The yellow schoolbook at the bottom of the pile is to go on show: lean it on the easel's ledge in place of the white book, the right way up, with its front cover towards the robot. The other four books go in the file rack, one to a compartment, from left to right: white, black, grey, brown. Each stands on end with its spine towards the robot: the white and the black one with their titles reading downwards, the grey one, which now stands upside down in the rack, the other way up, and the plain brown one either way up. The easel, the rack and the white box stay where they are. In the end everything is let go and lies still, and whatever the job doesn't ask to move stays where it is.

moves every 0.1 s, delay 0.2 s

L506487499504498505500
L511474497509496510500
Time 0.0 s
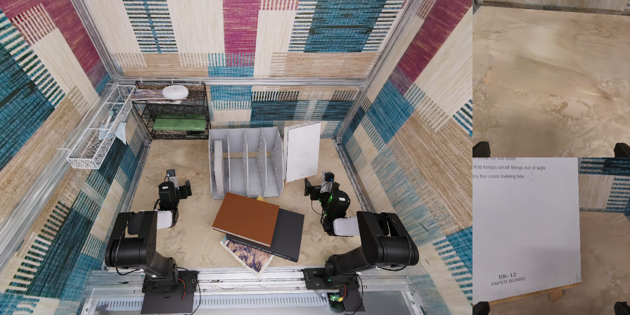C552 R590697374495521598600498506089 L429706374490546588599498512089

L522458494514497513500
L526445493518497514500
L524437489522496512500
L520436483523495510500
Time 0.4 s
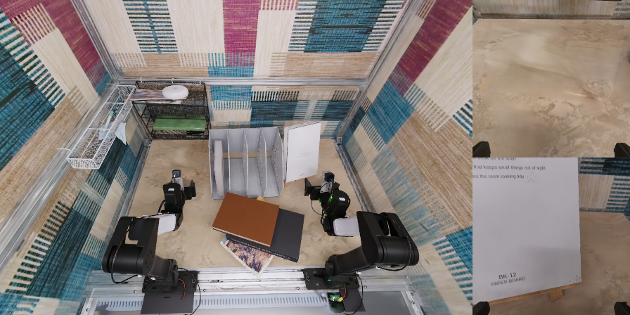C552 R590697374495521598600498506089 L436701373489541591599505510089

L515443471522493507500
L514447463522493505500
L513456462520493502500
L511464465518492500500
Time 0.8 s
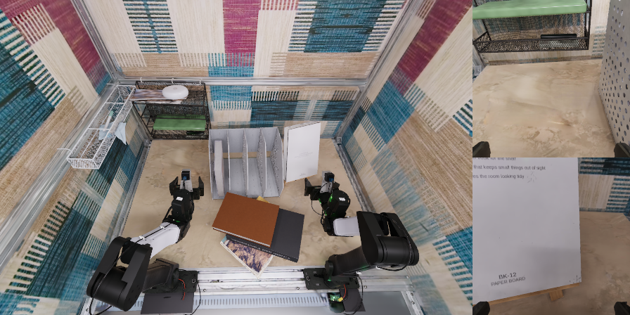C552 R590697374495521598600498506089 L447684367489520597599512509089

L508470470515492498500
L513475476512493496500
L519475480510495495500
L521478484508496494500
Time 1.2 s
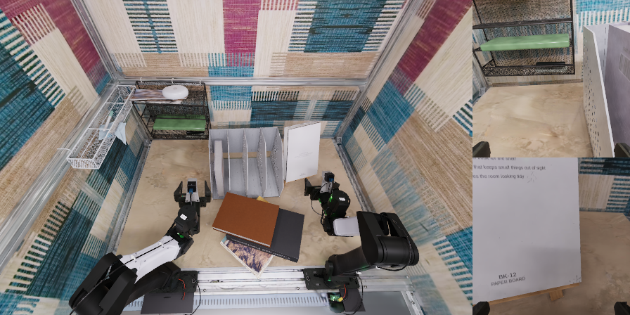C552 R590697374495521598600498506089 L456675356489504599599512510089

L525485491505498494500
L528487498504499493500
L531489502503500493500
L527489503502501493500
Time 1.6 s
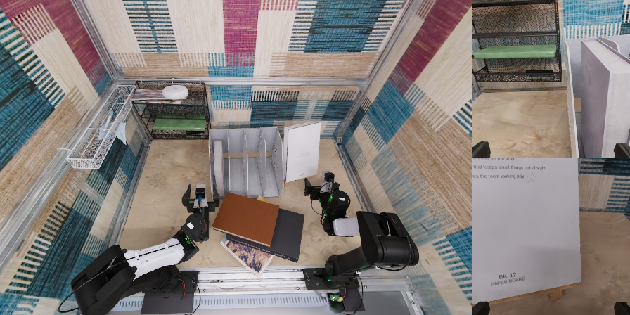C552 R590697374495521598600498506089 L466673351492500600599509508089

L519490507502500492500
L513492511501499492500
L511496513500499493500
L510497512500499494500
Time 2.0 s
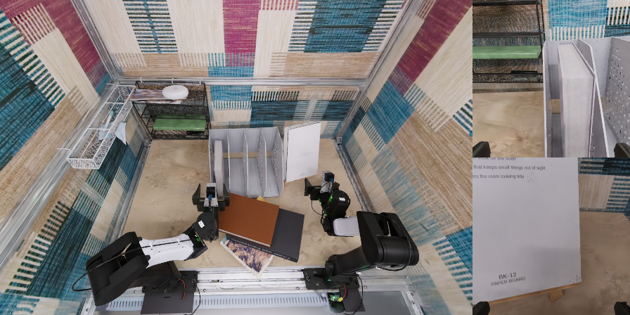C552 R590697374495521598600498506089 L475672352495500600600507505089

L509498510500500495500
L508499509500500497500
L507499509
L506498510500500497500
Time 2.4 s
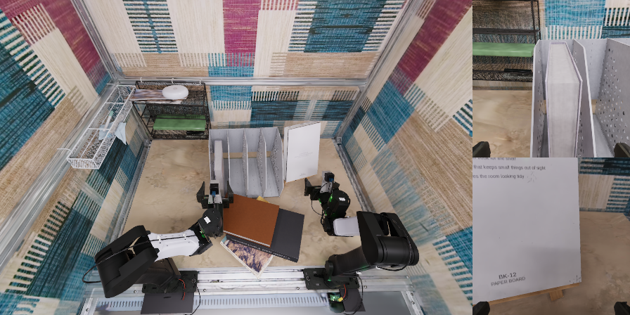C552 R590697374495521598600498506089 L478673355495502600600503505089

L506496510500500496500
L505495508500500496500
L505496506
L503498504
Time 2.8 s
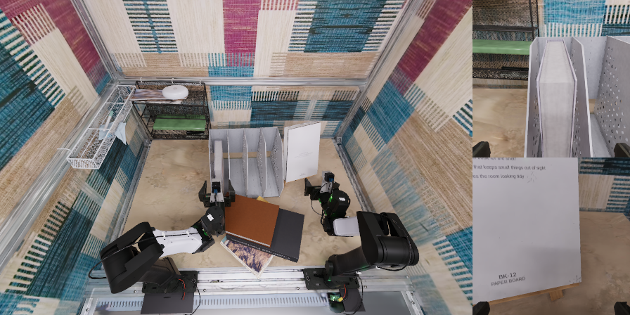C552 R590697374495521598600498506089 L480673357494502600600502506089

L503498504
L503498504
L502497504
L502498503
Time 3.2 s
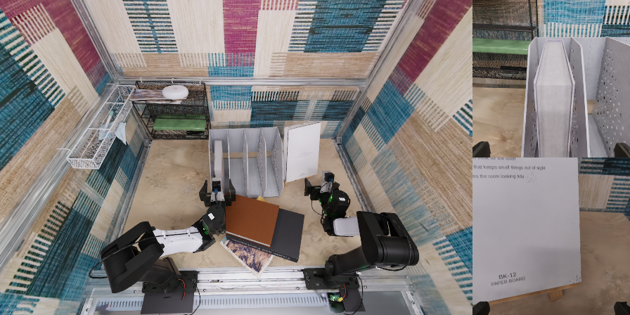C552 R590697374495521598600498506089 L480673357494503600600501506089

L501499502
hold
hold
hold
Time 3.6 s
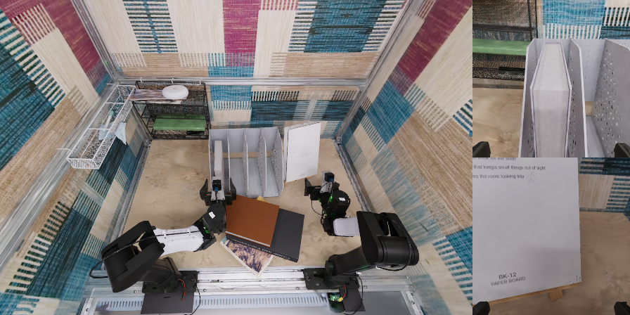C552 R590697374495521598600498506089 L481673358494503600600500506089

hold
L502497511501501499500
L504495522502502499500
L504493531503502498500
L504491533504503498500
L502491531504503497500
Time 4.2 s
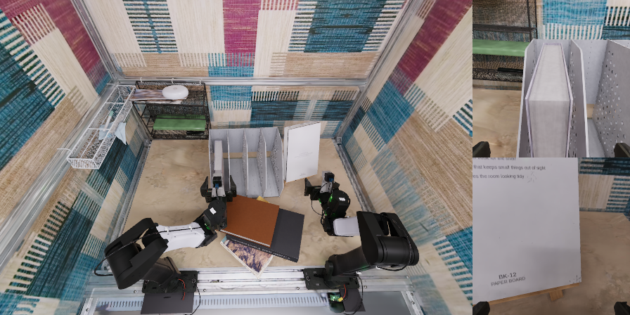C552 R590697374495521598600498506089 L481673363494503600600500506089

L501491529504503497500
L501492524504503498500
L501493521504502499500
L501494516503502499500
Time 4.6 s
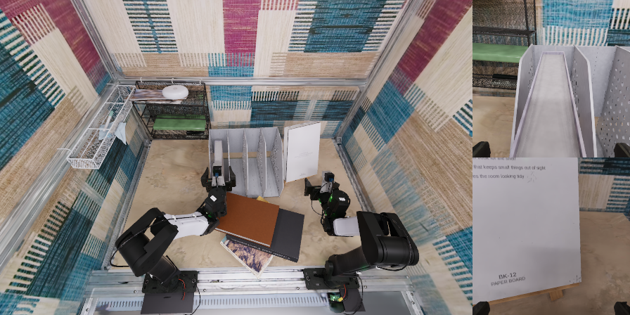C552 R590697374495521598600498506089 L480673374494502600600499506089

L500494513503501499500
L500493507503501499500
L501495503503501499500
L501495500503501499460
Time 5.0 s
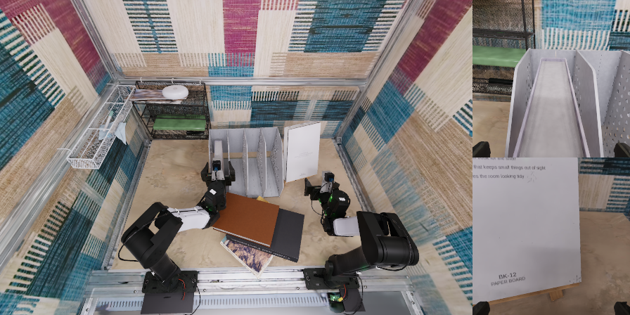C552 R590697374495521598600498506089 L479672379494502600600499506089

L501495500503501499460
L500495500502501499460
L500495500502500499460
L500496499502500499460
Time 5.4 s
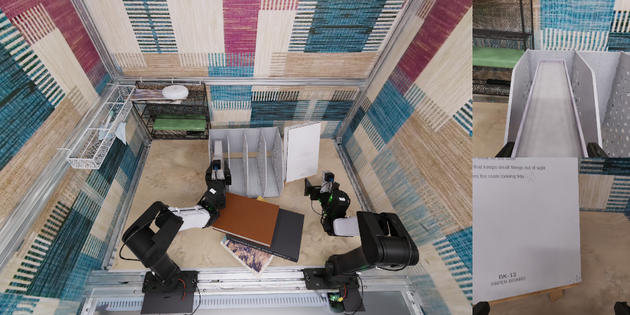C552 R590697374495521598600498506089 L480672380495501600600498505045

L500496499502500500470
L500496499502500499470
L500496499502500499470
R490494493501494496493 L499487499500500501490
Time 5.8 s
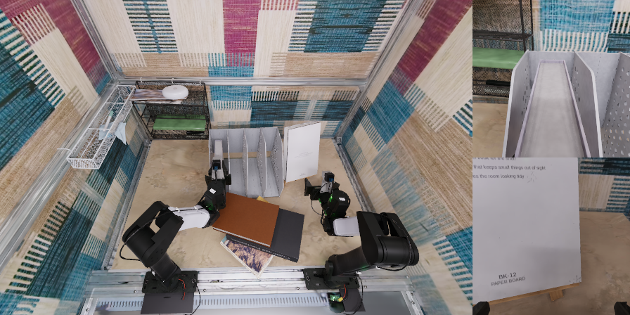C552 R590697374495521598600498506089 L480672380495501600600499505030

R480488486503487493493 L498478498498500502490
R472474481508482490500 L498467498497500502490
R467462481511480489500 L498457499
R465459480513479488500 L498452499
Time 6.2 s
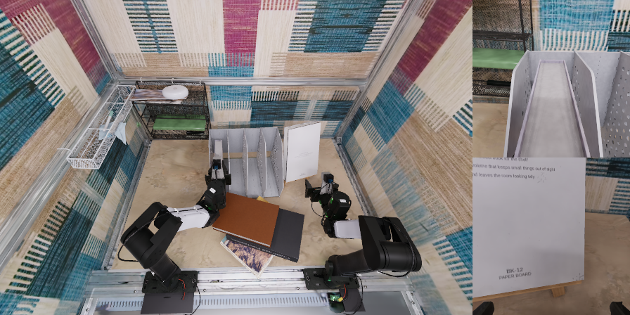C552 R588695372491519598599494510082 L480671380495502600600500505030

R465460478513479488500 L498455499
R466466475512479488500 L498454498497500502490
R465469473512479488500 L498451497497500502490
R465470471512479488500 L496447496497499502490
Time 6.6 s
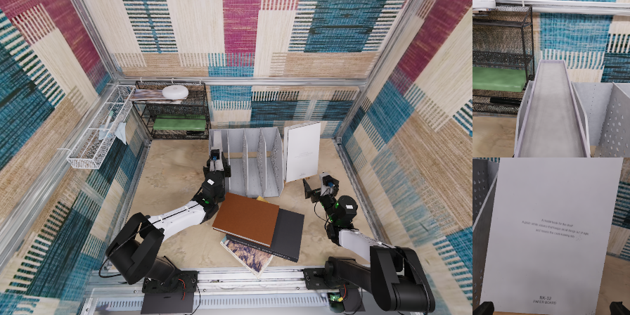C552 R580679366474504597595480526082 L480656380495501600600499505030

R466472470513479488500 L495444495498499501490
R467474467513480488500 L493448486498496501490
R467475465513480488500 L492453476498495501490
R470480466512482489500 L492473463497495503490
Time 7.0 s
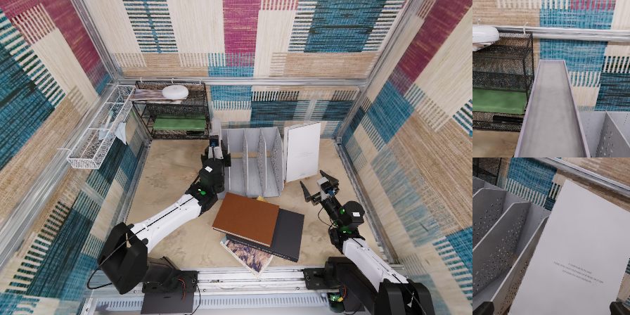C552 R571666357457491590585463538082 L480638381495500600600498505030

R474484468511484490500 L494488454496496505490
R478490473509486492500 L493499454496496506490
R478490472509486492500 L493504455495496506490
R478490470510486492500 L494504455495497506490
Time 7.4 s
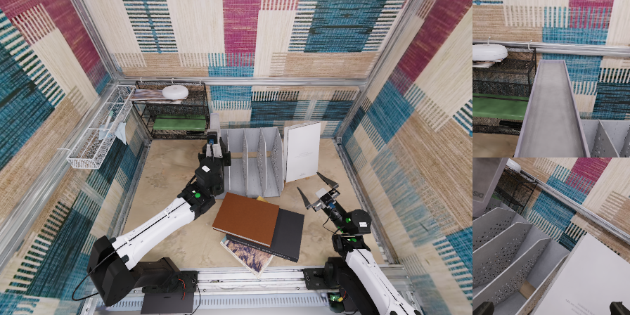C552 R563656346441481579574448543082 L480628371494499600600499506030

R481492472509488493500 L495502461496497505490
R481491469510488493500 L494495466496499499490
R481492467511487492500 L493490471496500494490
R484495474508489494500 L494492479496500494490
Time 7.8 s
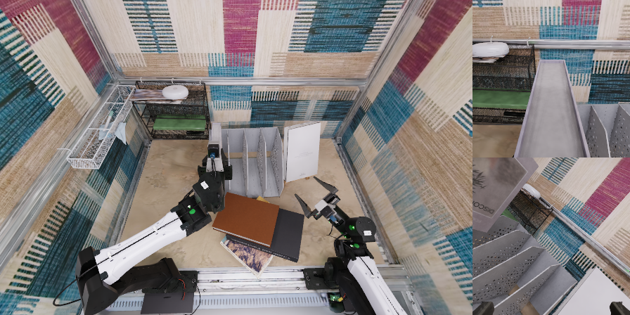C552 R557651337430476568564437543082 L482627358496501600600501504030

R485496475508490494500 L500491483493505491490
R485496473508489494500 L506494487490509489490
R485494470510489494500 L509500494485511487490
R487494471510489494500 L511507499482511486490
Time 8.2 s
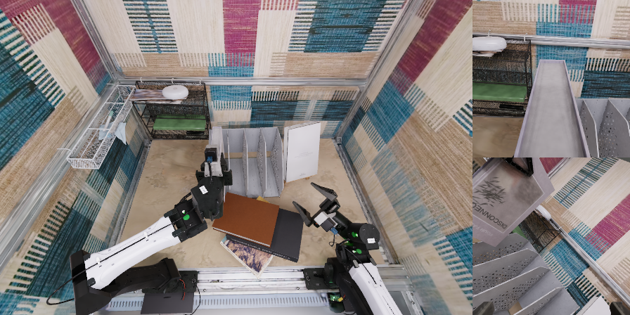C552 R553648328422472556556428541082 L483625352500505600600495501030

R488495474509491495500 L513513502479511486490
R490494476508492496500 L514518503477511486490
R491493479508493497500 L514517502476512485490
R493492483507494497500 L514514500476512484490
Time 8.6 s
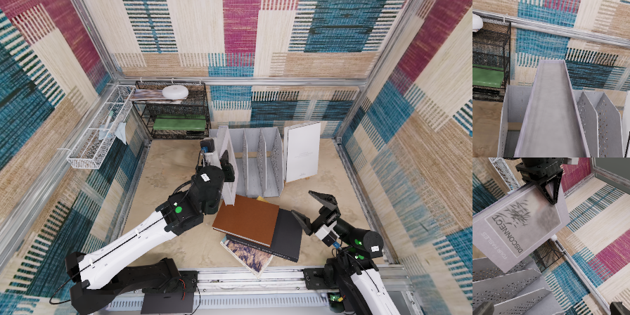C552 R549645319416470544548420537082 L488623353513518598598480491030

R493492485506495497500 L514511499476511483490
R494490484507495498500 L515511497476511482490
R494489485507495499500 L515511496476511482490
R495489487506496499500 L515512495476511482490
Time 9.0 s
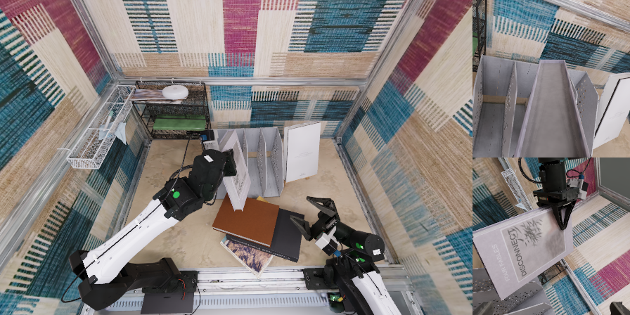C552 R546644314412469536543416534082 L492625356527535590592463487030

R496489488505496499500 L515510494477511482490
R497488488505497499500 L516509493477511482490
R499490491504498500500 L516508492477511481490
R499492493 L516506492477510481490
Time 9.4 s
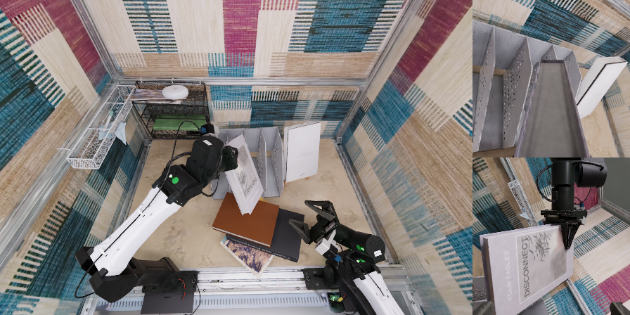C552 R545643311410469531540414531082 L496628357541547578583446489030

R500493496 L515505492477510481490
R500493497 L516504491477511481490
R501493498 L515504491477511481490
R501493498 L515503489476511482490
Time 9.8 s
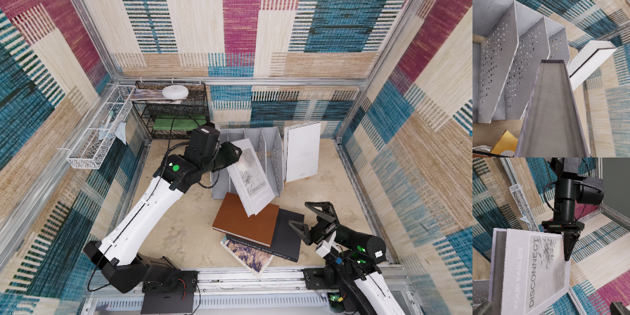C552 R544643309410469529540413530082 L500631359555554564572431496030

R501494498 L516503487476512482490
R500496498 L516502485476512482490
L515505482476513482490
L515506479475514483490
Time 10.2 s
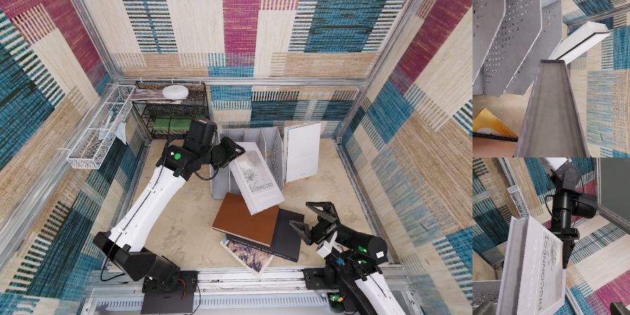C552 R544641309410468528540413529082 L504634360569555547560420506030

L514506476475514484490
L514507474476514485490
L511505475480512488490
L508507477483510491490
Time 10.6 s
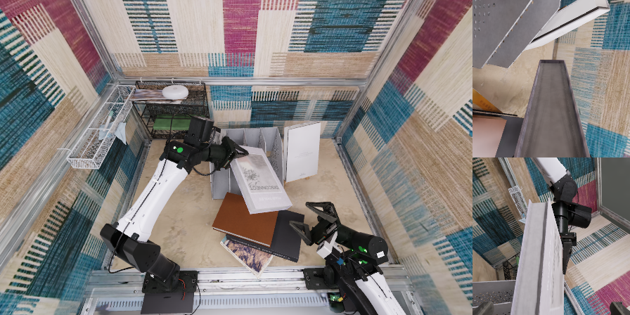C552 R544641309409468528540413530082 L507636358581552529549414516030

L506508480485508493490
L504509483486506495490
L503510484486505496490
L503509485487505496490
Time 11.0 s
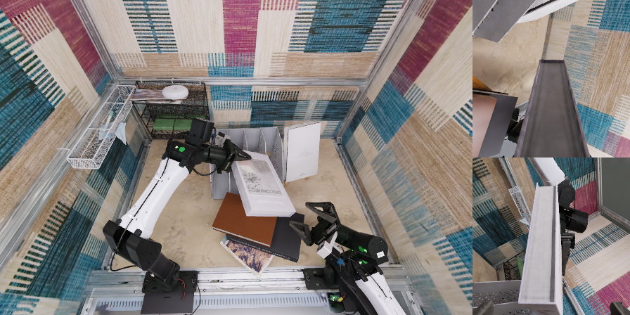C552 R544641309409468528540413530082 L510637353586548517544413522030

L503509486487505496490
L502507488489504497490
L501504490491503497490
L500503490492502498490
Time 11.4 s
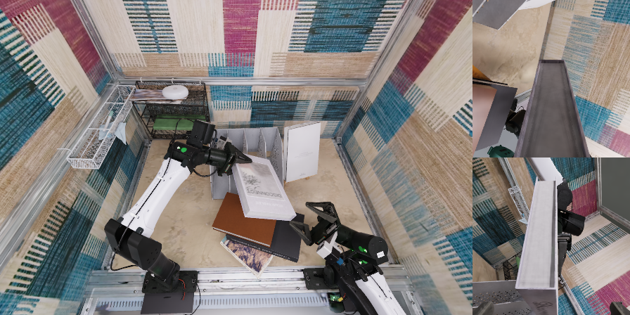C552 R544641309410468528540413530082 L510639352588546511543413526030

L500502491492502498490
L500501491493502498490
L500502492494502499490
L499503493495501500490
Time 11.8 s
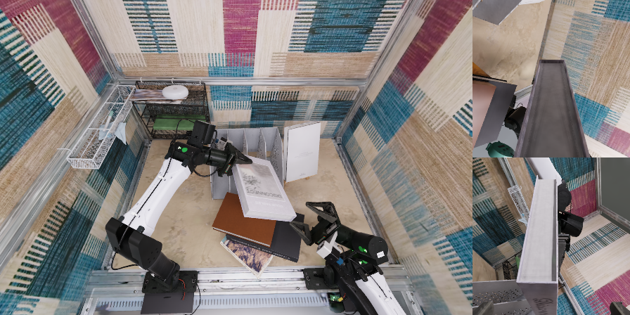C552 R544641309410468528540413530082 L511640351589545509542413527030

L499503495496500500490
L499503497
L499500498
L499498499
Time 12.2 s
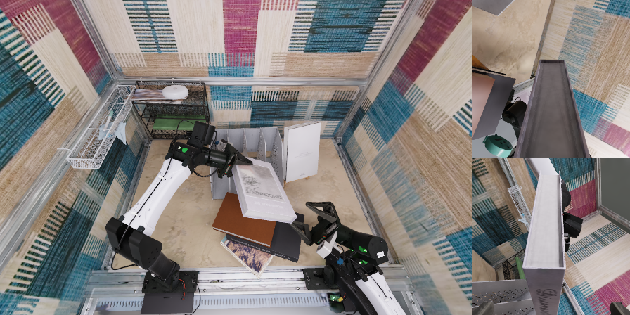C552 R544641309410468528540413530082 L511641350589545506541414531030

L499497499
L500497499
L500497499
L499497499
L499497499
L500497499
L500497499
L500498500
L500498500
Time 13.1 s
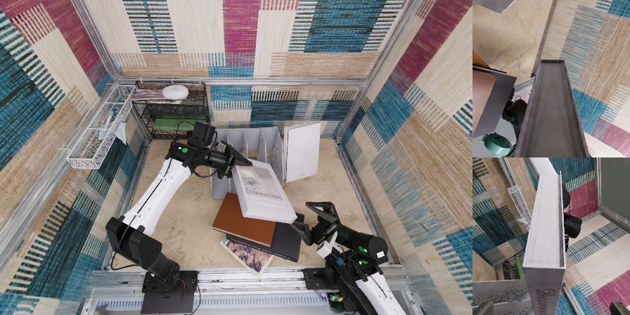C552 R544641309410468528540413530082 L511641349589545505541415532030

hold
hold
R496497509499504501500
R492494518499508502500
R483491520499508502500
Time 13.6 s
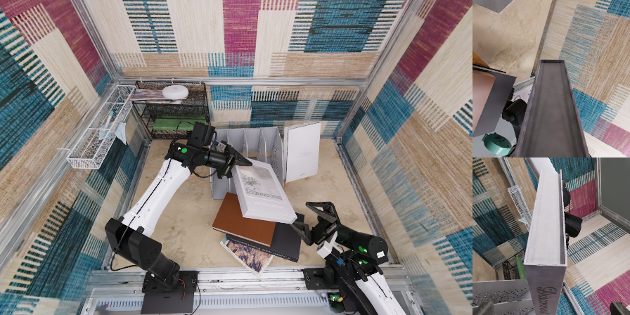C552 R544641309410468528540413529082 L511640349589545506541415532030

R479492522498508502500
R475492520499507501500
R474489519500507501500
R477488517501506502500
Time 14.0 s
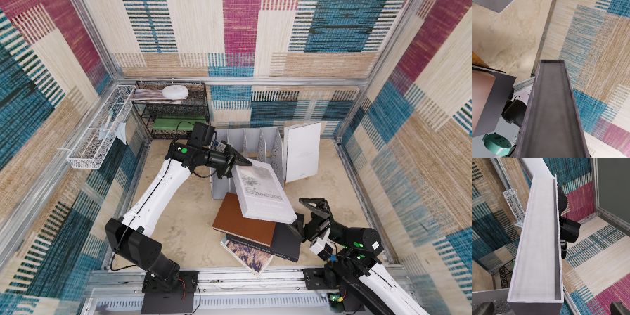C552 R537638311410466528542415531082 L511640349589545506541415532030

R481488514501506502500
R487490511502505503500
R490490507502503503500
R496492505502503503460
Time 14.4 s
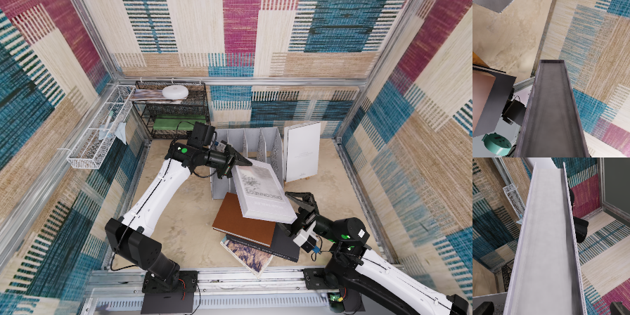C552 R529637315410468531541415532082 L511640349589545506541415532030

R499493503502502502460
R501493501502501502460
R501494500502500502460
R501494500502500502466
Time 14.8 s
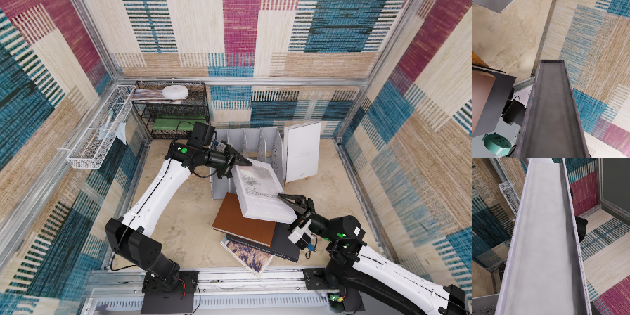C552 R527636316411468533543415531038 L511640349589545506541415532030

R501494500502500502470
R501494500502500502470
R501494499502500502470
R501494499 L500501501501501501535
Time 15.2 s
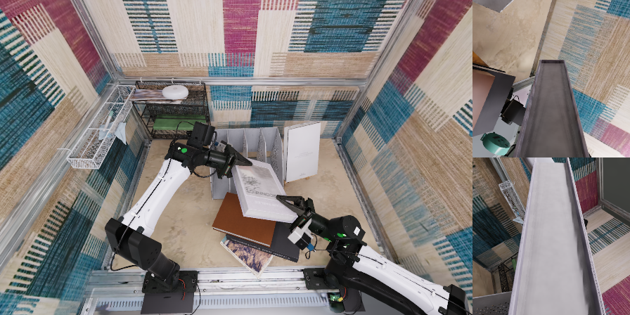C552 R526636316411468533543415531030 L511640349589545506541415533030

R501494499 L500501501501500501535
R502494499 L500502501500500501529
R502494498 L499506500
R502494497 L499506501
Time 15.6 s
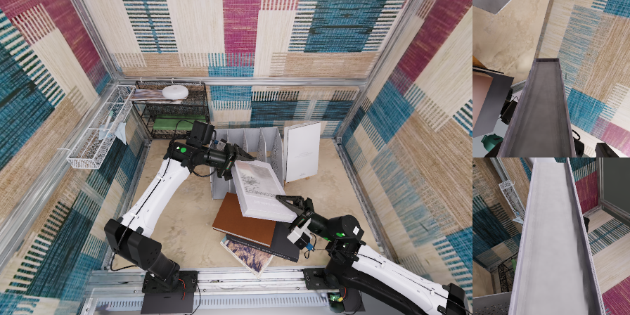C552 R526636316411468533542415531030 L510639349589544506540414531062

R501496498 L499506500
R501497499 L500506500
L488499494498502501500
L475492489499504502500
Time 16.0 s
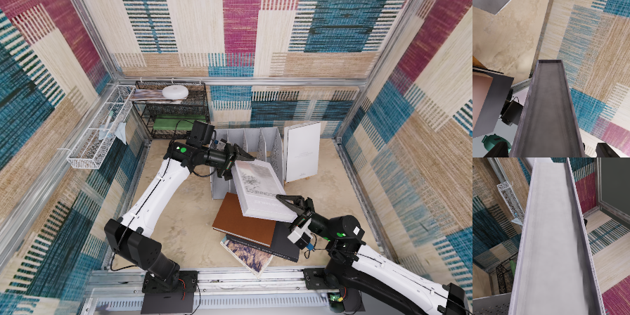C552 R526635316412467533543415530030 L510639349589544506540414530063

L477490489499504501500
L474485489499503500500
L473488488497503499500
R500505510492504500490 L469484492498502499500
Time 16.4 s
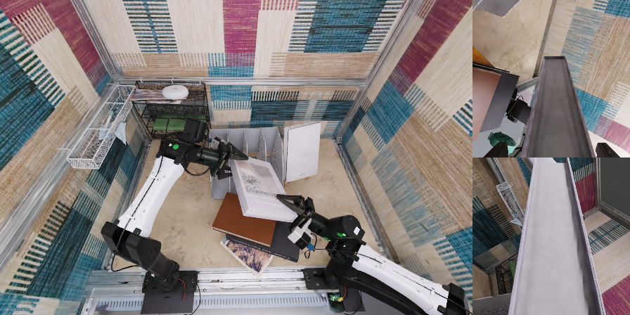C552 R526635316412466533543415530030 L504637348588546507543414529063

R501508519484508501490 L468482495
R500505523478511502490 L468488501498498498500
R500502522475513503490 L465497507496494498500
R500503516481511502490 L475503505495495498500
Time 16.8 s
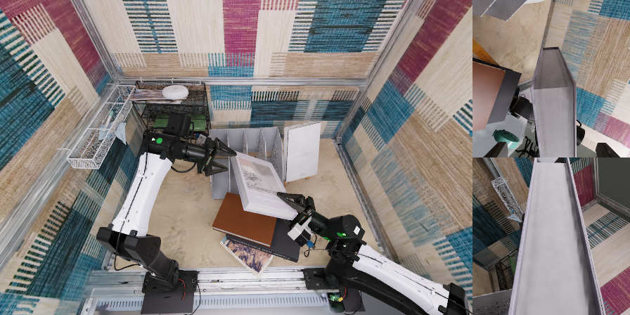C552 R527634319414467538547418534030 L494630348588546510542413526063

R501505517480513501490 L478501507496494498500
R502507519478515501490 L479500509497493497500
R502504519475516502490 L476500512497492497500
R503502520475517503490 L473501514497491497500
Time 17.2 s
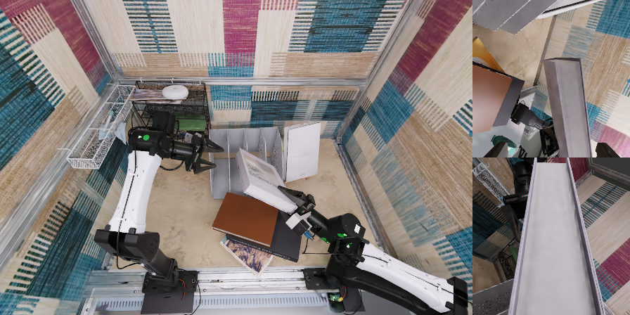C552 R527631322420471553555428543030 L485630352587547517540414531063

R505504519474519504490 L478502512496492497500
R505507518474519503490 L482502512496493497500
R504508516475519503490 L484503511496494497500
R505508515476519503490 L484503512496494496500
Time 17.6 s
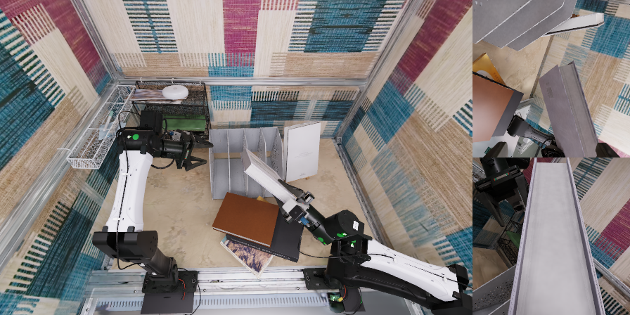C552 R527628326430480569565443550030 L476630356585547526537414535063

R505509513476519503490 L485504512496494496500
R506508511477519504490 L486504512496494496500
R506508509478519504490 L489505510496495496500
R505511508479519504490 L491504509496496496500
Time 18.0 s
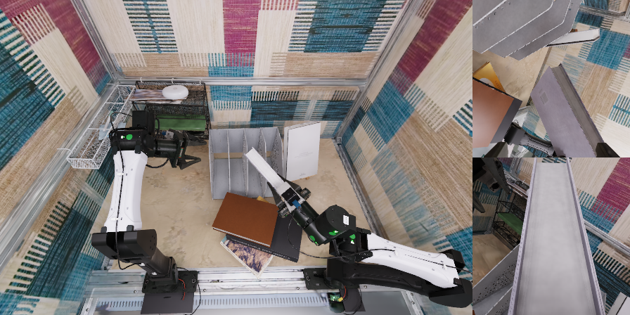C552 R526626330444495583577459549030 L471630359583547532534414538063

R504513506480519503490 L494504507496498497500
R503514505480519503490 L497503505497499497500
R503514503481518503490 L499503505497500497500
R504515502483517502490 L499501504498500497500
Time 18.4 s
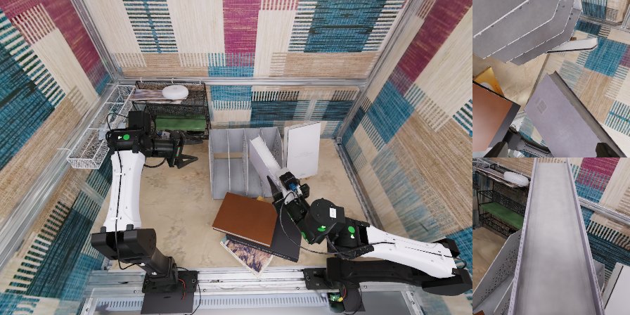C552 R525623332460507591588475541030 L468631361582547534532414541063

R505518501484516501490 L499501503498500497500
R506520501485516500490 L499501503498500497500
R506522500486515500490 L500501503498500497500
R507522500487514499490
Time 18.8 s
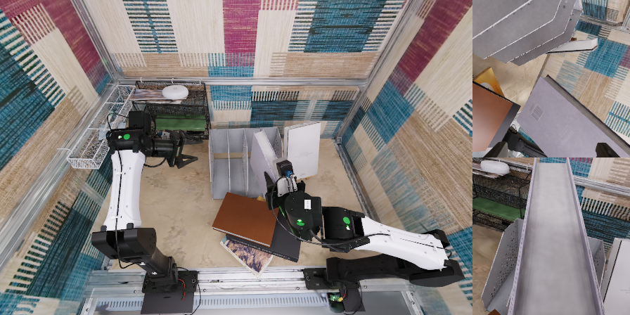C552 R524622333473520594595490530030 L468631361582546534531414541063

R508523499488513498490
R509523498489513497490
R508522499491512496490
R507521499492511495490
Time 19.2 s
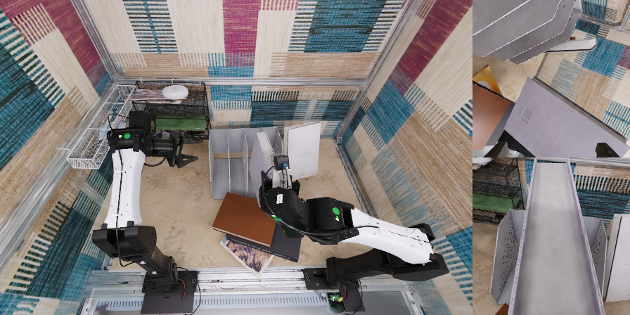C552 R522624334482531593598501519030 L468631362583545533530414542063

R508518499495509494490
R509514499497506493490
R511512499499504492490
R510509499500503492490
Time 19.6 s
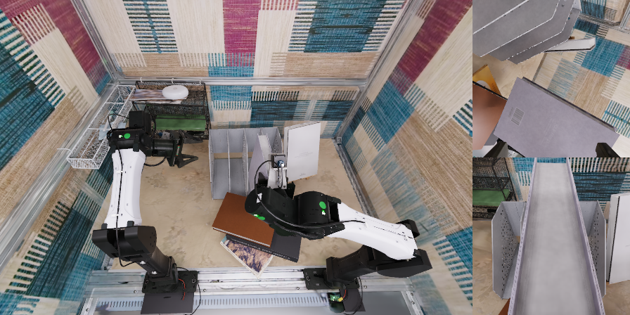C552 R521627334488538592599506510030 L468631362583545533529414542063

R508508499500502491490
R508508499500501491490
R507506500501501491490
R505504500501501493490
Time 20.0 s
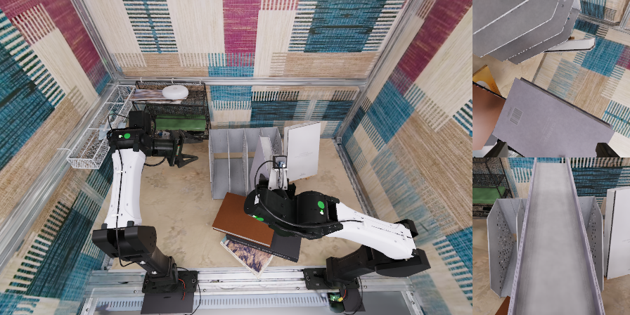C552 R522628334490539592600505508030 L468631362583545533529414542063

R503504500501501495490
R501503500500500497490
hold
hold
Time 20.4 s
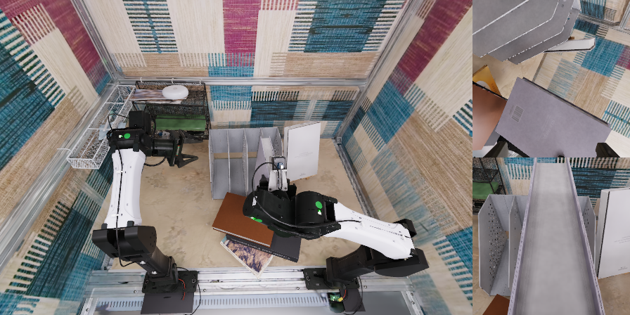C552 R523629334493539592600500507030 L468631362583545533529414542063

hold
R496503511499498500490
R492505521498496500490
R491505532498496501490
R491500536498495503490
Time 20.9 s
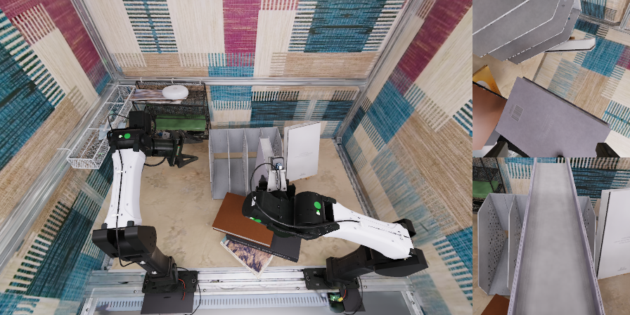C552 R523630335494539592600498507030 L468631362583545533529414543063

R489498538499494505490
R486498540499493505490
R485498531499493505490
R484494533500493506490
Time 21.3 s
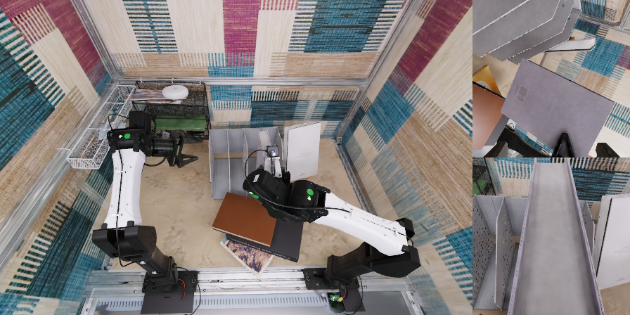C552 R523633347498540591600495505030 L468631362583545533529414543063

R483492537501493506490
R483490536501494507490
R485486540503495508490
R484482542504495510490
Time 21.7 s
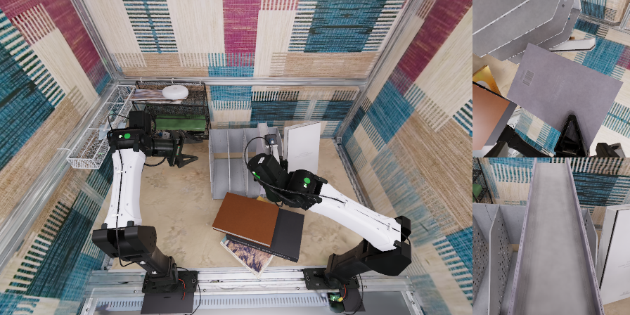C552 R523634358498541591600494505030 L468631362583545533529414543063

R484483534504495510490
R486498525503494509490
R488512516503493507490
R488525513503493507490
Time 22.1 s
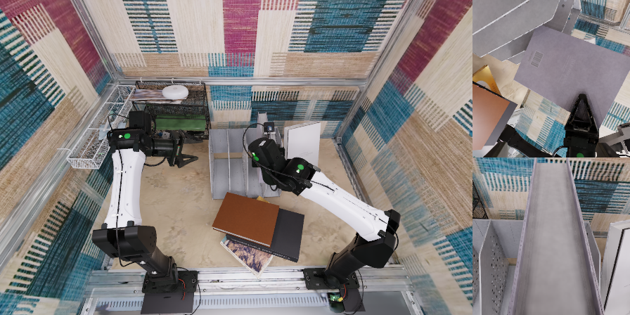C552 R523634370500540592600496502030 L468631362583545533529414543063

R490527512503493508490
R491520512504494510490
R491513513506495512490
R491502510507495512490
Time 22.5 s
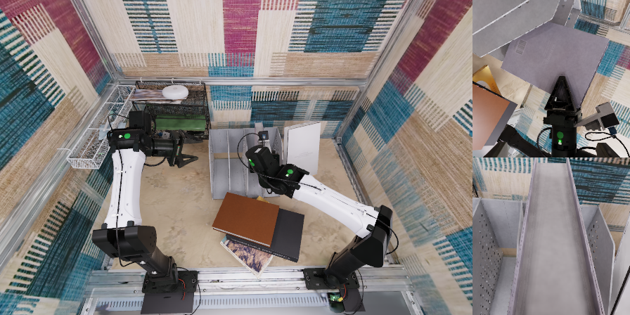C552 R522650374500543590600491504030 L468631362583545533529414543063

R490505510506495511490
R490509511505495510490
R490509511504495509490
R490512511504495508490
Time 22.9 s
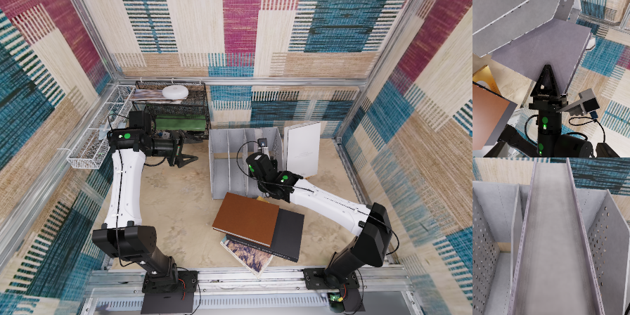C552 R523660376500543590600492504030 L468631362583545533529414543063

R489514512504495508490
R488518512503495507490
R488519512502495507490
R489516510502495507490
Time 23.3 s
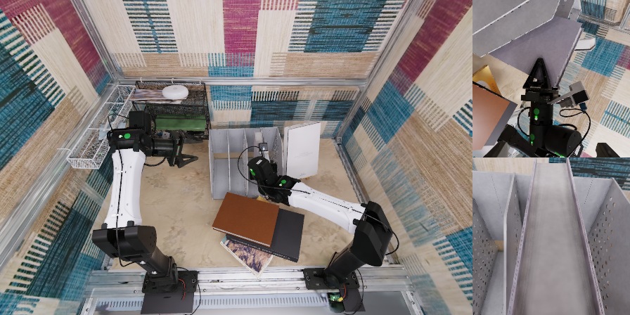C552 R523667377499542591600494504030 L468631362583545533529414543063

R489514509503495507490
R489513508503495507490
R489515508503495506490
R490513507502495506490
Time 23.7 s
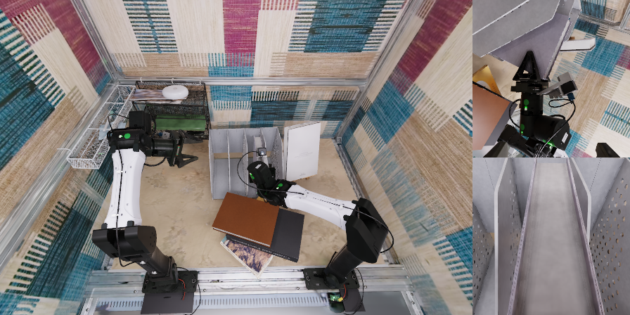C552 R523675379499542591600494504030 L468631362583545533529414543063

R490510507502495505490
R491508505501495504490
R491507504500495503490
R492507503499495503527
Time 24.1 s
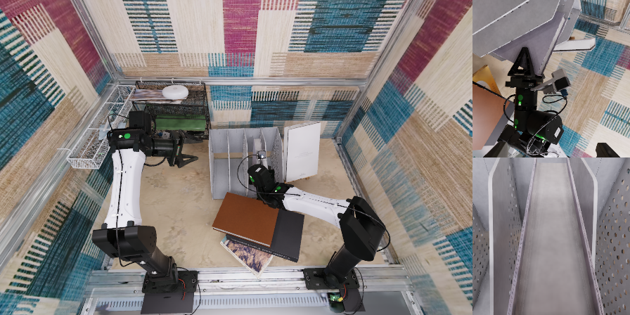C552 R523678379499540592600496503030 L468631362583545533529414543063

R492507503499495503527
R492507503499495503523
R493508503498495502500
R493507502498495502500
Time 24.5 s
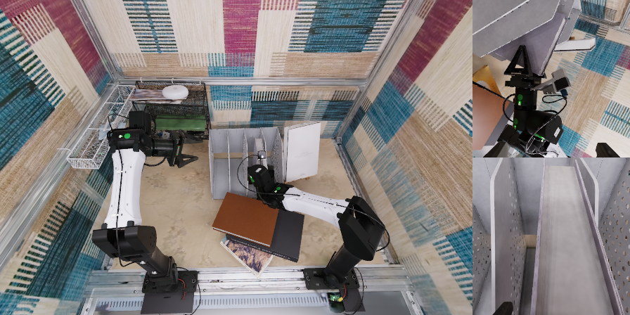C552 R523678380498539592600497504055 L468631362583545533529414543063

R494504501498495501500
R498496486499499501500 L507500507505502504524
R503490472499503500500 L514501515511503507524
R507487470499505500500 L516501517512504508513
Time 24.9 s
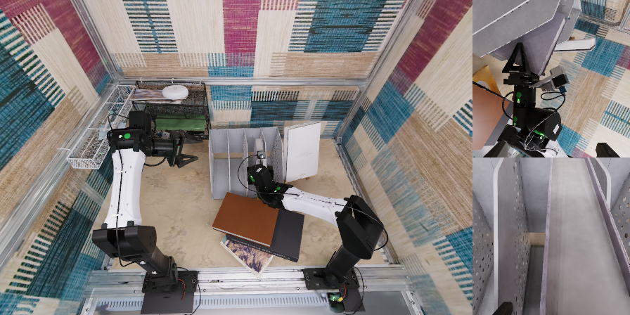C552 R522680380495540591600498507055 L468631362583545533529414542068

R508477464501504501500 L525499523516506508500
R510472463502504502500 L530498527519508509500
R511479470502504501500 L525498525516507507500
R509477472502501500500 L527497527519507507500
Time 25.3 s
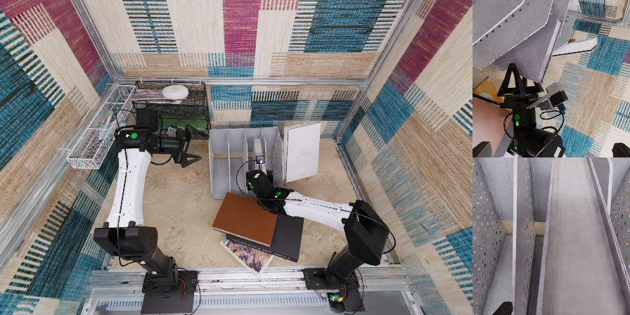C552 R520678372494542591600498508055 L473632365581547534537413531086

R509476473503498499500 L530496528521507508500
R508478476503497499500 L526495525520506507500
R512470481506492500500 L532496526521508507500
R516466487508488499500 L533498528522508507500
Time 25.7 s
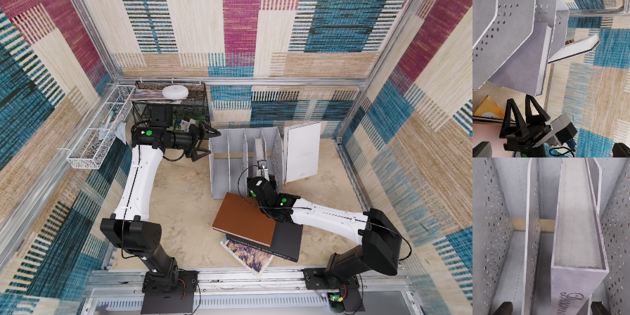C552 R520673363490540591599499511055 L482633371581548534545412515086

R514469490507487499500 L529497525520507506500
R512463491509484501500 L533498525521507506500
R512464490511482501500 L535497526523507506500
R511472490510484500500 L531494524521506505500
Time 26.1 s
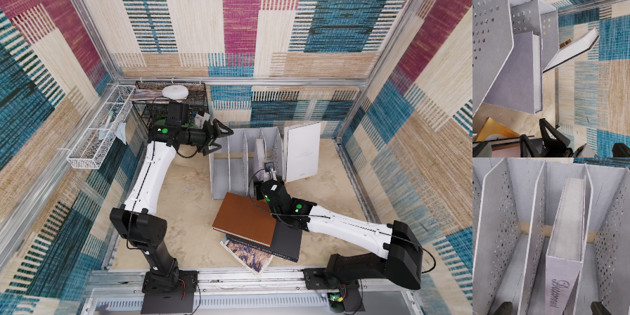C552 R524666359480535591598497522055 L491635377581548534551414498086

R510469489511482500500 L535495525522506505500
R509467488512481500500 L536496526523506505500
R509473489511483500500 L532496523521506504500
R509470487512482501500 L536497523522506504500
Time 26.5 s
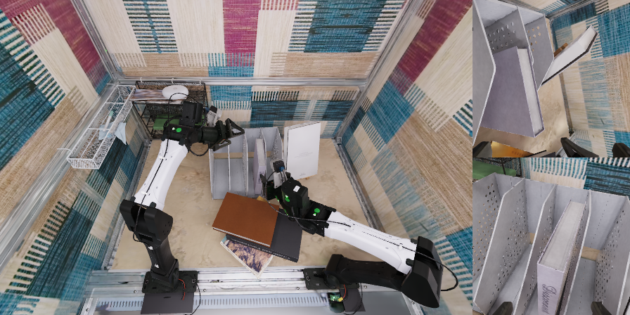C552 R529659357466528590593495536055 L501637382581547536555419481086

R507471485513480501500 L537497525524506505500
R506475486511482500500 L533495522522505504500
R506472483513481501500 L537496521522506504500
R506471480514480501500 L539498522523506504500
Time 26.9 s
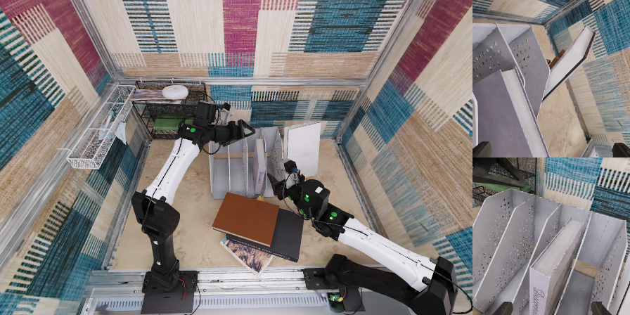C552 R535652355454519587587490548055 L511639388581545537557426464086

R506476482512483501500 L534496520521505503500
R507473478513481501500 L537500520522505503500
R507471476515479500500 L539501520523505503500
R506478480512483500500 L531496518519504501500
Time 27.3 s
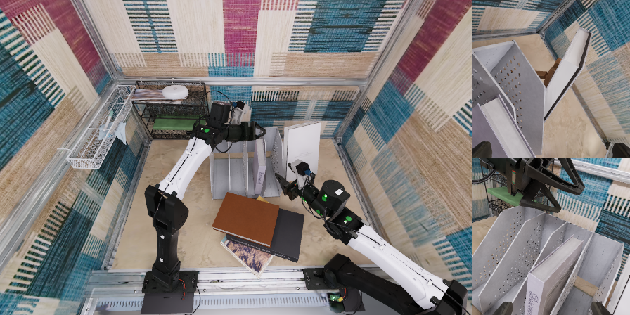C552 R539646352442509581579485559055 L521642392582543539558436449086

R504476476512481500500 L532498516518504501500
R503477473512479499500 L531500517518504501500
R509473471514479499500 L532502517518504501500
R510468467516477500500 L534505516517505500500
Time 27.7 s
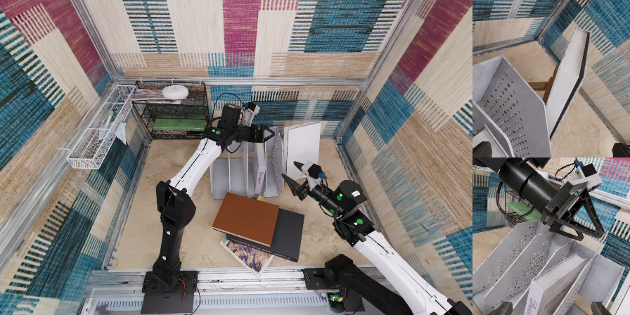C552 R544640348431501573571478567055 L530645396582540540557446438086

R508465463516475499500 L531507514515504500500
R507464461515475498500 L528506514514503499500
R500470466511479499500 L521499510512502498500
R499470465511481498500 L518496509510502498500
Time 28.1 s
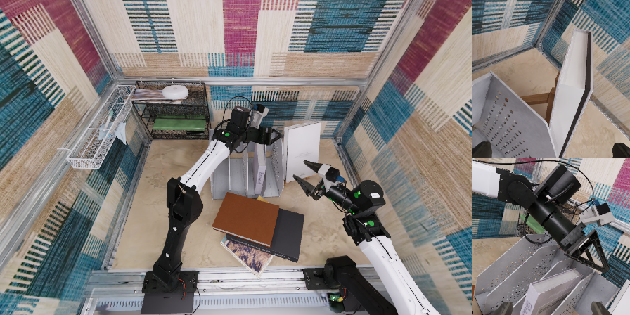C552 R551634344421493561560468573055 L538650400583538540555454430086

R500473468509483497500 L517495507509502498500
R505474472508486497500 L517496507509502498500
R503477475507488497500 L515500505507501498500
R501480477505490497500 L514500504506501498500
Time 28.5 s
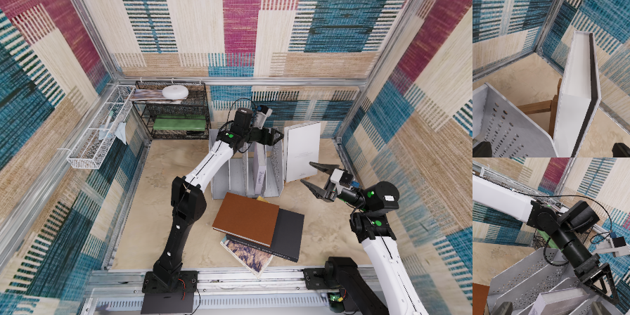C552 R553627337412489547547459578055 L541652403584535541554458427086

R501482481504492497500 L513498503506501498500
R502483485503494497500 L512500503505501499500
R502485488502495497500 L512502503504501499500
R502486489501496498500 L513503503504501499500
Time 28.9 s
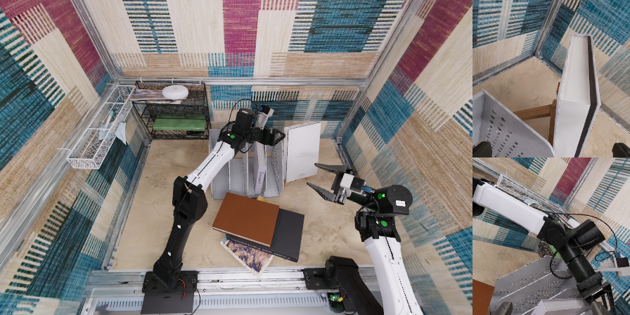C552 R554623332409490539539451578055 L542652403585533542553460425086

R502486489501497498500 L512500503504501499500
R502487490500497498500 L512497502505501499500
R501488492 L511495502505501498500
R500491494 L510496501504501498500
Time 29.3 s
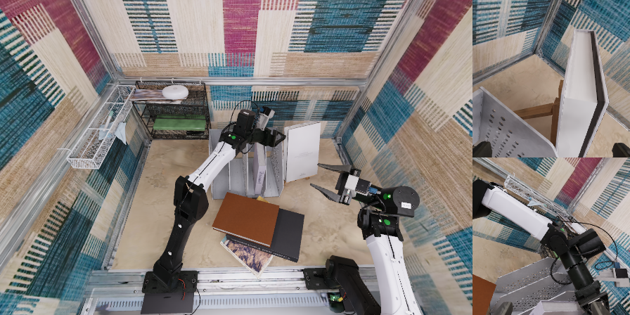C552 R555621330407492536534446577055 L543654404584534541553460425086

R500493495 L510496501504501498500
R500493496 L510497501504500499500
R500494497497500502500 L508497501504500499500
R500494498497501502500 L505497501
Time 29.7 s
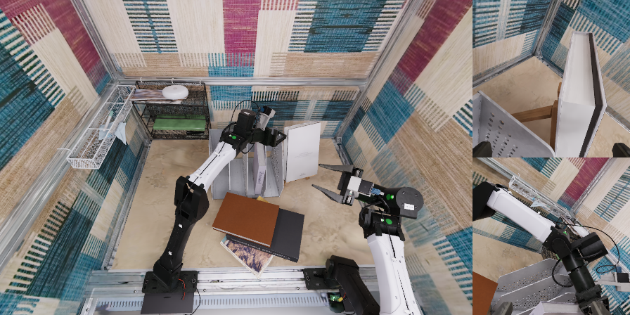C552 R556620329406493534532445577055 L544653404585533541552461424086

R500495498 L501497502
R500496499 L499498502
R500497499 L499500502
hold
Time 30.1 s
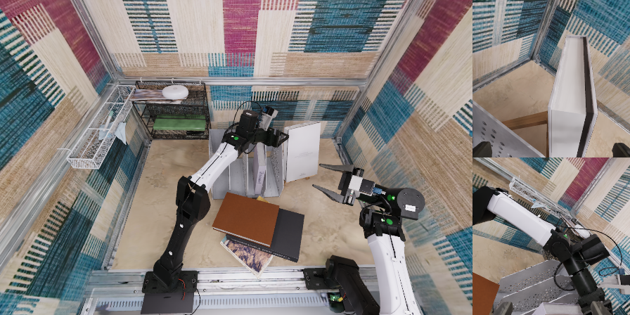C552 R556619328406493533532446578055 L547653403585531542551463423086

hold
R500499502
R500499502
hold
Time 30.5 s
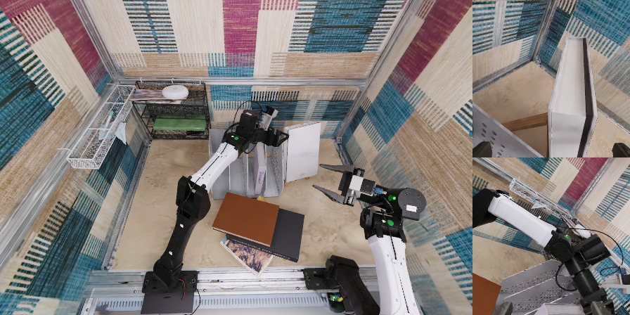C552 R556618328406493534532447579055 L547652404585531542551463422086

hold
hold
hold
hold
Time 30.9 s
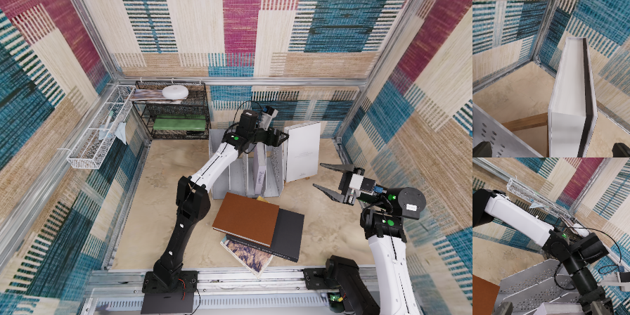C552 R556618328407492535534448579055 L547652404585531542551463422086

L511501506499497495493
L523500512499494491493
L531502513500494488495
L536504509501494488500
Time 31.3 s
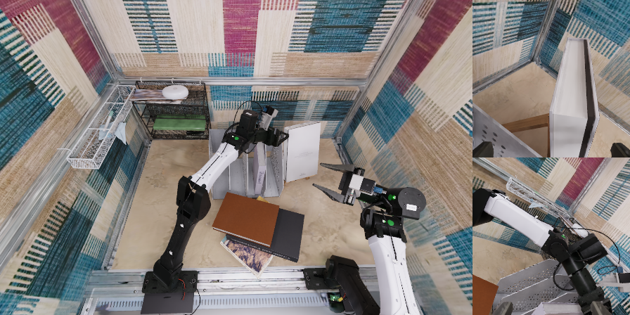C552 R556618328407492535534447578055 L547652405585530543552463423082

L531502504501496489500
L525495504502496489500
L518498501502499492500
L514497499503501493500
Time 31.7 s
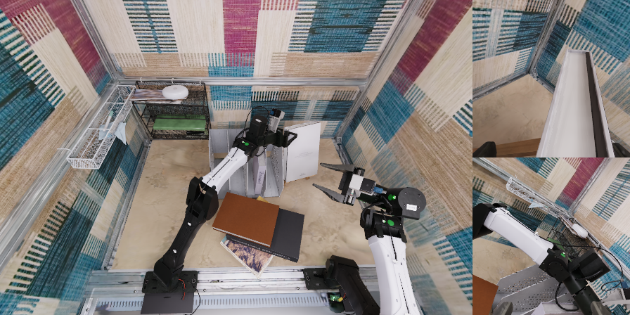C552 R556618328407492535534447578055 L558656407586522547551459425080

L511489491506505495484
L510486484509509497484
L510489480509510498487
L509489477509511499495
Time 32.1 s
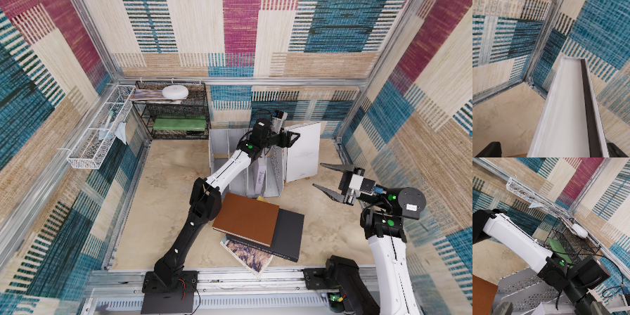C552 R556618328407492535534447578055 L562656408587516547549459423069

L508481475510511498500
L508479472509512498500
L508479470508512498500
L508478469508512498500
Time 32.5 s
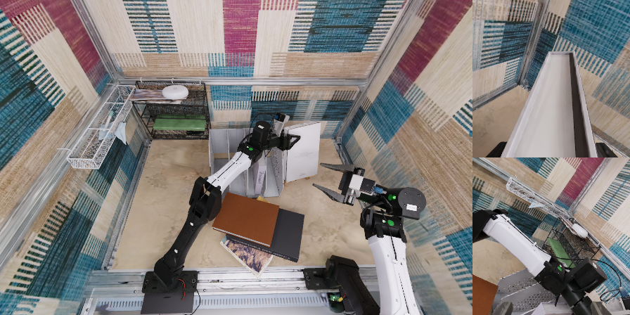C552 R556618328407492535534447578055 L563657406589513543544465417060

L506478471507511498493
L505478473506510498493
L504478477505508498460
L504478479504507497460
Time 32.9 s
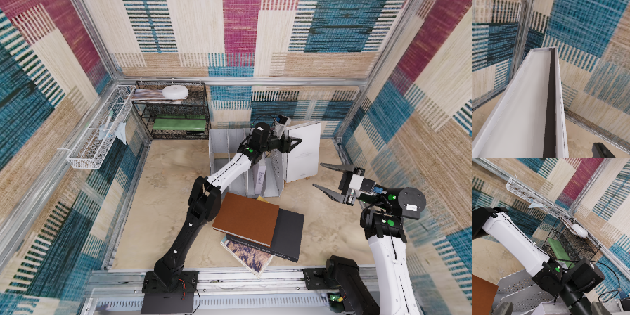C552 R556618328407492535534447578055 L564657402592511537539470413056

L503477480503506497462
L503477481503506497461
L503477482503505498461
L504473484502504498490
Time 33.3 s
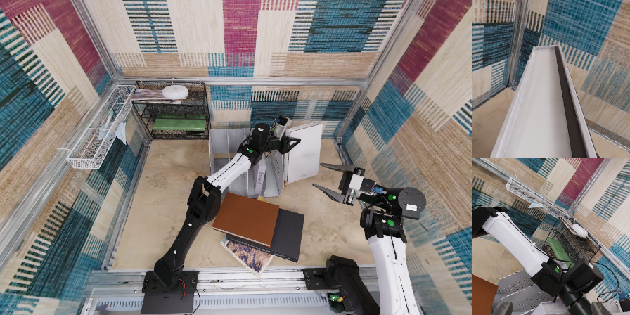C552 R556618328407492535534447578055 L565657401593510536537471412039

L504469488501502499490
L504464490501501498490
L504460492503500497490
L504460494504499496490
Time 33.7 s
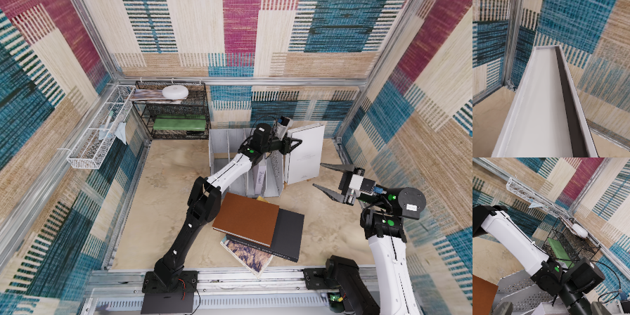C552 R556618328407492535534447578055 L566656398593512534536470411039

L504463496505499495490
L502472500504498496490
L500483504503497497490
L499493507502497498490
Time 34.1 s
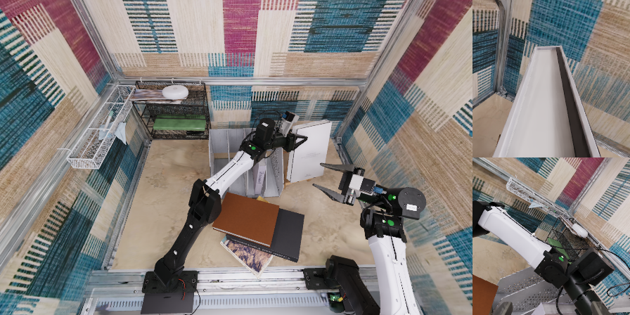C552 R556618328407492535534447578055 L568646394594510531533471410039

L498497509501497498490
L498495509502497497490
L498493509503497497490
L498491507503497497490
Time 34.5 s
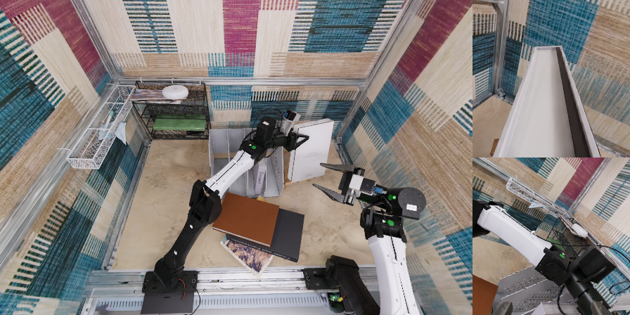C552 R556618328407492535534447578055 L569645394595510531533471410039

L497489506503497497490
L498489504503498497490
L499490502502499497490
L499492501502500498490
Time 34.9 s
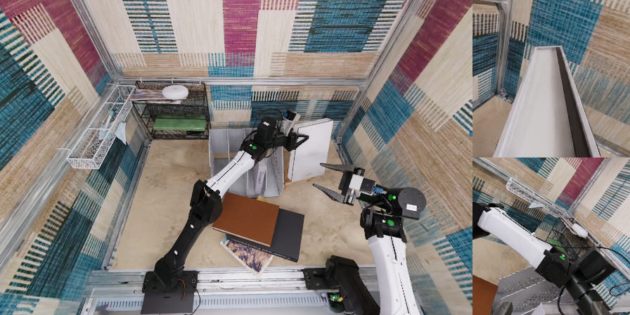C552 R556618328407492535534447578055 L569645395594510533534472410039

L500497500
hold
L501504500
L500504500
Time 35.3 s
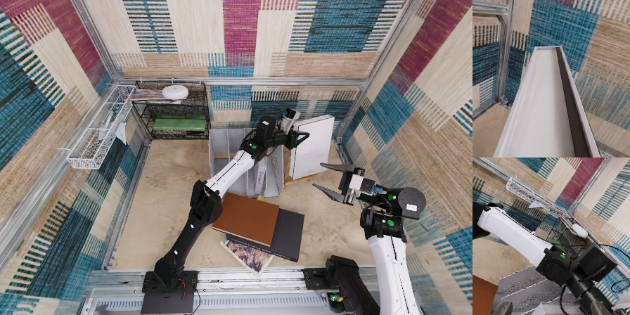C552 R556618328407492535534447578055 L569642395594506533534474410039

L500504500
L500503499
L500503500
L500503500
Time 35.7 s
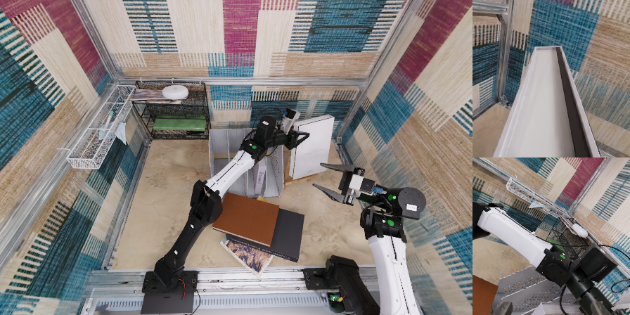C552 R556618328407492535534447578055 L569643395594507533534473410039

L500502500
L501503500
R491500492500494500532 L506499491
R483500484500489500532 L511496481
R479500480500486500517 L510488472500501501490
R480501481500487499500 L508472460502503500490
R485502485500490499500 L496448452506506498490
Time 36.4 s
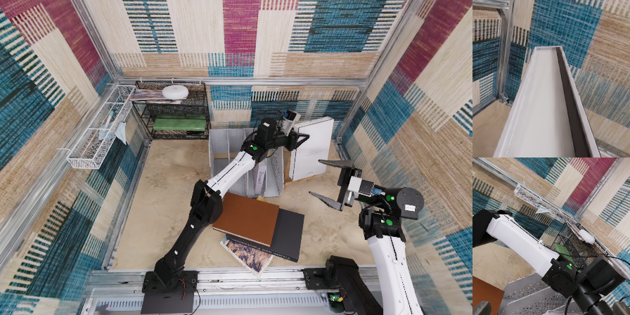C552 R552618325404492528528447580086 L570647395594509534535472411039

R492502492500494499500 L489436462509504496490
R495503495500496500500 L481430463511506495490
R495502495500496500500 L480437460510508496490
R495503495500496500500 L484457465507508499490
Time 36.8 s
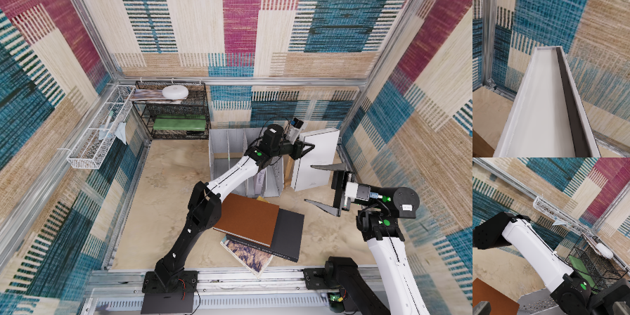C552 R548617321402492518519447582087 L573646384595513530532471410039

R495504496499496500500 L478463468508507500490
R495505496498496500500 L470466470508506502490
R493505496498495499500 L462466467509507503490
R495506498498496499500 L469464473508506501490
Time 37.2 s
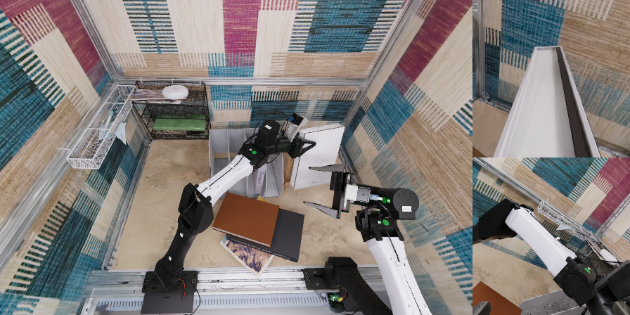C552 R546616318401491513516445582087 L568636377596511526528476407039

R496505499498497499500 L466462473510506500490
R496504498499497500500 L464467470510506501490
R495504497499496500500 L460473465509507503490
R496503498500497500500 L469475471508507502490
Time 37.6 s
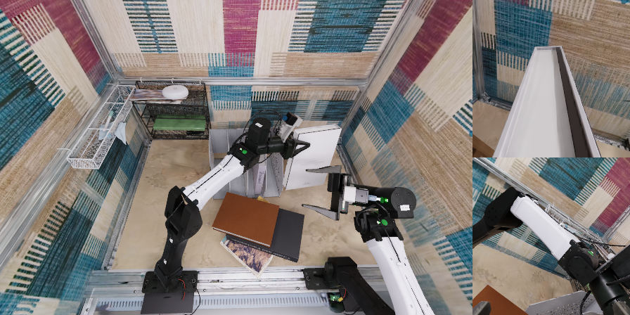C552 R544617317401492509512446583087 L560630371597511523524482405039

R497504500499498500500 L468475470509507501490
R497505500498498499500 L465478468510507502490
R496505500498497499500 L460483465509508503490
R497505501 L468481472508507502490
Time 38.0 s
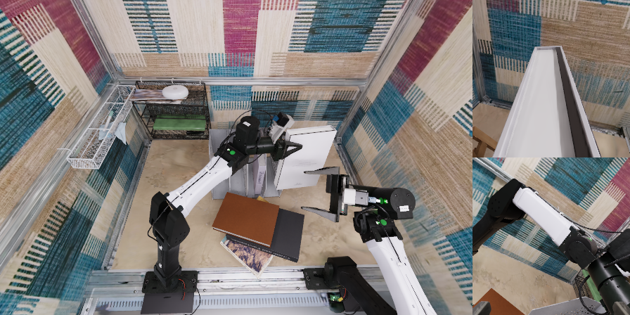C552 R543617315401491505509445583087 L551625364598511519520488403039

R499503502 L468480470509507501490
R500503503 L466483467510508502490
R500503502 L461487462510508503490
R500503502 L469488470508507503490
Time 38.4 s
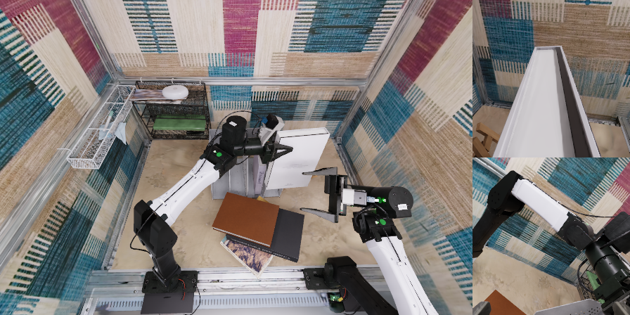C552 R542617314400492504508447584087 L542621358598511516516496401039

R500502501 L468486468509507502490
R500502501 L467489467510508502490
L462493465510508503490
L458491464512507503490
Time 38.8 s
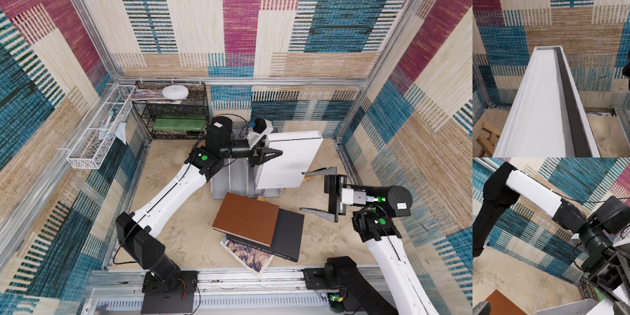C552 R542617315400492503507447584087 L532617352599510513512505401039

L457489463514508502490
L458491463514508502490
L460495461515508503490
L463499460516508503490
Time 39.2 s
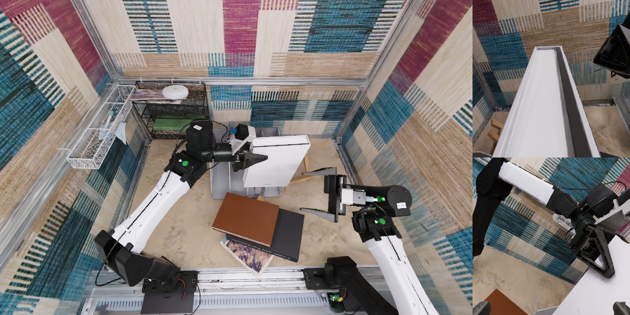C552 R542618315400492503507447584087 L520613345599509511509517402039

L468501461514507503490
L476505457516508504490
L485507456516508504490
L490510459514508504490
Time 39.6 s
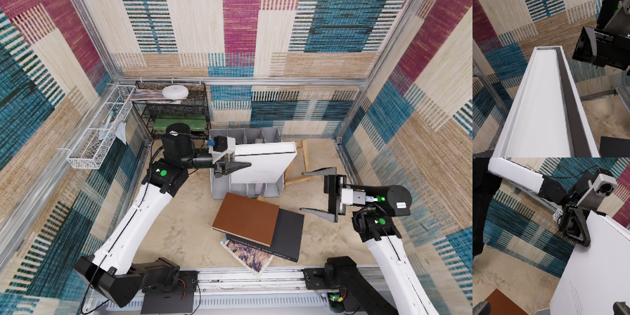C552 R542618315400492503507447584087 L508610337599508510507534406039

L496512464511508504490
L500512470508508503490
L504513473505508503490
L503512476503507503490
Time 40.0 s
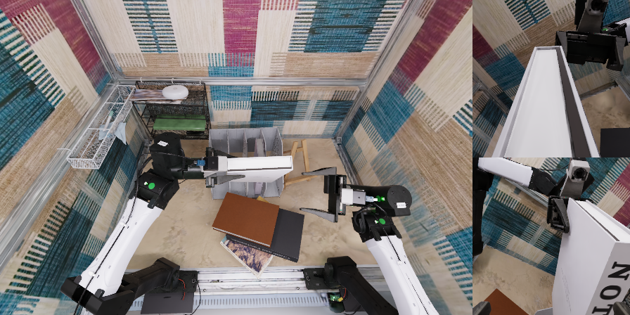C552 R542618315400492503507447584087 L505610327599508507502548412039

L502509479503506503490
L501508480503505503490
L500508481503504502490
L500508482502504502490
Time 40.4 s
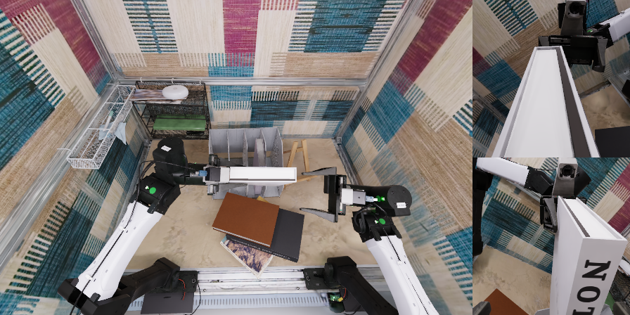C552 R542618315400492503507447584087 L507611322600509502497553415039

L500508484502503502490
L500507487502502502490
L499507490501501503490
L498506492
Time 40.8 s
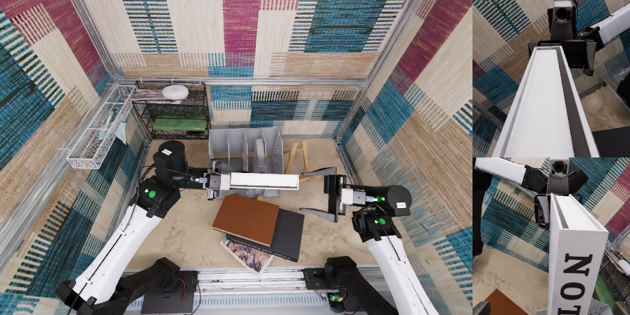C552 R542618315400492503507447584087 L508612319600509499494555417039

L498506494
L498505493
L498504492
L498503493
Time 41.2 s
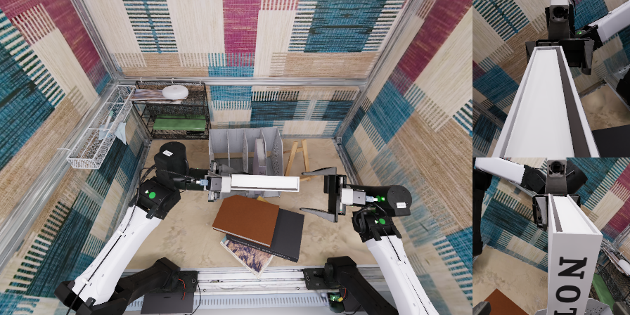C552 R542618315400492503507447584087 L508613318599510499494556417039

L498501495
L499500498
L500500499
hold
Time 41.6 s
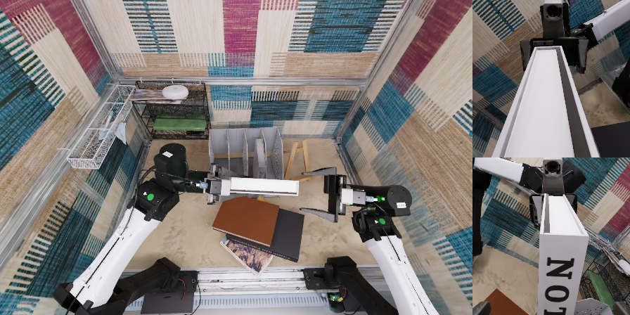C552 R542618315400492503507447584087 L507614317599512498492555417039

hold
L500498500
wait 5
R497501506498503501500
R494502512495506502500
R490502514496507501500
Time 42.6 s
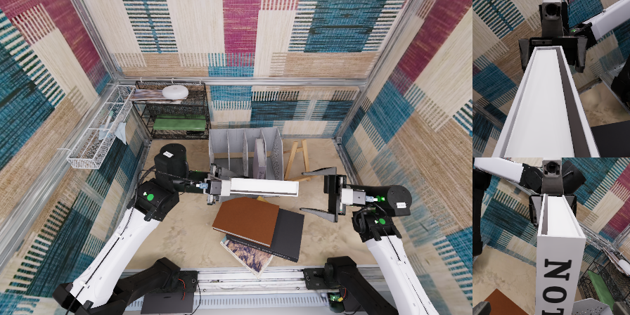C552 R542618315400492503507447584087 L507614317599512498492555417039

R488500514498508501500
R479499512499507500500
R472500511499506499500
R467500509500505498500
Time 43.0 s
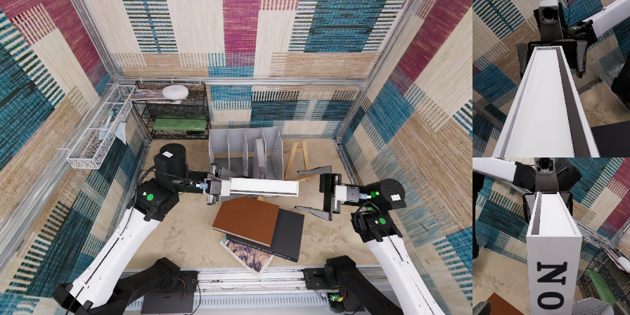C552 R539618316401491506509450586087 L507614317599512498492555417039

R467500511500506498500
R471500511500506499500
R476499510501506499500
R483497508502506500500
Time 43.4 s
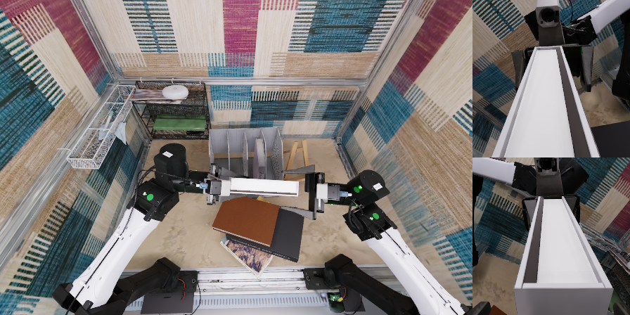C552 R528618316400492504507452587087 L507614317599512498492555417039

R487494505503504501500
R493493503503503501460
R498491502504503502460
R500492501503502502460
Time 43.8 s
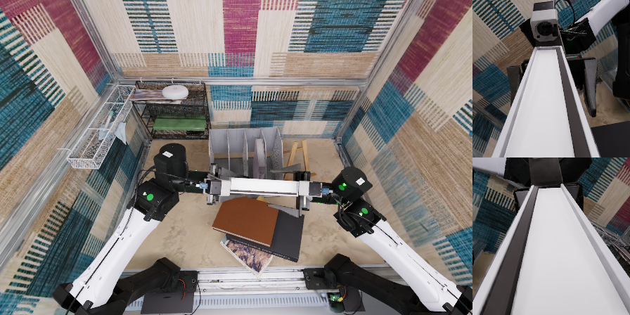C552 R521620319400495506508454589078 L507614317599512498492555417039

R500493500503501501460
R500493499503501501460
R500493499503501501460
R500494499503500502460
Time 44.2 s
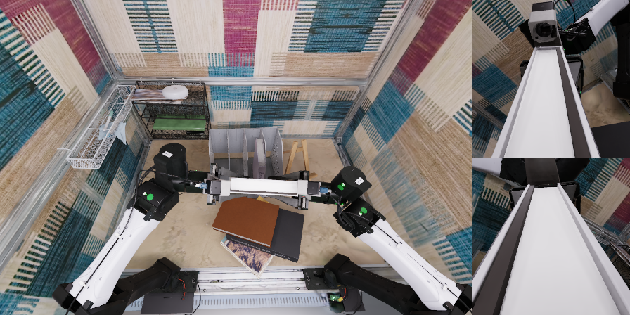C552 R520620319400495508509454588040 L507614317599512498492556417038

R500494499503500502490 L500501500499500500535
R500494499503500502490 L500502500499500500535
R500494499503500502490 L500502500499500500530
R502493499503500502490 L500508501496500502500
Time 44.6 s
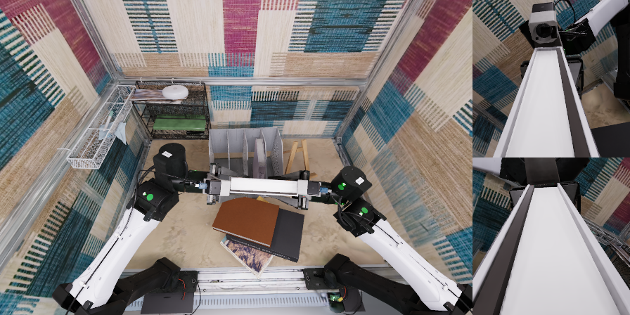C552 R520620319400495508509454588040 L507612316599511498492557418056

R502493498503500502490 L500510502495499503500
R502493498503500502490 L500511502494499503500
R502493498503500502490 L500511501494499503500
R502493498503500502490 L486506497496502502500
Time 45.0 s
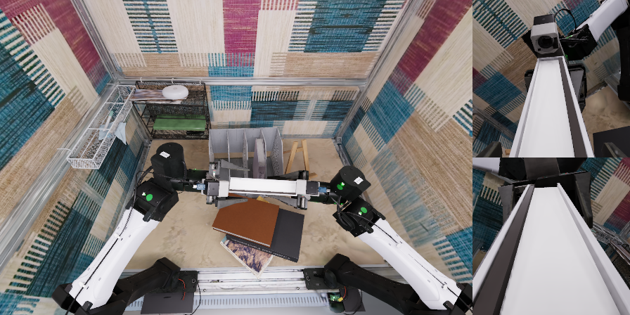C552 R520620319400495508510454588040 L507611316600509497492559420071

R502494498 L472502493497504501500
R502496498 L471499491499505500500
R501497499 L471496491500505499500
L471494492500505499500
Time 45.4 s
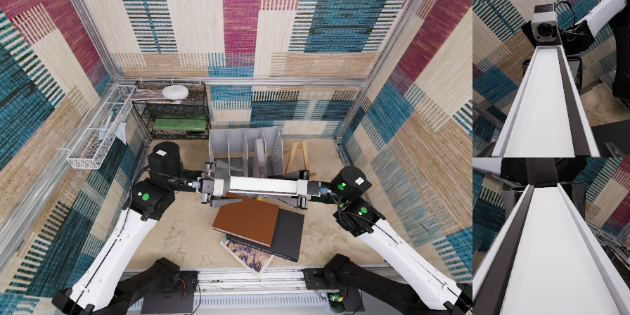C552 R520619319401494508510453588040 L503613317599511498492556417072

L472494497500503499500
L477496497498503499500
R494499513495507500490 L478507492493500498500
R488498527491514501490 L475518492488496497500
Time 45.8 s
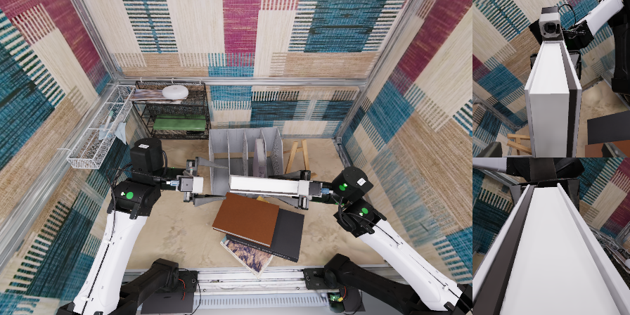C552 R520618319401493508511452587040 L493610317600510499493557418072

R479494536488521501490 L473525495483491496500
R474494540486526502490 L473523494482488495500
R473493540485530503490 L476522496481488495500
R476494541485532503490 L478523500479488494500
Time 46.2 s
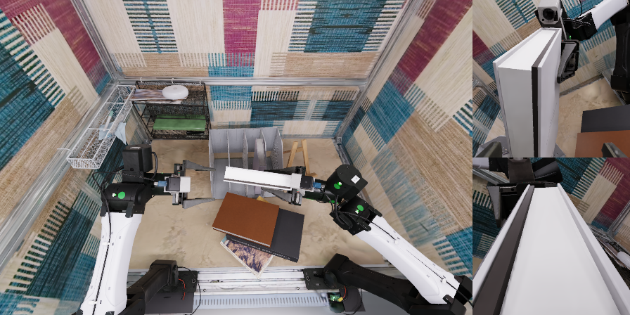C552 R516616324402493518520456588040 L484615318599509507502547412072

R479493543486533504490 L481524503477488493500
R481493543487534505490 L482526506476487492500
R483494539487534505490 L483526507477488492500
R484493534488533506490 L485524508479489492500
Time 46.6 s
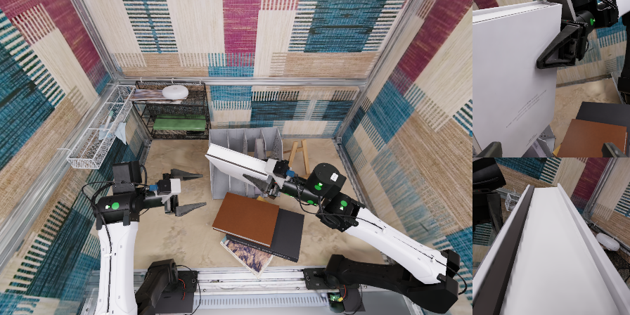C552 R505614332410494543542466584040 L477622318597508523520530407072

R486493530489532507490 L487524509478491491500
R487495527490532508490 L489525510477492491500
R488499523490531508490 L490526512476493490500
R489500520491531508490 L490527512476494491500
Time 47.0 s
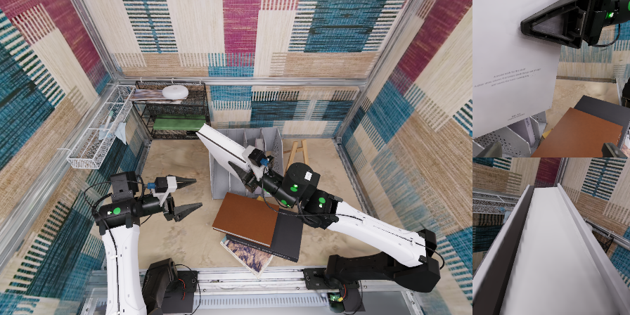C552 R496612340425497566565475572040 L472631321594508534533507406072

R491500517492531510490 L491526512477494491500
R493500515493531511490 L491527512477494490500
R493503512494530511490 L490529511477494490500
R492506510495528511490 L490528510477494490500
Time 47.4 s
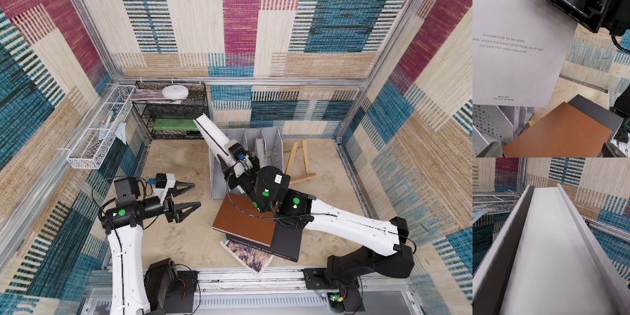C552 R489612344446499584583483553040 L469640324593509537538480410072

R492511509496526509490 L490526509478494490500
R493515507497523508490 L491527508478494489500
R494516506498520506490 L491529508477494489500
R494516504498517505490 L491529508477494489500
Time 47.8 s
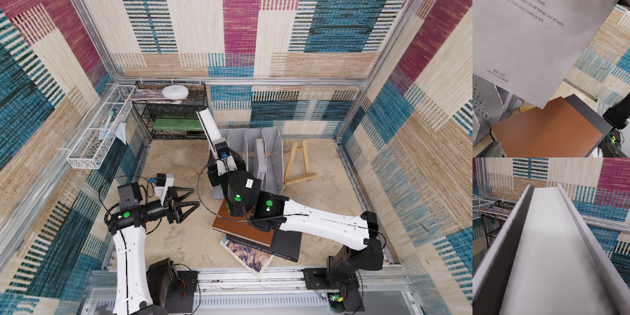C552 R484613347469498595595492531040 L467649326591508540539454420072

R493515503498514504490 L490529509478494489500
R492514501498511503490 L489531509477493490500
R491515500498509502490 L489532509477493490500
R491515499498507501490 L489533510477492490500
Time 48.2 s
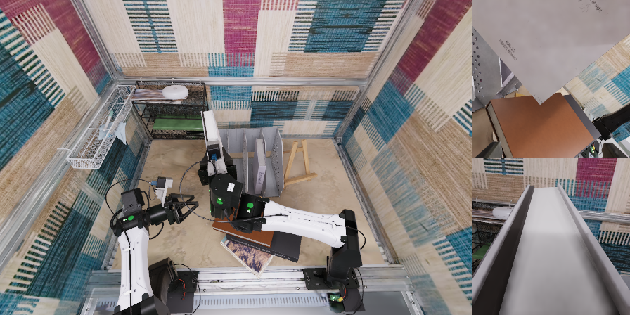C552 R482617349486498599599496514040 L464659328590508543537432437072

R492514499499504500490 L491533509477493490500
R494512498 L492531508478493491500
R495510498 L492528508479493491500
R494511498 L491528507479493491500
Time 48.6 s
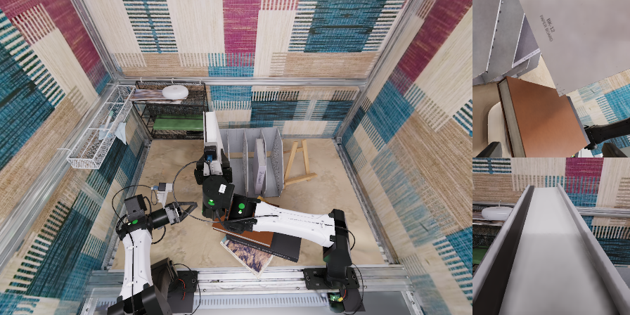C552 R481618350493498600600499507040 L462670329588510547531414459072

R493512498499499497490 L491530507478493491500
R493512498498499496490 L492530506478493491500
R493512498498499496490 L494522504485495494500
R494512499499499496490 L495520503487495495500
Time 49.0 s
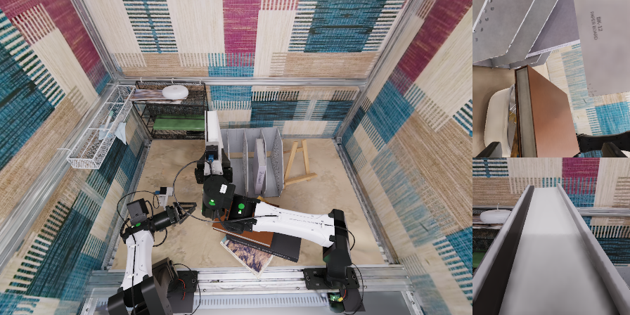C552 R482618350494498600600501506040 L461678330586512549523404482072

R496508500 L495517504489495496500
R499503500 L495520503488495495500
R500502500 L496515503491496497500
R500502500 L496512503493497498500
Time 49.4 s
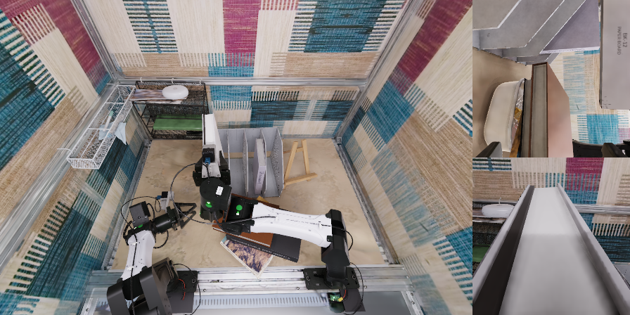C552 R480620349493499600600499506040 L460684330585514550516401499072

R500502500 L496511502494497498500
L496513501493497497500
L497513500493497497500
R500498500 L497513500493497498500
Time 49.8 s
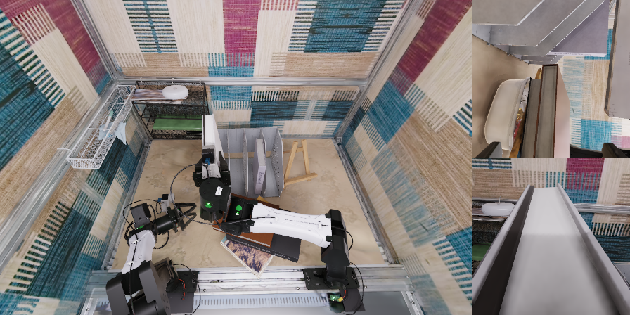C552 R480621349493499600600498507040 L459687331585515551512401508072

R500498500 L497513500493497498500
R500498500 L497510501495498499500
R500498500 L497508501497498500500
R500498500 L498505501
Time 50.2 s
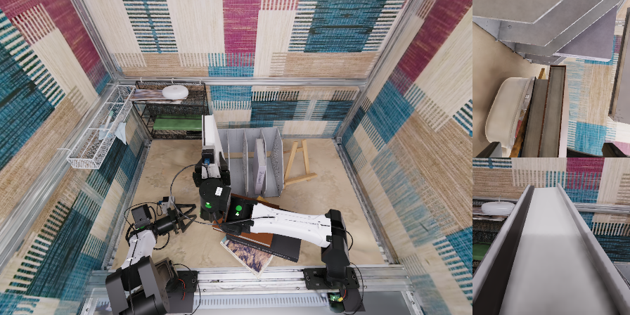C552 R480621349493499600600497507040 L459690331584515551509402515072

R500498500 L498504500
L498504500
L499503500
L499503500
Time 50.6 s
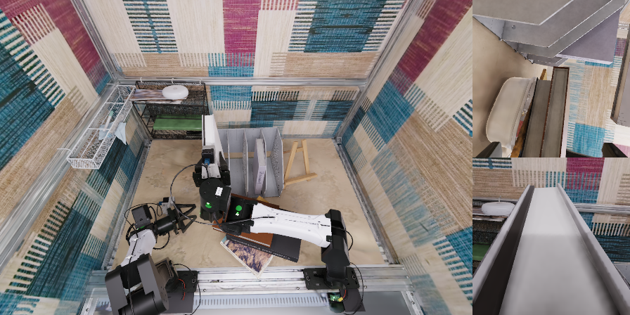C552 R480621349493499600600498507040 L459691331584516552508402517072

hold
hold
hold
hold
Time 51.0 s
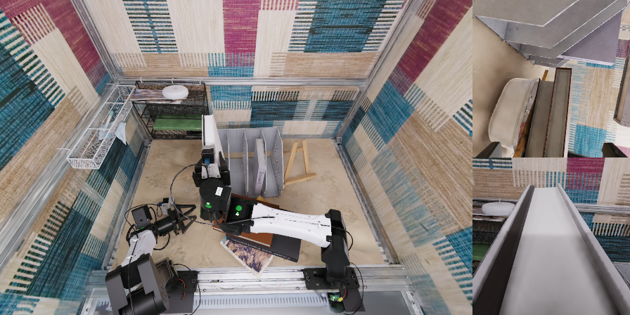C552 R480621349493499600600498507040 L459692331584517552509402517072

hold
R501507500497501501490
R500516500495501501490
R498518508494499502490
R497516516494497504490
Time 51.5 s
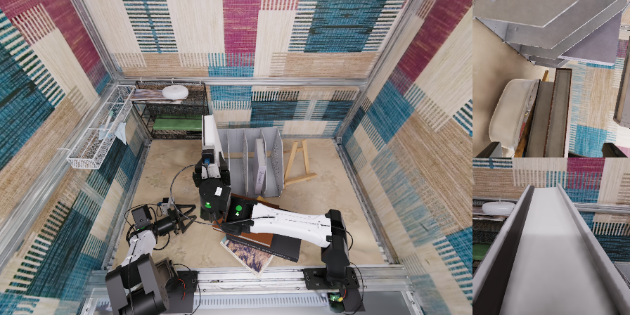C552 R480622349493500600600498507040 L458692331583517552509402517072

R496511530496498502490
R497509542497499499490
R497508539498500497490
R497507538499501498490
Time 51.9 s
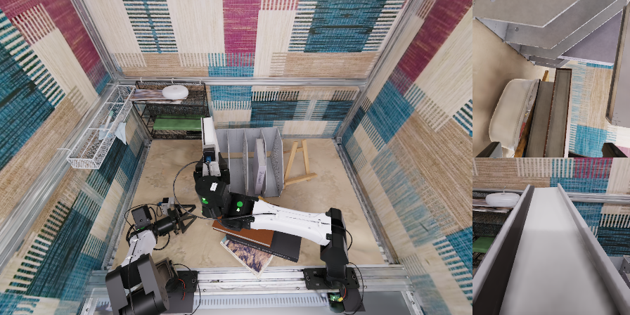C552 R479625354490504599599500510040 L458692331583517552509402517072

R497504539500501500490
R496500533
R497512529500500502490
R499523525501501503490
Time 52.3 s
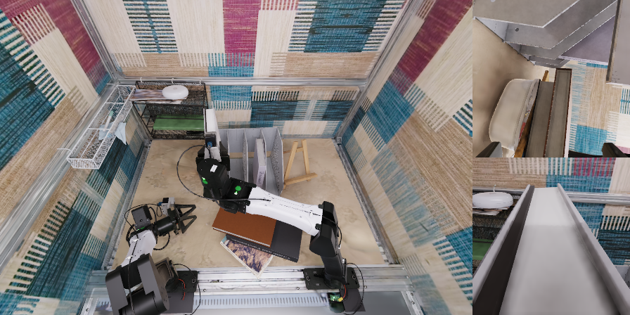C552 R478627367491505599600499509040 L458692331583517552509402517072

R499536520
R497546517
R497539513
R498535512501501502490
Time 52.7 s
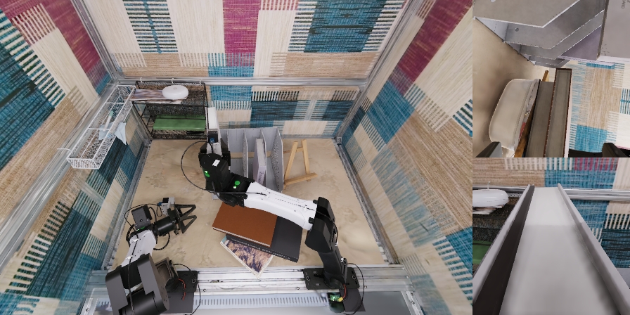C552 R479634374491505599600500509040 L458692331583517552509402517072

R500534511501501503490
R502530511501502503490
R501535512501502502490
R502539514501502502490
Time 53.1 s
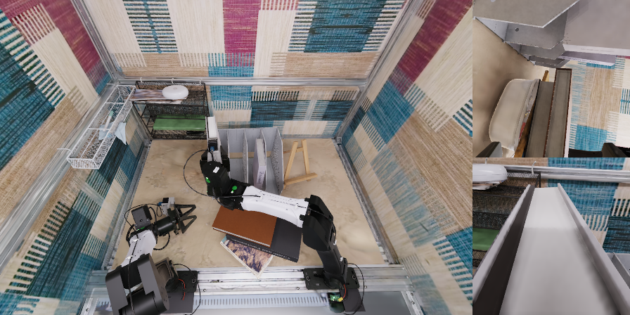C552 R477646376490506599599499510040 L458692331583517552509402517072

R503539513501502502490
R503537512
R502531510501502502490
R503526509501502503490
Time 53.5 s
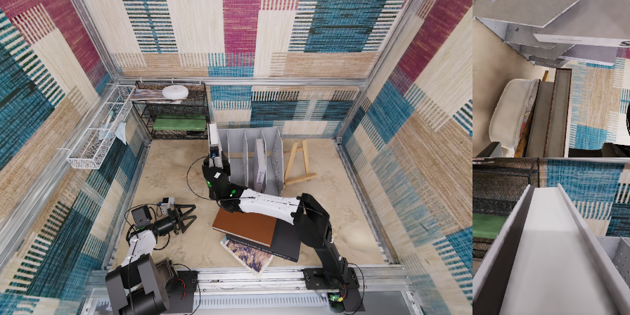C552 R478658379490507599599498510040 L458692331583517552509402517072

R503523507502502503490
R504524506502502503490
R504525506501502502490
R504526506
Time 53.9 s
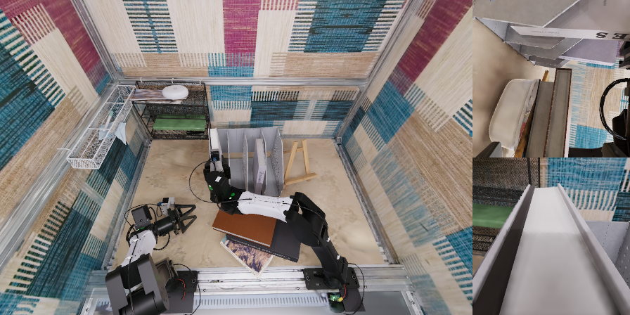C552 R477666381490507599599498511040 L458692331583517552509402517072

R504523505
R504521505500503501490
R504515504
R505514504
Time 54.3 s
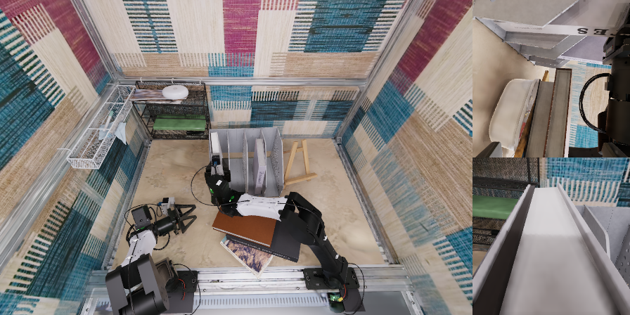C552 R477672382490506599599499510040 L458692331583517552509402517072

R505514504500503499525
R505514503499502499525
R505514503499502499523
R505518503498502497500
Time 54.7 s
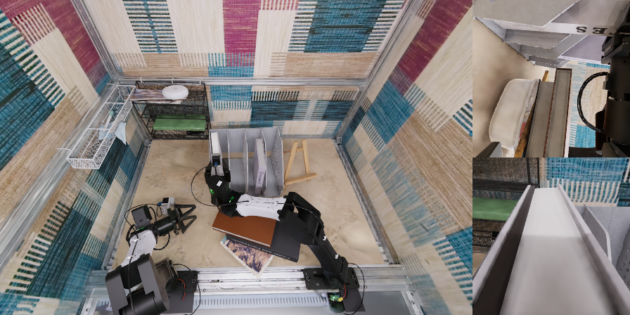C552 R477672382490505599599501510052 L458692331583517552509402517072

R505518503498502496500
R503517502498502496500
R501514501498501497500
R502503486499502499500
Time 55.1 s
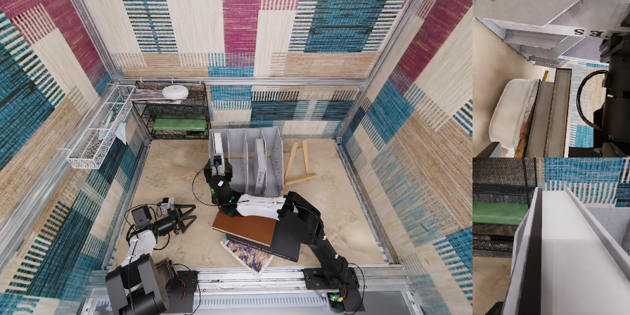C552 R478673382490504599600501510064 L458692331583517552509402517072

R505494471500504502500
R507492466500505502500
R505493457499504501500
R505492454499503502500
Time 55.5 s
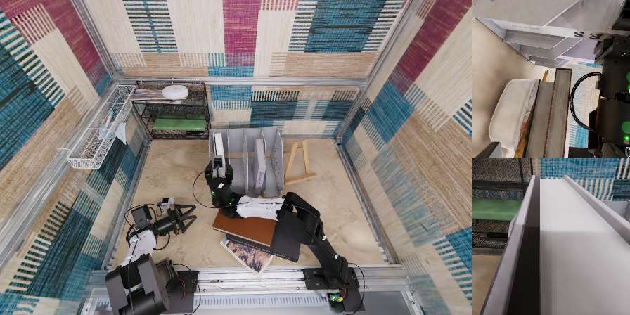C552 R479674380492504600600502507064 L458692331583517552509402517072

R507492465500502502500
R506493465499501502500 L511500494500506499516
R507493464498500502500 L522500488500511499516
R513487467495500504500 L528500485500514499508
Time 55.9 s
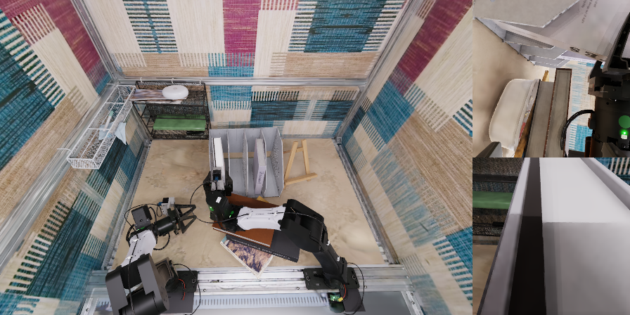C552 R479676367494505600600501506064 L458692331583517552509402517075

R518481472494500506500 L528500484500515499500
R522474481493500510500 L523499487500512499500
R524472486492499512500 L519499489500511499500
R529472490489500514500 L517499491501510499500
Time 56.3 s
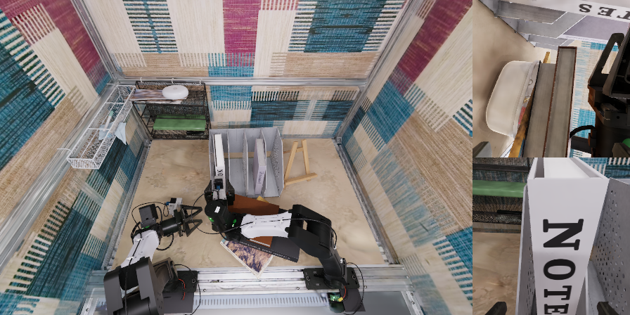C552 R482676358492510599600502508064 L466692327590517541511402516087

R533475492487500514500 L515499492501509499500
R536472494486500516500 L513498493501508499500
R539471495485500517500 L512498494501507499500
R532478496487500513500 L509499496500506499500
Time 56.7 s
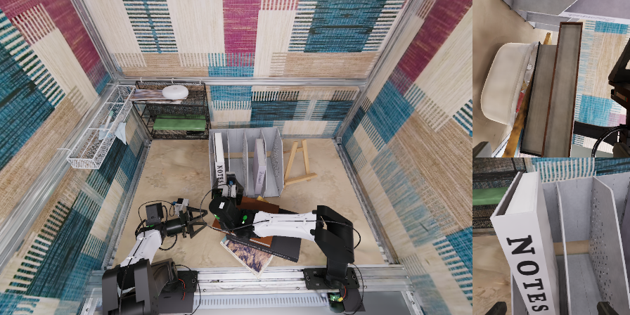C552 R490668355490518598598516507064 L471692324593517532512402515087

R531478495486500513500 L508499496500505499500
R530476495485499514500 L507499497501505499500
R528472496486499514500 L507497497502505500500
R532462495486500518500 L505497498502504500500
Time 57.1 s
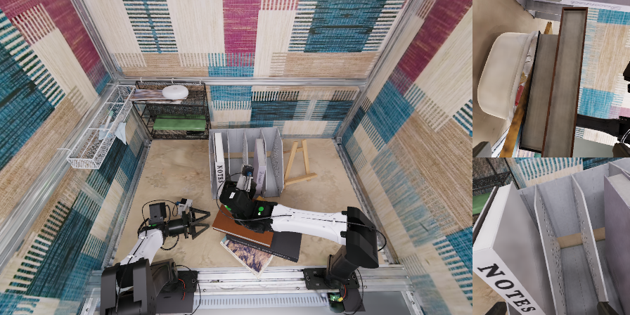C552 R500663355489529595596529502064 L473693322595517527512402516087

R534461493485500519500 L503497499502503500500
R530468492487500516500 L502497500
R532468491486500515500 L502497501
R533469489484499515500 L502496502
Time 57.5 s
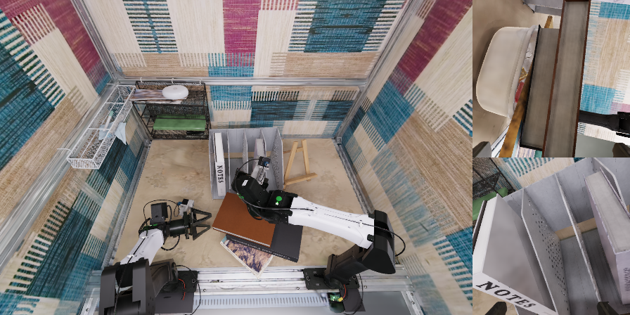C552 R509654356485540590590544496064 L474693321595517525513402515087

R530472489486499514500 L502496502
R534468487486499516500 L502496502
R535468485485499517500 L501497501
R528472486487499514500 L500498500
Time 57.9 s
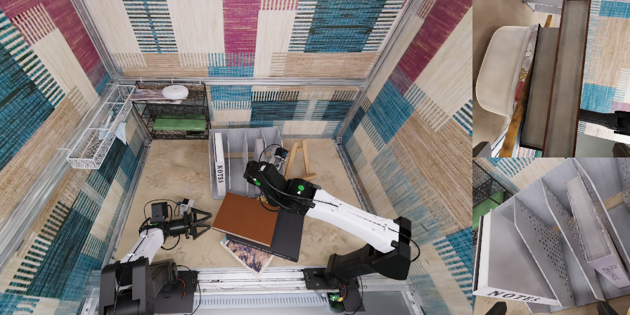C552 R518647355480549585583554488064 L475693322596517525513402515087

R530469485486499515500
R532470483485498516500
R527474483487498514500
R531471481487498516500
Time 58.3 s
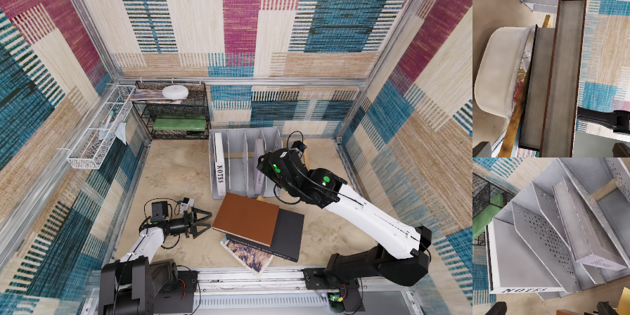C552 R526640355474557578574563478064 L475692322596517524514402513087

R531470479485497517500
R526474481487497515500
R528472478487497516500
R524477475487496515500
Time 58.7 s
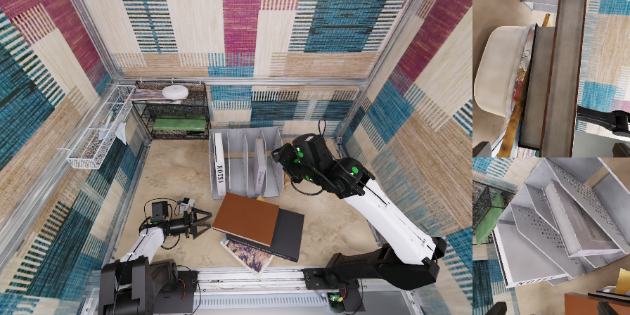C552 R536632354468562571564570468064 L475692322596516524513402514087

R523477476488496514500
R520479479491498512500
R514484481493497510500
R512487485494498508500
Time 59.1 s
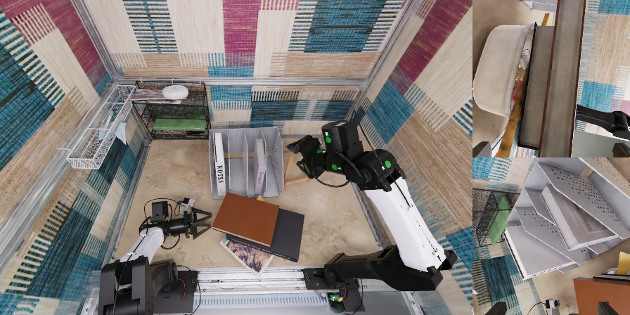C552 R545625352460564565553574459064 L475692322596516524513402514087

R510488488496499507500
R508487489498499506500
R506488489498499506500
R507487490499499505500
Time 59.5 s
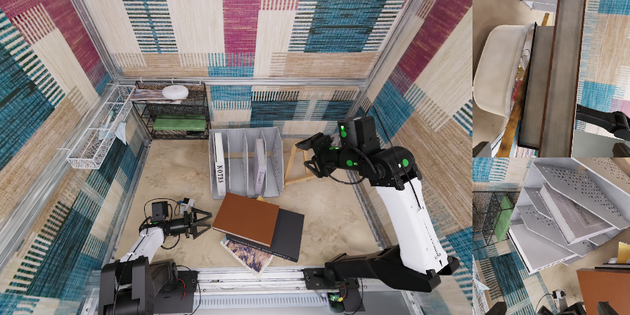C552 R550623351457565562547575454064 L475692322596516524513402514087

R507487491500499505500
R507487491500499505500
R505488491500499504500
R502489491501498503500
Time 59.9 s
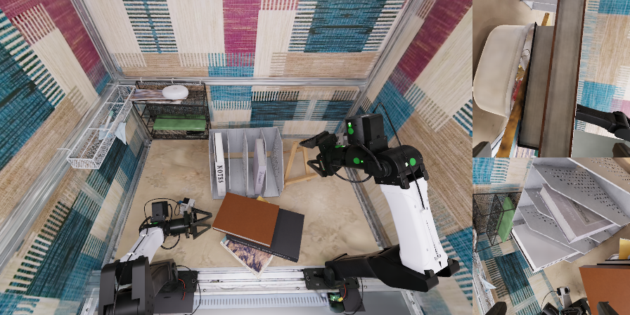C552 R553621351455565561543576451064 L475692322596516524513402514087

R500491491501498502500
R500492491
R500492491
R500491492
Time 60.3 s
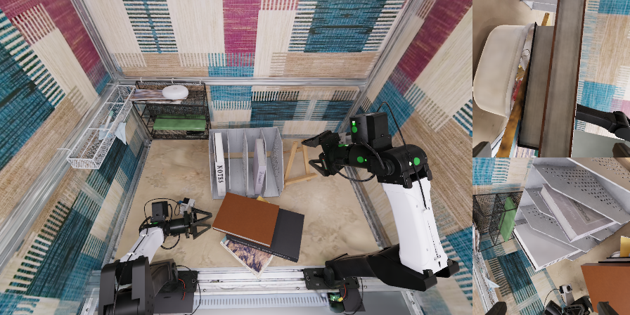C552 R554620351454565561542576450064 L475692322596516524513402514087

R500492493
R501494494
R501496495
R501497496
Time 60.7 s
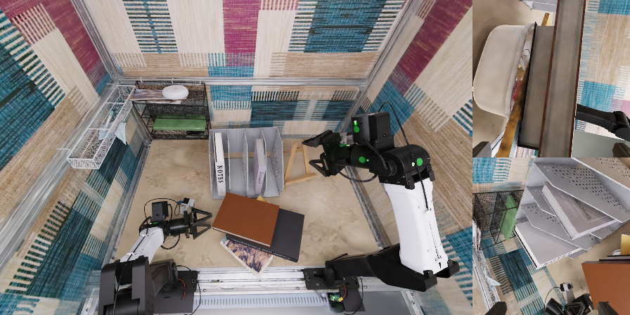C552 R553619350453564561541577451064 L475692322596516524513402514087

R501497497
hold
hold
hold
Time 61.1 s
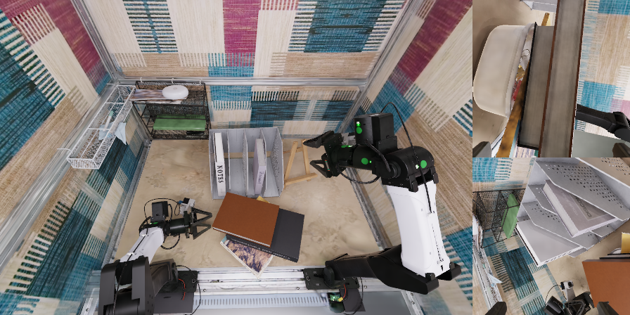C552 R554618349453563561541577452064 L475692322596516524513402514087

hold
L507499505499503499500
L514497509499507499500
L522497511500511499500
L524496514501512500500
L525496515503512500500
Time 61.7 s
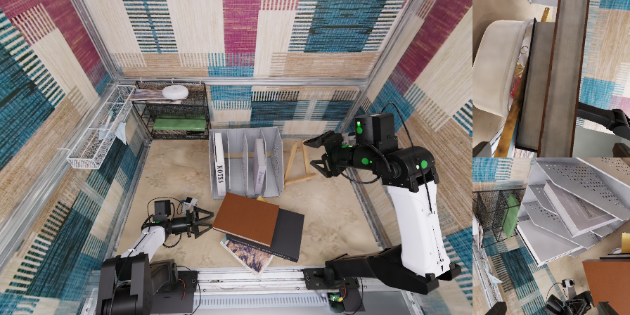C552 R554618349453563561541577452064 L478692322597515518513402516087

L526497514504511500500
L525499510504510500500
L524499509504509500500
L520499509504507500500
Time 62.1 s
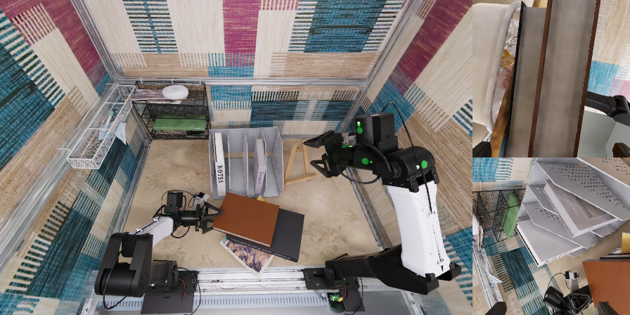C552 R554618349453563561541577452064 L486692324599514502514402515087

L518500508503505500500
L514501506502504501500
L513500505500503501500
L508491506500501502462
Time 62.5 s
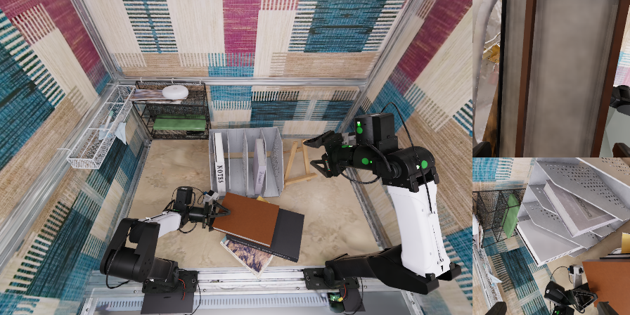C552 R554618349453563561541577452064 L493693324599513492514402513087

L504483504500500502462
L501477505501499502480
L501473503
L500476502502498501500
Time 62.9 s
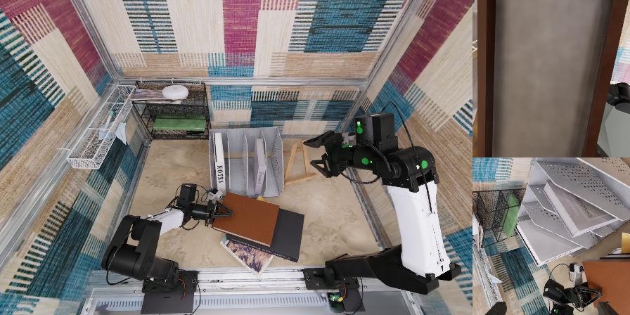C552 R554618349453563561541577452064 L495689325599513488514402513050

L500480502503498501500
L500488502501498501460
L500493503500498502460
L500496503500498502469
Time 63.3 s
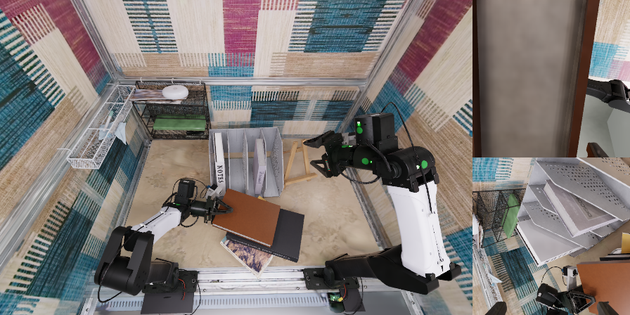C552 R554618349453563561541577452064 L495682325599512489514401510040

L500498503501499502474
L500498503501499502474
L500498502501499501474
R491500496500496500515 L500487501501498501490
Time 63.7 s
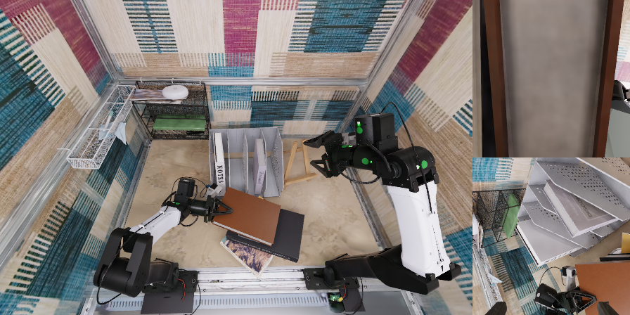C552 R554618349453563561541577452064 L495681325599513488514402511027

R483500490500493500515 L500476501500498502490
R480500489500491500508 L500465501507498501490
R482500489500492500500 L501459500513499500490
R486501492500494500500 L500467497519498499490
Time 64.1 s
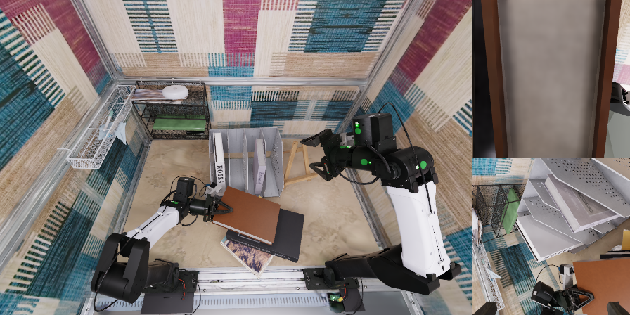C552 R551618347450563559543577454078 L495678325598515490516402511027

R486501492500494500500 L500474496523498498490
R488501493500495500500 L501480498527498498490
R489501493500495500500 L501484500530497498490
R491501495500497500500 L502487502531497498490
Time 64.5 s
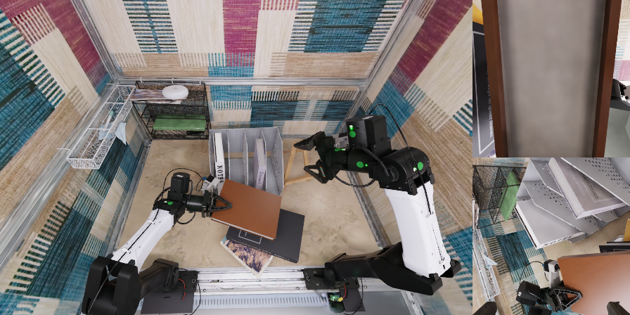C552 R546618344446563556546578457078 L495667325599516496516401495026

R493501496500497500500 L502485505532496498490
R496501498 L503483507534496498490
R498501500 L503483508535496498490
R498501500 L502483508535496497490
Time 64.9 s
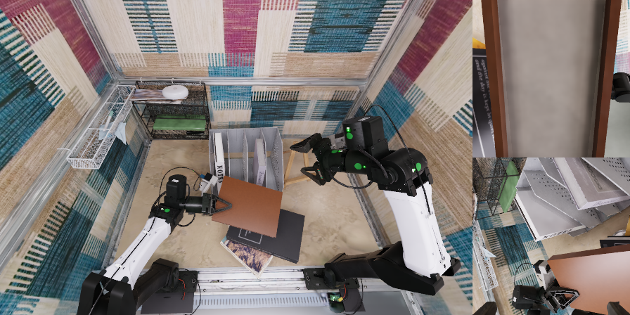C552 R544618342444563553548578459078 L495664324599516503516405472026

R498501500 L502482508535496497490
R498501500 L502482508535495497490
R498501500 L503480508536495498490
R498501500 L503480508537495498490
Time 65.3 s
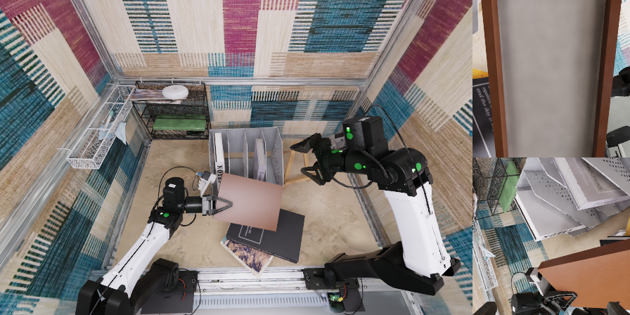C552 R544618342444563553548578459078 L495661326599513510517416449026

L502479508537494498490
L501480507537494498490
L501479506537493497490
L501478505538493497490
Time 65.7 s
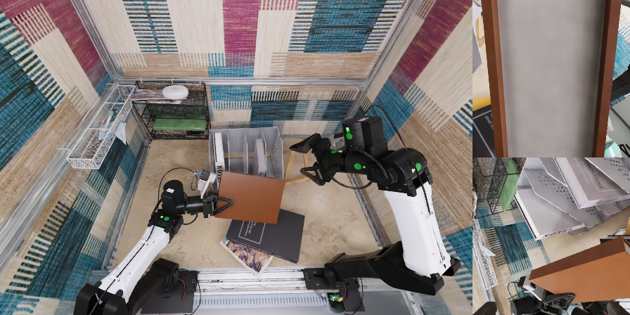C552 R543618342443563553548578460078 L496658327598510516519433429026

L501478505538493497490
L500476504538492497490
L499475503538492497490
L498474501538492496490
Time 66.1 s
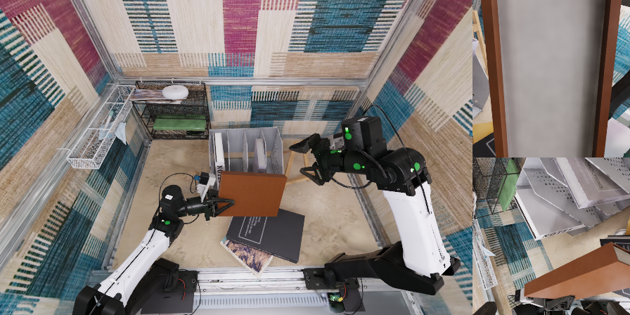C552 R543618342443563553548578460078 L497656328598504522521454414026

L498473500538492496490
L498473499538491496490
L497471498538491496490
L496471498538490495490
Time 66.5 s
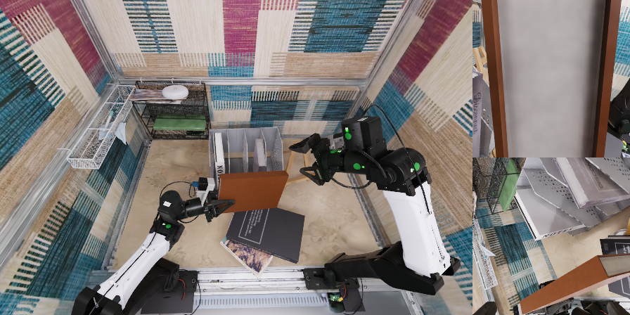C552 R543618342443563553548578460078 L497653328597497526525480405027

L496471498537490495490
L497475500536490496490
L498477502536489496490
L498477504536488497490
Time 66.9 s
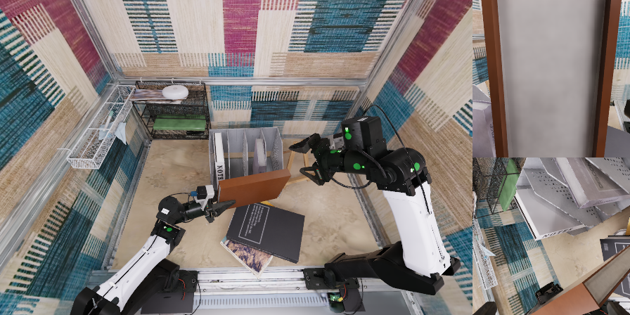C552 R543618342443563553548578460078 L498649327595489528529507405027

L498478505535488497490
L498477508535487498490
L499478509536486498490
L500479512536485499490
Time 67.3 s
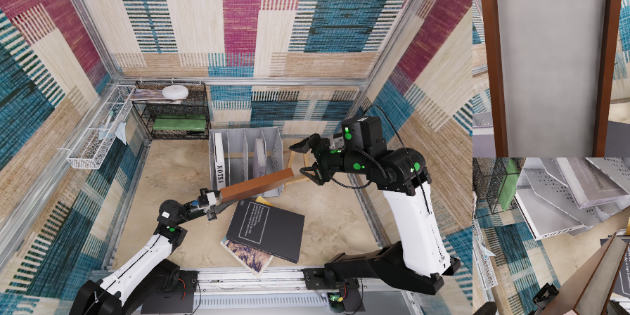C552 R543618342443563553548578460078 L499647328594482529534533412026

L501478514536485499490
L501479518535484499490
L501478518533484499490
L499475515528486498490
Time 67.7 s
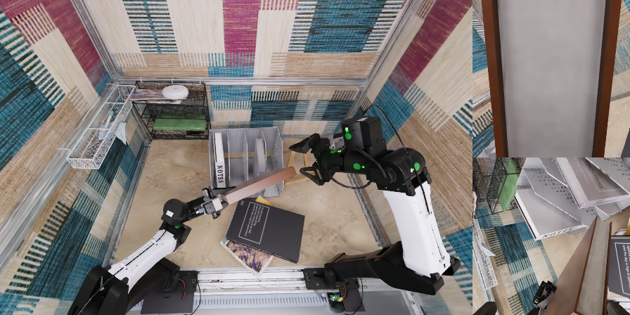C552 R543618342443563553548578460078 L501647331592479532538556427026

L498473511524488497490
L498474510520490496490
L499478510517492496490
L499481510514492496490
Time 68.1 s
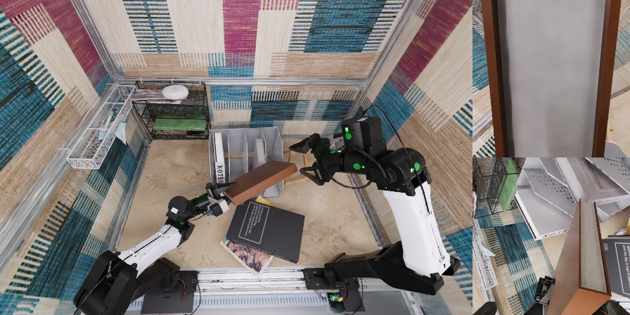C552 R543618342443563553548578459078 L502647336591477536541570442027

L498481510513493496490
L499480509513493496490
L498479507513493495490
L497479505511494494490
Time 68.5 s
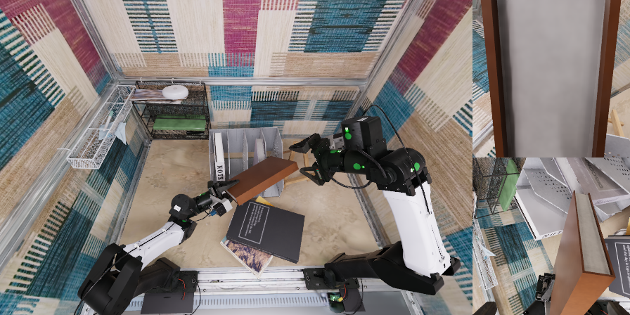C552 R543618342443563553548578459078 L503648339590477537541575448027

L496479503510495494490
L495479502509496494490
L495479502508496494490
L496479502507496494490
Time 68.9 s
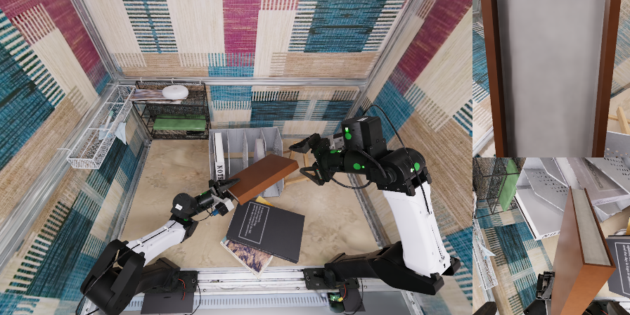C552 R543618342443563553548578459078 L504648340590477538541577451027

L496481502507497494490
L497485500506498495490
L498490499504499497490
L499495499
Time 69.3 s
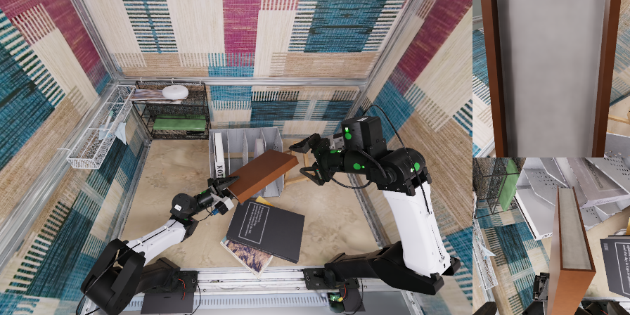C552 R543618342443563553548578459078 L503645340588472539545578456027

L499498499
hold
hold
hold
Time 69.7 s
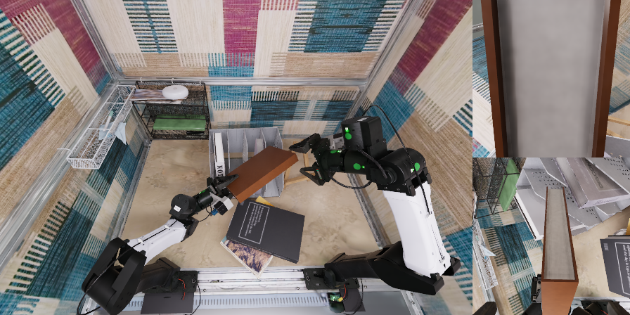C552 R543618342443563553548578459078 L503643340587469539547578459027

hold
R495506511503503501500
R489512521506506501500
R483518525506506501500
R481516527506506501500
R483511525506505501500
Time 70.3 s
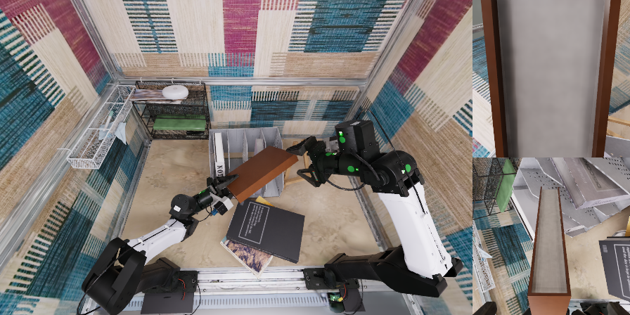C552 R541623343444563553548577459078 L503643340587469539547578459027

R487508521505505501500
R491505517504504501500
R493506514503504500500
R495504511502503500460 L501502500
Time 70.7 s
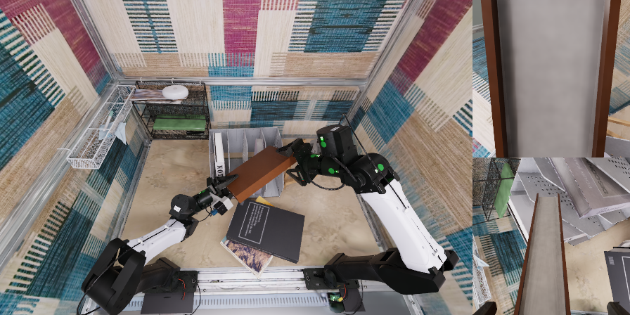C552 R535629348445562556548578459078 L503643340587468539547578459027

R497502508502502500460 L501502500
R499501507501502500460
R500501506501502500460
R500501506501502499470
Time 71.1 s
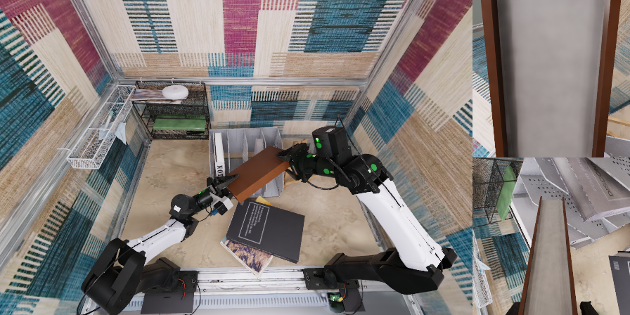C552 R534630350445561557547579460035 L503643340587469539547578459027

R501501505501502499474
R501501505501502499474
R501501505501502499474
R501501505 L500500500500500500536
R501501505 L500500500500500500536
R500501505 L500500500500500500529
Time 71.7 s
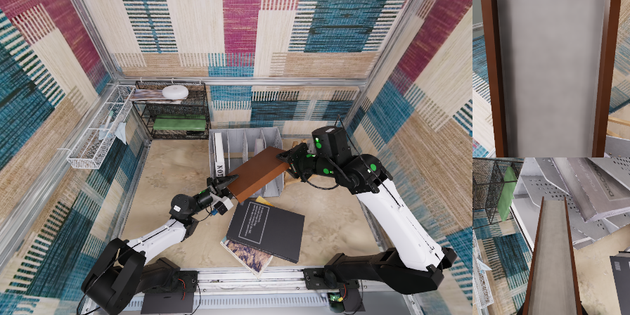C552 R534630350446561558546579460027 L503643340587469539546578458029

R498496501 L501503501
R497492498501498503490 L501504501
R497492497501498503490 L501504502
R497492497501498503490 L501504502
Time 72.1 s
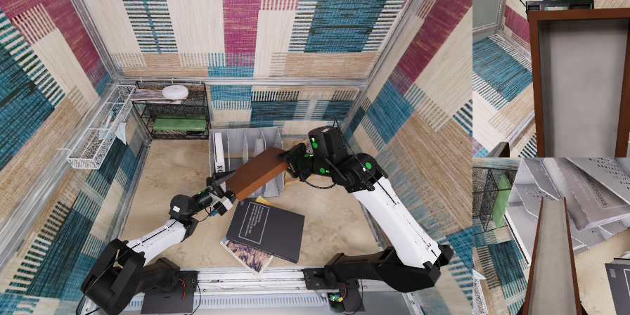C552 R535632352450563559547577458027 L502642340587468538547578459061

R498492498501498503490 L491509492497503501500
R498492498501498502490 L480515482496506501500
R499493498 L481515480496506501500
R500494498 L475517481497504501500
R500498499 L472519482498503501500
L473520486
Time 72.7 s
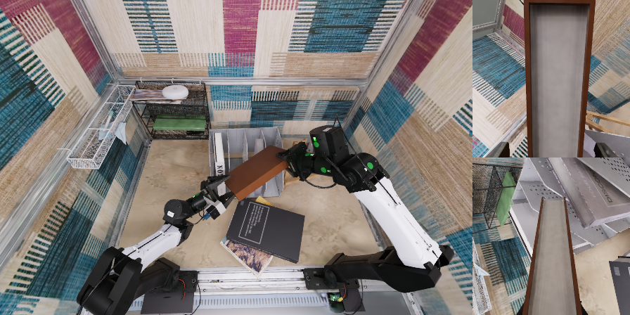C552 R534630352448562559547579459027 L497644336587469537546577456061

R509501496504499492490 L473515493499498501500
R518503494507498484490 L471510500499495501500
R523502492511498478490 L469509506499491501500
R526498490514498475490 L471509509499490501500
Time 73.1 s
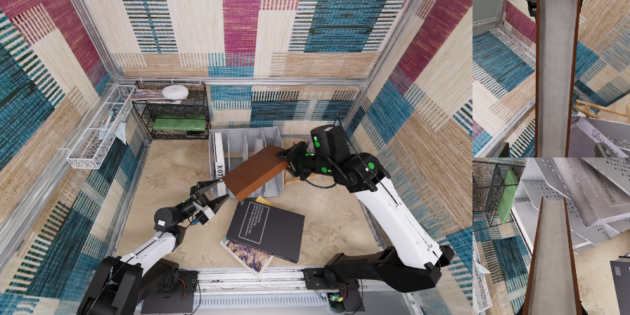C552 R534630352448561559549578462027 L488648335586469540547577457061

R527500489514499473490 L477508510499491501500
R529504491514500471490 L479507511499491501500
R530506492514500470490 L481506512499491501500
R532506494514501470490 L483506512498491501500
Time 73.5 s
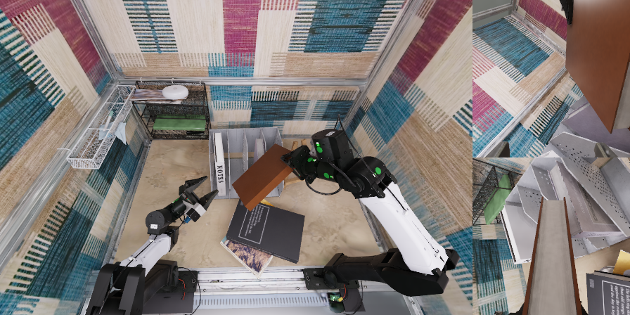C552 R538629349457563565565571474027 L478648339581469550552578465061

R532507494514501469490 L484505512499492501500
R532507494514501469490 L484504513499491501500
R528502498516502471490 L484503513500491501500
R525498501517503473490 L485502513500492501500
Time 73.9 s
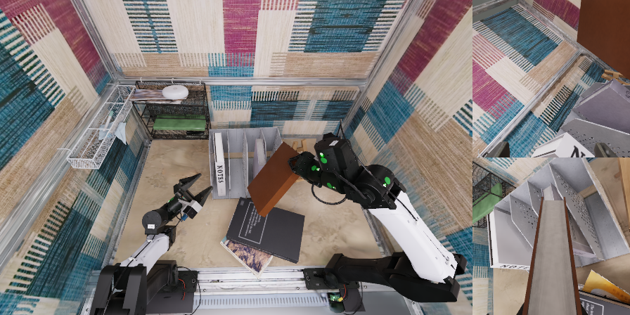C552 R544628345469561573581557487027 L473648342576469556555578469061

R522497505518503474490 L486503512499492500500
R519497508518503475490 L488503511499493500500
R514498512519504476490 L491503508499495500500
R509498514519504477490 L493503507499496500500
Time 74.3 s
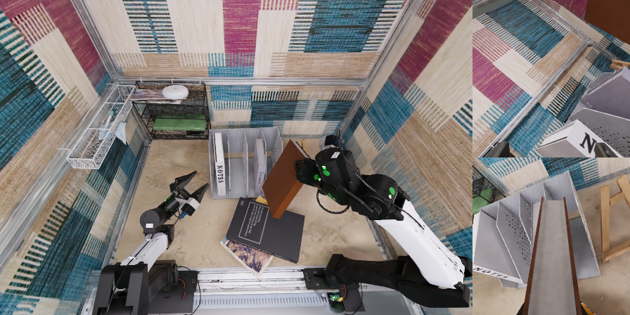C552 R549627344479554581592539498027 L469648344573469560556579473061

R500498516519503479490 L494503506499496500500
R494498517519503481490 L495503505499497500500
R491497516517503484490 L496502505499497500500
R491496514515503488490 L496502505499497500500
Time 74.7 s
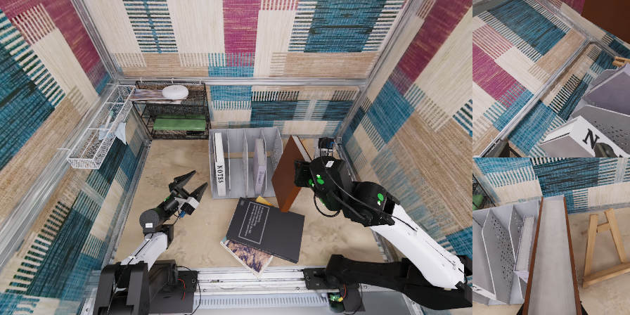C552 R549628347487544589598519505027 L468648345572469561556579474061

R493495512513504491490 L496502505
R496498510510504493490 L497503504
R497502508507504493490 L498503503
R497505507505504493490 L499502502
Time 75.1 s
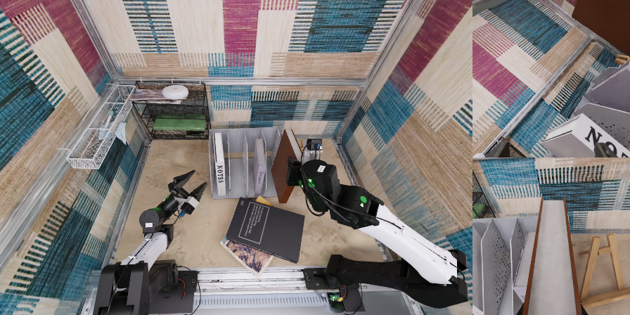C552 R544627350488533594599509509027 L468648345571469563556579475061

R496508506504504493490
R495511505504504492490
R495512505504504492490
R498511504503504493490
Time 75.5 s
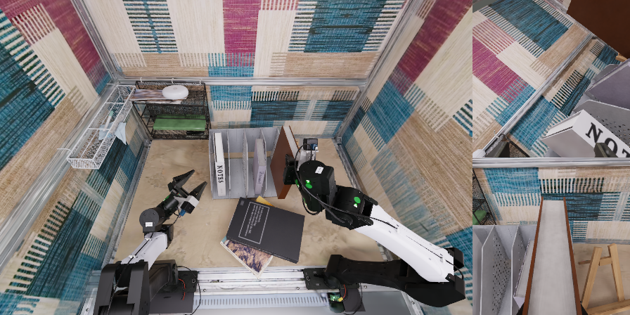C552 R542626351489528595599506510027 L467648346571469564557578475061

R501508504502504495490
R503507503501504496490
R503508502500505496490
R504509502500505496490
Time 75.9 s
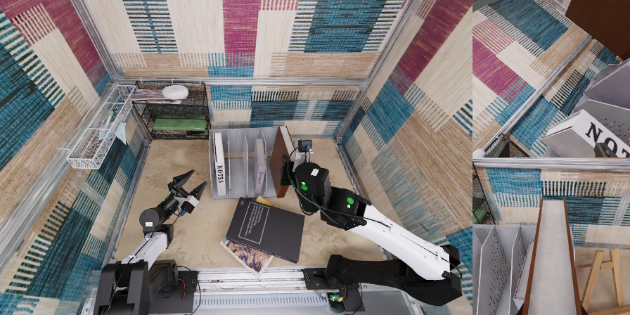C552 R541627352489526596599503511027 L467648346571469564557578475061

R504509502500505496490
R503508501500504497490
R502506501500502498490
R501503500
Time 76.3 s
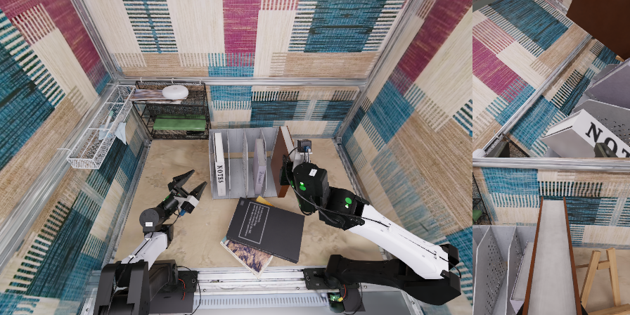C552 R541628352492526596600501508027 L467648346571469564557578475061

hold
hold
hold
hold
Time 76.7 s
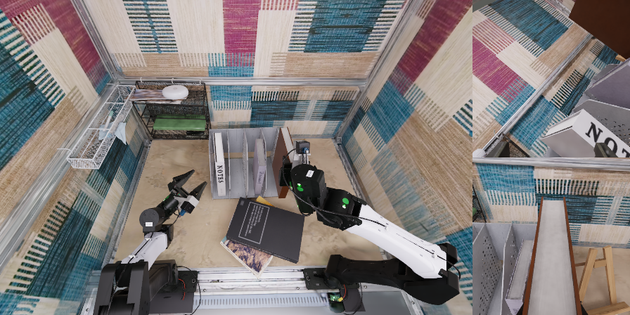C552 R541629353494526596600499507027 L467648346571469564557578475061

hold
R497495514500497502490
R495492528501494505490
R493491529501494505490
R492487532503494505490
R491482534504494506490
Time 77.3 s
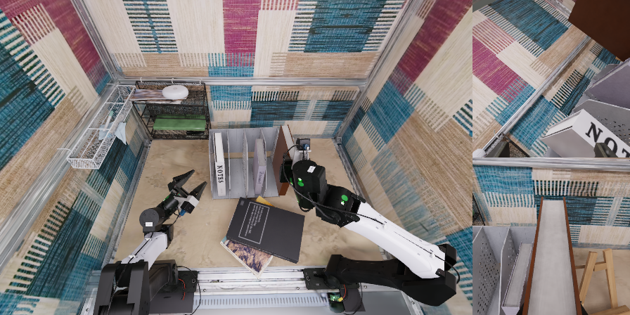C552 R543630357494526596600500506027 L467648346571469564557578475061

R493478535505494507490
R495491533504496506490
R492506527503495504490
R491512520503495503490
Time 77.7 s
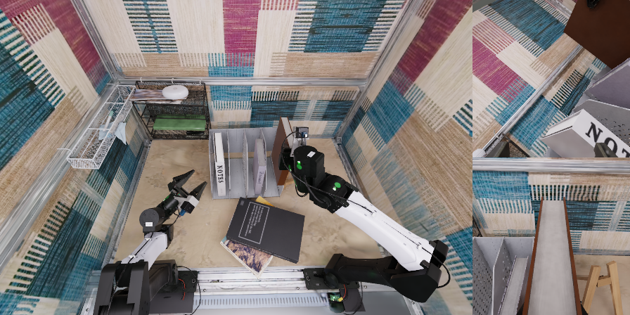C552 R543629368494525597600502506027 L467648346571469564557578475061

R491525516502495502490
R492532514502495502490
R492524511502496503490
R492523511502496503490
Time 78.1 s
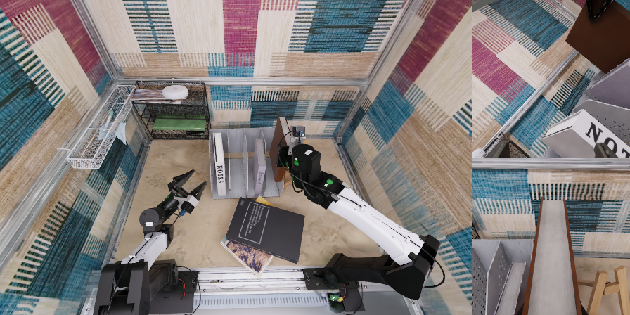C552 R543636374492525597600503507027 L467648346571469564557578475061

R492523512503497504490
R494520511503497504490
R495526512502497503490
R494526512503497503490
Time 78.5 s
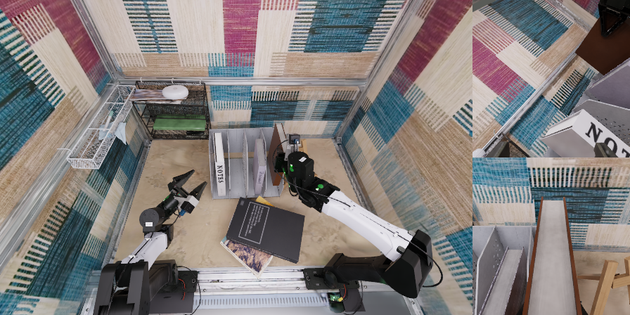C552 R542648376492526596600502508027 L467648346571469564557578475061

R494526512503497503490
R494526511503497503490
R494519511503497503490
R495515510504497504490
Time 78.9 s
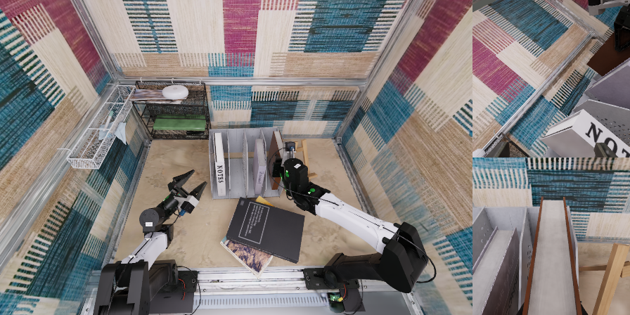C552 R543660378492527596600501508027 L467648346571469564557578475061

R494512509504497504490
R495513507504497504490
R495515506503497503490
R495516506502497502490
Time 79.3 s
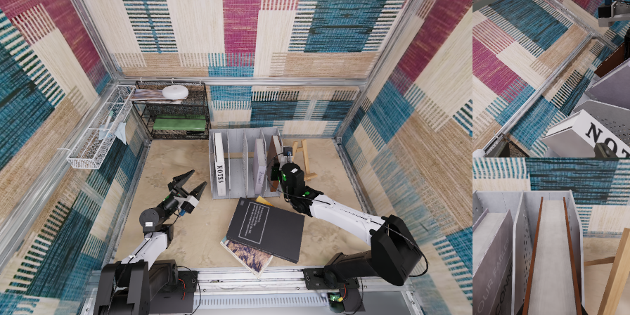C552 R542668380492527596600502508027 L467648346571469564557578475061

R496514506501497502490
R496512505501497502490
R496505504502497502490
R496503504501498502490
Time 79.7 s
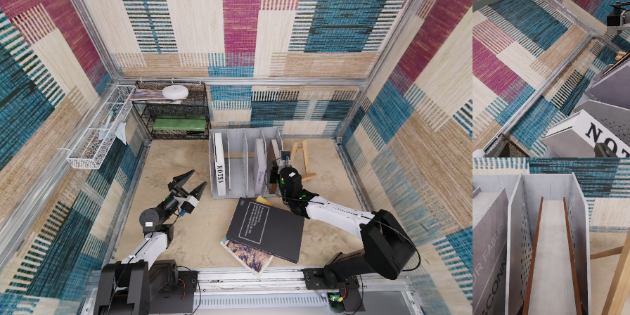C552 R542674381492527596600502508027 L467648346571469564557578475061

R496502503500497501528
R496502503500497501528
R497502502500497501523
R497505502498497500500
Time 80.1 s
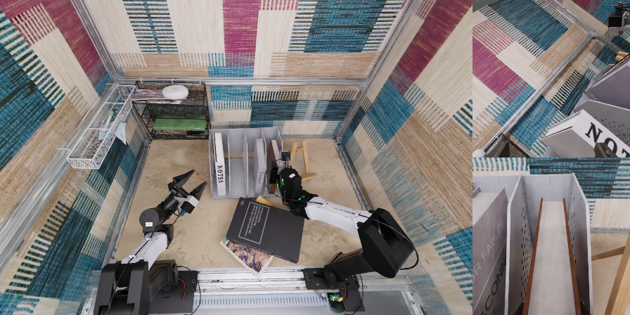C552 R542674381491524597600503508041 L467648346571469564557578475061

R498508501497498499500
R498508500497498499500
R501505485497501499500
R506502470496504499500
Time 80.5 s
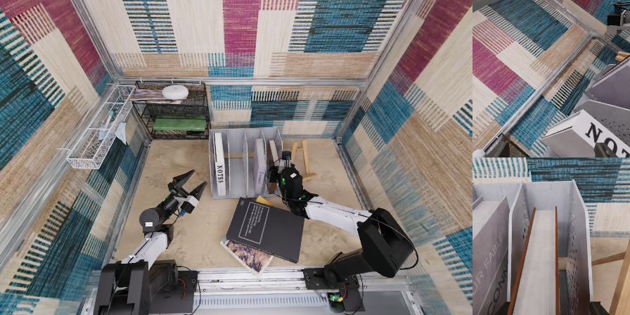C552 R542674382490523597599505509053 L467648346571469564557578475061

R509500468496505499500
R509493462498504500500
R510492460498504500500
R509498466498503500500
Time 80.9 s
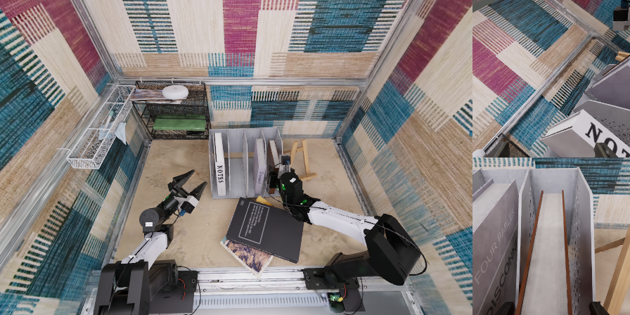C552 R541674375489526596599503510053 L467648346571469564557578475061

R509501469495501501500
R510507471492499501500
R513512469487495503534
R516515470483492505534
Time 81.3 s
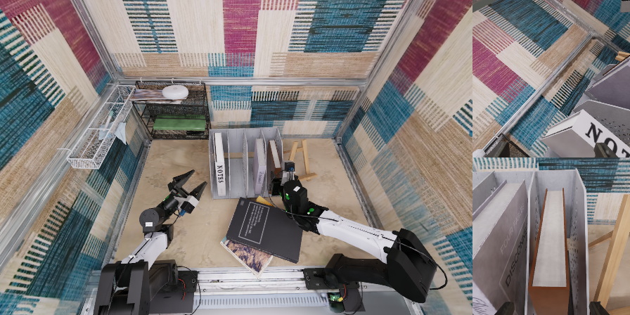C552 R542672365488527595599505511053 L467648346571469564557578475061

R519514472479489508518
R520513472476488509500
R518515469474487510500
R514514466474485511500
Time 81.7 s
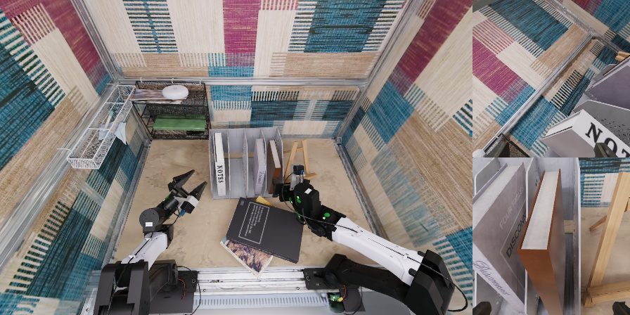C552 R548672358479538590598513517086 L467648346571469564557578475061

R513513464474484510500
R512512461475482509500
R509510459475482509500
R508509457476481510500
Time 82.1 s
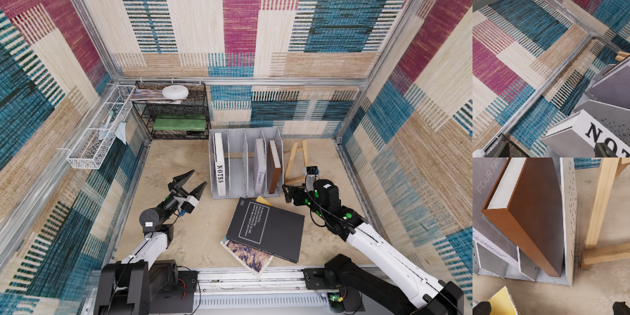C552 R556675351467554577594527521087 L467648346571469564557578475061

R506510456475482511500
R506511455475483512500
R504511455476483513500
R503511455476484514500
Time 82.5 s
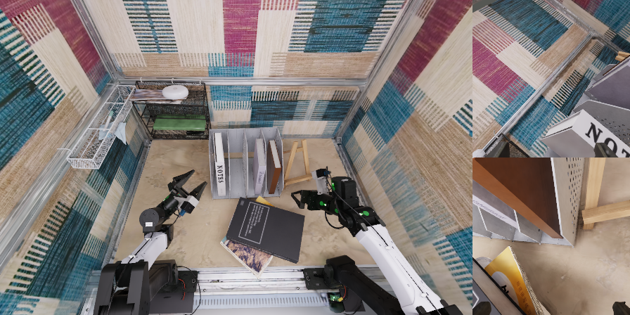C552 R564679343455566559589540522087 L467648346571469564557578475061

R501509455477484514500
R500507455479484514500
R498507455480485515500
R497508456480486515500
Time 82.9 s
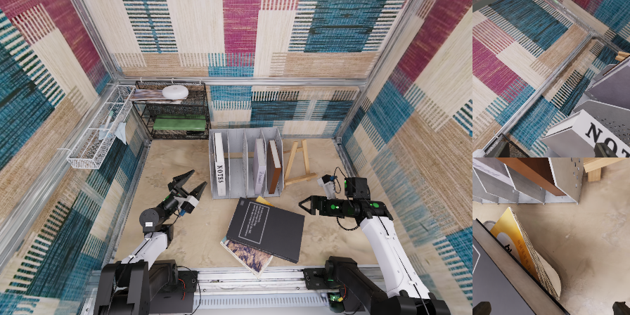C552 R569684334443573538582555518087 L467648346571469564557578475061

R494508459481486515500
R492507463483487514500
R491504467486489512500
R489503471488492511500
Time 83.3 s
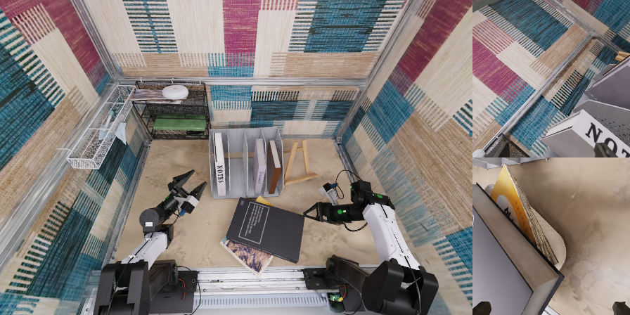C552 R572689325432572518574566513087 L467648346571469564557578475061

R488503473488494511500
R488502476488496510500
R489500479489497509500
R490499480489498509500
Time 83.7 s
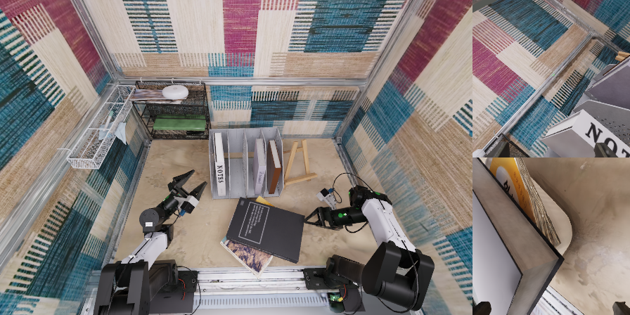C552 R571693320427568506568572512087 L467648346571469564557578475061

R490499480489498509500
R490499480488499509500
R490497482490499508500
R491494485492500507500
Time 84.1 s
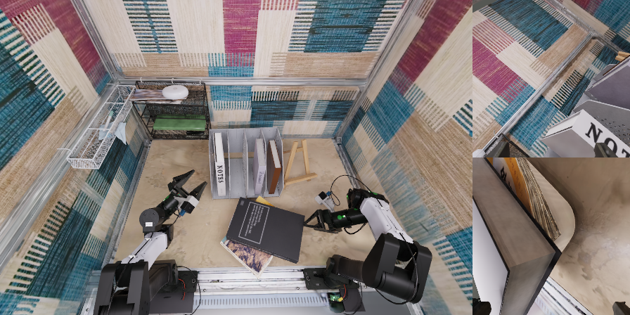C552 R570695318425566501565575510087 L467648346571469564557578475061

R491493487493500506500
R491492487493500506500
R492492487493500506500
R492492487493500506500
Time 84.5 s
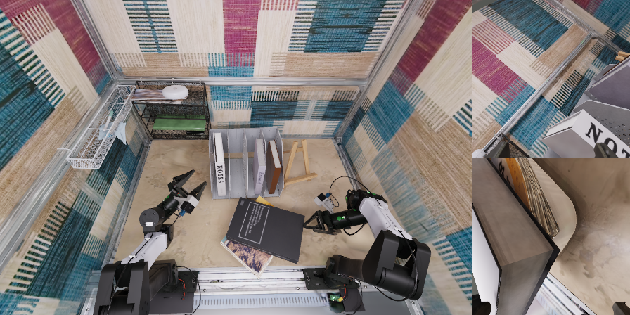C552 R570696317424565499564576509087 L467648346571469564557578475061

R493493488493500505500
R494494491494500504500
R496496494496500503500
R498498496
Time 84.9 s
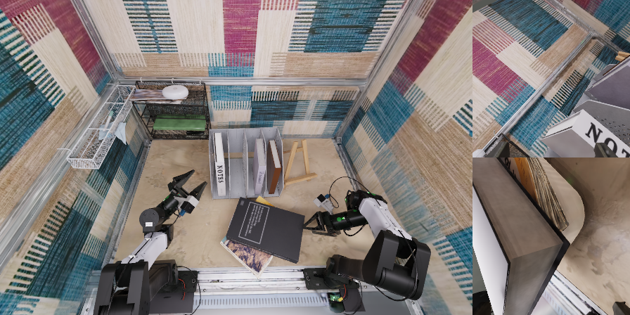C552 R569695315422562497562578506087 L467648346571469564557578475061

hold
hold
hold
hold
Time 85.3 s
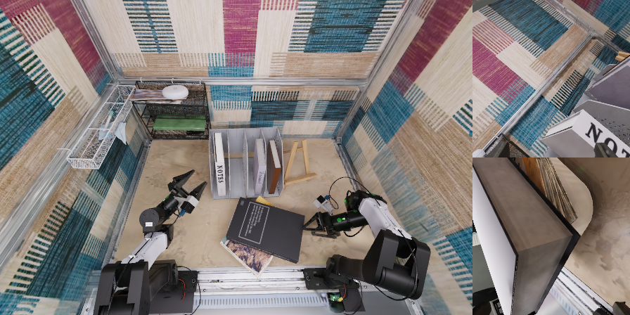C552 R568694313420560495560580504087 L467648346571469564557578475061

hold
R489504508502503502500 L500500496497501502527
R478508515504505504500 L499500493494502504527
R469509513504505507500 L496494490494502505514
R467506512504505508500 L495492489494501505500
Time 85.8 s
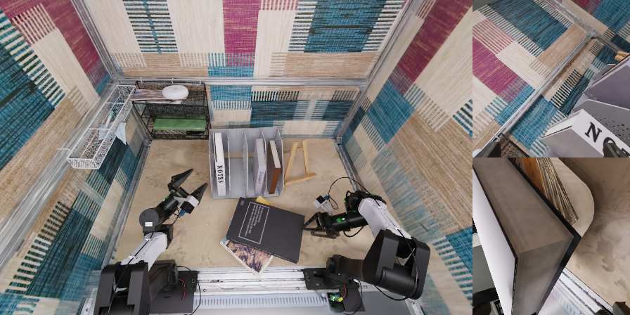C552 R566695313419559495559581503087 L467648346571470564556579474080

R471502510503504509500 L495495489493500504500
R475499509502503509500 L495497488492500504500
R480498506501503508500 L496498486492499504500
R483498503500502507500 L496498485492499504500
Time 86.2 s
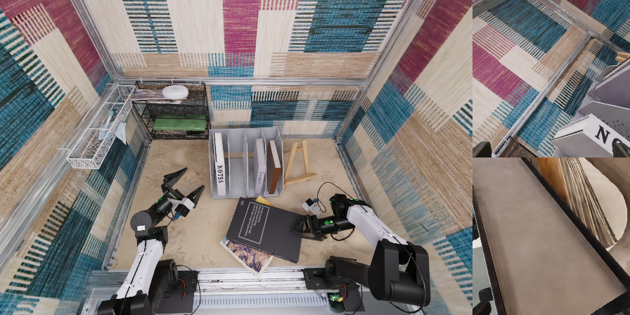C552 R556698312415553494553585503087 L465642340572473564552582476087

R487488506500502505500 L497497483494499503500
R490478510501502503500 L498495481496498503500
R491471513502502502488 L499499487496499502500
R492466514504502501488 L501502494495501501500
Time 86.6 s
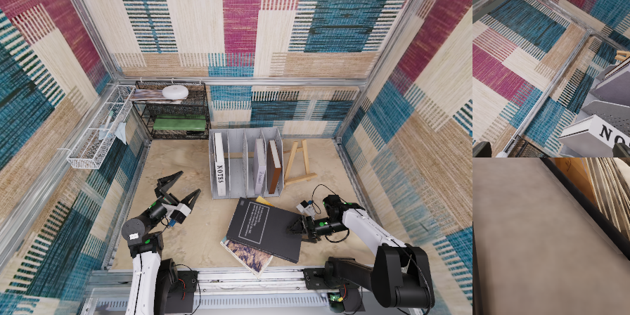C552 R551697311412547492548588499087 L463637334571476566549584478087

R492465511503502501493 L500507501494501500500
R492464508502502501500 L500507502495501499500
R491464506 L500505502497500499500
R491464504 L500503501
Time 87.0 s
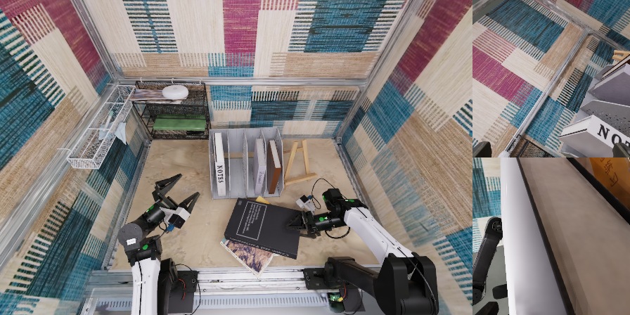C552 R549689313412547493547588500076 L463636331571478566548585477087

R492464503 L500503501
R492464502503502501500
R493464501503501502500
R493465500504501502500
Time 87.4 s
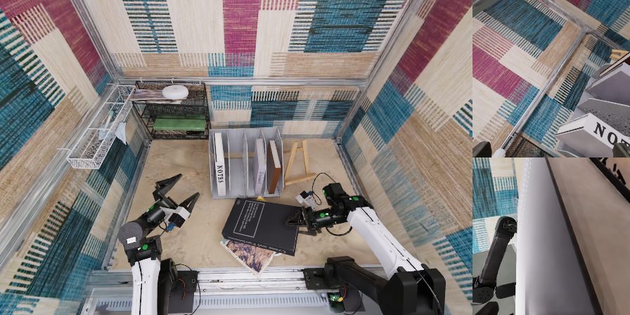C552 R547681313412547493547588499076 L463637331571479567548584475087

R494468500504501502500
R494470499505501502500
R496477501505501502460
R497483504505501502460
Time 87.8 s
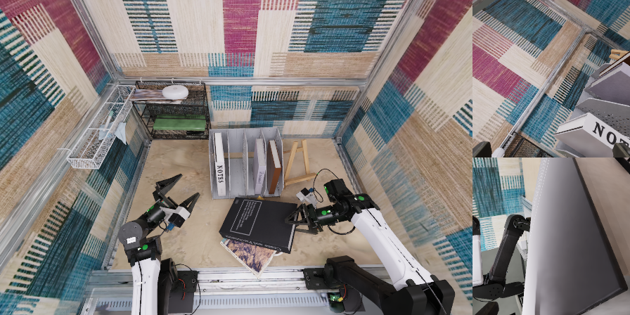C552 R545673312412547493547588499076 L463637331571479567548584474087

R498488505505501501460
R498490505505501501463
R498490505505500501473
R498490506506500501500
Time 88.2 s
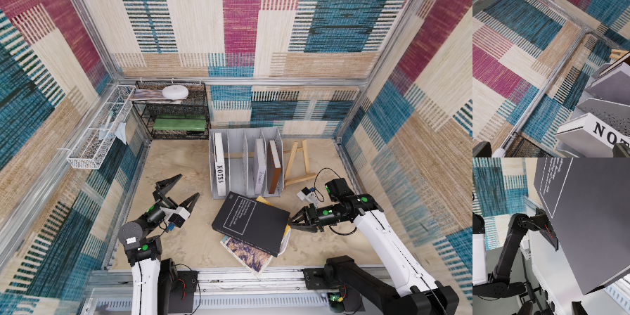C552 R545670311412546493547588499015 L463637331571479567548584475087

R498491505505500501500
R499495503504500501500
R499498503
R500488502500501500500
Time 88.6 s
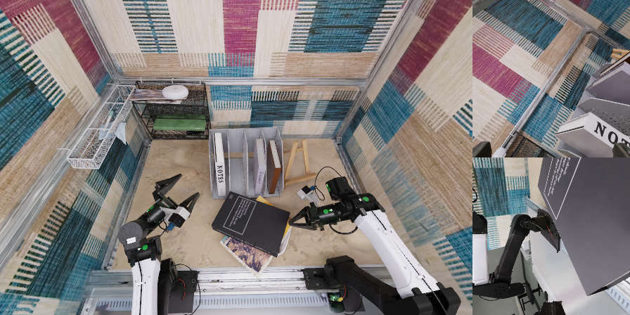C552 R544668311411546494546589501000 L463637331571479567549584475087

R500477501498501499500
R499465504500501499500
R499463506502501499500
R500475505
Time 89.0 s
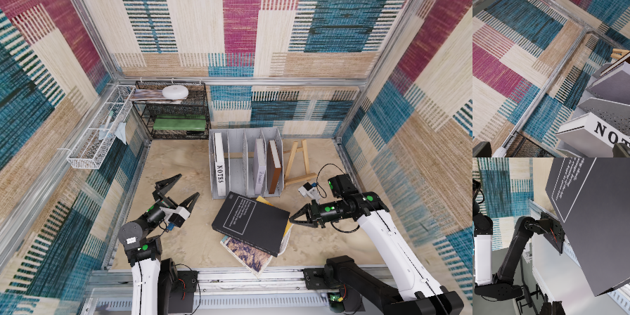C552 R544662313411545496545589504000 L463637331571479567549584475087

R501476507503502498500
R502474510505502498500
R502469513509502498500
R503468517511503499500
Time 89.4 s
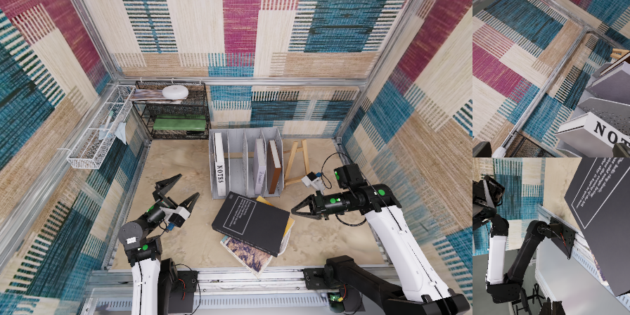C552 R543650315410544500544589510000 L463637331571479567549584475087

R505470520512503499500
R507470523513503499500
R506480519510503499500
R507485524509504499500
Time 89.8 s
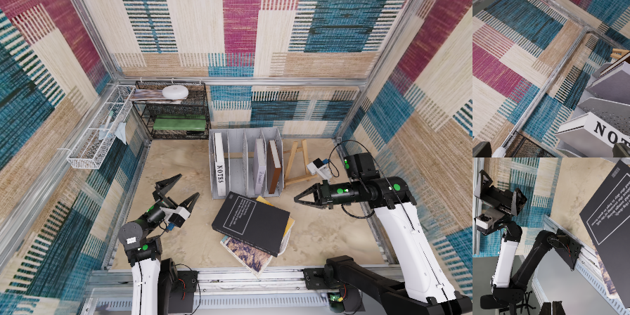C552 R543636320409541507542588522000 L463637331571479567549584475087

R508486530509506500500
R509483538510507500500
R511484542507510500500 L504498507500497500500
R512485543502513500500 L508497515500493500500
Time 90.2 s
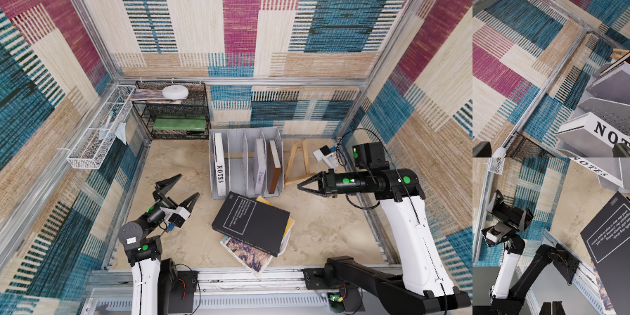C552 R545629327409539516542586528000 L463637331571479567549584475087

R514487543498516500500 L519495517498493502500
R516488543495518500500 L524491518498491504500
R513487539493519501500 L527489516498490506500
R509486535491519503500 L527492517497489508500
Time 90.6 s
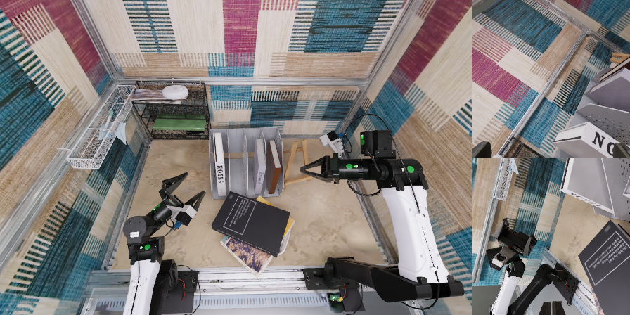C552 R548623337411537526543586526000 L469636333572478566548584476087

R503487526489518504500 L527493517496487509500
R500487520488517505500 L527491515497486509500
R497488514488515505500 L528487511498486509500
R497489511488515505500 L527484509499486509500
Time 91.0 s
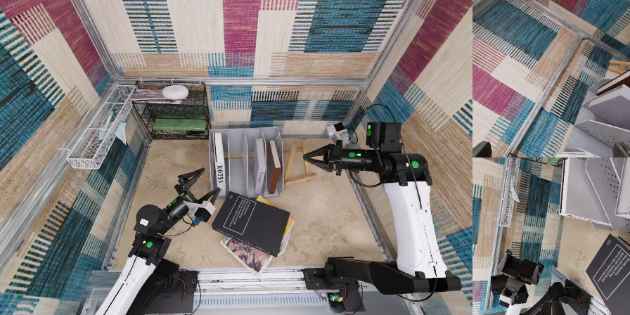C552 R549617344414536536542590511000 L482631333572482567544586475087

R499493511492513503500 L515487510500487507500
R500496510493512503500 L515486508500487507500
R500496509494512502500 L519484505500488507500
R500496508496510502500 L522482500501491505500
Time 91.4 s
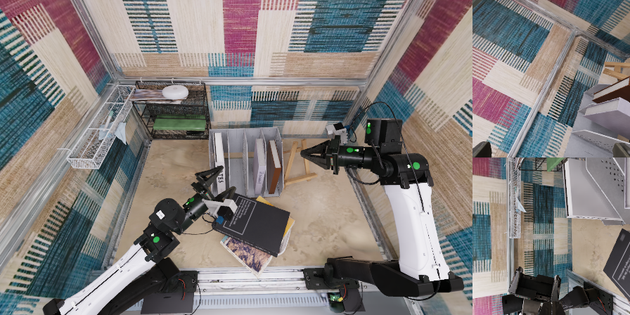C552 R547614345415536539538593496000 L493628333569489571538589476087

R500498508496510501500 L525481498501492505500
R500499510496510501500 L525482498500491504500
R500500509496509501500 L527478497501492504500
R502500509498508500500 L518482498501494502500
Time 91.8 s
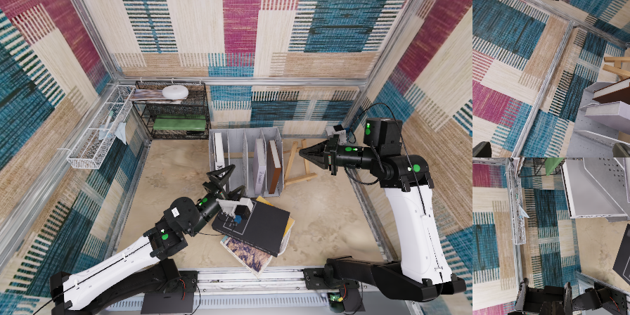C552 R545613345417536541534593487000 L503625332565495575533592478087

R502500509500507500500 L513486500501495502500
R502499508501507499500 L512485499501496501500
R501499507502506499500 L516482497
R502500508502506499500 L517484495
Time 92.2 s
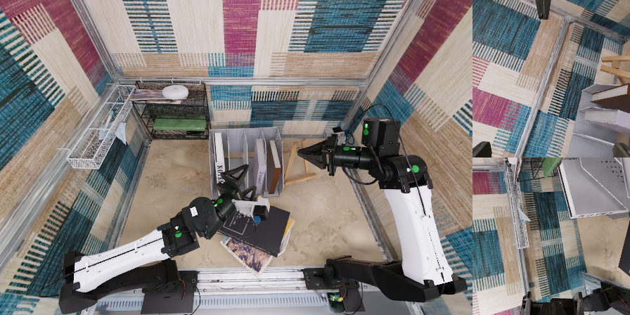C552 R544613345418537543532593481000 L511624331562499579529593479087

R502500508502505499500 L514487497500500500500
R503501509502505499500 L511486497
R502502509501505499500 L510486497
R502502509502505499500 L510488496
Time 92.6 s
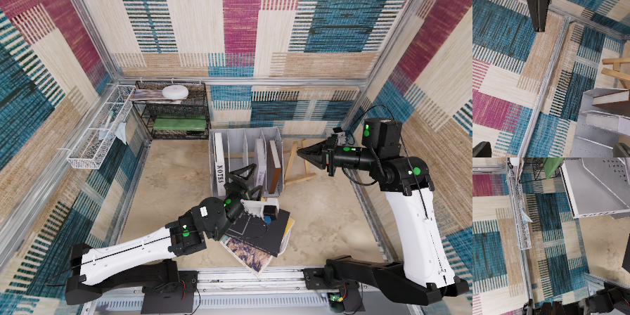C552 R544612344418537544531593480000 L515622330561500579528594479087

R502502508502504499500 L511490497
R503502508502504499500 L512489496
R503503509502504498500 L510489497
R503503509502504498500 L507489497
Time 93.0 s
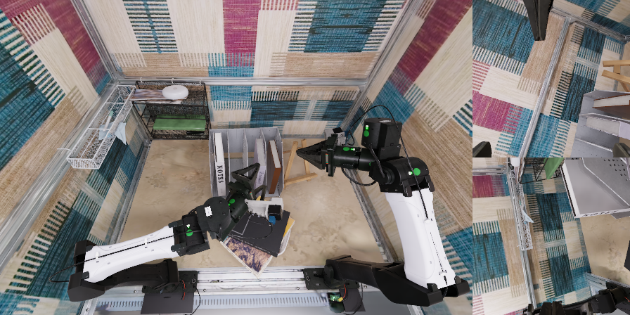C552 R543612344418536544530593479000 L518621330560500580527594479087

R503503509502504498500 L504489498
R502503508502504498500 L503489498
R501503506 L504489498
R501501503 L504489498
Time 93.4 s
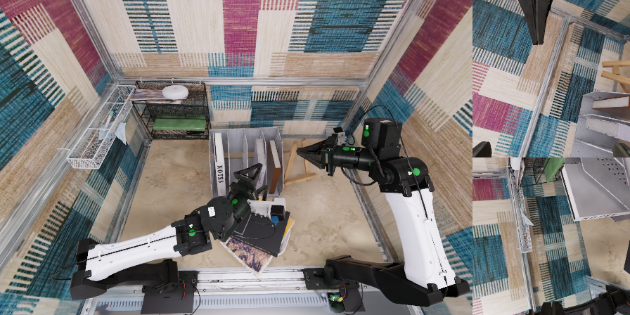C552 R544612345419537546530593479000 L519621329560501580527594479087

L504491497
L503495498
L503498498
hold
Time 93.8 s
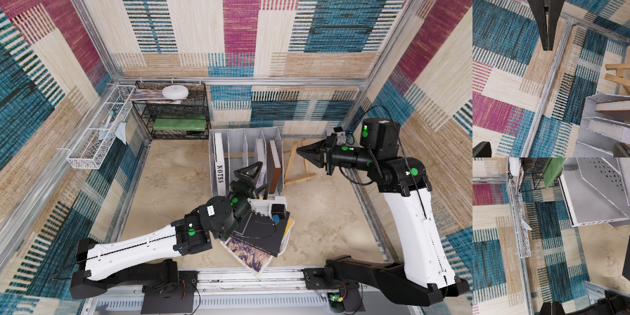C552 R544613346421537548531593479000 L519618329560499580529594479087

hold
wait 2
L495513500493503497500
L489528500487506494500
L488530499486506495500
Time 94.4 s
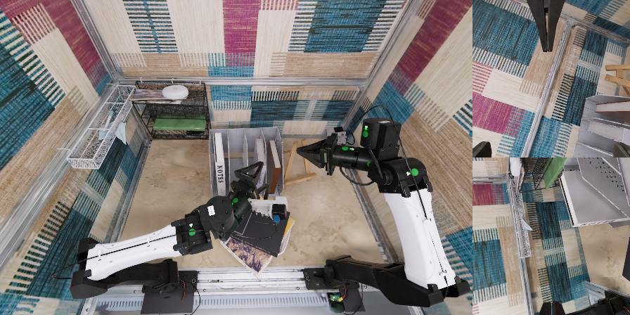C552 R544612346421537548531593480000 L520618329561499579529594479087

L482538500482505495500
L481541500480505494500
L482543501480504495500
L480547500479504496500
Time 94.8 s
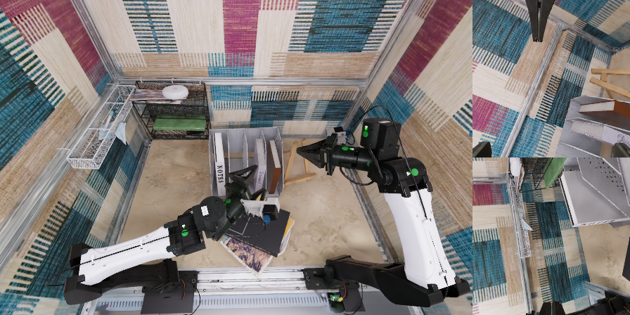C552 R544612346421537548531593480000 L516624329565504576534588467087

L480548498477504495500
L481546498479504496500
L480547497478504495500
L480549495477504495500
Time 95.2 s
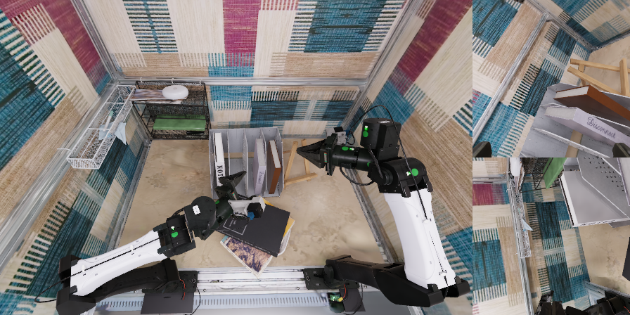C552 R544612346421537548531593480000 L509634329567513573538579451087

L483545495479504496500
L483546493478504495500
L482548493476504494500
L484545493479503496500
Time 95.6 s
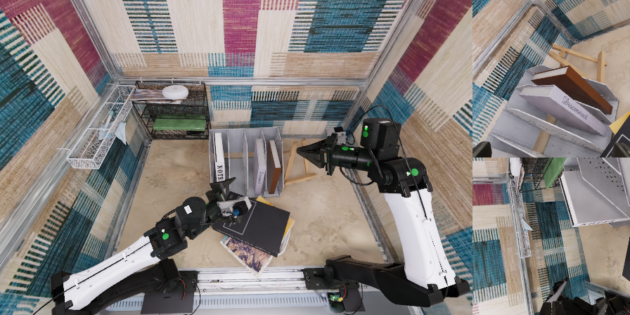C552 R544612346421537548531593480000 L502644329569521569541566438087

L483545491478504495500
L483546489476505494500
L483542491479503495500
L484544488477504495500
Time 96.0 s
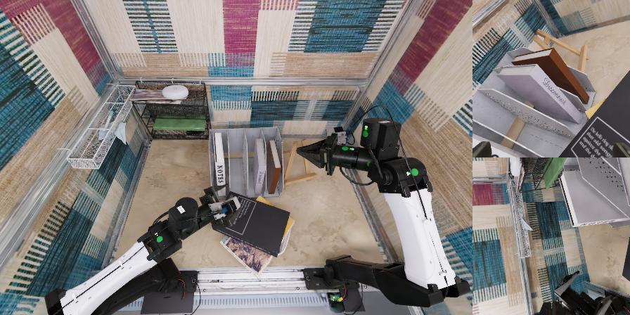C552 R544612346421537548531593480000 L496654329572528564545552427087

L484545484475505494500
L486540486479504495500
L485541484477503494500
L485542480475504492500
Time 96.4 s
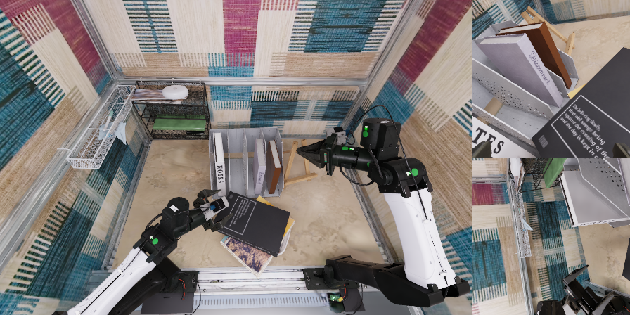C552 R544612346421537548531593480000 L489664328573535558548535419087

L481545478472503491500
L481545476470503490500
L486540472470504488500
L488537470470504487500
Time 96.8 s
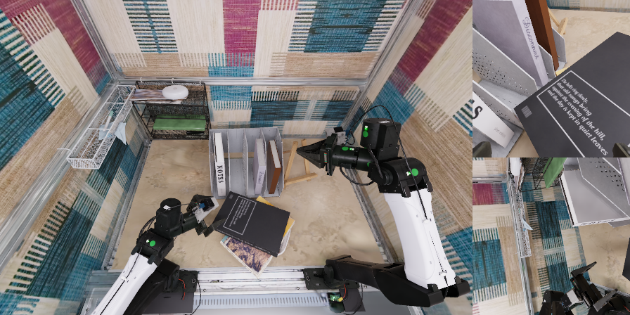C552 R544613346421537548531593480000 L482673326575540552551515415087

L491533469471504486500
L492530469471504486500
L494526470472504485500
L496523472472503484500
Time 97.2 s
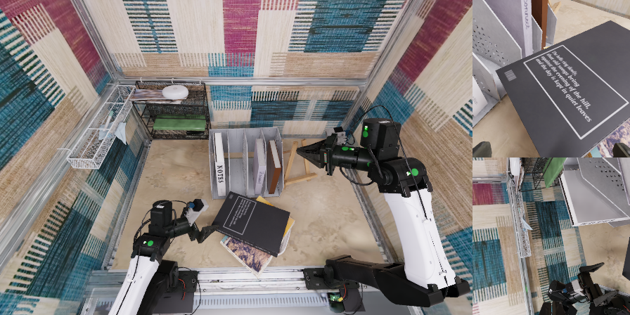C552 R544613346421537548531593480000 L476682321579543544553488416087

L497521473472502483500
L498518474473500482500
L499516476474499482500
L500515477474498481500
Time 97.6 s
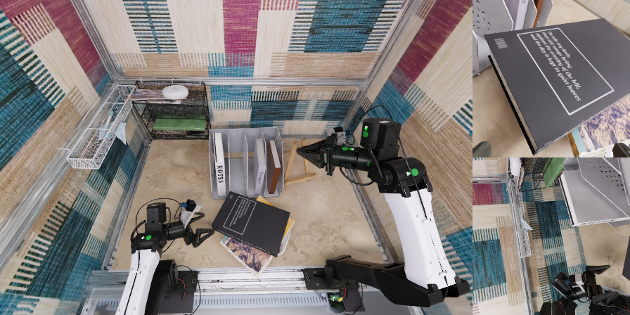C552 R544613346421537548531593480000 L473687318583542535552463423087

L500514479474497481500
L500513481474496481500
L501510483475496481500
L502508484475495480500
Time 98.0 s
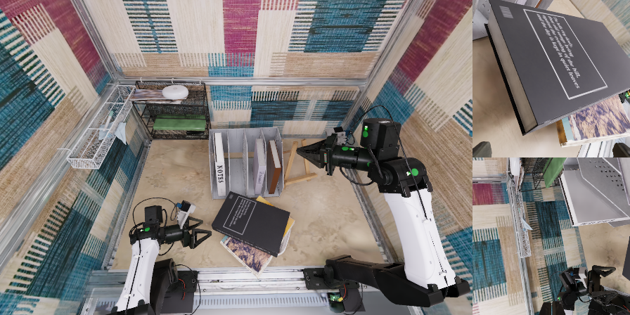C552 R544613346421537548531593480000 L471692315587538530549439437087

L502505487476495481500
L502503489476494482500
L501500492476495482500
L500498496475494483500
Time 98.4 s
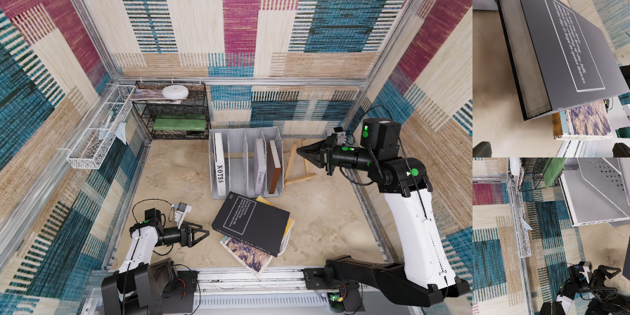C552 R544613346421537548531593480000 L469696314591533526542421455087

L499497499475495483500
L499496502475495483500
L500496503475496483500
L502497503476496484500
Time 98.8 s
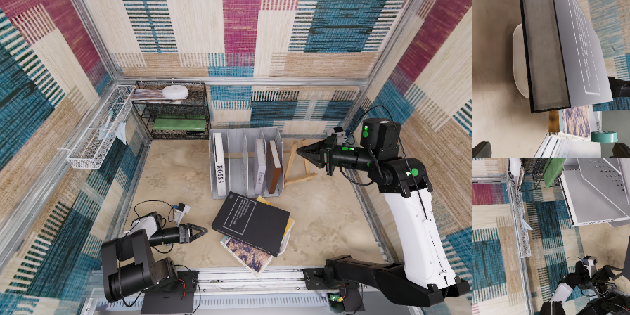C552 R544613346421537548531593480000 L468699314594528522533408477087

L503495502480496487500
L505495500483497489500
L506495500483498489500
L508498499483499489500
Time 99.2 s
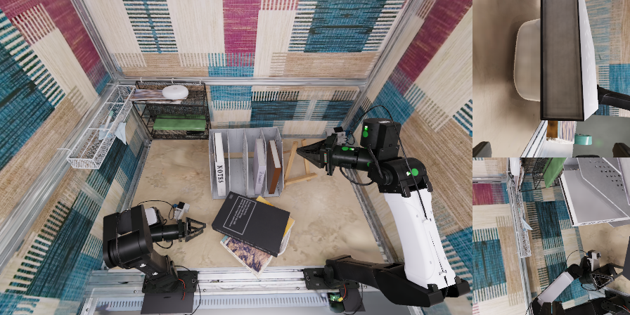C552 R544613346421537548531593480000 L467701317596522520524403493087

L507498500483499490500
L507497499485499491500
L505495498487498492500
L504494497489497493500
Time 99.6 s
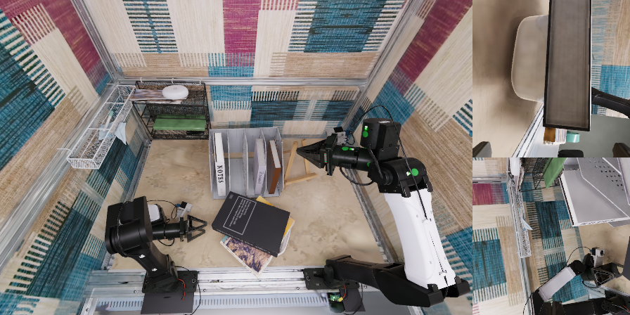C552 R544613346421537548531593480000 L469702318597519515519402502087

L503493495491497494500
L502493495491497495500
L502493495491497495500
L503493495491497495500
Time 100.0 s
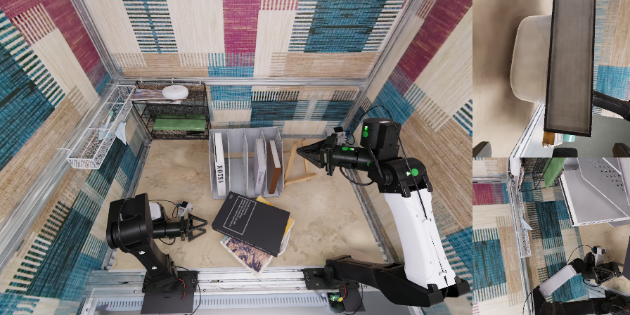C552 R544613346421537548531593480000 L469702319597518515517402505087

L503493495491497495500
L502495494492498496500
L502496495494499497500
L501497497497500498500
L501499498
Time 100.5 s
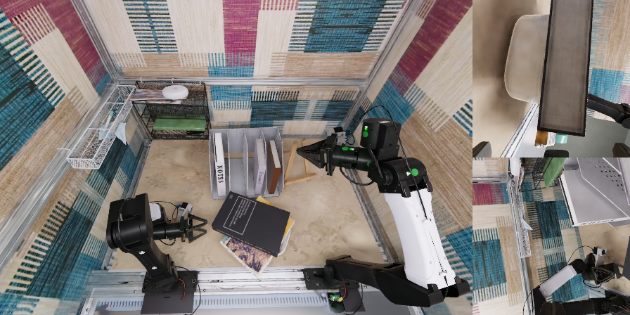C552 R544613346421537548531593480000 L470701318598515516514401510087

hold
hold
hold
hold
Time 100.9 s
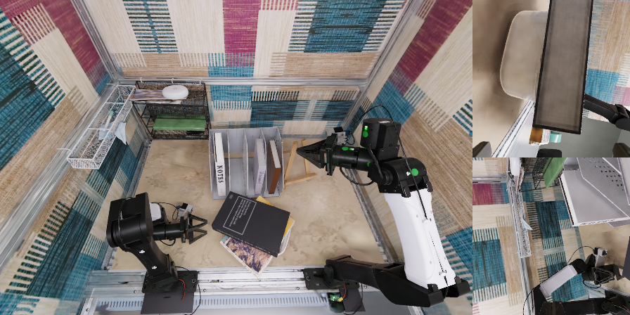C552 R544613346421537548531593480000 L470700318598514516512402513087

L507504503501504501500
L514507507500508502500
L521507509502511502500
L523505514504512501500
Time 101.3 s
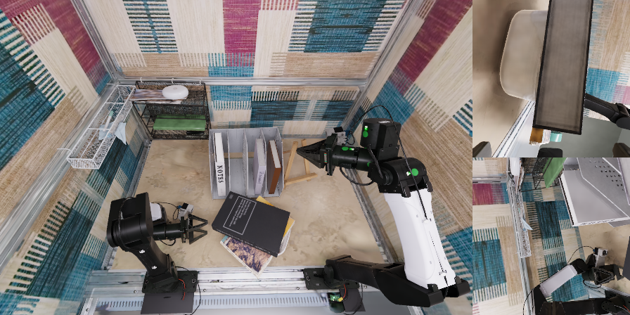C552 R544613346421537548531593480000 L471701317598514513512402513087

L524501515505512500500
L526498515506511499500
L524497512505510499500
L522495510504508498500
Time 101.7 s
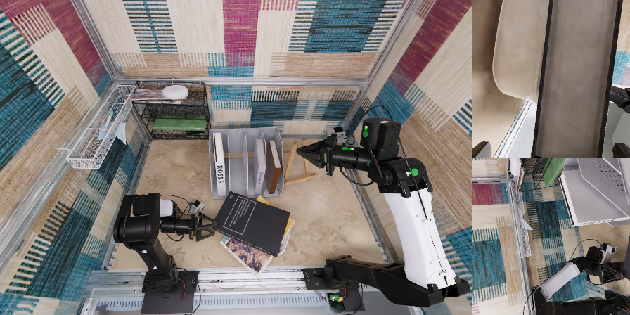C552 R544613346421537548531593479000 L479703318599515497515402511087

L518493511505506498500
L516492510504505498500
L513487508503504498500
L510481507501503498500
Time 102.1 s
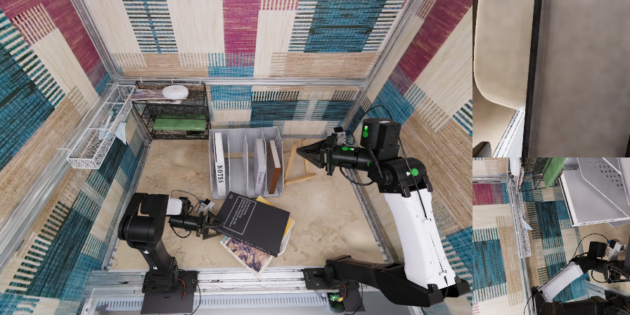C552 R544613346421537548531593479000 L486703317598514486516402510087

L506473508502501498476
L504467509503500498476
L502465507504500498487
L502464506504500498500
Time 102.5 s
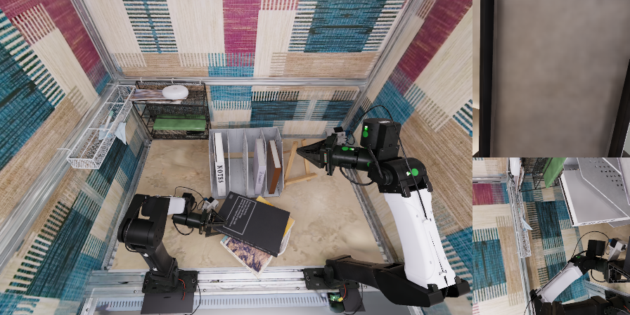C552 R544613346421537548531593479000 L489699318597514482516402510070

L502467505504500498500
L502470504505500498500
L502478504505500498460
L502485504504500498460
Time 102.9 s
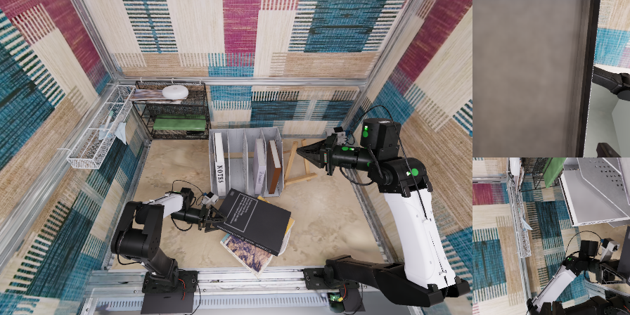C552 R544613346421537548531593479000 L489691319597514483516402508064

L501489504504500498460
L501491504504500499460
L501492504504500499460
L501492504504500499460
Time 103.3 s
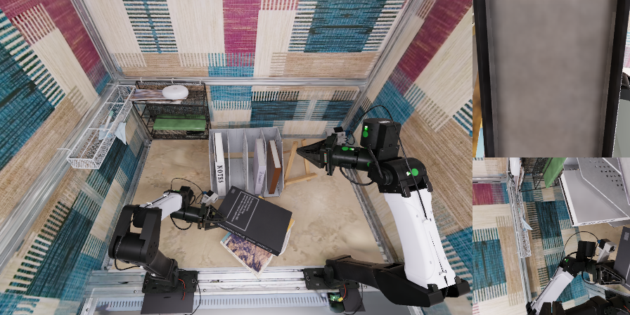C552 R544613346421537548531593479000 L489688319598513483515401508042

R501494508504507500540 L500481502504500499490
R503488515509514500540 L500471499
R503483517514519500540 L498464497
R504477517518522501540 L497462496501499498490
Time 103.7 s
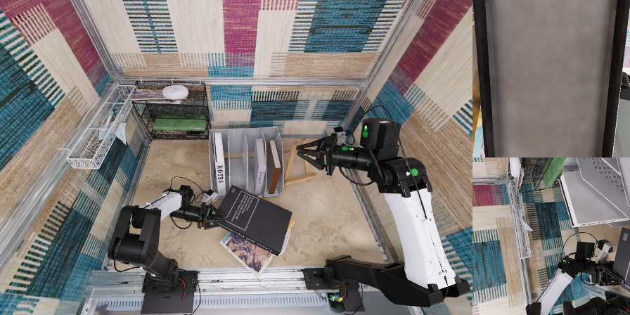C552 R544613347422537550531593479026 L489686319597515482516402507042

R506474516519524502540 L496463496
R509474517520525503522 L496464495498499499490
R511475518519525503506 L496459496
R512476517518525504500 L496454496
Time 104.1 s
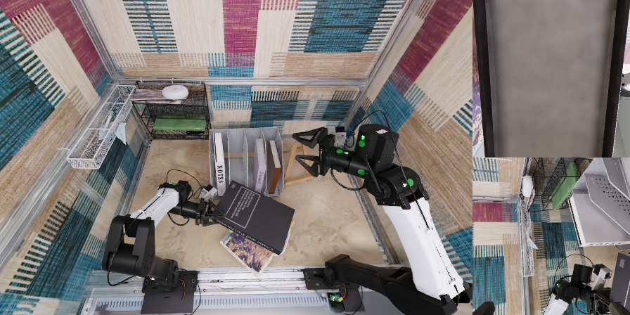C552 R541610348430530564529595487084 L489675318597515482517402505042

R512478515514520504500 L497464497500498498490
R513478513514520503500 L498464497499497499490
R513477512515521503500 L500464497497496499490
R510477509517522503500 L503462501501496499490
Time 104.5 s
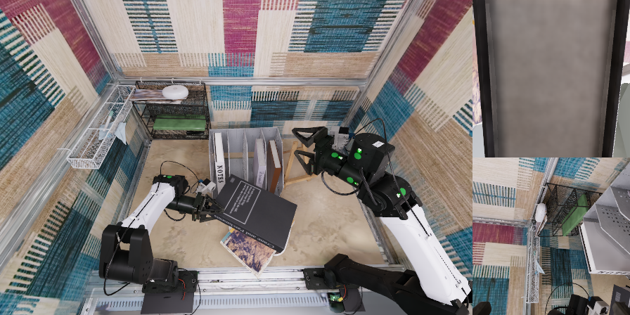C552 R542607351441520578527596495087 L488664317597516482517402504042

R512477510518524504500 L505463504506496498490
R514477510518525504500 L506470507507496498490
R514477510517525505500 L506474511507496499490
R513478510515522505500 L506474514507496499490
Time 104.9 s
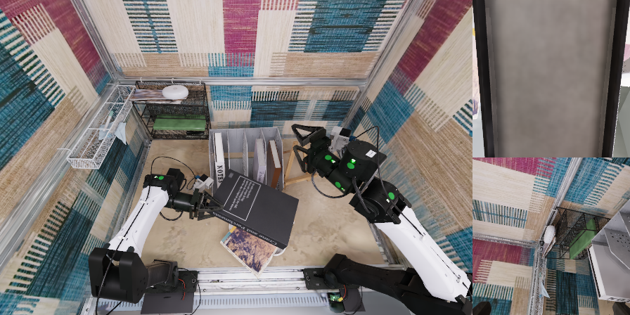C552 R540605353454510588526596503087 L488654316597518486518402503042

R513480510514521505500 L506472517509495498490
R510486509511517504500 L507467518511494497490
R506492508508514502500 L508463519513493496490
R505494505505510501500 L509461521513492495490
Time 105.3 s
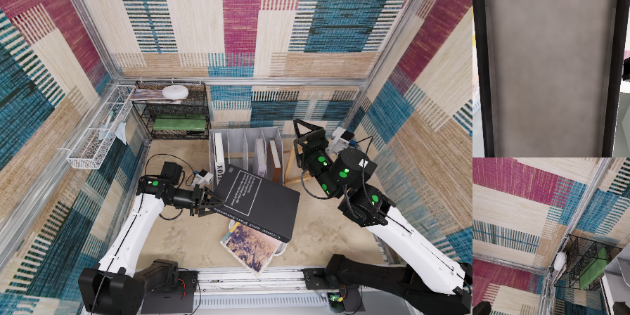C552 R541601355469496595524596512087 L490648318598520491520402502042

R506494503503507501500 L509462525513491494490
R505496502502505501500 L508465529513489493490
R504498501501504500500 L507468533513487493490
R503499501501503500500 L506471538513486492490
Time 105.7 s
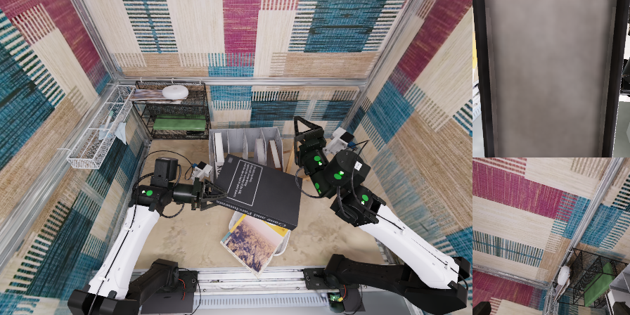C552 R542600356476492597524596514087 L492639321598518499518402498042

R502499501 L505471541515485492490
L504472547515484491490
L504473551515483490490
L503473556515482490490
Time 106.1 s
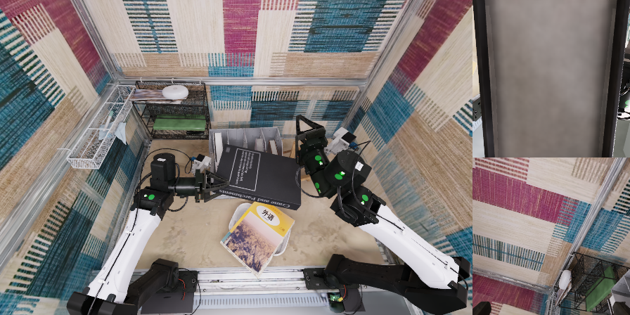C552 R543599356479491597523596514087 L493636329598514511515401499042

L502472558515481489490
L500470549516483490490
L500465548516484489490
L500461548516484488490
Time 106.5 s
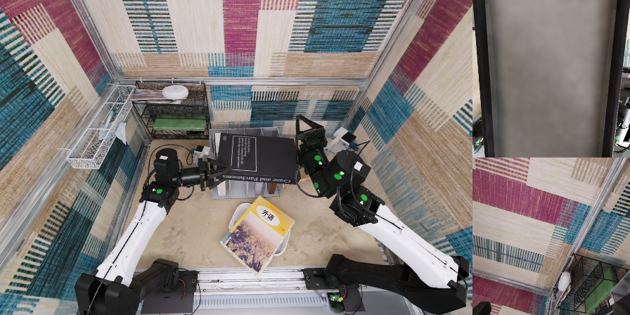C552 R543599357479490597524596514087 L495635343596510524510400501042

L501459548516484488490
L503446543516485484490
L504434534518486481490
L503429526520488481490
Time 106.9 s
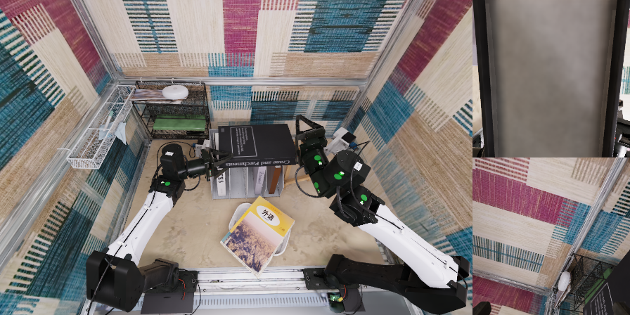C552 R543599357479491597524596514087 L496636356594506535505400506042

L503430513521491482490
L502434504520493483490
L501439499519494485490
L500443498519495486490
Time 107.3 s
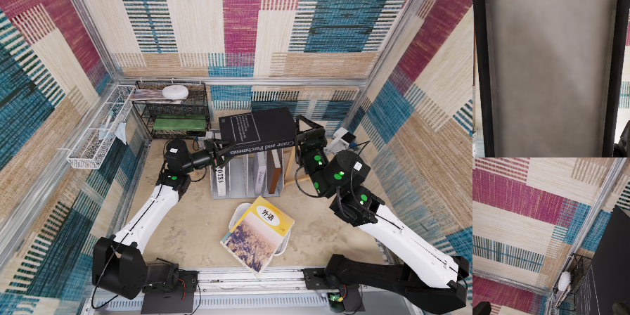C552 R543599357479491597524596514087 L500628363591497541494400505042

L498446498519495487490
L497448499519494488490
L497449498518494488490
L497450498518494488490
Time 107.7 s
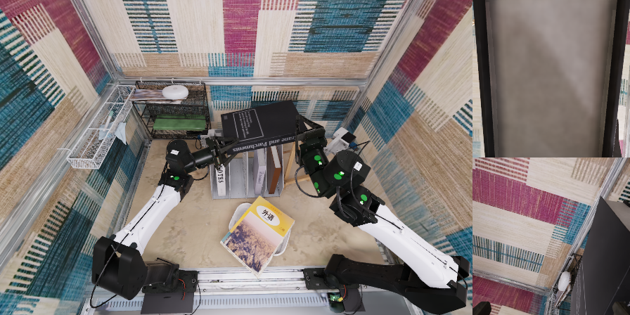C552 R543599357479491597524596514087 L502624362591491540488401504042

L496449498518494488490
L495451499519494489490
L493453499519494490490
L492456500518494491490
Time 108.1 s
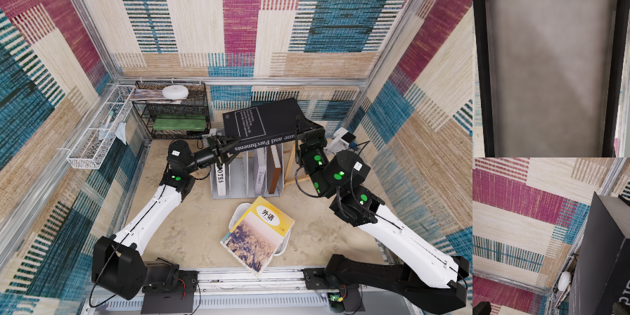C552 R543599357479491597524596514087 L504621361591488540486401505042

L492458500518493491490
L492459500518493491490
L492459500517494491490
L493460500517494492490
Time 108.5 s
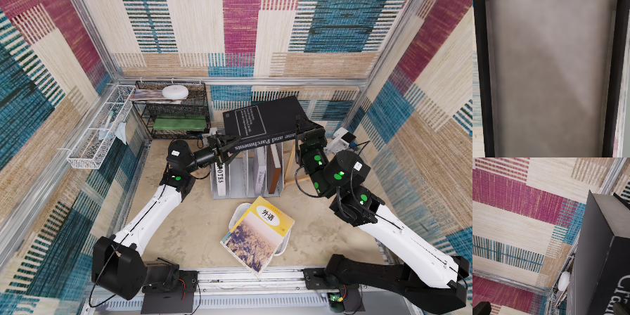C552 R543599357479491597524596514087 L504620361591487540485401503042

L494465498516496493490
L496474497513497494490
L497483496510499496490
L499488496508500497490
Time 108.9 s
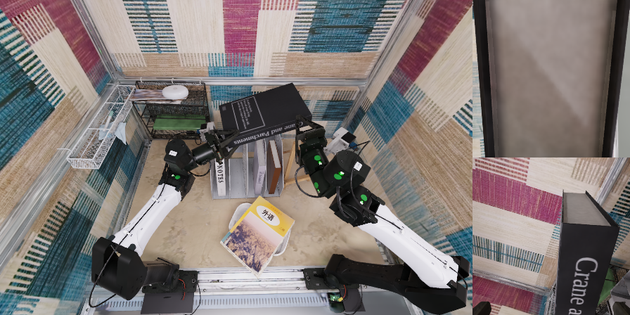C552 R543599357479491597524596514087 L502614362588480543480402495042

L499492497505500498490
L500496498503500499490
hold
hold
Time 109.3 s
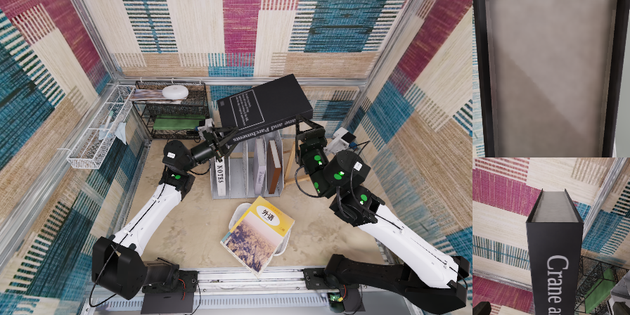C552 R543599357479491597524596514087 L502610361587475542478403488042

L500503500
L500503500
L500503500
L500503500
L500503500
L500503500
L500503500
L500503500
R497493512502499500500 L500503500
R494486525503498500500 L500502500
R492483534503498500500
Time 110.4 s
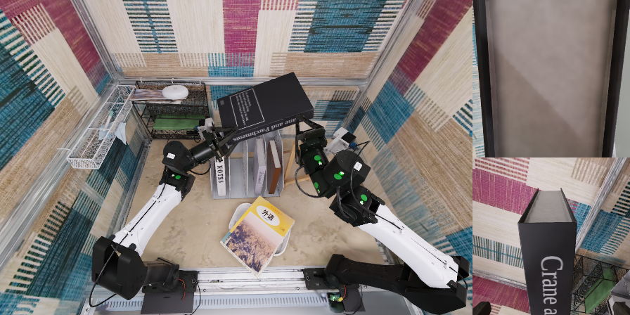C552 R542599357479491597524596514087 L502609361587474542477404487042

R492479533505498501500
R494479524505497502500
R495479519505498502500
R498479514505498502500
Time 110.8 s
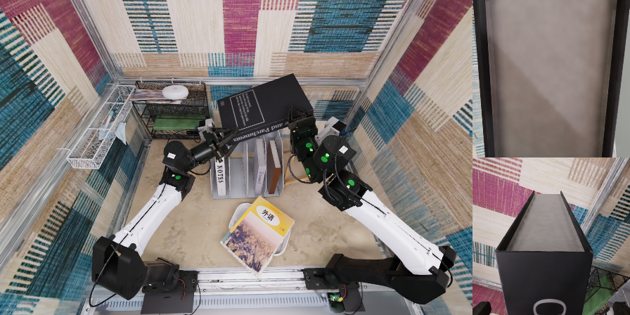C552 R540600368481493598527595512087 L502610361587475542478403488042

R499479511505499502500
R501482505505499502460
R501483501505499502460
R502483499505499502460
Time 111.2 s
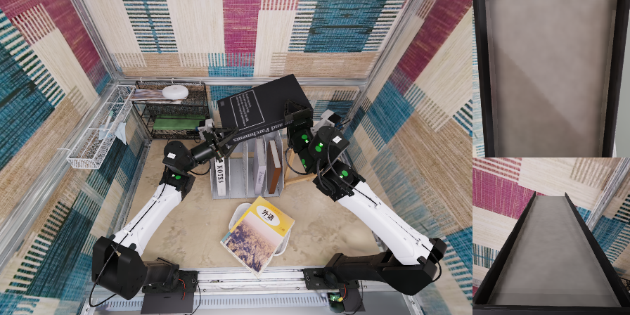C552 R538599374480493598528595513078 L502610361587475542478403488042

R503483499505499502460
R503484499505499502460
R503484499505499502460
R503484499504499502460
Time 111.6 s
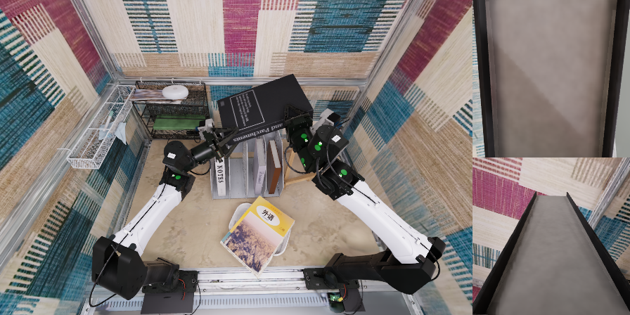C552 R538598374480492598527595513042 L502610361587475542478403488042

R503485498504500502490 L500500499500501500535
R504487498504500502490 L500501499500502500535
R505490497503501503490 L501503500499502501530
R504490497503500503490 L503508502497502501500
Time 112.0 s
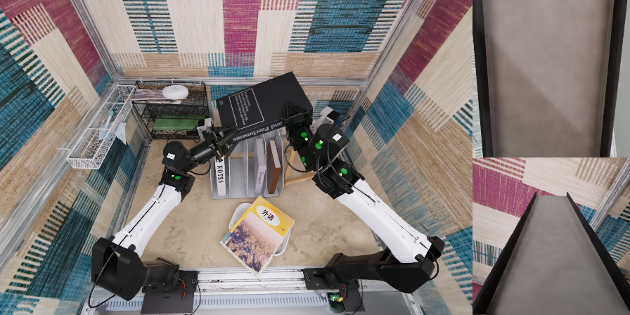C552 R538597374478491597528595515042 L502608361586473543477404485060

R502490496502500504490 L504511504495502502500
R502490496502500504490 L503510505495501502500
R502490496502500504490 L502510506495501501500
R502492497502500503490 L491514496496503502500
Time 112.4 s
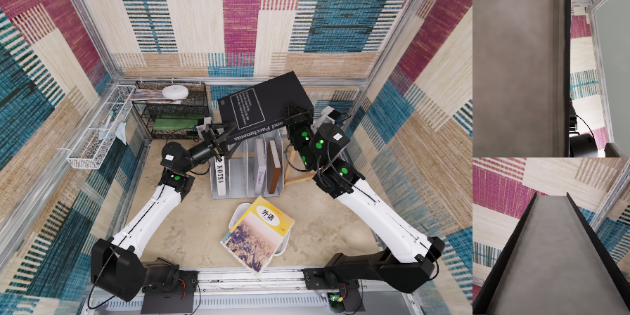C552 R538597375479491597529595515042 L502607360587471541476404483075

R502495498502500503490 L480517486497504502500
R502496498 L476518482498505502500
R502497495501503497490 L470512477500503501500
R501499492501506491490 L468509474503503501500
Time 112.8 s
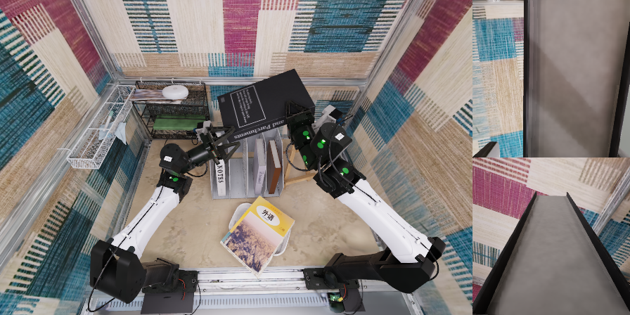C552 R539595374479489597527595516042 L499612359588476540478403489075

R500500490500508487490 L467512476502502502500
R499500488501508483490 L473520477502502505500
R499500488501508481490 L481528477501503507500
R498503488500508479490 L485535477501504509500
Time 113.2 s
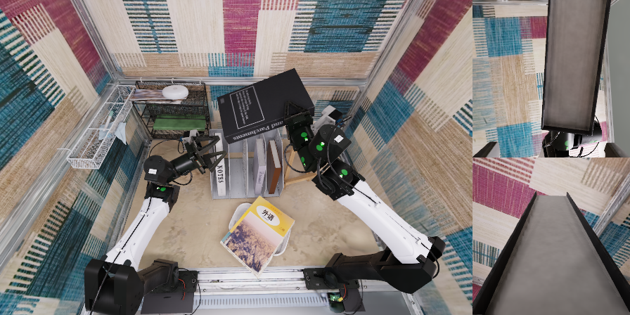C552 R537594372481488598532593517042 L488617353589477540480403490075

R497502488500508479490 L491539478500505510512
R497501488500508479490 L495541478500505511512
R497502488500508478490 L498544478498506512507
R498505492499507482490 L498536483498504509500
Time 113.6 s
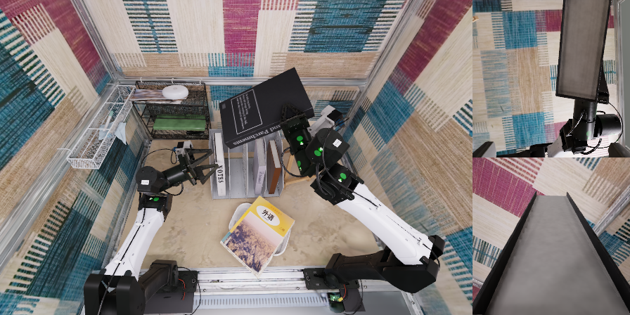C552 R536593368486488598546587517042 L483627347592485537487401492083

R497505492499507482490 L498538485497504509500
R496504491500507481490 L498543484497505509500
R494502489500506480490 L497548481497505510500
R495502492500505484490 L497537486498504507500
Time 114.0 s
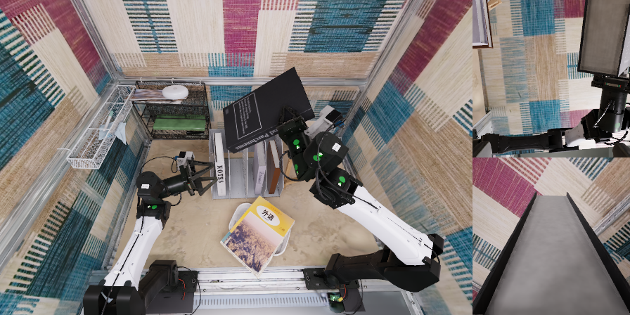C552 R535591364489488599558580516042 L482637341594494532495400494087

R496503492500506483490 L497537485498504506500
R495504491500506482490 L497540484499505506500
R492504489499506480490 L496546480498505507500
R488511489498506477490 L497548478498506507500
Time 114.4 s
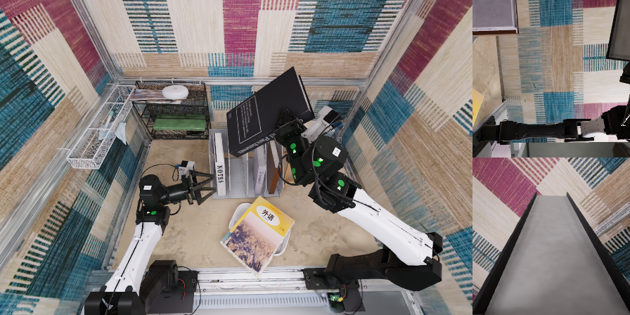C552 R534590361492488599568572515042 L482648336596501529502400497087

R485516490497506475490 L497548477499506506500
R482522492497505474490 L497548477498506505500
R475530493496505473490 L497549477498506505500
R468538493496504471490 L498548476498506504500
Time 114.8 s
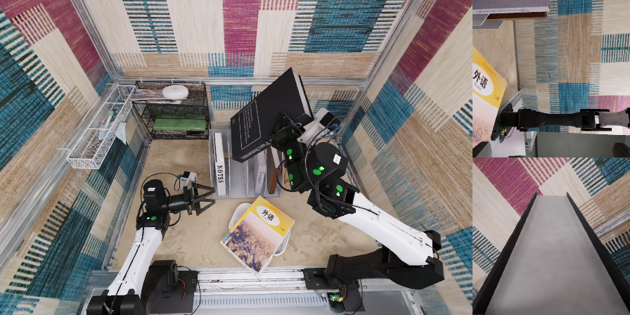C552 R532589355494487599578561513042 L481661331597508524508400499087

R465543495495503471490 L498545477498506503500
R462548494494503470490 L499545476497505503500
R462549492495503471490 L499543475498505503500
R466545492495502474490 L499537477499505502500
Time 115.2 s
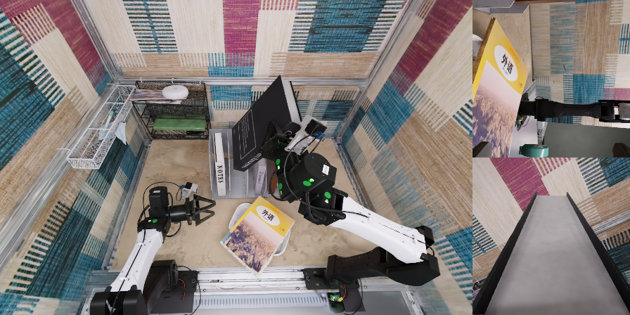C552 R526594352495489599587548510042 L480673325597513520513401499087

R465547491496502473490 L499538476499505503500
R466548490496502473490 L499538475499505503500
R471543492496501476490 L499531477499504502500
R470544492496501476490 L498532477499503503500
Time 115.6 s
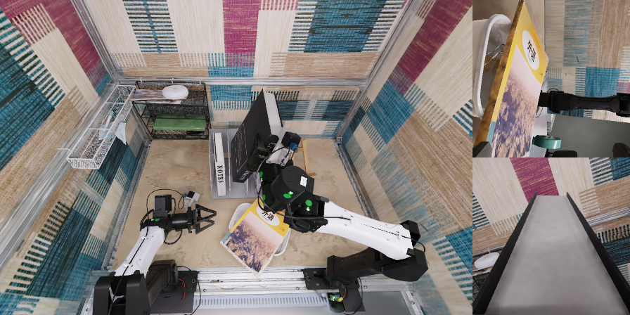C552 R517602348494492600594533508042 L479685320597517515517401501087

R472542492496501477490 L498531477500503504500
R476538493497501479490 L498527480499503504500
R476539494497501479490 L499526480498503504500
R478538495497501480490 L499523482499503503500
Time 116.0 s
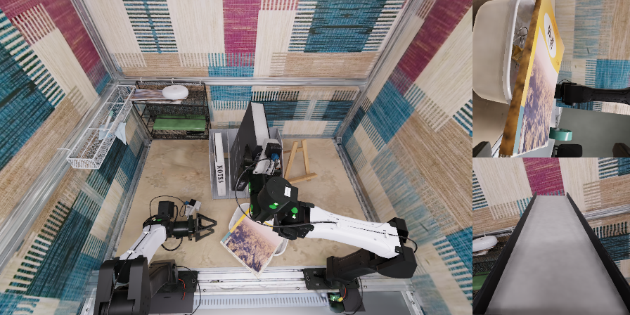C552 R511609345494495600597522507042 L479694315597520512520402501087

R478536495497500480490 L499522481498503503500
R481533496497500482490 L499516484498502502500
R483532496497500482490 L499513485497502502500
R484531497498500483490 L500512485496502501500
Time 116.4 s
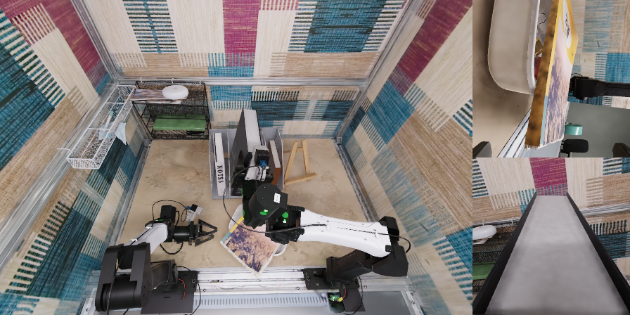C552 R507613343495496600598516506042 L479700312597523509523403499087

R484530497498499483490 L500513485494501501500
R484531497498499483490 L500512484494501501500
R484530497497499483490 L500511485494501500500
R484531497497499483490 L500510486494501500500
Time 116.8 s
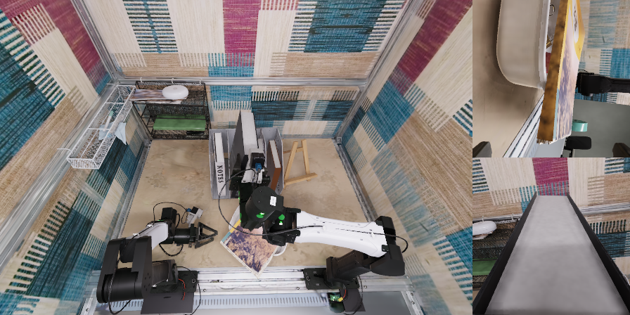C552 R505614342495496600599514506042 L479703310597524507524403499087

R484530497497499483490 L500510486494501500500
R485529498498499484490 L500506488495501500500
R487527498498499484490 L500504489495501500500
R488526499498499485490 L500503490495500500500
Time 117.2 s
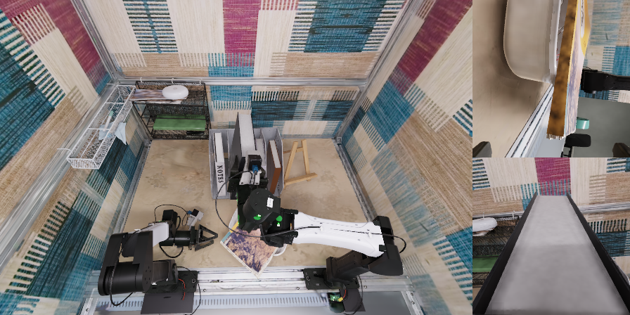C552 R504616342495496600599512506042 L479705308597525505525403500087

R488526499498499485490 L500502491495500500500
R488526499498499485490 L500502492495500500500
R490524499498499486490 L500502492495500500500
R493517499498500489490 L500502492495500500500
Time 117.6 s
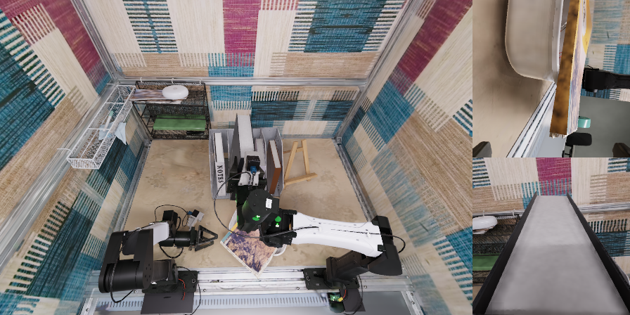C552 R503617342494497600599510506042 L479706307597525505525403499087

R498508499499500494490 L500502494496499500500
L500501496497499500500
R502498500
R502498500
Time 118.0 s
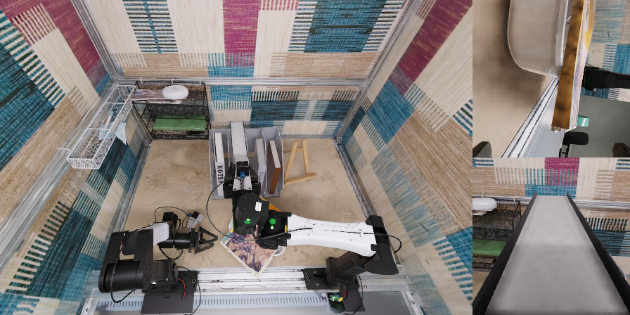C552 R501623341493499600600498507042 L479706305597525504525403503087

R502498500
R502498500
R501498500
R501498500
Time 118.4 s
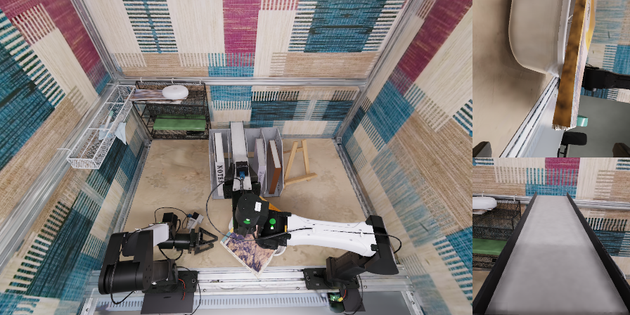C552 R501623341493499600600498507042 L479706305597525504525403504087

R501498500
R501498500
R501498500
R498497515500498502490
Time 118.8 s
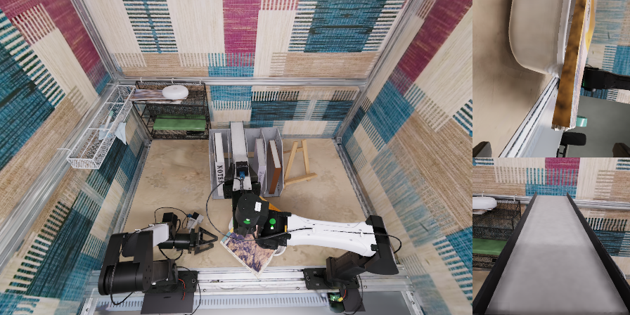C552 R501623341493499600600498507042 L479706305597525504525403505087

R495496530499496504490
R493495534499495504490
R492496539498496504490
R489501539498495503490
R487503536498495502490
R490503540499496503490
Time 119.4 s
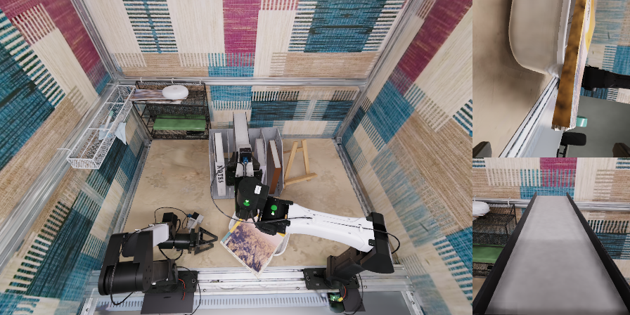C552 R502622352494500600600500506042 L479706305597525504525403504087

R493499542500498505490
R494495538501498507490
R494508527501498507490
R493523517502497506490
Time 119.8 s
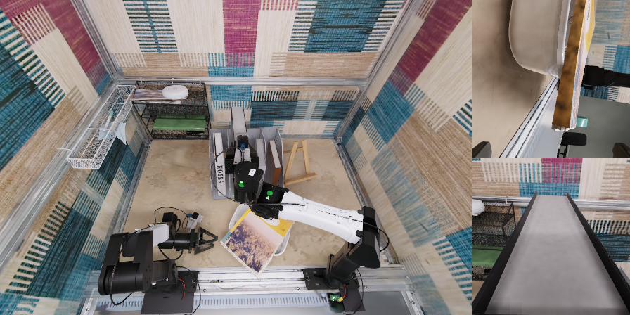C552 R501624365493502600600500507042 L479706305597525504525403504087

R492535512502497505490
R492543512501498504490
R493541514502498505490
R496532514502499506490
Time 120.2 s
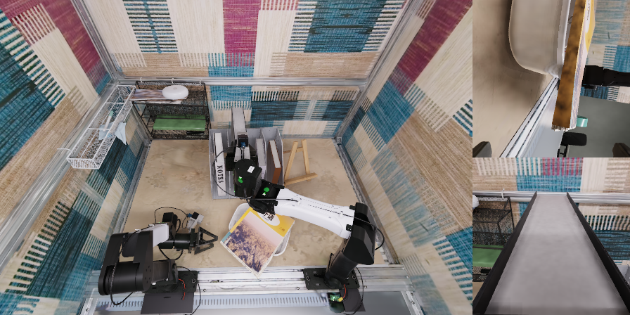C552 R500633370492502600600501507042 L479706305597525504525403504087

R497530514503499507490
R497530513503499507490
R497524511503499507490
R497524511502499506490
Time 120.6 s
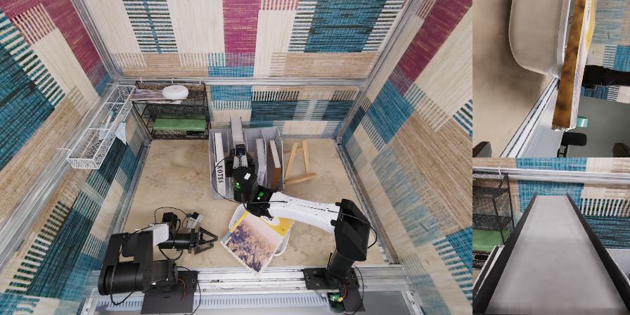C552 R500647373492504600600499508042 L479706305597525504525403504087

R498523511502500506490
R499523510503500506490
R499525510502500505490
R499524509502499505490
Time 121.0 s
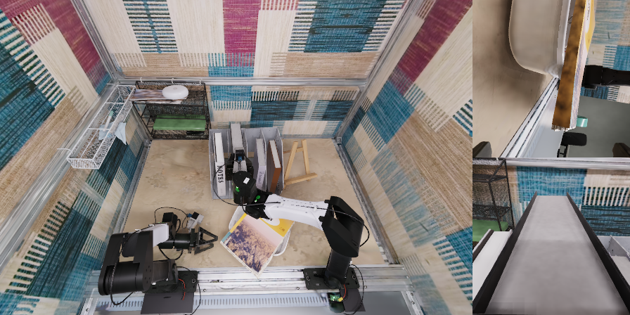C552 R499656375492504600600500508042 L479706305597525504525403504087

R499521507502499505490
R499519506503499506490
R499520506503500505490
R499518506502500505490
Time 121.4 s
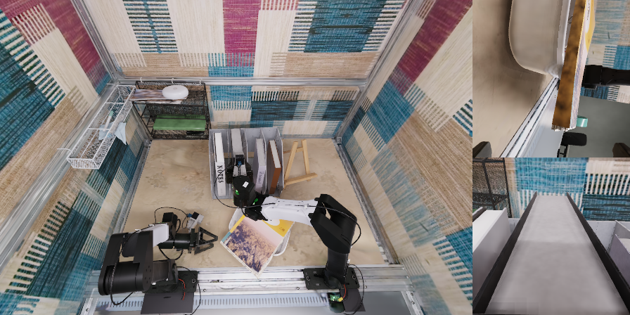C552 R499665377492504600600499508042 L479706305597525504525403504087

R500516505502500504490
R500508504502500504490
R501504504502500504490
R501504504501500503528
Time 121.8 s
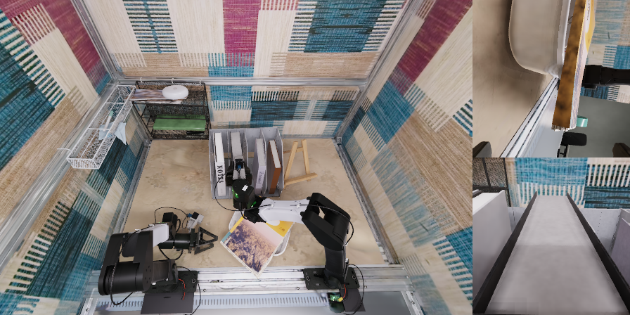C552 R499670378492503600600500508042 L479706305597525504525403504087

R501504504501500503528
R501504504501500503525
R501508504
R500510503
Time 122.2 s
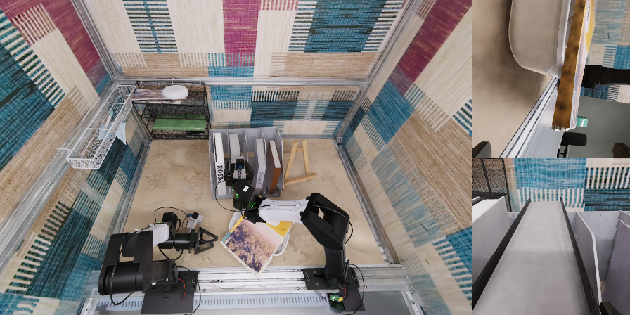C552 R499669378492501600600503508068 L479706305597525504525403504087

R499512502498499498500
R501508486498501498500
R504501471499503498500
R506496468500504499500
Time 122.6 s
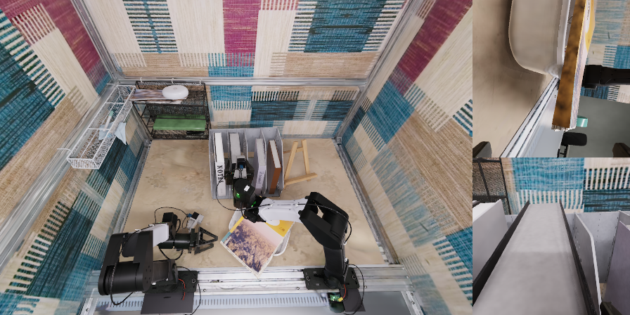C552 R499670379492501600600505508068 L479706305597525504525403504087

R504488460501502500500
R506482459501502500500
R508482469
R509482473499497496500
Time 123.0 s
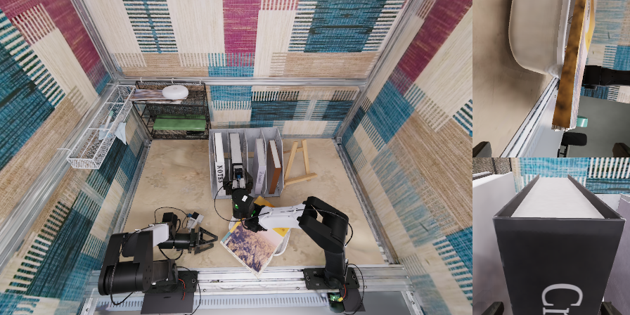C552 R498675369491504600600500509068 L479706305597525504525403504087

R513485476496493490500
R524480479494490485500
R527474483493488483500
R530475484492486480500
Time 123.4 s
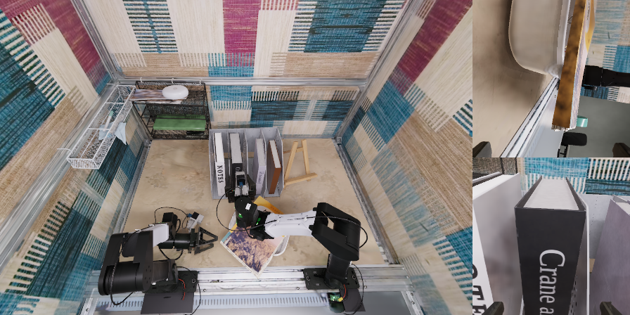C552 R501672360487506599599496513068 L479706305597525504525403504087

R531481484490484476500
R534481483490482475500
R535478480490481476500
R538479477489479476500
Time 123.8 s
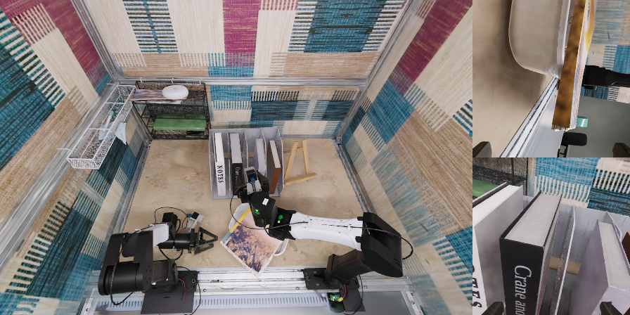C552 R510660356476514596595486526068 L479706305597525504525403504087

R538480474489478475500
R537482473490479476500
R535485471490479477500
R529493474491482480500
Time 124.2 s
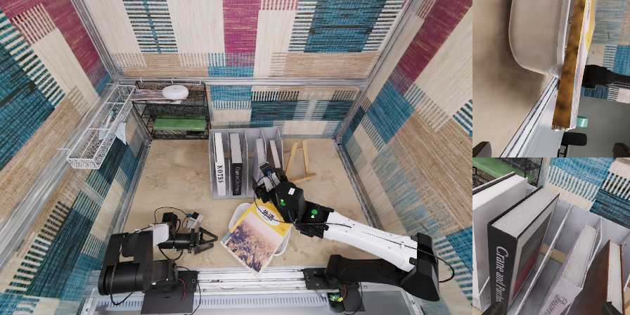C552 R523651351463527589586473544068 L479706305597525504525403504087

R529493473491482481500
R531491471492482482500
R530488472493484484500
R532484469494483485500
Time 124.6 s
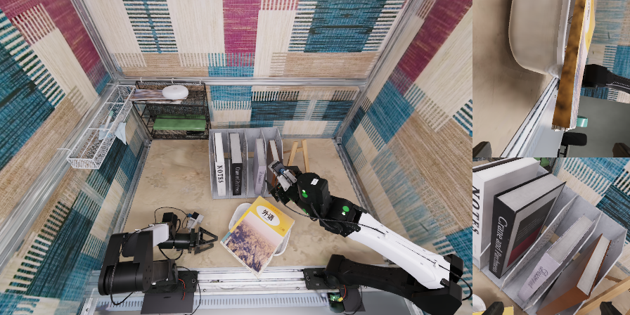C552 R533646346456541580573464558068 L479706305597525504525403504087

R533485467494482484500
R531488468494483485500
R532487465494482485500
R530488463494481485500
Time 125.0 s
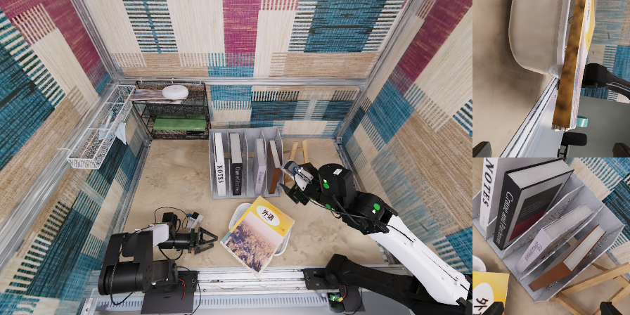C552 R543640341453551572561460569068 L479706305597525504525403504087

R529489464494482486500
R518496470495485489500
R522491471496487490500
R530480472497489490500
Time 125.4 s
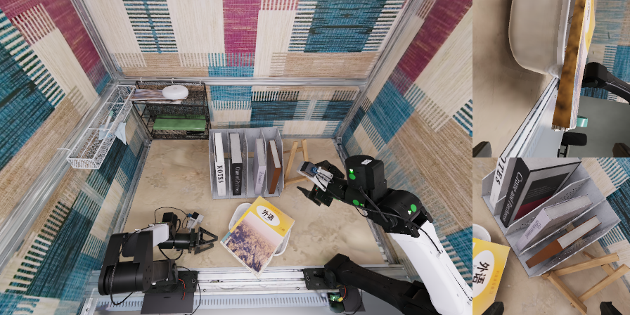C552 R553633335451558565548456576068 L479706305597525504525403504087

R525479477499492493500
R511490477499491495500
R498507478496490496500
R499506483497493497500
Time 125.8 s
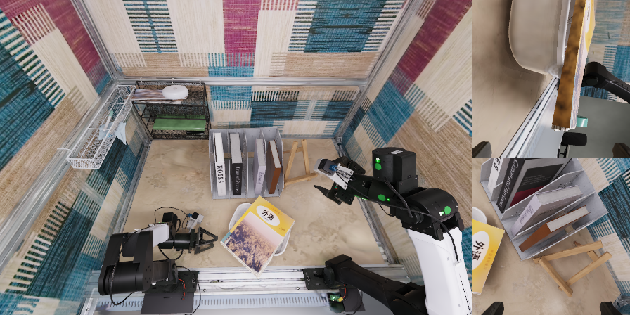C552 R561626332453561563543453577068 L479706305597525504525403504087

R500502487499495498500
R500500489500496499500
R500499491
R500498495
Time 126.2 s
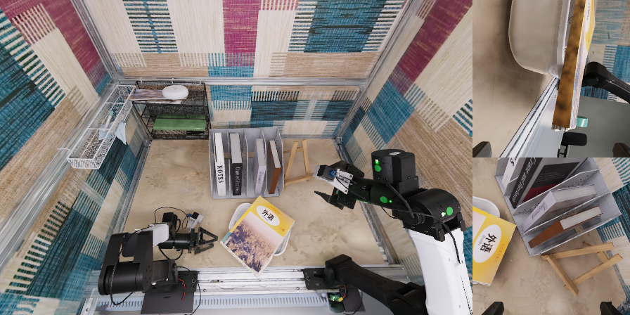C552 R561628329451565559537455581068 L479706305597525504525403504087

R500498497
R500497498
R500497499
hold
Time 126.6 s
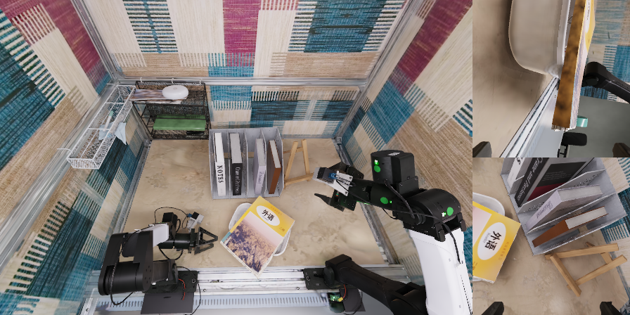C552 R561629328451566557535455582068 L479706305597525504525403504087

hold
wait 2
L507500507502505500500
L514499514503509501500
L521500516503513501500
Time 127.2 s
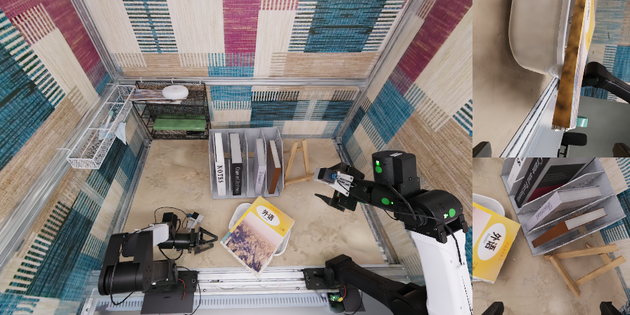C552 R561628327450565557535455582068 L479706306597525504525403504087

L524500516503513501500
L526502511502513500500
L527502508501512500500
L526502507501511500500
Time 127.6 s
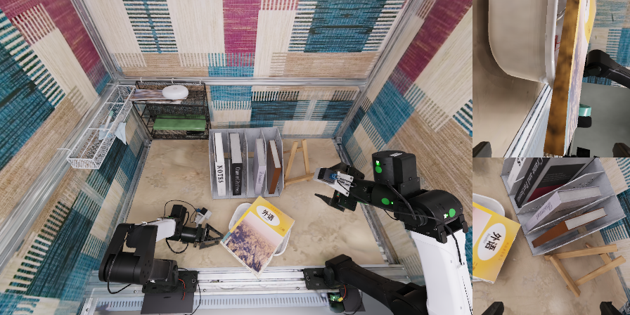C552 R561628327450565557535455582068 L485706307596525491525403498087

L525500507502510500500
L522500505501508501500
L520501504501507501500
L517499503500505501500
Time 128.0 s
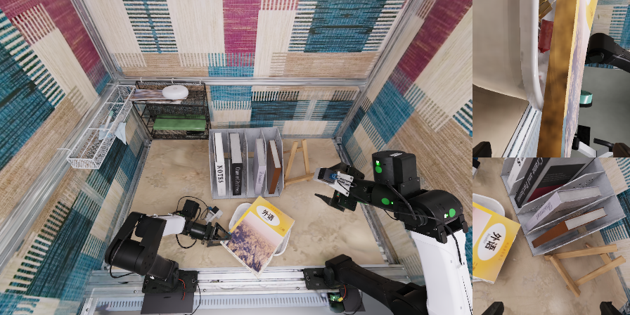C552 R561628327450565557535455582068 L493706307594525477524403495087

L515497502499504501500
L511488503499502502460
L508480503499501502460
L506472504500500502468
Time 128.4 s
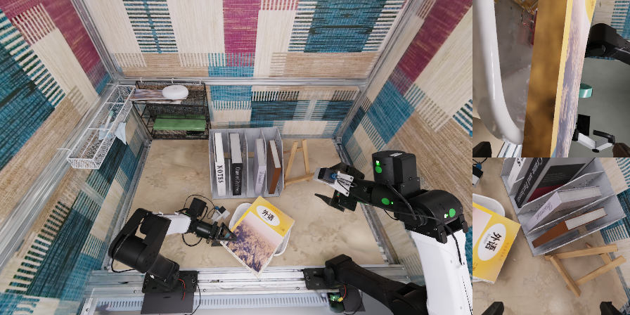C552 R561628327450565557535455582068 L497706306592525471524403495078

L505470502499500501488
L505469499498500501493
L505470498499500500500
L504472497
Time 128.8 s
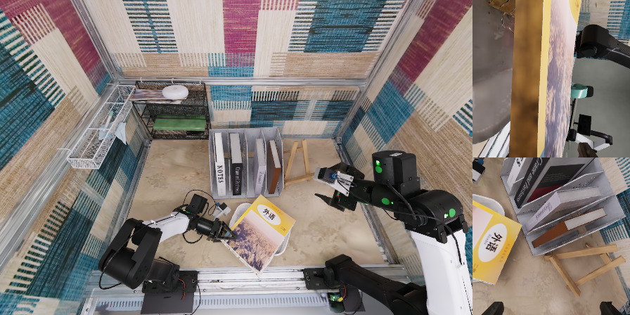C552 R561628327450565557535455582068 L498698306592526471525403494037

L504475499500501500500
L503483500500501500463
L503489501500501500463
L503492500500501499483
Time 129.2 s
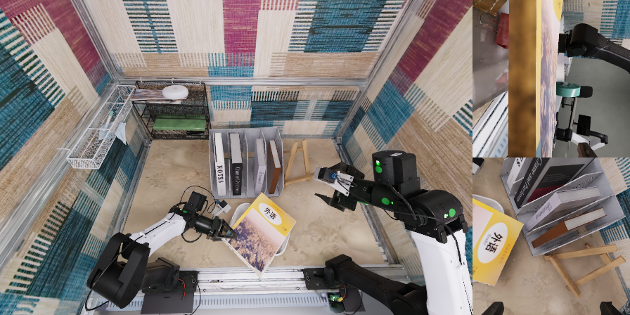C552 R561628327450565557535455582068 L499691306592526471525403494027

L503493501500501499483
L503493501501501499483
R494498490501495500505 L503480499
R488495480501490500505 L502468497500501499490
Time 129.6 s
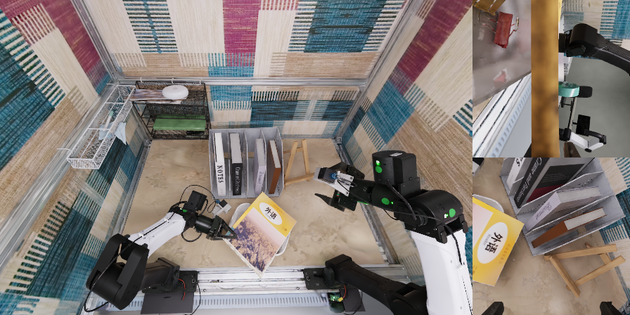C552 R561628328450565557535455582068 L499691306592526471526404494017

R484495477501487501500 L502460498508503497490
R485498478500488500500 L503456501516505493490
R487503483498490500500 L504461504523507490490
R487505486498491499500 L504467505528508489490
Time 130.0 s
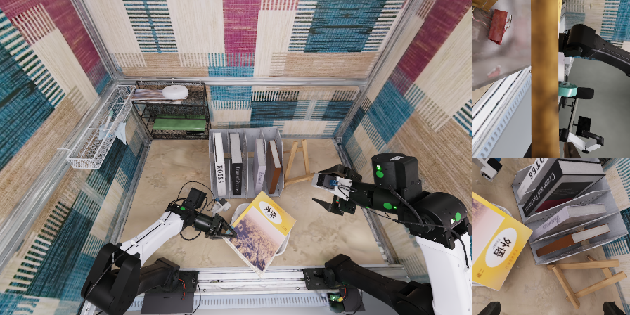C552 R556626323443563553526452584072 L498684305591530472530405494017

R489506491497493499500 L503473508530507489490
R488507493497493499500 L503475511533507488490
R489508495497494498500 L502474516534506488490
R488508495497493498500 L503473519535506488490
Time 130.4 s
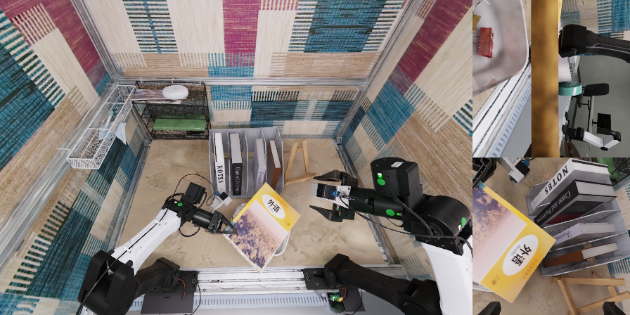C552 R552625318437562548517452586072 L499678307591532474526407475017

R489508496497494498500 L503471521536506488490
R491508497498495498500 L503472522537506488490
R494507498498497499500 L503471523537506489490
R497506500 L503471524538506489490
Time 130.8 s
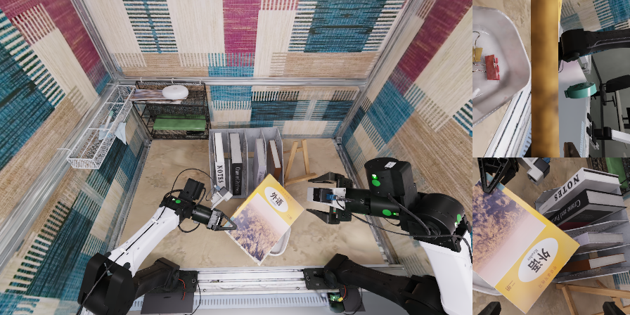C552 R549626316434563542511453587072 L499675311591535478520415451017

R498507501 L504470525538505489490
R498507501 L504471525538505489490
R499507501 L503472524539506490490
R499506501 L502470524541506490490
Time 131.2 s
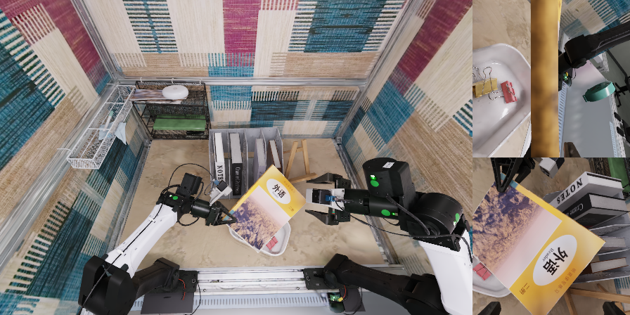C552 R548626315434562541509452587072 L498671316592536485515431430017

R499505500 L502470524542506490490
R500503500 L502472523542506490490
R500502500 L501475524542506491490
L501474524542506492490
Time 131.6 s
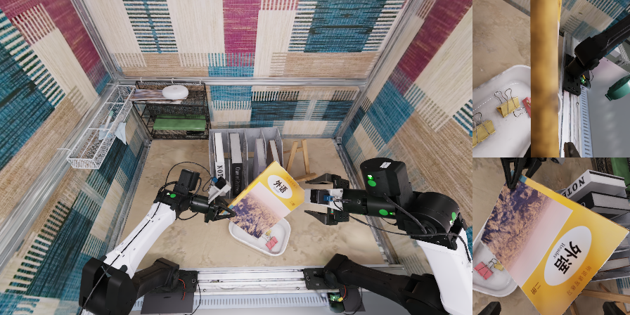C552 R548627315434564540509453588072 L498668321593536491511452413017

L501478525541506493490
L501481525539506494490
L502484525538507495490
L502486525537507495490
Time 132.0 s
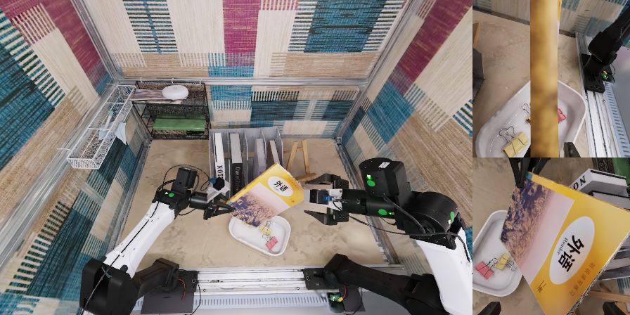C552 R548627315434564540509454588072 L497667325593537498507477403017

L505486524537508496490
L507486524537508496490
L510486524536508497490
L511486523534508497490
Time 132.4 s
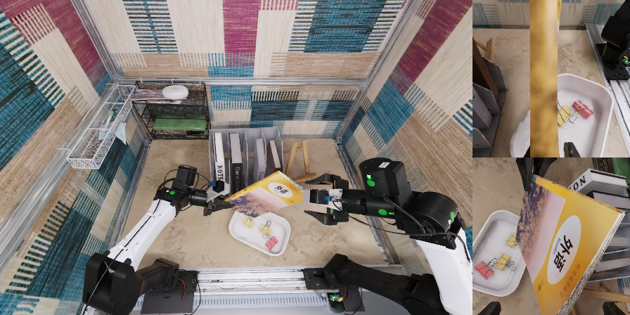C552 R548627315434564540509454588072 L497669330593538502502501400017

L511484521530507496490
L512482517526507495490
L514480514523506495490
L515479513521506495490
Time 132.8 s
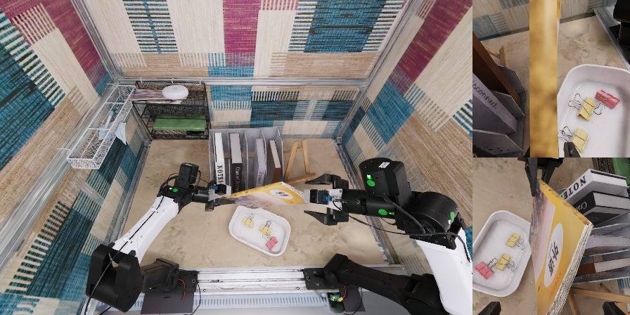C552 R548627315434564540509454588072 L498671335592539506497522403017

L515479513519506495490
L514479513518506495490
L512480512516505495490
L509480509514504494490
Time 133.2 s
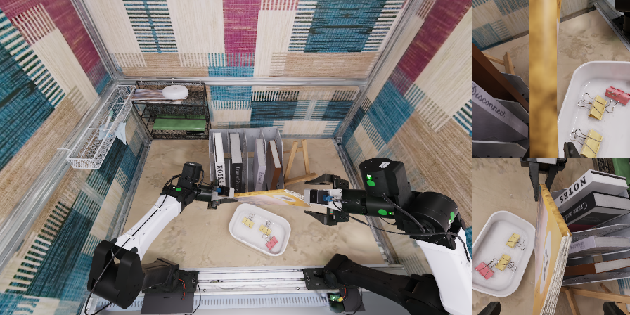C552 R548627315434564540509454588072 L500671337592540506492532406017

L508480508512503494490
L507480508511503494490
L507480507510503494490
L507480507509503494490
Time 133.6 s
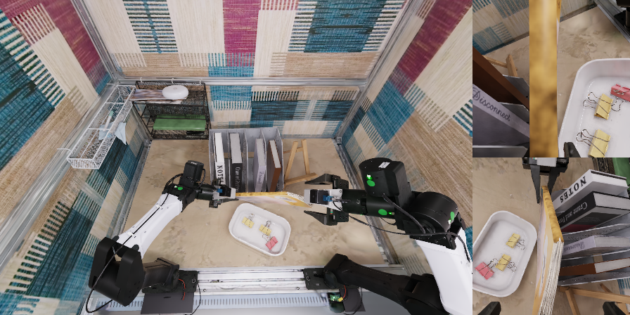C552 R548627315434564540509454588072 L501671338591540507491536407017

L506482506509503494490
L505485504507502495490
L504490501504502496490
L503493499502502497490
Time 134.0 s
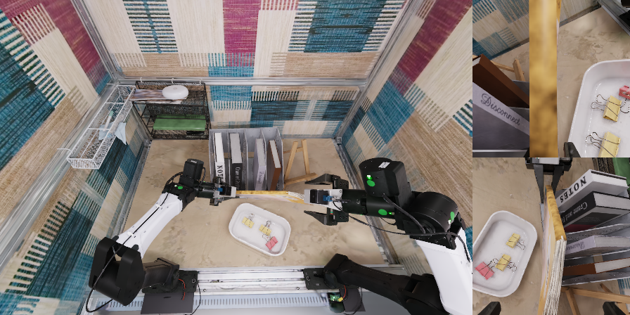C552 R548627315434564540509454588073 L502668340592538508491542410017

L502496498500502498490
L501498499
hold
hold
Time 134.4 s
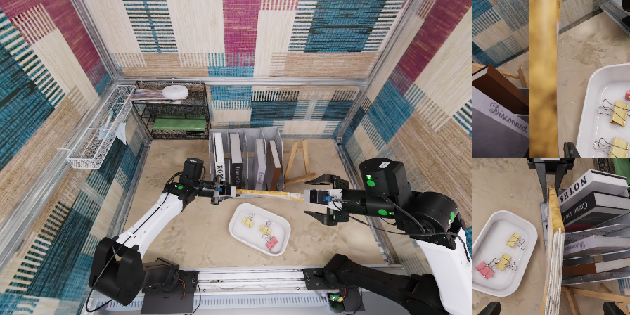C552 R548627315434564540509454588073 L503666340593535508491545411017

hold
L499502500
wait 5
R491505507501500501500
R483510513501500503500
R478517518
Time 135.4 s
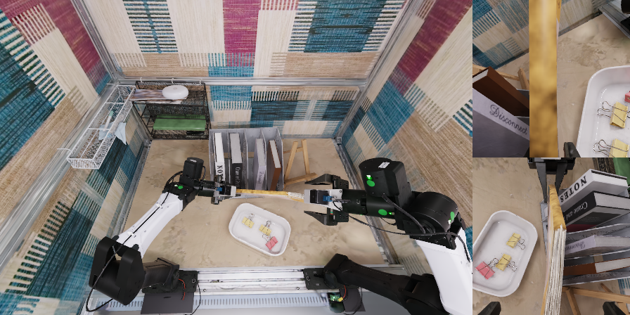C552 R548627315434564540509454588073 L503666340594534507490545411017

R477519519499501503500
R480513517500502504500
R483510516500502503500
R486508512501502503500
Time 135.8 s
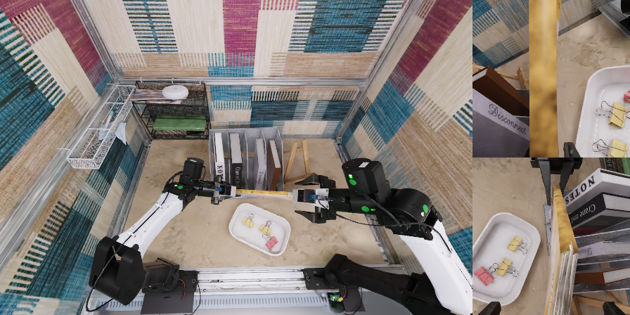C552 R542634319433565537507456590073 L503666339594535507490544411017

R489507510
R493504507501502502460
R497499506501502502460
R499498505501502502460
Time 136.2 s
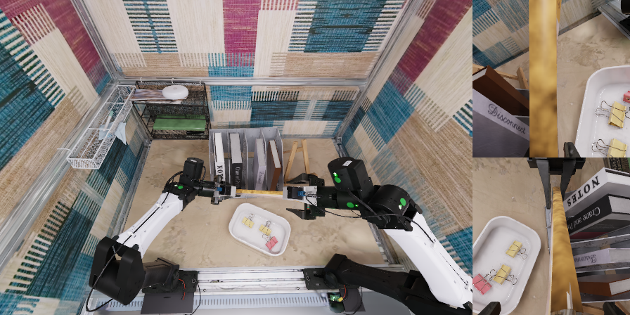C552 R538638322433565535506458590063 L503666339594535507490544411017

R499499504501502501466
R498499503501502501476
R499499503501501501484
R499499503501502501484
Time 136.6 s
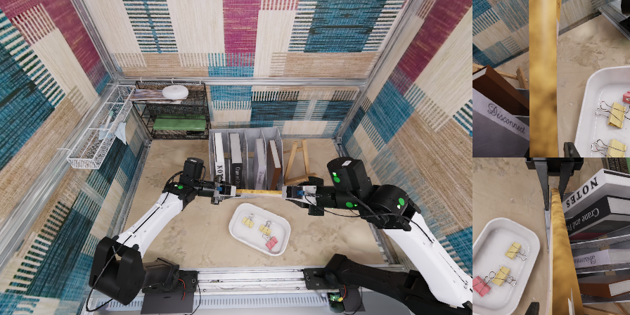C552 R538638322433565536507458590017 L503666339594535507491543410017

R499500503501501501484
R499500503 L500500500501500500540
R499499503 L500500500501500500540
R500498502 L500501500501500500540
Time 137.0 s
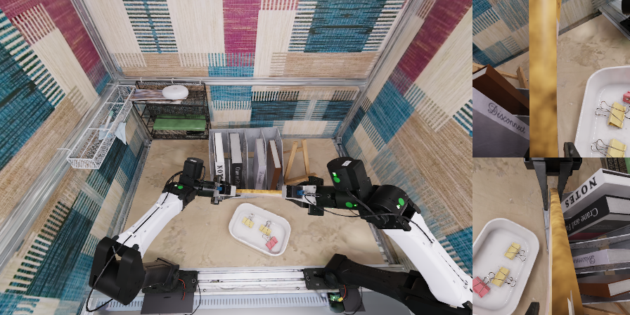C552 R537638322433565536508458590017 L503666339594534507491544410021

R499492502503500502490 L499506501499498502515
R499490501503500503490 L498507501499498502509
R499490501503500503490 L498507500499498502500
R499490501503500503490 L498507501499498502500
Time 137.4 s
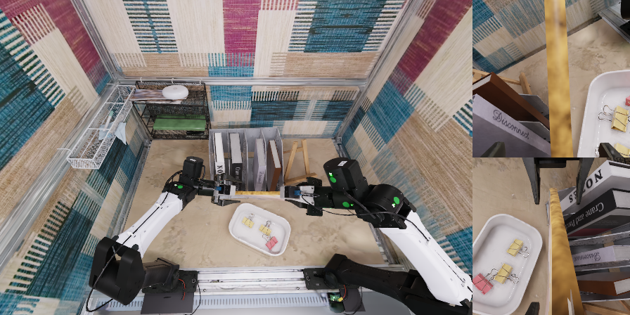C552 R538641323435567535508460591017 L503664339594532506490546412067

R499490501503500503490 L498507501498498502500
R499491500503500503490 L498508501498498502500
R499492500503500502490 L486503494497500501500
R500493500 L473496487495502500500
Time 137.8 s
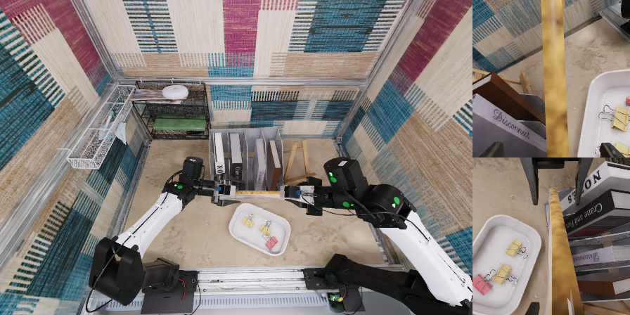C552 R537640323434566536508459591017 L503664339594532507490546412068

R499496500 L476494486495503499500
R513499495502499495490 L479490487496503498500
R528502489503499490490 L484488489497504498500
R540504485504498485490 L483485491498504497500
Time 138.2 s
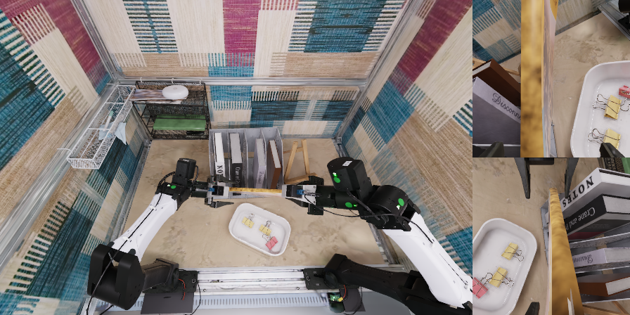C552 R538638323433564538509457590017 L497665338593535508491544410068

R549508484505499481490 L480483496499502497500
R551513485504499478490 L480485498498501496500
R541516488502499479490 L484488498497501496500
R540520494502499478490 L478492504497496496500
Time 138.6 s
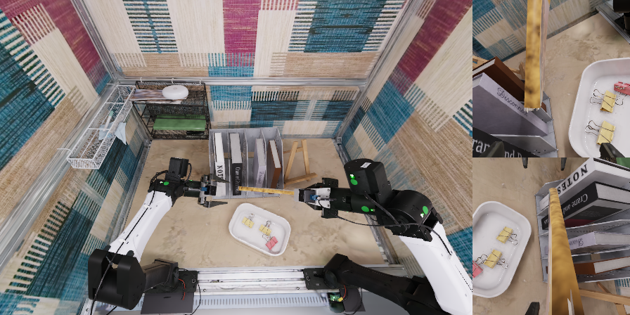C552 R548634320439566544507449586017 L491662338593535508491544411068

R541521499503499477490 L471494511497491497500
R535519501502499480490 L475495511497492497500
R533523504501498479490 L476494511498492497500
R532527507500497478490 L476494511498491497500
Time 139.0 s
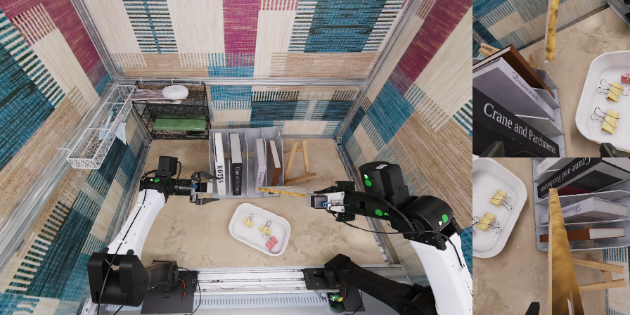C552 R560636321452572550502444583017 L482661341592535516499545411068

R528527507498498481490 L479493511499492497500
R531526510498498480490 L478494512499492497500
R533524514498497479490 L478494512500492497500
R536518520497498479490 L476494514500491498500
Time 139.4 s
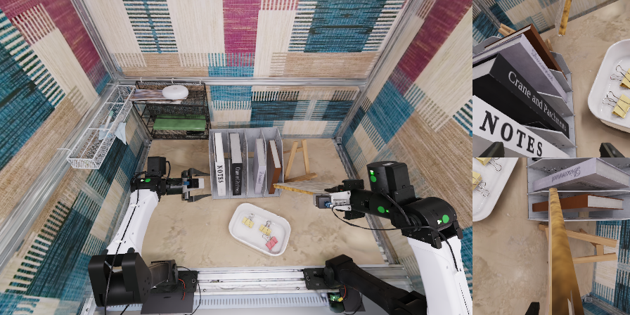C552 R570639325466576556495439579017 L474661345590535526509545411068

R535514525497497480490 L478495514500492498500
R524512520496495484490 L485495511500495498500
R516512525495493488490 L487495510500495498500
R509513529494492491490 L488496510500496499500
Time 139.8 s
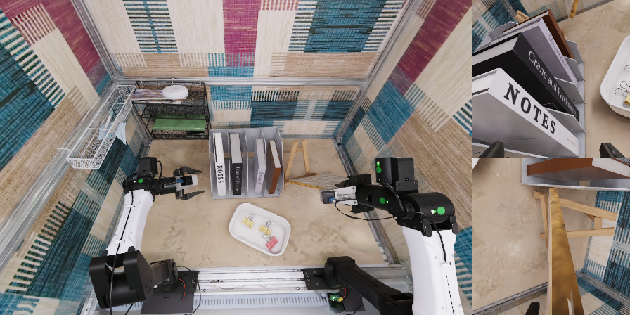C552 R581641332481579559488439578017 L467661349587535535517545412068

R507512531494493493490 L488496510500496499500
R505512526494494495490 L490496508499496499500
R502513519494494496490 L491496507499497499500
R501512513494495497490 L492496507499497499500
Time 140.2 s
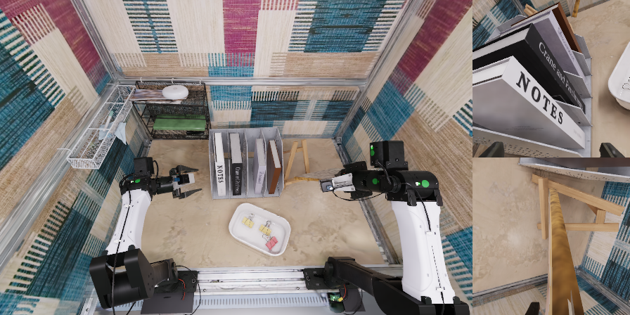C552 R584643342485582555480443580017 L464661351585535539521546414068

R500512511494495498490 L493496506499497499500
R500513510493496498490 L493497506499498498500
R500513508493496499490 L494497506
R500512506494496499490 L494497505
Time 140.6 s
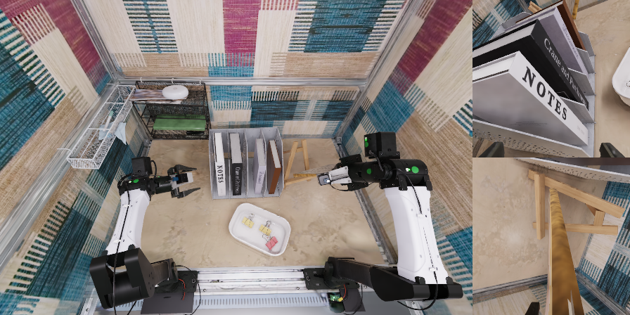C552 R584645348485584553476445580017 L462661351584535541522547414068

R499512504494497499490 L495497505499498498500
R499511503494497499490 L496496504
R499512504493497499490 L496496504
R500511502494497499490 L496497503
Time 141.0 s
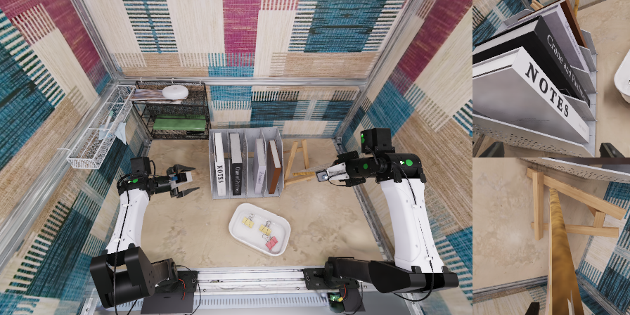C552 R584646352485585551474447581017 L461661352584535542524546415068

R500511499494497500490 L496497503
R500510495494497500490 L497497503
R499510494494497500490 L498497502
R499510494494498500490 L498497502
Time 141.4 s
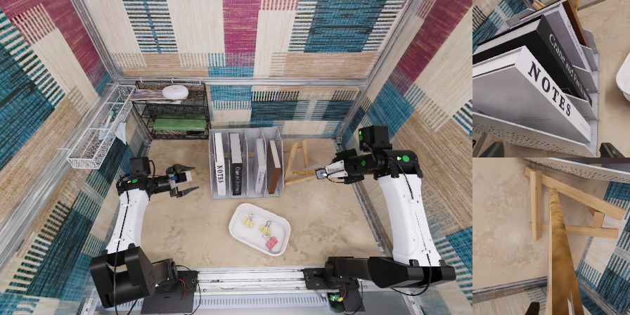C552 R584647354485585551474447581017 L461661352583535543524547415068

R499510494494498500490 L498497502
R499509494494498500490 L498497502
R500508494495499500490 L499497502
R500506494496499500490 L500498501
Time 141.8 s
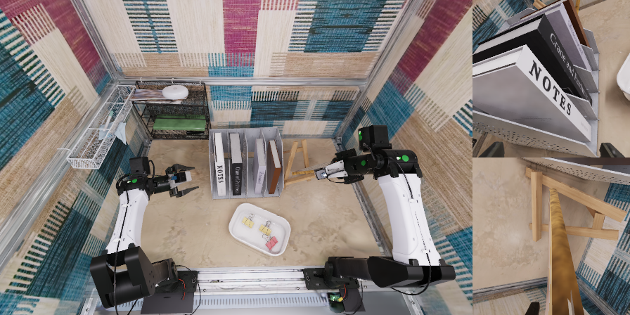C552 R584647354485585550473448581017 L461661353583535543525547415068

R500503496 L501498499
R500502497 L501498499
R500502499 L501499499
R500501499
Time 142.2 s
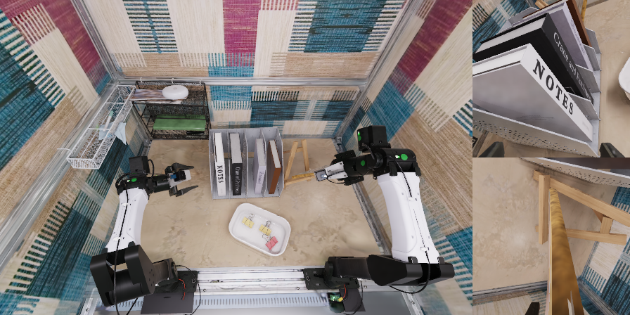C552 R584649353484587547471451582017 L460661353583535543525546415068

hold
hold
R498509506498500501490
R496515511497500502490
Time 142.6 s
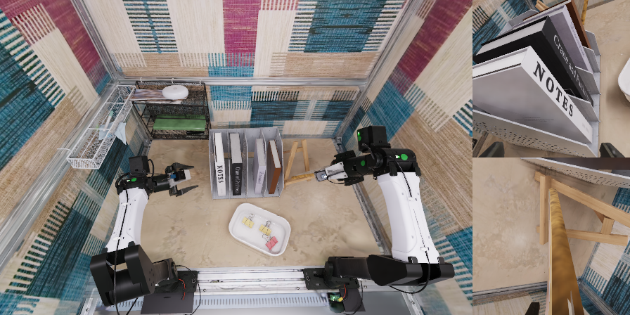C552 R584649353484587546471451582017 L460660353584534543525546415068

R495518513497500503490
R495517516497500503490
R495513515
R495509515
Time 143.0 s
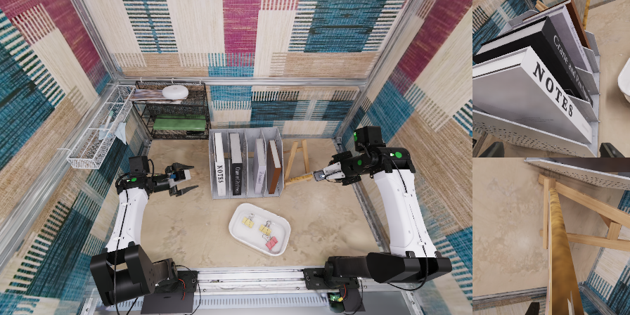C552 R584653354483589543471454584017 L460660353584534543525545415068

R496507511
R497506510500501502490
R497507509
R497508509499501501490
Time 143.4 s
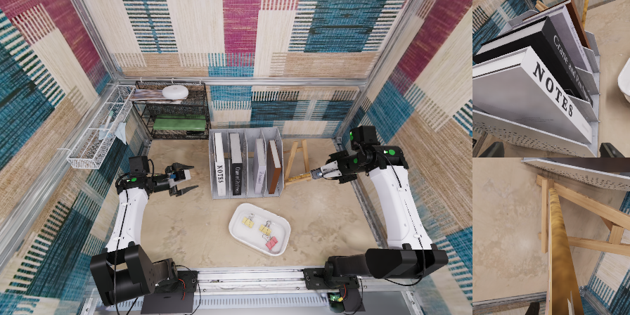C552 R583656357482589542472454584017 L460660353584534543525545415068

R497509508498501501490
R497510507
R497509505498501500490
R497507504
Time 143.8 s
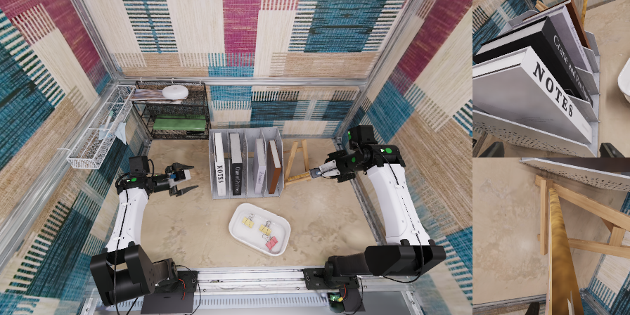C552 R583657359482589541472455585017 L460660353584534543525545415068

R497504503
R498503503
R498503502
R498503502
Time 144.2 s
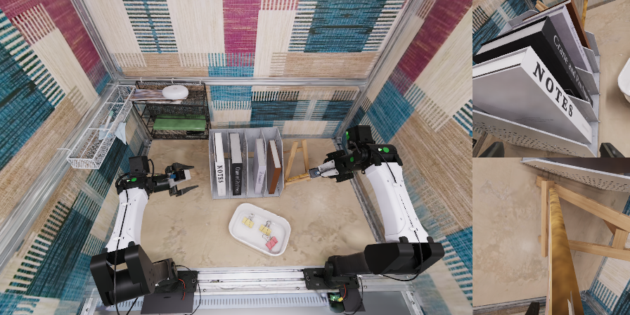C552 R583659359482590540472456585017 L460660353584534543525545415068

R499503502
R500503501
R501502501
R501502500
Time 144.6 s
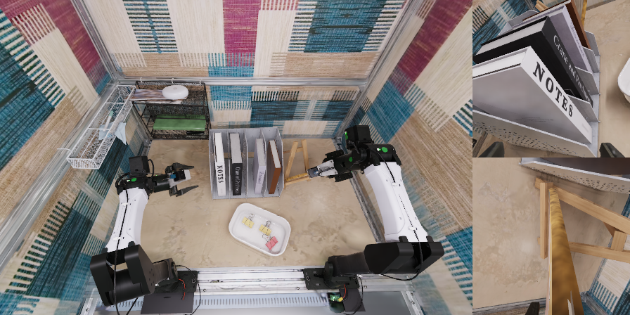C552 R582659360481590540472456585017 L460660353584534543525545415068

hold
R501501499
R501501498
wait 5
R501500498
R501500498501500500490
R501500498501500500514
R500499498501500500510
R500498496501500501508
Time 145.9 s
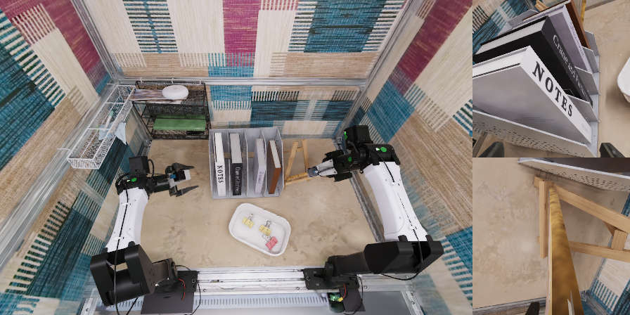C552 R582659361482589541473456585017 L460660353584534543525545415068

R500498497
R499499497
R498500499
R497498503498500501500
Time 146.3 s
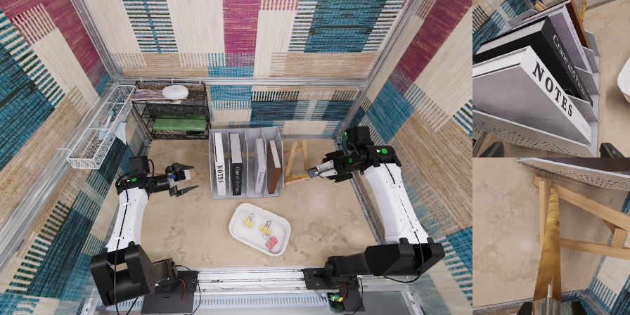C552 R582659360482589542472455585026 L460660353584534543525545415068

R495495506496500501500
R493491514497500501506
R492489521497501501506
R490490527498501501508
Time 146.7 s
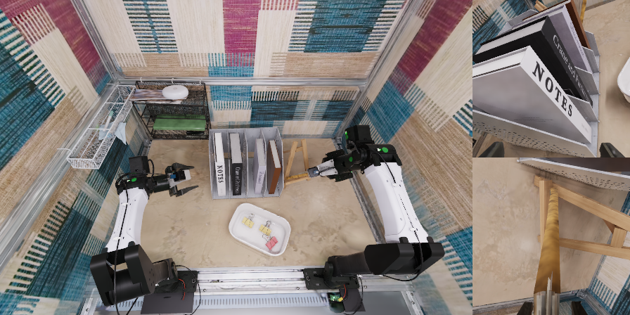C552 R582658361482589541473455585027 L460660353584534543525545415068

R489490531498501501505
R489493534500501501508
R489495535501501501506
R489497536502502501508
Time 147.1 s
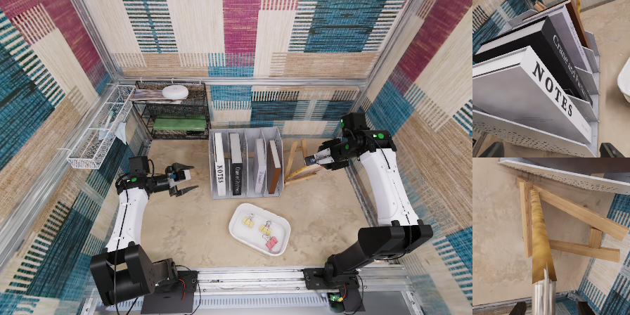C552 R579653370481589542472454584037 L460660353584534543525545415068

R489498539503502501506
R489500542504502501509
R488501545506502502507
R488504544506502502510
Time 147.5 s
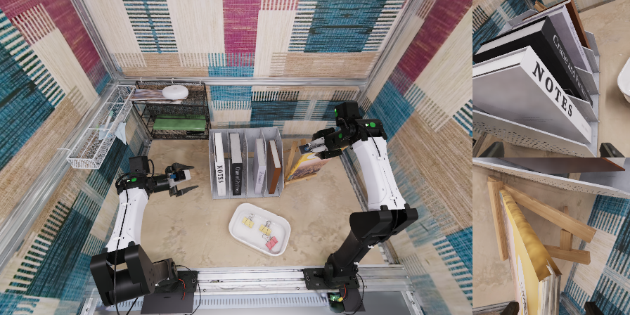C552 R575650381480586546473450582047 L460660353584534543525545415068

R488506542506502502507
R489509538505502502511
R490510536505502502508
R491516531503502501512
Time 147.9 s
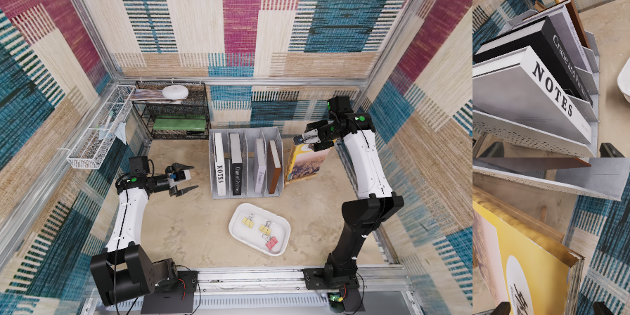C552 R572651393478583551474444579060 L460660353584534543525545415068

R491520529502501501508
R491521525502501501510
R492522523501501501507
R493522519500501501509
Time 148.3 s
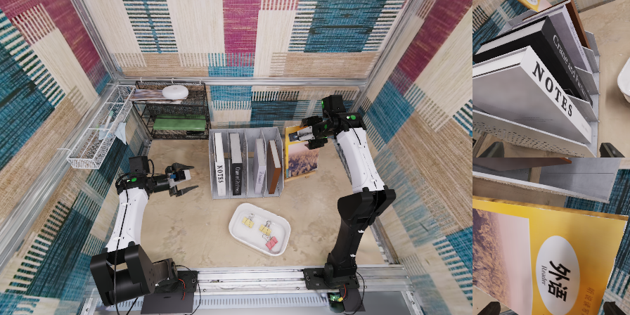C552 R570654401477581555475441577074 L460660353584534543525545415068

R494519518501501501506
R494520514500501501506
R494520512
R495515509
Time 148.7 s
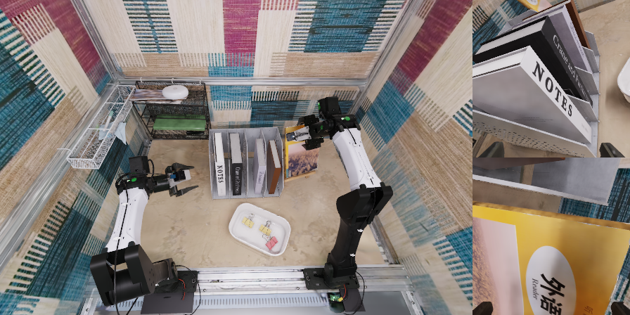C552 R569657405477579556476439576085 L460660353584534543525545415068

R496513506
R498503499496501500500
R500494494496501500500
R503488486496500500500
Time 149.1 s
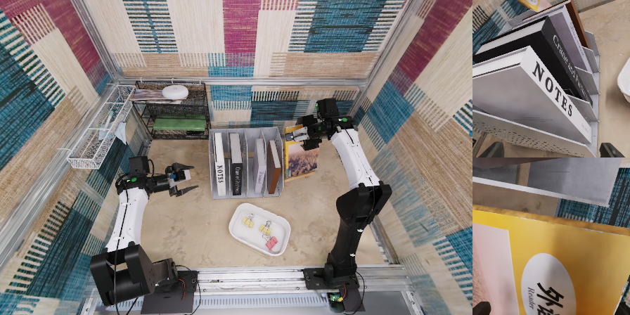C552 R568659407476578558476438575087 L460660353584534543525545415068

R506489480496500500500
R509490471495500500500
R510481464
R512473460499500500500
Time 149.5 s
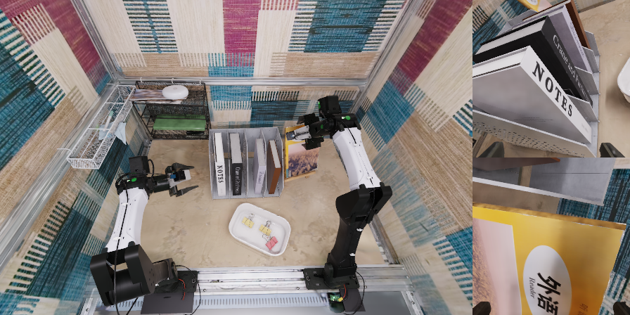C552 R568656404477579556476439576087 L460660353584534543525545415068

R513470461501500501500
R508483473
R504496484
R500505494496499500500
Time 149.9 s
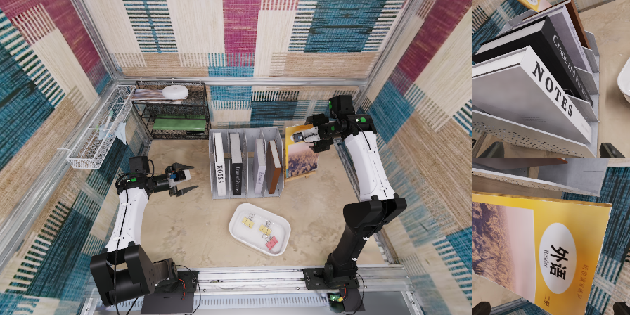C552 R572646394477578558477438575087 L460661353584534543525545415068

R499509497496499500500
R499508498497499500500
R499507500
R499506500
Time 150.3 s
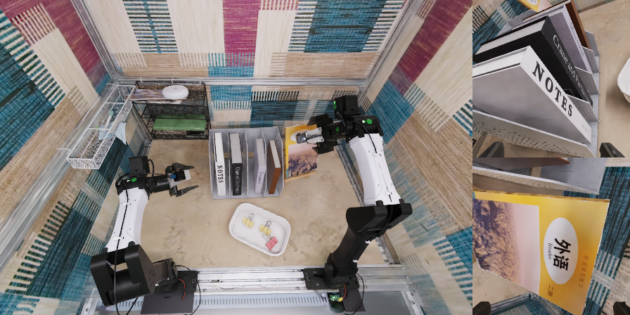C552 R573645391477578558477438575087 L460661353584534543525545415068

R499503500
R499503500
R499503501
R499503501
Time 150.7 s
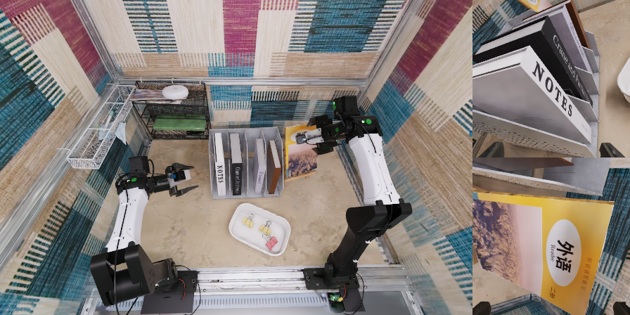C552 R573646390477579557477439576087 L460661353584534543525545415068

R500502501
R500502501
R500502501
hold
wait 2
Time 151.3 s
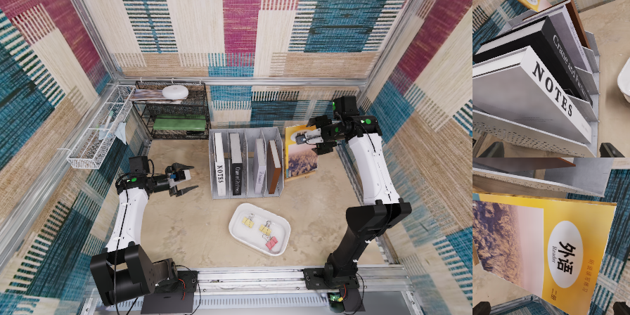C552 R573646391477579556477439576087 L460661353584534543525545415068

hold
hold
hold
hold
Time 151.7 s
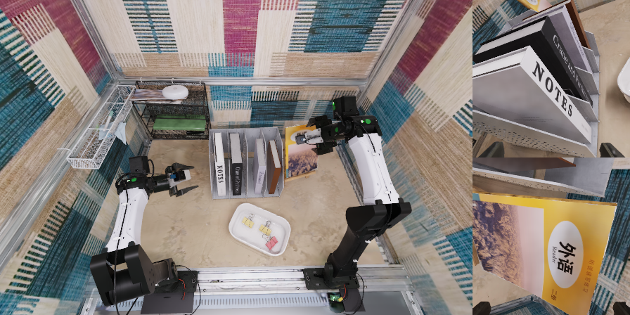C552 R573646391477579556477439576087 L460661353584534543525545415068

hold
hold
hold
hold
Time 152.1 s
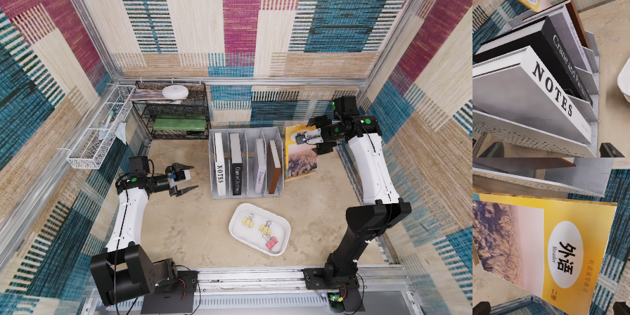C552 R573646391477579556477439576087 L460661353584534543525545415068

hold
hold
hold
hold
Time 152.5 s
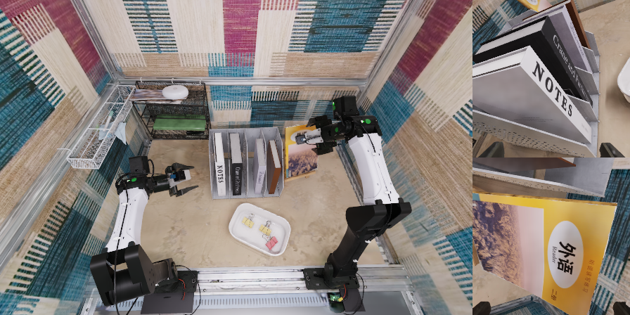C552 R573646391477579556477439576087 L460661353584534543525545415068

done
